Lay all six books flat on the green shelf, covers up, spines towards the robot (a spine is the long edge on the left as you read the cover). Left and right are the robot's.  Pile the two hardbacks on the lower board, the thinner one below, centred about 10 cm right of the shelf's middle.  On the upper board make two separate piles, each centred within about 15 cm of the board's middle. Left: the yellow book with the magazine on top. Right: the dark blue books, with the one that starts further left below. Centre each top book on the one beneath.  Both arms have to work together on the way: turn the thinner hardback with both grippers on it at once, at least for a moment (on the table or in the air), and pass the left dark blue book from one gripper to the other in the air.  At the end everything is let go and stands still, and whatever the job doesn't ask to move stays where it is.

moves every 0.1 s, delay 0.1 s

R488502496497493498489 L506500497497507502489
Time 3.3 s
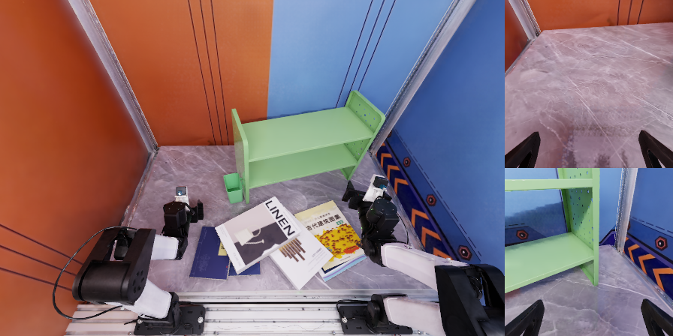C551 R601660358527514595596503473093 L432691360489544589599509508094

R476504493493486495489 L512501495495515504489
R466505489491481493483 L517500493493521506483
R459506489490477492489 L521497492493525507489
R456512488487476492484 L523498492492527507483
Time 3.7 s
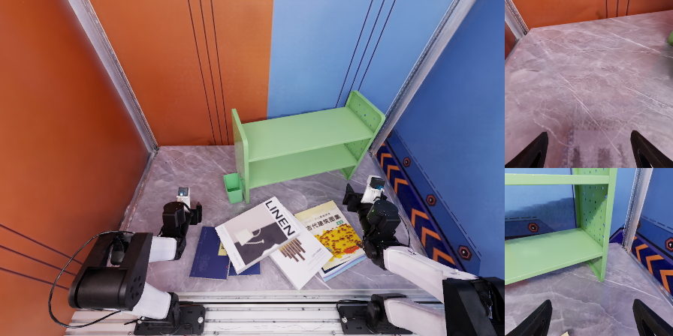C551 R596660356517518597599499483075 L435692358497549587599512497075

R456516487486475491489 L525498492491528507489
R456514487486475491483 L525498493491529507483
R456510488487475491489 L525498491491529507489
R456505489488474491483 L525499490491529507483
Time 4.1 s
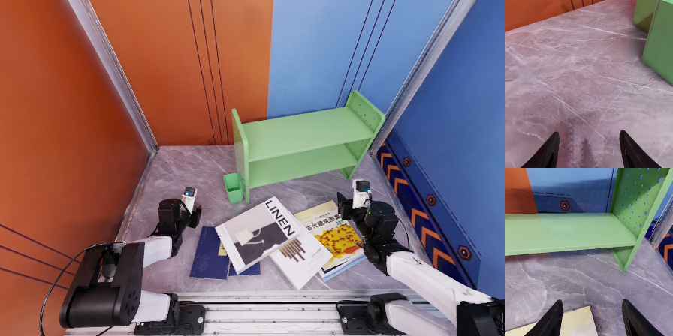C551 R584665352497530595599491506054 L440691356514557581594517472054

R456501489490474491489 L525500488491529507489
R457500488490474492483 L525499488492529506483
R456501487490474492489 L524498487492529506489
R457501487490475492483 L524498486492529506483
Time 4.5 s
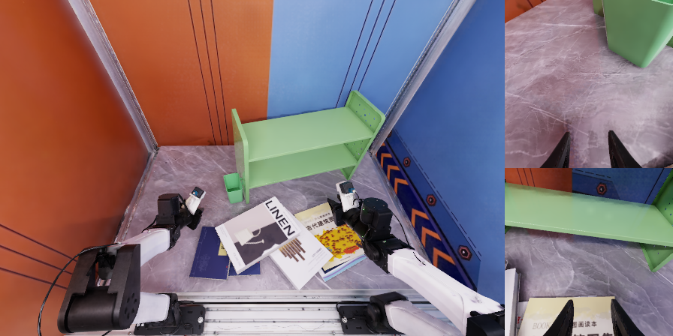C551 R572667349477543587594485531033 L446692354529565570583519447033

R457501487490475492489 L524499486491529506488
R458504486489475492484 L524501484490530506484
R458505485488475492489 L524504483489530506490
R459505485488475492484 L524505480488529505487
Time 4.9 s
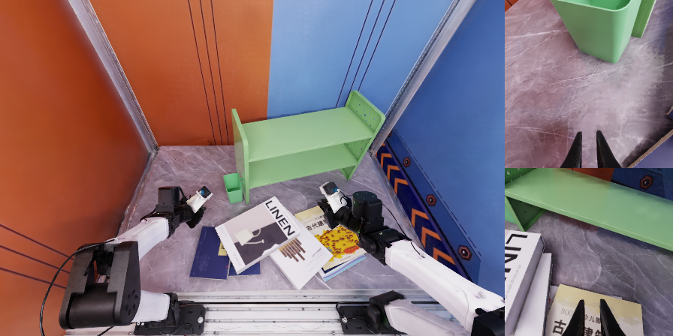C551 R559669346462554575582483554013 L451690353540572556566520428011

R459504484489475492490 L526505479488530505493
R459504484489475493500 L526504478488530505500
R460504482489474493500 L525503478488529505500
R460504482488474493500 L524502478488529504500
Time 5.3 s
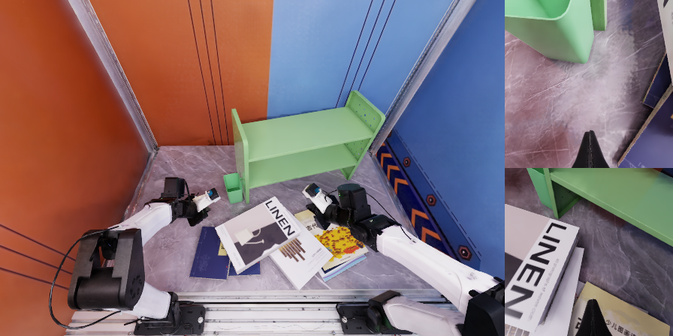C551 R547671342451566558566485573000 L457691351546580538544516412000

R460504482488474493500 L524502477487529504500
R460504481488475493500 L523502477487529504500
R461505480488475493500 L523502475487528504500
R463505479488475493500 L522501474487528504500
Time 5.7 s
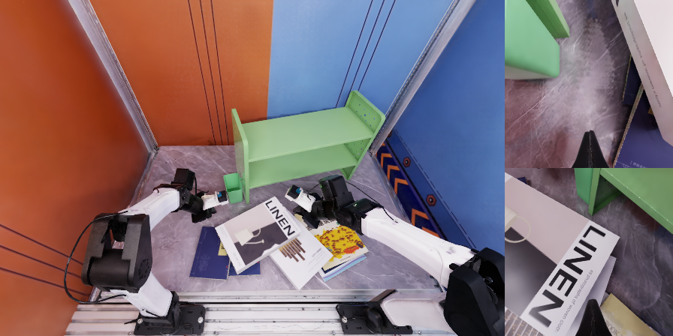C551 R535673339445575537546490588000 L463692349547586518518510402000

R467505480489477494500 L519501475487526504500
R477503482491483496500 L513501478489520503500
R484507484492487497500 L506501481491512502500
R488509486493489498500 L502500483493507501500
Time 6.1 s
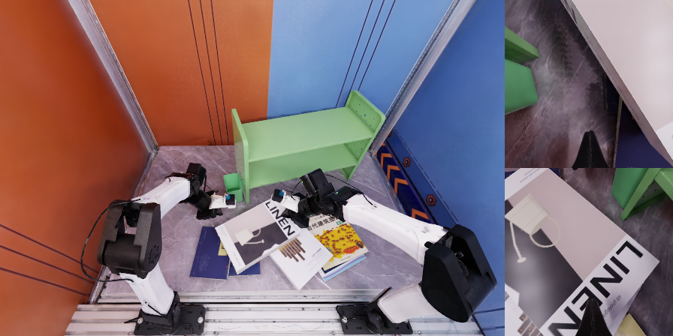C551 R526676336445581520528496596000 L469692346546589501496503400000

R487509490495491499500 L501499487494504501500
R489508492496493500500 L502499491496503500500
R491505494498495501500 L502499492496503500500
R493504497499496502500 L503499492496502499500
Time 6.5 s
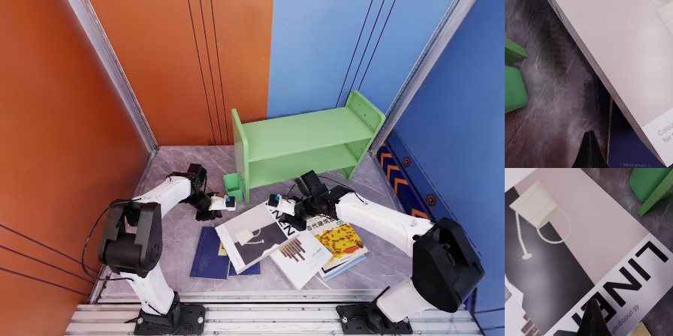C551 R524680334447584513522499598000 L468692344545589497493501400000

R493506497499496502500 L503499493497502499500
R494509497498496502500 L502499495
R495512495498497502500 L502499497
R495509495498497502500 L502499499
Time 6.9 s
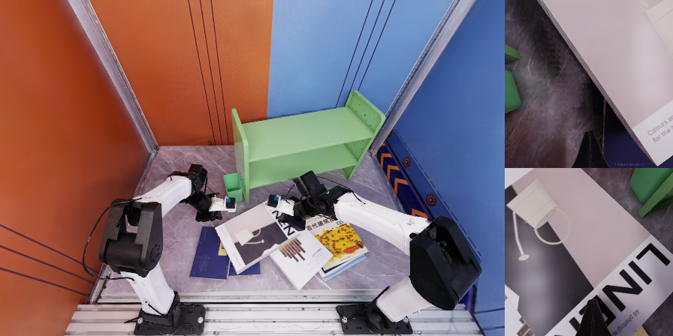C551 R523681334446584513521499598000 L469692342544589494491498400000

R495506495498497502500
R494502497498497502500 L502499501
R495502496498497502500
R495501496498497502500
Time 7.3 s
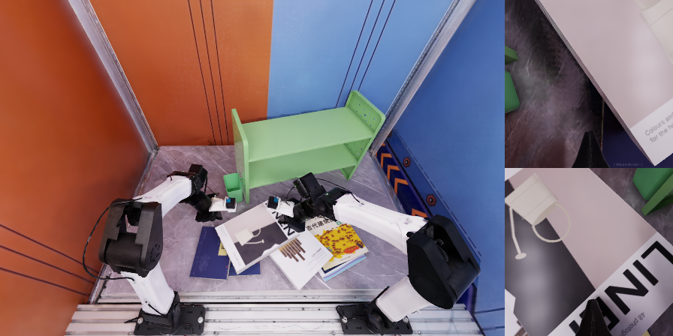C551 R523683334446584512521499598000 L469692342545589494491498400000

R495501496498498502500
R496501497
R497500498
R497499498
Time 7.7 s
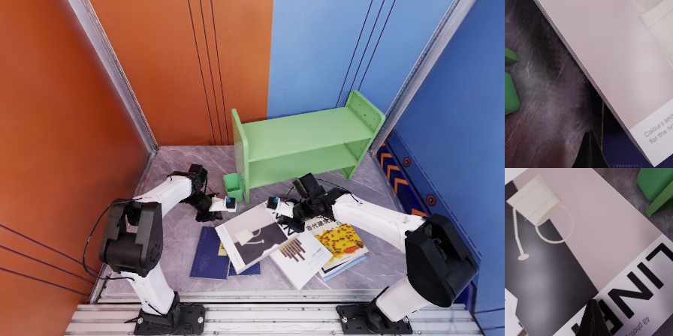C551 R523683333445583510520501598000 L469692342545589494491498400000

R498499499
hold
hold
hold
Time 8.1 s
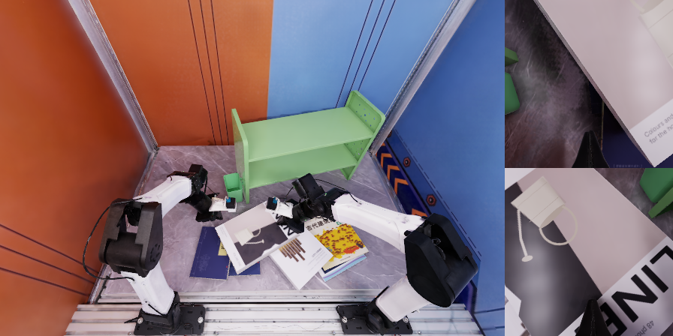C551 R522683333445583509519501598000 L469692342545589494491498400000

hold
R500503501 L502501497
R500506501 L504501492
R500510501 L506502488
R501513499 L506502483
R502512498 L505498480500500501500
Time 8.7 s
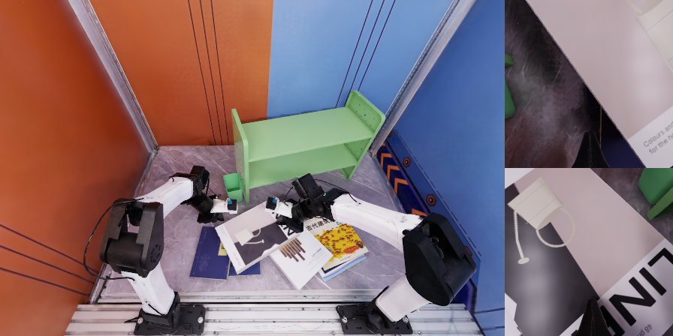C551 R521683333444582510519500598000 L471693340545589493489497401000

R503511497 L503495479502501501500
R505511496 L501494477503503502500
R505511496498500497500 L500496474503503502500
R505511495498500497500 L501498468503505503500
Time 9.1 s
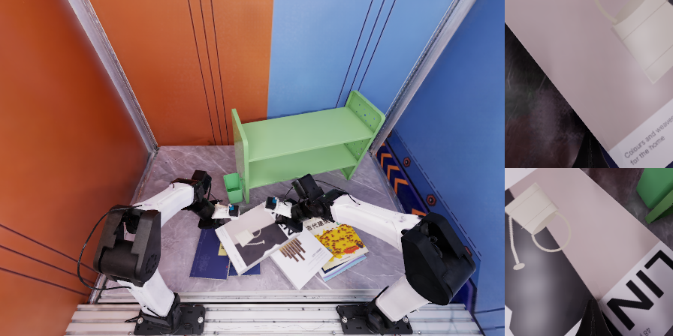C551 R521684334442581511518499598000 L472693335545589493487499401000

R506511495498501497500 L502499463502507504500
R506510495498501496500 L504500459502509504500
R507511495498501496500 L506500456502510504500
R507510496497501495500 L508501454502511504500
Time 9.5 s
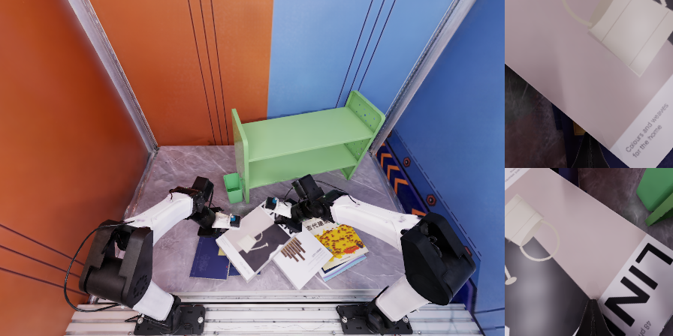C551 R520684334441580511518499598000 L474692327542590495481504402000

R507510496497501496500 L509501454502511504500
R508510496497501495500 L511502456501510504500
R508510496498501495500 L512502459501509504500
R508510497498501495500 L514502461501508504500
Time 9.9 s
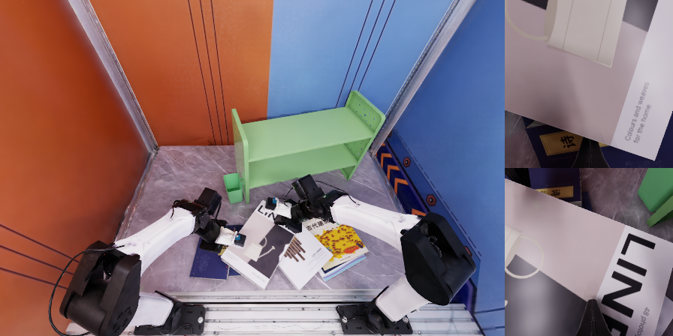C551 R520684334441580511517500598000 L478691315539592494467507406000

R507510497498501495500 L516502462501507504500
R507510497498501495500 L518502464502506504500
R507510497498501496500 L519502467502506503500
R507509497498501496500 L521502470503505502500
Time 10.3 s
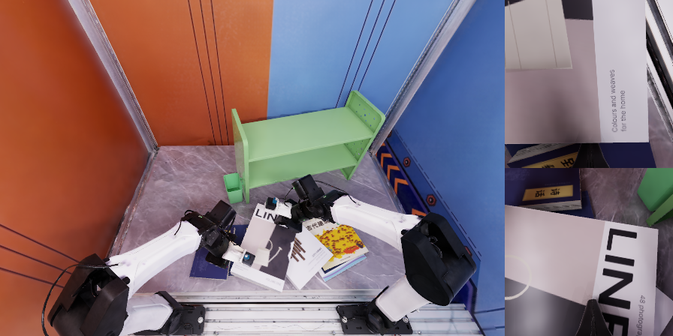C551 R520684334441580511517500598000 L484691304533594492456508411000

R506510496498501496500 L524502473504505500500
R506509496497501496500 L527501476507504496500
R505509496497501496500 L530500480510503492500
R505509495497500496500 L534498485513502489500
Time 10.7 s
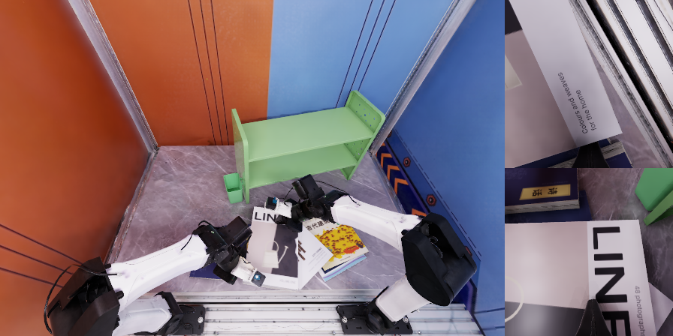C551 R521684334442580512518498598000 L491693294529595492446509416000

R505509495497500497500 L539496490514501486500
R505509494497500497500 L543495495515501485500
R504509494496500497500 L546493499516501483500
R504509493496500497500 L550491502517501482500
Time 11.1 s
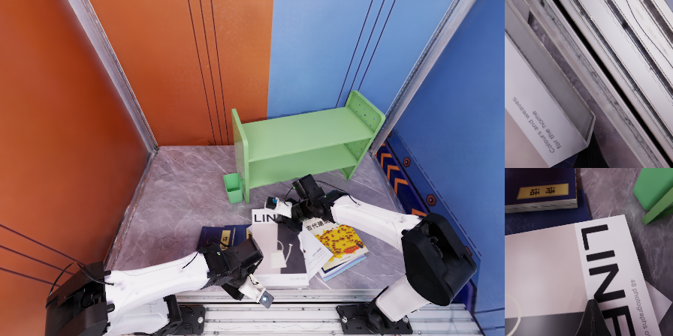C551 R521684335442580513519497598000 L499694286534594498441520422000

R504509493496500497500 L552491505517501481500
R504509493496500497500 L554491508517501481500
R503509492496500498500 L555489510517501480500
R503509491495499498500 L557486513518501479500
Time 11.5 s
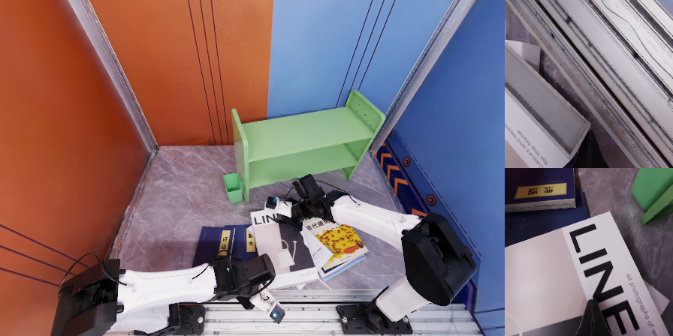C551 R521684335442581514519497598000 L509696283541591506437533430000

R503509491495499498500 L559483515518502478500
R503509490495499498500 L556481518517501478500
R503509489495499498500 L553477520516501478500
R503509489494499498500 L552473523517501478500
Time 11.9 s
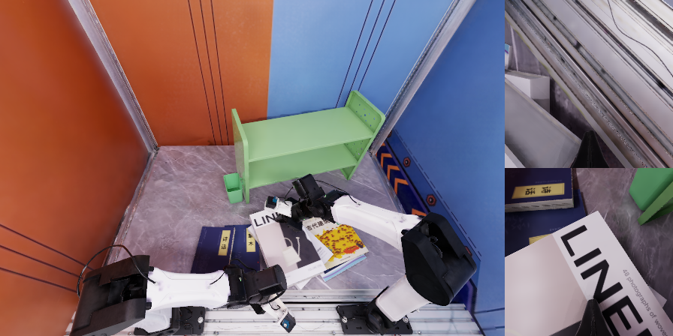C551 R521684336442580515519496598000 L519699282548587510435543437000

R503509488494499498500 L552470524517500477500
R504509488494499497500 L544469523515499480500
R504509488494499497500 L536468521513497481500
R506500489493499498500 L529468520511496483500
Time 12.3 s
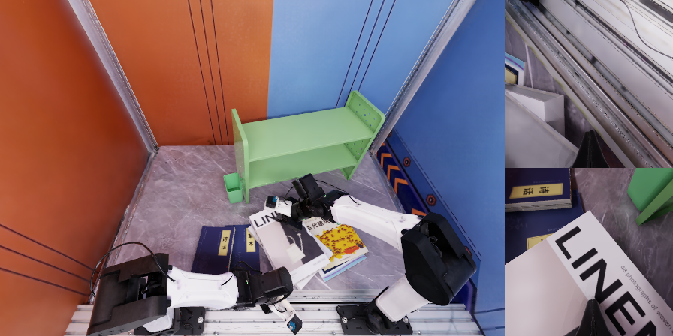C551 R521684336443580516520495598000 L526700283554583513435551444000

R508491491493498499500 L526469519510496484500
R517491498493497500500 L524471519509495486500
R523491508495496503500 L521473517508495487500
R525491515497496505500 L517477514506496490500
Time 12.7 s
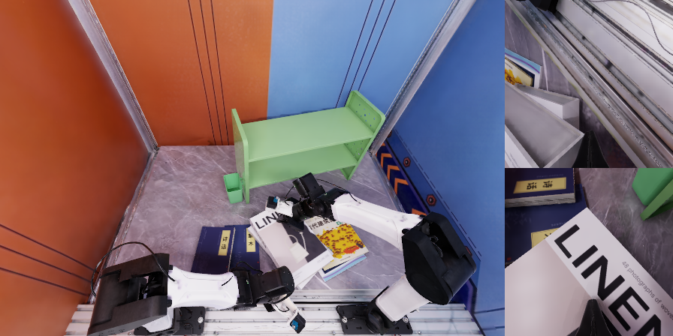C551 R523684335444582511518499598000 L530696284559579516438557446000

R524491519500496506500 L510485509504497493500
R520491519502496505500 L504492504502499496500
R514491516503497503500 L501495501
R512492516504498502500 L499498500
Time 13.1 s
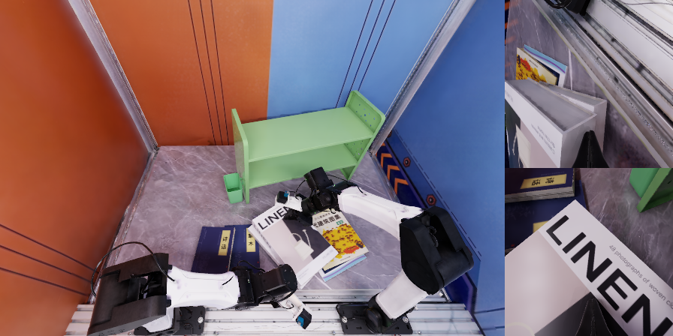C551 R530684338439579505514505599000 L534692287564573521444564447000

R512492517505499502500 L498500499
R513492519505500502500 L497502498
R514492520505501501500 L497504498
R513492520505501501500 L497504499
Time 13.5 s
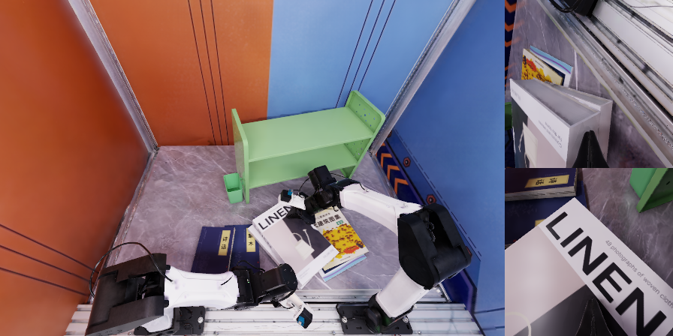C551 R532684340436577503511506599000 L534691287566572522446566448000

R513492521506501500500 L496505499
R513492521506501500500 L496505499
R512493520506501500500 L496505499
R510493519506502500500 L496505499
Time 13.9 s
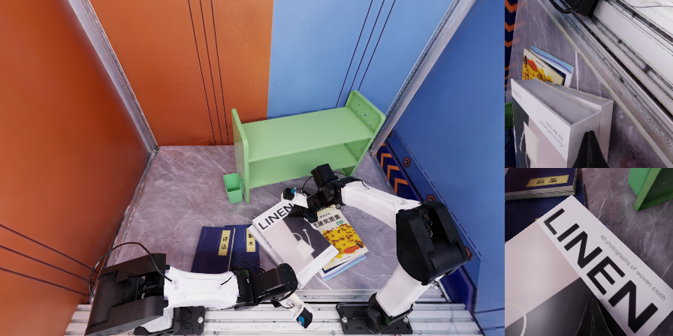C551 R534684341435576501510507599000 L534690288566572522446566448000

R508492517507502499500 L497505498
R508493517507503498500 L497504498
R508493517507503498500 L498503498
R508492517506503498500 L499502498
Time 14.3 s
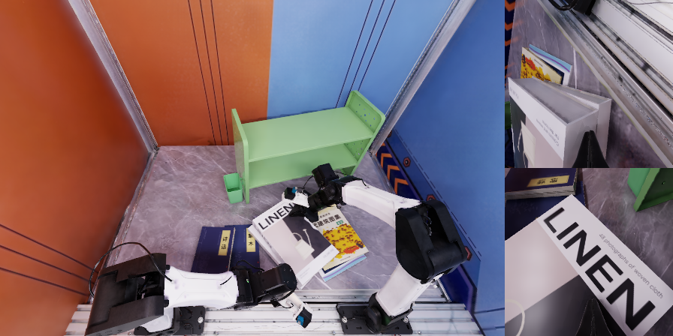C551 R534684341434575501509507599000 L534691288565572522445565448000

R507493516506503498500 L499502498
R504493512505502499500 L499502499
R499493507504500501500
R496493505503499502500
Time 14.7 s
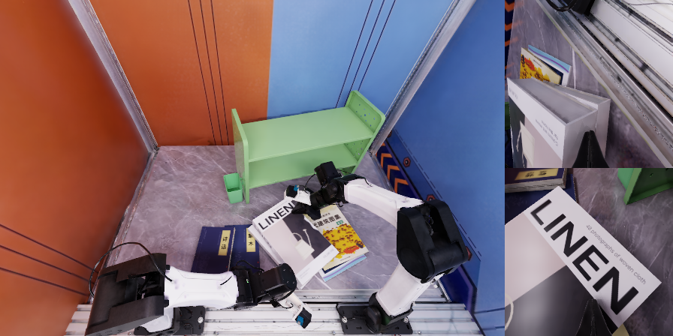C551 R537684344437578504512504599000 L534691288565573522445565448000

R496493504503499502500
R496494503502499503500
R495494501502499503500
R495494501502499503500
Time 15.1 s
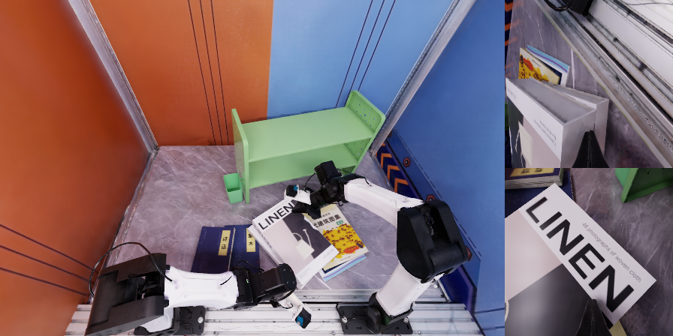C551 R537683345438579506512502599000 L533691287565573522445565447000

R495494501501499503500
R495495500501499503500
R495495499500499503500
R496495499500499503500
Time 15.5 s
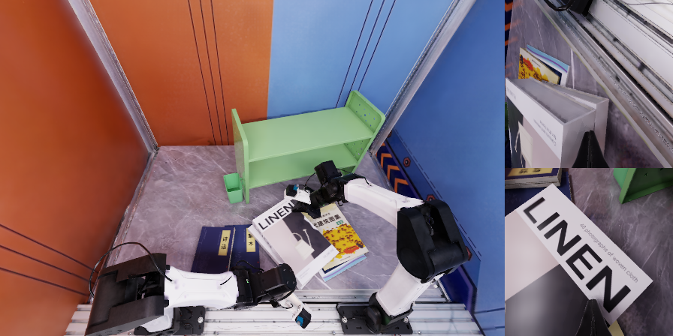C551 R537683346438578507512501599000 L533692287565573522445565447000

R496495498500499503500
R496496498500499503500
R497496498
R498497498
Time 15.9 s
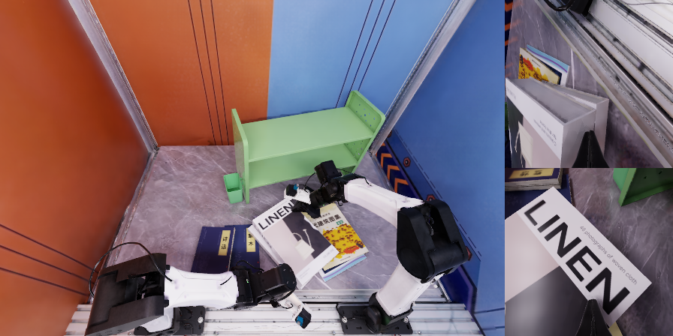C551 R537683346437578507512501599000 L533692287565573522445565447000

R499498498
R500498499
hold
hold
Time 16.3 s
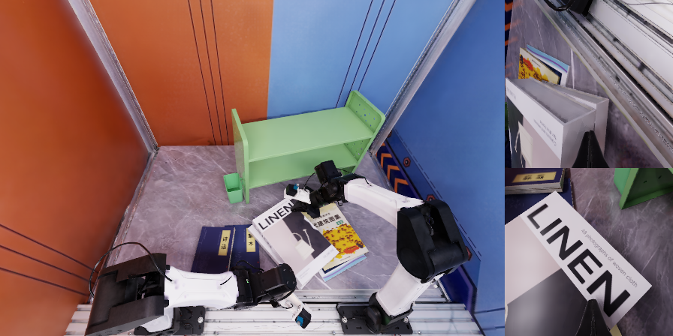C551 R536682346436577506512501599000 L533692287565573522445565447000

hold
R510501509500499501500 L488501501
R520504519500498503500 L476503502501500500500
R528507527500497505500 L475507502505502498500
R529514529499495505500 L486507503509505496500
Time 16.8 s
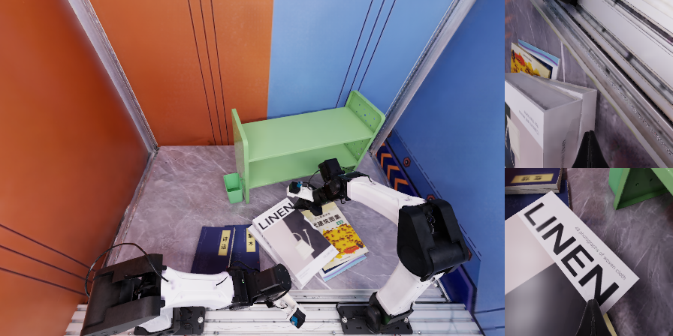C551 R540681350434575508512499599000 L528694288563575522443563447000

R517529513497495503500 L500509503512507493500
R505539501497495502500 L508510505515508492500
R498547493497496501500 L511505506512505492500
R495553492497497501500 L511496506509503493500
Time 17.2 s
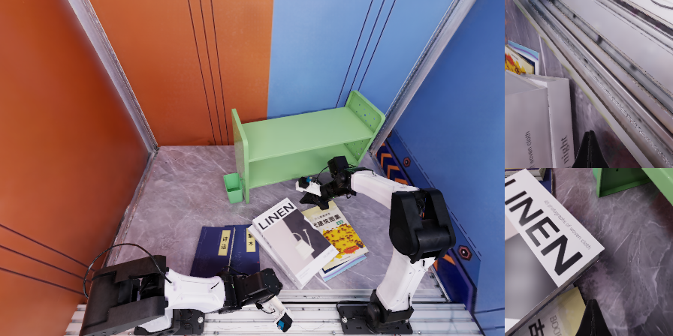C551 R547687356432573508511499599000 L523701287565573523440567456000

R495542495498498500500 L513487506506501492500
R496527497 L510488505504500494500
R492513496 L508492505503500496500
R489509491 L508494506503499497500
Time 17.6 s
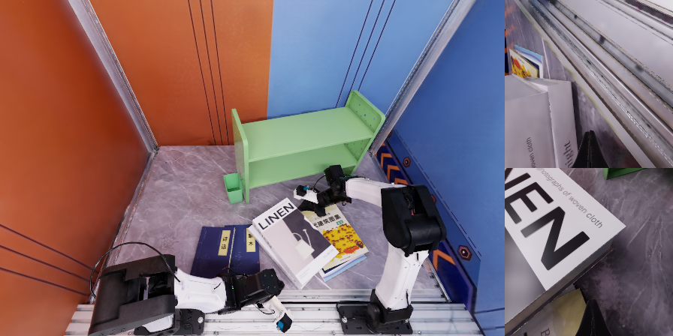C551 R546696355431572507509500600000 L525700288568569525442571461000

R486510485497499499500 L509495506502499498500
R485507484497500499500 L510496507
R486503487 L512495508
R487500489499500499500 L512495508
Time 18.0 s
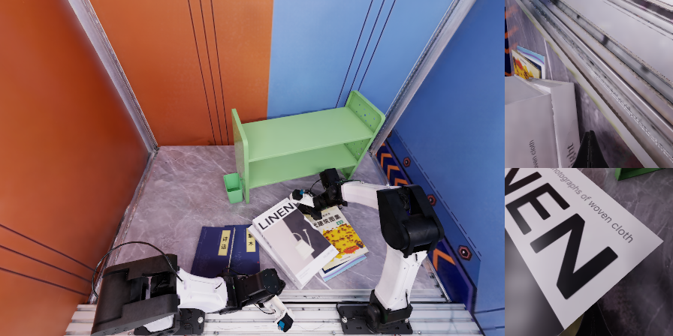C551 R542699351431572504507500600000 L527700289569568525442572462000

R488501492499497499500 L517496505502497497500
R488503493498493499500 L523496501503496497500
R488504493498490498500 L528495499504494496500
R487504493498487498500 L531493498504493495500
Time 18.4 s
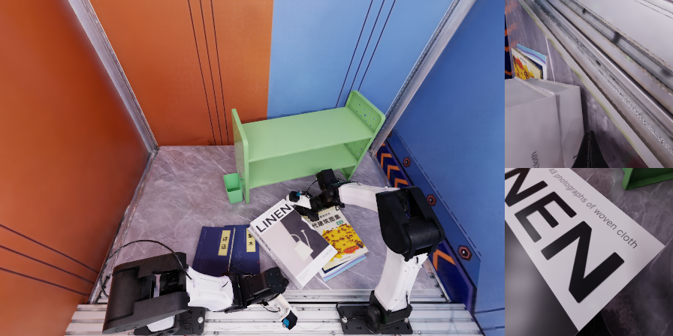C551 R539697350430572504504499600000 L530701290568568528442573462000

R486508489496486498500 L531492500504491494500
R487511485495485498500 L530493503504490495500
R487512482494484498500 L531491505504490494500
R487513480493484499500 L532490507505489493500
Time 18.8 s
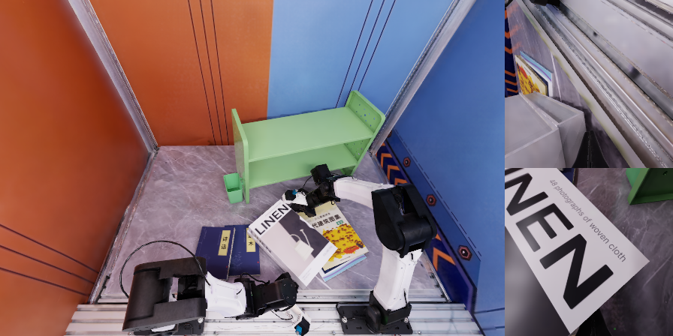C551 R535695352431572499492494600000 L538701287567566532444574463000

R488513478492484498500 L531490508505489493500
R489514476492484498500 L530491509505489494500
R493514477491488498500 L522490509504491494500
R496514479491492498500 L513491509502493495500
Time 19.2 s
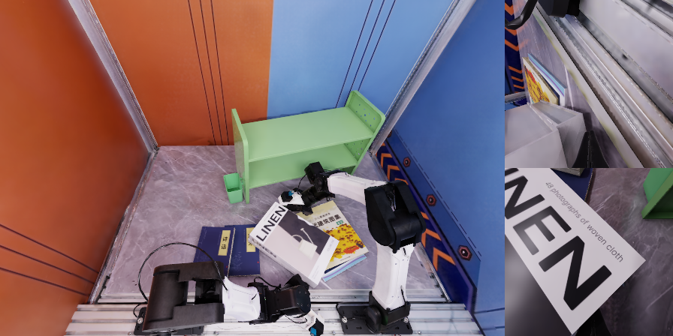C551 R531695350432572490478493597000 L546701287567563539448577464000

R504511490491501498500 L498485503502494496514
R509508499490508498500 L489477498502494496506
R509499500490515498500 L479471499503493495508
R507490500491521498500 L474468500504492494500
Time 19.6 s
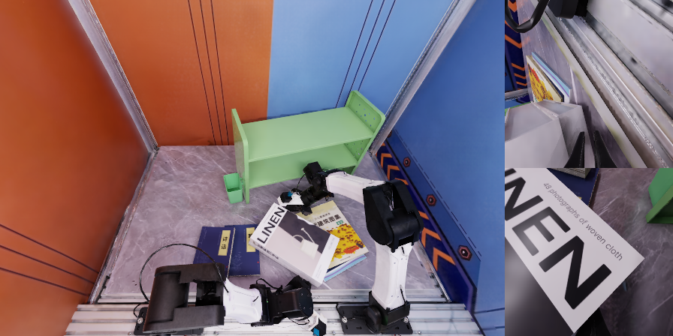C551 R531695350432572489478494597000 L545699287567562542450579464007

R505479498493525498500 L471476505506491493523
R502469500496527498500 L468485510507489494519
R500468503498529497500 L466489516509488492531
R500473503497530496500 L468484519510487489522
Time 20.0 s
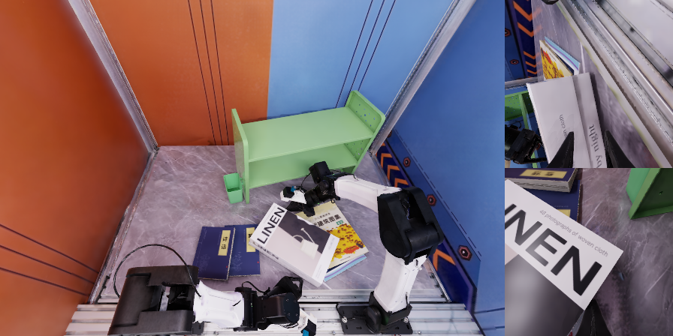C551 R532687349430571500499499600000 L535693288566557549455582466033

R492484500496526491500 L471479520512487486532
R486492500495522486500 L473476520513487485521
R490501501495516487500 L484476515510490487511
R490506502495513485500 L487476514509491488518
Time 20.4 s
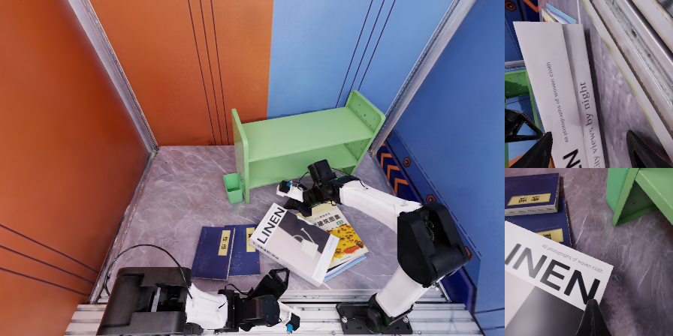C551 R528679347435575512518500598000 L523693293563548561462588470070

R491507503496510484500 L490477513508492488517
R491508503497508485500 L488481512508493489509
R493517501496506487500 L490486512506494491507
R501526501495506489500 L495489512505495492507
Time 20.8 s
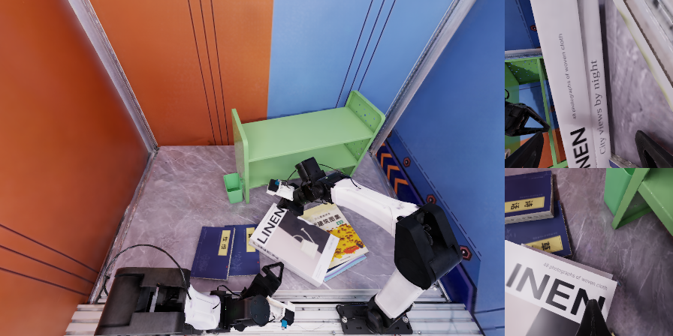C551 R522677346443581515524499597000 L519690296563539567470592475088

R505527503496506490500 L498493512504495494500
R504523504498505492500 L499497511503496496500
R503521503499503494500 L500497510502497496500
R502522503499503495500 L501498509502498497500
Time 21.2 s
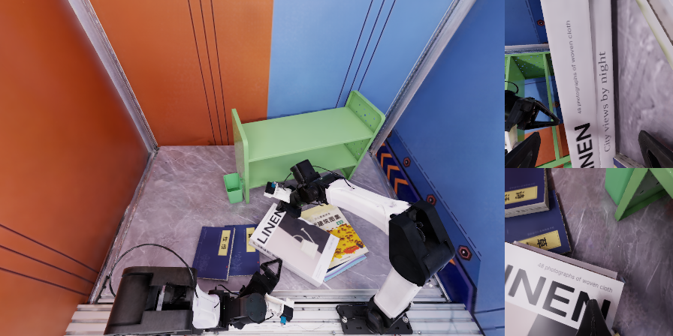C551 R522681346448584514526501596000 L519689298563535570474594477093

R503524503499503495500 L502500508501498497500
R503524502498503495500 L503500505
R503522502498502495500 L503499503
R502518502499502496500 L503496502
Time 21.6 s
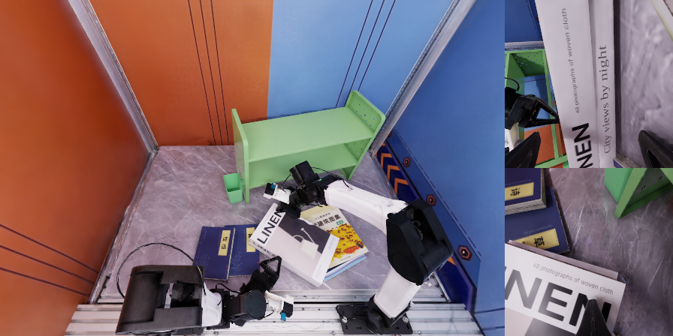C551 R522683346448585514527501596000 L518690300562534571475594477093

R502517502499502496500 L503496502
R503516501499502496500 L502497502
R503516501499502496500 L502497502
R503516500498502496500 L502498502
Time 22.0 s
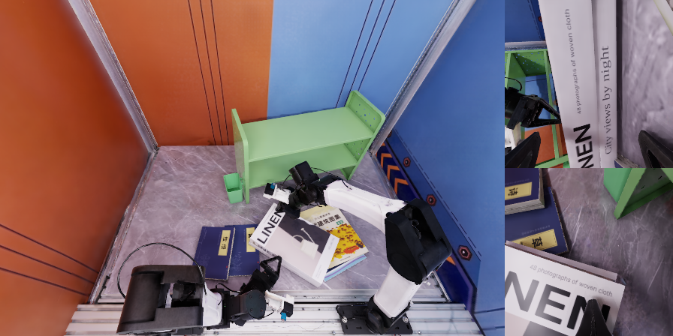C551 R522684347448584514527500596000 L519690300562533571476594477093

R504515499498502496500 L502498501
R505515498497501496500 L502498500
R505513496497501496500 L502498500
R505512494496500496500 L502499500
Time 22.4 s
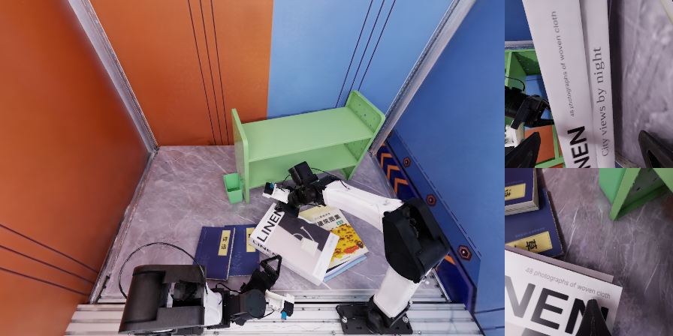C551 R522685349448584517528498596000 L519689301562532571477595477093

R505510491496500496500
R505509491495500496500
R505509491495500496500
R505509491495500497500
R505509491496500497500
R505509491496500497500
R505509491495500497500
R505509490495500497500
R505509490495500497500 L504499507502500499500
R505509490495500496500 L508499513503501498500
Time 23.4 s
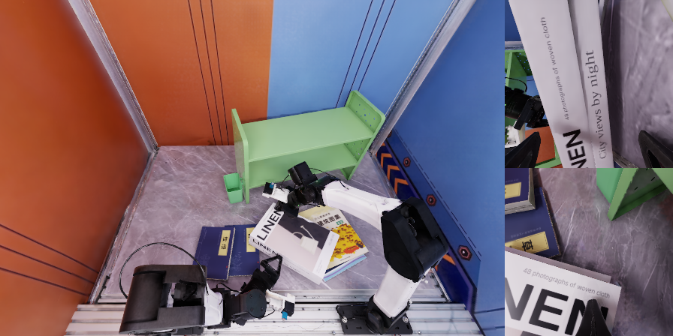C551 R522685349449584517529498596000 L519689301562532571477595477093

R505509491495500496500 L511499518504501497500
R505509491495500497500 L514496519504502496500
R505509491496500497500 L514495521504501497500
R505508491495499497500 L513495523504500499500
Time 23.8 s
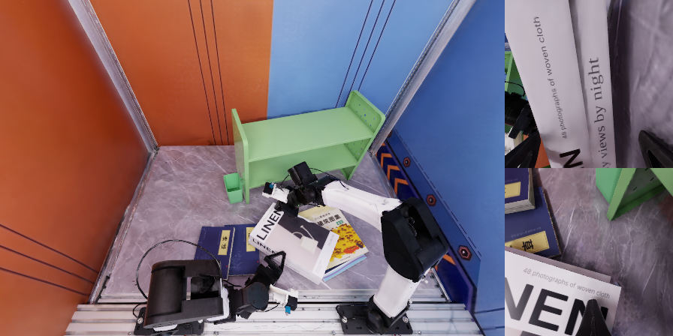C551 R521685349449584518529497596000 L524690305565529571480596478093

R505509490495499497500 L511497521503499501500
R505508489495499497500 L508499519503499502500
R505508489495499497500 L507501514
R505508489495499497500 L507503509501502503500
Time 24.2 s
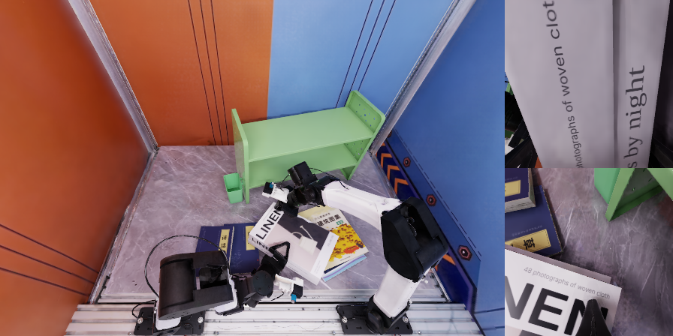C551 R521685350449584519529497596000 L527688312563526573483597481093

R507495490495499497500 L505499504501502501500
R508482490495499497500 L502496501501502500500
R518479493495499497500 L500493500502501499495
R527476498496499498500 L500489501503501498495
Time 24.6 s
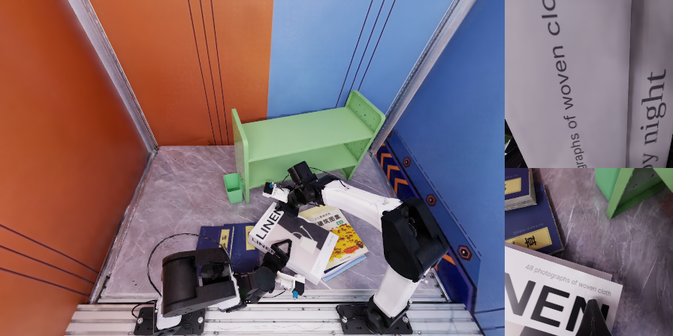C551 R522685349451586516529498596000 L529688313564526573483597481093

R537477505 L500486501503500496495
R544477510 L500483502504500494500
R546477512503498503500 L500483502504500494491
R544476511504497503500 L500483502504500493492
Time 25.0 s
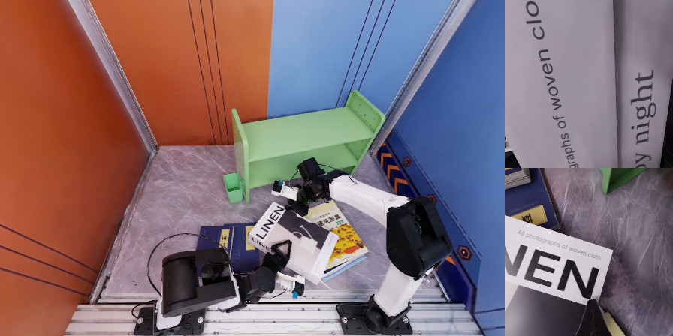C551 R534685349455588512531503595000 L529688313564526572482597482086

R541475512505496504500 L500482502503500494460
R536472514507495506500 L500483501503500494460
R534471514508496508500 L500484501503500495460
R532470514509497508500 L499485500502501497460
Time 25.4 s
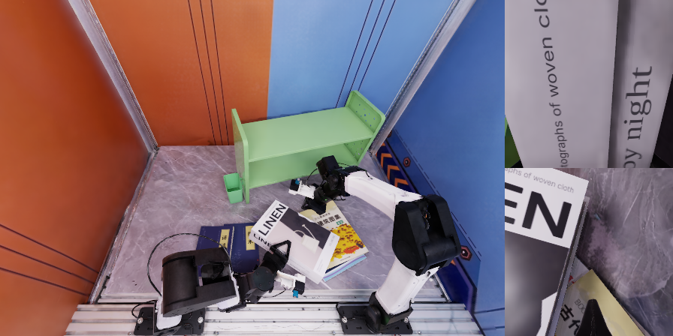C551 R550687351459591509533506594000 L529686314564523573485597483068

R531471511509498508500 L498482499504501496460
R531473507508500507500 L497480497505501496490
R531474501508503507500 L496477495506500495490
R531475495507505506500 L497474494507501494490
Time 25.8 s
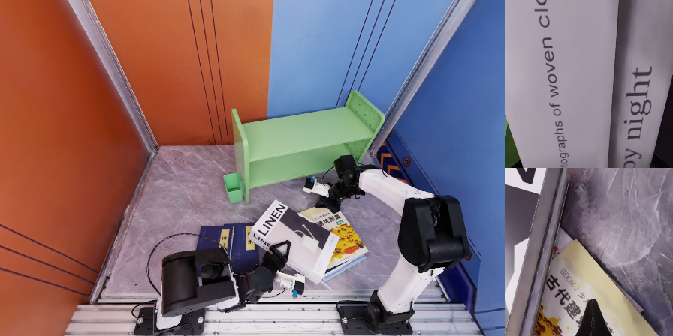C551 R563687352459591509537508593000 L529686314565522573485597483068

R530474491508508506500 L498469496508500493490
R530473491509510505500 L500465495509499493490
R530476489509512504500 L504458495509499492490
R531477489508513503500 L507452496509498490490
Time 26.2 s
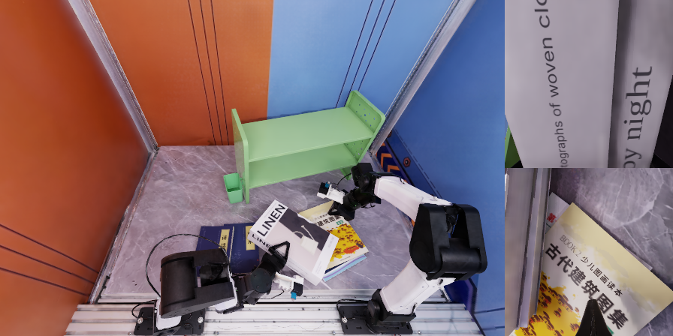C551 R575689344460591509547512588000 L528686312565522573484598486068

R532479490508515502500 L512445498508497489490
R533480490508516501500 L516438501508496487490
R534482489507517499500 L520431503508495485490
R535483488507518498500 L521427503508494484490
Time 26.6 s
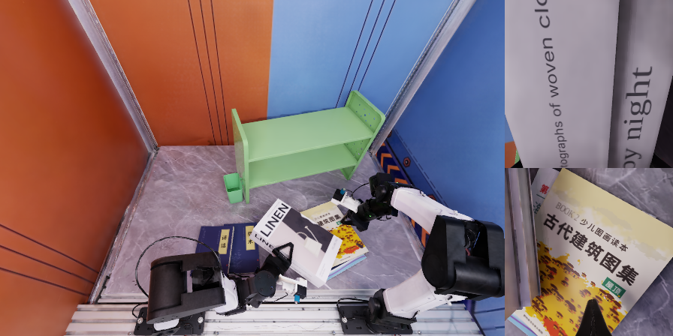C551 R585690336462592512560515579000 L531681311564521574480597490068

R535484488507518497500 L520428503508494484490
R536485487506519497500 L519429502508494485490
R534485488506518496500 L517431502507494486490
R530485491506517496500 L514434502507494486490
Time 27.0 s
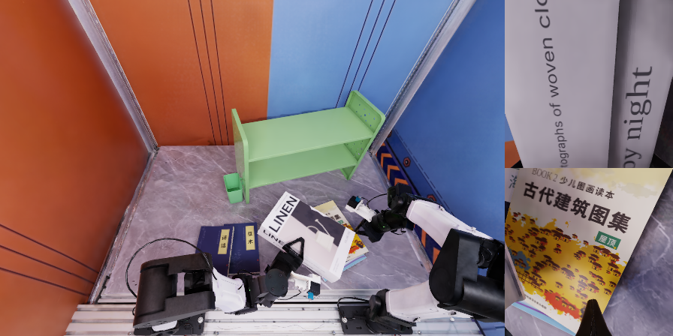C551 R596691327467593516575515565000 L537671311563516576483598494068

R525485494506514496500 L511436502506495486490
R517484500507509497500 L506443502505495486490
R515484502507508497500 L502449501504496486490
R514484502507507498500 L500453501504497485490
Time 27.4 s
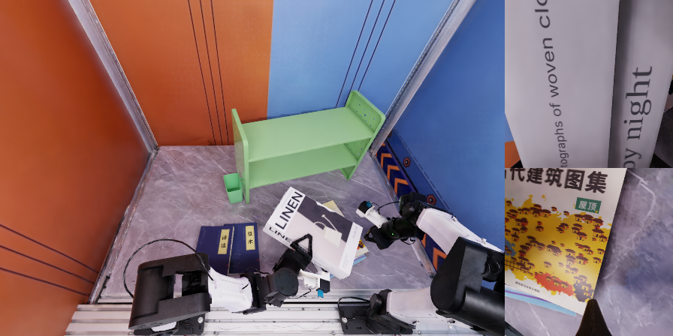C551 R603692322473595517583514554000 L541666311560514578483598496068

R514484501508507498500 L500453500504498484490
R513483502508507497500 L500452500504498484490
R511483503508506497500 L500452500504498483490
R511483505508505497500 L500454500504498484490
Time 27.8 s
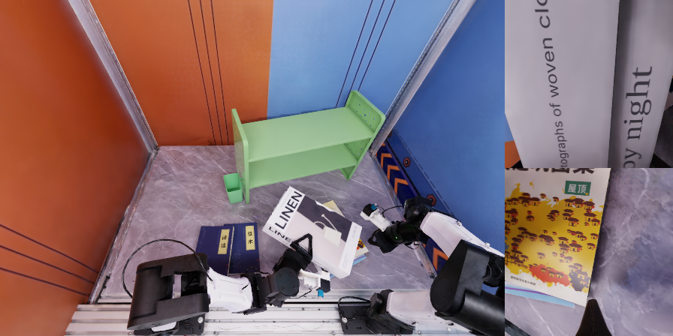C551 R605693319475595517586514548000 L541664311560514579483598496068

R512483505508506498500 L501463500503499486490
R512484504508506498500 L501475500502500489490
R509483506508504498500 L501489500501500494490
R507483508509502498500 L501498499
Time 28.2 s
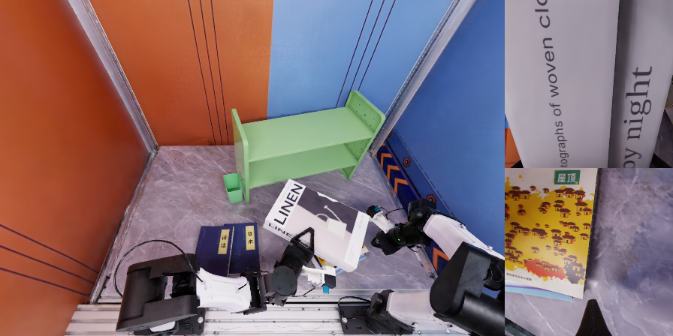C551 R608693317477596517589514544000 L541654312559504581495600499068

R505483510509501498500 L501501499
R505482511509501498500 L502503499
R505482511509501498500 L502504499
R505482511509501498500 L502504499
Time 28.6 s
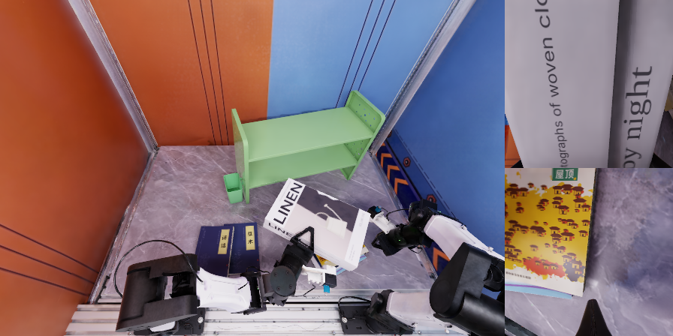C551 R608693317477596517589514543000 L541653312559502581497600499068

R505484511509501498500 L502504499
R503488510507501499500 L502503499
R501492509505500500500 L501503500
R500494507503500501500 L501503500
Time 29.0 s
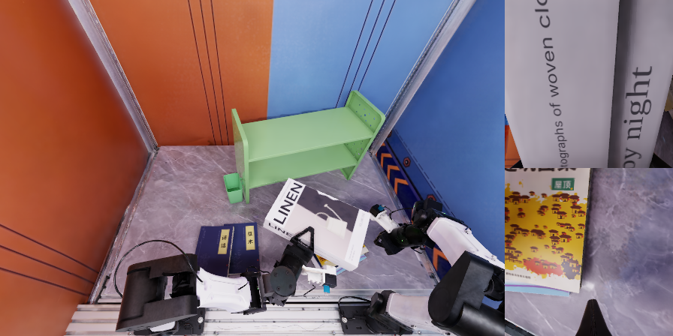C551 R609690318479595522590510543000 L541653312559502581497600499068

R500496505 L501503500
R500498503 L501503500
L501503500
L501503500
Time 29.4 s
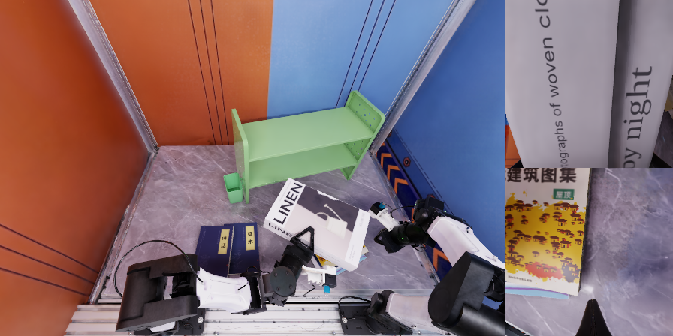C551 R609689319479595524590509543000 L541653312559502581497600499068

L501503500
L501503500
L501502500
hold
hold
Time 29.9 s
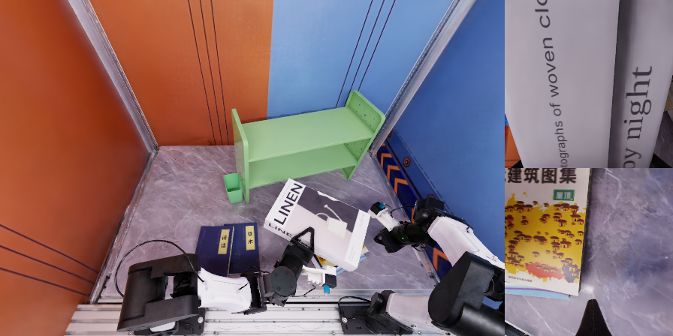C551 R609689319478595524590509543000 L541654312559503581496600499068

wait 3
R509503489498507498500 L510501509500495500490
R518505478496515496500 L521501519500489500490
R525507468494521495500 L529501527500484501490
R526509461492522494500 L528502531499481501490
R526511459491523494500 L523503532499480502490
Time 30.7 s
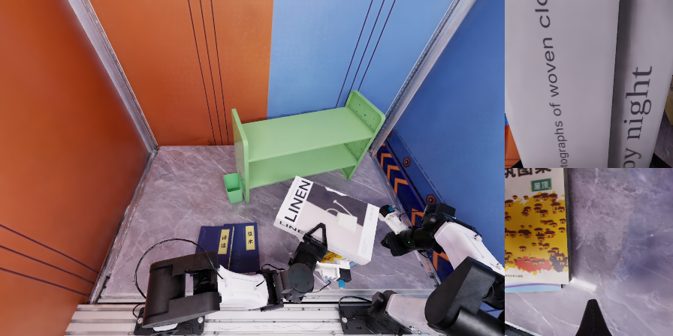C551 R615689315484595526596508529000 L551653315554501584498600500068

R525512459490523494500 L520505534499478503490
R522512460490523494500 L519507536499478504490
R521510463489523495500 L519509536498477505490
R515508469490523497500 L518510535498477505490
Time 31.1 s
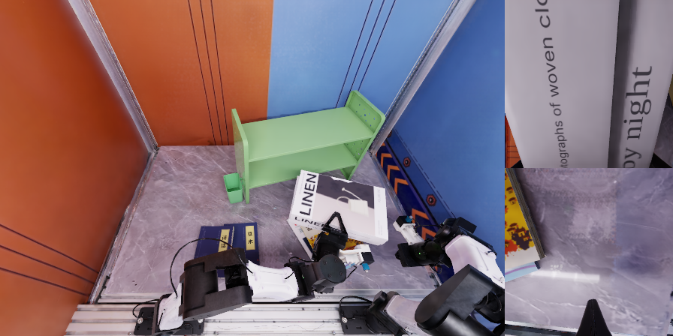C551 R624690304495597523600504503000 L562651323538500592501600500068

R511506475490524498500 L518510534498477506490
R504504481490524500500 L516511534498479506490
R501501486490526501500 L514512534497480507490
R500499489491527501500 L509513535497482508490
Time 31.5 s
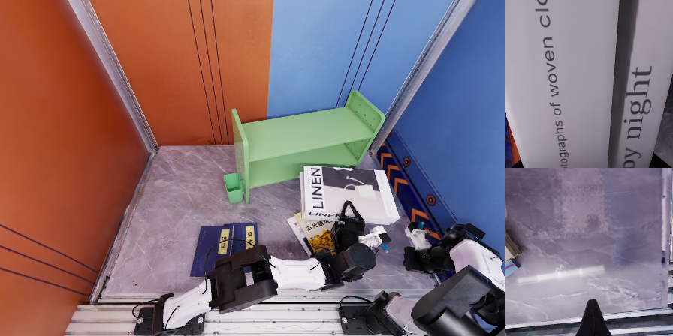C551 R628691299500599516598503480000 L573651332520499598503600500068

R501497492491528501500 L506514536497484508490
R501496494491527501500 L501515536497488508490
R501496494491528502500 L498516537497490509490
R501496493491528502500 L493516537497493509490
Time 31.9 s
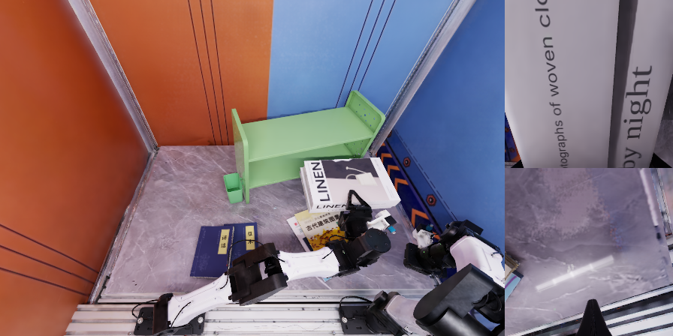C551 R628690298501600510589504455000 L577651342507499600504600500068

R500496493491528501500 L491514538497496508490
R500496493491527501500 L488513538497498508490
R499495493491527501500 L488512539498501507490
R500497493493520500500 L490511539498502505490
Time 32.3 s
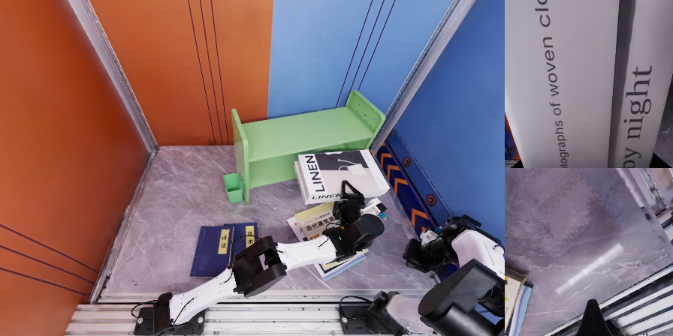C551 R628689298499600504574504433000 L575653353502500600501600500068

R500499493494512499500 L491511538498504505490
R500500493495506499500 L492512537498504505490
R500501494496502499500 L492512536498504505490
R501500495496501498500 L492512536498504505490
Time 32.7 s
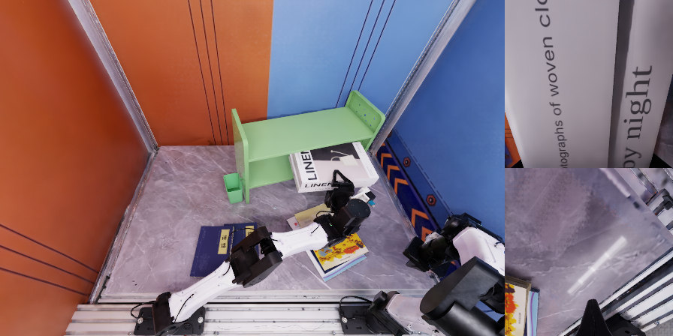C551 R628688297498600502564503423000 L571653365504501600500600499068

R502500496497500498500 L492511537498504504490
R501500496497499498500 L495508526498504504490
R501500497 L496507523498503504490
L497507520499503503490
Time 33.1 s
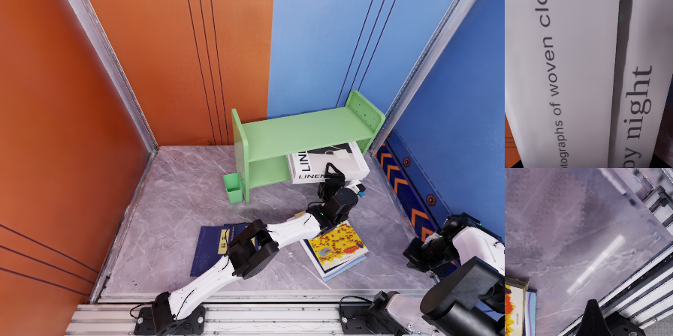C551 R628688296499600500563501423000 L569656375506501600499600499068

L498507516499502503490
L500511512499502503490
L500513510498500503490
L499514509499499503490
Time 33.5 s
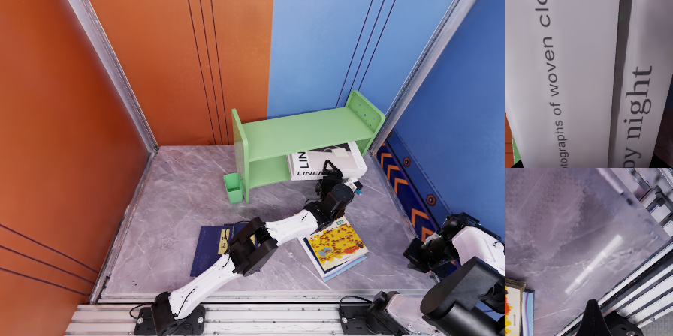C551 R628688296500600499564499423000 L569657379509502600499600499068

L497514508499498502490
L496512507499498502490
L496510506499497502490
L496507506499497501490
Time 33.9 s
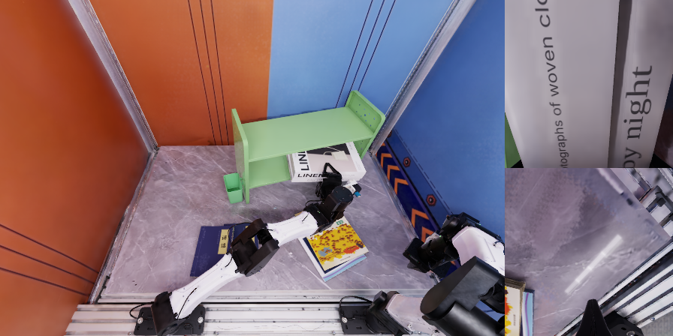C551 R628688296500600499564499423000 L570662380509502600497600498068

L495506506500497501490
L495506505499497501490
L494505505499497501490
L494503504499497501490
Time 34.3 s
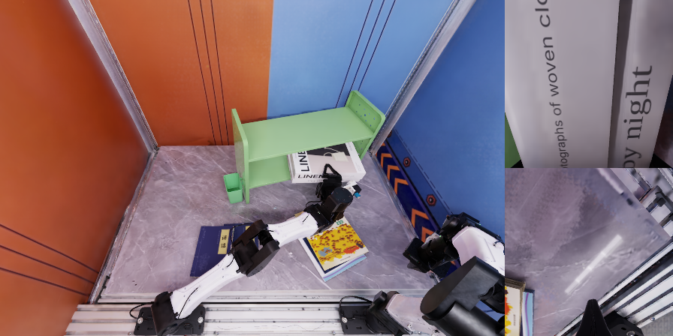C551 R628688296500600499564499423000 L571664380509502600497600498068

L494501504499497501490
L494501504499497501490
L493501504499497501490
L494502504
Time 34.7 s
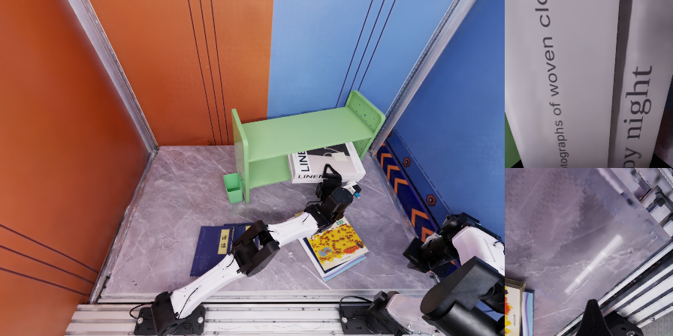C551 R628688296500600499564499423000 L571664380508502600497600498068

L495502503
L496502503
L497501502
L498501501
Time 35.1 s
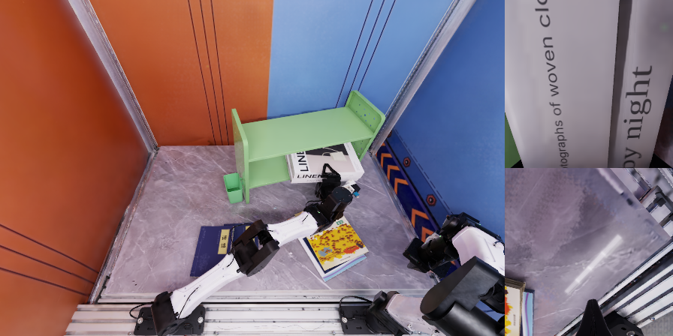C551 R628688296500600499564499423000 L570664381507503600497600497068

hold
hold
hold
L500501500500500501527
L500501500500500501527
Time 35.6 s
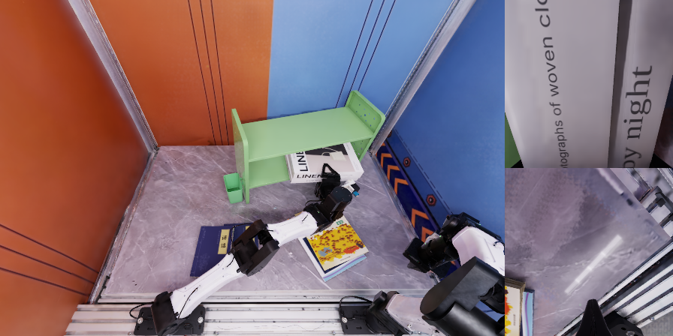C551 R628688296500600499564499423000 L570664381506503600497600497069

L500501500500500501524
L501506500499501503500
L501510484498501505500
L501510469498501505500
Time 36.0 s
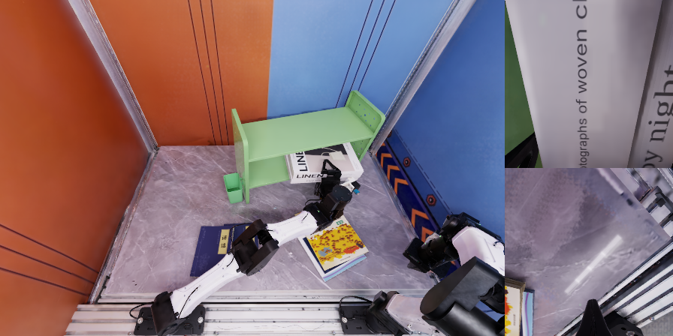C551 R628688296500600499564499423000 L569662381505501600500600499093

L500507457498501504500
L503496450
L508490459501510498491
L509491474501516497491
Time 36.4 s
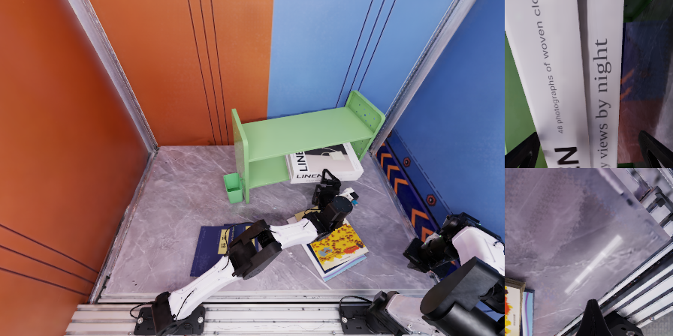C551 R628688296500600499564499423000 L567666371506504600494600497091

L510495489501522498483
L512498499501526498488
L515501501500529499483
L518500499500531500489
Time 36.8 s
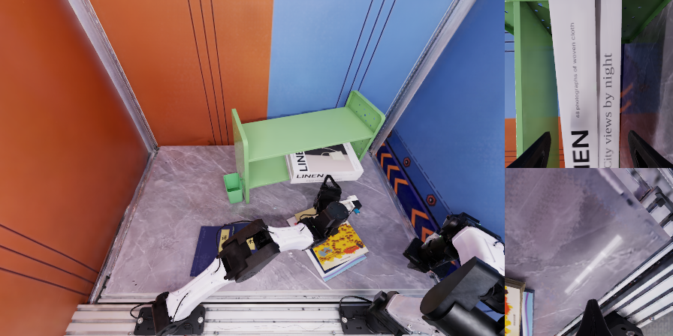C551 R628688296500600499564499423000 L569664367523503597496600498071

L520499495500533500483
L522498492500534500488
L522499491500535500483
L522501490500535500489
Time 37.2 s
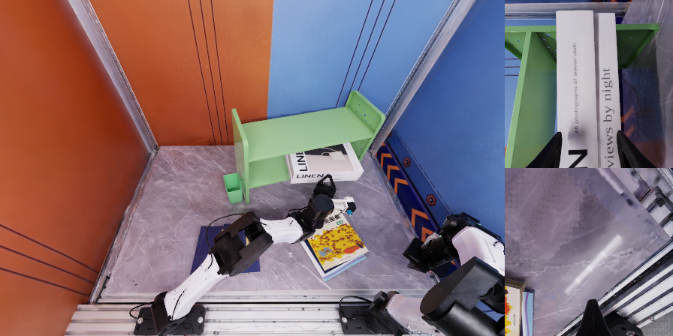C551 R628688296500600499564499423000 L572664369548503588497600498049

L520503492500532501487
L519504493500529501492
L518504499499522502495
L517504507499516502500
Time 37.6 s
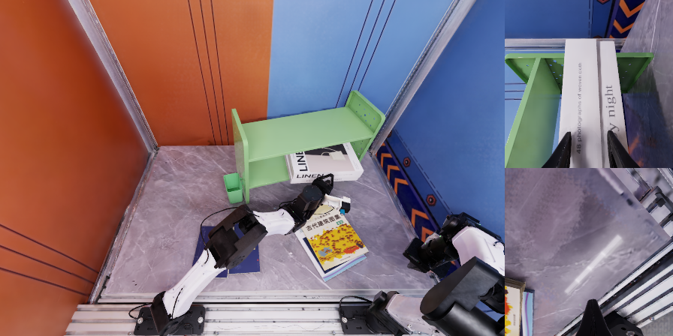C551 R628688296500600499564499423000 L575663371569502573498600499034

L515508515499510502500
L512523521497507504500
R493502512500503500515 L509541525495504508500
R486503524500506500515 L508548527493503509500
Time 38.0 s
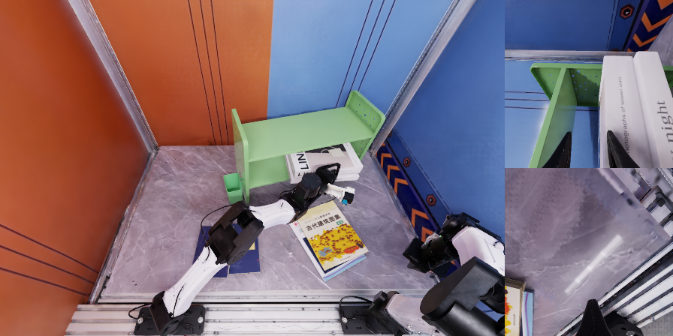C551 R628688296500600499564499423001 L580652376575494565505600504033

R480504534500509500527 L507547528493502509500
R481505537500513500517 L506546529493501509500
R484503540501516499524 L504548521492501509500
R487500544503517498516 L501550513492501510500
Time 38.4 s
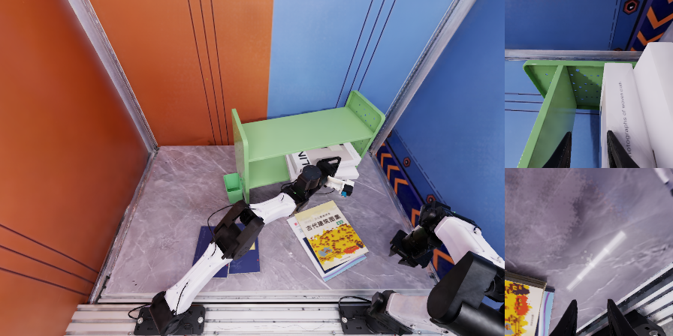C551 R619690304498600496564498423033 L582652383576493564506600505033

R487500546503517498524 L496552493491501510500
R486501546503517499516 L492552477492501510500
R485501546503517499524 L486554466490502512500
R484501545503517499516 L484556462489502514500
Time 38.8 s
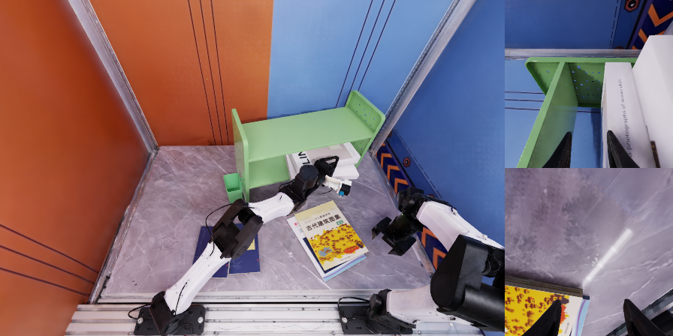C551 R613691315499600495556497417064 L579652382577492564505600506033

R483501546503516499510 L482554461489503514500
R482502546503516499500 L481543459491504512500
R482503545503516500500 L480536458491505511500
R482504543502516500500 L480525458493505509500
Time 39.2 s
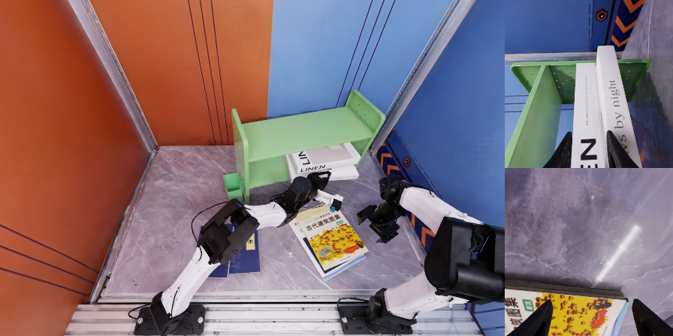C551 R607692328499600496547497412077 L572663371578506563494600498032

R485508538502514500500 L480516458495506507505
R487512534502512500500 L481508456497507505505
R493519524502510500500 L482506454497508505500
R497523518502508500500 L482508453497508505500
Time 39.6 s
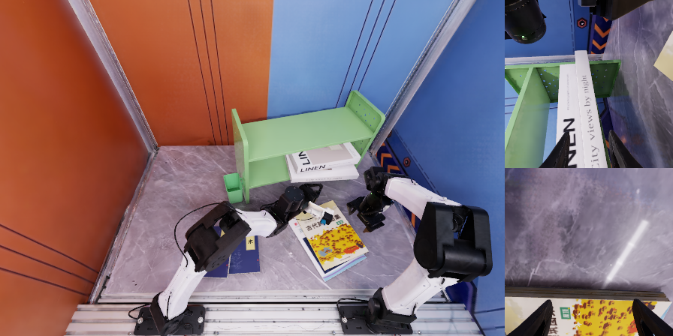C551 R601695337499600496539497408077 L563668360578516560486599492037

R500523514502506500500 L482511453497508506500
R500523510501504500500 L481513453496508507500
R500523505500503500500 L482514456496508507500
R500521504 L484513460496508506500
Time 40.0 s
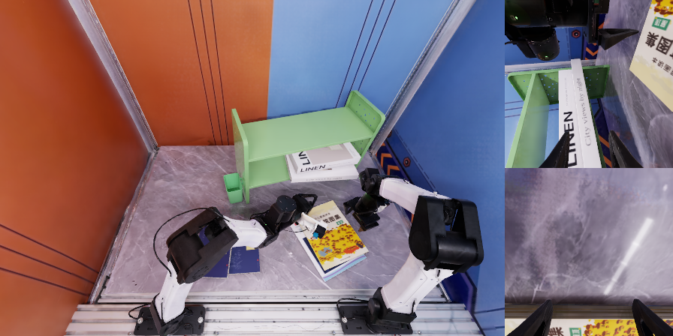C551 R601700340499600498535498406077 L555668349580521557481598491037

R500519503 L488514465496507506500
R500514504 L493516473497506505500
R500510503 L495517476497506505506
R500508503 L494518477496506505506
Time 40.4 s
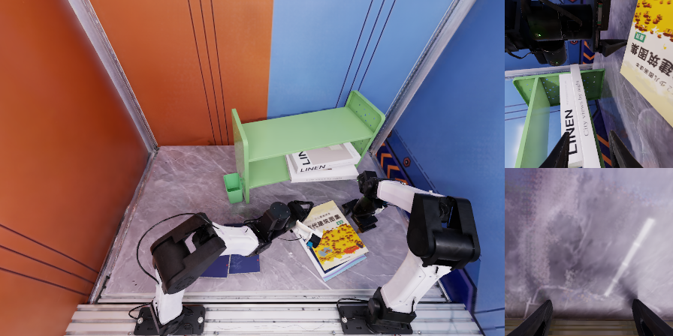C551 R601704340499600498535498406077 L551668342581523554479597490038

R500507502 L494516477496506505500
R500507501 L495513477497505505500
R500507501 L496513478497505505500
R500506501 L495517479496505505500
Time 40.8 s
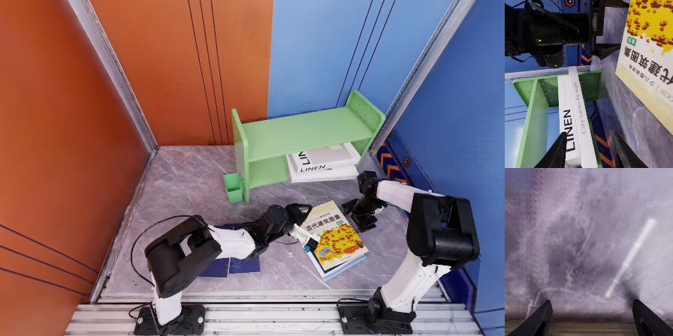C551 R601704341499600499535499406077 L549668338582524553478597490042

R500506501 L494519480496505506500
R500506501 L495520481496505506500
R500506500 L497518483496505505500
R500506500 L499517484496504505500
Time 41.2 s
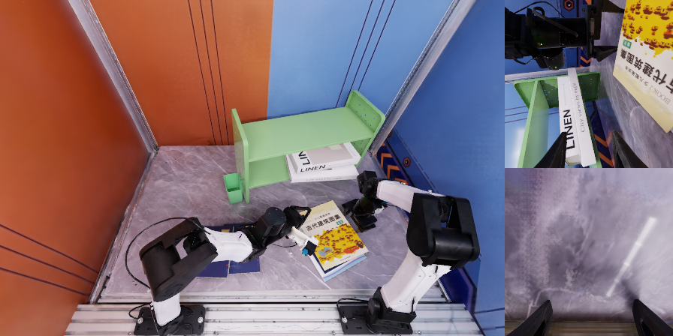C551 R601704341499600499533499406077 L547668336582525552477597490042

R501506501 L499517486496504505500
R501506500 L499517486496504505500
R500506501 L499518487496504505500
R500506501 L499518487496504505500
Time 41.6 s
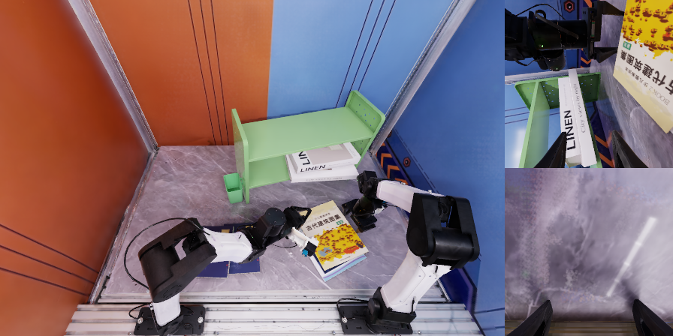C551 R601704341499600499533499406077 L547668336582525551476597490042

R501506501 L499516489497503505500
R501506501 L500511492498502503500
R501506501 L500505496
R500506500
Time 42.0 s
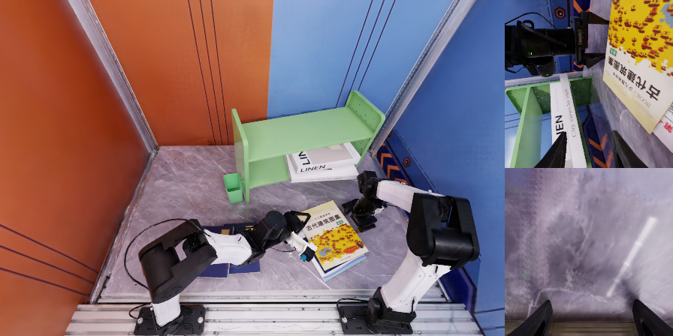C551 R601704341499600499533499406077 L547672333582530548472595488042

R501506500
R500506500
R501506500
R504494500 L506498512502492498508
R508482500 L511496523504485496508
R514473497499498500500 L517495534506478494512
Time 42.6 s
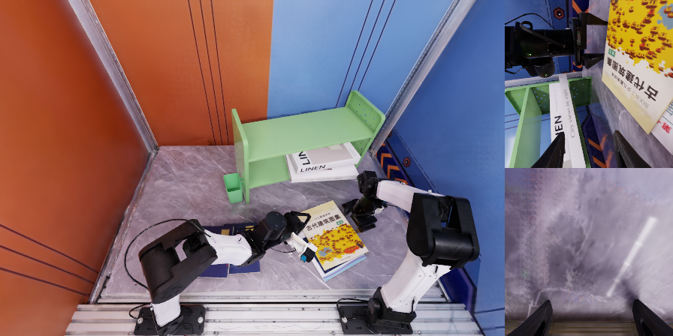C551 R601704341499600498533499406077 L548672333581530550472595488048

R520466495500496500500 L519495542506473492508
R527466489501493499500 L516495545506470492513
R530465485502489499500 L514492546506468491509
R532467483502486499500 L512491546507468490513
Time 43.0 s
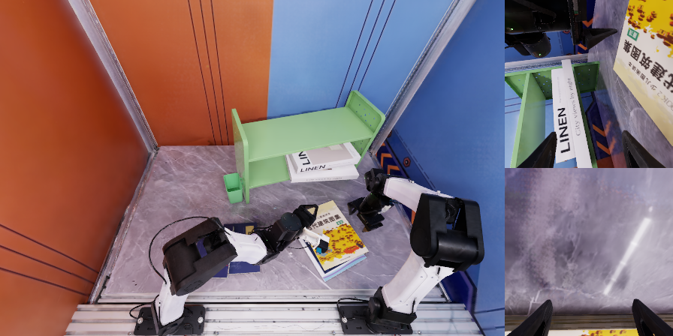C551 R606699339499600496535497406077 L555671342571523567477597490064

R534470481502484499500 L511493545507467490508
R535473480502483499500 L509496544506468491505
R535473480502483499500 L507498543506468491500
R534473480502482499500 L505499541505471492500
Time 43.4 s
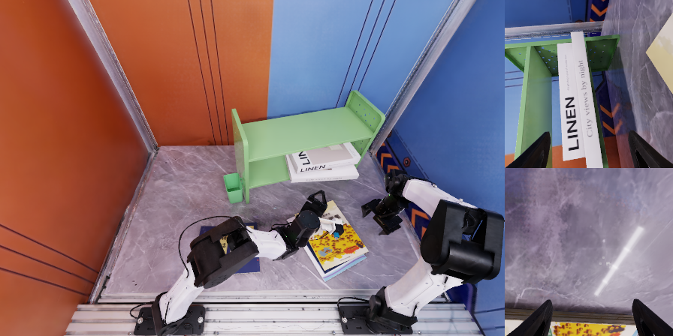C551 R616694334498600497544498410077 L561668353552512585487599494074

R534473480502482499500 L503503539504473493500
R534472481502482498500 L502508536502478496500
R535470482503481498500 L501511534501481497500
R524474488503485498500 L499513534500486499500
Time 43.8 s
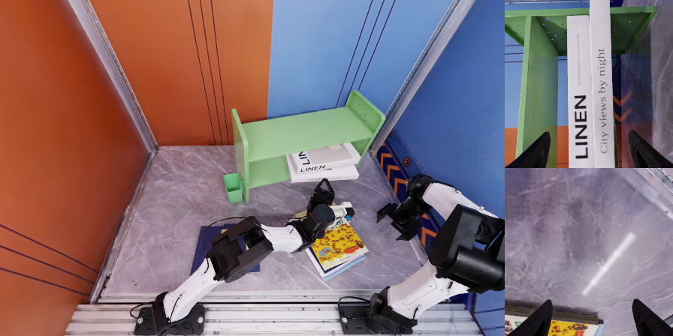C551 R627691327497600496554498416077 L566664364533503594497600498074

R514478493503489498500 L499515533499490501500
R505483497503492498500 L496516526499493502500
R503484499503494497500 L495517526498494502500
R503484500503496497500 L497518523498496502500
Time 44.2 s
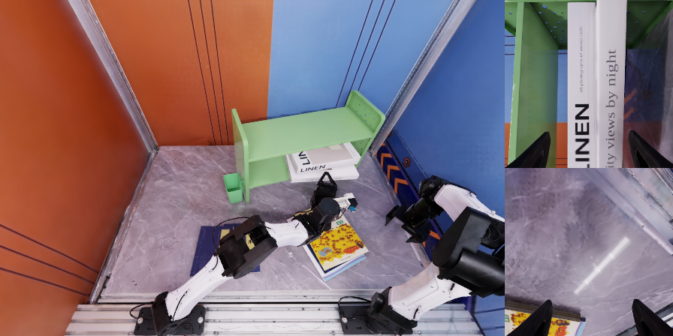C551 R631689325497600496561499421077 L567664370526501596499600499074

R503484500503497497500 L500517522498497502500
R503486500503498497500 L498517518498497502500
R503491501 L498517517498497502500
R503496500 L499517515499498502500
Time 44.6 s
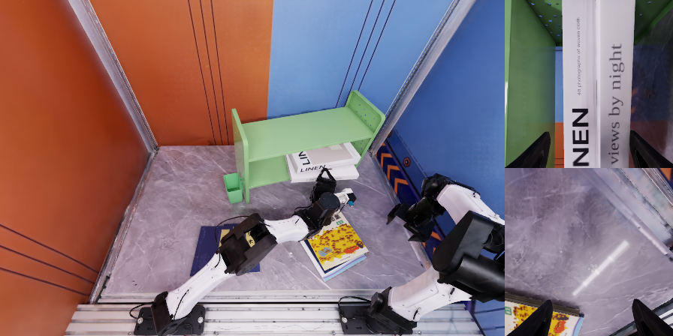C551 R631685325499600499563500423077 L567664375524502597498600499074

L500517516
L500517516
L500517517
L499516516
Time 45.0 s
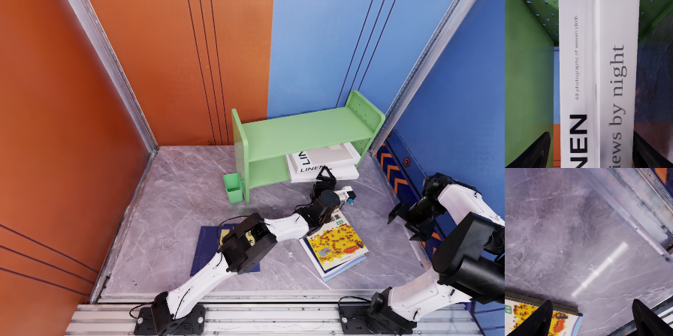C551 R632684325500600499564499423077 L568664378524501597498600499074

L499516513
L498516510
L498516508498498502460
L498516507498498501460
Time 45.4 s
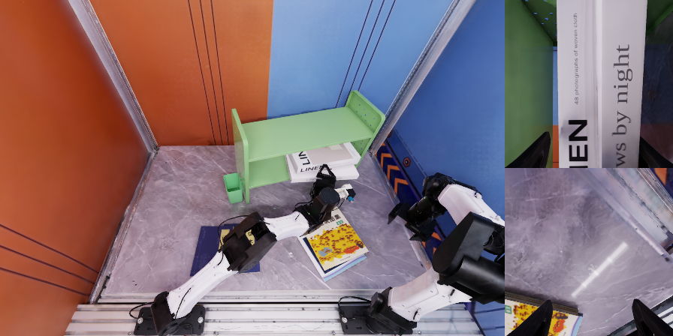C551 R632684325500600499564499423077 L569664379524502597498600499065

L498514507499498501460
L497506507501498498465
L497498506502498497474
L496498505501498498474
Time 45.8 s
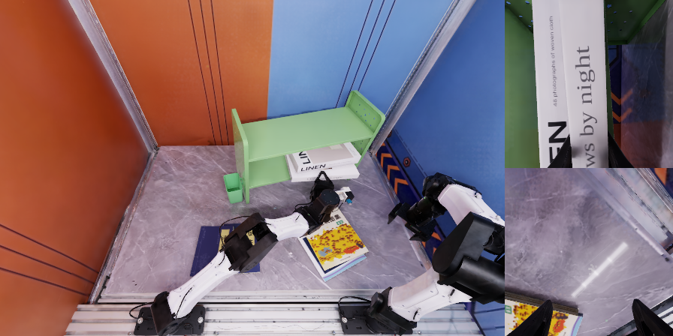C551 R632684325500600499564499423077 L569669380524505597495600497027

L496498505501499498474
L496498504
L497498503
L498498502
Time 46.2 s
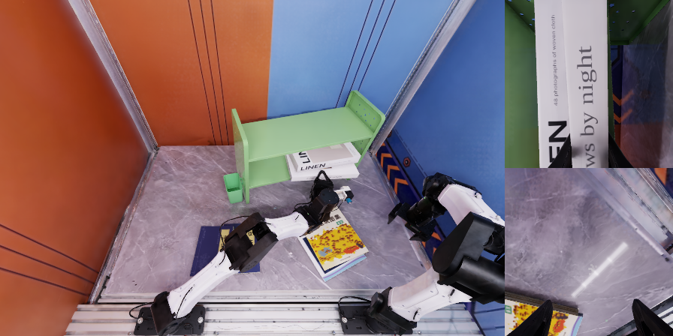C551 R632684325500600499564499423077 L569669381524504597497600497027

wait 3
L499494495
L499488491
L497486483500502500490
L496482475500503501490
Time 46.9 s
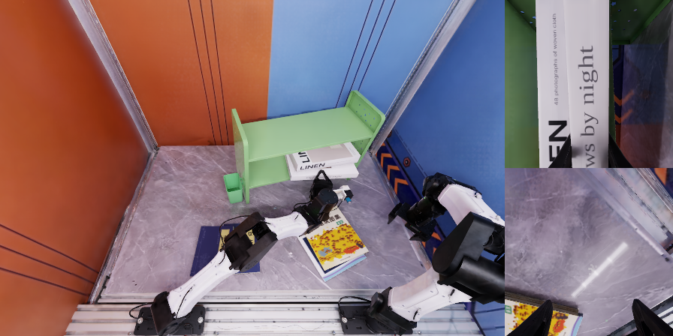C551 R632684325500600499564499423077 L568669381524503597498600497026

L494481465500505501490
L494480460500506502490
L497481452500508501490
L500480447501510501490
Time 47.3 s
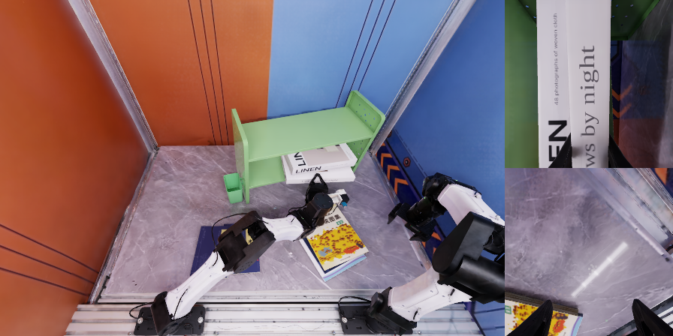C551 R632684325500600499564499423077 L563668375525504597498600497026

L501481445501512501490
L501481444501513500490
L501481445502514500490
L502481445502514499490
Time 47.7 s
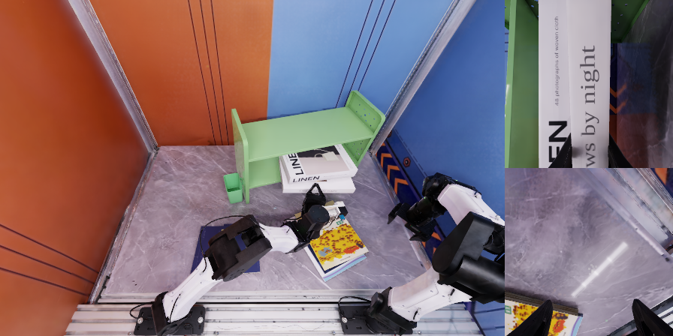C551 R632684325500600499564499423077 L559668362530505595496600496026

L501481445502516499490
L500481445502517499490
L498480446502518498490
L496480447502518497490
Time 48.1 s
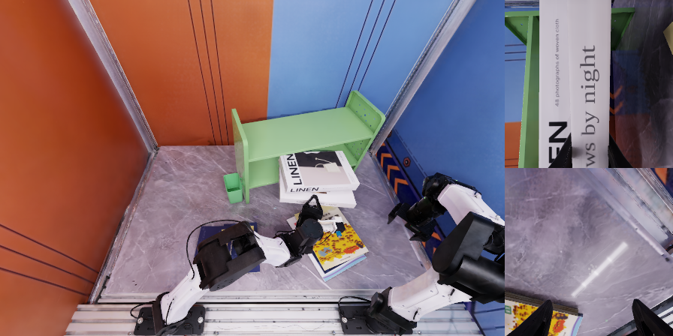C551 R632684325500600499564499423077 L555668350539506592493600496026

L494479448502518495490
L492478449502518494490
L490476450501518491490
L488473451501518489490
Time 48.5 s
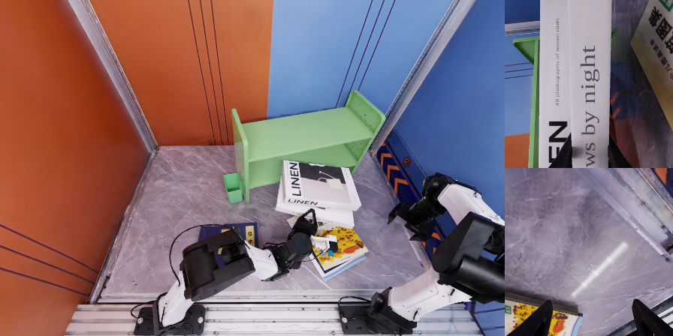C551 R632684325500600499564499423077 L551670337551510585485599497026

L488470452500517487490
L488468453500517485490
R488500506500498500500 L489465453500517483490
R476500513500495500500 L489456454502517481490
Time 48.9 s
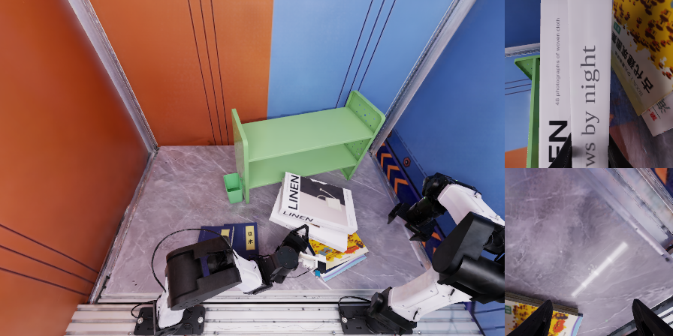C551 R632684325500600499564499423077 L544676324562518576478597495026

R466499518500493501500 L492452460501515479490
R462499520500492501500 L495452464501513478490
R463499520500494500500 L500461472498510479490
R463499519500494500500 L501472477496509481490
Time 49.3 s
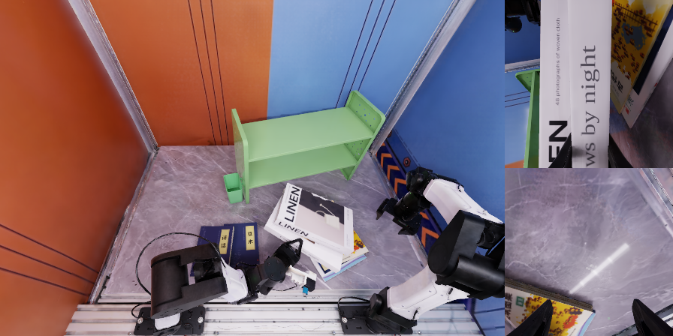C551 R622684331500600499570499429077 L539679314570522567476597494026

R463499518499494501500 L504484483494507484490
R464499518499494501500 L506492488492505486490
R464499518499495501500 L508497491493503487490
R463499517500495501500 L508503493493503488490
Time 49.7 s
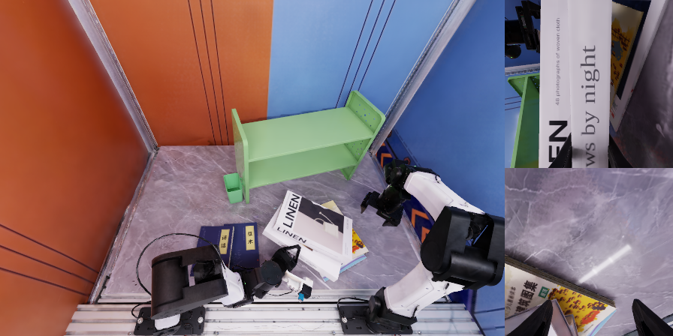C551 R610684338500600499576499435077 L538684311573526563476596488026

R462499517500494501500 L507503493495503490490
R463499517499494501500 L506506493497503492490
R463499517499494501500 L506508492498504494490
R463499517499494501500 L506511491499504496490
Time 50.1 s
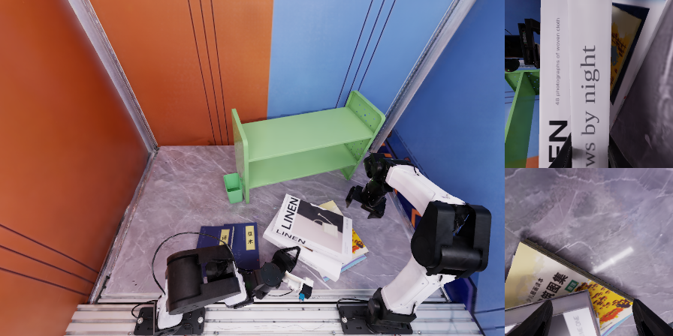C551 R599683344501600499581499442077 L539687311574524563483597483026

R462499515499494501500 L505508491499504498490
R462500515499494501500 L504505491500504500490
R466503511499495501500 L503503491500504501490
R469506507498495501500 L503503491500504501490
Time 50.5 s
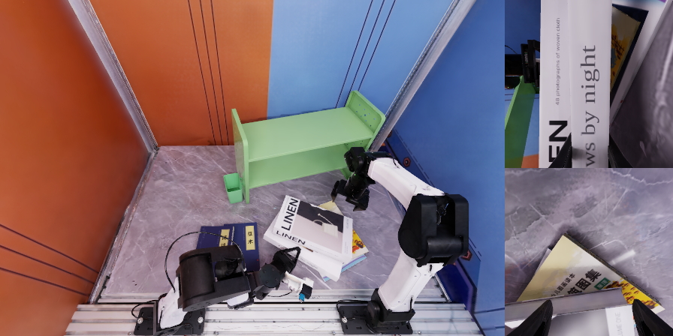C551 R587683351501600500586499449077 L539689312575522563487598482026

R481506502498497501500 L503503491500504501490
R486509498 L503503491500504501490
R489512495 L502503493500504501490
R489513494 L502503494500504501490
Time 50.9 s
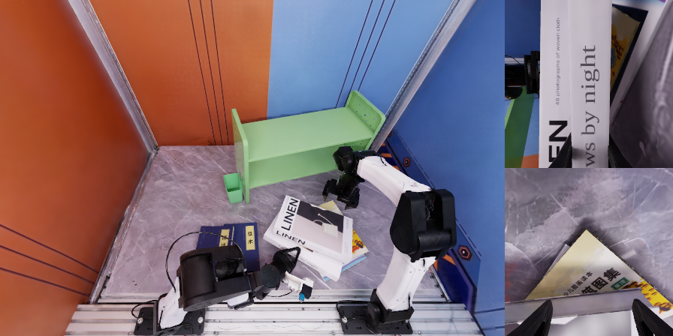C551 R581685353501600499588499452077 L539689312575521563487598482026

R490516491 L502502494500504501490
R492515492 L502502494500503501490
R494514492 L501502494500503502490
R494511493 L501502495
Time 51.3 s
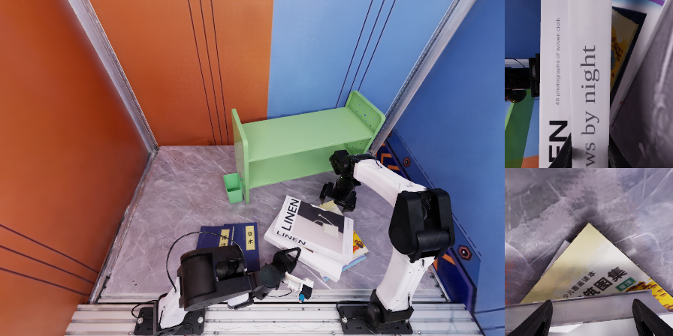C551 R579688351501600497588498452077 L539689311575521562487598483026

R494510493 L500502496
R494509494 L500502496
R494507495 L500502496
R495503496 L500502497
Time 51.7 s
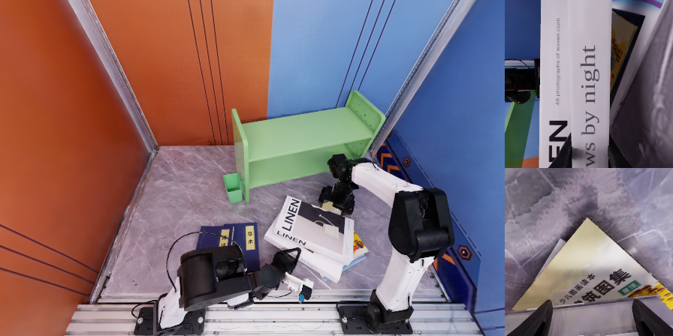C551 R579692349501600497588498452077 L540689311576521561487598483026

R496501497 L500502497
R496500496 L500502498
R496500496 L500502498
R496500495 L499502499
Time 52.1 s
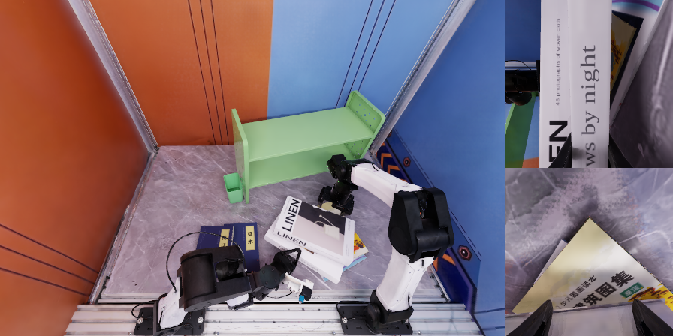C551 R578693350501600497587498452077 L540689310576521561487598483026

R497499496 L499503499
R498497498 L499503500
R499497498 L499503501
R499498498 L499503501
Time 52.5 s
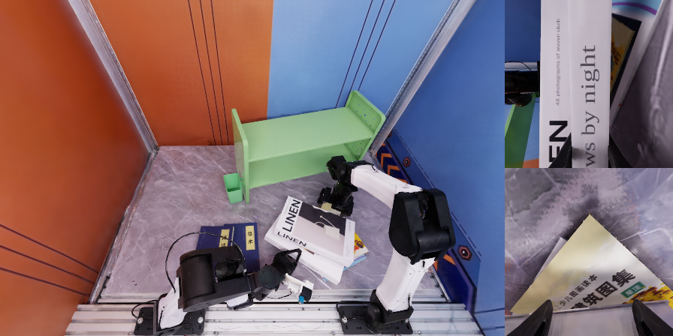C551 R578693349501600498588498452077 L540689310577521561486598483026

L499503501
L499503501
L499503501
L499502501
R498501500500499500500 L500498501499500501505
R497501501500498500500 L501494502
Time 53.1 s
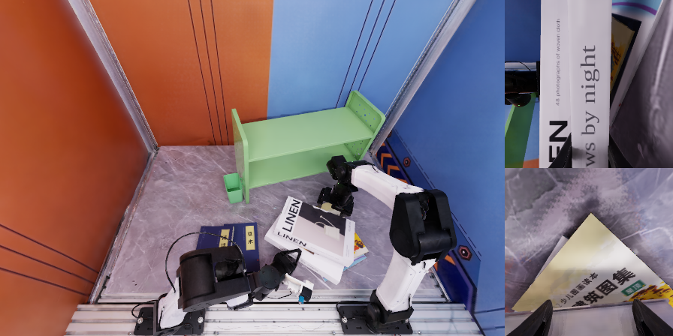C551 R578692349500600498588499452077 L540689310577521561486598483026

R495501501 L501491503499500500514
R495501502500497500500 L501488504500499500509
R495501503500497499500 L501483507500498497522
R496501504 L502471511501495492514
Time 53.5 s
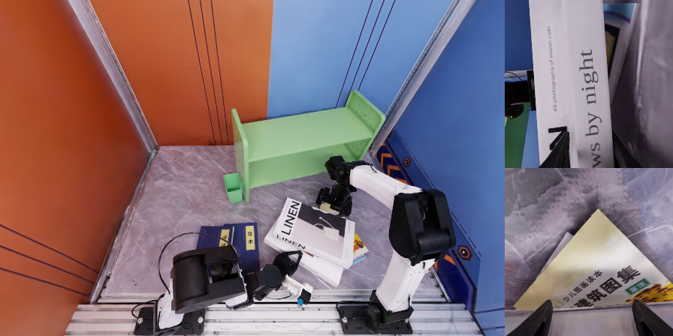C551 R576692349500600498589499453077 L540692308577529556476596483040

R496501505500497499500 L502464514501494489526
R496502505 L503462516501493489517
R496502506500497500500 L502465516501492488535
R495502507500497500500 L503469516501492488526
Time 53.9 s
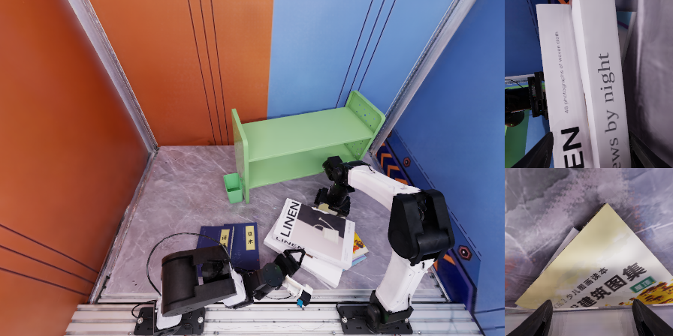C551 R574692348500600498589499455077 L540689307578531554473595483074

R495502503500499500500 L503472516501492488514
R494502498500500499500 L503472517501492487500
R494502493500503499500 L503470517502491487500
R495502488500505499500 L503469517502491486500
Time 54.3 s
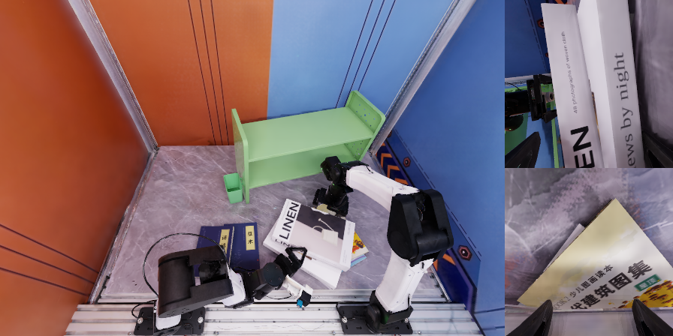C551 R573692348500600499590499456077 L540690307578533554472594483093

R496501484500507499500 L504469515502492486500
R495501483500508500500 L504471514502493487500
R495501484499507500500 L504473511502495488500
R495502485499507500500 L503476509502496489500
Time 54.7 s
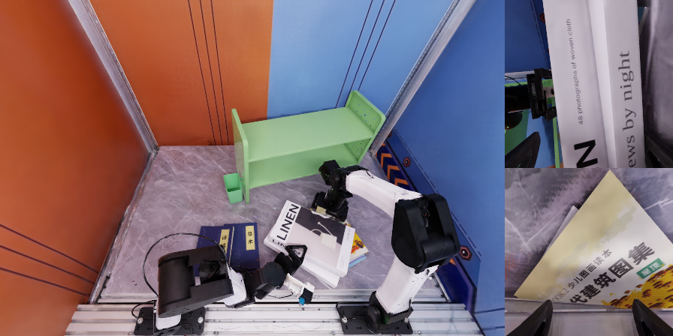C551 R571692343500600500587499451077 L540688308577531557476595481094

R496502487499506500500 L503480506502498491500
R497503490498504500500 L502485503502499494500
R497503490498504500500 L502490501502500496500
R497504489497503500500 L502495499
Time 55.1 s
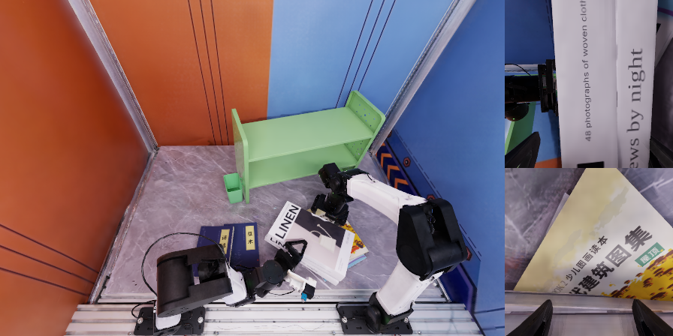C551 R570692341500600501585500447077 L541683311576524560484597482094

R496503486497504500500 L502499499
R495504485496504500500 L501501498
R496505486496503500500 L501502498
R497505488496502500500 L501502498
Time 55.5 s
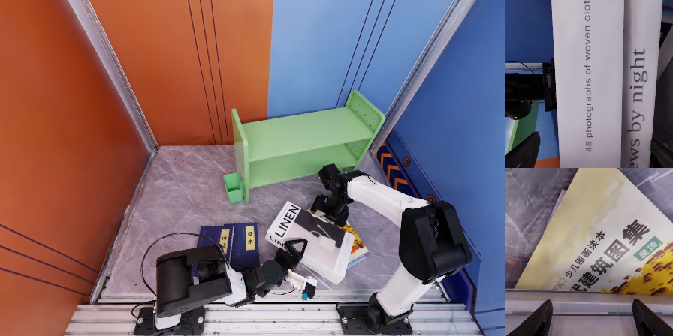C551 R570691340501600503583501445077 L541682311577522560486597482094

R498506490495502500500 L501502498
R498506490495501500500 L501502498
R498506491495501500500 L501502498
R498506491495501500500 L501502499
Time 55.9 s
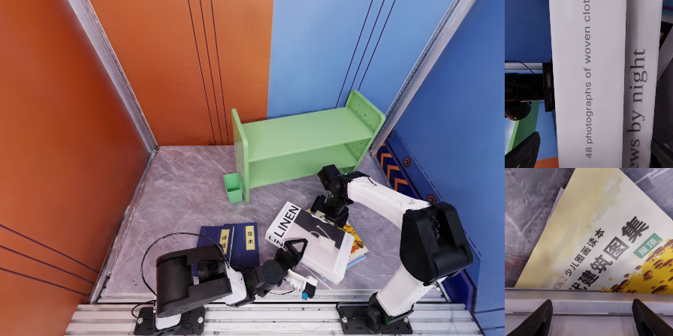C551 R569691339501600503583501444077 L541681311577522560486597483094

R498506491495501500500 L500502499
R499506492495500500500 L500502499
R499505492496500500500 L500503499
R500505493496500500500 L500503499
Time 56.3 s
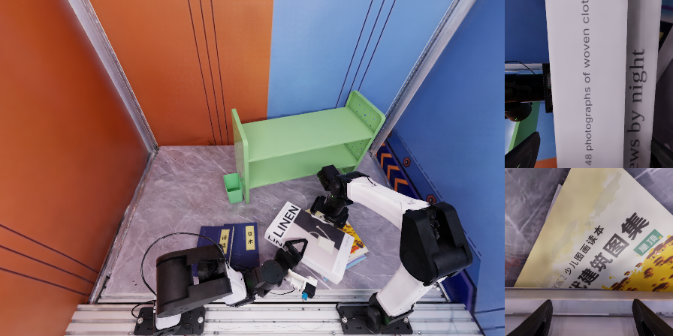C551 R569691339501600502582501443077 L541681311577522560485597483094

R500505493496500500500 L500503499
R500504494496499500500 L500502499
R500504495497499500500 L500502499
R500503496 L500502500
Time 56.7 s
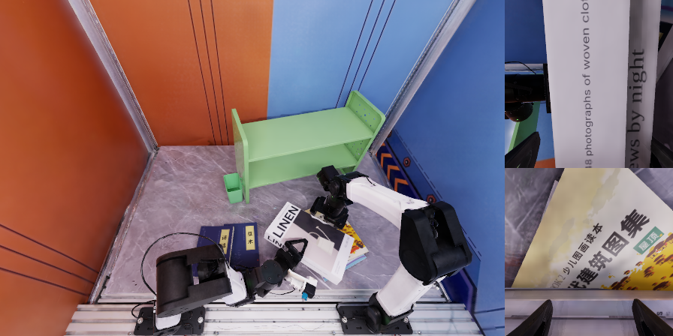C551 R569692338501600501582500442077 L541681311577522560485597483094

R500501497 L500502500
hold
hold
hold
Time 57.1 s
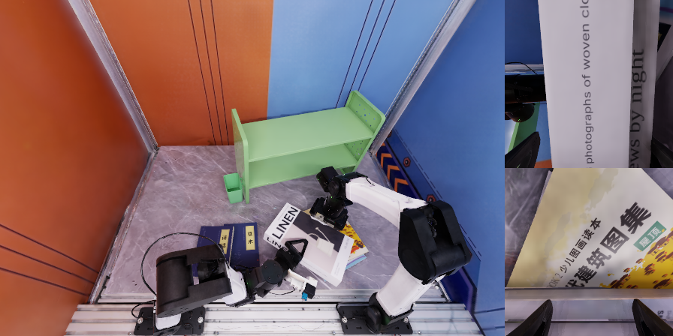C551 R569693337500600499582499442077 L541682311577522560485597483094

hold
L499507499499500500495
L499511499499500500495
R510496510 L498509499499500500460
R518491520 L498504499500500499460
R529489521502502499500 L498497500500499498460
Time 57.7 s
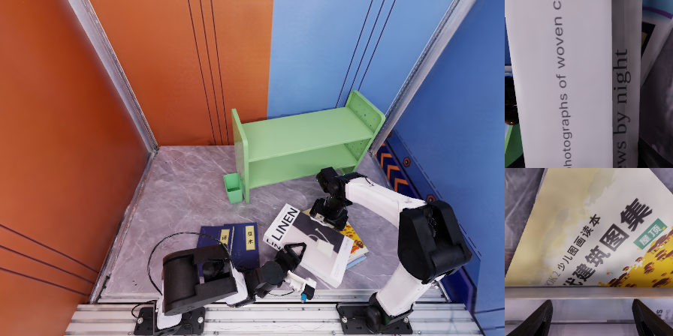C551 R569693336500600496583497444077 L541685310577524559483597482071

R535485521504504500500 L498496500500499499460
R541483518508506500500 L497492499502499497460
R543482516510507500500 L496488499505499496460
R544481513512507499500 L495483498507499494490
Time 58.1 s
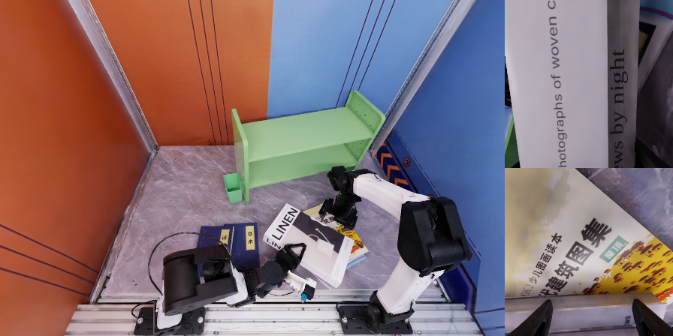C551 R579693335500599488581493442077 L541685310577524559483597483068

R546481509512507499500 L494479497508499493490
R547482508511506498500 L496474497509498492490
R548483508511506498500 L497470497509498492490
R548484507511506497500 L500464497509496491490
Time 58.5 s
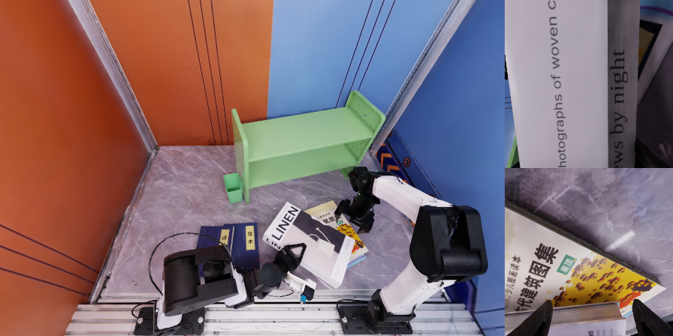C551 R591691332498599489577495437077 L541682310578520560485598488068

R549484506511506497500 L501459498508495491490
R550484506511506496500 L504450499507494491490
R551484506511506496500 L507440500507493490490
R551484505510506495500 L510435502507492490490
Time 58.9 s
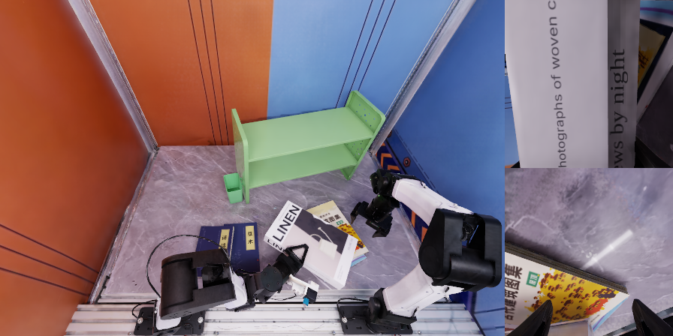C551 R604690328496599490573496432077 L542678308576515563486599492068

R552484504510506495500 L509438501506491492490
R550484505510506494500 L507448501504491495490
R547483507510505494500 L504458501503492497490
R542482510510504493500 L502465502503492498490
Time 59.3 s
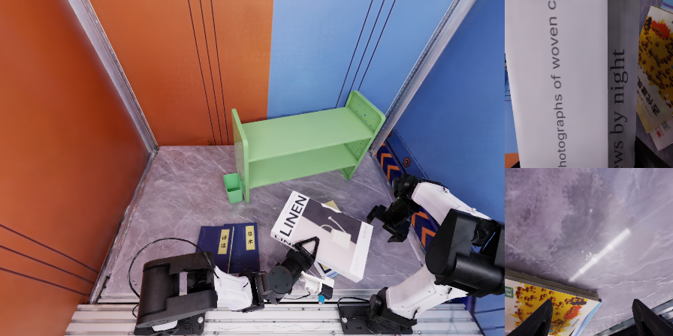C551 R615689324493599489568497427077 L547662308573506568495600497068

R533483514511503492500 L499474502502494499490
R532484516510503492500 L497479501502496499490
R531485515510503492500 L496481500502497498490
R533484515510504492500 L496480500502498496490
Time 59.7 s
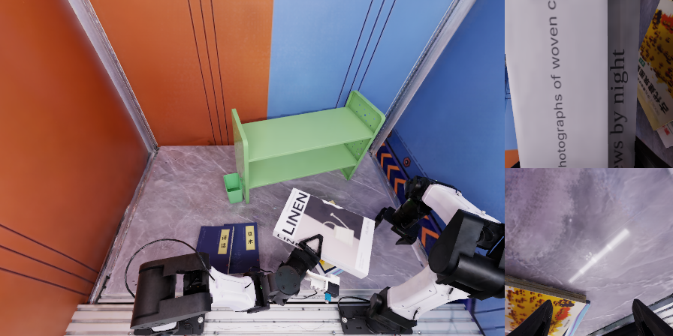C551 R620689322492599490568498426077 L548660309570507571492600498068

R532485515510505492500 L497478499502499495490
R530486515509504492500 L497477499501499494490
R529487515509504492500 L498479499501499495490
R530487514508504492500 L499484499501500496490
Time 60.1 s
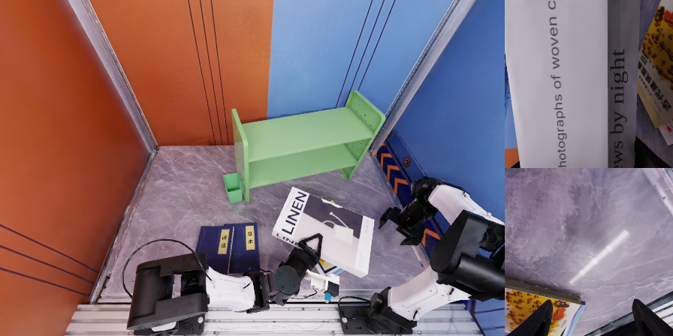C551 R624688321492599491567499425077 L547657309569506572493600498068

R530488514508504492500 L500493500
R527488515508504492500
R524489516508504491500 L500502500
R523489516508504491500 L500502500
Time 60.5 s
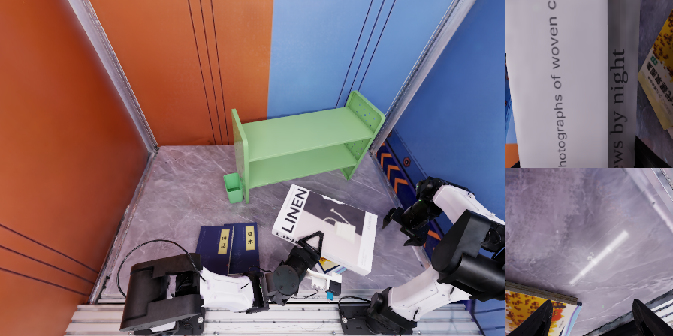C551 R626687321492599492566499425077 L547654308569503572496600499068

R523489516508504491500 L500503500
R523489516508504491500 L500502500
R522489516508504491500 L500502500
R521490515507503492500 L500502500
R516493511506503494500 L500502500
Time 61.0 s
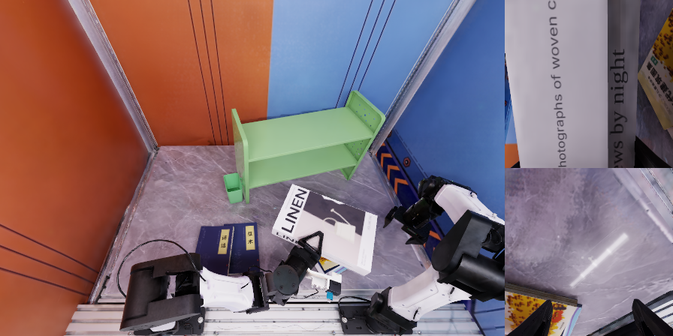C551 R628686322495600494565499424077 L547654308569503572496600499068

R510496507504502496500 L500502500
R504498503502501498500 L500502500
R501498501 L500502500
L500502500
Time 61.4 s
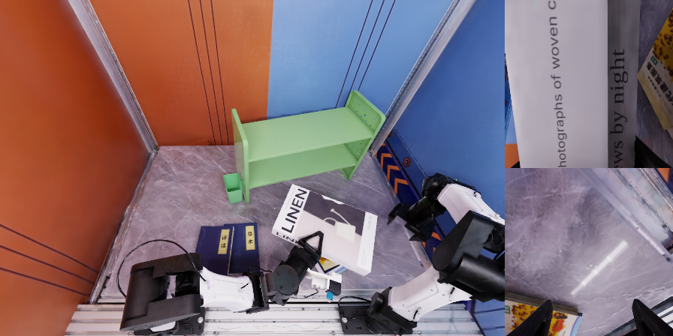C551 R632685324499600498564499423077 L547654308569503572496600499068

R499498500 L500502500
R499498500 L500502500
R499498500 L500502500
R499498500 L500502499
L500502499
L500502500
L500502500
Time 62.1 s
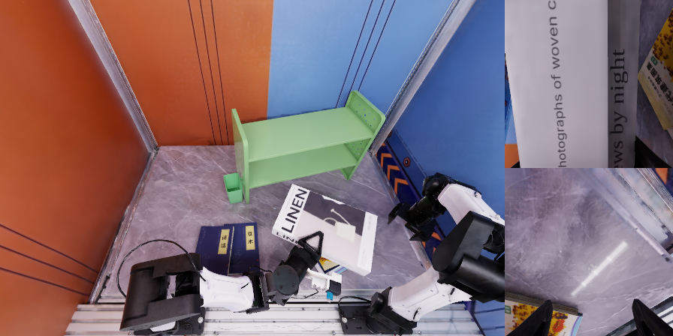C551 R632684325499600498564499423077 L547654308569503572496600499068

hold
L510502509500494500490
L520501520500488500490
L529500528500483500490
L531497532500480500490
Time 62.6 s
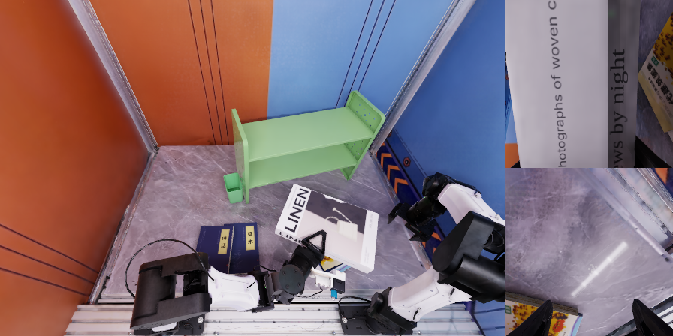C551 R632684325499600498564499423077 L551654310566503575496600499068

L528498533500479500490
L526501534499478502490
R497502499507503501495 L524506536499477504490
R494504497515506502495 L523508536498477505490
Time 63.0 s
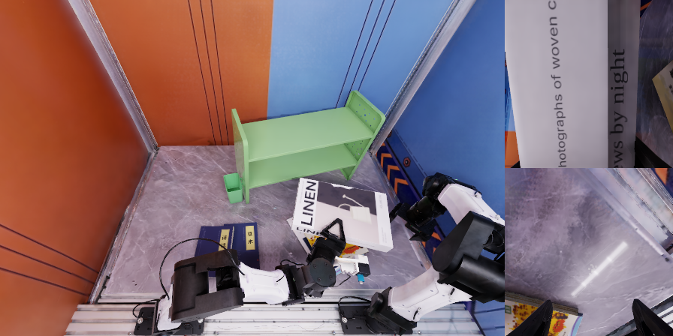C551 R632684325500600499564499423076 L563652318553500585501600500068

R491506496521509503491 L523510536498477506490
R490507499523510504493 L523510535498477506490
R492506509525510505490 L521511534498478507490
R494505513526510505493 L519512534497479507490
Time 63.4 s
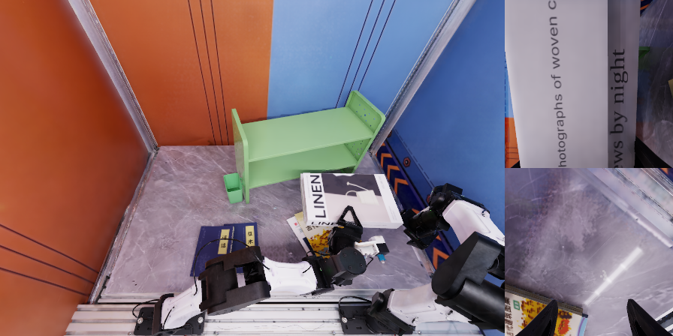C551 R629684321499599516557514419065 L573651328534499594503600500068

R495503516527510506490 L515514534497481509490
R496500517528509506493 L512514534497483509490
R497497520528509507490 L507516534497485510490
R497495522528509507493 L504517534497488510490
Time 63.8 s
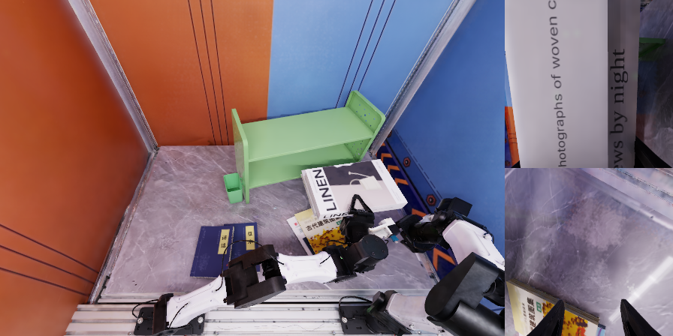C551 R628685322498592539546535418053 L580650338518498598505600501068

R497493524528509507490 L500517534496491511490
R497491525528509507493 L497517535496494511490
R499488526528509508490 L493516535497497510490
R500486527528509508493 L492516535497500509490
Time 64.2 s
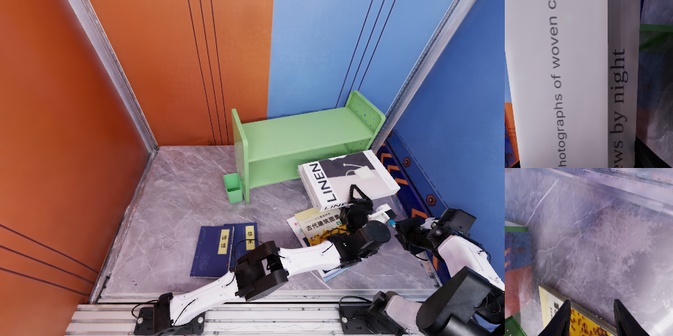C551 R627684326498580560534556425040 L580651348509499600503600501068

R501483528528510509493 L492515535497502508490
R500481529528510509500 L494516535497504508490
R501478530529511509500 L495517534497504508490
R501476531529511508500 L495518533497505507490
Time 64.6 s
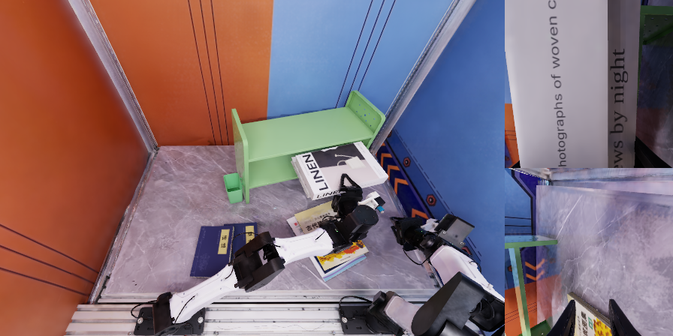C551 R627681332501565576519575436032 L576652360508499600503600501068

R499473532528511508500 L496519533497505507490
R499470532528511508500 L496520533497505507490
R500468532528513509500 L496520533497505507490
R502471530526515509500 L496518533497505507490
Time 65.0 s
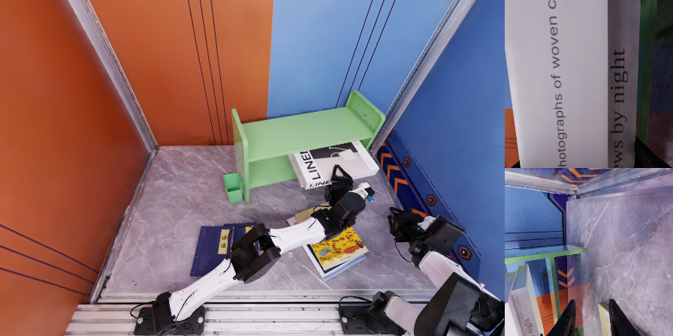C551 R625676340504546589505589454032 L573653370511499599502600500068

R503477522520512506500 L499513523497504506490
R506481513515509503500 L500509518498504504490
R508487505510506500500 L501507516498504503490
R504494502506503499500 L502506512498503503490
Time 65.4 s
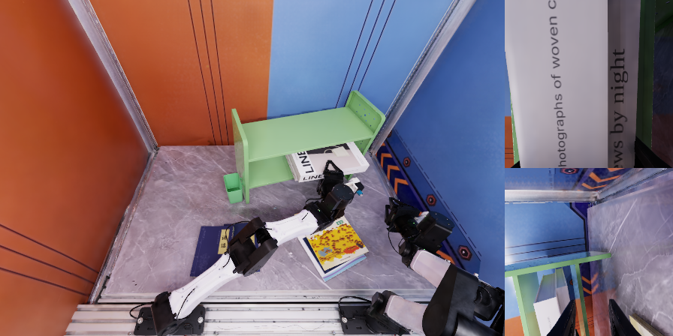C551 R625671346510532594494595469032 L571657379512501599499600499068

R502500500503502499500 L504510508498503503490
R501503499 L503514505498502503490
R500503499 L501517505498501503490
R500499501 L500518505498500503490
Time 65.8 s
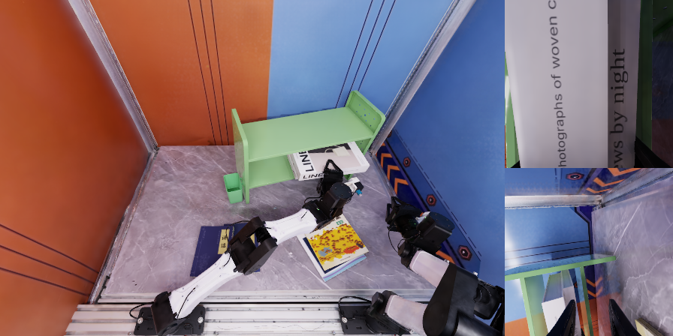C551 R626671346512530595493595471032 L572658380516502599498600499068

R500497501 L499517504
R500497501 L499516504
L499515503
L498515503
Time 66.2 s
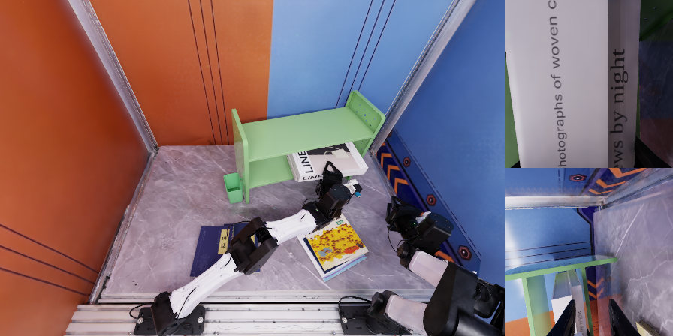C551 R626670346513528595494596473032 L572661381516503599497600498068

L498515503
L498513503
L498512503
L498511503
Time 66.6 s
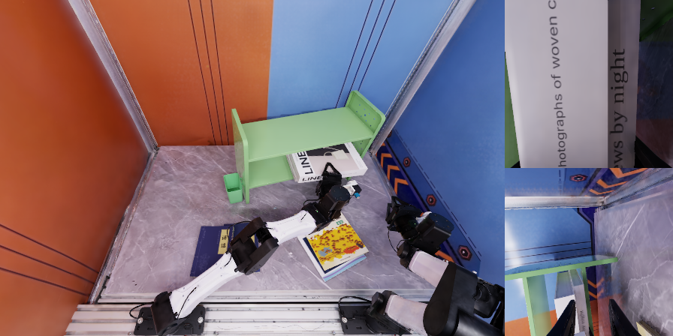C551 R626670346513528595494596473032 L572663381516502599497600498068

L498510503
L498511503
L498510503
L499508502
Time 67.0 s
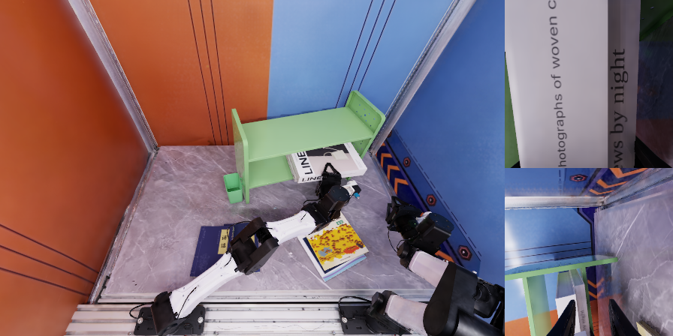C551 R626670346513528595494596473032 L572664381516502599497600498068

L499505501
L500503500
L500503500
L500503500
L500503500
L500503500
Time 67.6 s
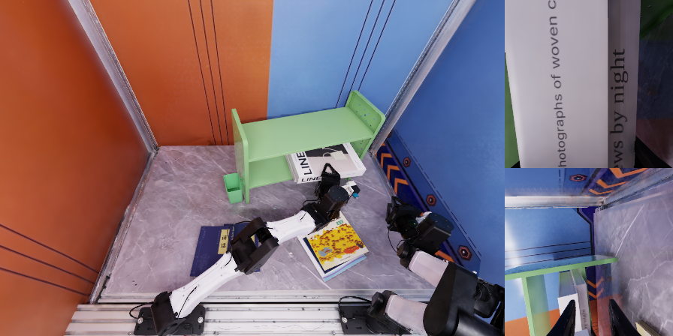C551 R626670346513528595495596473032 L572664381516503599497600498068

L500503500
L500503500
L500503500
L500503500
L500503500
L500502500500500501527
L500502500500500501527
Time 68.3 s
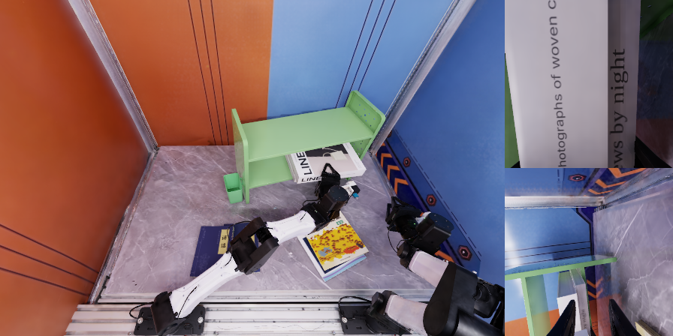C551 R626670346513528595495596472032 L572664382516503599497600498068

L500502500500500501524
L500505500
L498507486498500503500
L496506471498500503500
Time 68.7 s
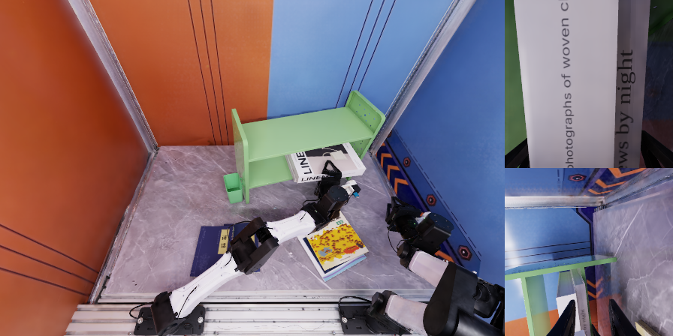C551 R626670346513528595495596472032 L572664381516501599499600499093

R485499504503497500500 L493505459498500503500
R471498507505494500500 L494490452
R459496510507492500500 L493491449500502499500
R460492510509492500500 L491493450499504499500
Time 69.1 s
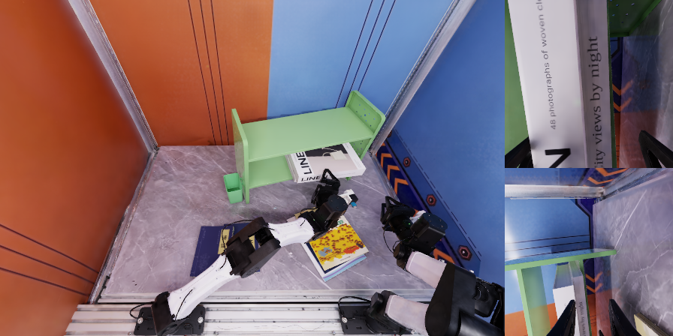C551 R619672347507528596496596472032 L569667372516504599494600497094

R463487511511494500500 L484494455498507500500
R464486511512495501500 L480493459497509499500
R463485512512495501500 L477491461496511499500
R464484511513495501500 L479490460495514498500
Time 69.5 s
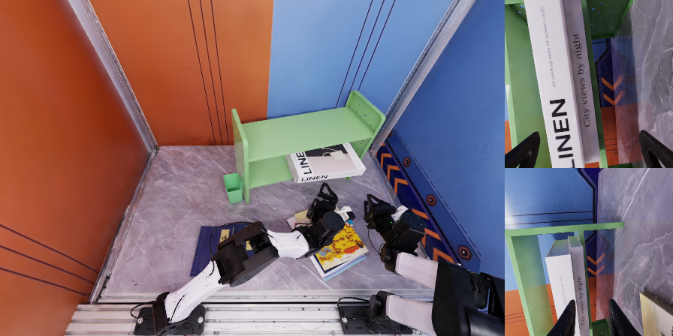C551 R604672351496523597499597477032 L562670358521509597487599494094

R465482511514495501500 L481492458494516498500
R464482511514495501500 L483496457494517499500
R464481511514495502500 L483499457493517500500
R464479511514495502500 L483502457493517501500
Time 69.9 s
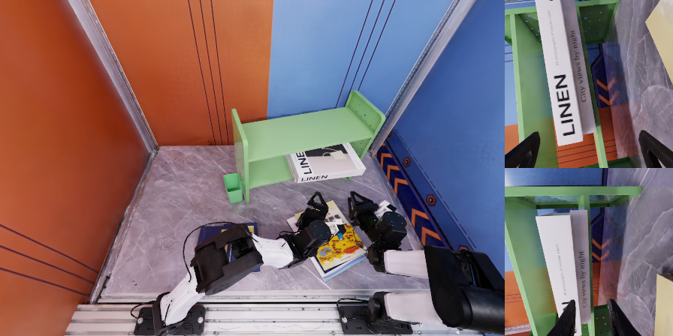C551 R590672354485516598501599484032 L554669348533515593483598490094

R470479515513497502500 L482503456493518501500
R476478519513498503500 L482504456492518502500
R486477528512500503500 L481505455492518502500
R493477534510501503500 L481506455492517502500
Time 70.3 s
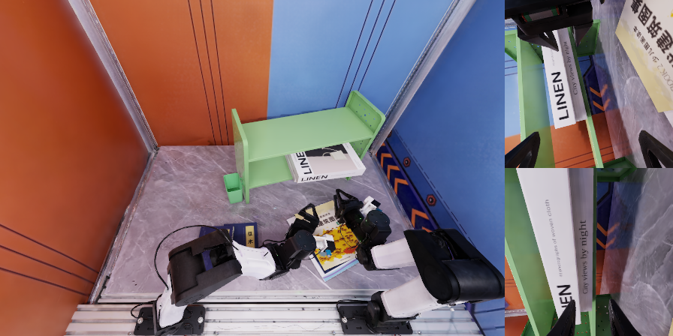C551 R579672358478511597502599489032 L546671337546522586478597487094

R498479525508502502500 L479509455491517504500
R500482514507502502500 L479513455491517505500
R501489505504502502500 L477515455490518506500
R501491503504501502500 L476517454490518507500
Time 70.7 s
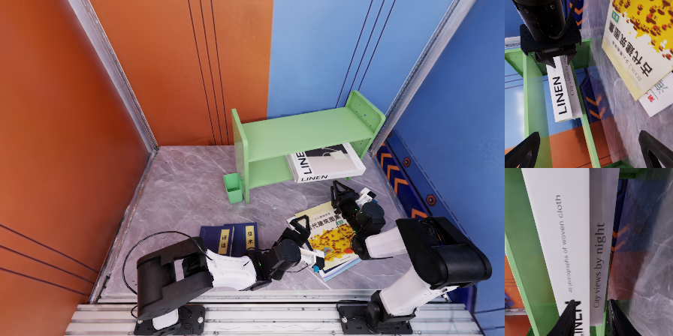C551 R578669365478506597502600494032 L540671325557528577474595485094

R500491503503501502500 L475518453490518508500
R500491503503501502500 L475519452490518508500
R500492503503501502500 L476520455491517508500
R500492503503501502500 L478522459491515509500
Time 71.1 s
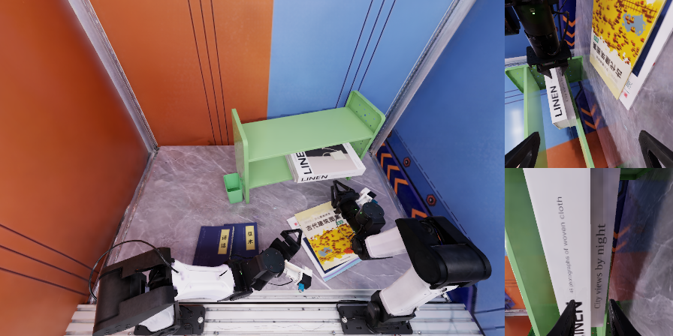C551 R578668365479505598501600495032 L532671314568535565468593484094

R500494502 L481522465492513509500
R500498501 L486520474493509508500
L486520477494508507500
L486520479495507507500
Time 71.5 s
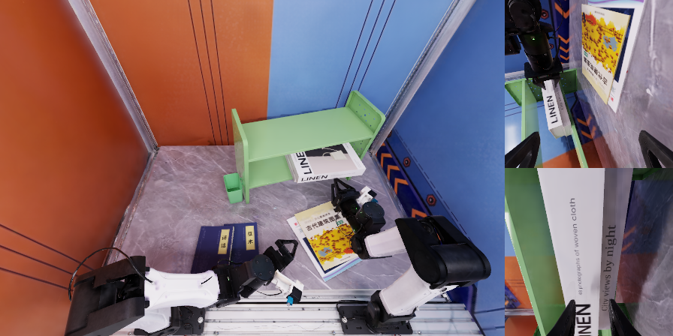C551 R578666366480502598499600498032 L529673306572540556463591483094

L485519479495507507500
L487516480495507506500
L488515482496506506500
L488517482496506506500
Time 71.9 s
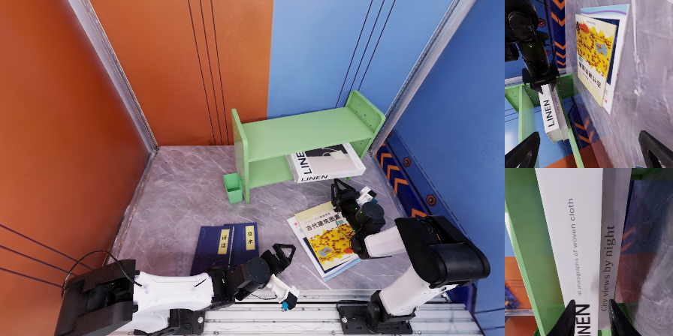C551 R578667366480502598499600498032 L526674303574543552460590483094

L488518482496506506500
L487518483496506506500
L489516486496505506500
L491515488497504505500
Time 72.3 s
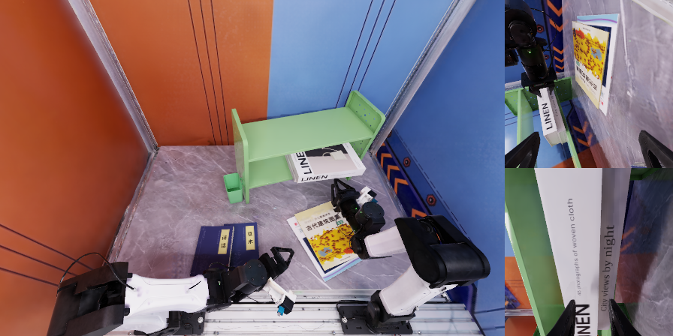C551 R578667366480502598499600498032 L525675300575544549459589483094

L493514490497503505500
L493514490497503505500
L493514491497503505500
L493513491498503505500
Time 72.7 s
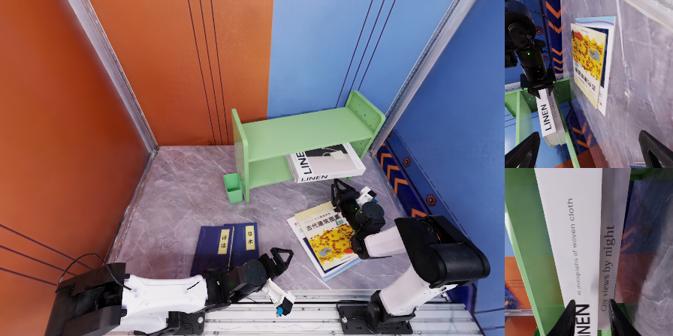C551 R578667366480502598499600498032 L524675300575545548458589482094

L494511492498502504500
L496508495499501503500
L498504498
hold
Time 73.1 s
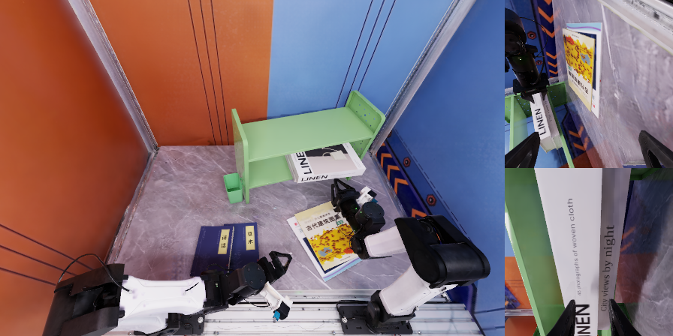C551 R578667366480502598499600498032 L523678297574549545454587482094

hold
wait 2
R500500508
R499500515
R499500521
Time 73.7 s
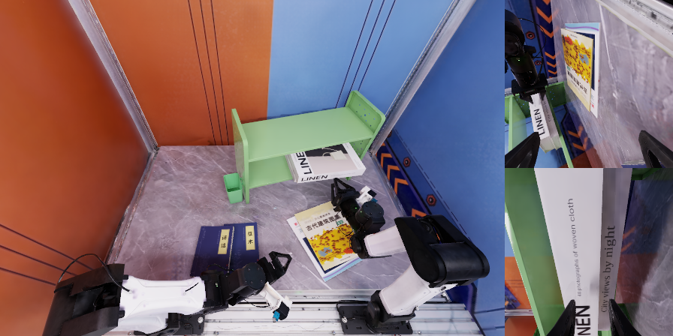C551 R578666367480502598499600498032 L523678297574549545453587482094

R499502522
R501505522
R503506522
R504507522497500499500
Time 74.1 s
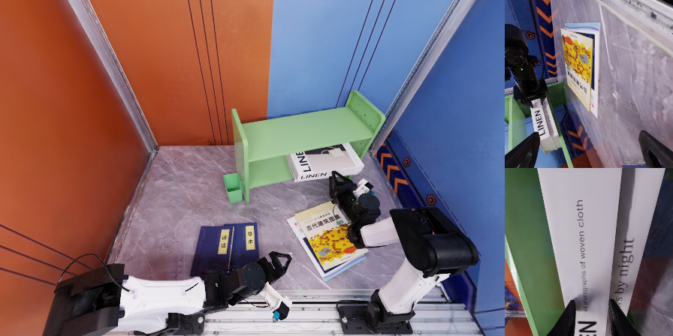C551 R577665374480499598499600500032 L523679297574549545453587482094

R504507522497499499500
R505507523496499499500
R505507523496499499500
R503508515496499499500
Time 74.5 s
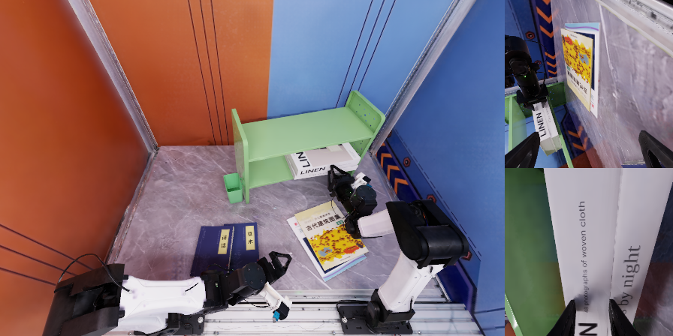C551 R578665382480499598499600500032 L523679297574549545453587482094

R502509507497499499500
R505510488495499499500
R508510474494499498500
R512513467488499497506
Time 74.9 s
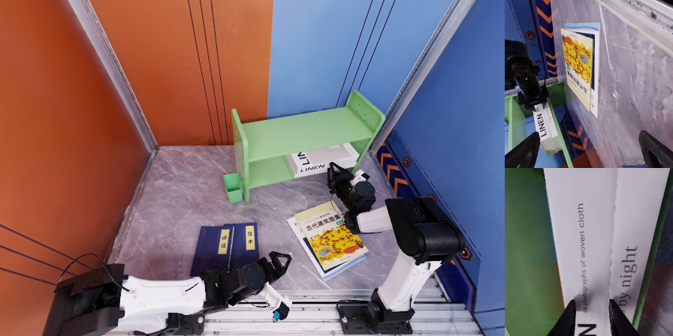C551 R579666383480501598499600498032 L523679297574549545453587482094

R512511467484498495506
R512511473480497493510
R511521474474497492507
R510535472468496491510
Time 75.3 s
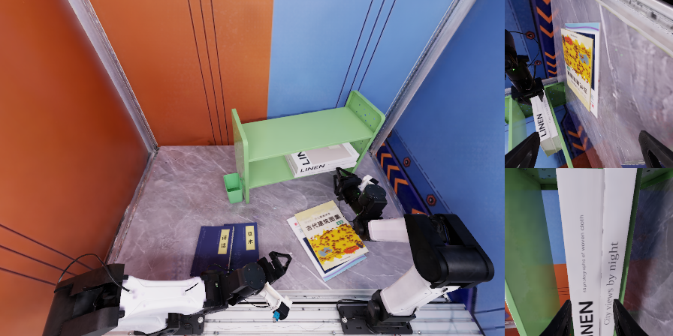C551 R583665376480512597503599488042 L523679297574549545454587482094

R510540471465496491507
R510537472466496492510
R510533471466496492507
R510533469466496492511
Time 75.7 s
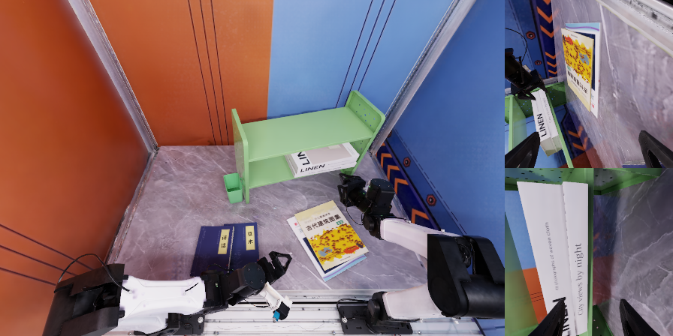C551 R586671370481540590511592461054 L523678297574549545454587482094

R511532466466496492507
R511530464467496492510
R512528463467496492507
R513526463467496492511
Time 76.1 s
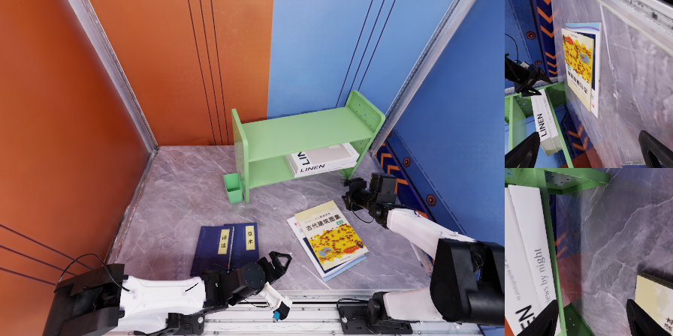C551 R589677364482565574519576438067 L523678297574549545454587482094

R514527463467497492507
R515531460466498491505
R515532458465498491500
R516529458465498491500
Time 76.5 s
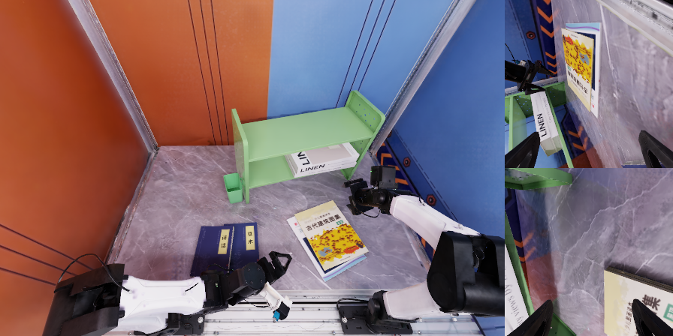C551 R592682358485583554526556421076 L523678297574549545454587482094

R517526459465498491500
R518524457466499491500
R517523456466499491500
R516524457468499491500
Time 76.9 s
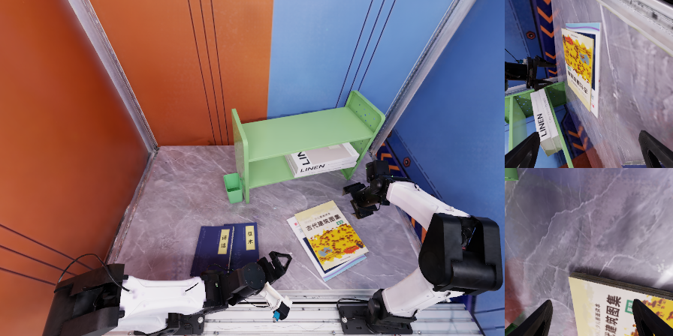C551 R596688352491595528531530410077 L523678297574549545454587482094

R515524460471499492500
R512525465477499494500
R509524471483499496500
R507520477488500497500
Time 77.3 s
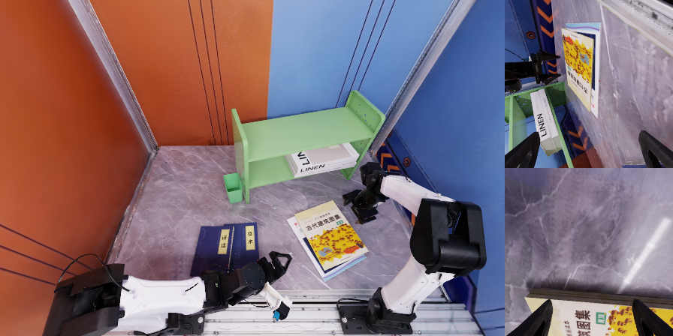C551 R599696346497600507533508406077 L523678297574549545454587482094

R505518480491500498500
R504518482492500498500
R504518482492500499500
R504515482493501499500
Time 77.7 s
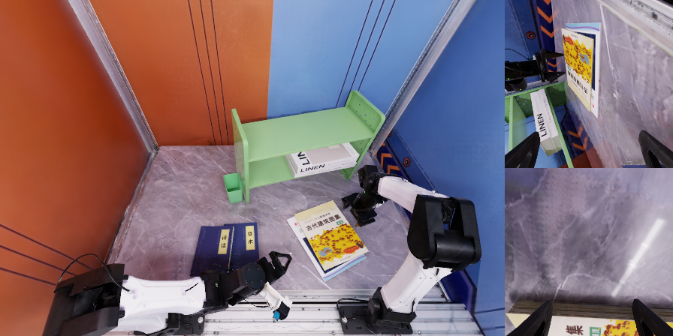C551 R600699345498600504534504406077 L523678297574549545454587482094

R504514482493501499500
R503514482493501499500
R503515482493501499500
R503516482493501499500
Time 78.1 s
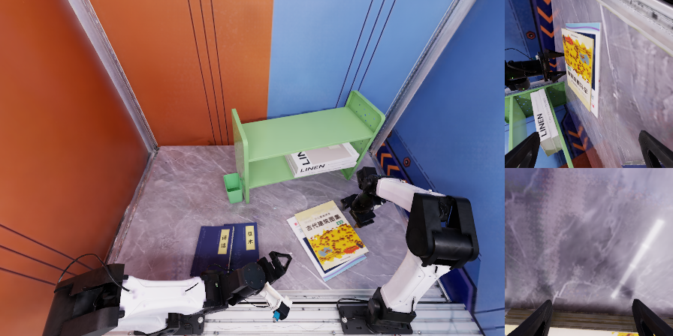C551 R600702345498600504534504406077 L523678297574549545454587482094

R503513481493501499500
R503510482493501499500
R503508482493501499500
R503508482493501499500
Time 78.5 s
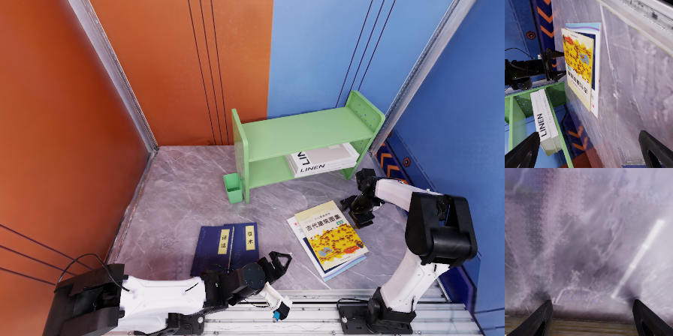C551 R600704345498600504534504406077 L523678297574549545454587482094

R503508482493501499500
R503508482493501499500
R503508482493501499500
R503508482493501499500
R503508482493501499500
R503508482493501499500
R503508483494501499500
R503508482493501499500
R503508482493501499500
R503502483493501499500 L503509488498504501479
R503496482493501499500 L507517477496508503479
R499496482494501499500 L509524467495512505467
R496497481494501499500 L510529465493513506478
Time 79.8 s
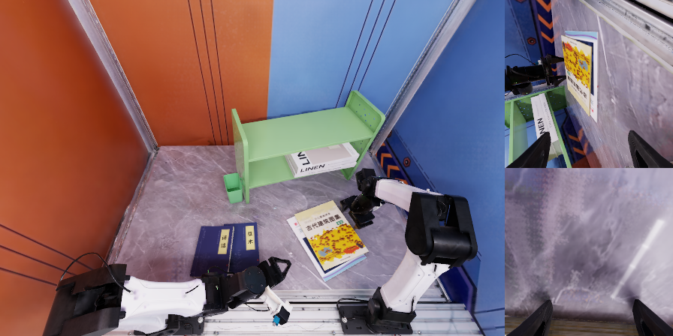C551 R600704344499600503534503406077 L524680293576550541452586483068

R488496482496499499500 L510530466493513505487
R482496481496498500500 L511529468493512505500
R476496480497497500500 L511529475495509503500
R475496481497497501500 L512527482496507502500
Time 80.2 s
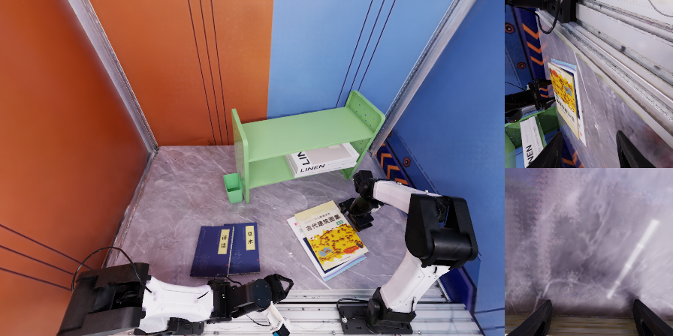C551 R597704342500600501536500407077 L527689283577557529445582485051

R475495480497497501500 L512525490497504500500
R475495481498497501500 L512524495498503499500
R474495481498497502500 L510514497
R474495480498497502500 L507506497
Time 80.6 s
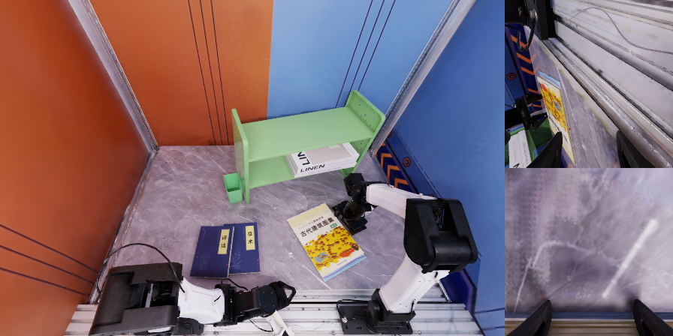C551 R590704338501600500541500409077 L530698280576560525442580485051

R474495480498497502500 L505500498
R474495480498496502500 L503501498
R474495479497496502500 L501504498
R474495479497496502500 L500506498
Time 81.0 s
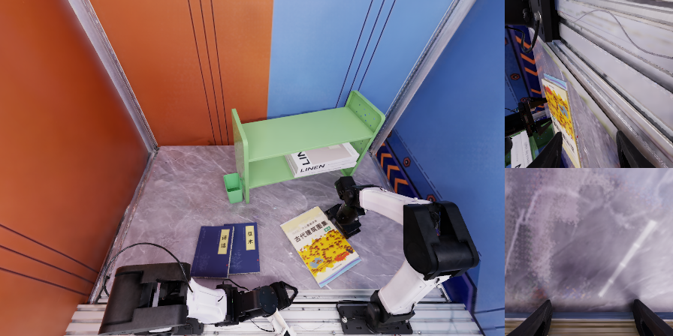C551 R584704335502600500546499411077 L531697280578557525445582485051

R474495478497497503500 L499506498
R475495476497497503500 L499504499
R476495476497497503500
R476495476497497502500
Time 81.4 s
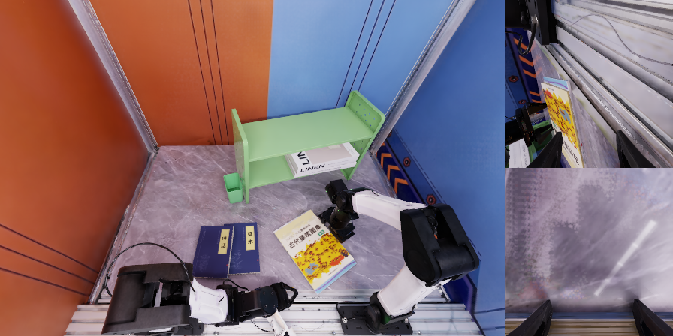C551 R577704331503600501551499414077 L531698280578558523444581485051

R477495477497497503500
R480495479497497503500
R483495481497498503500
R488495484497499503500
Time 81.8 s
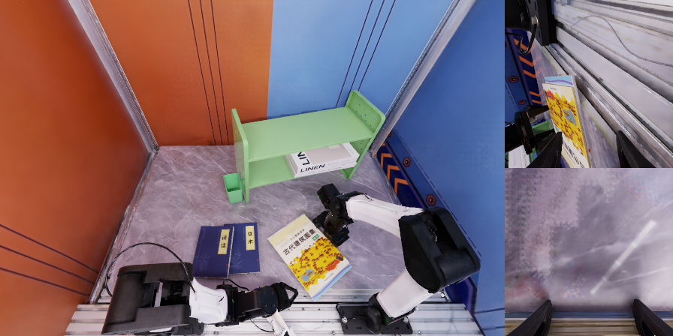C551 R571704328503600501555499417077 L531698280578558523444581485051

R489496484497500503500
R489495484497500503500
R488495484497499502500
R488495483497499502500
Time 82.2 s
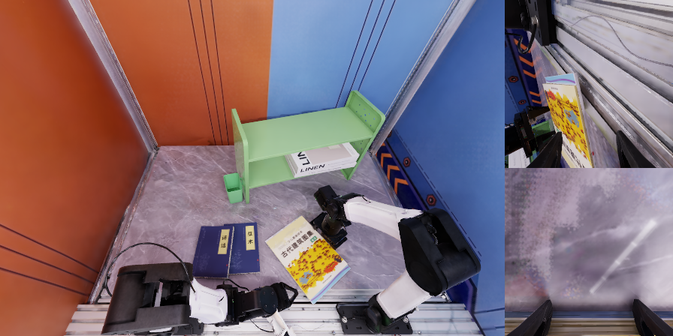C551 R569704326503600501557499418077 L531698280578558523444581485051

R488496483497499502500
R491496485497500503500
R494495487497500503500
R496495489497501503500
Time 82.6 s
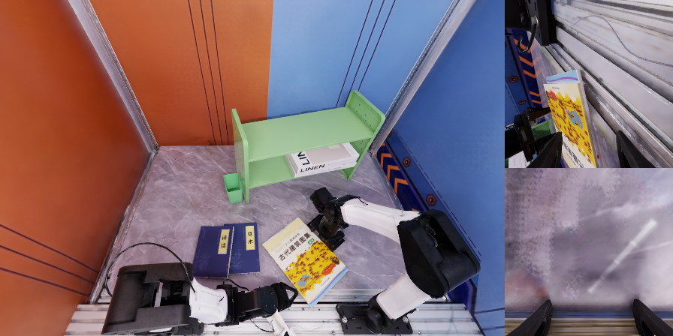C551 R566704325503600501558499419077 L531698280578558523444581485051

R496495489497501502500
R496495489497501502500
R496495489497501502500
R497496490497501502500
R498497492497500502500
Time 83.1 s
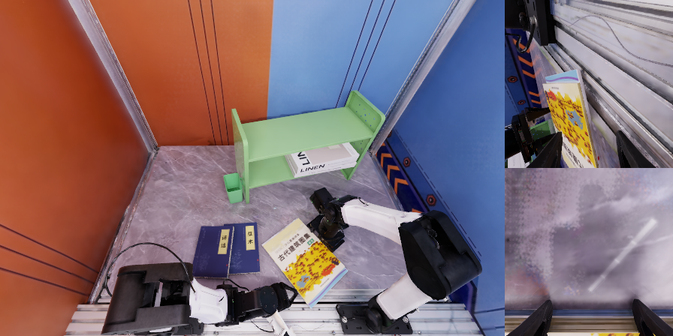C551 R566703324502600501558499418077 L531698280578558523443581485051

R499499494
R500500496
hold
hold
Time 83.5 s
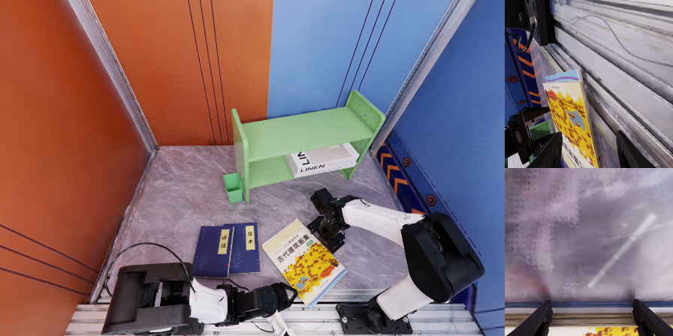C551 R565703322500600498557499418077 L531698280578558523443581485051

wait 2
R505497501 L492498499500506500500
R508493501 L484496499500512500500
R513493495 L478494497500517500500
R516495490 L479489494501520498500
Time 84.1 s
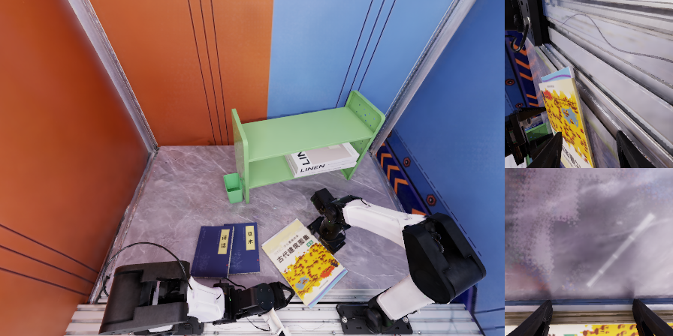C551 R565702321500600497558498419077 L528699280578560519441580487051

R520498484 L483490490501521498500
R520500482 L484494488500520499500
R517500485 L487498488500516500500
R514500488 L489501488500513500500
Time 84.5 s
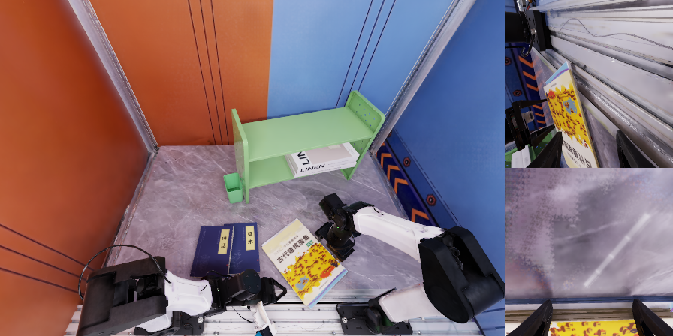C551 R571701314500600496558497418077 L522697281580559508441581495051

R507501493502500500500 L491503490500510500500
R501501496502501500500 L492503493500507499500
R497501495502505500500 L496500495501505498500
R495500493502509500500 L499498496501504498500
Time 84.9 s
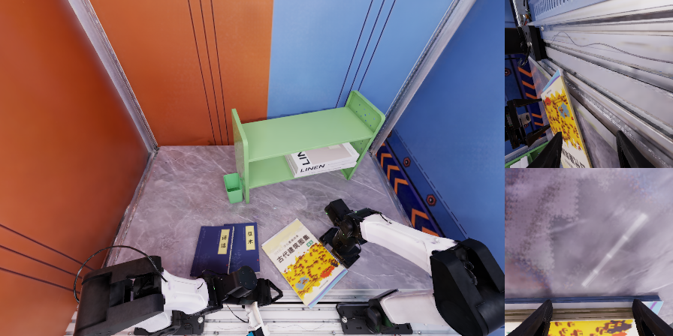C551 R573701309500600496558497418077 L519699279580560502440580498051

R493499491502512500500 L501496497501503497500
R493500489502514500500 L502495498501502497500
R495500493501511499500 L502496498501502497500
R496500494501512499500 L501496498501502498500
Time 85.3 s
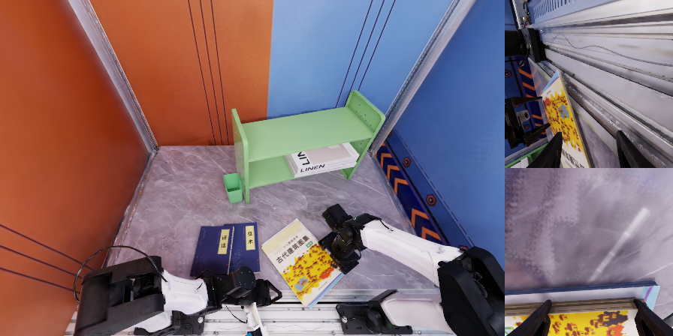C551 R571701305500600497551498414077 L519699278580560501440580499051

R496500496501511499500 L501497498
R496500495502511500500 L500498498
R498500497501509500500 L500498499
R498500498501509500500
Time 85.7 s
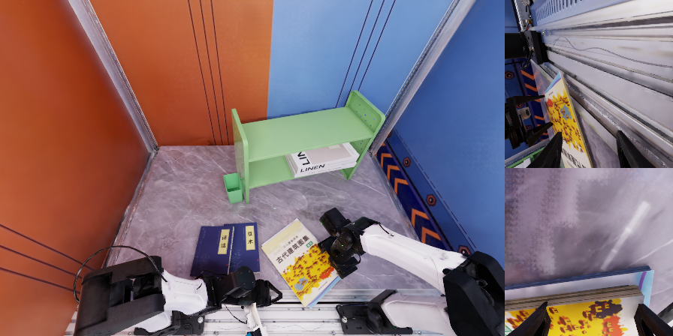C551 R569701302500600497544498410077 L519699278581559501441581500051

R497500498501508499500 L501498500
R495500496501508499500
R496500496501509499500
R498500499501507499500
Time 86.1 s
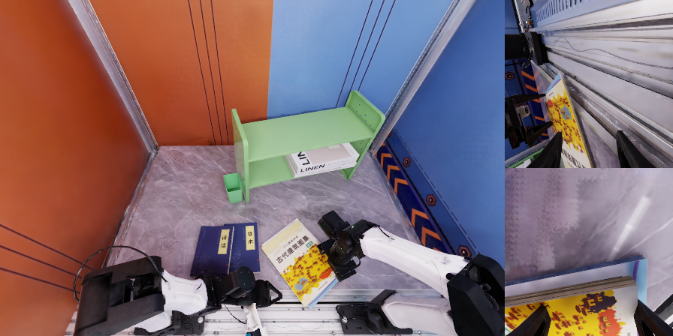C551 R568701300500600497538498408077 L519699278581559500441581501051

R500500501501506500500
R501500503501504500500
R501500503501503500500
R501500504
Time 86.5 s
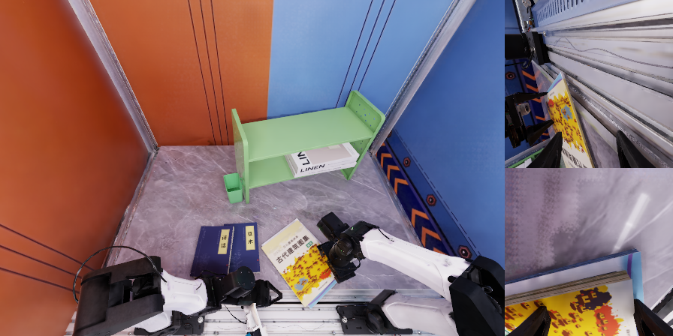C551 R567701299499600497535497406077 L519698278581559500441581501051

R501500504
R501500504
R500500503
R500500503
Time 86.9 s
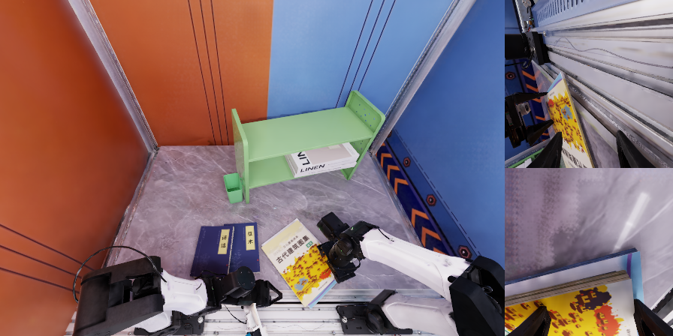C551 R567701299499600497534497406077 L519698278581559500441581501051

R500500503
R500500503
R500500503
R500500503
R500500502
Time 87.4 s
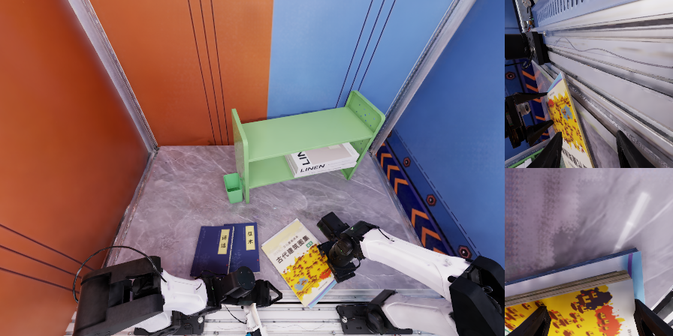C551 R567701299499600497533498406077 L519698278581559500441581501051

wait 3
R503498504501499499500
R507497507501498499500
R509497517501491499500
R509497525501483500500
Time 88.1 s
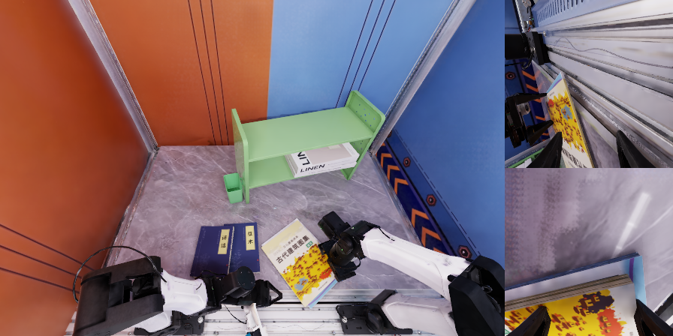C551 R569701300500600498533498405077 L519698278581559500441581501051

R508498531501477500500
R507499532501473500500
R503501524501477501500
R500503515502483501500
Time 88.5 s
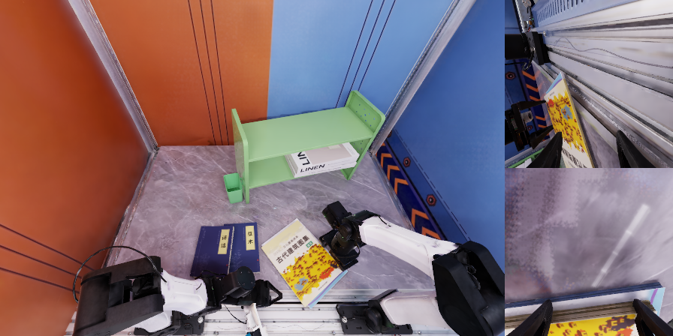C551 R572702310501600497549497413077 L519698278581559500441581501051

R497501507502489501500
R496499504501493501500
R495499500501495501500
R494499499501496500500
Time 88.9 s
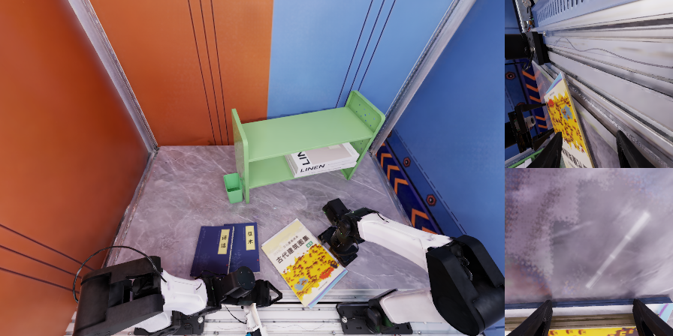C551 R572702311500600498554498416077 L519698278581559500441581501051

R493499495501500501500
R492499491501503501500
R492499488500507501500
R492499485500509501500
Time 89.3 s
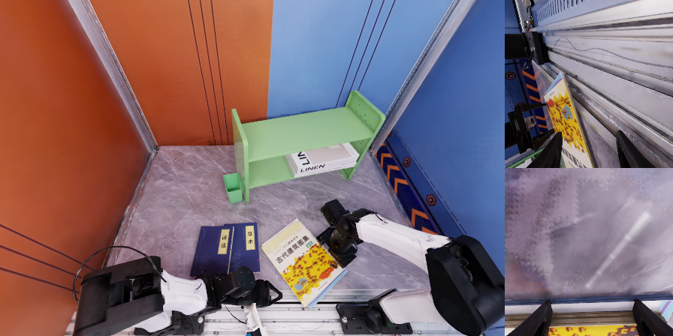C551 R571702310501600498554498416077 L519698278581559500441581501051

R492499483500511501500
R493500481499512501500
R495501484499509501500
R495502484498509501500
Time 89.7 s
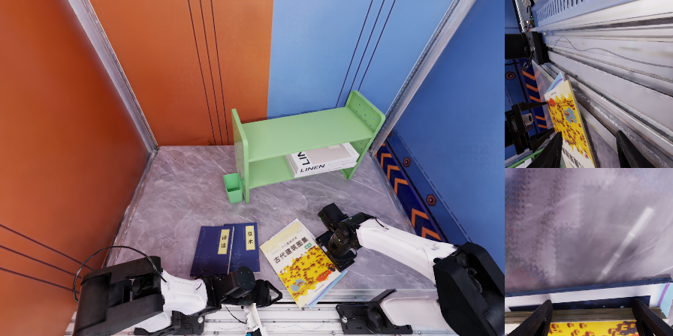C551 R569702308501600501547500411077 L519698278581559501441581501051

R495502483497508501500
R494502482497508501500
R494503481496508502500
R495503480496508502500
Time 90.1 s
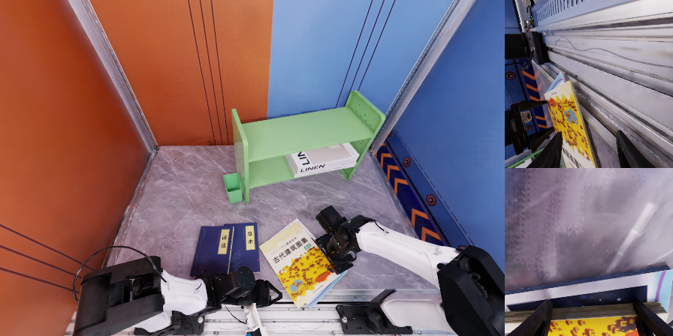C551 R568701306501600502540501408077 L519698278581559501441581501051

R495503480496508502500
R496503482496506502500
R497503484496504501500
R498503486496502501500
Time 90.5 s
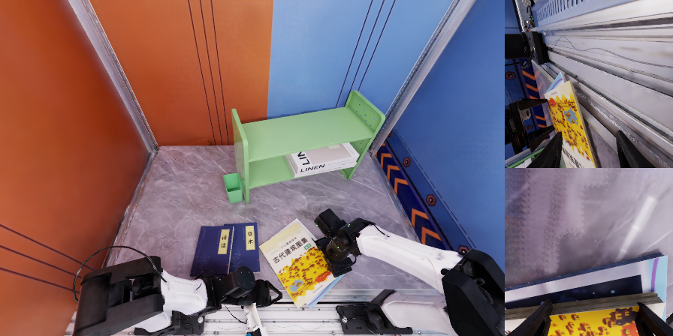C551 R566701304501600502533502406077 L519698278581559501441581501051

R498503487496501501500
R499503488496501501500
R499503488496500501500
R500503488496500501500
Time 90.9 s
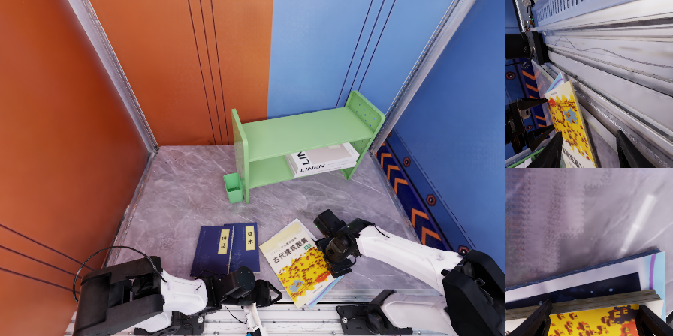C551 R566701303501600502532501405077 L519698278581559501441581501051

R500503490496500501500
R501503491496500501500
R501502493496499500500
R501502493497499500500
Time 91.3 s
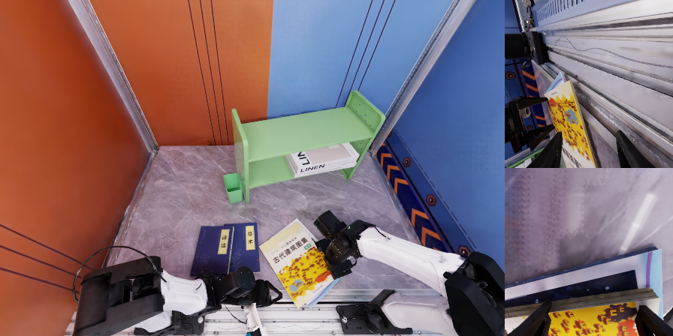C551 R566701302500600502531501405077 L519698278581559501441581501051

R501502493497499500500
R502502494
R502502495
R502502495
R502502495
R502502495
R502502495
R502502495
R502502495
R502502495
R502502495
R502502496
R505500498 L506501501500494500500
R507498501 L513502501500487500500
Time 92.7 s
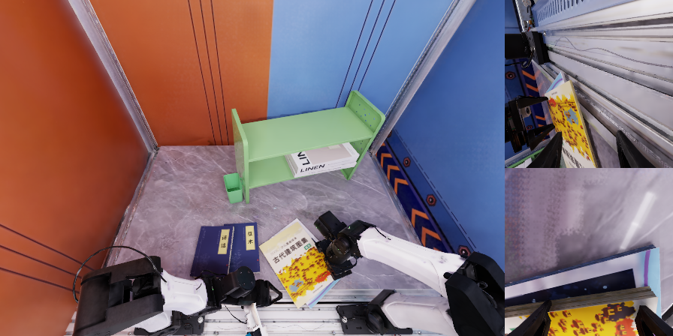C551 R566702302500600501531501405077 L519698278581559501441581500051

R508498510498493499500 L517503502499484500500
R507498519498487499500 L517504505499481500500
R505498528499482498500 L514505509500484500500
R504499536502480497500 L512506508500489500500
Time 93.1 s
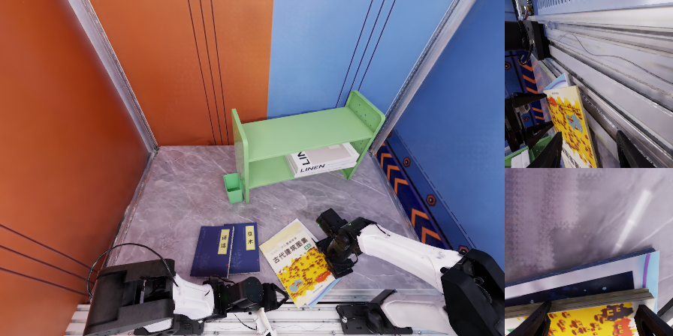C551 R566701302498600495536496407077 L525699277580559510442581494051

R502503534506484498500 L510508506500493500500
R500507532509489499500 L509508503500496500500
R497507530511493499500 L512505501
R494508528511495499500 L515502501
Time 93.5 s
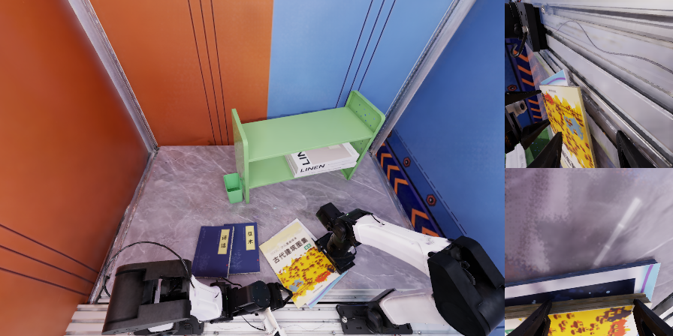C551 R568701303499599489548490413077 L528701279579559516442581489051

R495508528511497499500 L517501501
R495507529511497499500 L516502501
R495507529511497500500 L512503501500500500500
R495507529511497500500 L508504500
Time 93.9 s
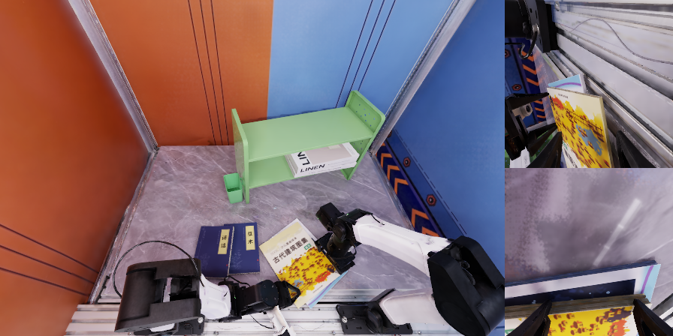C551 R568701304500599489548490413077 L534699280581557517445582489051

R495507529511497500500 L502500499500500498495
R495507529511497500500 L499494499499500495495
R495507529511497500500 L499491500499500492494
R495507529511498500500 L500487501499500490500
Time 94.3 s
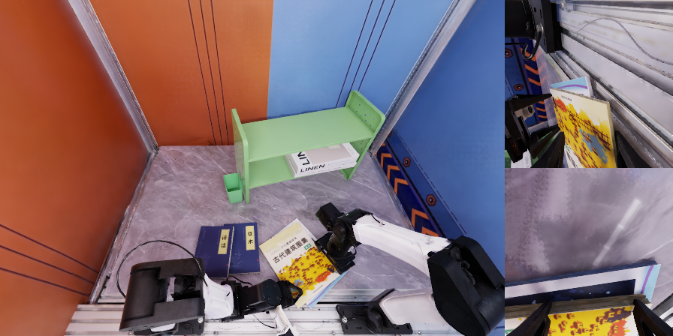C551 R568701304500599489548490413077 L536698280582555517446583489046

R495507529511498500500 L502485501499500488495
R495507528511498500500 L504484501499500487500
R495507528511498500500 L505484503499500486494
R495507528510498500500 L507483504499500485500
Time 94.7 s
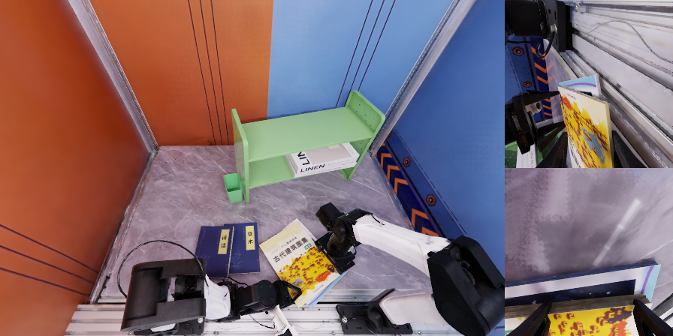C551 R568701304500599489549490413077 L535696280585549517452587488040

R495507528510498500500 L508481505500500484494
R495507528510498500500 L509480505500500483500
R495507528511498500500 L508481504500499484495
R495507528511498500500 L506482504500499484500
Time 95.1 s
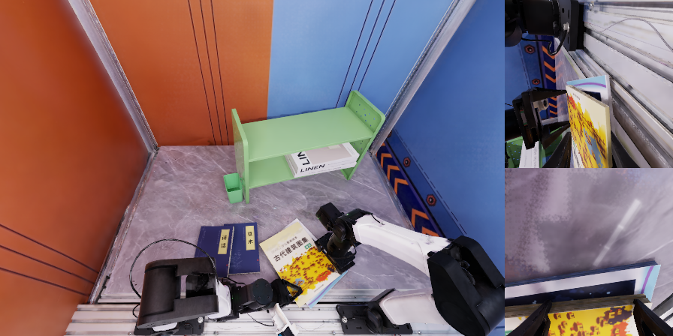C551 R568701304500599489549490413077 L537695281589541517461591486033

R495507528511498500500 L504484503501500487493
R495508528510498500500 L504484502501500489494
R495508528510498500500 L504481503501500490472
R495507528510498500500 L504479503502500491475
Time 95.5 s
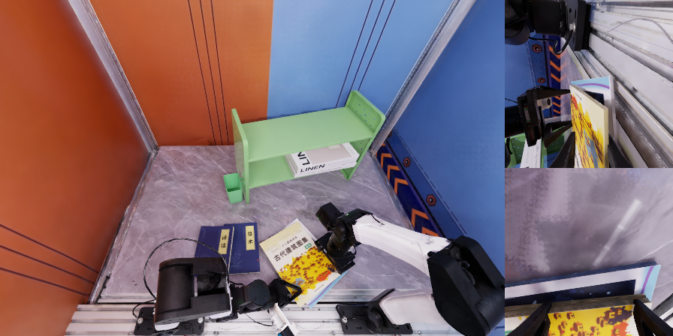C551 R568701304500599489549490413077 L537695281592537517466593485018

R495507528511498500500 L504481503502500492491
R494507527510498501500 L499498500
R499498530510498501500 L497487500
R504488533510498501500 L495476500
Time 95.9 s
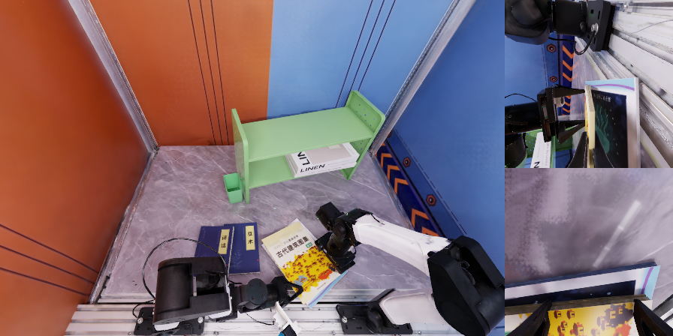C551 R568701304501599489549490413077 L538690282594529518473595485004

R509479536510498501500 L493466500
R513468535509498500500 L492460500
R510472528508497499500 L494474500
R507479521507496499500 L495494500501501503497
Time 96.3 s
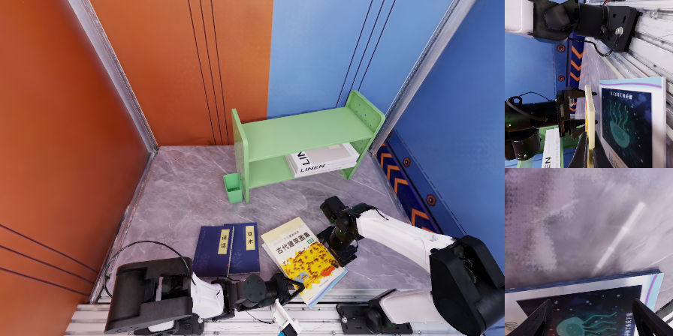C551 R570697310499600493548494413077 L537678282595526518476596485004

R505486515506496498500 L497507500501501505497
R504488516507497498500 L498505500501501503497
R503488518508498499500
R502488519508498499500 L501495501
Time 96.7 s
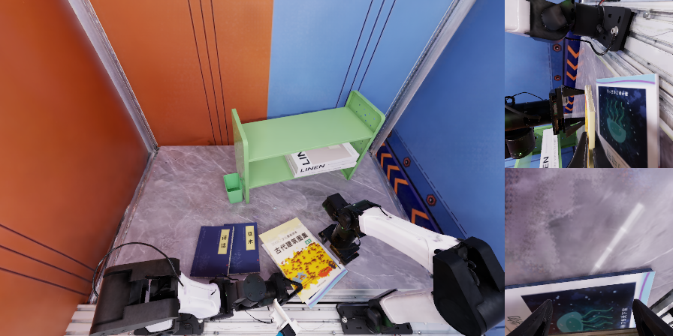C551 R571696310499600491550493414077 L536680282593531517471594484004

R502490518507499499500 L501494501502501498497
R502493513505499499500 L501494501502501498497
R502498506503500499500 L501494500
R502500503 L501494500
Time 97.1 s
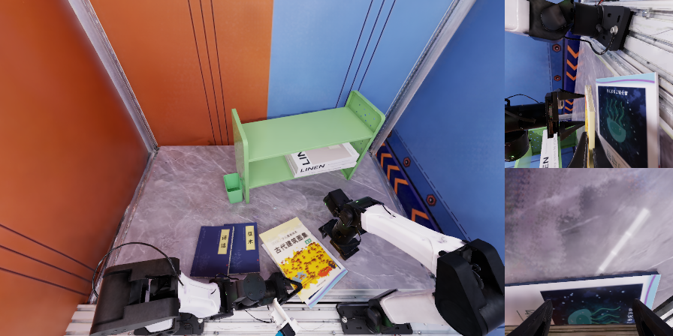C551 R571693314500600497551498414077 L536680282593531517471594484004

L501494500
L501495500
L501496500
L501498500
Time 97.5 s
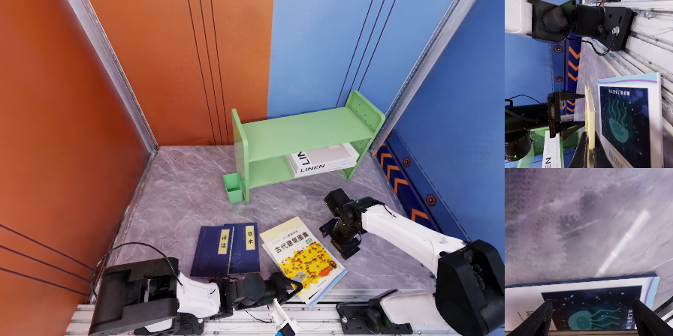C551 R572693314500600498551498414077 L536679282594530517472595486004

hold
hold
hold
hold
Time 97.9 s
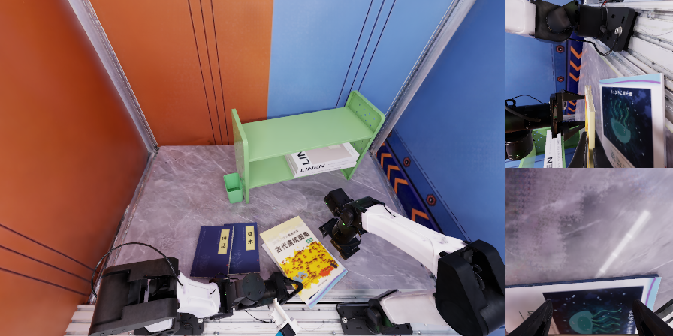C551 R571693314500600498551498414077 L536678282594529517473595486004

R500501498
R499501498
R514501495499502500500 L502491504503492502497
R529501493499504500500 L504481507507486504497
R541501490499506500500 L507471513510479505497
R543501488499504500500 L507469517511476507497
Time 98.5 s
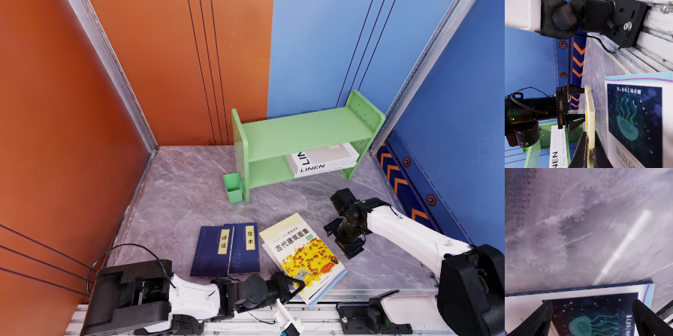C551 R577693314500600500546500411077 L538673282593527523475596488004

R541501486498502500500 L505478525511473510497
R541502485498501500500 L502484529511471513497
R541502485497501500500 L502486531511472512497
R541503485497501500500 L504484531511474511497
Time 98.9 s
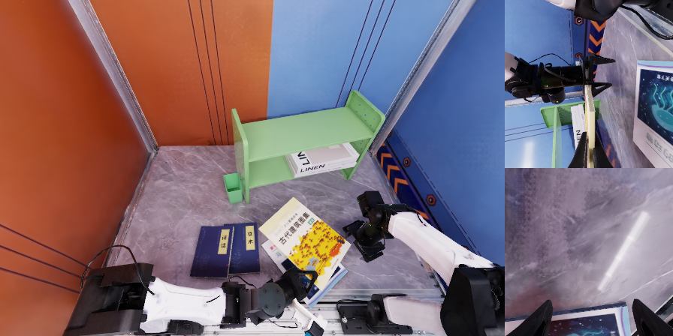C551 R592692312499600501537501407077 L543658287586523545478597492004

R540502485497500500500 L506487531511475511497
R539503485497500500500 L507489531510477511497
R539502486498500500500 L507489530509478510497
R539502487498500500500 L507487530509479508497
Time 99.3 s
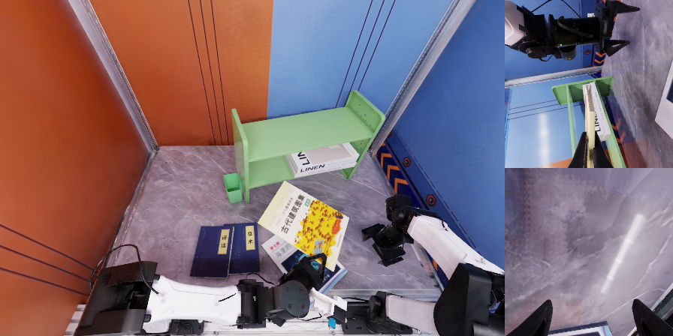C551 R606693309500600501529501404077 L548647295574519565478598497004

R540502488498500500500 L507487532508480507497
R541502490498500500500 L508487533507481507497
R528500497 L507488537506481506497
R515498502500495500500 L507488538506482505497
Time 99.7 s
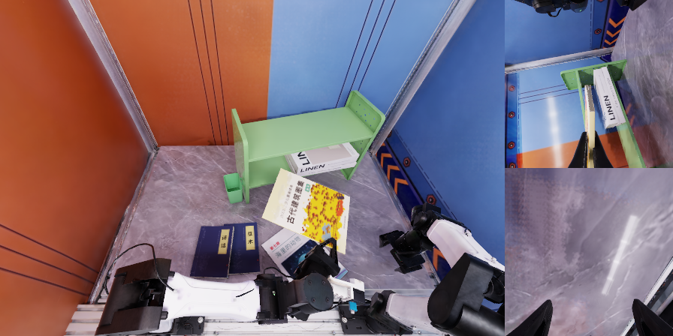C551 R619694303499600498522499403077 L553638303562513577480598500004

R505498505500494500500 L506490538505483505497
R502499505500496500500 L507491538504484505497
R502499505 L507491538503485503497
R502499505 L506492539503485503497
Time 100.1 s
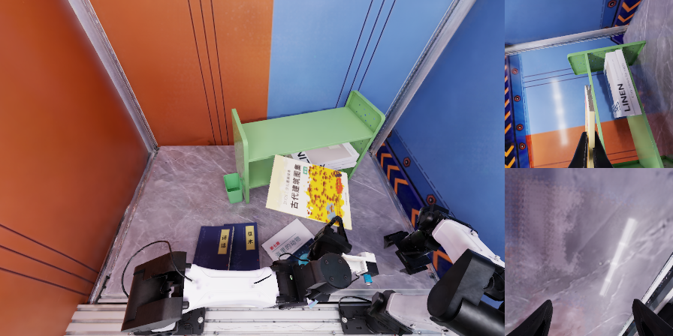C551 R621693303499600498525499403077 L556630314550507587483599502004

R501499504 L505495539502486503497
R500499503 L505496540501487503497
L504497540500487502497
L504498541500488502497
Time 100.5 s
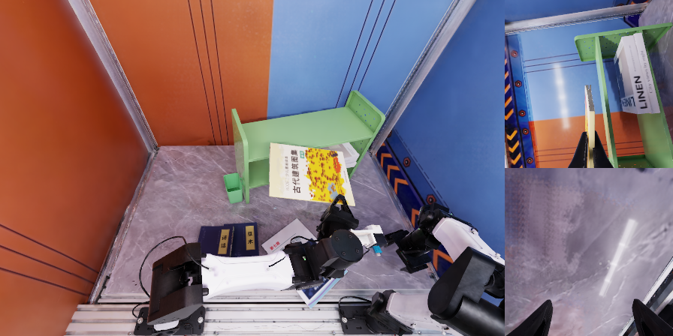C551 R622693304499600498526499403077 L558623326538501592488599503004

L502502542499488502497
L502506542498489502497
L500510543497490502497
L499511543496491502497
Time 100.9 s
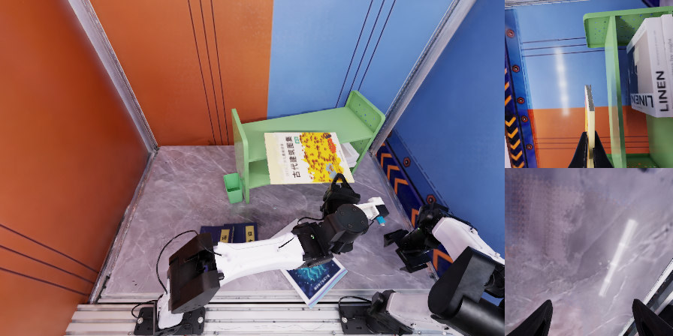C551 R622693304499600498526499404077 L559617339527498596494600504004

L497514542495492502497
L497517541495493501497
L496521539495494502497
L496525537495494503497
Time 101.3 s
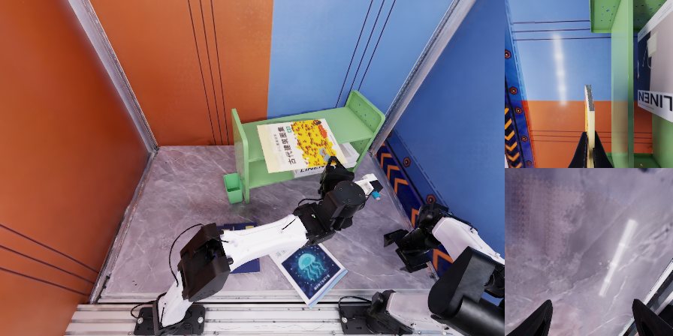C551 R622693304499600498527499404077 L556614353518497598499600503004

L496528535495495504497
L497530534495497504497
L500527523495499504497
L500526521496499504497
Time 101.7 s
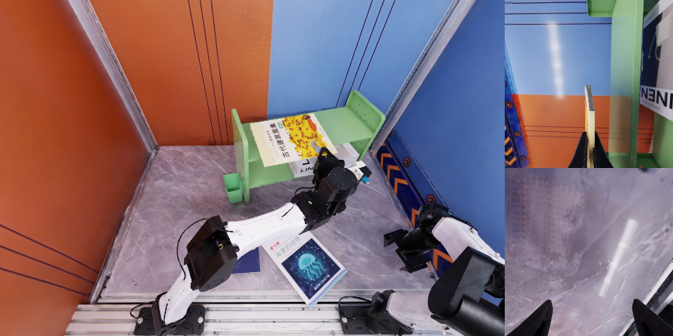C551 R622693304499600498527499404077 L553617364511499599500600501004

L501525519496500504497
L501525520497500504497
L502523516497500504497
L501522515497500503497
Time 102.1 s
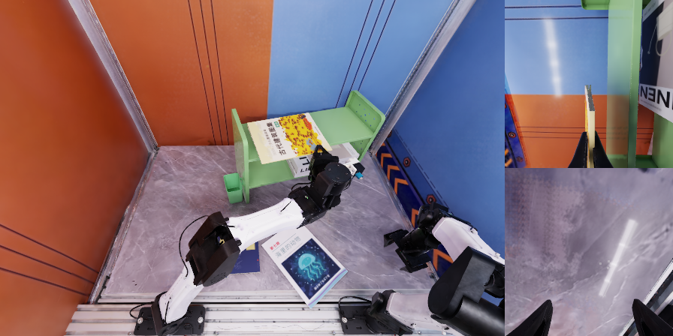C551 R622693304499600498527499404077 L551620369509500600499600500004

L503519512497500502497
L503517511497500502497
L503517512497500502497
L501519512497500503497
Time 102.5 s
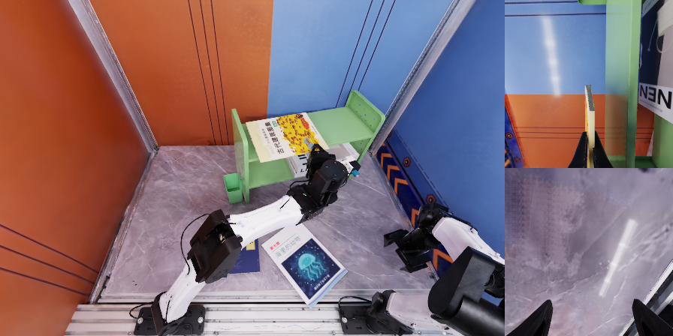C551 R622693304499600498527499404077 L550621372508500600499600500004

L501521512497500503497
L502522512497500503497
L504521509497500503497
L505520507497500503497
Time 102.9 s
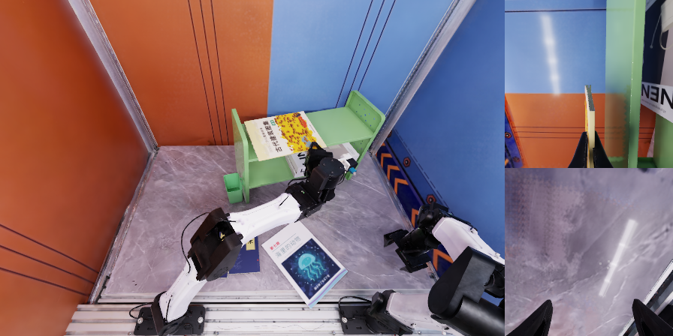C551 R622693304499600498527499404077 L549622374507500600499600500004

L505516505497501502497
L504514504498501502497
L504514503498501502497
L504514503498500502497
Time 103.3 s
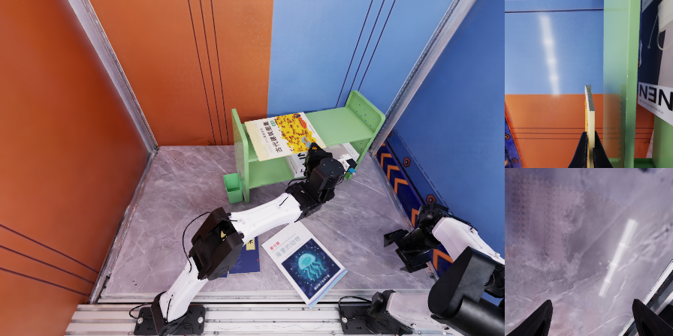C551 R622693304499600498527499404077 L549623375508500600499600500004

L503514503498500502497
L503512503498500502497
L501506502
hold
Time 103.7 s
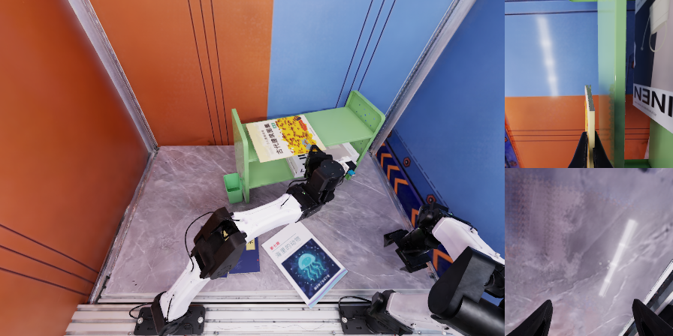C551 R622693304499600498527499404077 L550627376508502600498600498004

hold
hold
hold
hold
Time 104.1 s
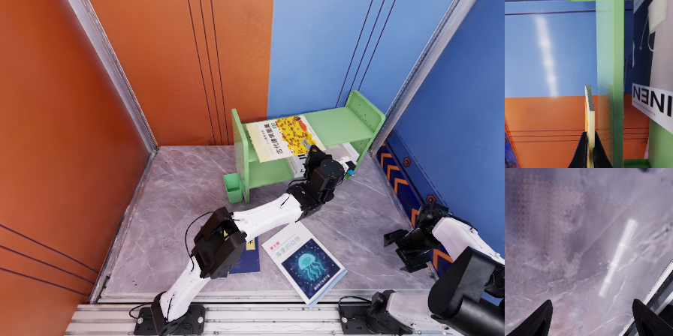C551 R622693304499600498527499404077 L550627376508502600497600498004

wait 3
L498503499
L496507499500498500497
L496512498
L496515499
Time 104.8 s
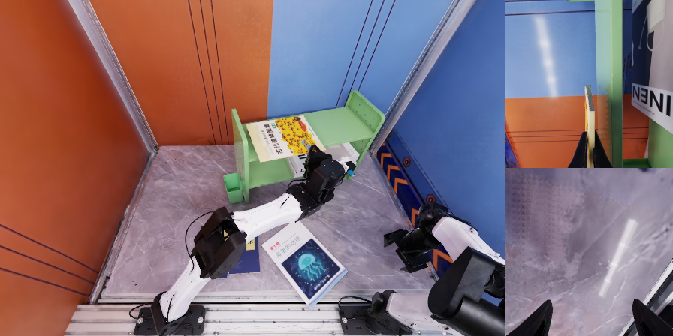C551 R622693304499600498527499404077 L550628376508503600497600498004

L497517499
L498515498
L498511499501499499540
L498509499501499499540
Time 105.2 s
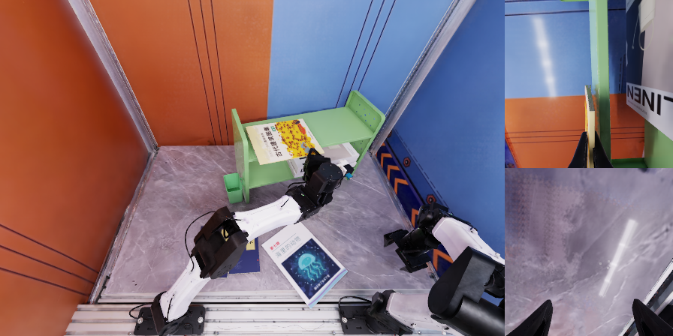C551 R622693304499600498527499404077 L550631376508503600496600497010

L498507499500499499540
L498510499499499501524
L499511484499499501517
L499511470499499501506
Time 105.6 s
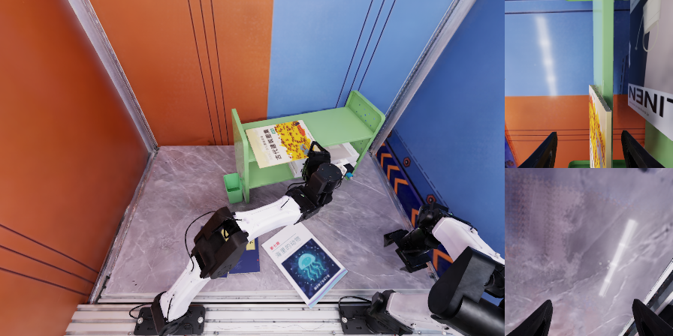C551 R622693304499600498527499404077 L550630376508502600498600498063

R487500503500497500500 L499507458
R474501507500494500500 L500491449
R464501509500492500500 L498480447502500495500
R461501507500494500500 L493480451502500495500
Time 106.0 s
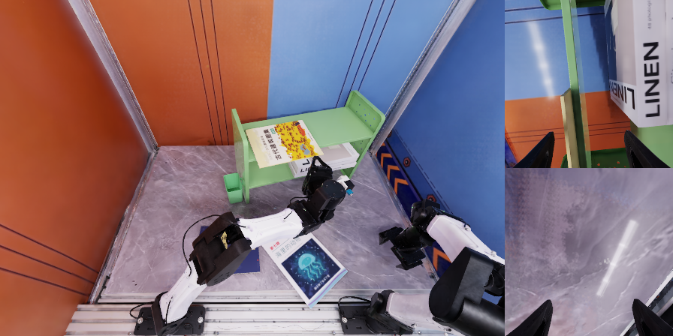C551 R617693307499600499532499405077 L552638365508505600492600495066

R460503505500495500500 L488493457499503497500
R459504503499496501500 L486506460497507499500
R460504503499496501500 L486515462495511501500
R461504503499497501500 L488517462494514501500
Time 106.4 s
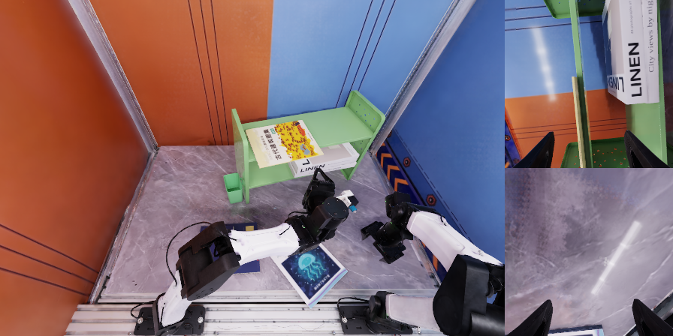C551 R604693311500600499543499410077 L549639352513507599490599494066

R461504504499497501500 L491516461494517500495
R461504505499496501500 L493517460493518500495
R461504507499496501500 L495519460493519501494
R462502511500496501500 L495520459493519501500
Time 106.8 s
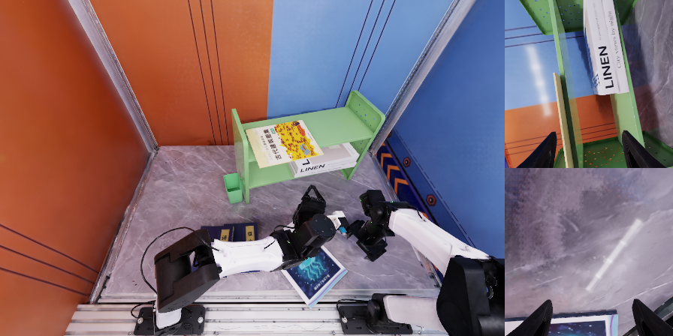C551 R591694313500600497551497414077 L544646341526515595484598489061

R464502513501497501500 L495523459492519502500
R466504513502497501500 L494523459492519502500
R472509509 L495523459492519502500
R477513507501499501500 L494524458492519503500
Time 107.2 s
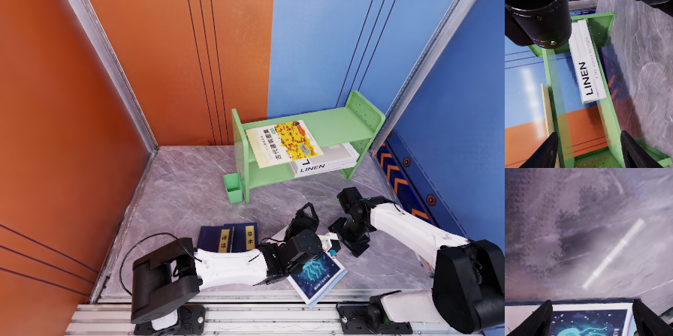C551 R579695316501600497558497418077 L542654330542523588478596485059

R485518505 L494525458492519503494
R489522503 L493526458492518504494
R493522501 L492527458491518504495
R496523497 L492527458491518504500
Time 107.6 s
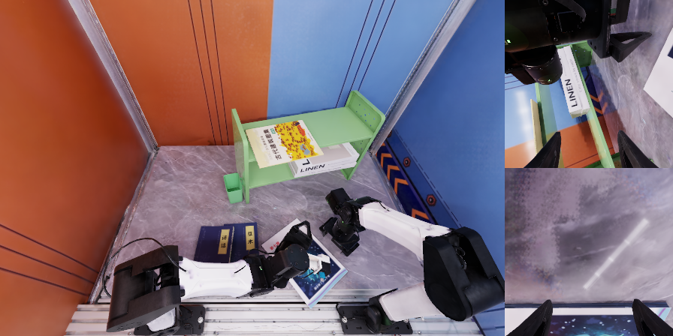C551 R574699318501600498559498419077 L540662319555532577470594483053

R497516495 L491529457491519505500
R496510494 L490530457491519505500
R494506492 L490531457491519505500
R492505489 L490530457491519506500
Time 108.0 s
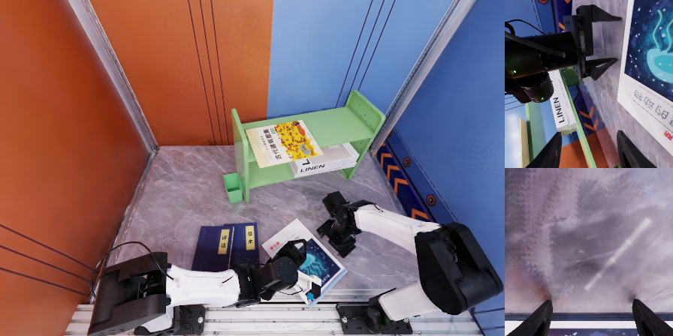C551 R573703318501600499558499419077 L537671307566540564462591482052

R495505488 L491529456491519505500
R498504490 L490528456491519505500
R501504493 L489530456491519506500
R501503493 L489529456491519505500
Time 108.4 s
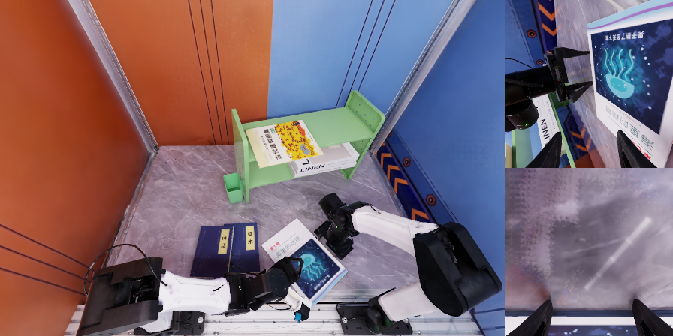C551 R571703317501600499558498419077 L534680296573549548454587482052

R502503493 L490528458492518505500
R501502494 L492525462493516504500
R500500498 L495517471495513502500
L498517479496510501500
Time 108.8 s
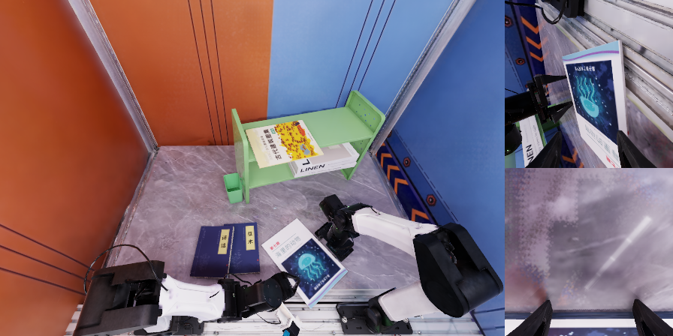C551 R571704316501600498558498418077 L532688285576556533446583483052

L499520484497508501500
L499523486498506502500
L498518488499505502500
L499513491499504501500
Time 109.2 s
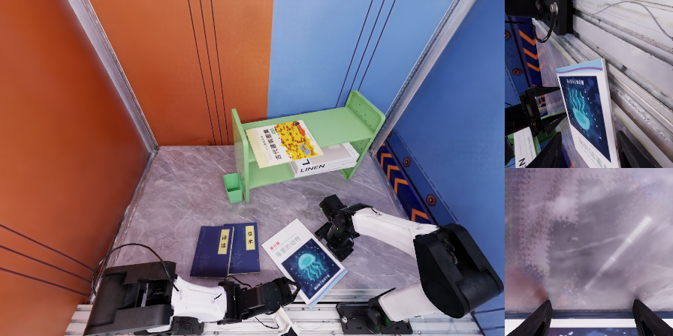C551 R571704316501600498558498418077 L533693282577558527445582483052

L499511493500503501500
L499514494500503501500
L499515494500503502500
L499515494500503501500
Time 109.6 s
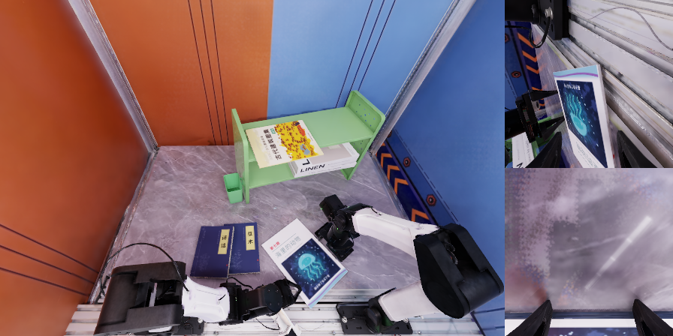C551 R571704316501600498558498418077 L534695281578557526445582484052

L499513494
L498510494
L497507494
L496506494
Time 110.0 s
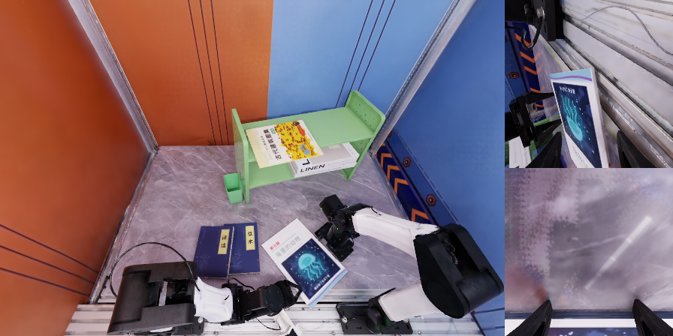C551 R571704316501600498558498418077 L535697281578557526445582484052

L495507494500502502500
L495508494500502503500
L494508494500502503500
L494508495500502503500
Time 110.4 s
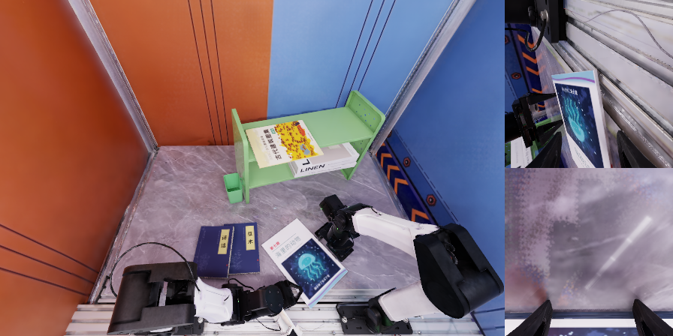C551 R571704316501600498558498418077 L535697281579556525446583484052

L495507497
L498504498
L499502499
hold
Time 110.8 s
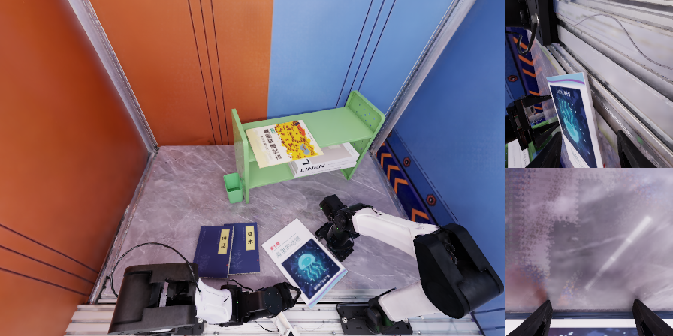C551 R571704316501600498558498418077 L534698280578558524444581485052

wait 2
R499501499 L503504500
R499502498 L507507499
R499502498 L510509499
R499502499 L515504499
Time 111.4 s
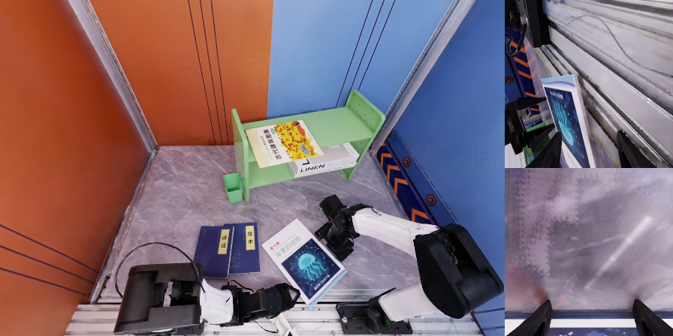C551 R571704316501600498558498418077 L534701280577559524442580485052

R499502499 L516504499
R499502499 L517503499
R499501499 L517503500
R499501499 L517503500
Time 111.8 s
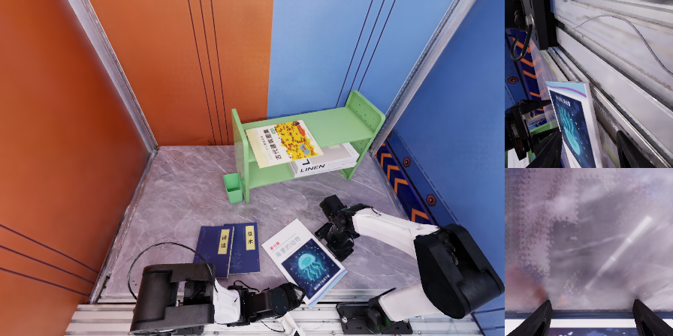C551 R571704316500600499558499418077 L539701280578557525445582486051

R499501499 L514500500499500500500
R499501499 L511498500499500498500
L506494501499500495494
L504489501499499492494
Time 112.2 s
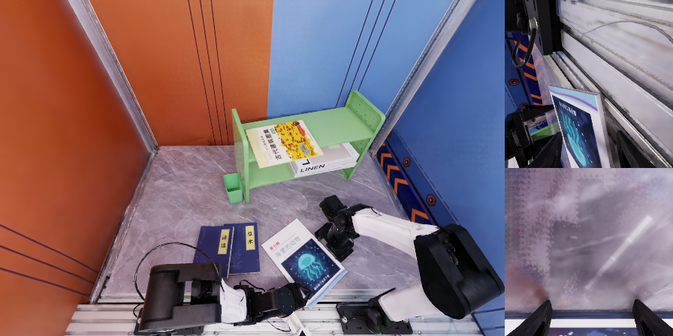C551 R571704316500600499557499418077 L543701280579556525445582486050

L504485502500499489493
L504482503500498488500
L506481505500498486494
L509480506500498485500
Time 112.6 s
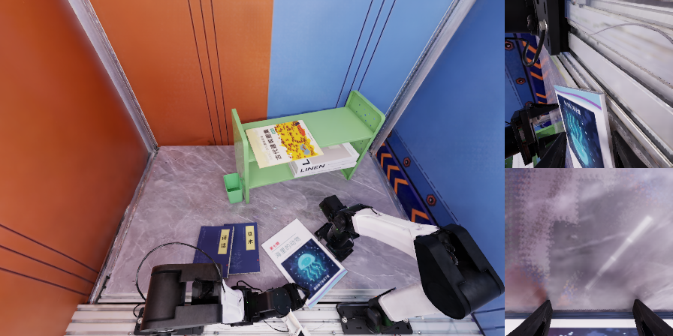C551 R571704316500600499558499418077 L542700280582552524450585486042

L511478508500498483494
L513475508500498481500
L515472508500498480494
L515469510500497478500
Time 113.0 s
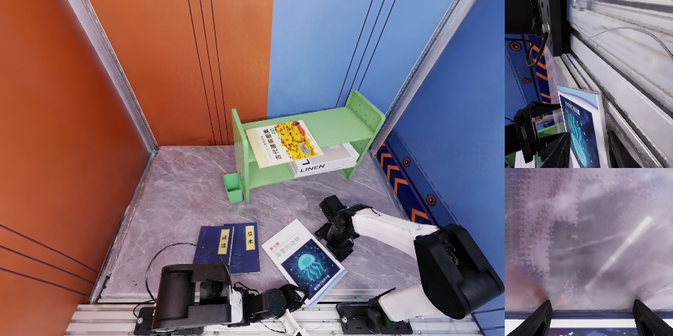C551 R571704316501600499558499418077 L542700280585547523455588487035

L514468511500497478494
L512470511501496478500
L510473510500496482492
L508475509500497485494
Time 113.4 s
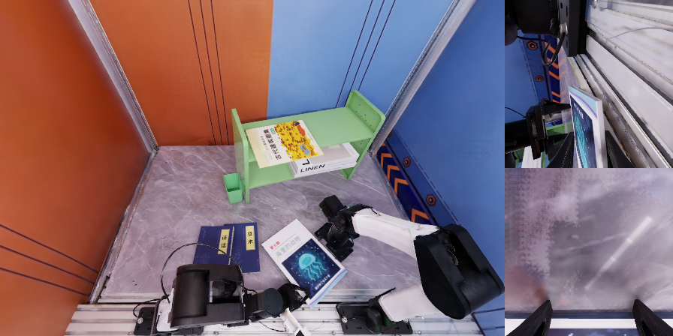C551 R571704316501600499558499419077 L544698280590537524466593487027

L507475509500497488475
L505477508499497490477
L504480507499497492492
L500493506
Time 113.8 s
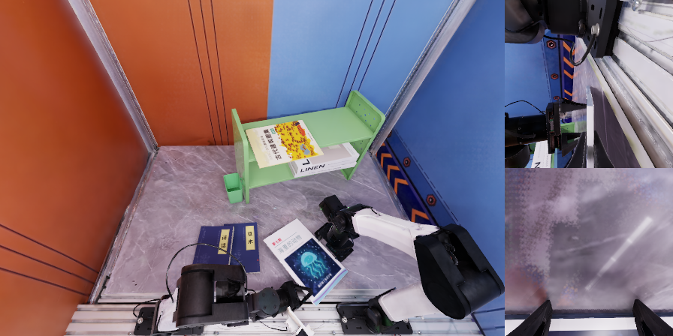C551 R571704316501600499558499418077 L546692281593526524476596486006

R505491502 L498482506
R510481506 L496471506
R515471510 L495462506
R517462516 L495456507501498498496
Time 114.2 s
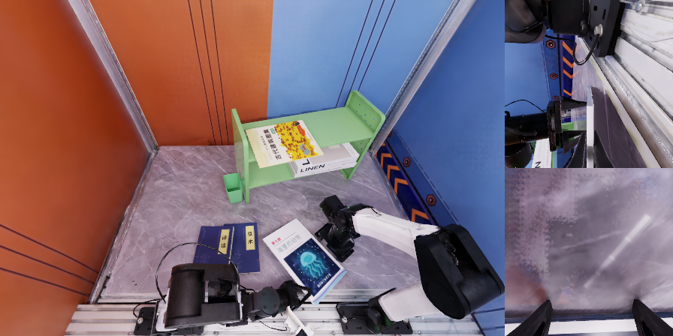C551 R572703315500600496557497418077 L545690281593528524475596486005

R512467517504498500500 L498466507501498497496
R507476512504497500500 L498479507501497498496
R504485506503498500500 L500490507
R503487508504499500500 L500491507501498498496
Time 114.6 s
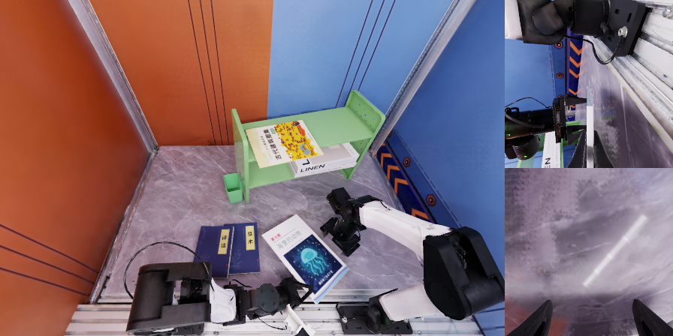C551 R575698317500600495558496418077 L544683281593529524474595485005

R502487510505499500500 L502485507501498496496
R502487511505499500500 L503483507501498494496
R502488511505499500500 L503482506501498494496
R502492509504500500500 L503484504501498495496
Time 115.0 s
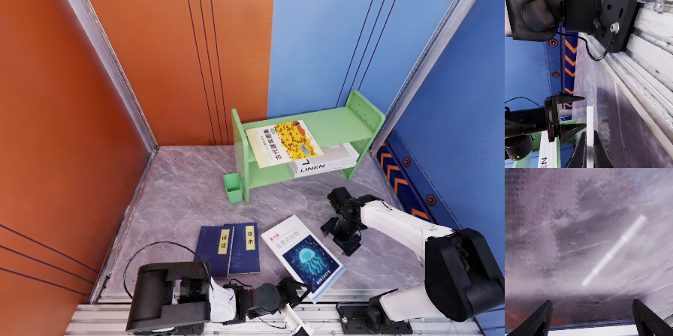C551 R575696318500600495558496419077 L543684282592531525472595485005

R502496504 L503485502501499495496
R502499501 L503489502501499496496
L503494501
L502496501
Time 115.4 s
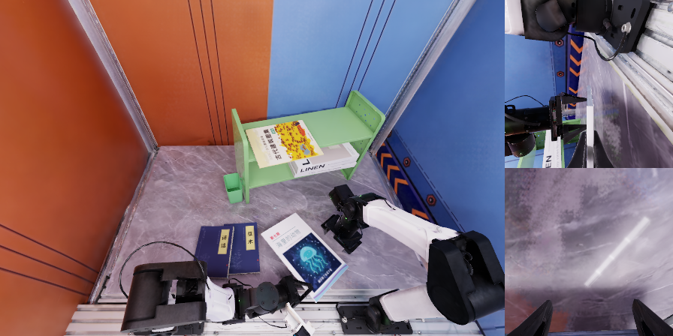C551 R575695319499600498558498419077 L544681282593528525475596485005

L502497501
L502499501
hold
hold
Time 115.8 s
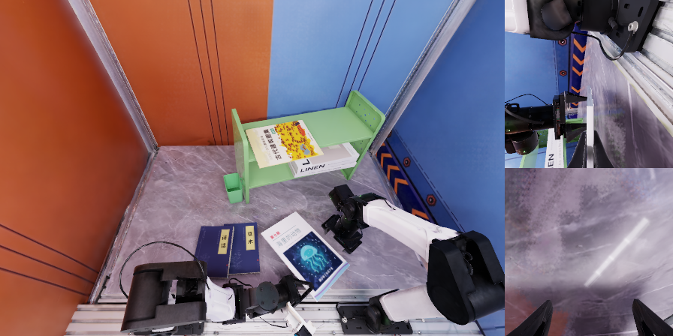C551 R575695319500600498558498419077 L544679282593526526477596485005

L500503500
L500503499
L500503499
L500503500
L500503499
L500503499
R505497499502492498500 L499503499
R510494497504485497500 L499504500
R515491495506478496500 L499503500
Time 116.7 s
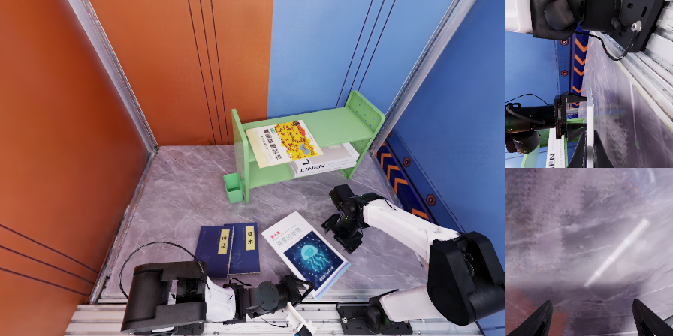C551 R576694319500600500561499420077 L544679283593525526478596486005

R518493491505475494500 L499503500
R519497487503473493500
R518499486502472492500
R519499486502471492500 L496494500502493503496
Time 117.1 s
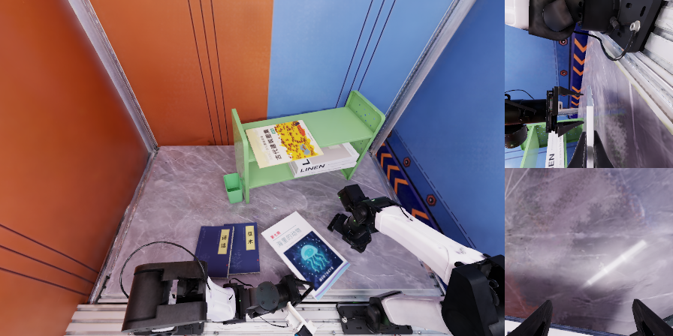C551 R580689319503599509576503435077 L544679283593526526478596485005

R518498487502471492500 L493486501504485506496
R518498488502471492500 L494475506506478507496
R517499488502470492500 L496464509507474506496
R517499488502470492500 L498462519507470506496
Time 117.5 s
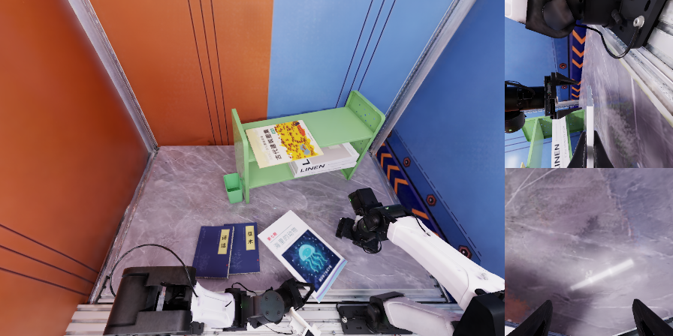C551 R586685317507598518590502457077 L544675281589528537475596488005

R516499488502470493500 L497467525507469509496
R515499489502470493500 L497470528508470510496
R514500489502469493500 L498469529508472509496
R512502487501468493500 L499466532508473507496
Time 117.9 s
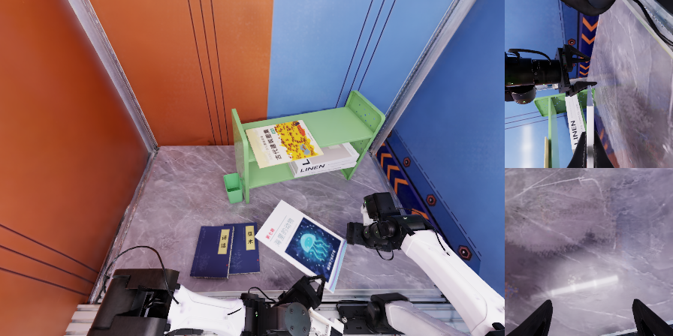C551 R592681316509596527598497480077 L548661285577527558475596489005

R510503487500468494500 L502467532508474506496
R509500490501468495500 L503476532507477507496
R507500491502467496500 L503480533507479508496
R505500492502466496500 L503480534506481507496
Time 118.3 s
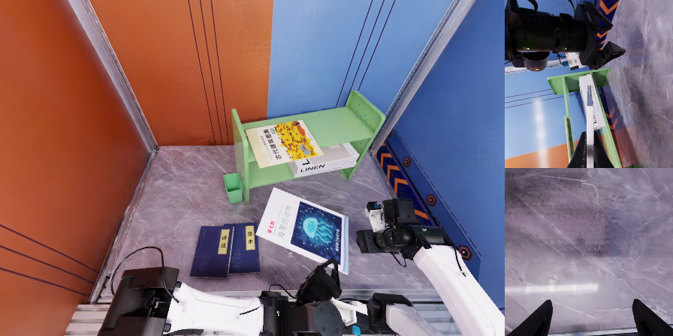C551 R599678313510594533599488504077 L553647292562522575478597490005

R504501492502466497500 L505477533506482506496
R502500493503465497500 L506476533506483505496
R502500494503465498500 L506477533506484505496
R500499495504464498500 L505479535506485505496
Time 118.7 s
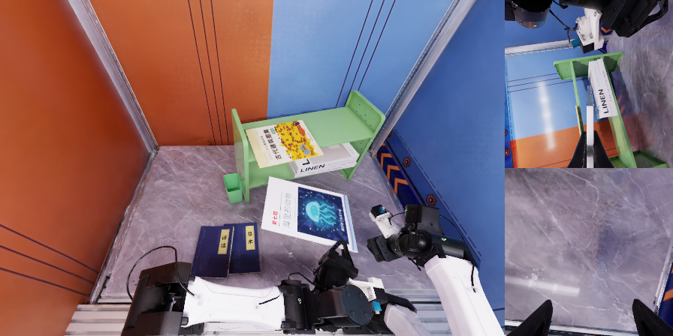C551 R604675311508592539594480527077 L558638301550517585482598491005

R500498496505464498500 L505479536506486505496
R500494498506463498500 L505479537506487504496
R500491500508463498500 L505479538505488504496
R500488502509463498500 L504481539504489503496
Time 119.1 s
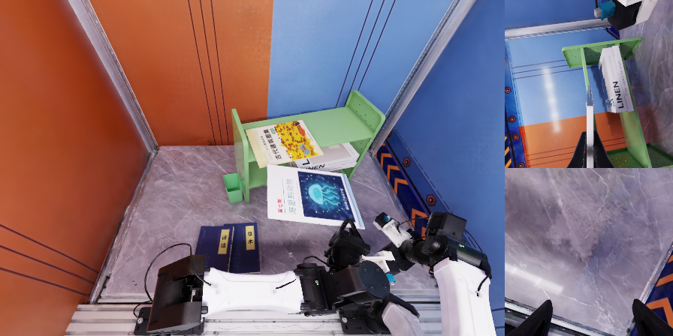C551 R609674307502591542583475550077 L562629312538511592485599494005

R500488502509463499500 L504482540504489502496
R494493504507470501500 L502485541503490501496
R490495506506478502500 L501487541503491501496
R486498506505486503500 L499490542502492499496
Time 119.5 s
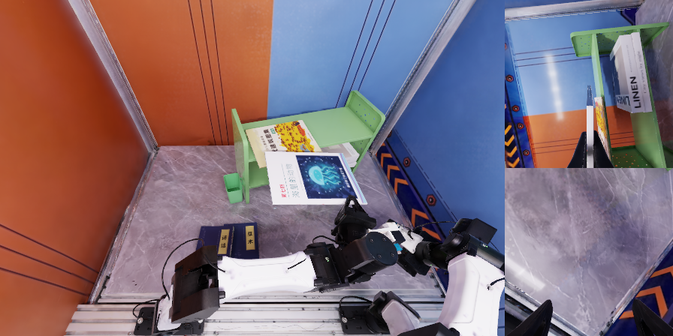C551 R613671306495589545567469568077 L564622325529507596489599496005

R488498506505491504500 L498490543502492498496
R489498506504494504500 L497493543502493497496
R490498506504495505500 L496496541501495497496
R492499505503497505500 L495501539501496498496
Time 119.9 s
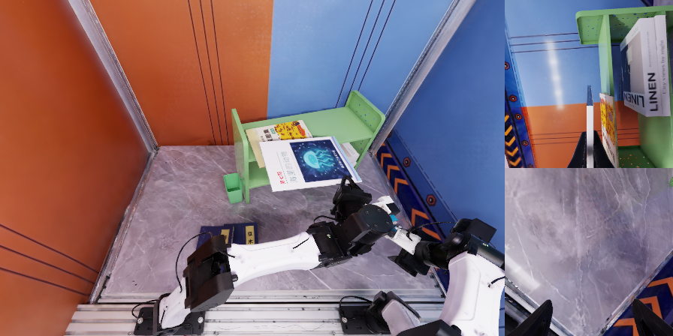C551 R611671307492588546561468572077 L563619339519503598494600498005

R494500503502498504500 L495503538500497499496
R496500502 L495506536500498499496
R498501501 L495508535500499500496
L498507523
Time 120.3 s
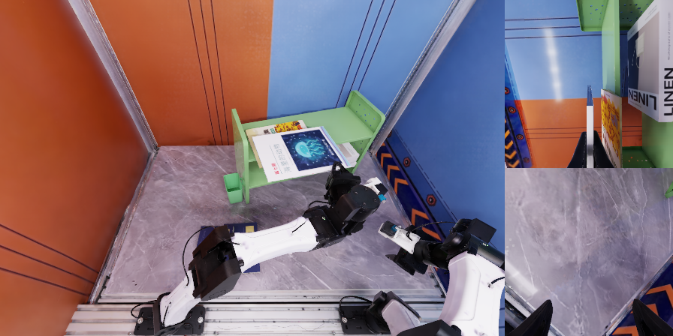C551 R610670308488586549560467573077 L560619351513502599497600498005

L499508520500501500496
L499507517500501500496
L498507518
L500506513
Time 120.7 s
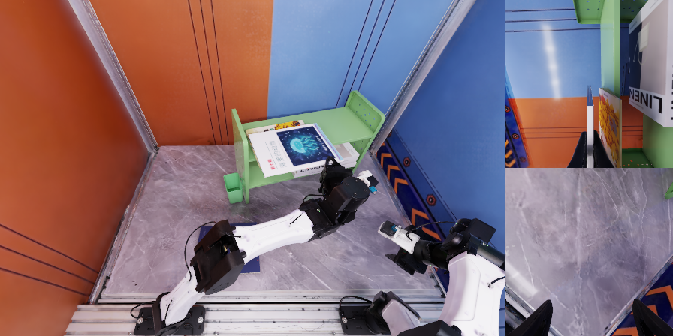C551 R609670308488586549560467573077 L558622358511502599498600498005

L499507514500500501496
L500508512
L501508511
L501507511
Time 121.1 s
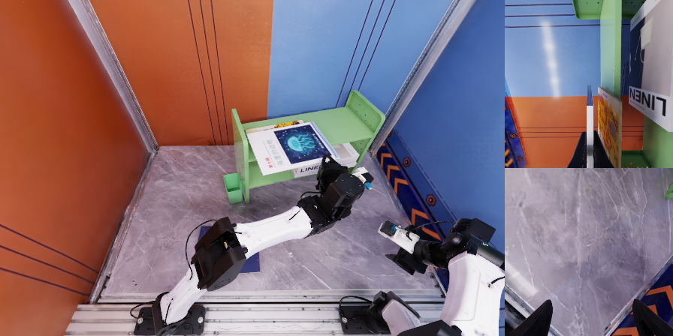C551 R609670308488586549560467573077 L557623362509502600498600498005

L500505511
L500505511499501501496
L500506510
L501505508
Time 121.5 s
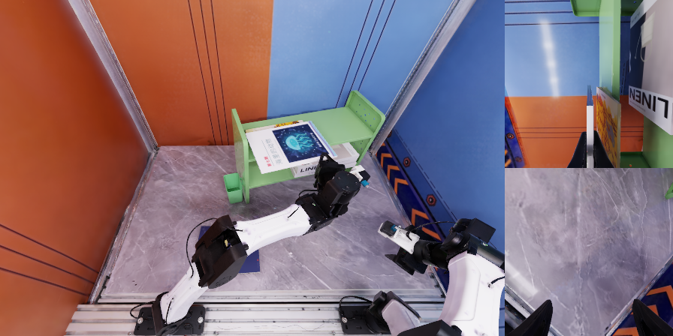C551 R609670308487586549560468573077 L556624365509502600499600498005

L502504505
L503503503
L503503502
L503504502
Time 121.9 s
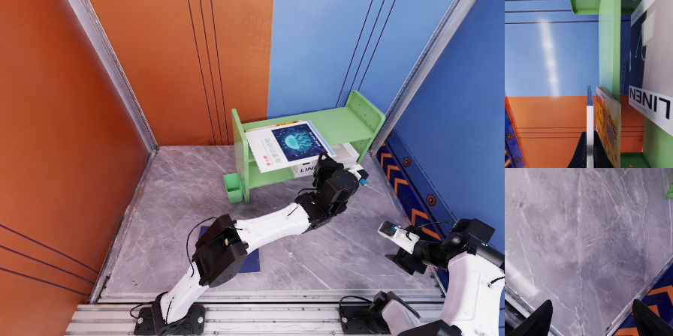C551 R609670308487586549560468573077 L555624366509502600499600498005

L503504502
L502503502
L500503502
hold
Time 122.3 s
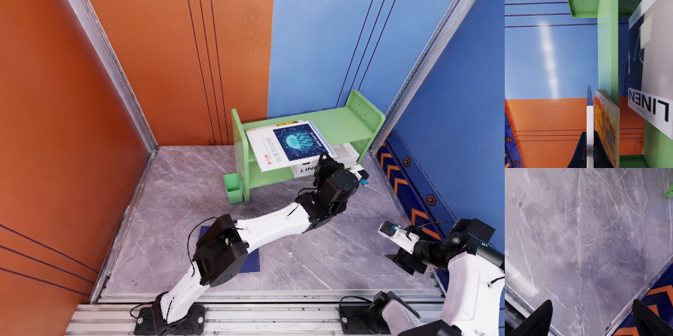C551 R609670308488586549560467573077 L556625366510502599498600498005

hold
hold
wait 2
R486500501503494499500 L497504498
R471500502506488499500 L494508498
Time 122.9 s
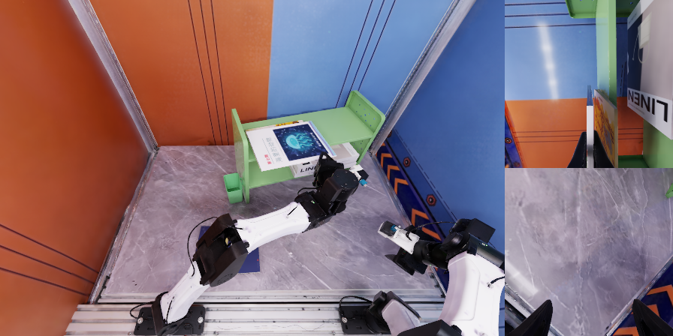C551 R609671308488587548560468573077 L556626366510503599497600497005

R460500502509483499495 L494512498
R457496503512482499495 L494508498
R456495504513482500495 L494501498502500497496
R455496505513482501500 L495504498
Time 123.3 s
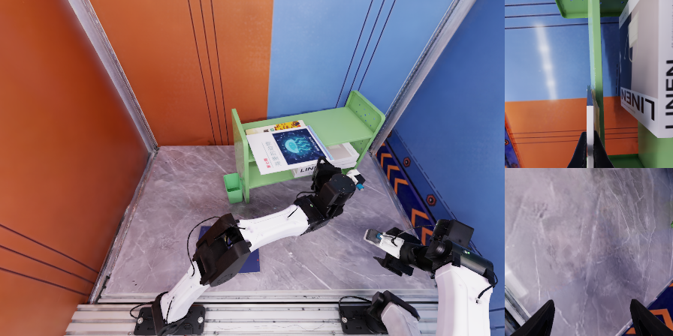C551 R597672307482584551544460580072 L556631366510503599496600497005

R455497504513483502500 L495503498501500500540
R456496504514483503500 L495502498500499501540
R457496503514484503500 L495500498500499501540
R458495504514484503500 L495497498500499501523
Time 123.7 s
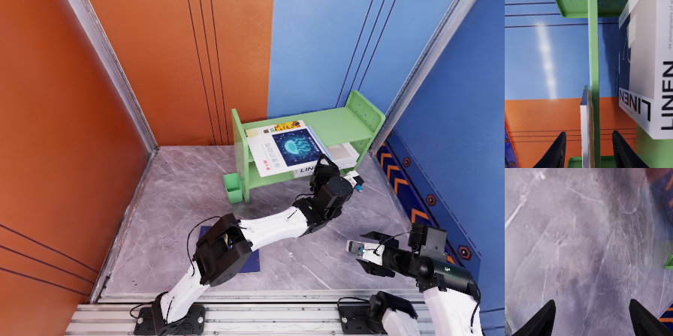C551 R582673307470578555525451583071 L556632366510502599497600498047

R458495503514485503495 L485497505500502501523
R461496504514487502495 L474498511500504501512
R463496504515488502495 L471495517500505500506
R464495505516489502500 L475486520502504497500
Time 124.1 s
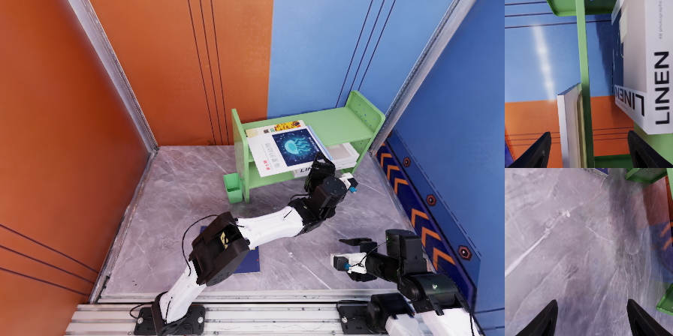C551 R566675304455571553505442582066 L551636369511505599493600496073

R464494506517490503500 L486482519503504495500
R463492507517490503500 L494485516502504496500
R462491508518490504500 L497489516502504498500
R461490508518490505500 L496490519501503498500
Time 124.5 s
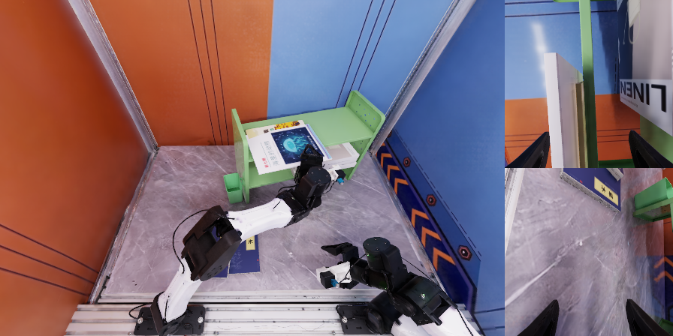C551 R554678300444566550488434574065 L546634376513504599495600496075

R459491507518489506495 L495491522
R458490506518489507495 L496496524
R456488505519488508500 L498504524
R454486504520487509500 L500512524499502502500
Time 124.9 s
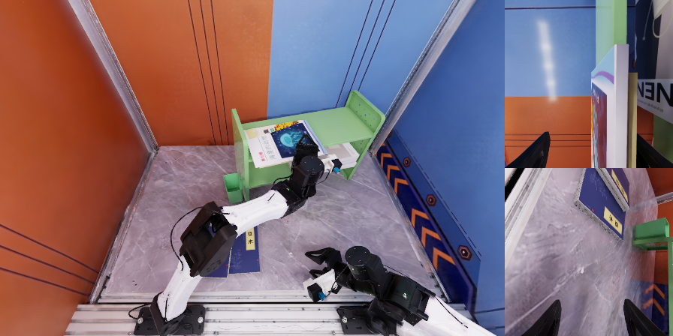C551 R542682297436561545476427564060 L543628382514501599500600499075

R453485502521486510500 L500516525498502503500
R452483501522485510500 L498516526498501503500
R451481500522485512500 L499514520497501503500
R449479499522484513500 L500514512497501503500
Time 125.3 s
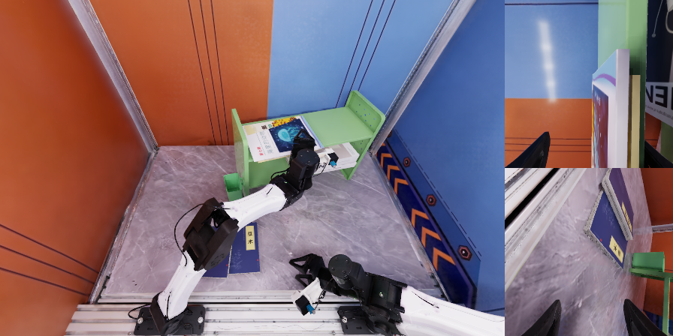C551 R530687293428557539464421550060 L542628389515500599500600500075

R448478498523484514500 L503513491497501503500
R447477496523483515500 L505513474498501503500
R447476495523483516500 L504512461498501502500
R447473494523482517500 L503499451
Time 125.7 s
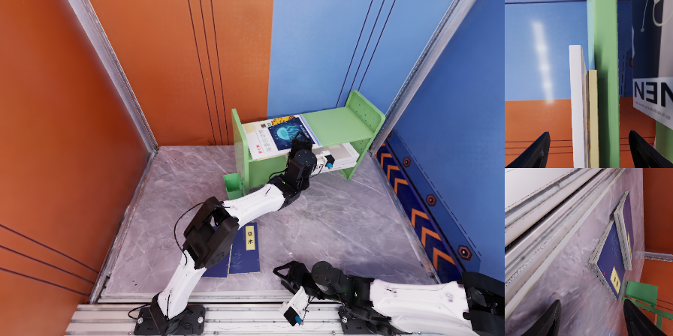C551 R518693289422554531455417533060 L541635388515505599495600496075

R458468498519488517500 L502481447503500496500
R467461502514492517500 L499473449504499494500
R476459505510496516500 L491479455502497495500
R482467505507498513500 L486490459499497496500
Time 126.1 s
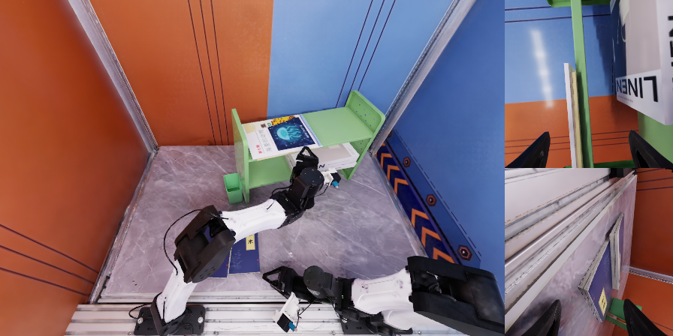C551 R510693288416547528456412517060 L543635373518506598493600495075

R486473504505498510500 L478502464495496497500
R487475503505498509500 L472508467491497498500
R489480503504499507500 L468513469488497498500
R493486503502499505500 L465516471486497499500
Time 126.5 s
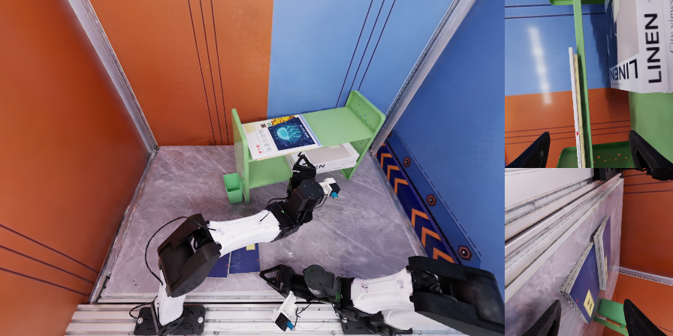C551 R507688288413540529462408513060 L537636362516510598494599491075

R497493501 L464521471484497500500
L465526471483497501500
L464530471482498502500
R501502501 L464531471482499502500
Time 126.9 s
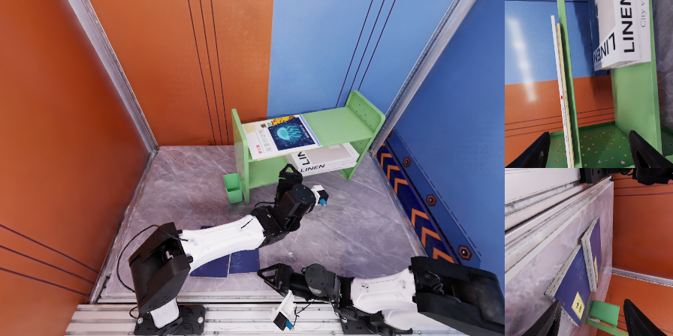C551 R506685288411536528466407511060 L526639355514523596495597477075

R501503501 L464532471481499502500
R501503500 L463532472481499502500
R501502501 L465531475482499502500
R501502501 L468530477483499502500
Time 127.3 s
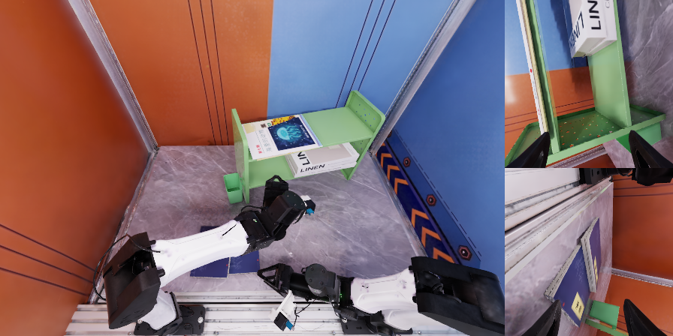C551 R506685288411536528466407511060 L516646347513538591493592462075

R501502501 L471526481485499502500
R501502500 L479520486489499502500
R501502500 L482517488491499502500
R500502500 L484516489492499502500
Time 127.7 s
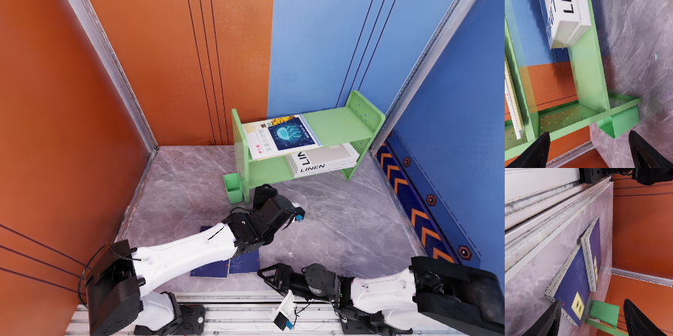C551 R506685288411536528466407511060 L509651343512549586492587452075

R500502500 L483515489492499502500
L484513490493498501500
L485511491494498501500
L486511491494499501500
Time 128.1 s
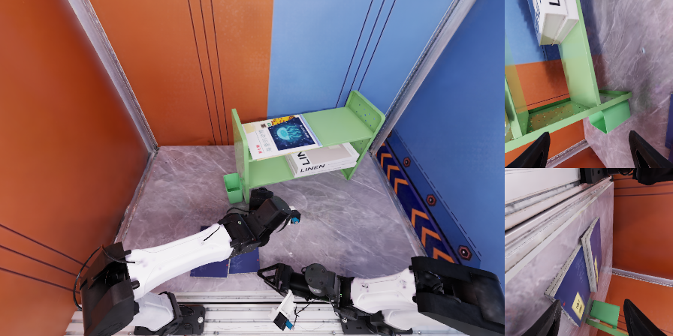C551 R506685288411536528465407511060 L506654341511554584492584447075

L485511492494499501500
L486510492494499501500
L489509493495499501500
L491508493496499501500
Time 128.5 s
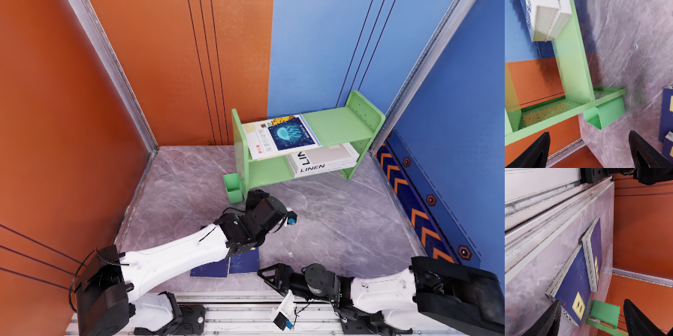C551 R506685288411537528465407511060 L504655340511557581492582444075

L493507494497499501500
L493506495
L493505496
L493505496
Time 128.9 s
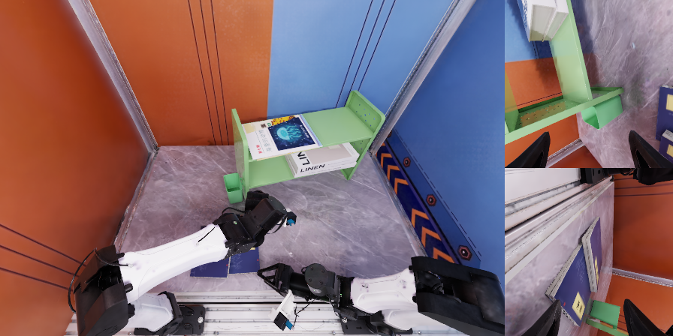C551 R506685288411537528465407511060 L503656340511558581492581443075

L494504496
L496503498
L498502499
hold
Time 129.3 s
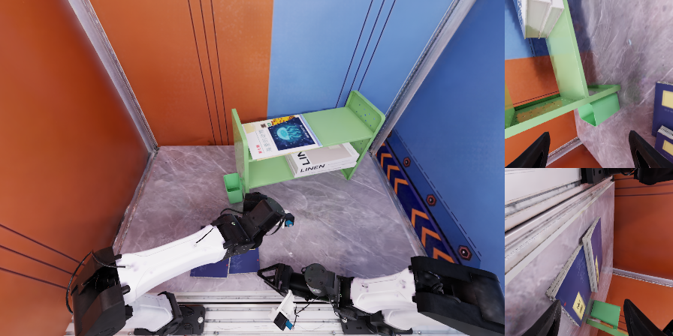C551 R506685288411537528465407511060 L502657339510559580492581441075

hold
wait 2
R502500500 L489506496495500501500
R503500500500501500500 L478513492490499502500
R503500500 L468519488486499502500
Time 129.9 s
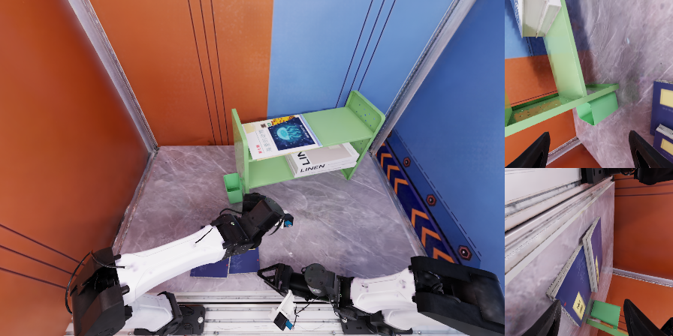C551 R506685288411537528465407511060 L500658338510561579492579440075

R503500500 L466523485483500502500
R503500500 L467526482481501502500
R503500500 L468528481480501503500
R503500500 L469528481480502503500
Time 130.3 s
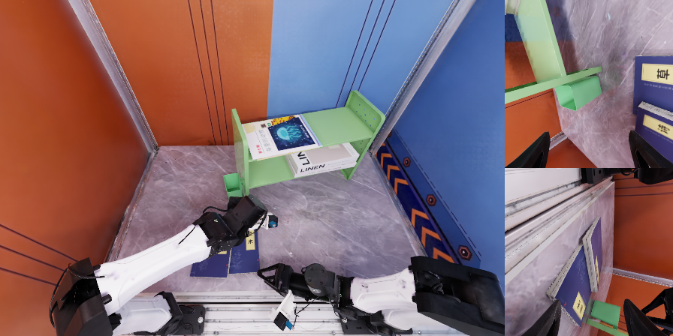C551 R506685288411537528465407511060 L488663336506572569493570428075

R503500500 L468528480480503503500
R503501500 L468528480480503503500
R503502500 L469527479480504503500
R503503500 L470527479480505503500
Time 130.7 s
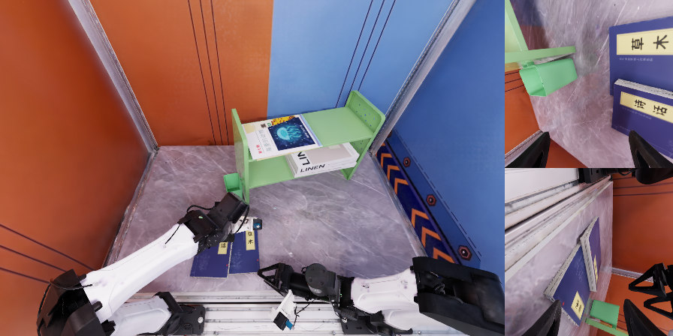C551 R506685288411536528466407512060 L476670332503583556496556417075

R502502500 L470526478480505503500
L470526478480506502500
L470525478480506502500
L470525478479506502500
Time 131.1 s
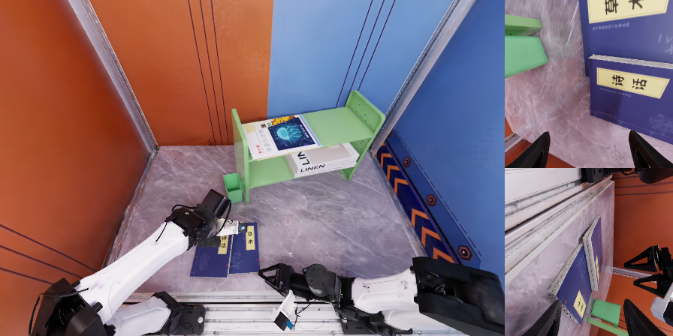C551 R506685288411537528465407512060 L464678328500592540497540408075

L471525477479507502500
L472525477479507501500
L472528476478507501500
L472529476478507501500
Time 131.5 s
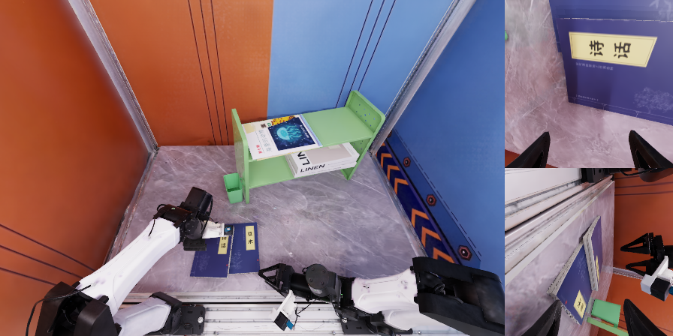C551 R507685288411537528465407512060 L453684324499597525498525403075

L473528476478508501500
L478528478480508500500
L483529481483508499500
L492521484487507499500
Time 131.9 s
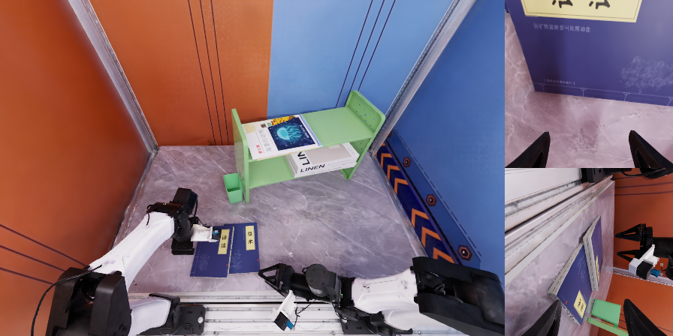C551 R507685288411537528465407512060 L443692320497600508499508400075

L498521488491507498500
L502520493494506498500
L502522494495505498500
L502520495495504498500
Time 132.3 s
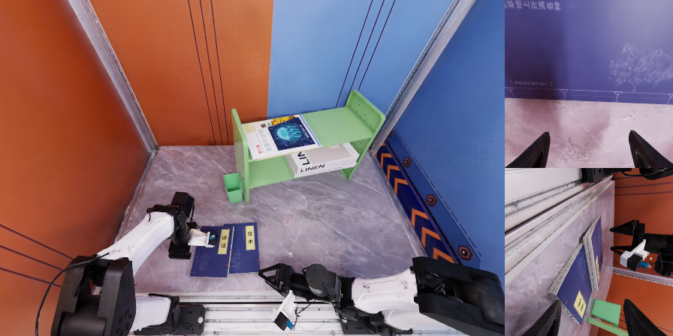C551 R507685288411537528465407512060 L440698317496600501496501400075

L503517497497504498500
L503515497497504498500
L503512496497504498500
L503511496496503498500
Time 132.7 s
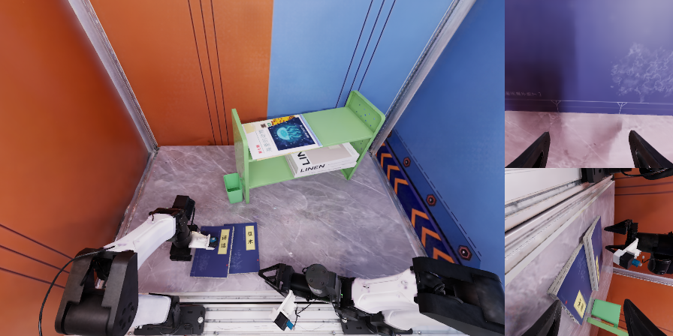C551 R507685288411537528465407512060 L440702317496600501495501400075

L504512495496503498500
L504514494495503498500
L503514493495503498500
L504510494496503498500
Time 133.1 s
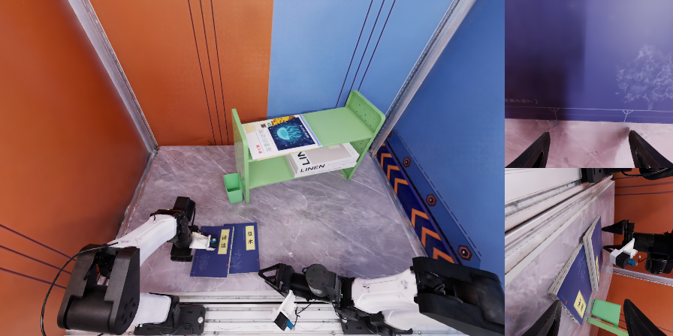C551 R507685288411537528465407512060 L440704318496600502495501400075

L504507494496503498500
L504506493496503498500
L503506492495503498500
L503506493495503498500
L504507492495503498500
L504506493495503498500
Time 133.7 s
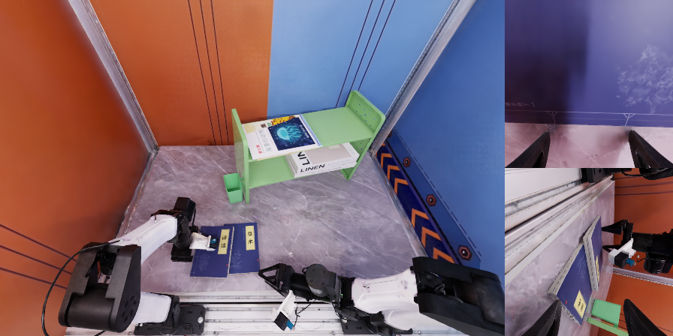C551 R507685288411537528465407512060 L440705318497600501495501400075

L503506493496503498500
L503506493496502498500
L503506494496501499500
L503506493496501499500
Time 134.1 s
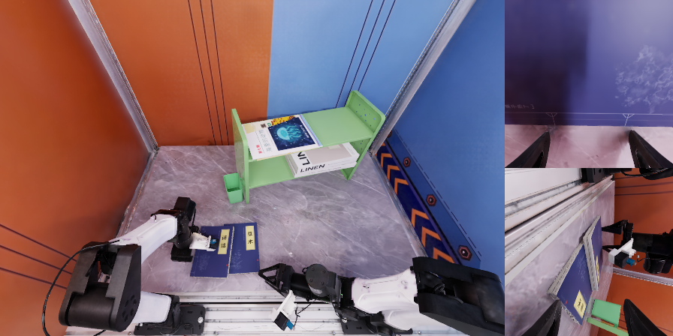C551 R507685288411537528465407512060 L440705318497600501493501400075

L503506493496501499500
L502506494496501499500
L502506494496501499500
L502506494496501499500
L503506494496501499500
L503506494497501499500
R488503500 L502503494497501499500
R476506499 L502500493496501499500
R468508501 L507500493496501499500
R463501502501501504500 L511501493497501499500
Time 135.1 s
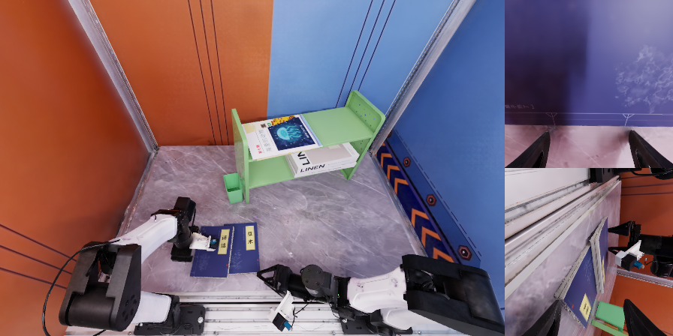C551 R504689288413541528461409512060 L440705318497600501493501400075

R469498504502502506500 L517501492497500499500
R474500504501502506500 L521501491497500499500
R481502504501502506500 L521501490497499499500
R483501504501501506500 L519501490497498499500
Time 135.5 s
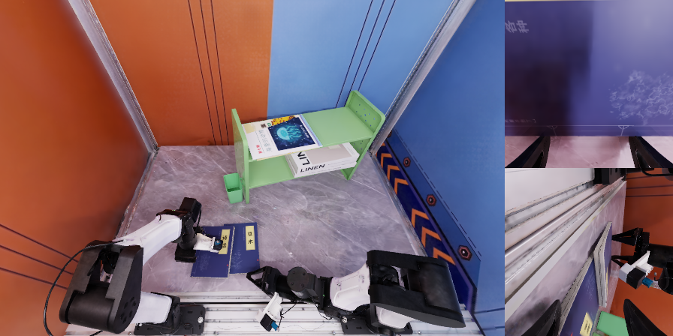C551 R497693288413541528460409512060 L444705317497600501491501400075

R485499503501501506500 L516501491497498499500
R486494502501501506500 L512501492497498499500
R488492502501501506500 L510501492497498498500
R490491501500500505500 L510501492497498499500
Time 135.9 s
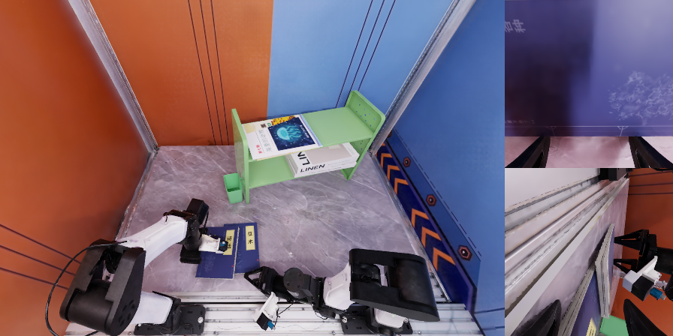C551 R495696289413540529461409512060 L448705316497600501491501400075

R492493501500500504500 L512501492497499499500
R492494501500500504500 L514501492497499499500
R492495501500500503500 L512501492497499499500
R493495500 L508501493497499499500
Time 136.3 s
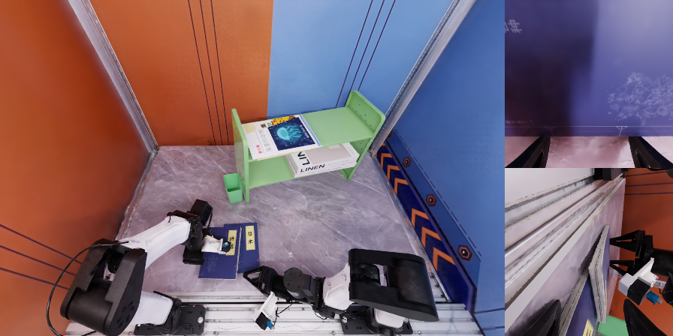C551 R494695289413539529463408512060 L451705315497600501492501400075

R496497500 L505501494497499499500
L504501494497499499500
L504501494497499499500
L504501494497499499500
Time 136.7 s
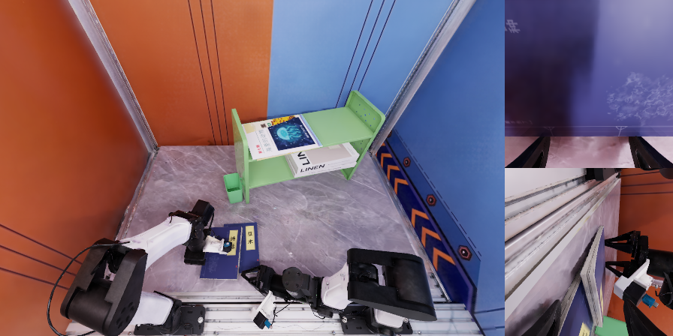C551 R493694290412537530465407512060 L452705315497600501492501400075

L503501495497500499500
L503501496
L502501496
L502501496
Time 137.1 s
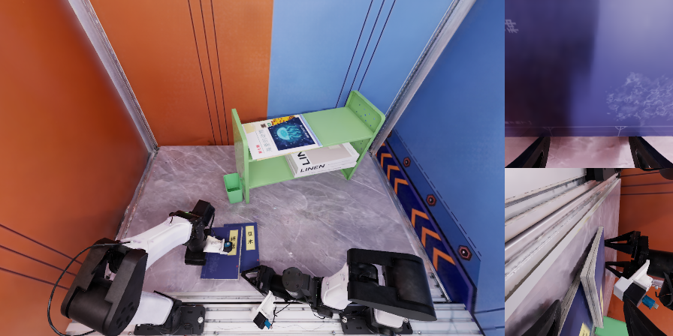C551 R493694290412537530465407512060 L452705315497600500493500400075

L502500496
L501500497
L501500498
L500500498
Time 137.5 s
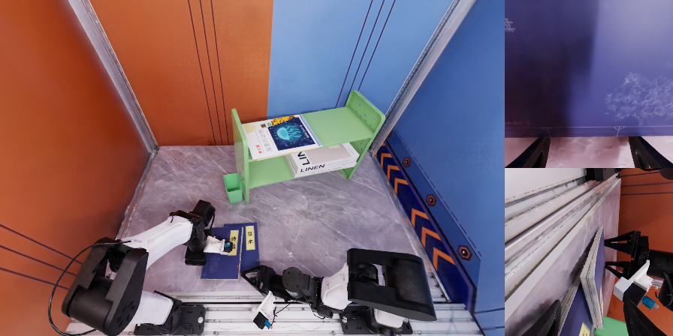C551 R493694290412537530465407512060 L452705314497600499493499400075

L500500498
L500500498
L500500498
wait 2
R498503500 L499500499499500494500
R496504501 L499500499499499488500
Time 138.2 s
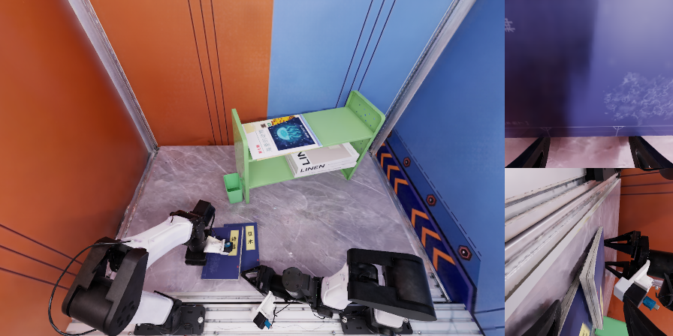C551 R493694289412537529465407512060 L453705314498600499493499400075

R494505502 L500500499499499483500
R492503503 L500501499500499481500
R488500504 L499501499501500481500
R485498505 L499501499501500481500
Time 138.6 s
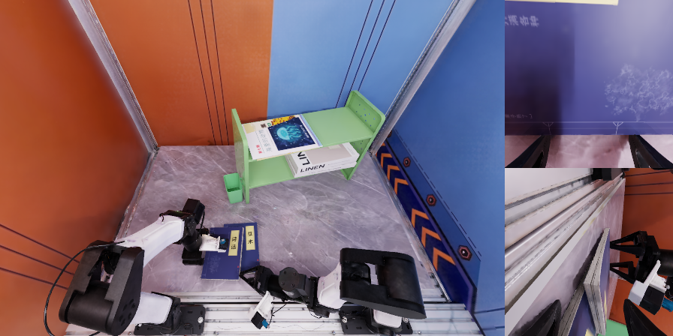C551 R491696290412538529464408512060 L453705314516599496496497400075

R483497506 L499502499501501488500
R484499506 L499502499501502494500
R488501506500503499500 L498502499
R491501505501506498500 L496502500
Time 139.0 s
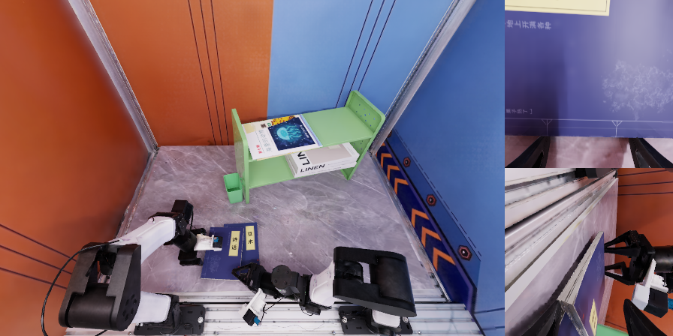C551 R485695292411536530466407511060 L453705314530595496496497400075

R492493505503514499494 L496502500
R497488505504521499494 L496502500
R499486509505526499492 L496502501
R500482515506530500495 L496502500
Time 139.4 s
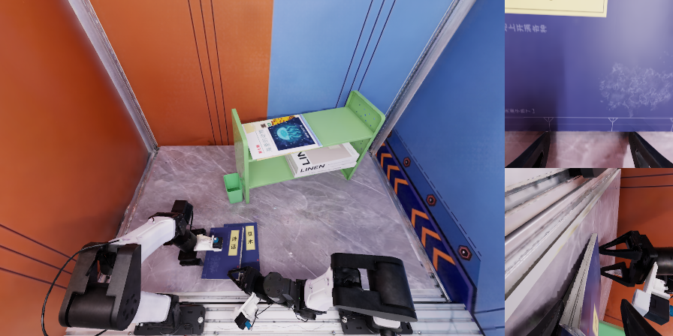C551 R482694290415537539465407512054 L454705314531595496494497400075

R499478521507533502493 L496502500
R499478522508534502495 L497502500
R501482522508534502493 L497502500
R503489522508534501495 L497502500
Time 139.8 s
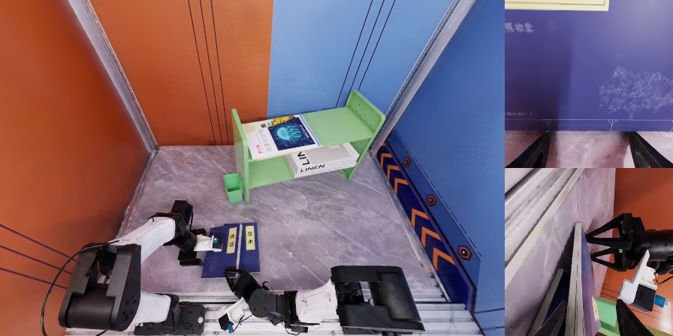C551 R478689292428532561470406514045 L454705314531595496494498400075

R506497521508534499493 L497502500
R507499519508534498495 L497502500
R510498515506528498492 L497502500
R512498512505521499494 L497502500
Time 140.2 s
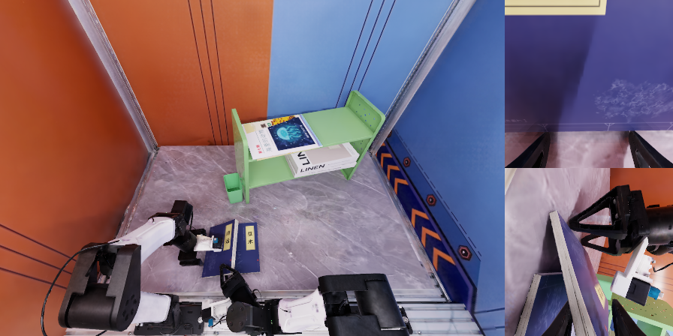C551 R475687295448527581475404516037 L454705314531595496494498400075

R515498510504514499464 L497502500
R513498508503510498467 L497502500
R508494506502507501484 L494490507
R500481505501505507491 L493478513
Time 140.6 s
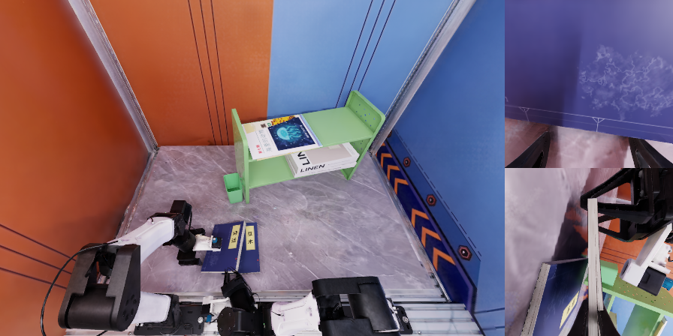C551 R478690297459527587471406516010 L453705314530595497494498400075

R508473505502504505491 L492467518502500499500
R515464505502504504491 L493459525507502497500
R521456509502503504491 L497459520512505494500
R526454512502503504491 L501458514515507492500
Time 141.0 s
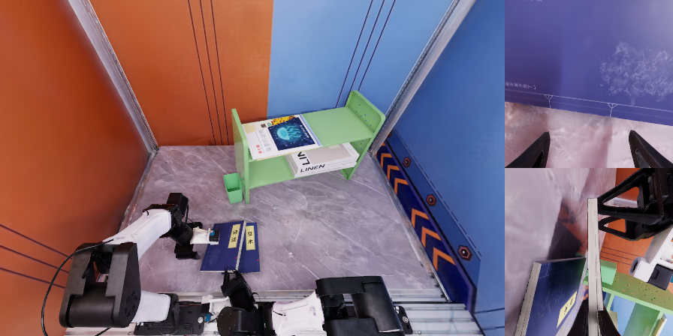C551 R478687297459527587473405516010 L451698318531595496495498400075

R528460518502501502491 L507457510519509490500
R529468523501499500491 L512456510523511488500
R531472528501497499491 L516456510525512487500
R530471529501494501491 L518457508526513486500
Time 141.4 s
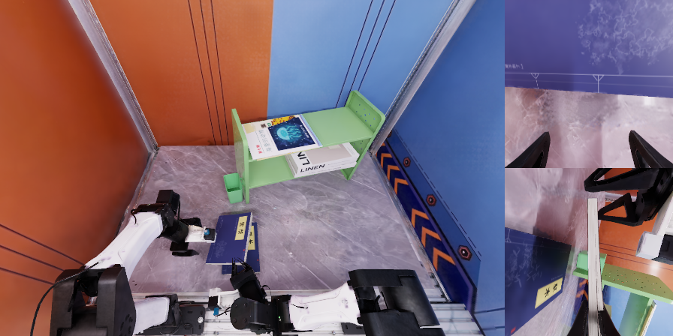C551 R486676301458526587475405516010 L453688319541591508488513402075

R531469524501491503491 L521460505525513486496
R531467519501489505491 L522461504524513486500
R532466513501488506491 L524461504525513486500
R531466510502487507491 L525459505526514486500
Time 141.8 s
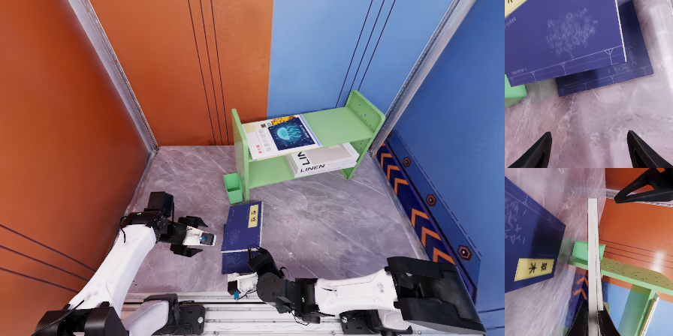C551 R498671309453528584473405517010 L459678318554582519481535408071

R532467506502486507491 L526459505527514486500
R533468504502485507491 L527458506528514486500
R534469501502484507491 L530458506528514485500
R534472498502483506491 L530457506528514485500
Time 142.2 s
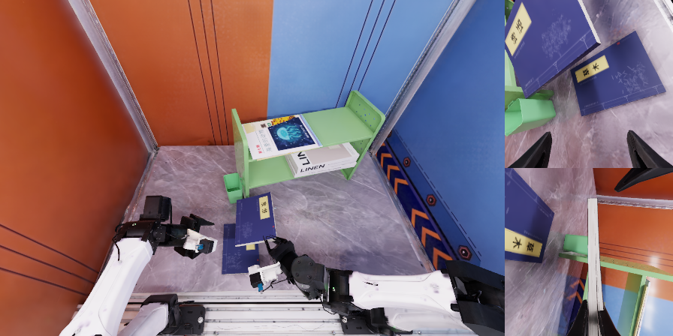C551 R510662312443524578479403514010 L467669317567569527477554419071

R534477495502482504491 L530456506528514485495
R533481493502481503491 L530455506529514485495
R520490491502484501491 L522463507523510489500
R518492489502483501491 L522463507522509489500
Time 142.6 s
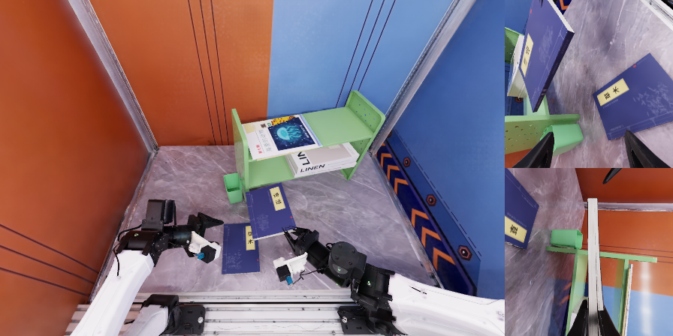C551 R523652314433517573486402510010 L476661316580553529475573436067

R520491488501481501491 L523461508523510488500
R529485489502478503491 L528458506526512486500
R532475488504477506491 L529455506528513485500
R514484482503478504491 L521460507523509488500
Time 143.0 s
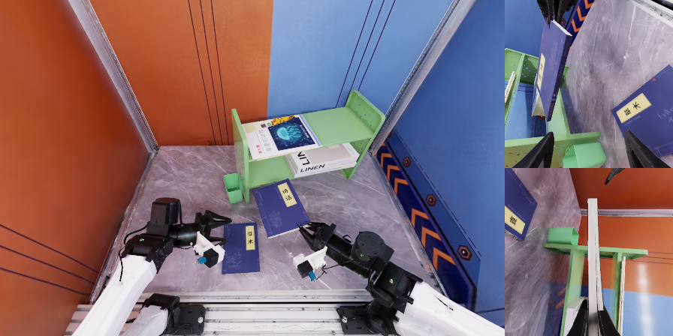C551 R534648316426514566489401509010 L483656316588540526476583450067

R498492478502480502491 L511466508518504491500
R488495478502483501491 L504472508513501494500
R492492485503489501491 L502478506510500496500
R497491492504494501491 L502480505508500497500
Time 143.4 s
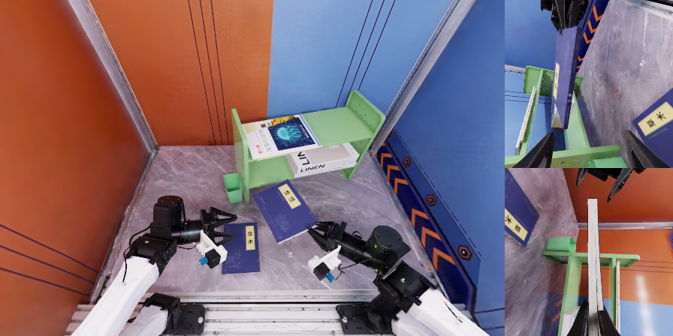C551 R536647313417513555490401509010 L487651317592531524480590461067

R499491495504497501491 L501482505508499498500
R500490497505498501491 L501484504507499498500
R500491499504499501491 L501486503506499499500
R501493500503500501491 L501490503504500499500
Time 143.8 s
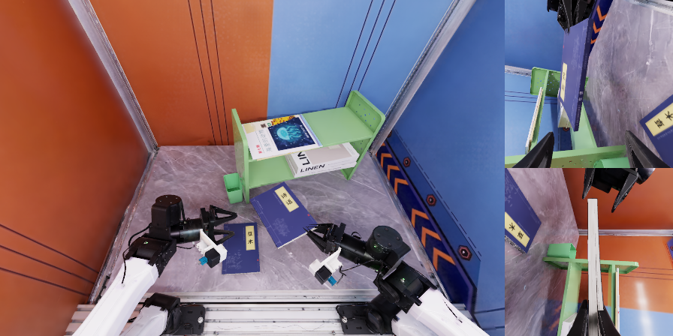C551 R535647311415513551489401507010 L487648317592528526482592465067

R501494501 L500494502
R501494502 L500497502
R501495502
R500496502
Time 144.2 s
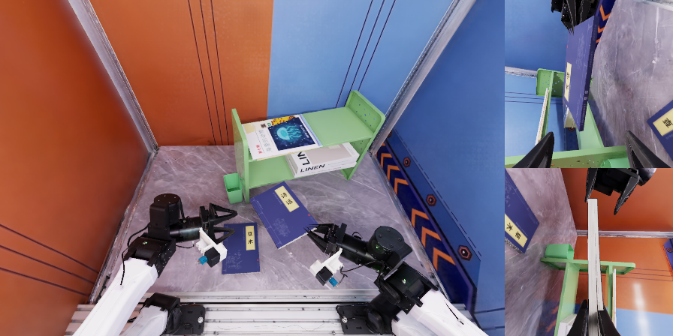C551 R535645310415512551490401505010 L487646318593526527483593468067

R500497501
R500498501
hold
hold
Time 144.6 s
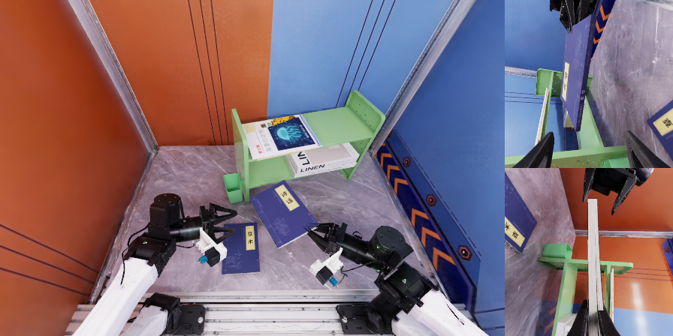C551 R535645310414511551490401504010 L488646318593527527483593467067

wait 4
R499496503500493501491 L498493496506501497500
R498492506500485502491 L497486491512503494500
R497488507500478504491 L497479487517504491500
R493485500502472505491 L497479484519505489500
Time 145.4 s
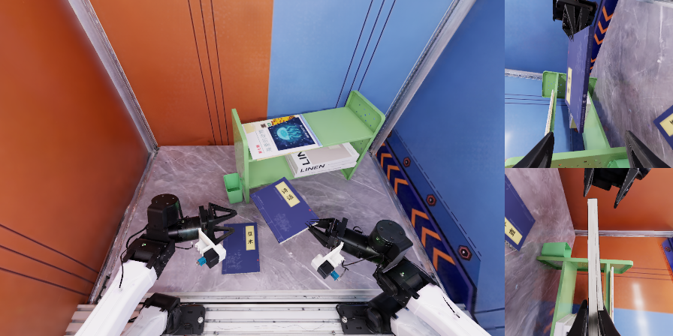C551 R537644315413511549491401506010 L487643317594522527485595474067

R489482490503467507491 L500482487517507489500
R488480484504466507491 L502483491516508490500
R488477479505466508491 L507485497512509492500
R489477476503467507491 L511488502510510494500
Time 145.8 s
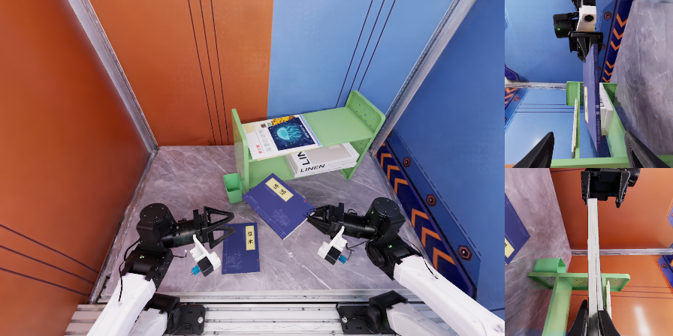C551 R535640318404506526495400504010 L487636313597507524494600493067

R493485478501475505491 L514495506505511496494
R497493482499484503491 L515498507504510497494
R500500487497491501491 L514495506504509498500
R501505492495495500491 L509491502505505498500
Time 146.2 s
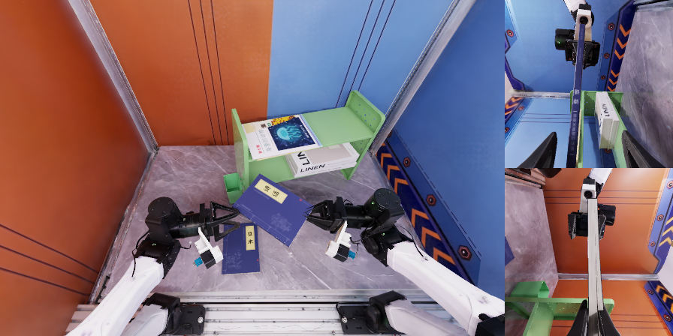C551 R532633314400499505501400497010 L491637316599504514497600494061

R501509495493497499491 L508490501505504498500
R501510497493498498491 L507495502503504499500
R500511499493499498491 L508498504501505499500
R500510500494500498491 L508498505500504500500
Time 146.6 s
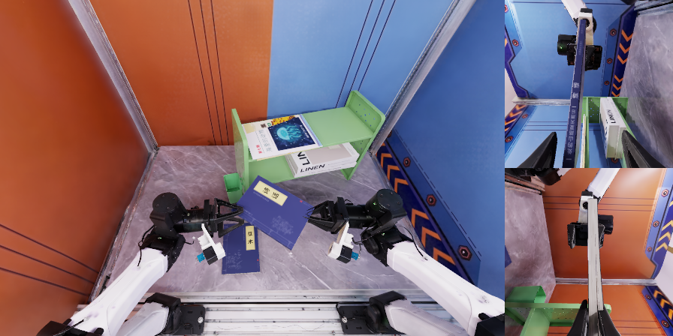C551 R532633313400498501502400497010 L494635317600502508498600498061

R500508500495500499491 L508498504501504500500
R500506500497501499491 L507497503501504500500
R500505500 L505500502
R500504500 L503501500
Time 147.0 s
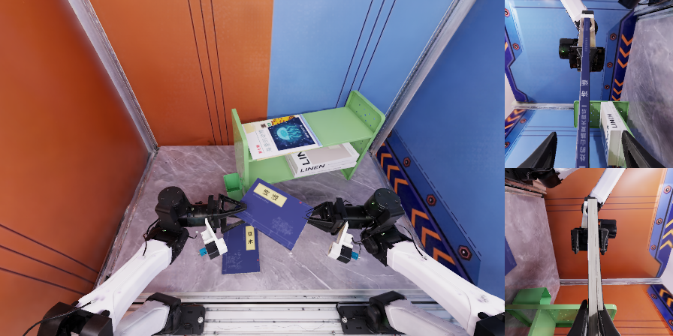C551 R532634313400499501501400501010 L496634319600502504498600497061

R500502499 L502500499501500499460
L501500499501500499460
L501500499501500500460
L501503500499500500479
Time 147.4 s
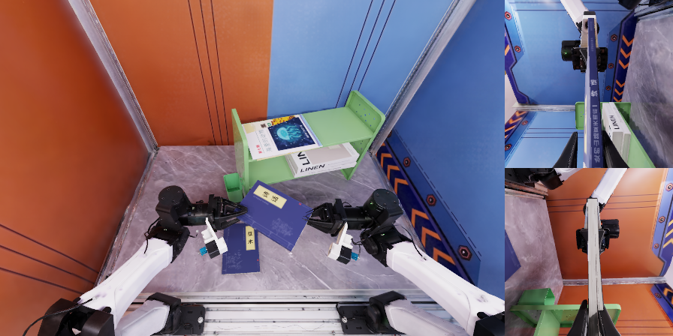C551 R533635312400500501500400502010 L497634319600501503499600499016

L501502500500499500491
L501502500499499500492
L500502500499499500492
L500502499
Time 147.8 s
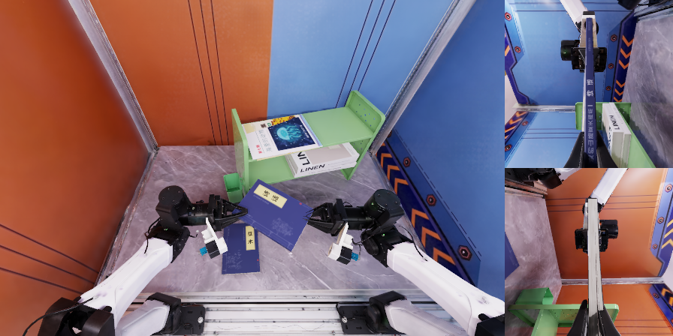C551 R533635312400500501500400502010 L497634319600501503499600499009

L501502499
L501502499
hold
hold
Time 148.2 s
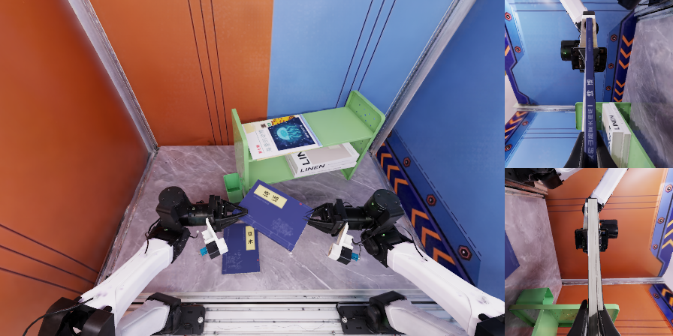C551 R533635312400500501500400502010 L497634319600501503499600499009

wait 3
R500499502500500500540
R500499502500500500540
R503499501500500500530
R506499500 L497497503
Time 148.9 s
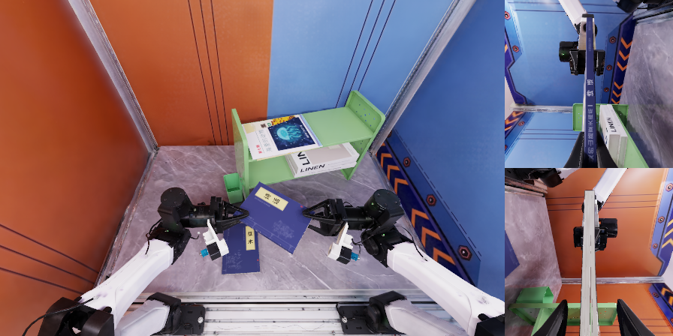C551 R533635313400500502500400502048 L497635318600502502498600496009

R516499499500506500500 L497496503
R525499498500513500500 L498496502
R532501498499517500500 L499496501
R533504501497519500500 L499496501
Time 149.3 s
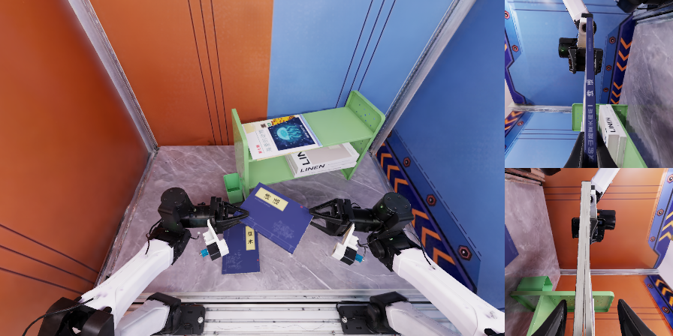C551 R538633313401499512501400498049 L497636318600502502498600496009

R533507511495518500500 L499496501
R532509516493517500500 L499496501
R532508521494515500505 L511491508502496500492
R532508523494513501505 L523486515502493499492
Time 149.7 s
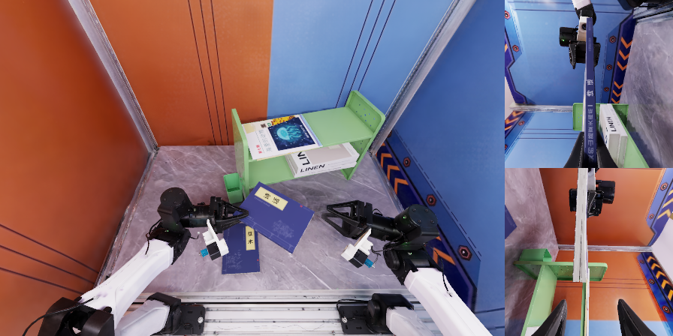C551 R551633317407498536500400496051 L497635318600502503498600497009

R532506524495512501506 L533482521502490499492
R531503524496510501500 L538484525501488500492
R531499523499509500500 L537487529499485500492
R530494522501509500500 L536488531499484500492
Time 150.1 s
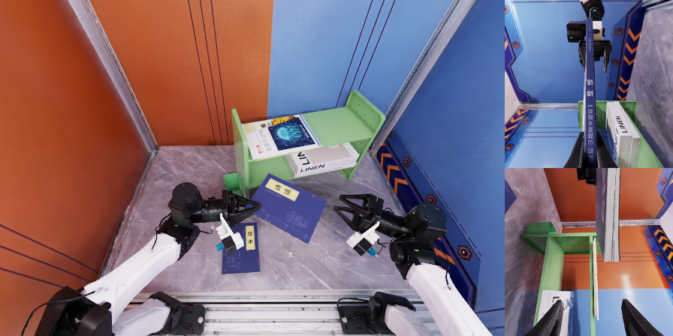C551 R561636326414500551501400502057 L507630322600500508500600500009

R530490522503509499505 L536490532499483501492
R530490523503509499505 L537490532500483501492
R531488524504510499506 L537488531501483501492
R532489525504510499500 L536488530501484500492
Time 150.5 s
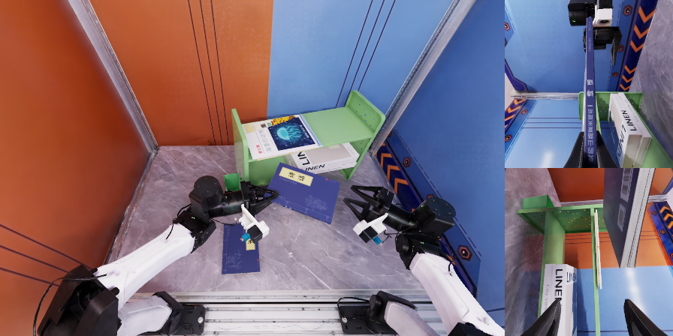C551 R572636334421501562502400504062 L519626329598501521499600499009

R533490526504511499500 L536488530501484500492
R533489526503512499500 L536489530501484500492
R533489527503512499505 L537488529502484500492
R534489527503512499505 L537488528502485500492
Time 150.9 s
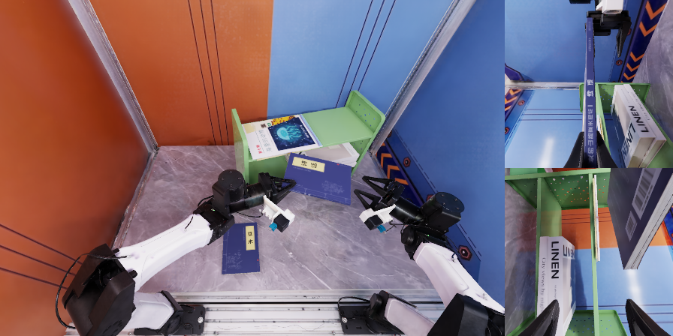C551 R583636342431501572503400503065 L531623337594502533498600498009

R535491528503512499506 L537488528502485500492
R535491528502513499500 L537488528502485500492
R535490528502513498505 L537489527502485500492
R536489528503513498500 L537490526502486500492
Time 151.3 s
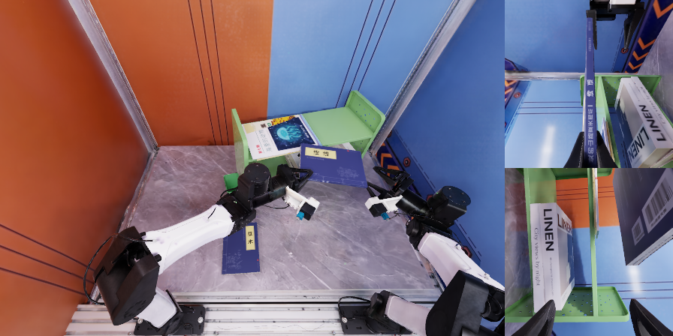C551 R593635351442501581503400503072 L544621344589503545498600498009

R537491529502514499500 L537491526502486500492
R537494529502514499500 L537492525502486500492
R537493529502514499500 L537493524502486500492
R538491529503514498500 L537494524501487501492
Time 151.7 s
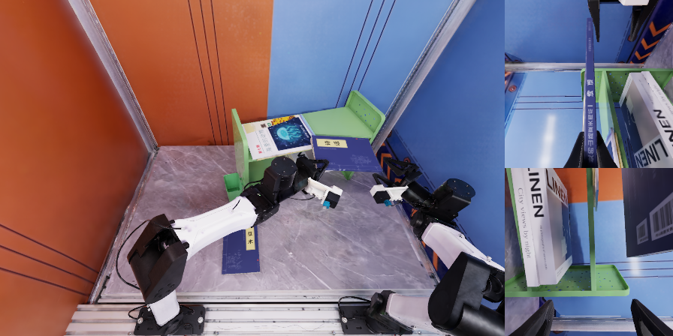C551 R604635360454502589503400503074 L556619352583503556498600498009

R538490529503514498500 L535496525501487501492
R538490529503514498500 L533498525501488501492
R538491529503514499500 L527503526501490501492
R539491529503514499500 L523506526501491501492
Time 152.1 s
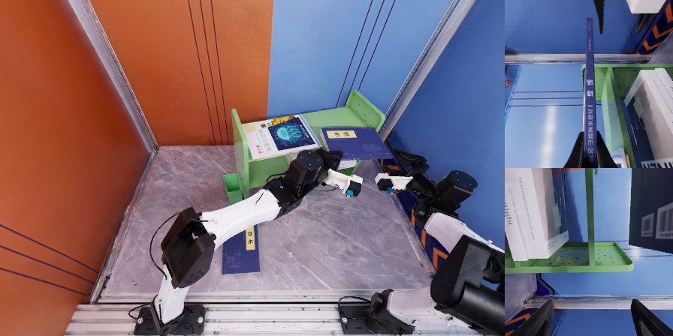C551 R616635368468502595503400503074 L567617360576503565498600498009

R539491528503514499500 L517508528501493501492
R538491527502514499500 L512508528501495501492
R527491520502510499500 L507505520
R516493512502506499500 L503504520
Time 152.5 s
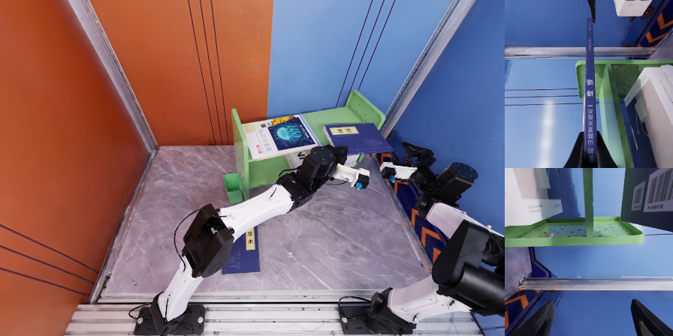C551 R627634377482502598502400502074 L573621367572505569497600497009

R507496505 L500503522
R503497503 L500502522
R502497503 L501503515
R501497503 L504503511
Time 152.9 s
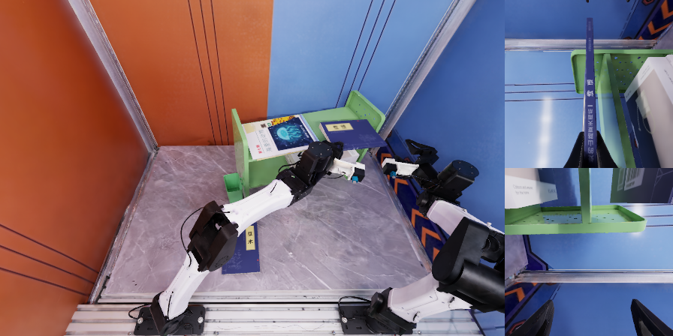C551 R629633378487502599502400502074 L572623375569505572496600496009

R501497503 L506501507502502499492
R500497501 L507499507502503499492
R499497500 L505500508502502499492
R499498500 L504501509502502499492
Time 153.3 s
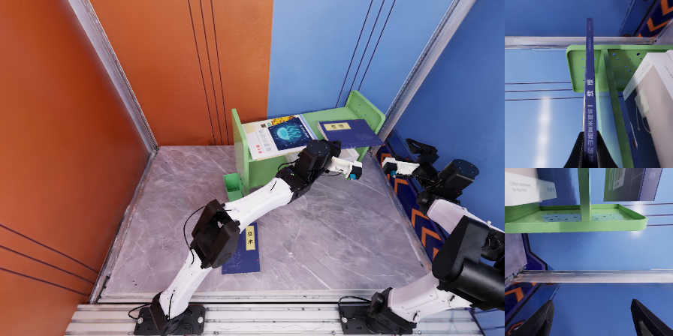C551 R630633379487501599501400502074 L572624377570506572496600496009

R499498500 L504502509502502499492
L504502508502502499492
L505501505502502499492
L505499502503502499492
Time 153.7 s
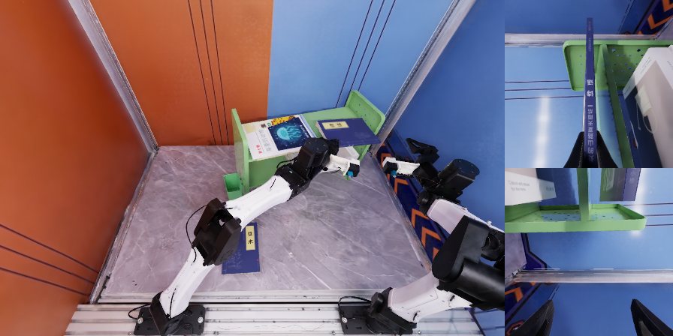C551 R630633379487501599501400501074 L571625380569506572496600495009

L506497500503502499492
L506496499503502499492
L505496500503502499492
L505497500503502499492
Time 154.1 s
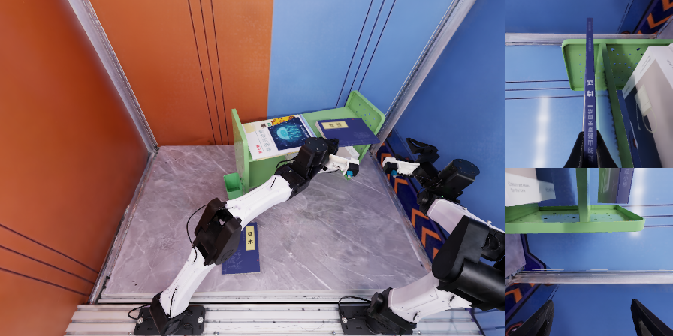C551 R630633379486501599501400501074 L572625381569506572496600495009

L505498500502502499492
L503498500
L502496499
L500494499
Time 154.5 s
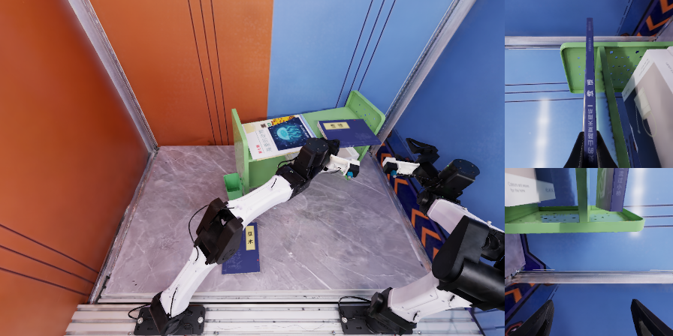C551 R630633379486501599501400501074 L573626381571506571495600496009

L500494499
L500496499
L499497500
L500498500
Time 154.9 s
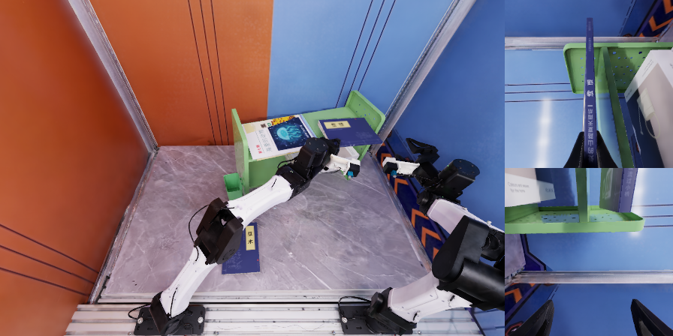C551 R630633379486501599501400501074 L573625381571505570496600497009

hold
hold
hold
hold
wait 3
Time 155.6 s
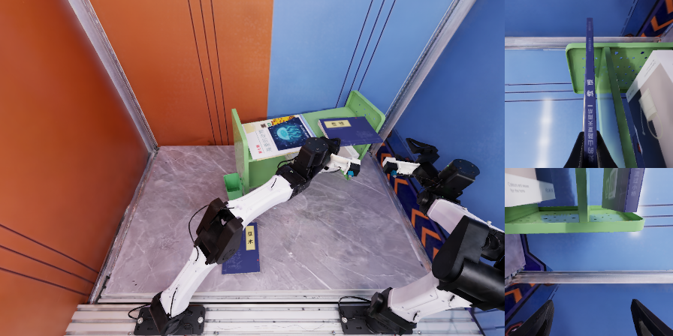C551 R630633379486501599501400501074 L573624381571504570497600498009

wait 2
L503506501500495500492
L506510503500490500492
L506513505500487500492
L507517504499487501492
L505518501499490501492
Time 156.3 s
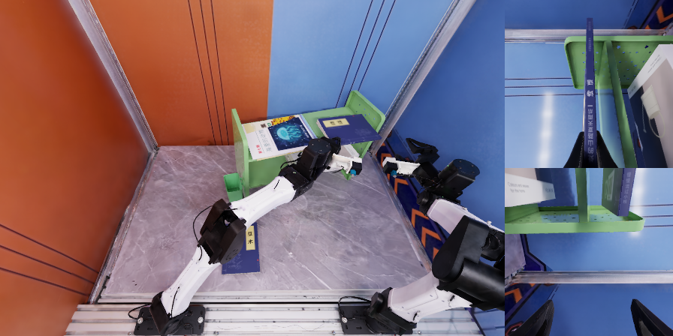C551 R630633379486501599501400501074 L574626382566503575498600498009

L501515501499493501492
L497513502499495501492
L497514503500497500492
L498514502500498500540
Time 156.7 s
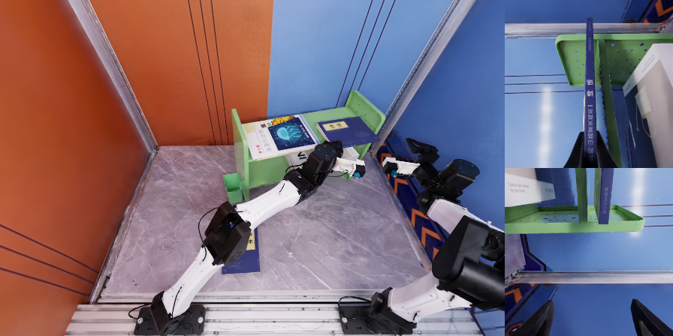C551 R630633379486501599501400501074 L575628382561503579497600498009

L499512501499498501540
L499509501499498501540
L499512501498498502519
R486500497500495500500 L497514487498499503513
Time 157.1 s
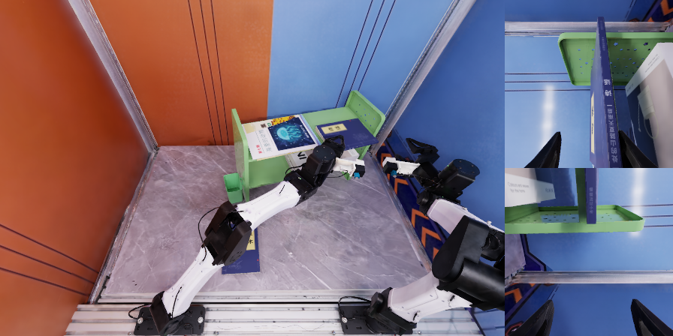C551 R630633379486501599501400501074 L575628382561500579500600500058

R472500495500491500500 L496515473497499503500
R459500492500487500500 L495513459497499504500
R449500489500484500500 L495492451
R444496487501482500500 L488476452502500497500
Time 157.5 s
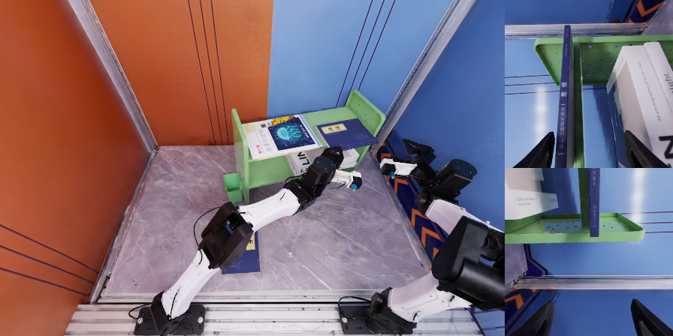C551 R625634379480501598502400502074 L574638376560508579493600495066

R445494486501482500500 L481472457503499495500
R446495485501483500500 L470480466502498496500
R446497485500483500500 L465488471501497498500
R447498484500483500500 L461493473
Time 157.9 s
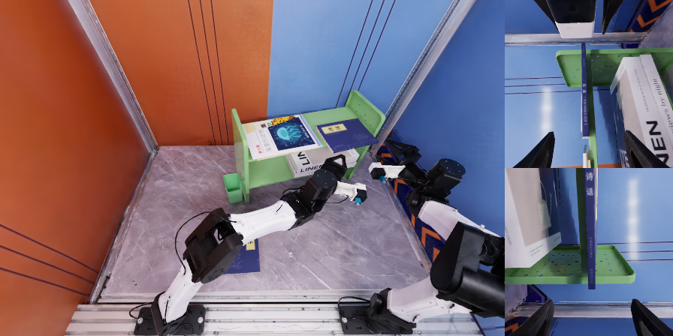C551 R610632376465501594501400501074 L570633362561505579495600497066

R448499484500483500500 L462493473
R449501485499483500500 L462495473499500501500
R449501487499484500500 L463498476497500502500
R452501492499486500500 L463506479494501505500
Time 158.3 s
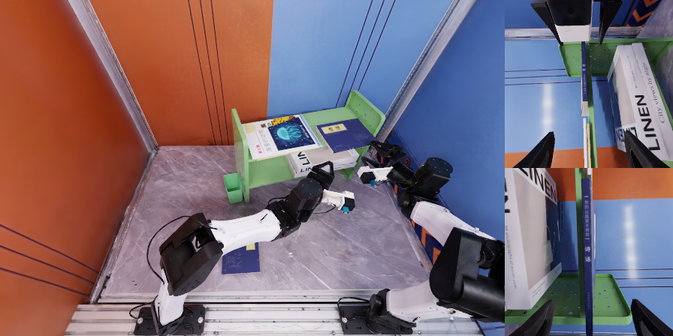C551 R595631374450500587501400501074 L558633355560506580495600497066

R454501497499488500500 L463513483491501507500
R459502506499491500500 L462525487487501511500
R463501515499494500500 L462535489484502514500
R469501525 L460542492481502517500
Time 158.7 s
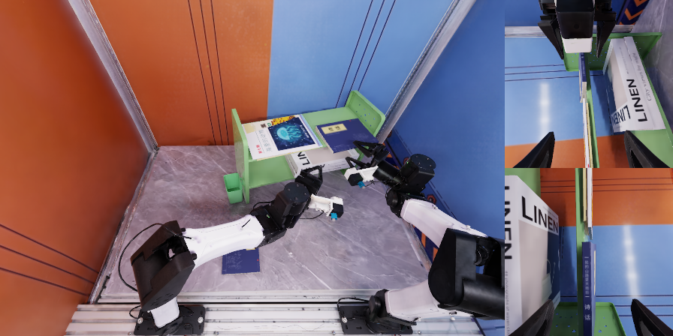C551 R581631374439500579501400501074 L548632350560512579491599492066

R474501530 L460547492480503519500
R480501531 L460549490479504519500
R484501531499503500500 L460551488478504520500
R489501529499503500500 L459552486477504520500
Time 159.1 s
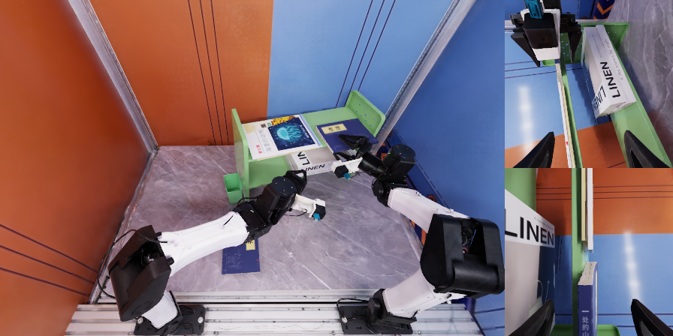C551 R572632383436500577501400500074 L537639351558530576478595480066

R491501527499503500500 L459552484477504520500
R492503525498502500500 L457552483477504520500
R492504525497502501500 L456552482477505520500
R494504517497502501500 L456552481477505521500
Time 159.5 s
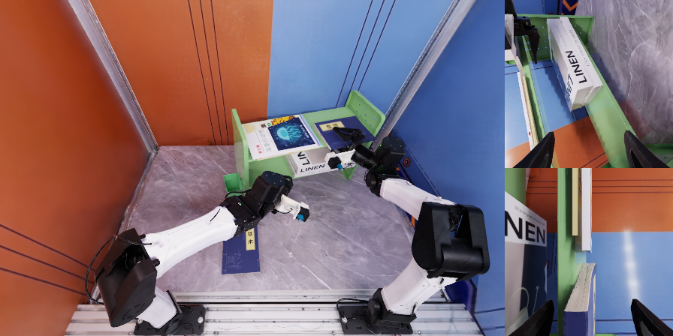C551 R570631392437499577500400499074 L526649351553550568464586465066

R496505509497501500500 L455551479477506521500
R503505491 L456548478477506520500
R509504478 L456544477478506519500
R515504466 L457541477478506519500
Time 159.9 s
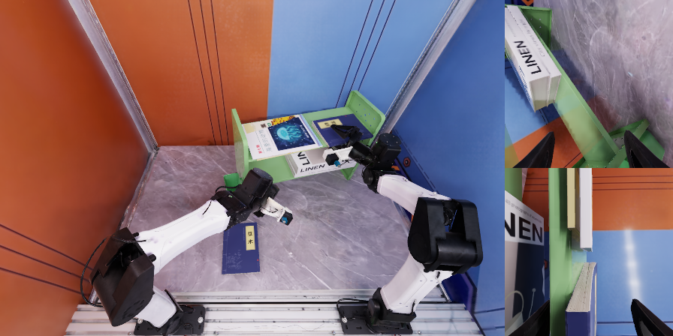C551 R570632394437500578501400500074 L515661350544569557450572451066

R518499458 L458539478478506519500
R517492456 L458538478478506519500
R514492456 L457543478476506519500
R511495459 L458545476476506519500
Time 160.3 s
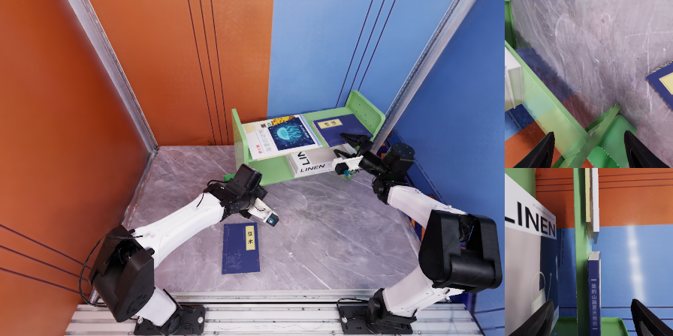C551 R577633384439501580501400503074 L504668349535582546440557443066

R509498463 L462541475477506517500
R507499468 L468535474479506515500
R502499477 L477525476483505511500
R498499485 L480522477485505509500
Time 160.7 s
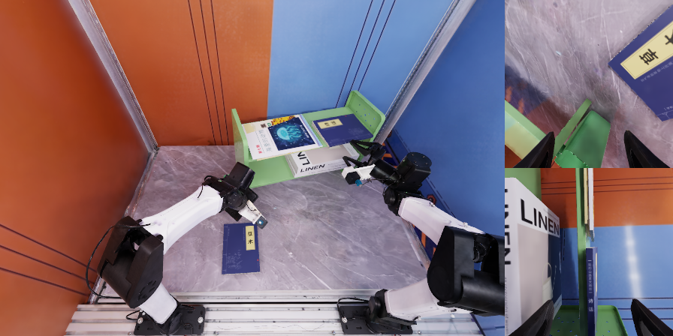C551 R581632375439501579501400502074 L494677348524591533433540438066

R495500490 L481520478486504508500
R496501492 L481520479486503508500
R496501492 L482519479486503508500
R496501492 L483518479486503508500
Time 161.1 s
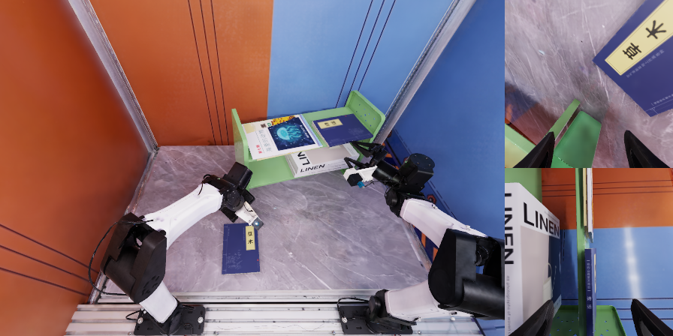C551 R581632373438501579501400502074 L491680348520594528430534437066

R497500493 L483517479487502507500
R498499496 L482517479487502507500
R499499498 L482517479487502507500
L485516479487502507500
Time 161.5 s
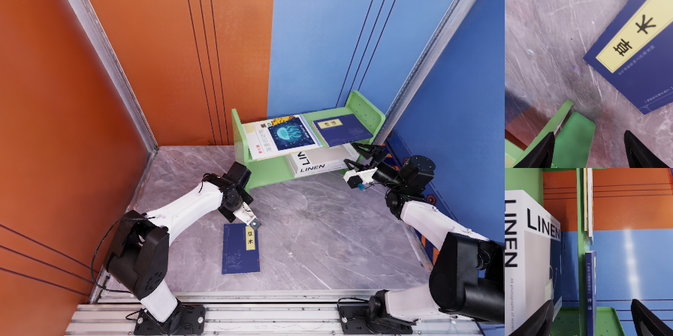C551 R581632372437501578501400502074 L489682347517595525428530437066

L488514480488502506500
L490511480489502505500
L490510480490502504500
L489510480490501504500
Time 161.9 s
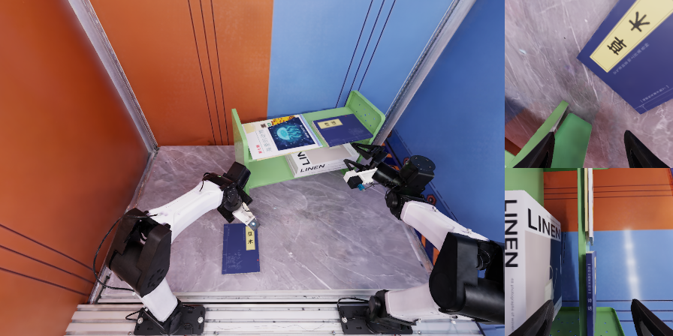C551 R581632371437501578501400501074 L488683347516596523427527437066

L489510480490501504500
L491510482491501504500
L493509484492501503500
L495507487494501502500
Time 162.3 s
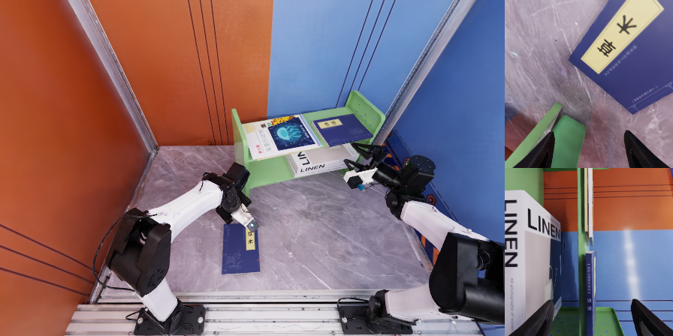C551 R581632371437501578501400501074 L486684344514597518426522436066

L496505491496500501500
L498504495
L499502498
hold
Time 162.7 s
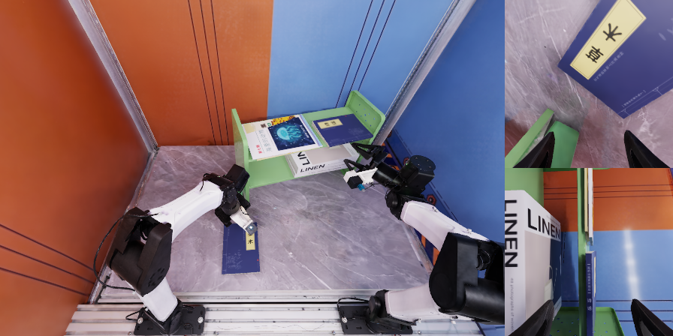C551 R581632371437501578501400501074 L486685342513598515426519436066

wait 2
R492507490499499499500 L490510499497500504500
R484514479497497497500 L480520498493501508500
R479519471496496495496 L471529497489501511500
R476519469496494494500 L467533495487502513500
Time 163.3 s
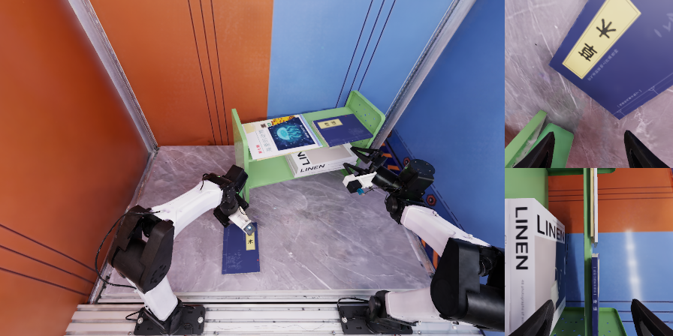C551 R579634367437502577499400502074 L483689342510599511426515434066

R475522469495494494495 L473531495490503512500
R475526469494494494500 L479529496493503509500
R474528468493493494500 L487525498497503506500
R475527469493493494500 L492524500499503504500
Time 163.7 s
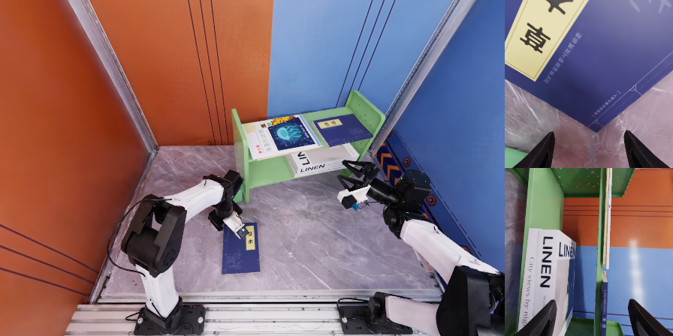C551 R571638357432508573493400505069 L475699340501600499425500434066

R476527469493493494495 L496521504501502503500
R476528469493494494495 L498519506503502502500
R477529468493494494495 L498513505503501502500
R477529468492494493500 L498509504502501502500
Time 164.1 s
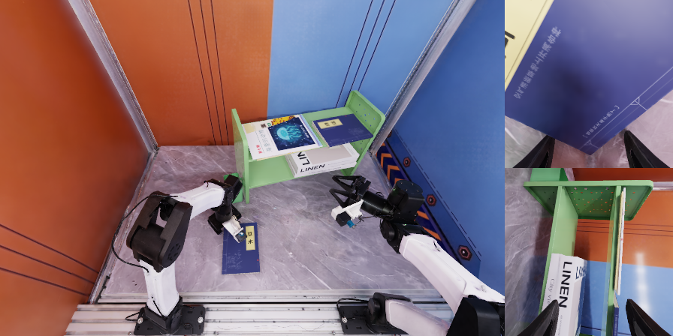C551 R563644346427514567487401507064 L474705340499600497424498435066

R478529469492494493500 L501507500502501502500
R479529469492494493500 L504505497501501503500
R479531468492495493495 L509504494501502503500
R480531468492495493495 L512504491501503503500
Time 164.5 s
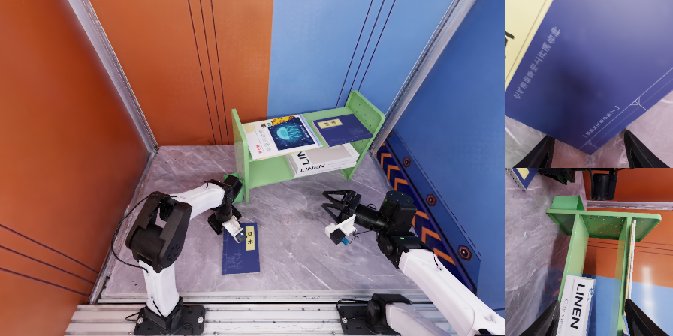C551 R555650335423521560480402509061 L474705340499600498424498435066

R480530468492495493495 L518504487501504502500
R481530469492495493500 L519504483500505501500
R481531469492495492500 L520504480499506501500
R482531469492495492500 L520504478498506501500
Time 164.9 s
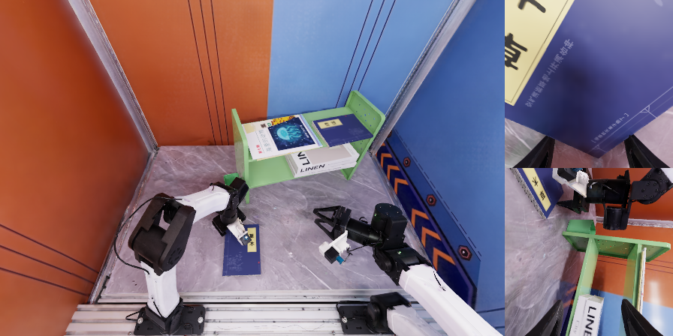C551 R547657324420528552474404511056 L479705338498600501421499438066

R483531469493495492495 L521504476498507501500
R484532470493495492495 L521504475497507500500
R485532470493495492500 L520504474497507500500
R485531470493496492500 L519504474496506500500
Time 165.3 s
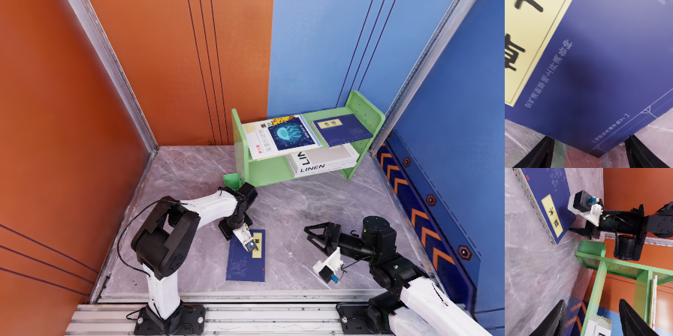C551 R540664312417535544467406511052 L485705334497600503417499444066

R485530470493496492500 L519504473496506500500
R486531470493497492500 L520504472496506500500
R487531472493497492500 L519504471496506500500
R488530473493498492500 L519504471496507500500
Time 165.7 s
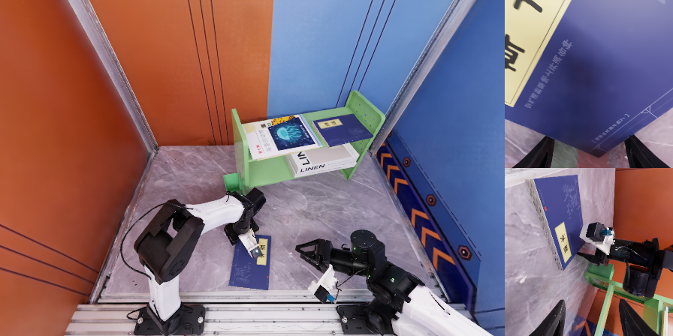C551 R534672301415541533460409510052 L491705329497600503413499450066

R488530474494498493500 L517504471496506500500
R488529474495498493500 L516504471496506500500
R488528475496498494500 L511504477496504500500
R487525476497498494500 L506504482496502500500
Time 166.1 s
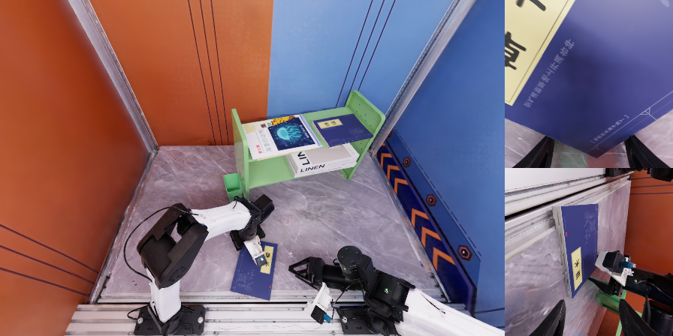C551 R529682289416550523451413511052 L496705324497600504410499456066

R486524478498498495500 L500494488495499500500
R485523479498499496500 L496484492495498499500
R485520485499500498500 L492483487494491497500
R484516490499501501500 L490482484494485496500
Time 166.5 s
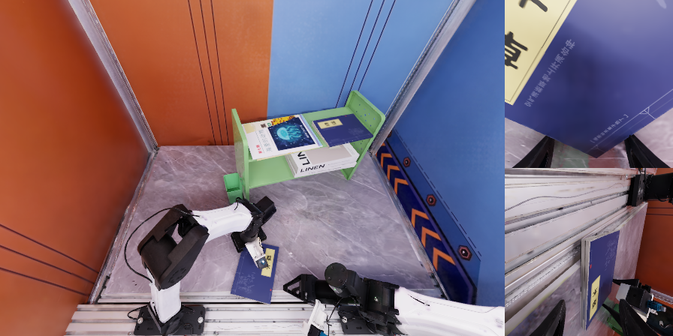C551 R526692278420558514442419509052 L496704322498600501410498457066

R483511499500503503500 L489484482494479494500
R481507502501504505500 L488489480494477493500
R483499505502503507500 L489492480494475493500
R487492505502503508500 L491493482495474492500
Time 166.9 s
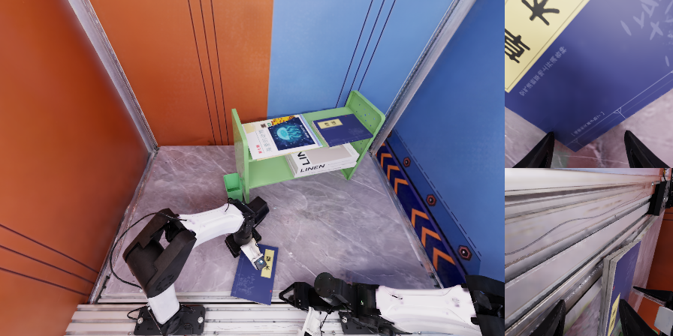C551 R524700276423563512438423510052 L492702317502600495419498442066

R490488504501502507500 L495492486496473491505
R493492503500502505500 L496492487497473490505
R496495502500502503500 L497492489497475491500
R496497502 L498492491498477491500
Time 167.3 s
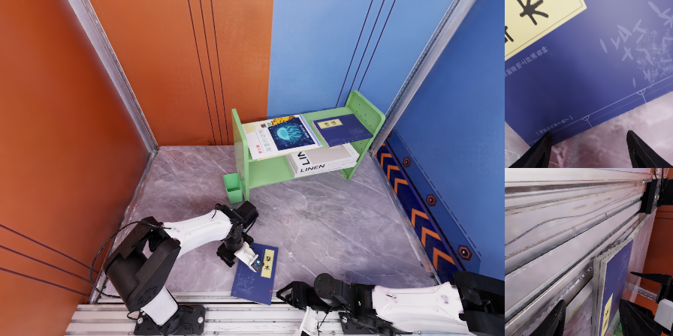C551 R521698276420559514442419510052 L486702310509599490436498424071

R498499501 L501492494498480492500
L503493498500486494500
L504493499500488494500
L502494498500489494500
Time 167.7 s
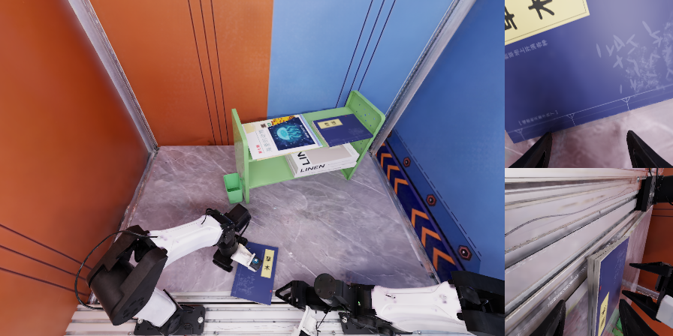C551 R520698277419557515444418511052 L484702307515598489451498413071

L500494497500488494500
L500493496500487494500
L502493498500489495500
L504493501501492496500
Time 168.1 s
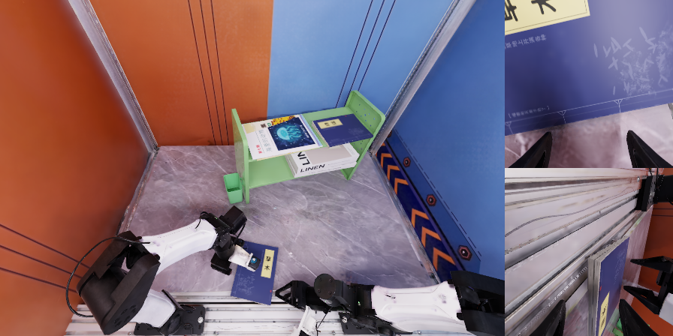C551 R521698277420557515444418511052 L483702305519598489459498409071

L505494503501495496500
L504495504502497497500
L504495503502498497500
L504494503502498497500
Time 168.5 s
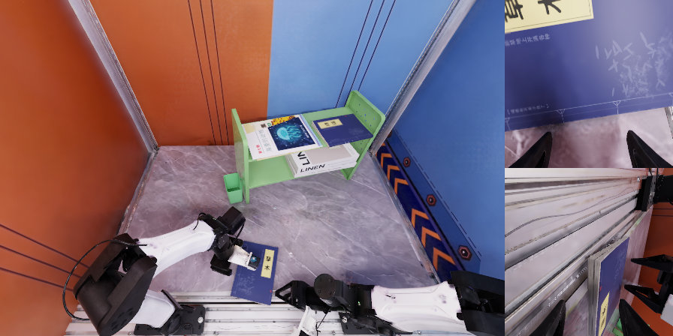C551 R521698277420557515444418511052 L483701304521597489463497407071

L504495503502499498500
L502497502
L501499501
hold
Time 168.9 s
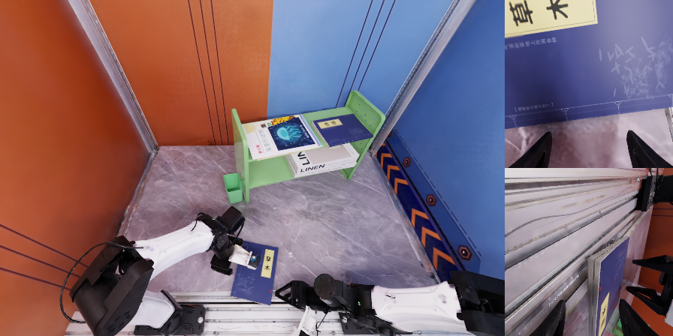C551 R521698277420557515444418511052 L483700305522597490464499407071

R497503500 L498501496499494498500
R494505500 L495503491497487496500
R491505500 L496509491497488496500
R487499502 L499515494498490497500
R484497501500500504500 L504513499499495498500
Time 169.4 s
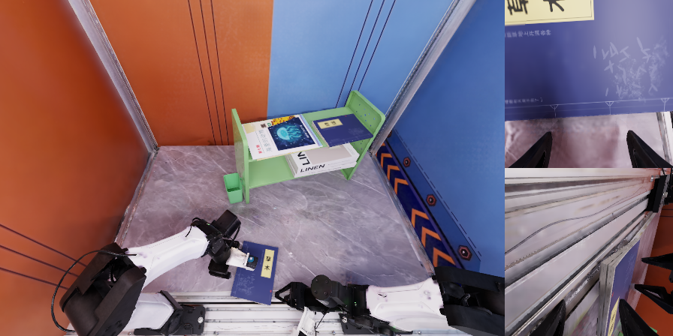C551 R520701277422560515441420511051 L481702302526596490473498404071

R484499500500500503500 L504509501500497499500
R482498500 L504506502
R481497499 L503507501
R481497499 L501508499
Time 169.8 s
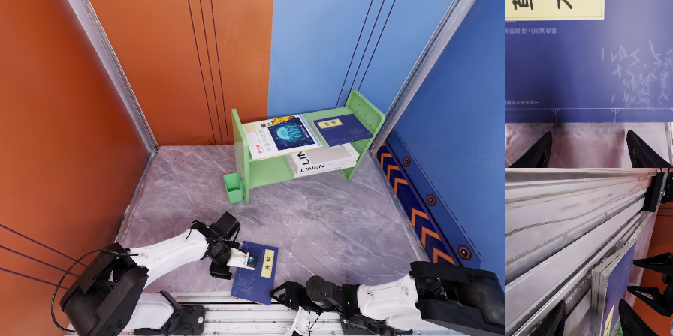C551 R516702277421559516442419510051 L482703303528596493477499403071

R481497500 L501508498
R484495501500503502500 L500507497
R487492501502507504500 L500506497
R491487502504513506494 L500506496
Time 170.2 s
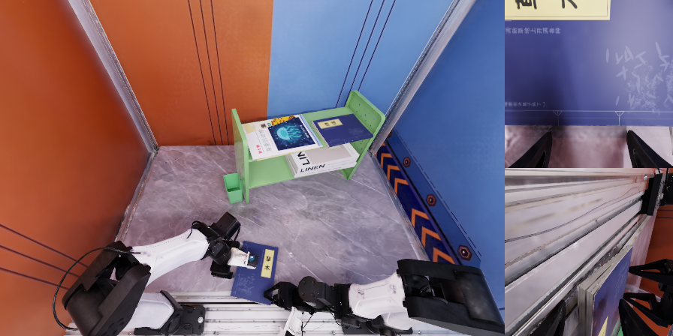C551 R511701277420558516443419510051 L482704303528596493478499403071

R494484505506518508494 L500506496
R494482509507523509494 L500505497
R493480514508526511500 L499503498
R492480518508528512495 L499503498
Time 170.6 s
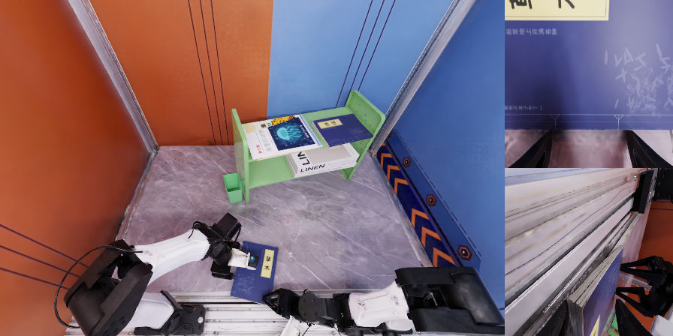C551 R510699274421554528447416511044 L483705303528596492477499403071

R488477520509529513500 L499503498
R486475520509530515495 L499503498
R484472522510531517500 L499503498
R482470521510531519500 L499503497
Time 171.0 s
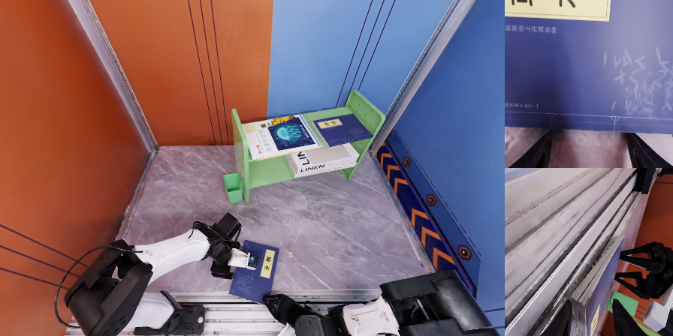C551 R509700274426549547451414512039 L482705303527596493477500403071

R480468523510532521500 L500503496
R480466523509532523494 L501502496
R500500500500500500495 L500500500500500500500
R500500500500500500500
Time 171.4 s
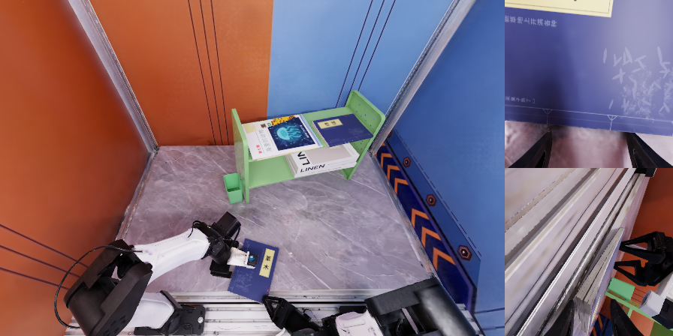C551 R509700275431544558453412512034 L481705304526596494478500402071

R498498500
R499498501
R499498501
R501495501500501501507 L498499501
R504491500500501501507 L498498501
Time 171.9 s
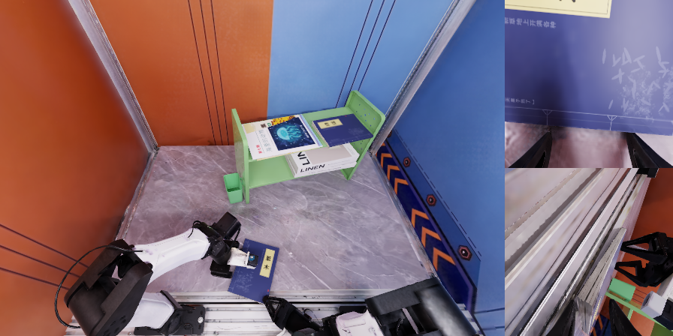C551 R509700275431544557453412512034 L481705304526596494478500403071

R507489500500500500512 L498498501
R510489501500500499508 L497497501
R511493504498496498507 L497497502500502500500
R510498505495491496500 L498498502500503500500
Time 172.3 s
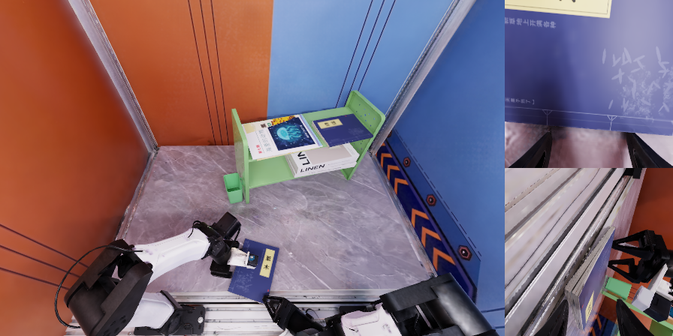C551 R510696274429543556456411512047 L481705304526596494478500403071

R508502505493485494500 L499498503500505499500
R504502504491480494500 L500498504499506499500
R501503500490475494500 L500498505499507499500
R501505496489472493500 L500498505499507499500
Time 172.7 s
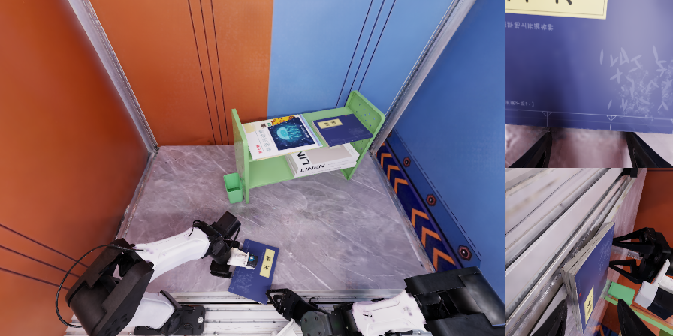C551 R512695278425548546453413515049 L482705304526596492474499403071

R500507491489472493500 L500498503499506499500
R500509487490473493500 L500498502499504499500
R499512484492478495500 L500499501
R497511485495484497500
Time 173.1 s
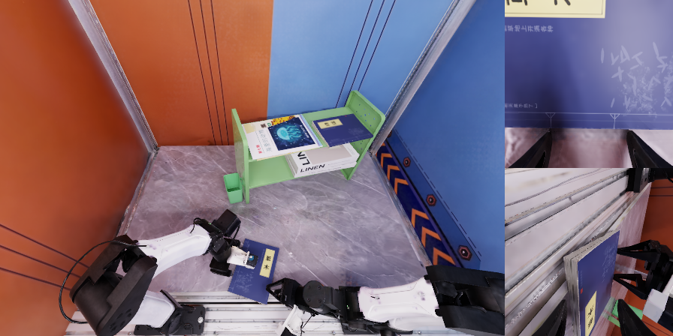C551 R513696280421556527446417515049 L482705305527596491470499404071

R495508488497489499500
R493505493499493501500
R491501497500495503500
R491501498501496503500
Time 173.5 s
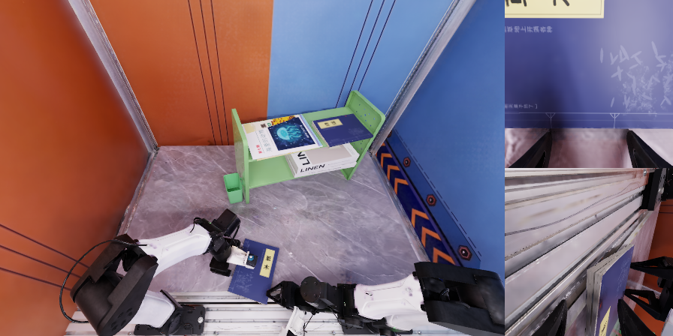C551 R513701277422561517441420513049 L482705305527596490469499405071

R492498499501497504500
R493495499501498504500
R495495500500498503500
R496495500500498503500
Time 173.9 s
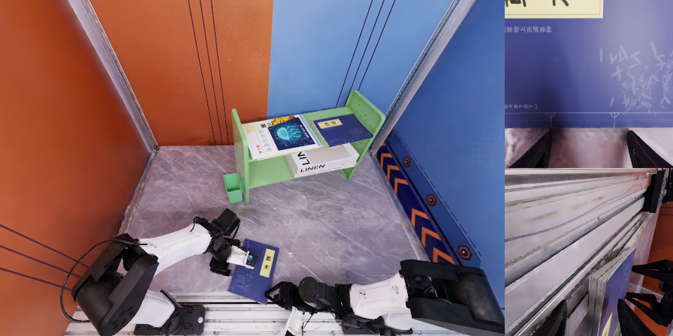C551 R512702277421559517442420512049 L482705305527596490469499405071

R497496500
R497496499
R498498499
hold
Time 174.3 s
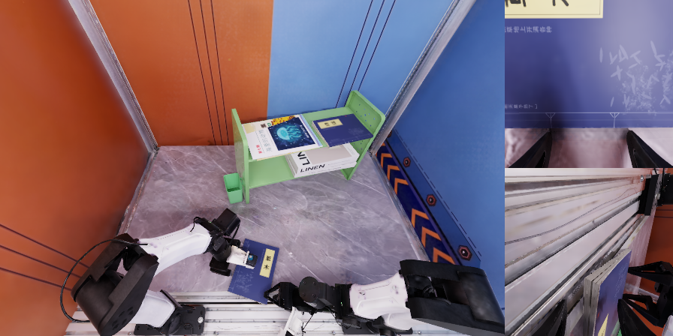C551 R512701277420558515443418511049 L482705305527596490469499405071

hold
hold
hold
hold
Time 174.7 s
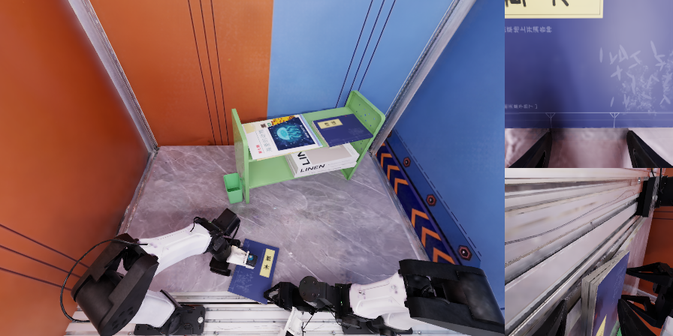C551 R511701277419557514444418511049 L482705305527596490469499405071

hold
R495500501
R490500501
R485499501 L502500501
R480496502 L502500501
R480496503 L502500501
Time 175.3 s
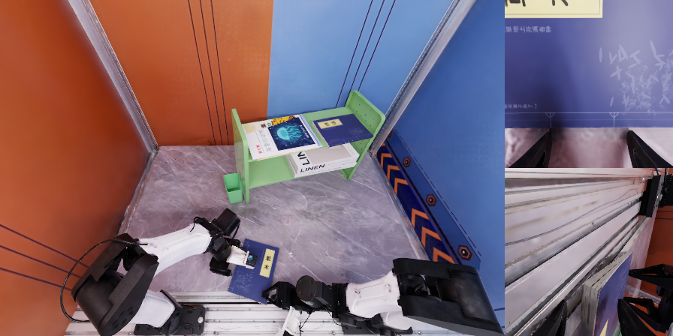C551 R510702277420558514443419511049 L482705305527596490469498405071

R480496502
R484494501
R488493500
R494489501503509503500
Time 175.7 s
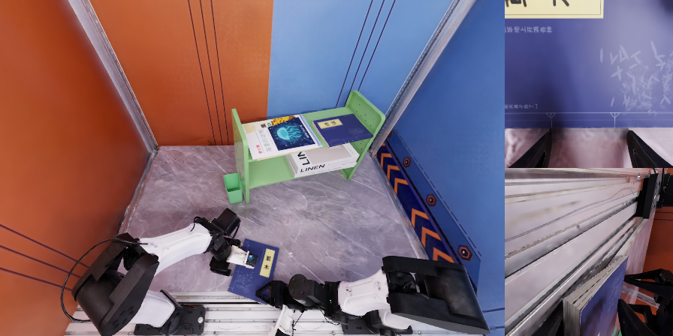C551 R505701278420558514443418510049 L482705305527596490469498405071

R497486501505516505500
R496481504507522508495
R497477511508526510495
R496476517508529512495
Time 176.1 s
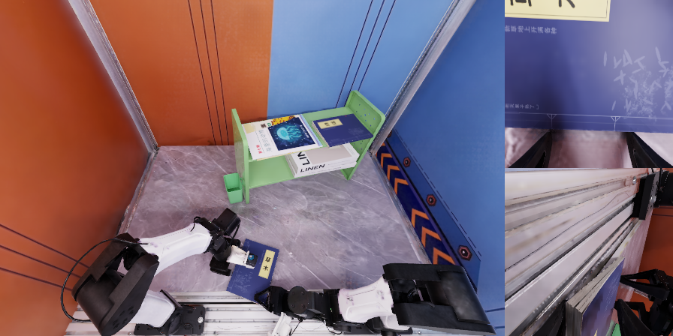C551 R504700275421556523445417511046 L482705305527596490469498405071

R494474520509531514500
R492475521509532516495
R490474521509532517500
R489472521509532518495
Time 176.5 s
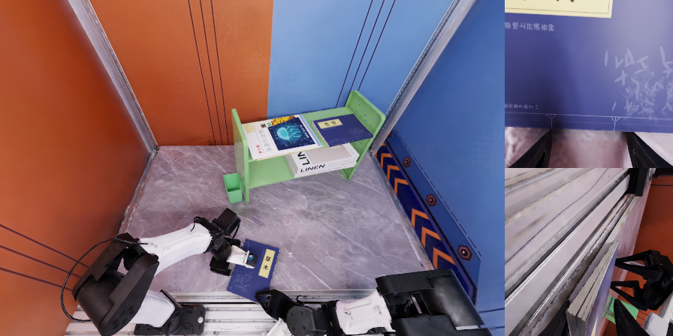C551 R504699277425549545451414514041 L482705305527596490469498405071

R488470520510532519500
R490473517510532519500
R494477515510531518500
R499481512507525515494
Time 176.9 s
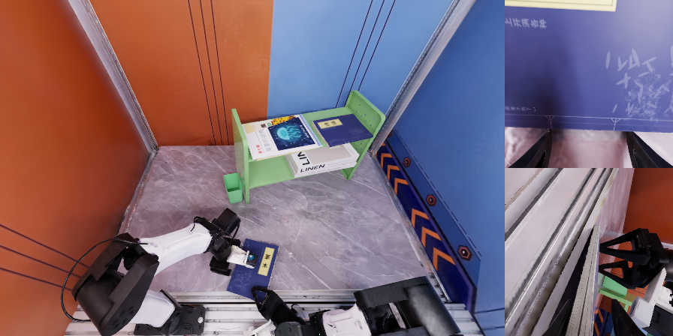C551 R500695280435536567465408516037 L482705305527596490469498405071

R503483509505518512494
R504484507503512510465
R503486505502509507468
R501486503502507506487 L496488507
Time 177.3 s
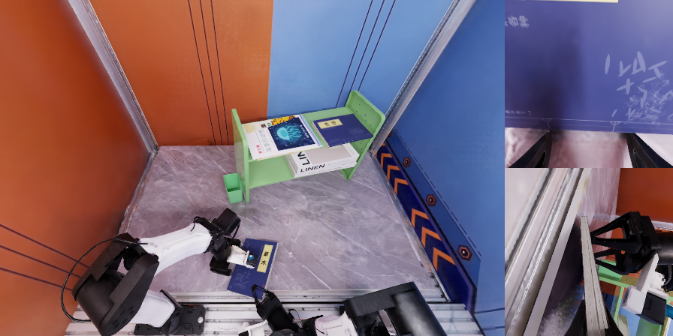C551 R500694282442529576473405515011 L482705305527596490470498405071

R499481503501506507491 L493476512
R505473503502505507491 L492467515502502497500
R511465503502505506491 L490464512504504496500
R517458503502503507491 L490466500507507493500
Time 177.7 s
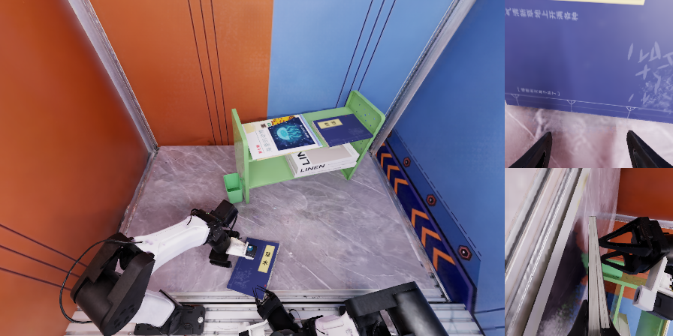C551 R500692282442529577474405516009 L481699311529596492472501404071

R524460505502502505491 L492466494510508490500
R528465507503498503491 L495467490514509486500
R528468507504494502491 L496471485515510484500
R527468508504489503491 L497475482516511484500
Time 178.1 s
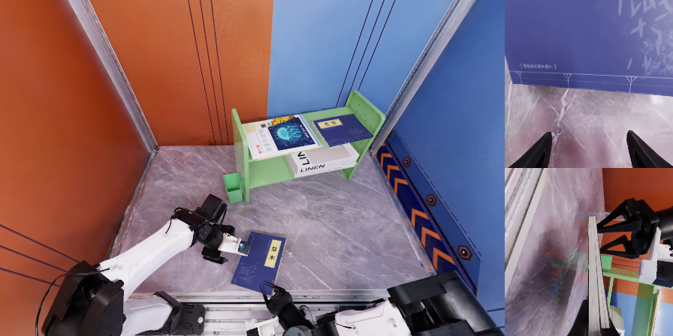C551 R506680283439525575481403516009 L479688311539592502469516406071

R524467508504485504491 L499475483518511483500
R520462506503481506491 L501474484519511482500
R515459502503478507491 L503472486521512482500
R512459498503475506491 L504471487521512482500
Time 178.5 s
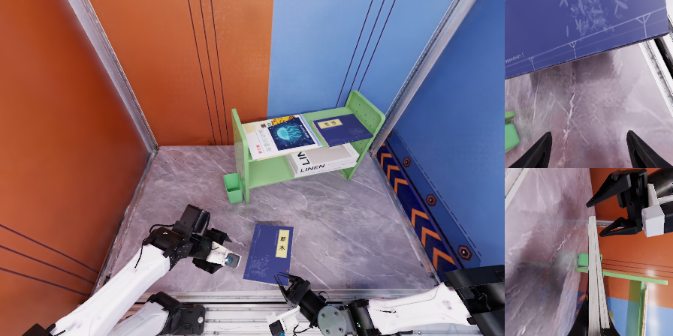C551 R516670287428519567485402512009 L478679306555582514467537413071

R511465495504473502491 L504471487522512483500
R509472493504471499491 L504471487522512483500
R506476489504469497491 L505470487522513483500
R503471487503467499491 L505469488522514483500
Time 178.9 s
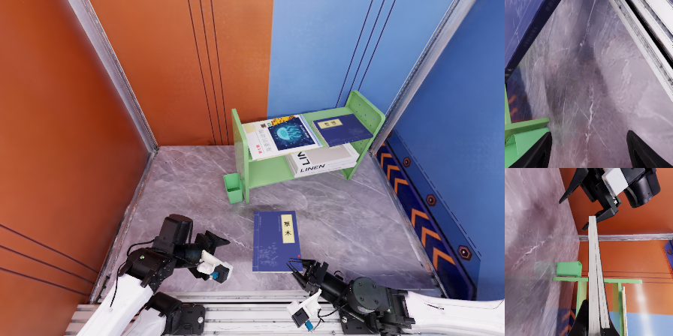C551 R522656291416509553494400507009 L478670303570567525469560427071

R501463484502464501491 L506468488523514483500
R501455483502463505491 L506469488523515484500
R502451481503461508491 L507468487524515484500
R502454482503460508491 L507466489524516484496
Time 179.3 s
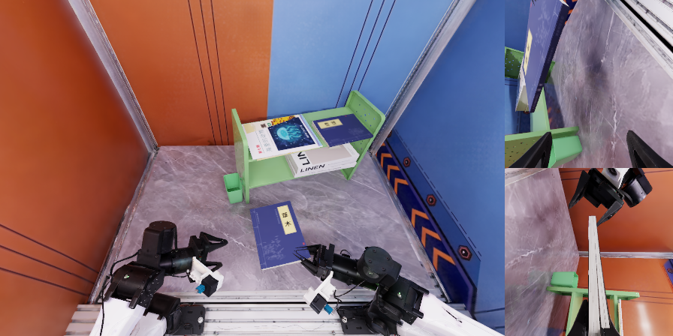C551 R526649296407511534491401507009 L479660301582549530474578444071

R505455485504461509491 L507466490525516484500
R508454489506461511491 L507465493525517485500
R511453493509462512491 L508464493526517485500
R508461489510470510491 L506473494520513489500
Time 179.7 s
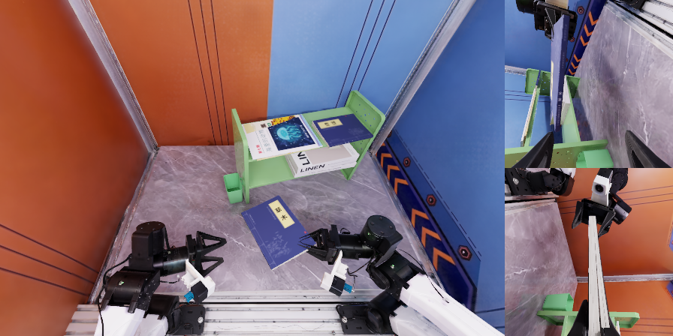C551 R528642299400506506494401511009 L481650299592530527482591463067

R505469484510479507491 L504484496514509493500
R503475480510487505491 L502493497508505496500
R501479485508492504491 L501498498505503498500
R500483492505496503491 L501501499504502499500
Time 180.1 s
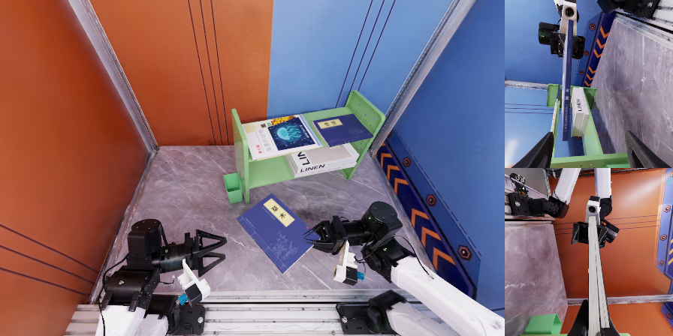C551 R530638298401501487498400506009 L482644298596519522486596476067

R500486496503498502491 L500501500503501500500
R499488498
R499492499
R499497500
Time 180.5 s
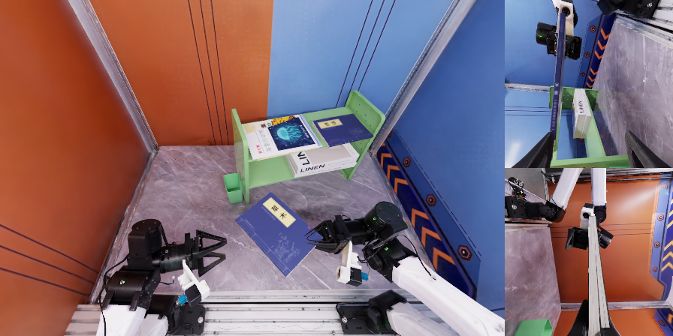C551 R530634296401499484500400502009 L482644298596518521487597478067

hold
R500502501
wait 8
R500502500
R501503500500500499491
R501503500
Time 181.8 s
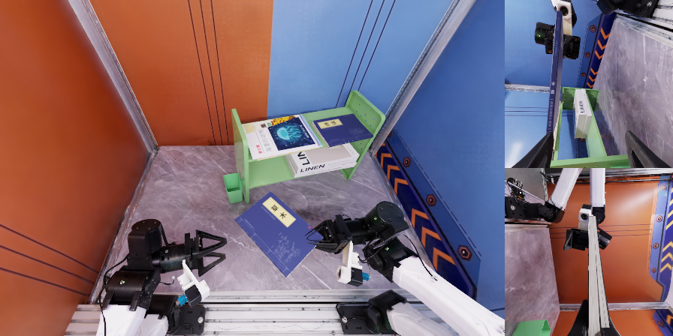C551 R530634296401499484500400503009 L482644298596518521486597479067

R501503500
hold
hold
hold
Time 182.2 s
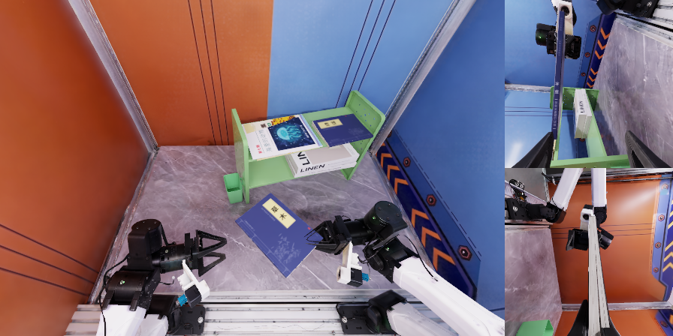C551 R530635296401500484500400503009 L482644298596518521486597479067

hold
hold
L501500499
hold
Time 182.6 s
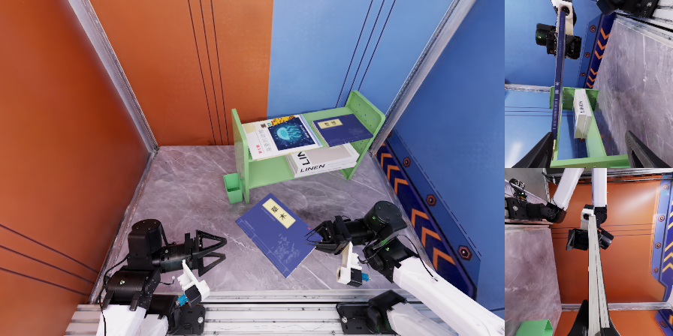C551 R530635296401500484500400503009 L482644298596518521486597479067

hold
hold
hold
hold
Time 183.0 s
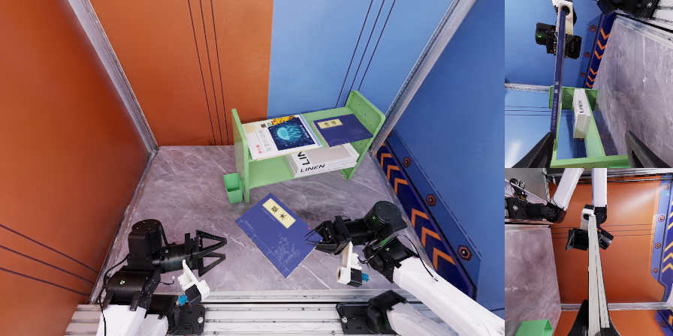C551 R530635296401500484500400503009 L482644298596518521487597478067

hold
hold
hold
hold
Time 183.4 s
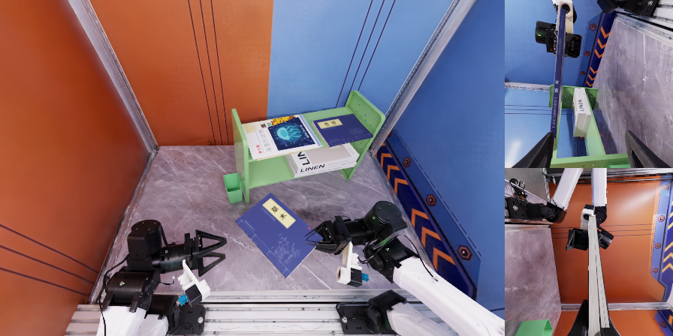C551 R530635296401500484500400503009 L482644298596518522487597478067

hold
R507499496 L505493504504506497500
R514499493501501500491 L510486509508511494500
R512500493 L514480512511515491500
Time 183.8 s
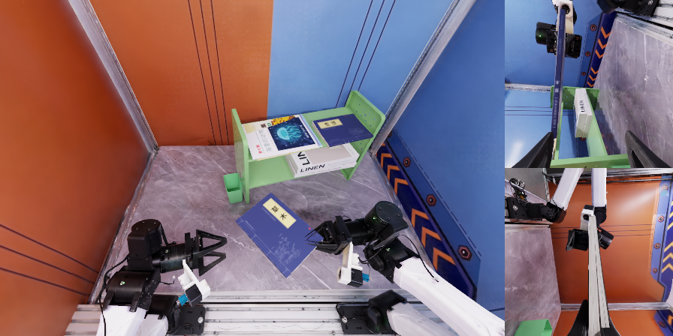C551 R531634296401500484500400501009 L483643299596517521487597480067

R507504494 L515476513513517490500
R501509497496499499491 L516472511515518489500
R500510499495499499491 L517471510515518490500
R500510500495500499491 L519476507513518492500
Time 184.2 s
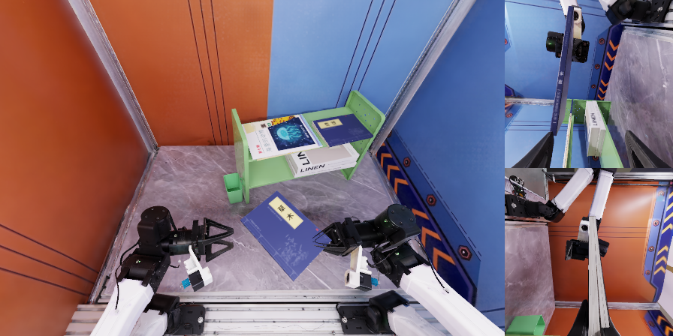C551 R534632294401499485501400497009 L488639304599508507493599488067

R500510501495500499491 L520479506512517493500
R500508501496500499491 L519483505510515495494
R500504501 L517485504508512496494
L514484503508510497500
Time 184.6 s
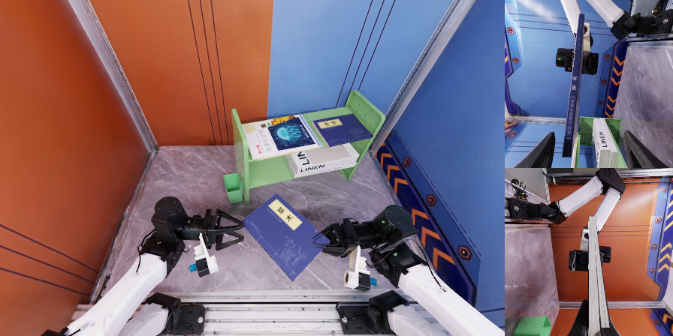C551 R534634294401500485500400501009 L495638307600502491497600492063

L509484502507506498500
L507488503505505499500
L507491503504505499500
L508495504503505499500
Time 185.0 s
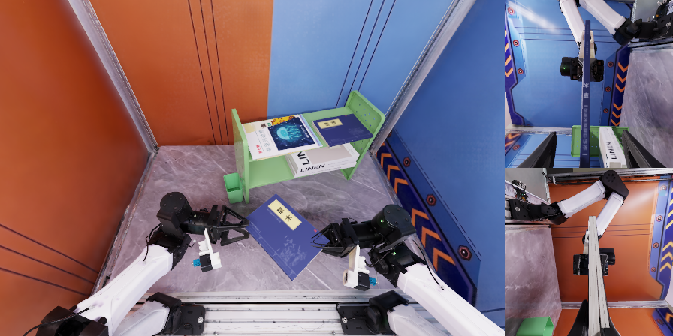C551 R534634294401500485500400502009 L498635307599501484498600496062

L509496505502505499500
L509494505503505499500
L507492505503504499500
L504492504503503499500
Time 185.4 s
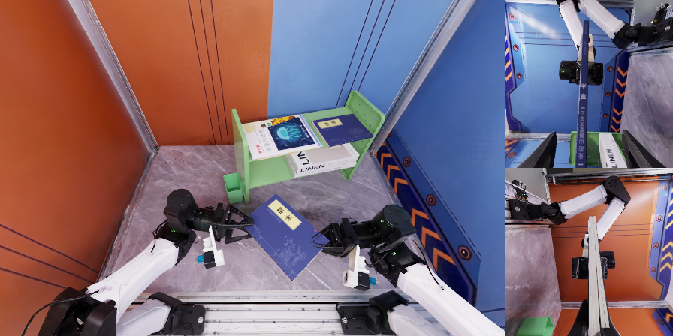C551 R534634294401500485500400502009 L501635308598501479498600496062

L502494502
L501495502502501500460
L501495502501501500460
L501495503501501500460
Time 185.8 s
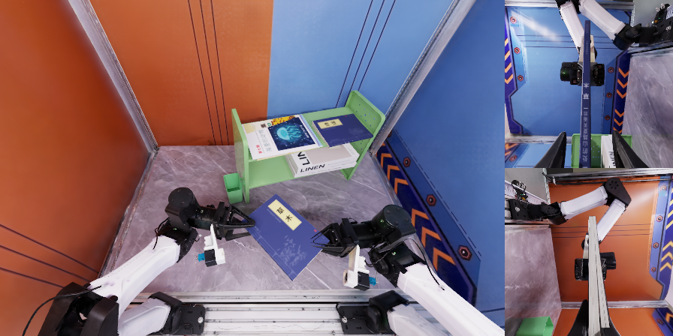C551 R534634294401500485500400502009 L502635308597501478498600498033

L501497502501501500478
L500499501500500500490
L500500501499500500492
L500501500499500500492
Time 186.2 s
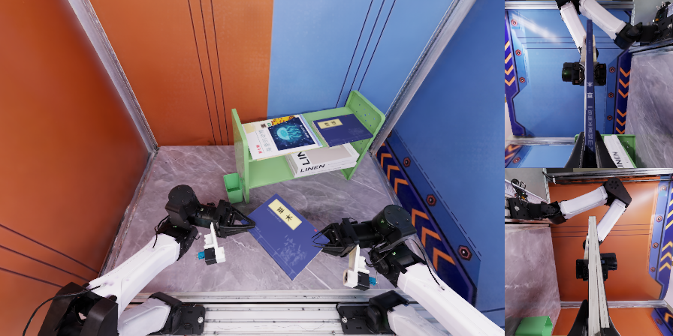C551 R534634294401500485500400502009 L502633308597501477499600500009

L500501500499500500492
hold
hold
hold
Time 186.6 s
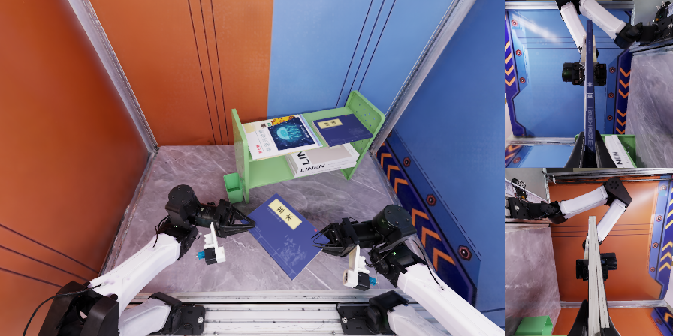C551 R534634294401500485500400502009 L502633308597501477499600500009

R500501499500500500540
R500501499500500500540
R503501500500500500530
R506501501
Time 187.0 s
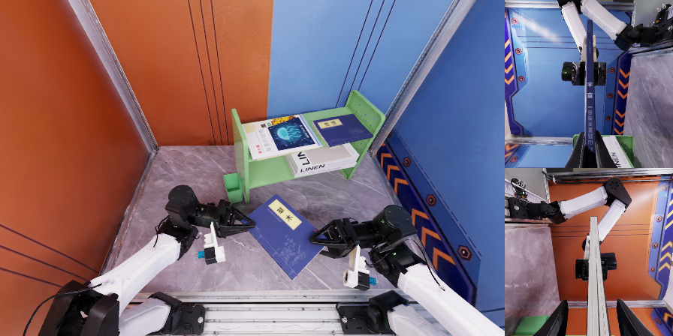C551 R534634294401499485500400501048 L502634308597501477499600497009

R516501503499508500500
R526501506499516500500
R531500508499521500500
R531502512497522500500
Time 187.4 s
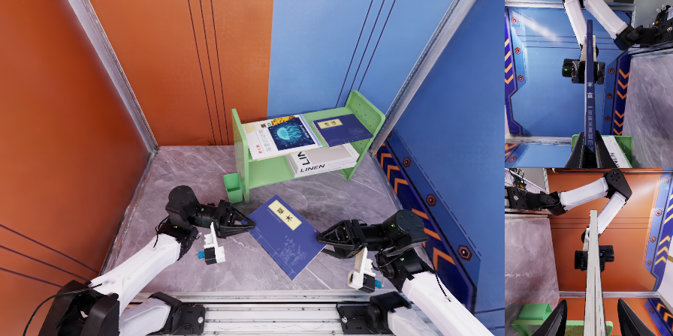C551 R540633295400499496501400497049 L502634308597501477498600497009

R528504520494522500500
R527507528492522500500
R525505533493521501506 L509497512502492501492
R525502536496520501506 L517494524502484502492
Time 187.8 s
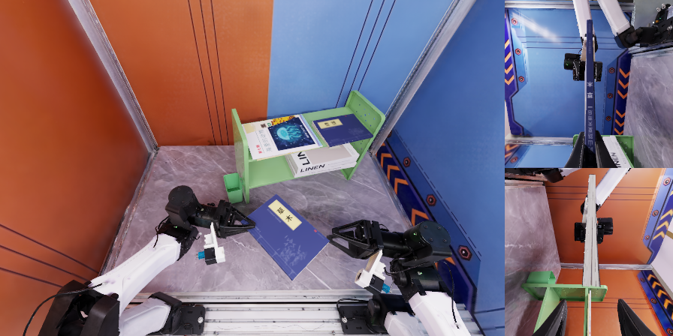C551 R549633301402499520500400498050 L502634308597501477499600498009

R527499539498520500506 L525489534502478503492
R529498541499521500500 L528484540503475503492
R530494541501521500500 L530484542502474503492
R531492540502521499500 L531485543502474503492
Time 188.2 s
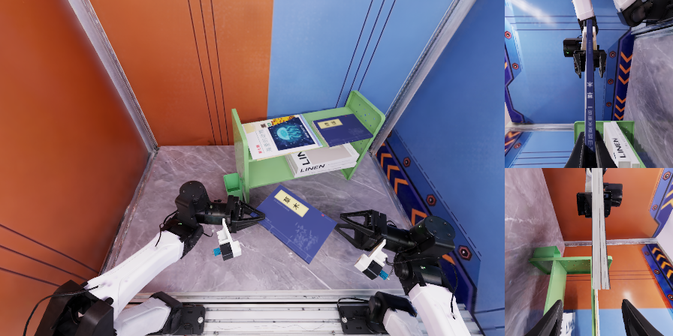C551 R557636311408500539501400503057 L510632315600504493496600500009

R532490539504520499505 L532485543501475502492
R534488539505520498505 L531483542501475501492
R535488538505520498506 L531480541502476500492
R535487538505519498500 L531477540503477499492
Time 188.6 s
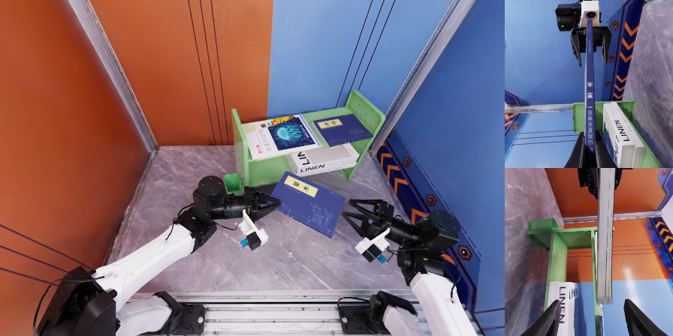C551 R567636322417501555503400505062 L521630324599508513492600500009

R536487537505519497500 L532476539503478499492
R537487537505519497500 L532475538503479498492
R538487537506519497505 L532474536503480497492
R539487536506518497505 L532473535503480496492
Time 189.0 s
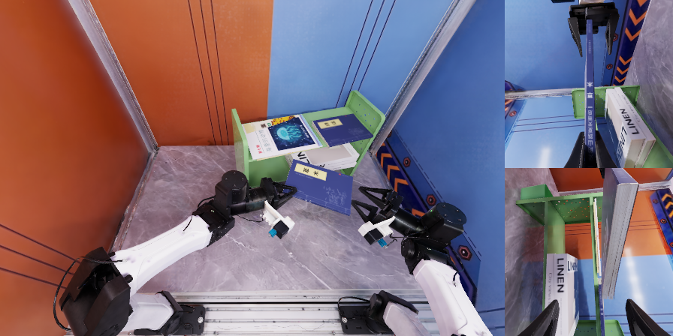C551 R577636333427502569504400506065 L532627333595510530490599500009

R539486536506518497505 L532472534502481496492
R540484535506518496500 L532471533502481495492
R540484535506517496500 L532471532502482494492
R541486535505517497500 L532472531502482494492
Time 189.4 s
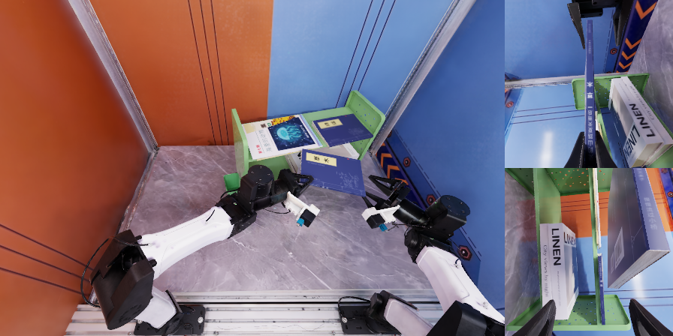C551 R587636343439502579504400506071 L544624341589511544488599500009

R542487535505517497500 L533473530501482494492
R542487534505517497500 L533473530501483493492
R542485534505517497500 L533474529501483493492
R543485534505517496500 L533476529501484492492
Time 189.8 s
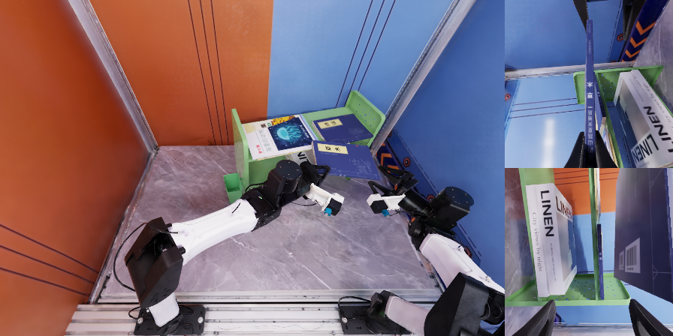C551 R598636352450503587504400506071 L557621348582510556489599499009

R543485534505516497500 L531479528501484492492
R544486534505516497500 L529481528500485492492
R543487533504516497500 L524484529500486493492
R543487533504516497500 L520485530500487493492
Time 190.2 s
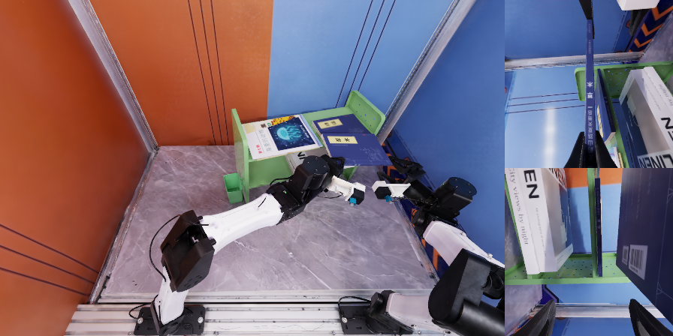C551 R609636362462503593504400505071 L569620356574508566490600499009

R543486533504516497500 L512489532500489493492
R543488533504516497500 L508492532500490493492
R533489524504512497500 L503491523501493494492
R530489521504511497500 L499491522501494494492
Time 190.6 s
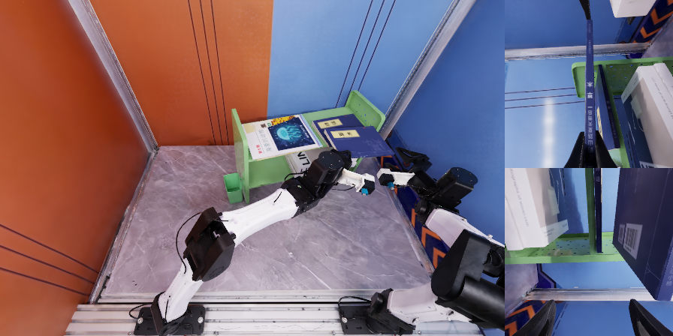C551 R620635372474504596504400505071 L575622364568508573491600497009

R528488519504510497500 L496490523501495494492
R528487521505510497500 L495487525502496492492
R525489517504509497500 L494486523502496492492
R518490511504507497500 L495488520502496493492
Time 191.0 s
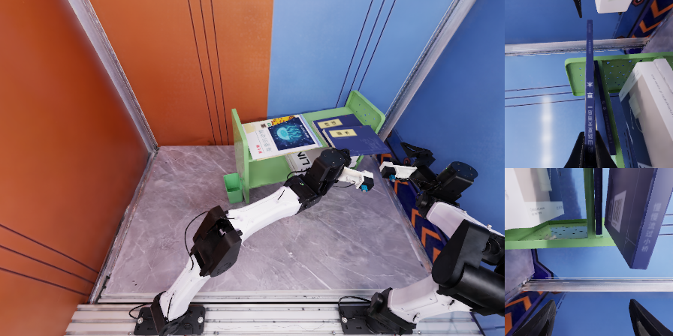C551 R626635377481504598504400505071 L576625369566509575490599496009

R513489507504505497500 L497486517502497493492
R510488505504504497500 L498486516502498493492
R509488505504503497500 L497487516502498493492
R509489504504503498500 L496488516502497493492
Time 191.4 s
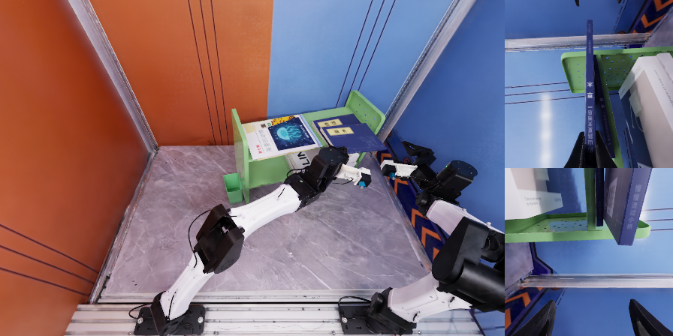C551 R628635378483504598504400504071 L575626372564509576491599496009

R509490504504503498500 L496488516502497493492
R508491503503503498500 L497489515502498494492
R505494502502502499500 L497489513502498494492
R502496501 L496488511502498494492
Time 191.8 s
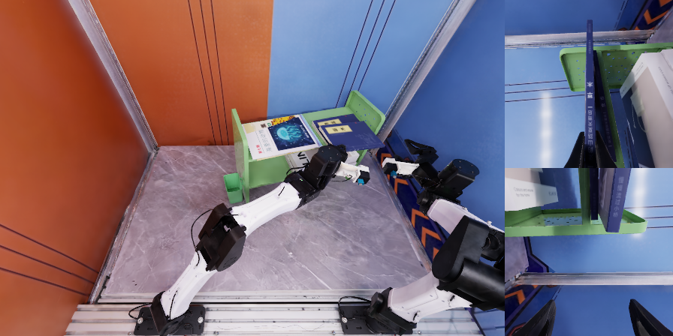C551 R629633379485502599502400502071 L575626375564508577491600497009

L496488509501498494492
L497488508501499494492
L497488508501499494492
L497488508501499494492
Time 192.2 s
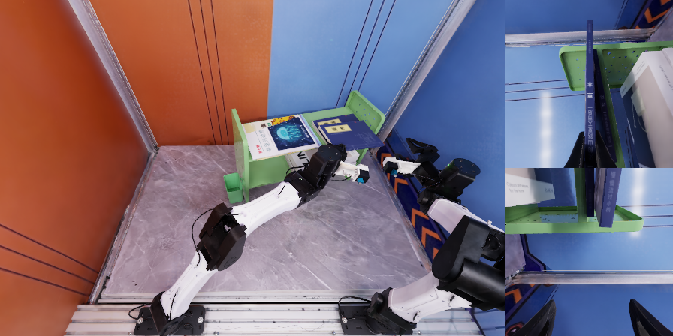C551 R630632379486501599501400501071 L575626375563508577492600497009

L497489506502499495492
L498489503502499496492
L500489500502500496492
L501490498502500497492
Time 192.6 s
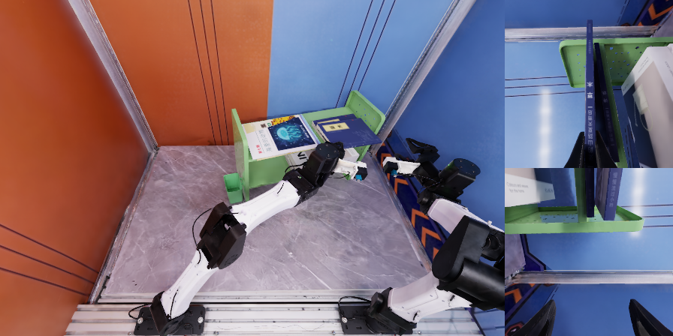C551 R630632379486501599501400501071 L574626378562507578494600496009

L501492498502500497492
L501496499
hold
hold
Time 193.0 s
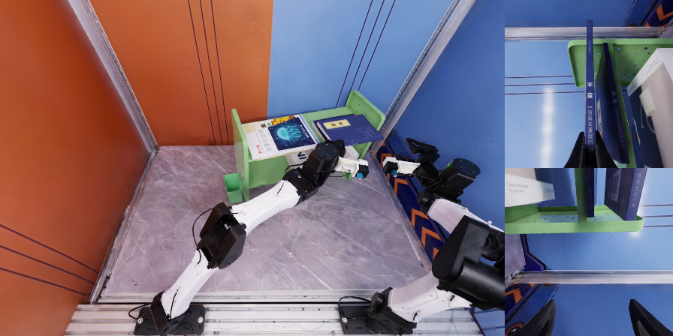C551 R630632379486501599501400501071 L574623378562503578497600498009

L500502499
L500502499
L500503500
L500503500
L500503500
L500503500
L500503500
L500502500
L503507501499499501492
L506511502499498501492
L506514502
L504514502
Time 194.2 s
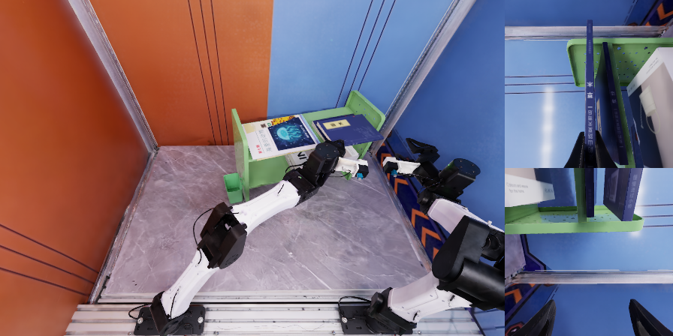C551 R630632379486501599502400501071 L574625378562504579497600498009

L503509499
L502507498
L502507498501500499540
L502505497500500500540
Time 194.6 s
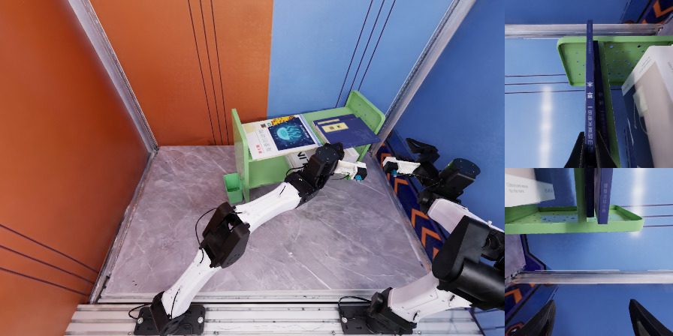C551 R630632379486501599502400501071 L575628379561504579497600498014

L502504497500500501540
L502506497499500502520
R486500497500495500500 L501509484498500503514
R472500493500490500500 L499511470497500504500
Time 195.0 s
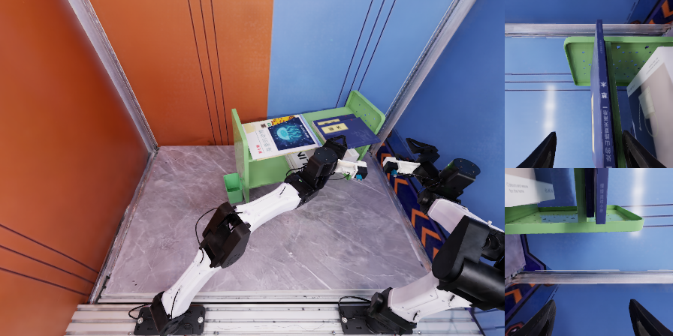C551 R630632379486501599502400501071 L575627379561500579500600500064

R460500489500487500500 L497508458497500504500
R450499485500484500500 L495488452
R445495483501482499500 L488470455503500496500
R447493483502482499500 L482469460503499495500
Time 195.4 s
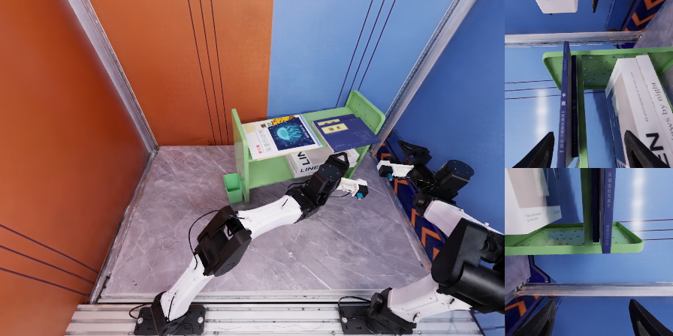C551 R621634377476502597502400502071 L575636367562508578493600496066

R448495483501483499500 L473476468502498496500
R448498483501483500500 L467482473502498497500
R448498482501483500500 L464485474501498498500
R449498481501482500500 L463485474
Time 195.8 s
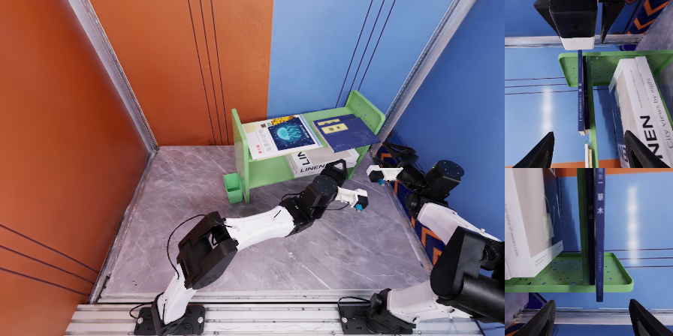C551 R606633374460501592502400502071 L568633356561506579494600497066

R450496483501483499500 L463483474
R451495484501484499500 L463484475
R453496490501486499500 L462486478
R456500496500488500500 L461489479
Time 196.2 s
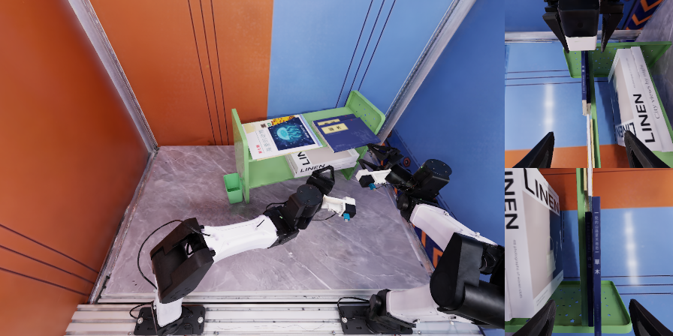C551 R592631371446500584501400501071 L556631349561505579495600498066

R461502507500492500500 L461491481
R465502516500495500500 L460492483
R471500526 L459492486
R476495532 L458494486
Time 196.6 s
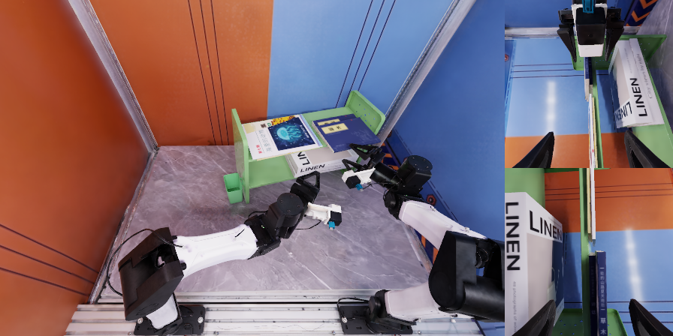C551 R578633373437501577501400503071 L544629343561504579496600498066

R482493532502502499500 L458495488
R486494531502503500500 L458497488
R491496529501503500500 L473498492
R493498527 L486500495
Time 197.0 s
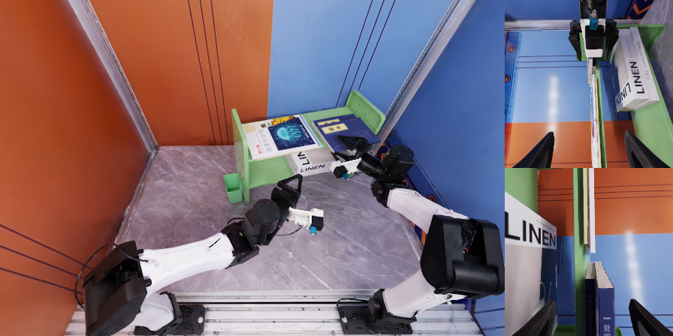C551 R572632383436501577501400502071 L531627339560502580498600499066

R494497526 L497502498
R494498526 L499506499498502503500
R493500526 L498506499498501503500
R492501526 L498506499498501503500
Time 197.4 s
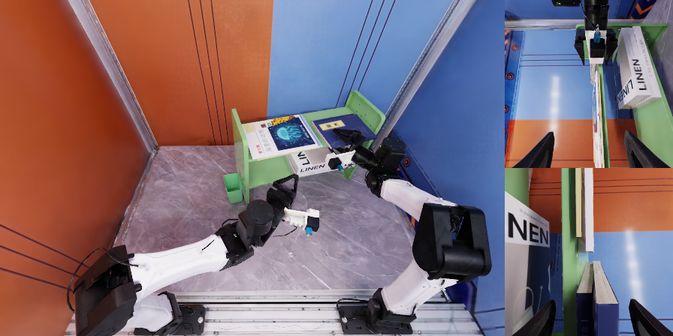C551 R570632391437500578501400501071 L529626338560501580499600500066

R494501518 L498506499
R496501509 L498504499
R504501491 L498503499
R511500478
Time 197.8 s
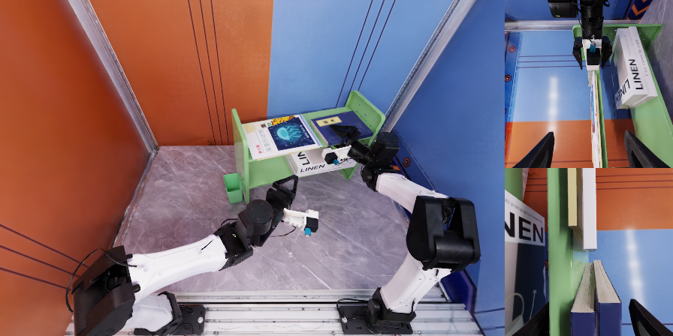C551 R569632396437500578501400501071 L529627338561503579497600498066

R516500467
R519493459
R518487460504499499500
R513488463504498499500
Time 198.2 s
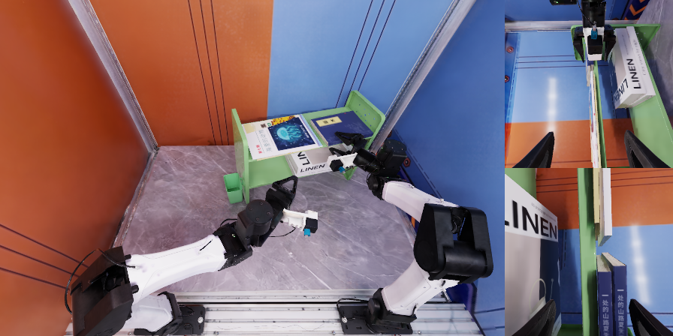C551 R574635388439503579502400505071 L529628338561504579496600498066

R509491469504497499500
R503494478503497499500
R502494481503498499500
R502494482503498499500
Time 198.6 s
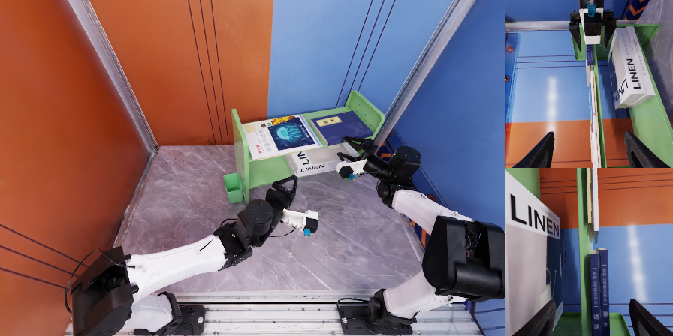C551 R578633381439503579502400505071 L529628338561504579496600498066

R503494481503499499500
R504492482504499499500
R502493483504498499500
R502493484503498499500
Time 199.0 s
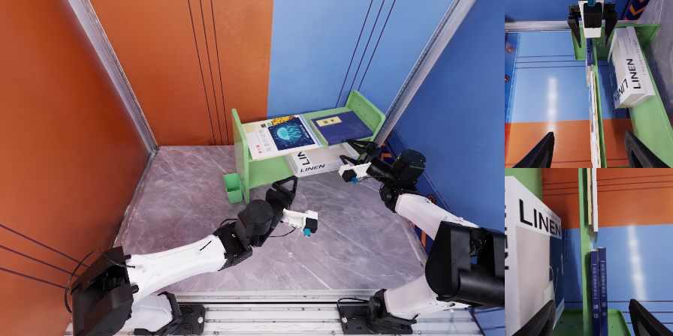C551 R580633378439502579502400504071 L529628338561504579496600498066

R502494484503498499500
R501494485503499499500
R499495488503499499500
R498496491
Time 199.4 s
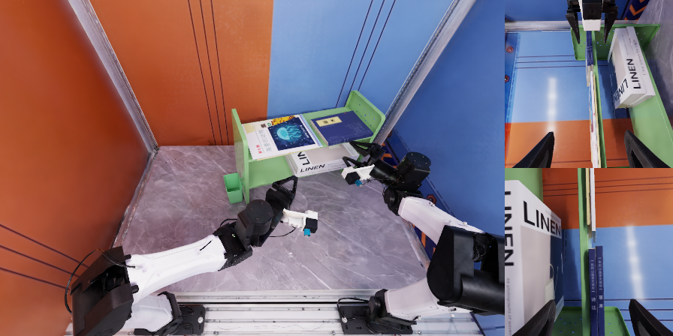C551 R581633375439502579502400504071 L529628338561504579496600498066

R498496492
R498496492
R498496492
R499495494
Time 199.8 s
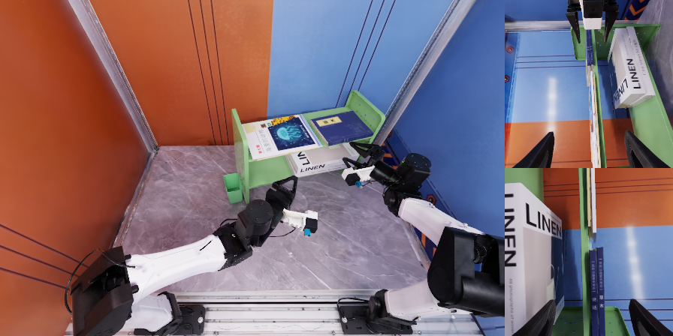C551 R581633374438501579502400503071 L529628338561504579496600498066

R500495497
R500498499
hold
hold
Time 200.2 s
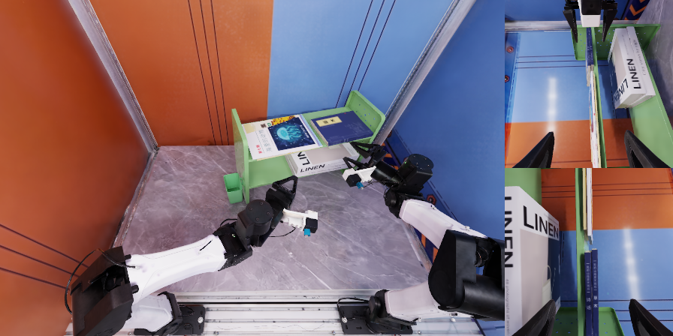C551 R580631373438500578501400501071 L529628338561504579496600498066

hold
hold
hold
hold
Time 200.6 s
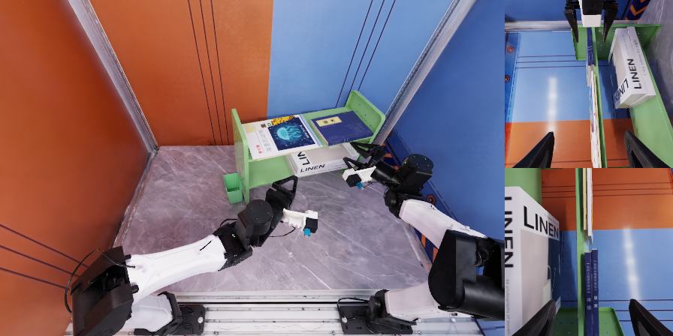C551 R580631373438500578501400501071 L529628338561504579496600498066

hold
hold
hold
hold
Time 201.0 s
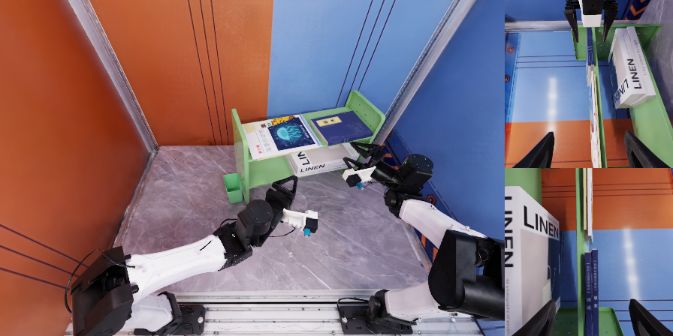C551 R580631373438500578501400501071 L529628338561504579496600498066

hold
hold
hold
hold
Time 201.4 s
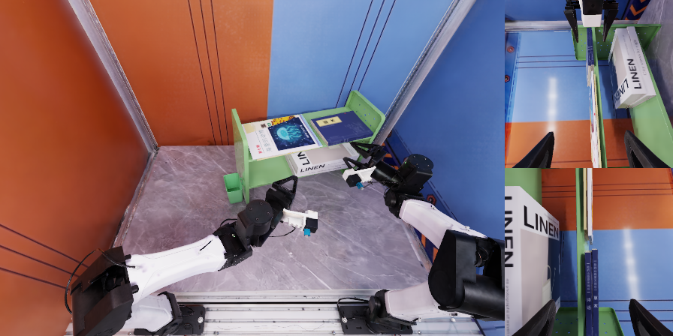C551 R580631373438500578501400501071 L529628338561504579496600498066

done
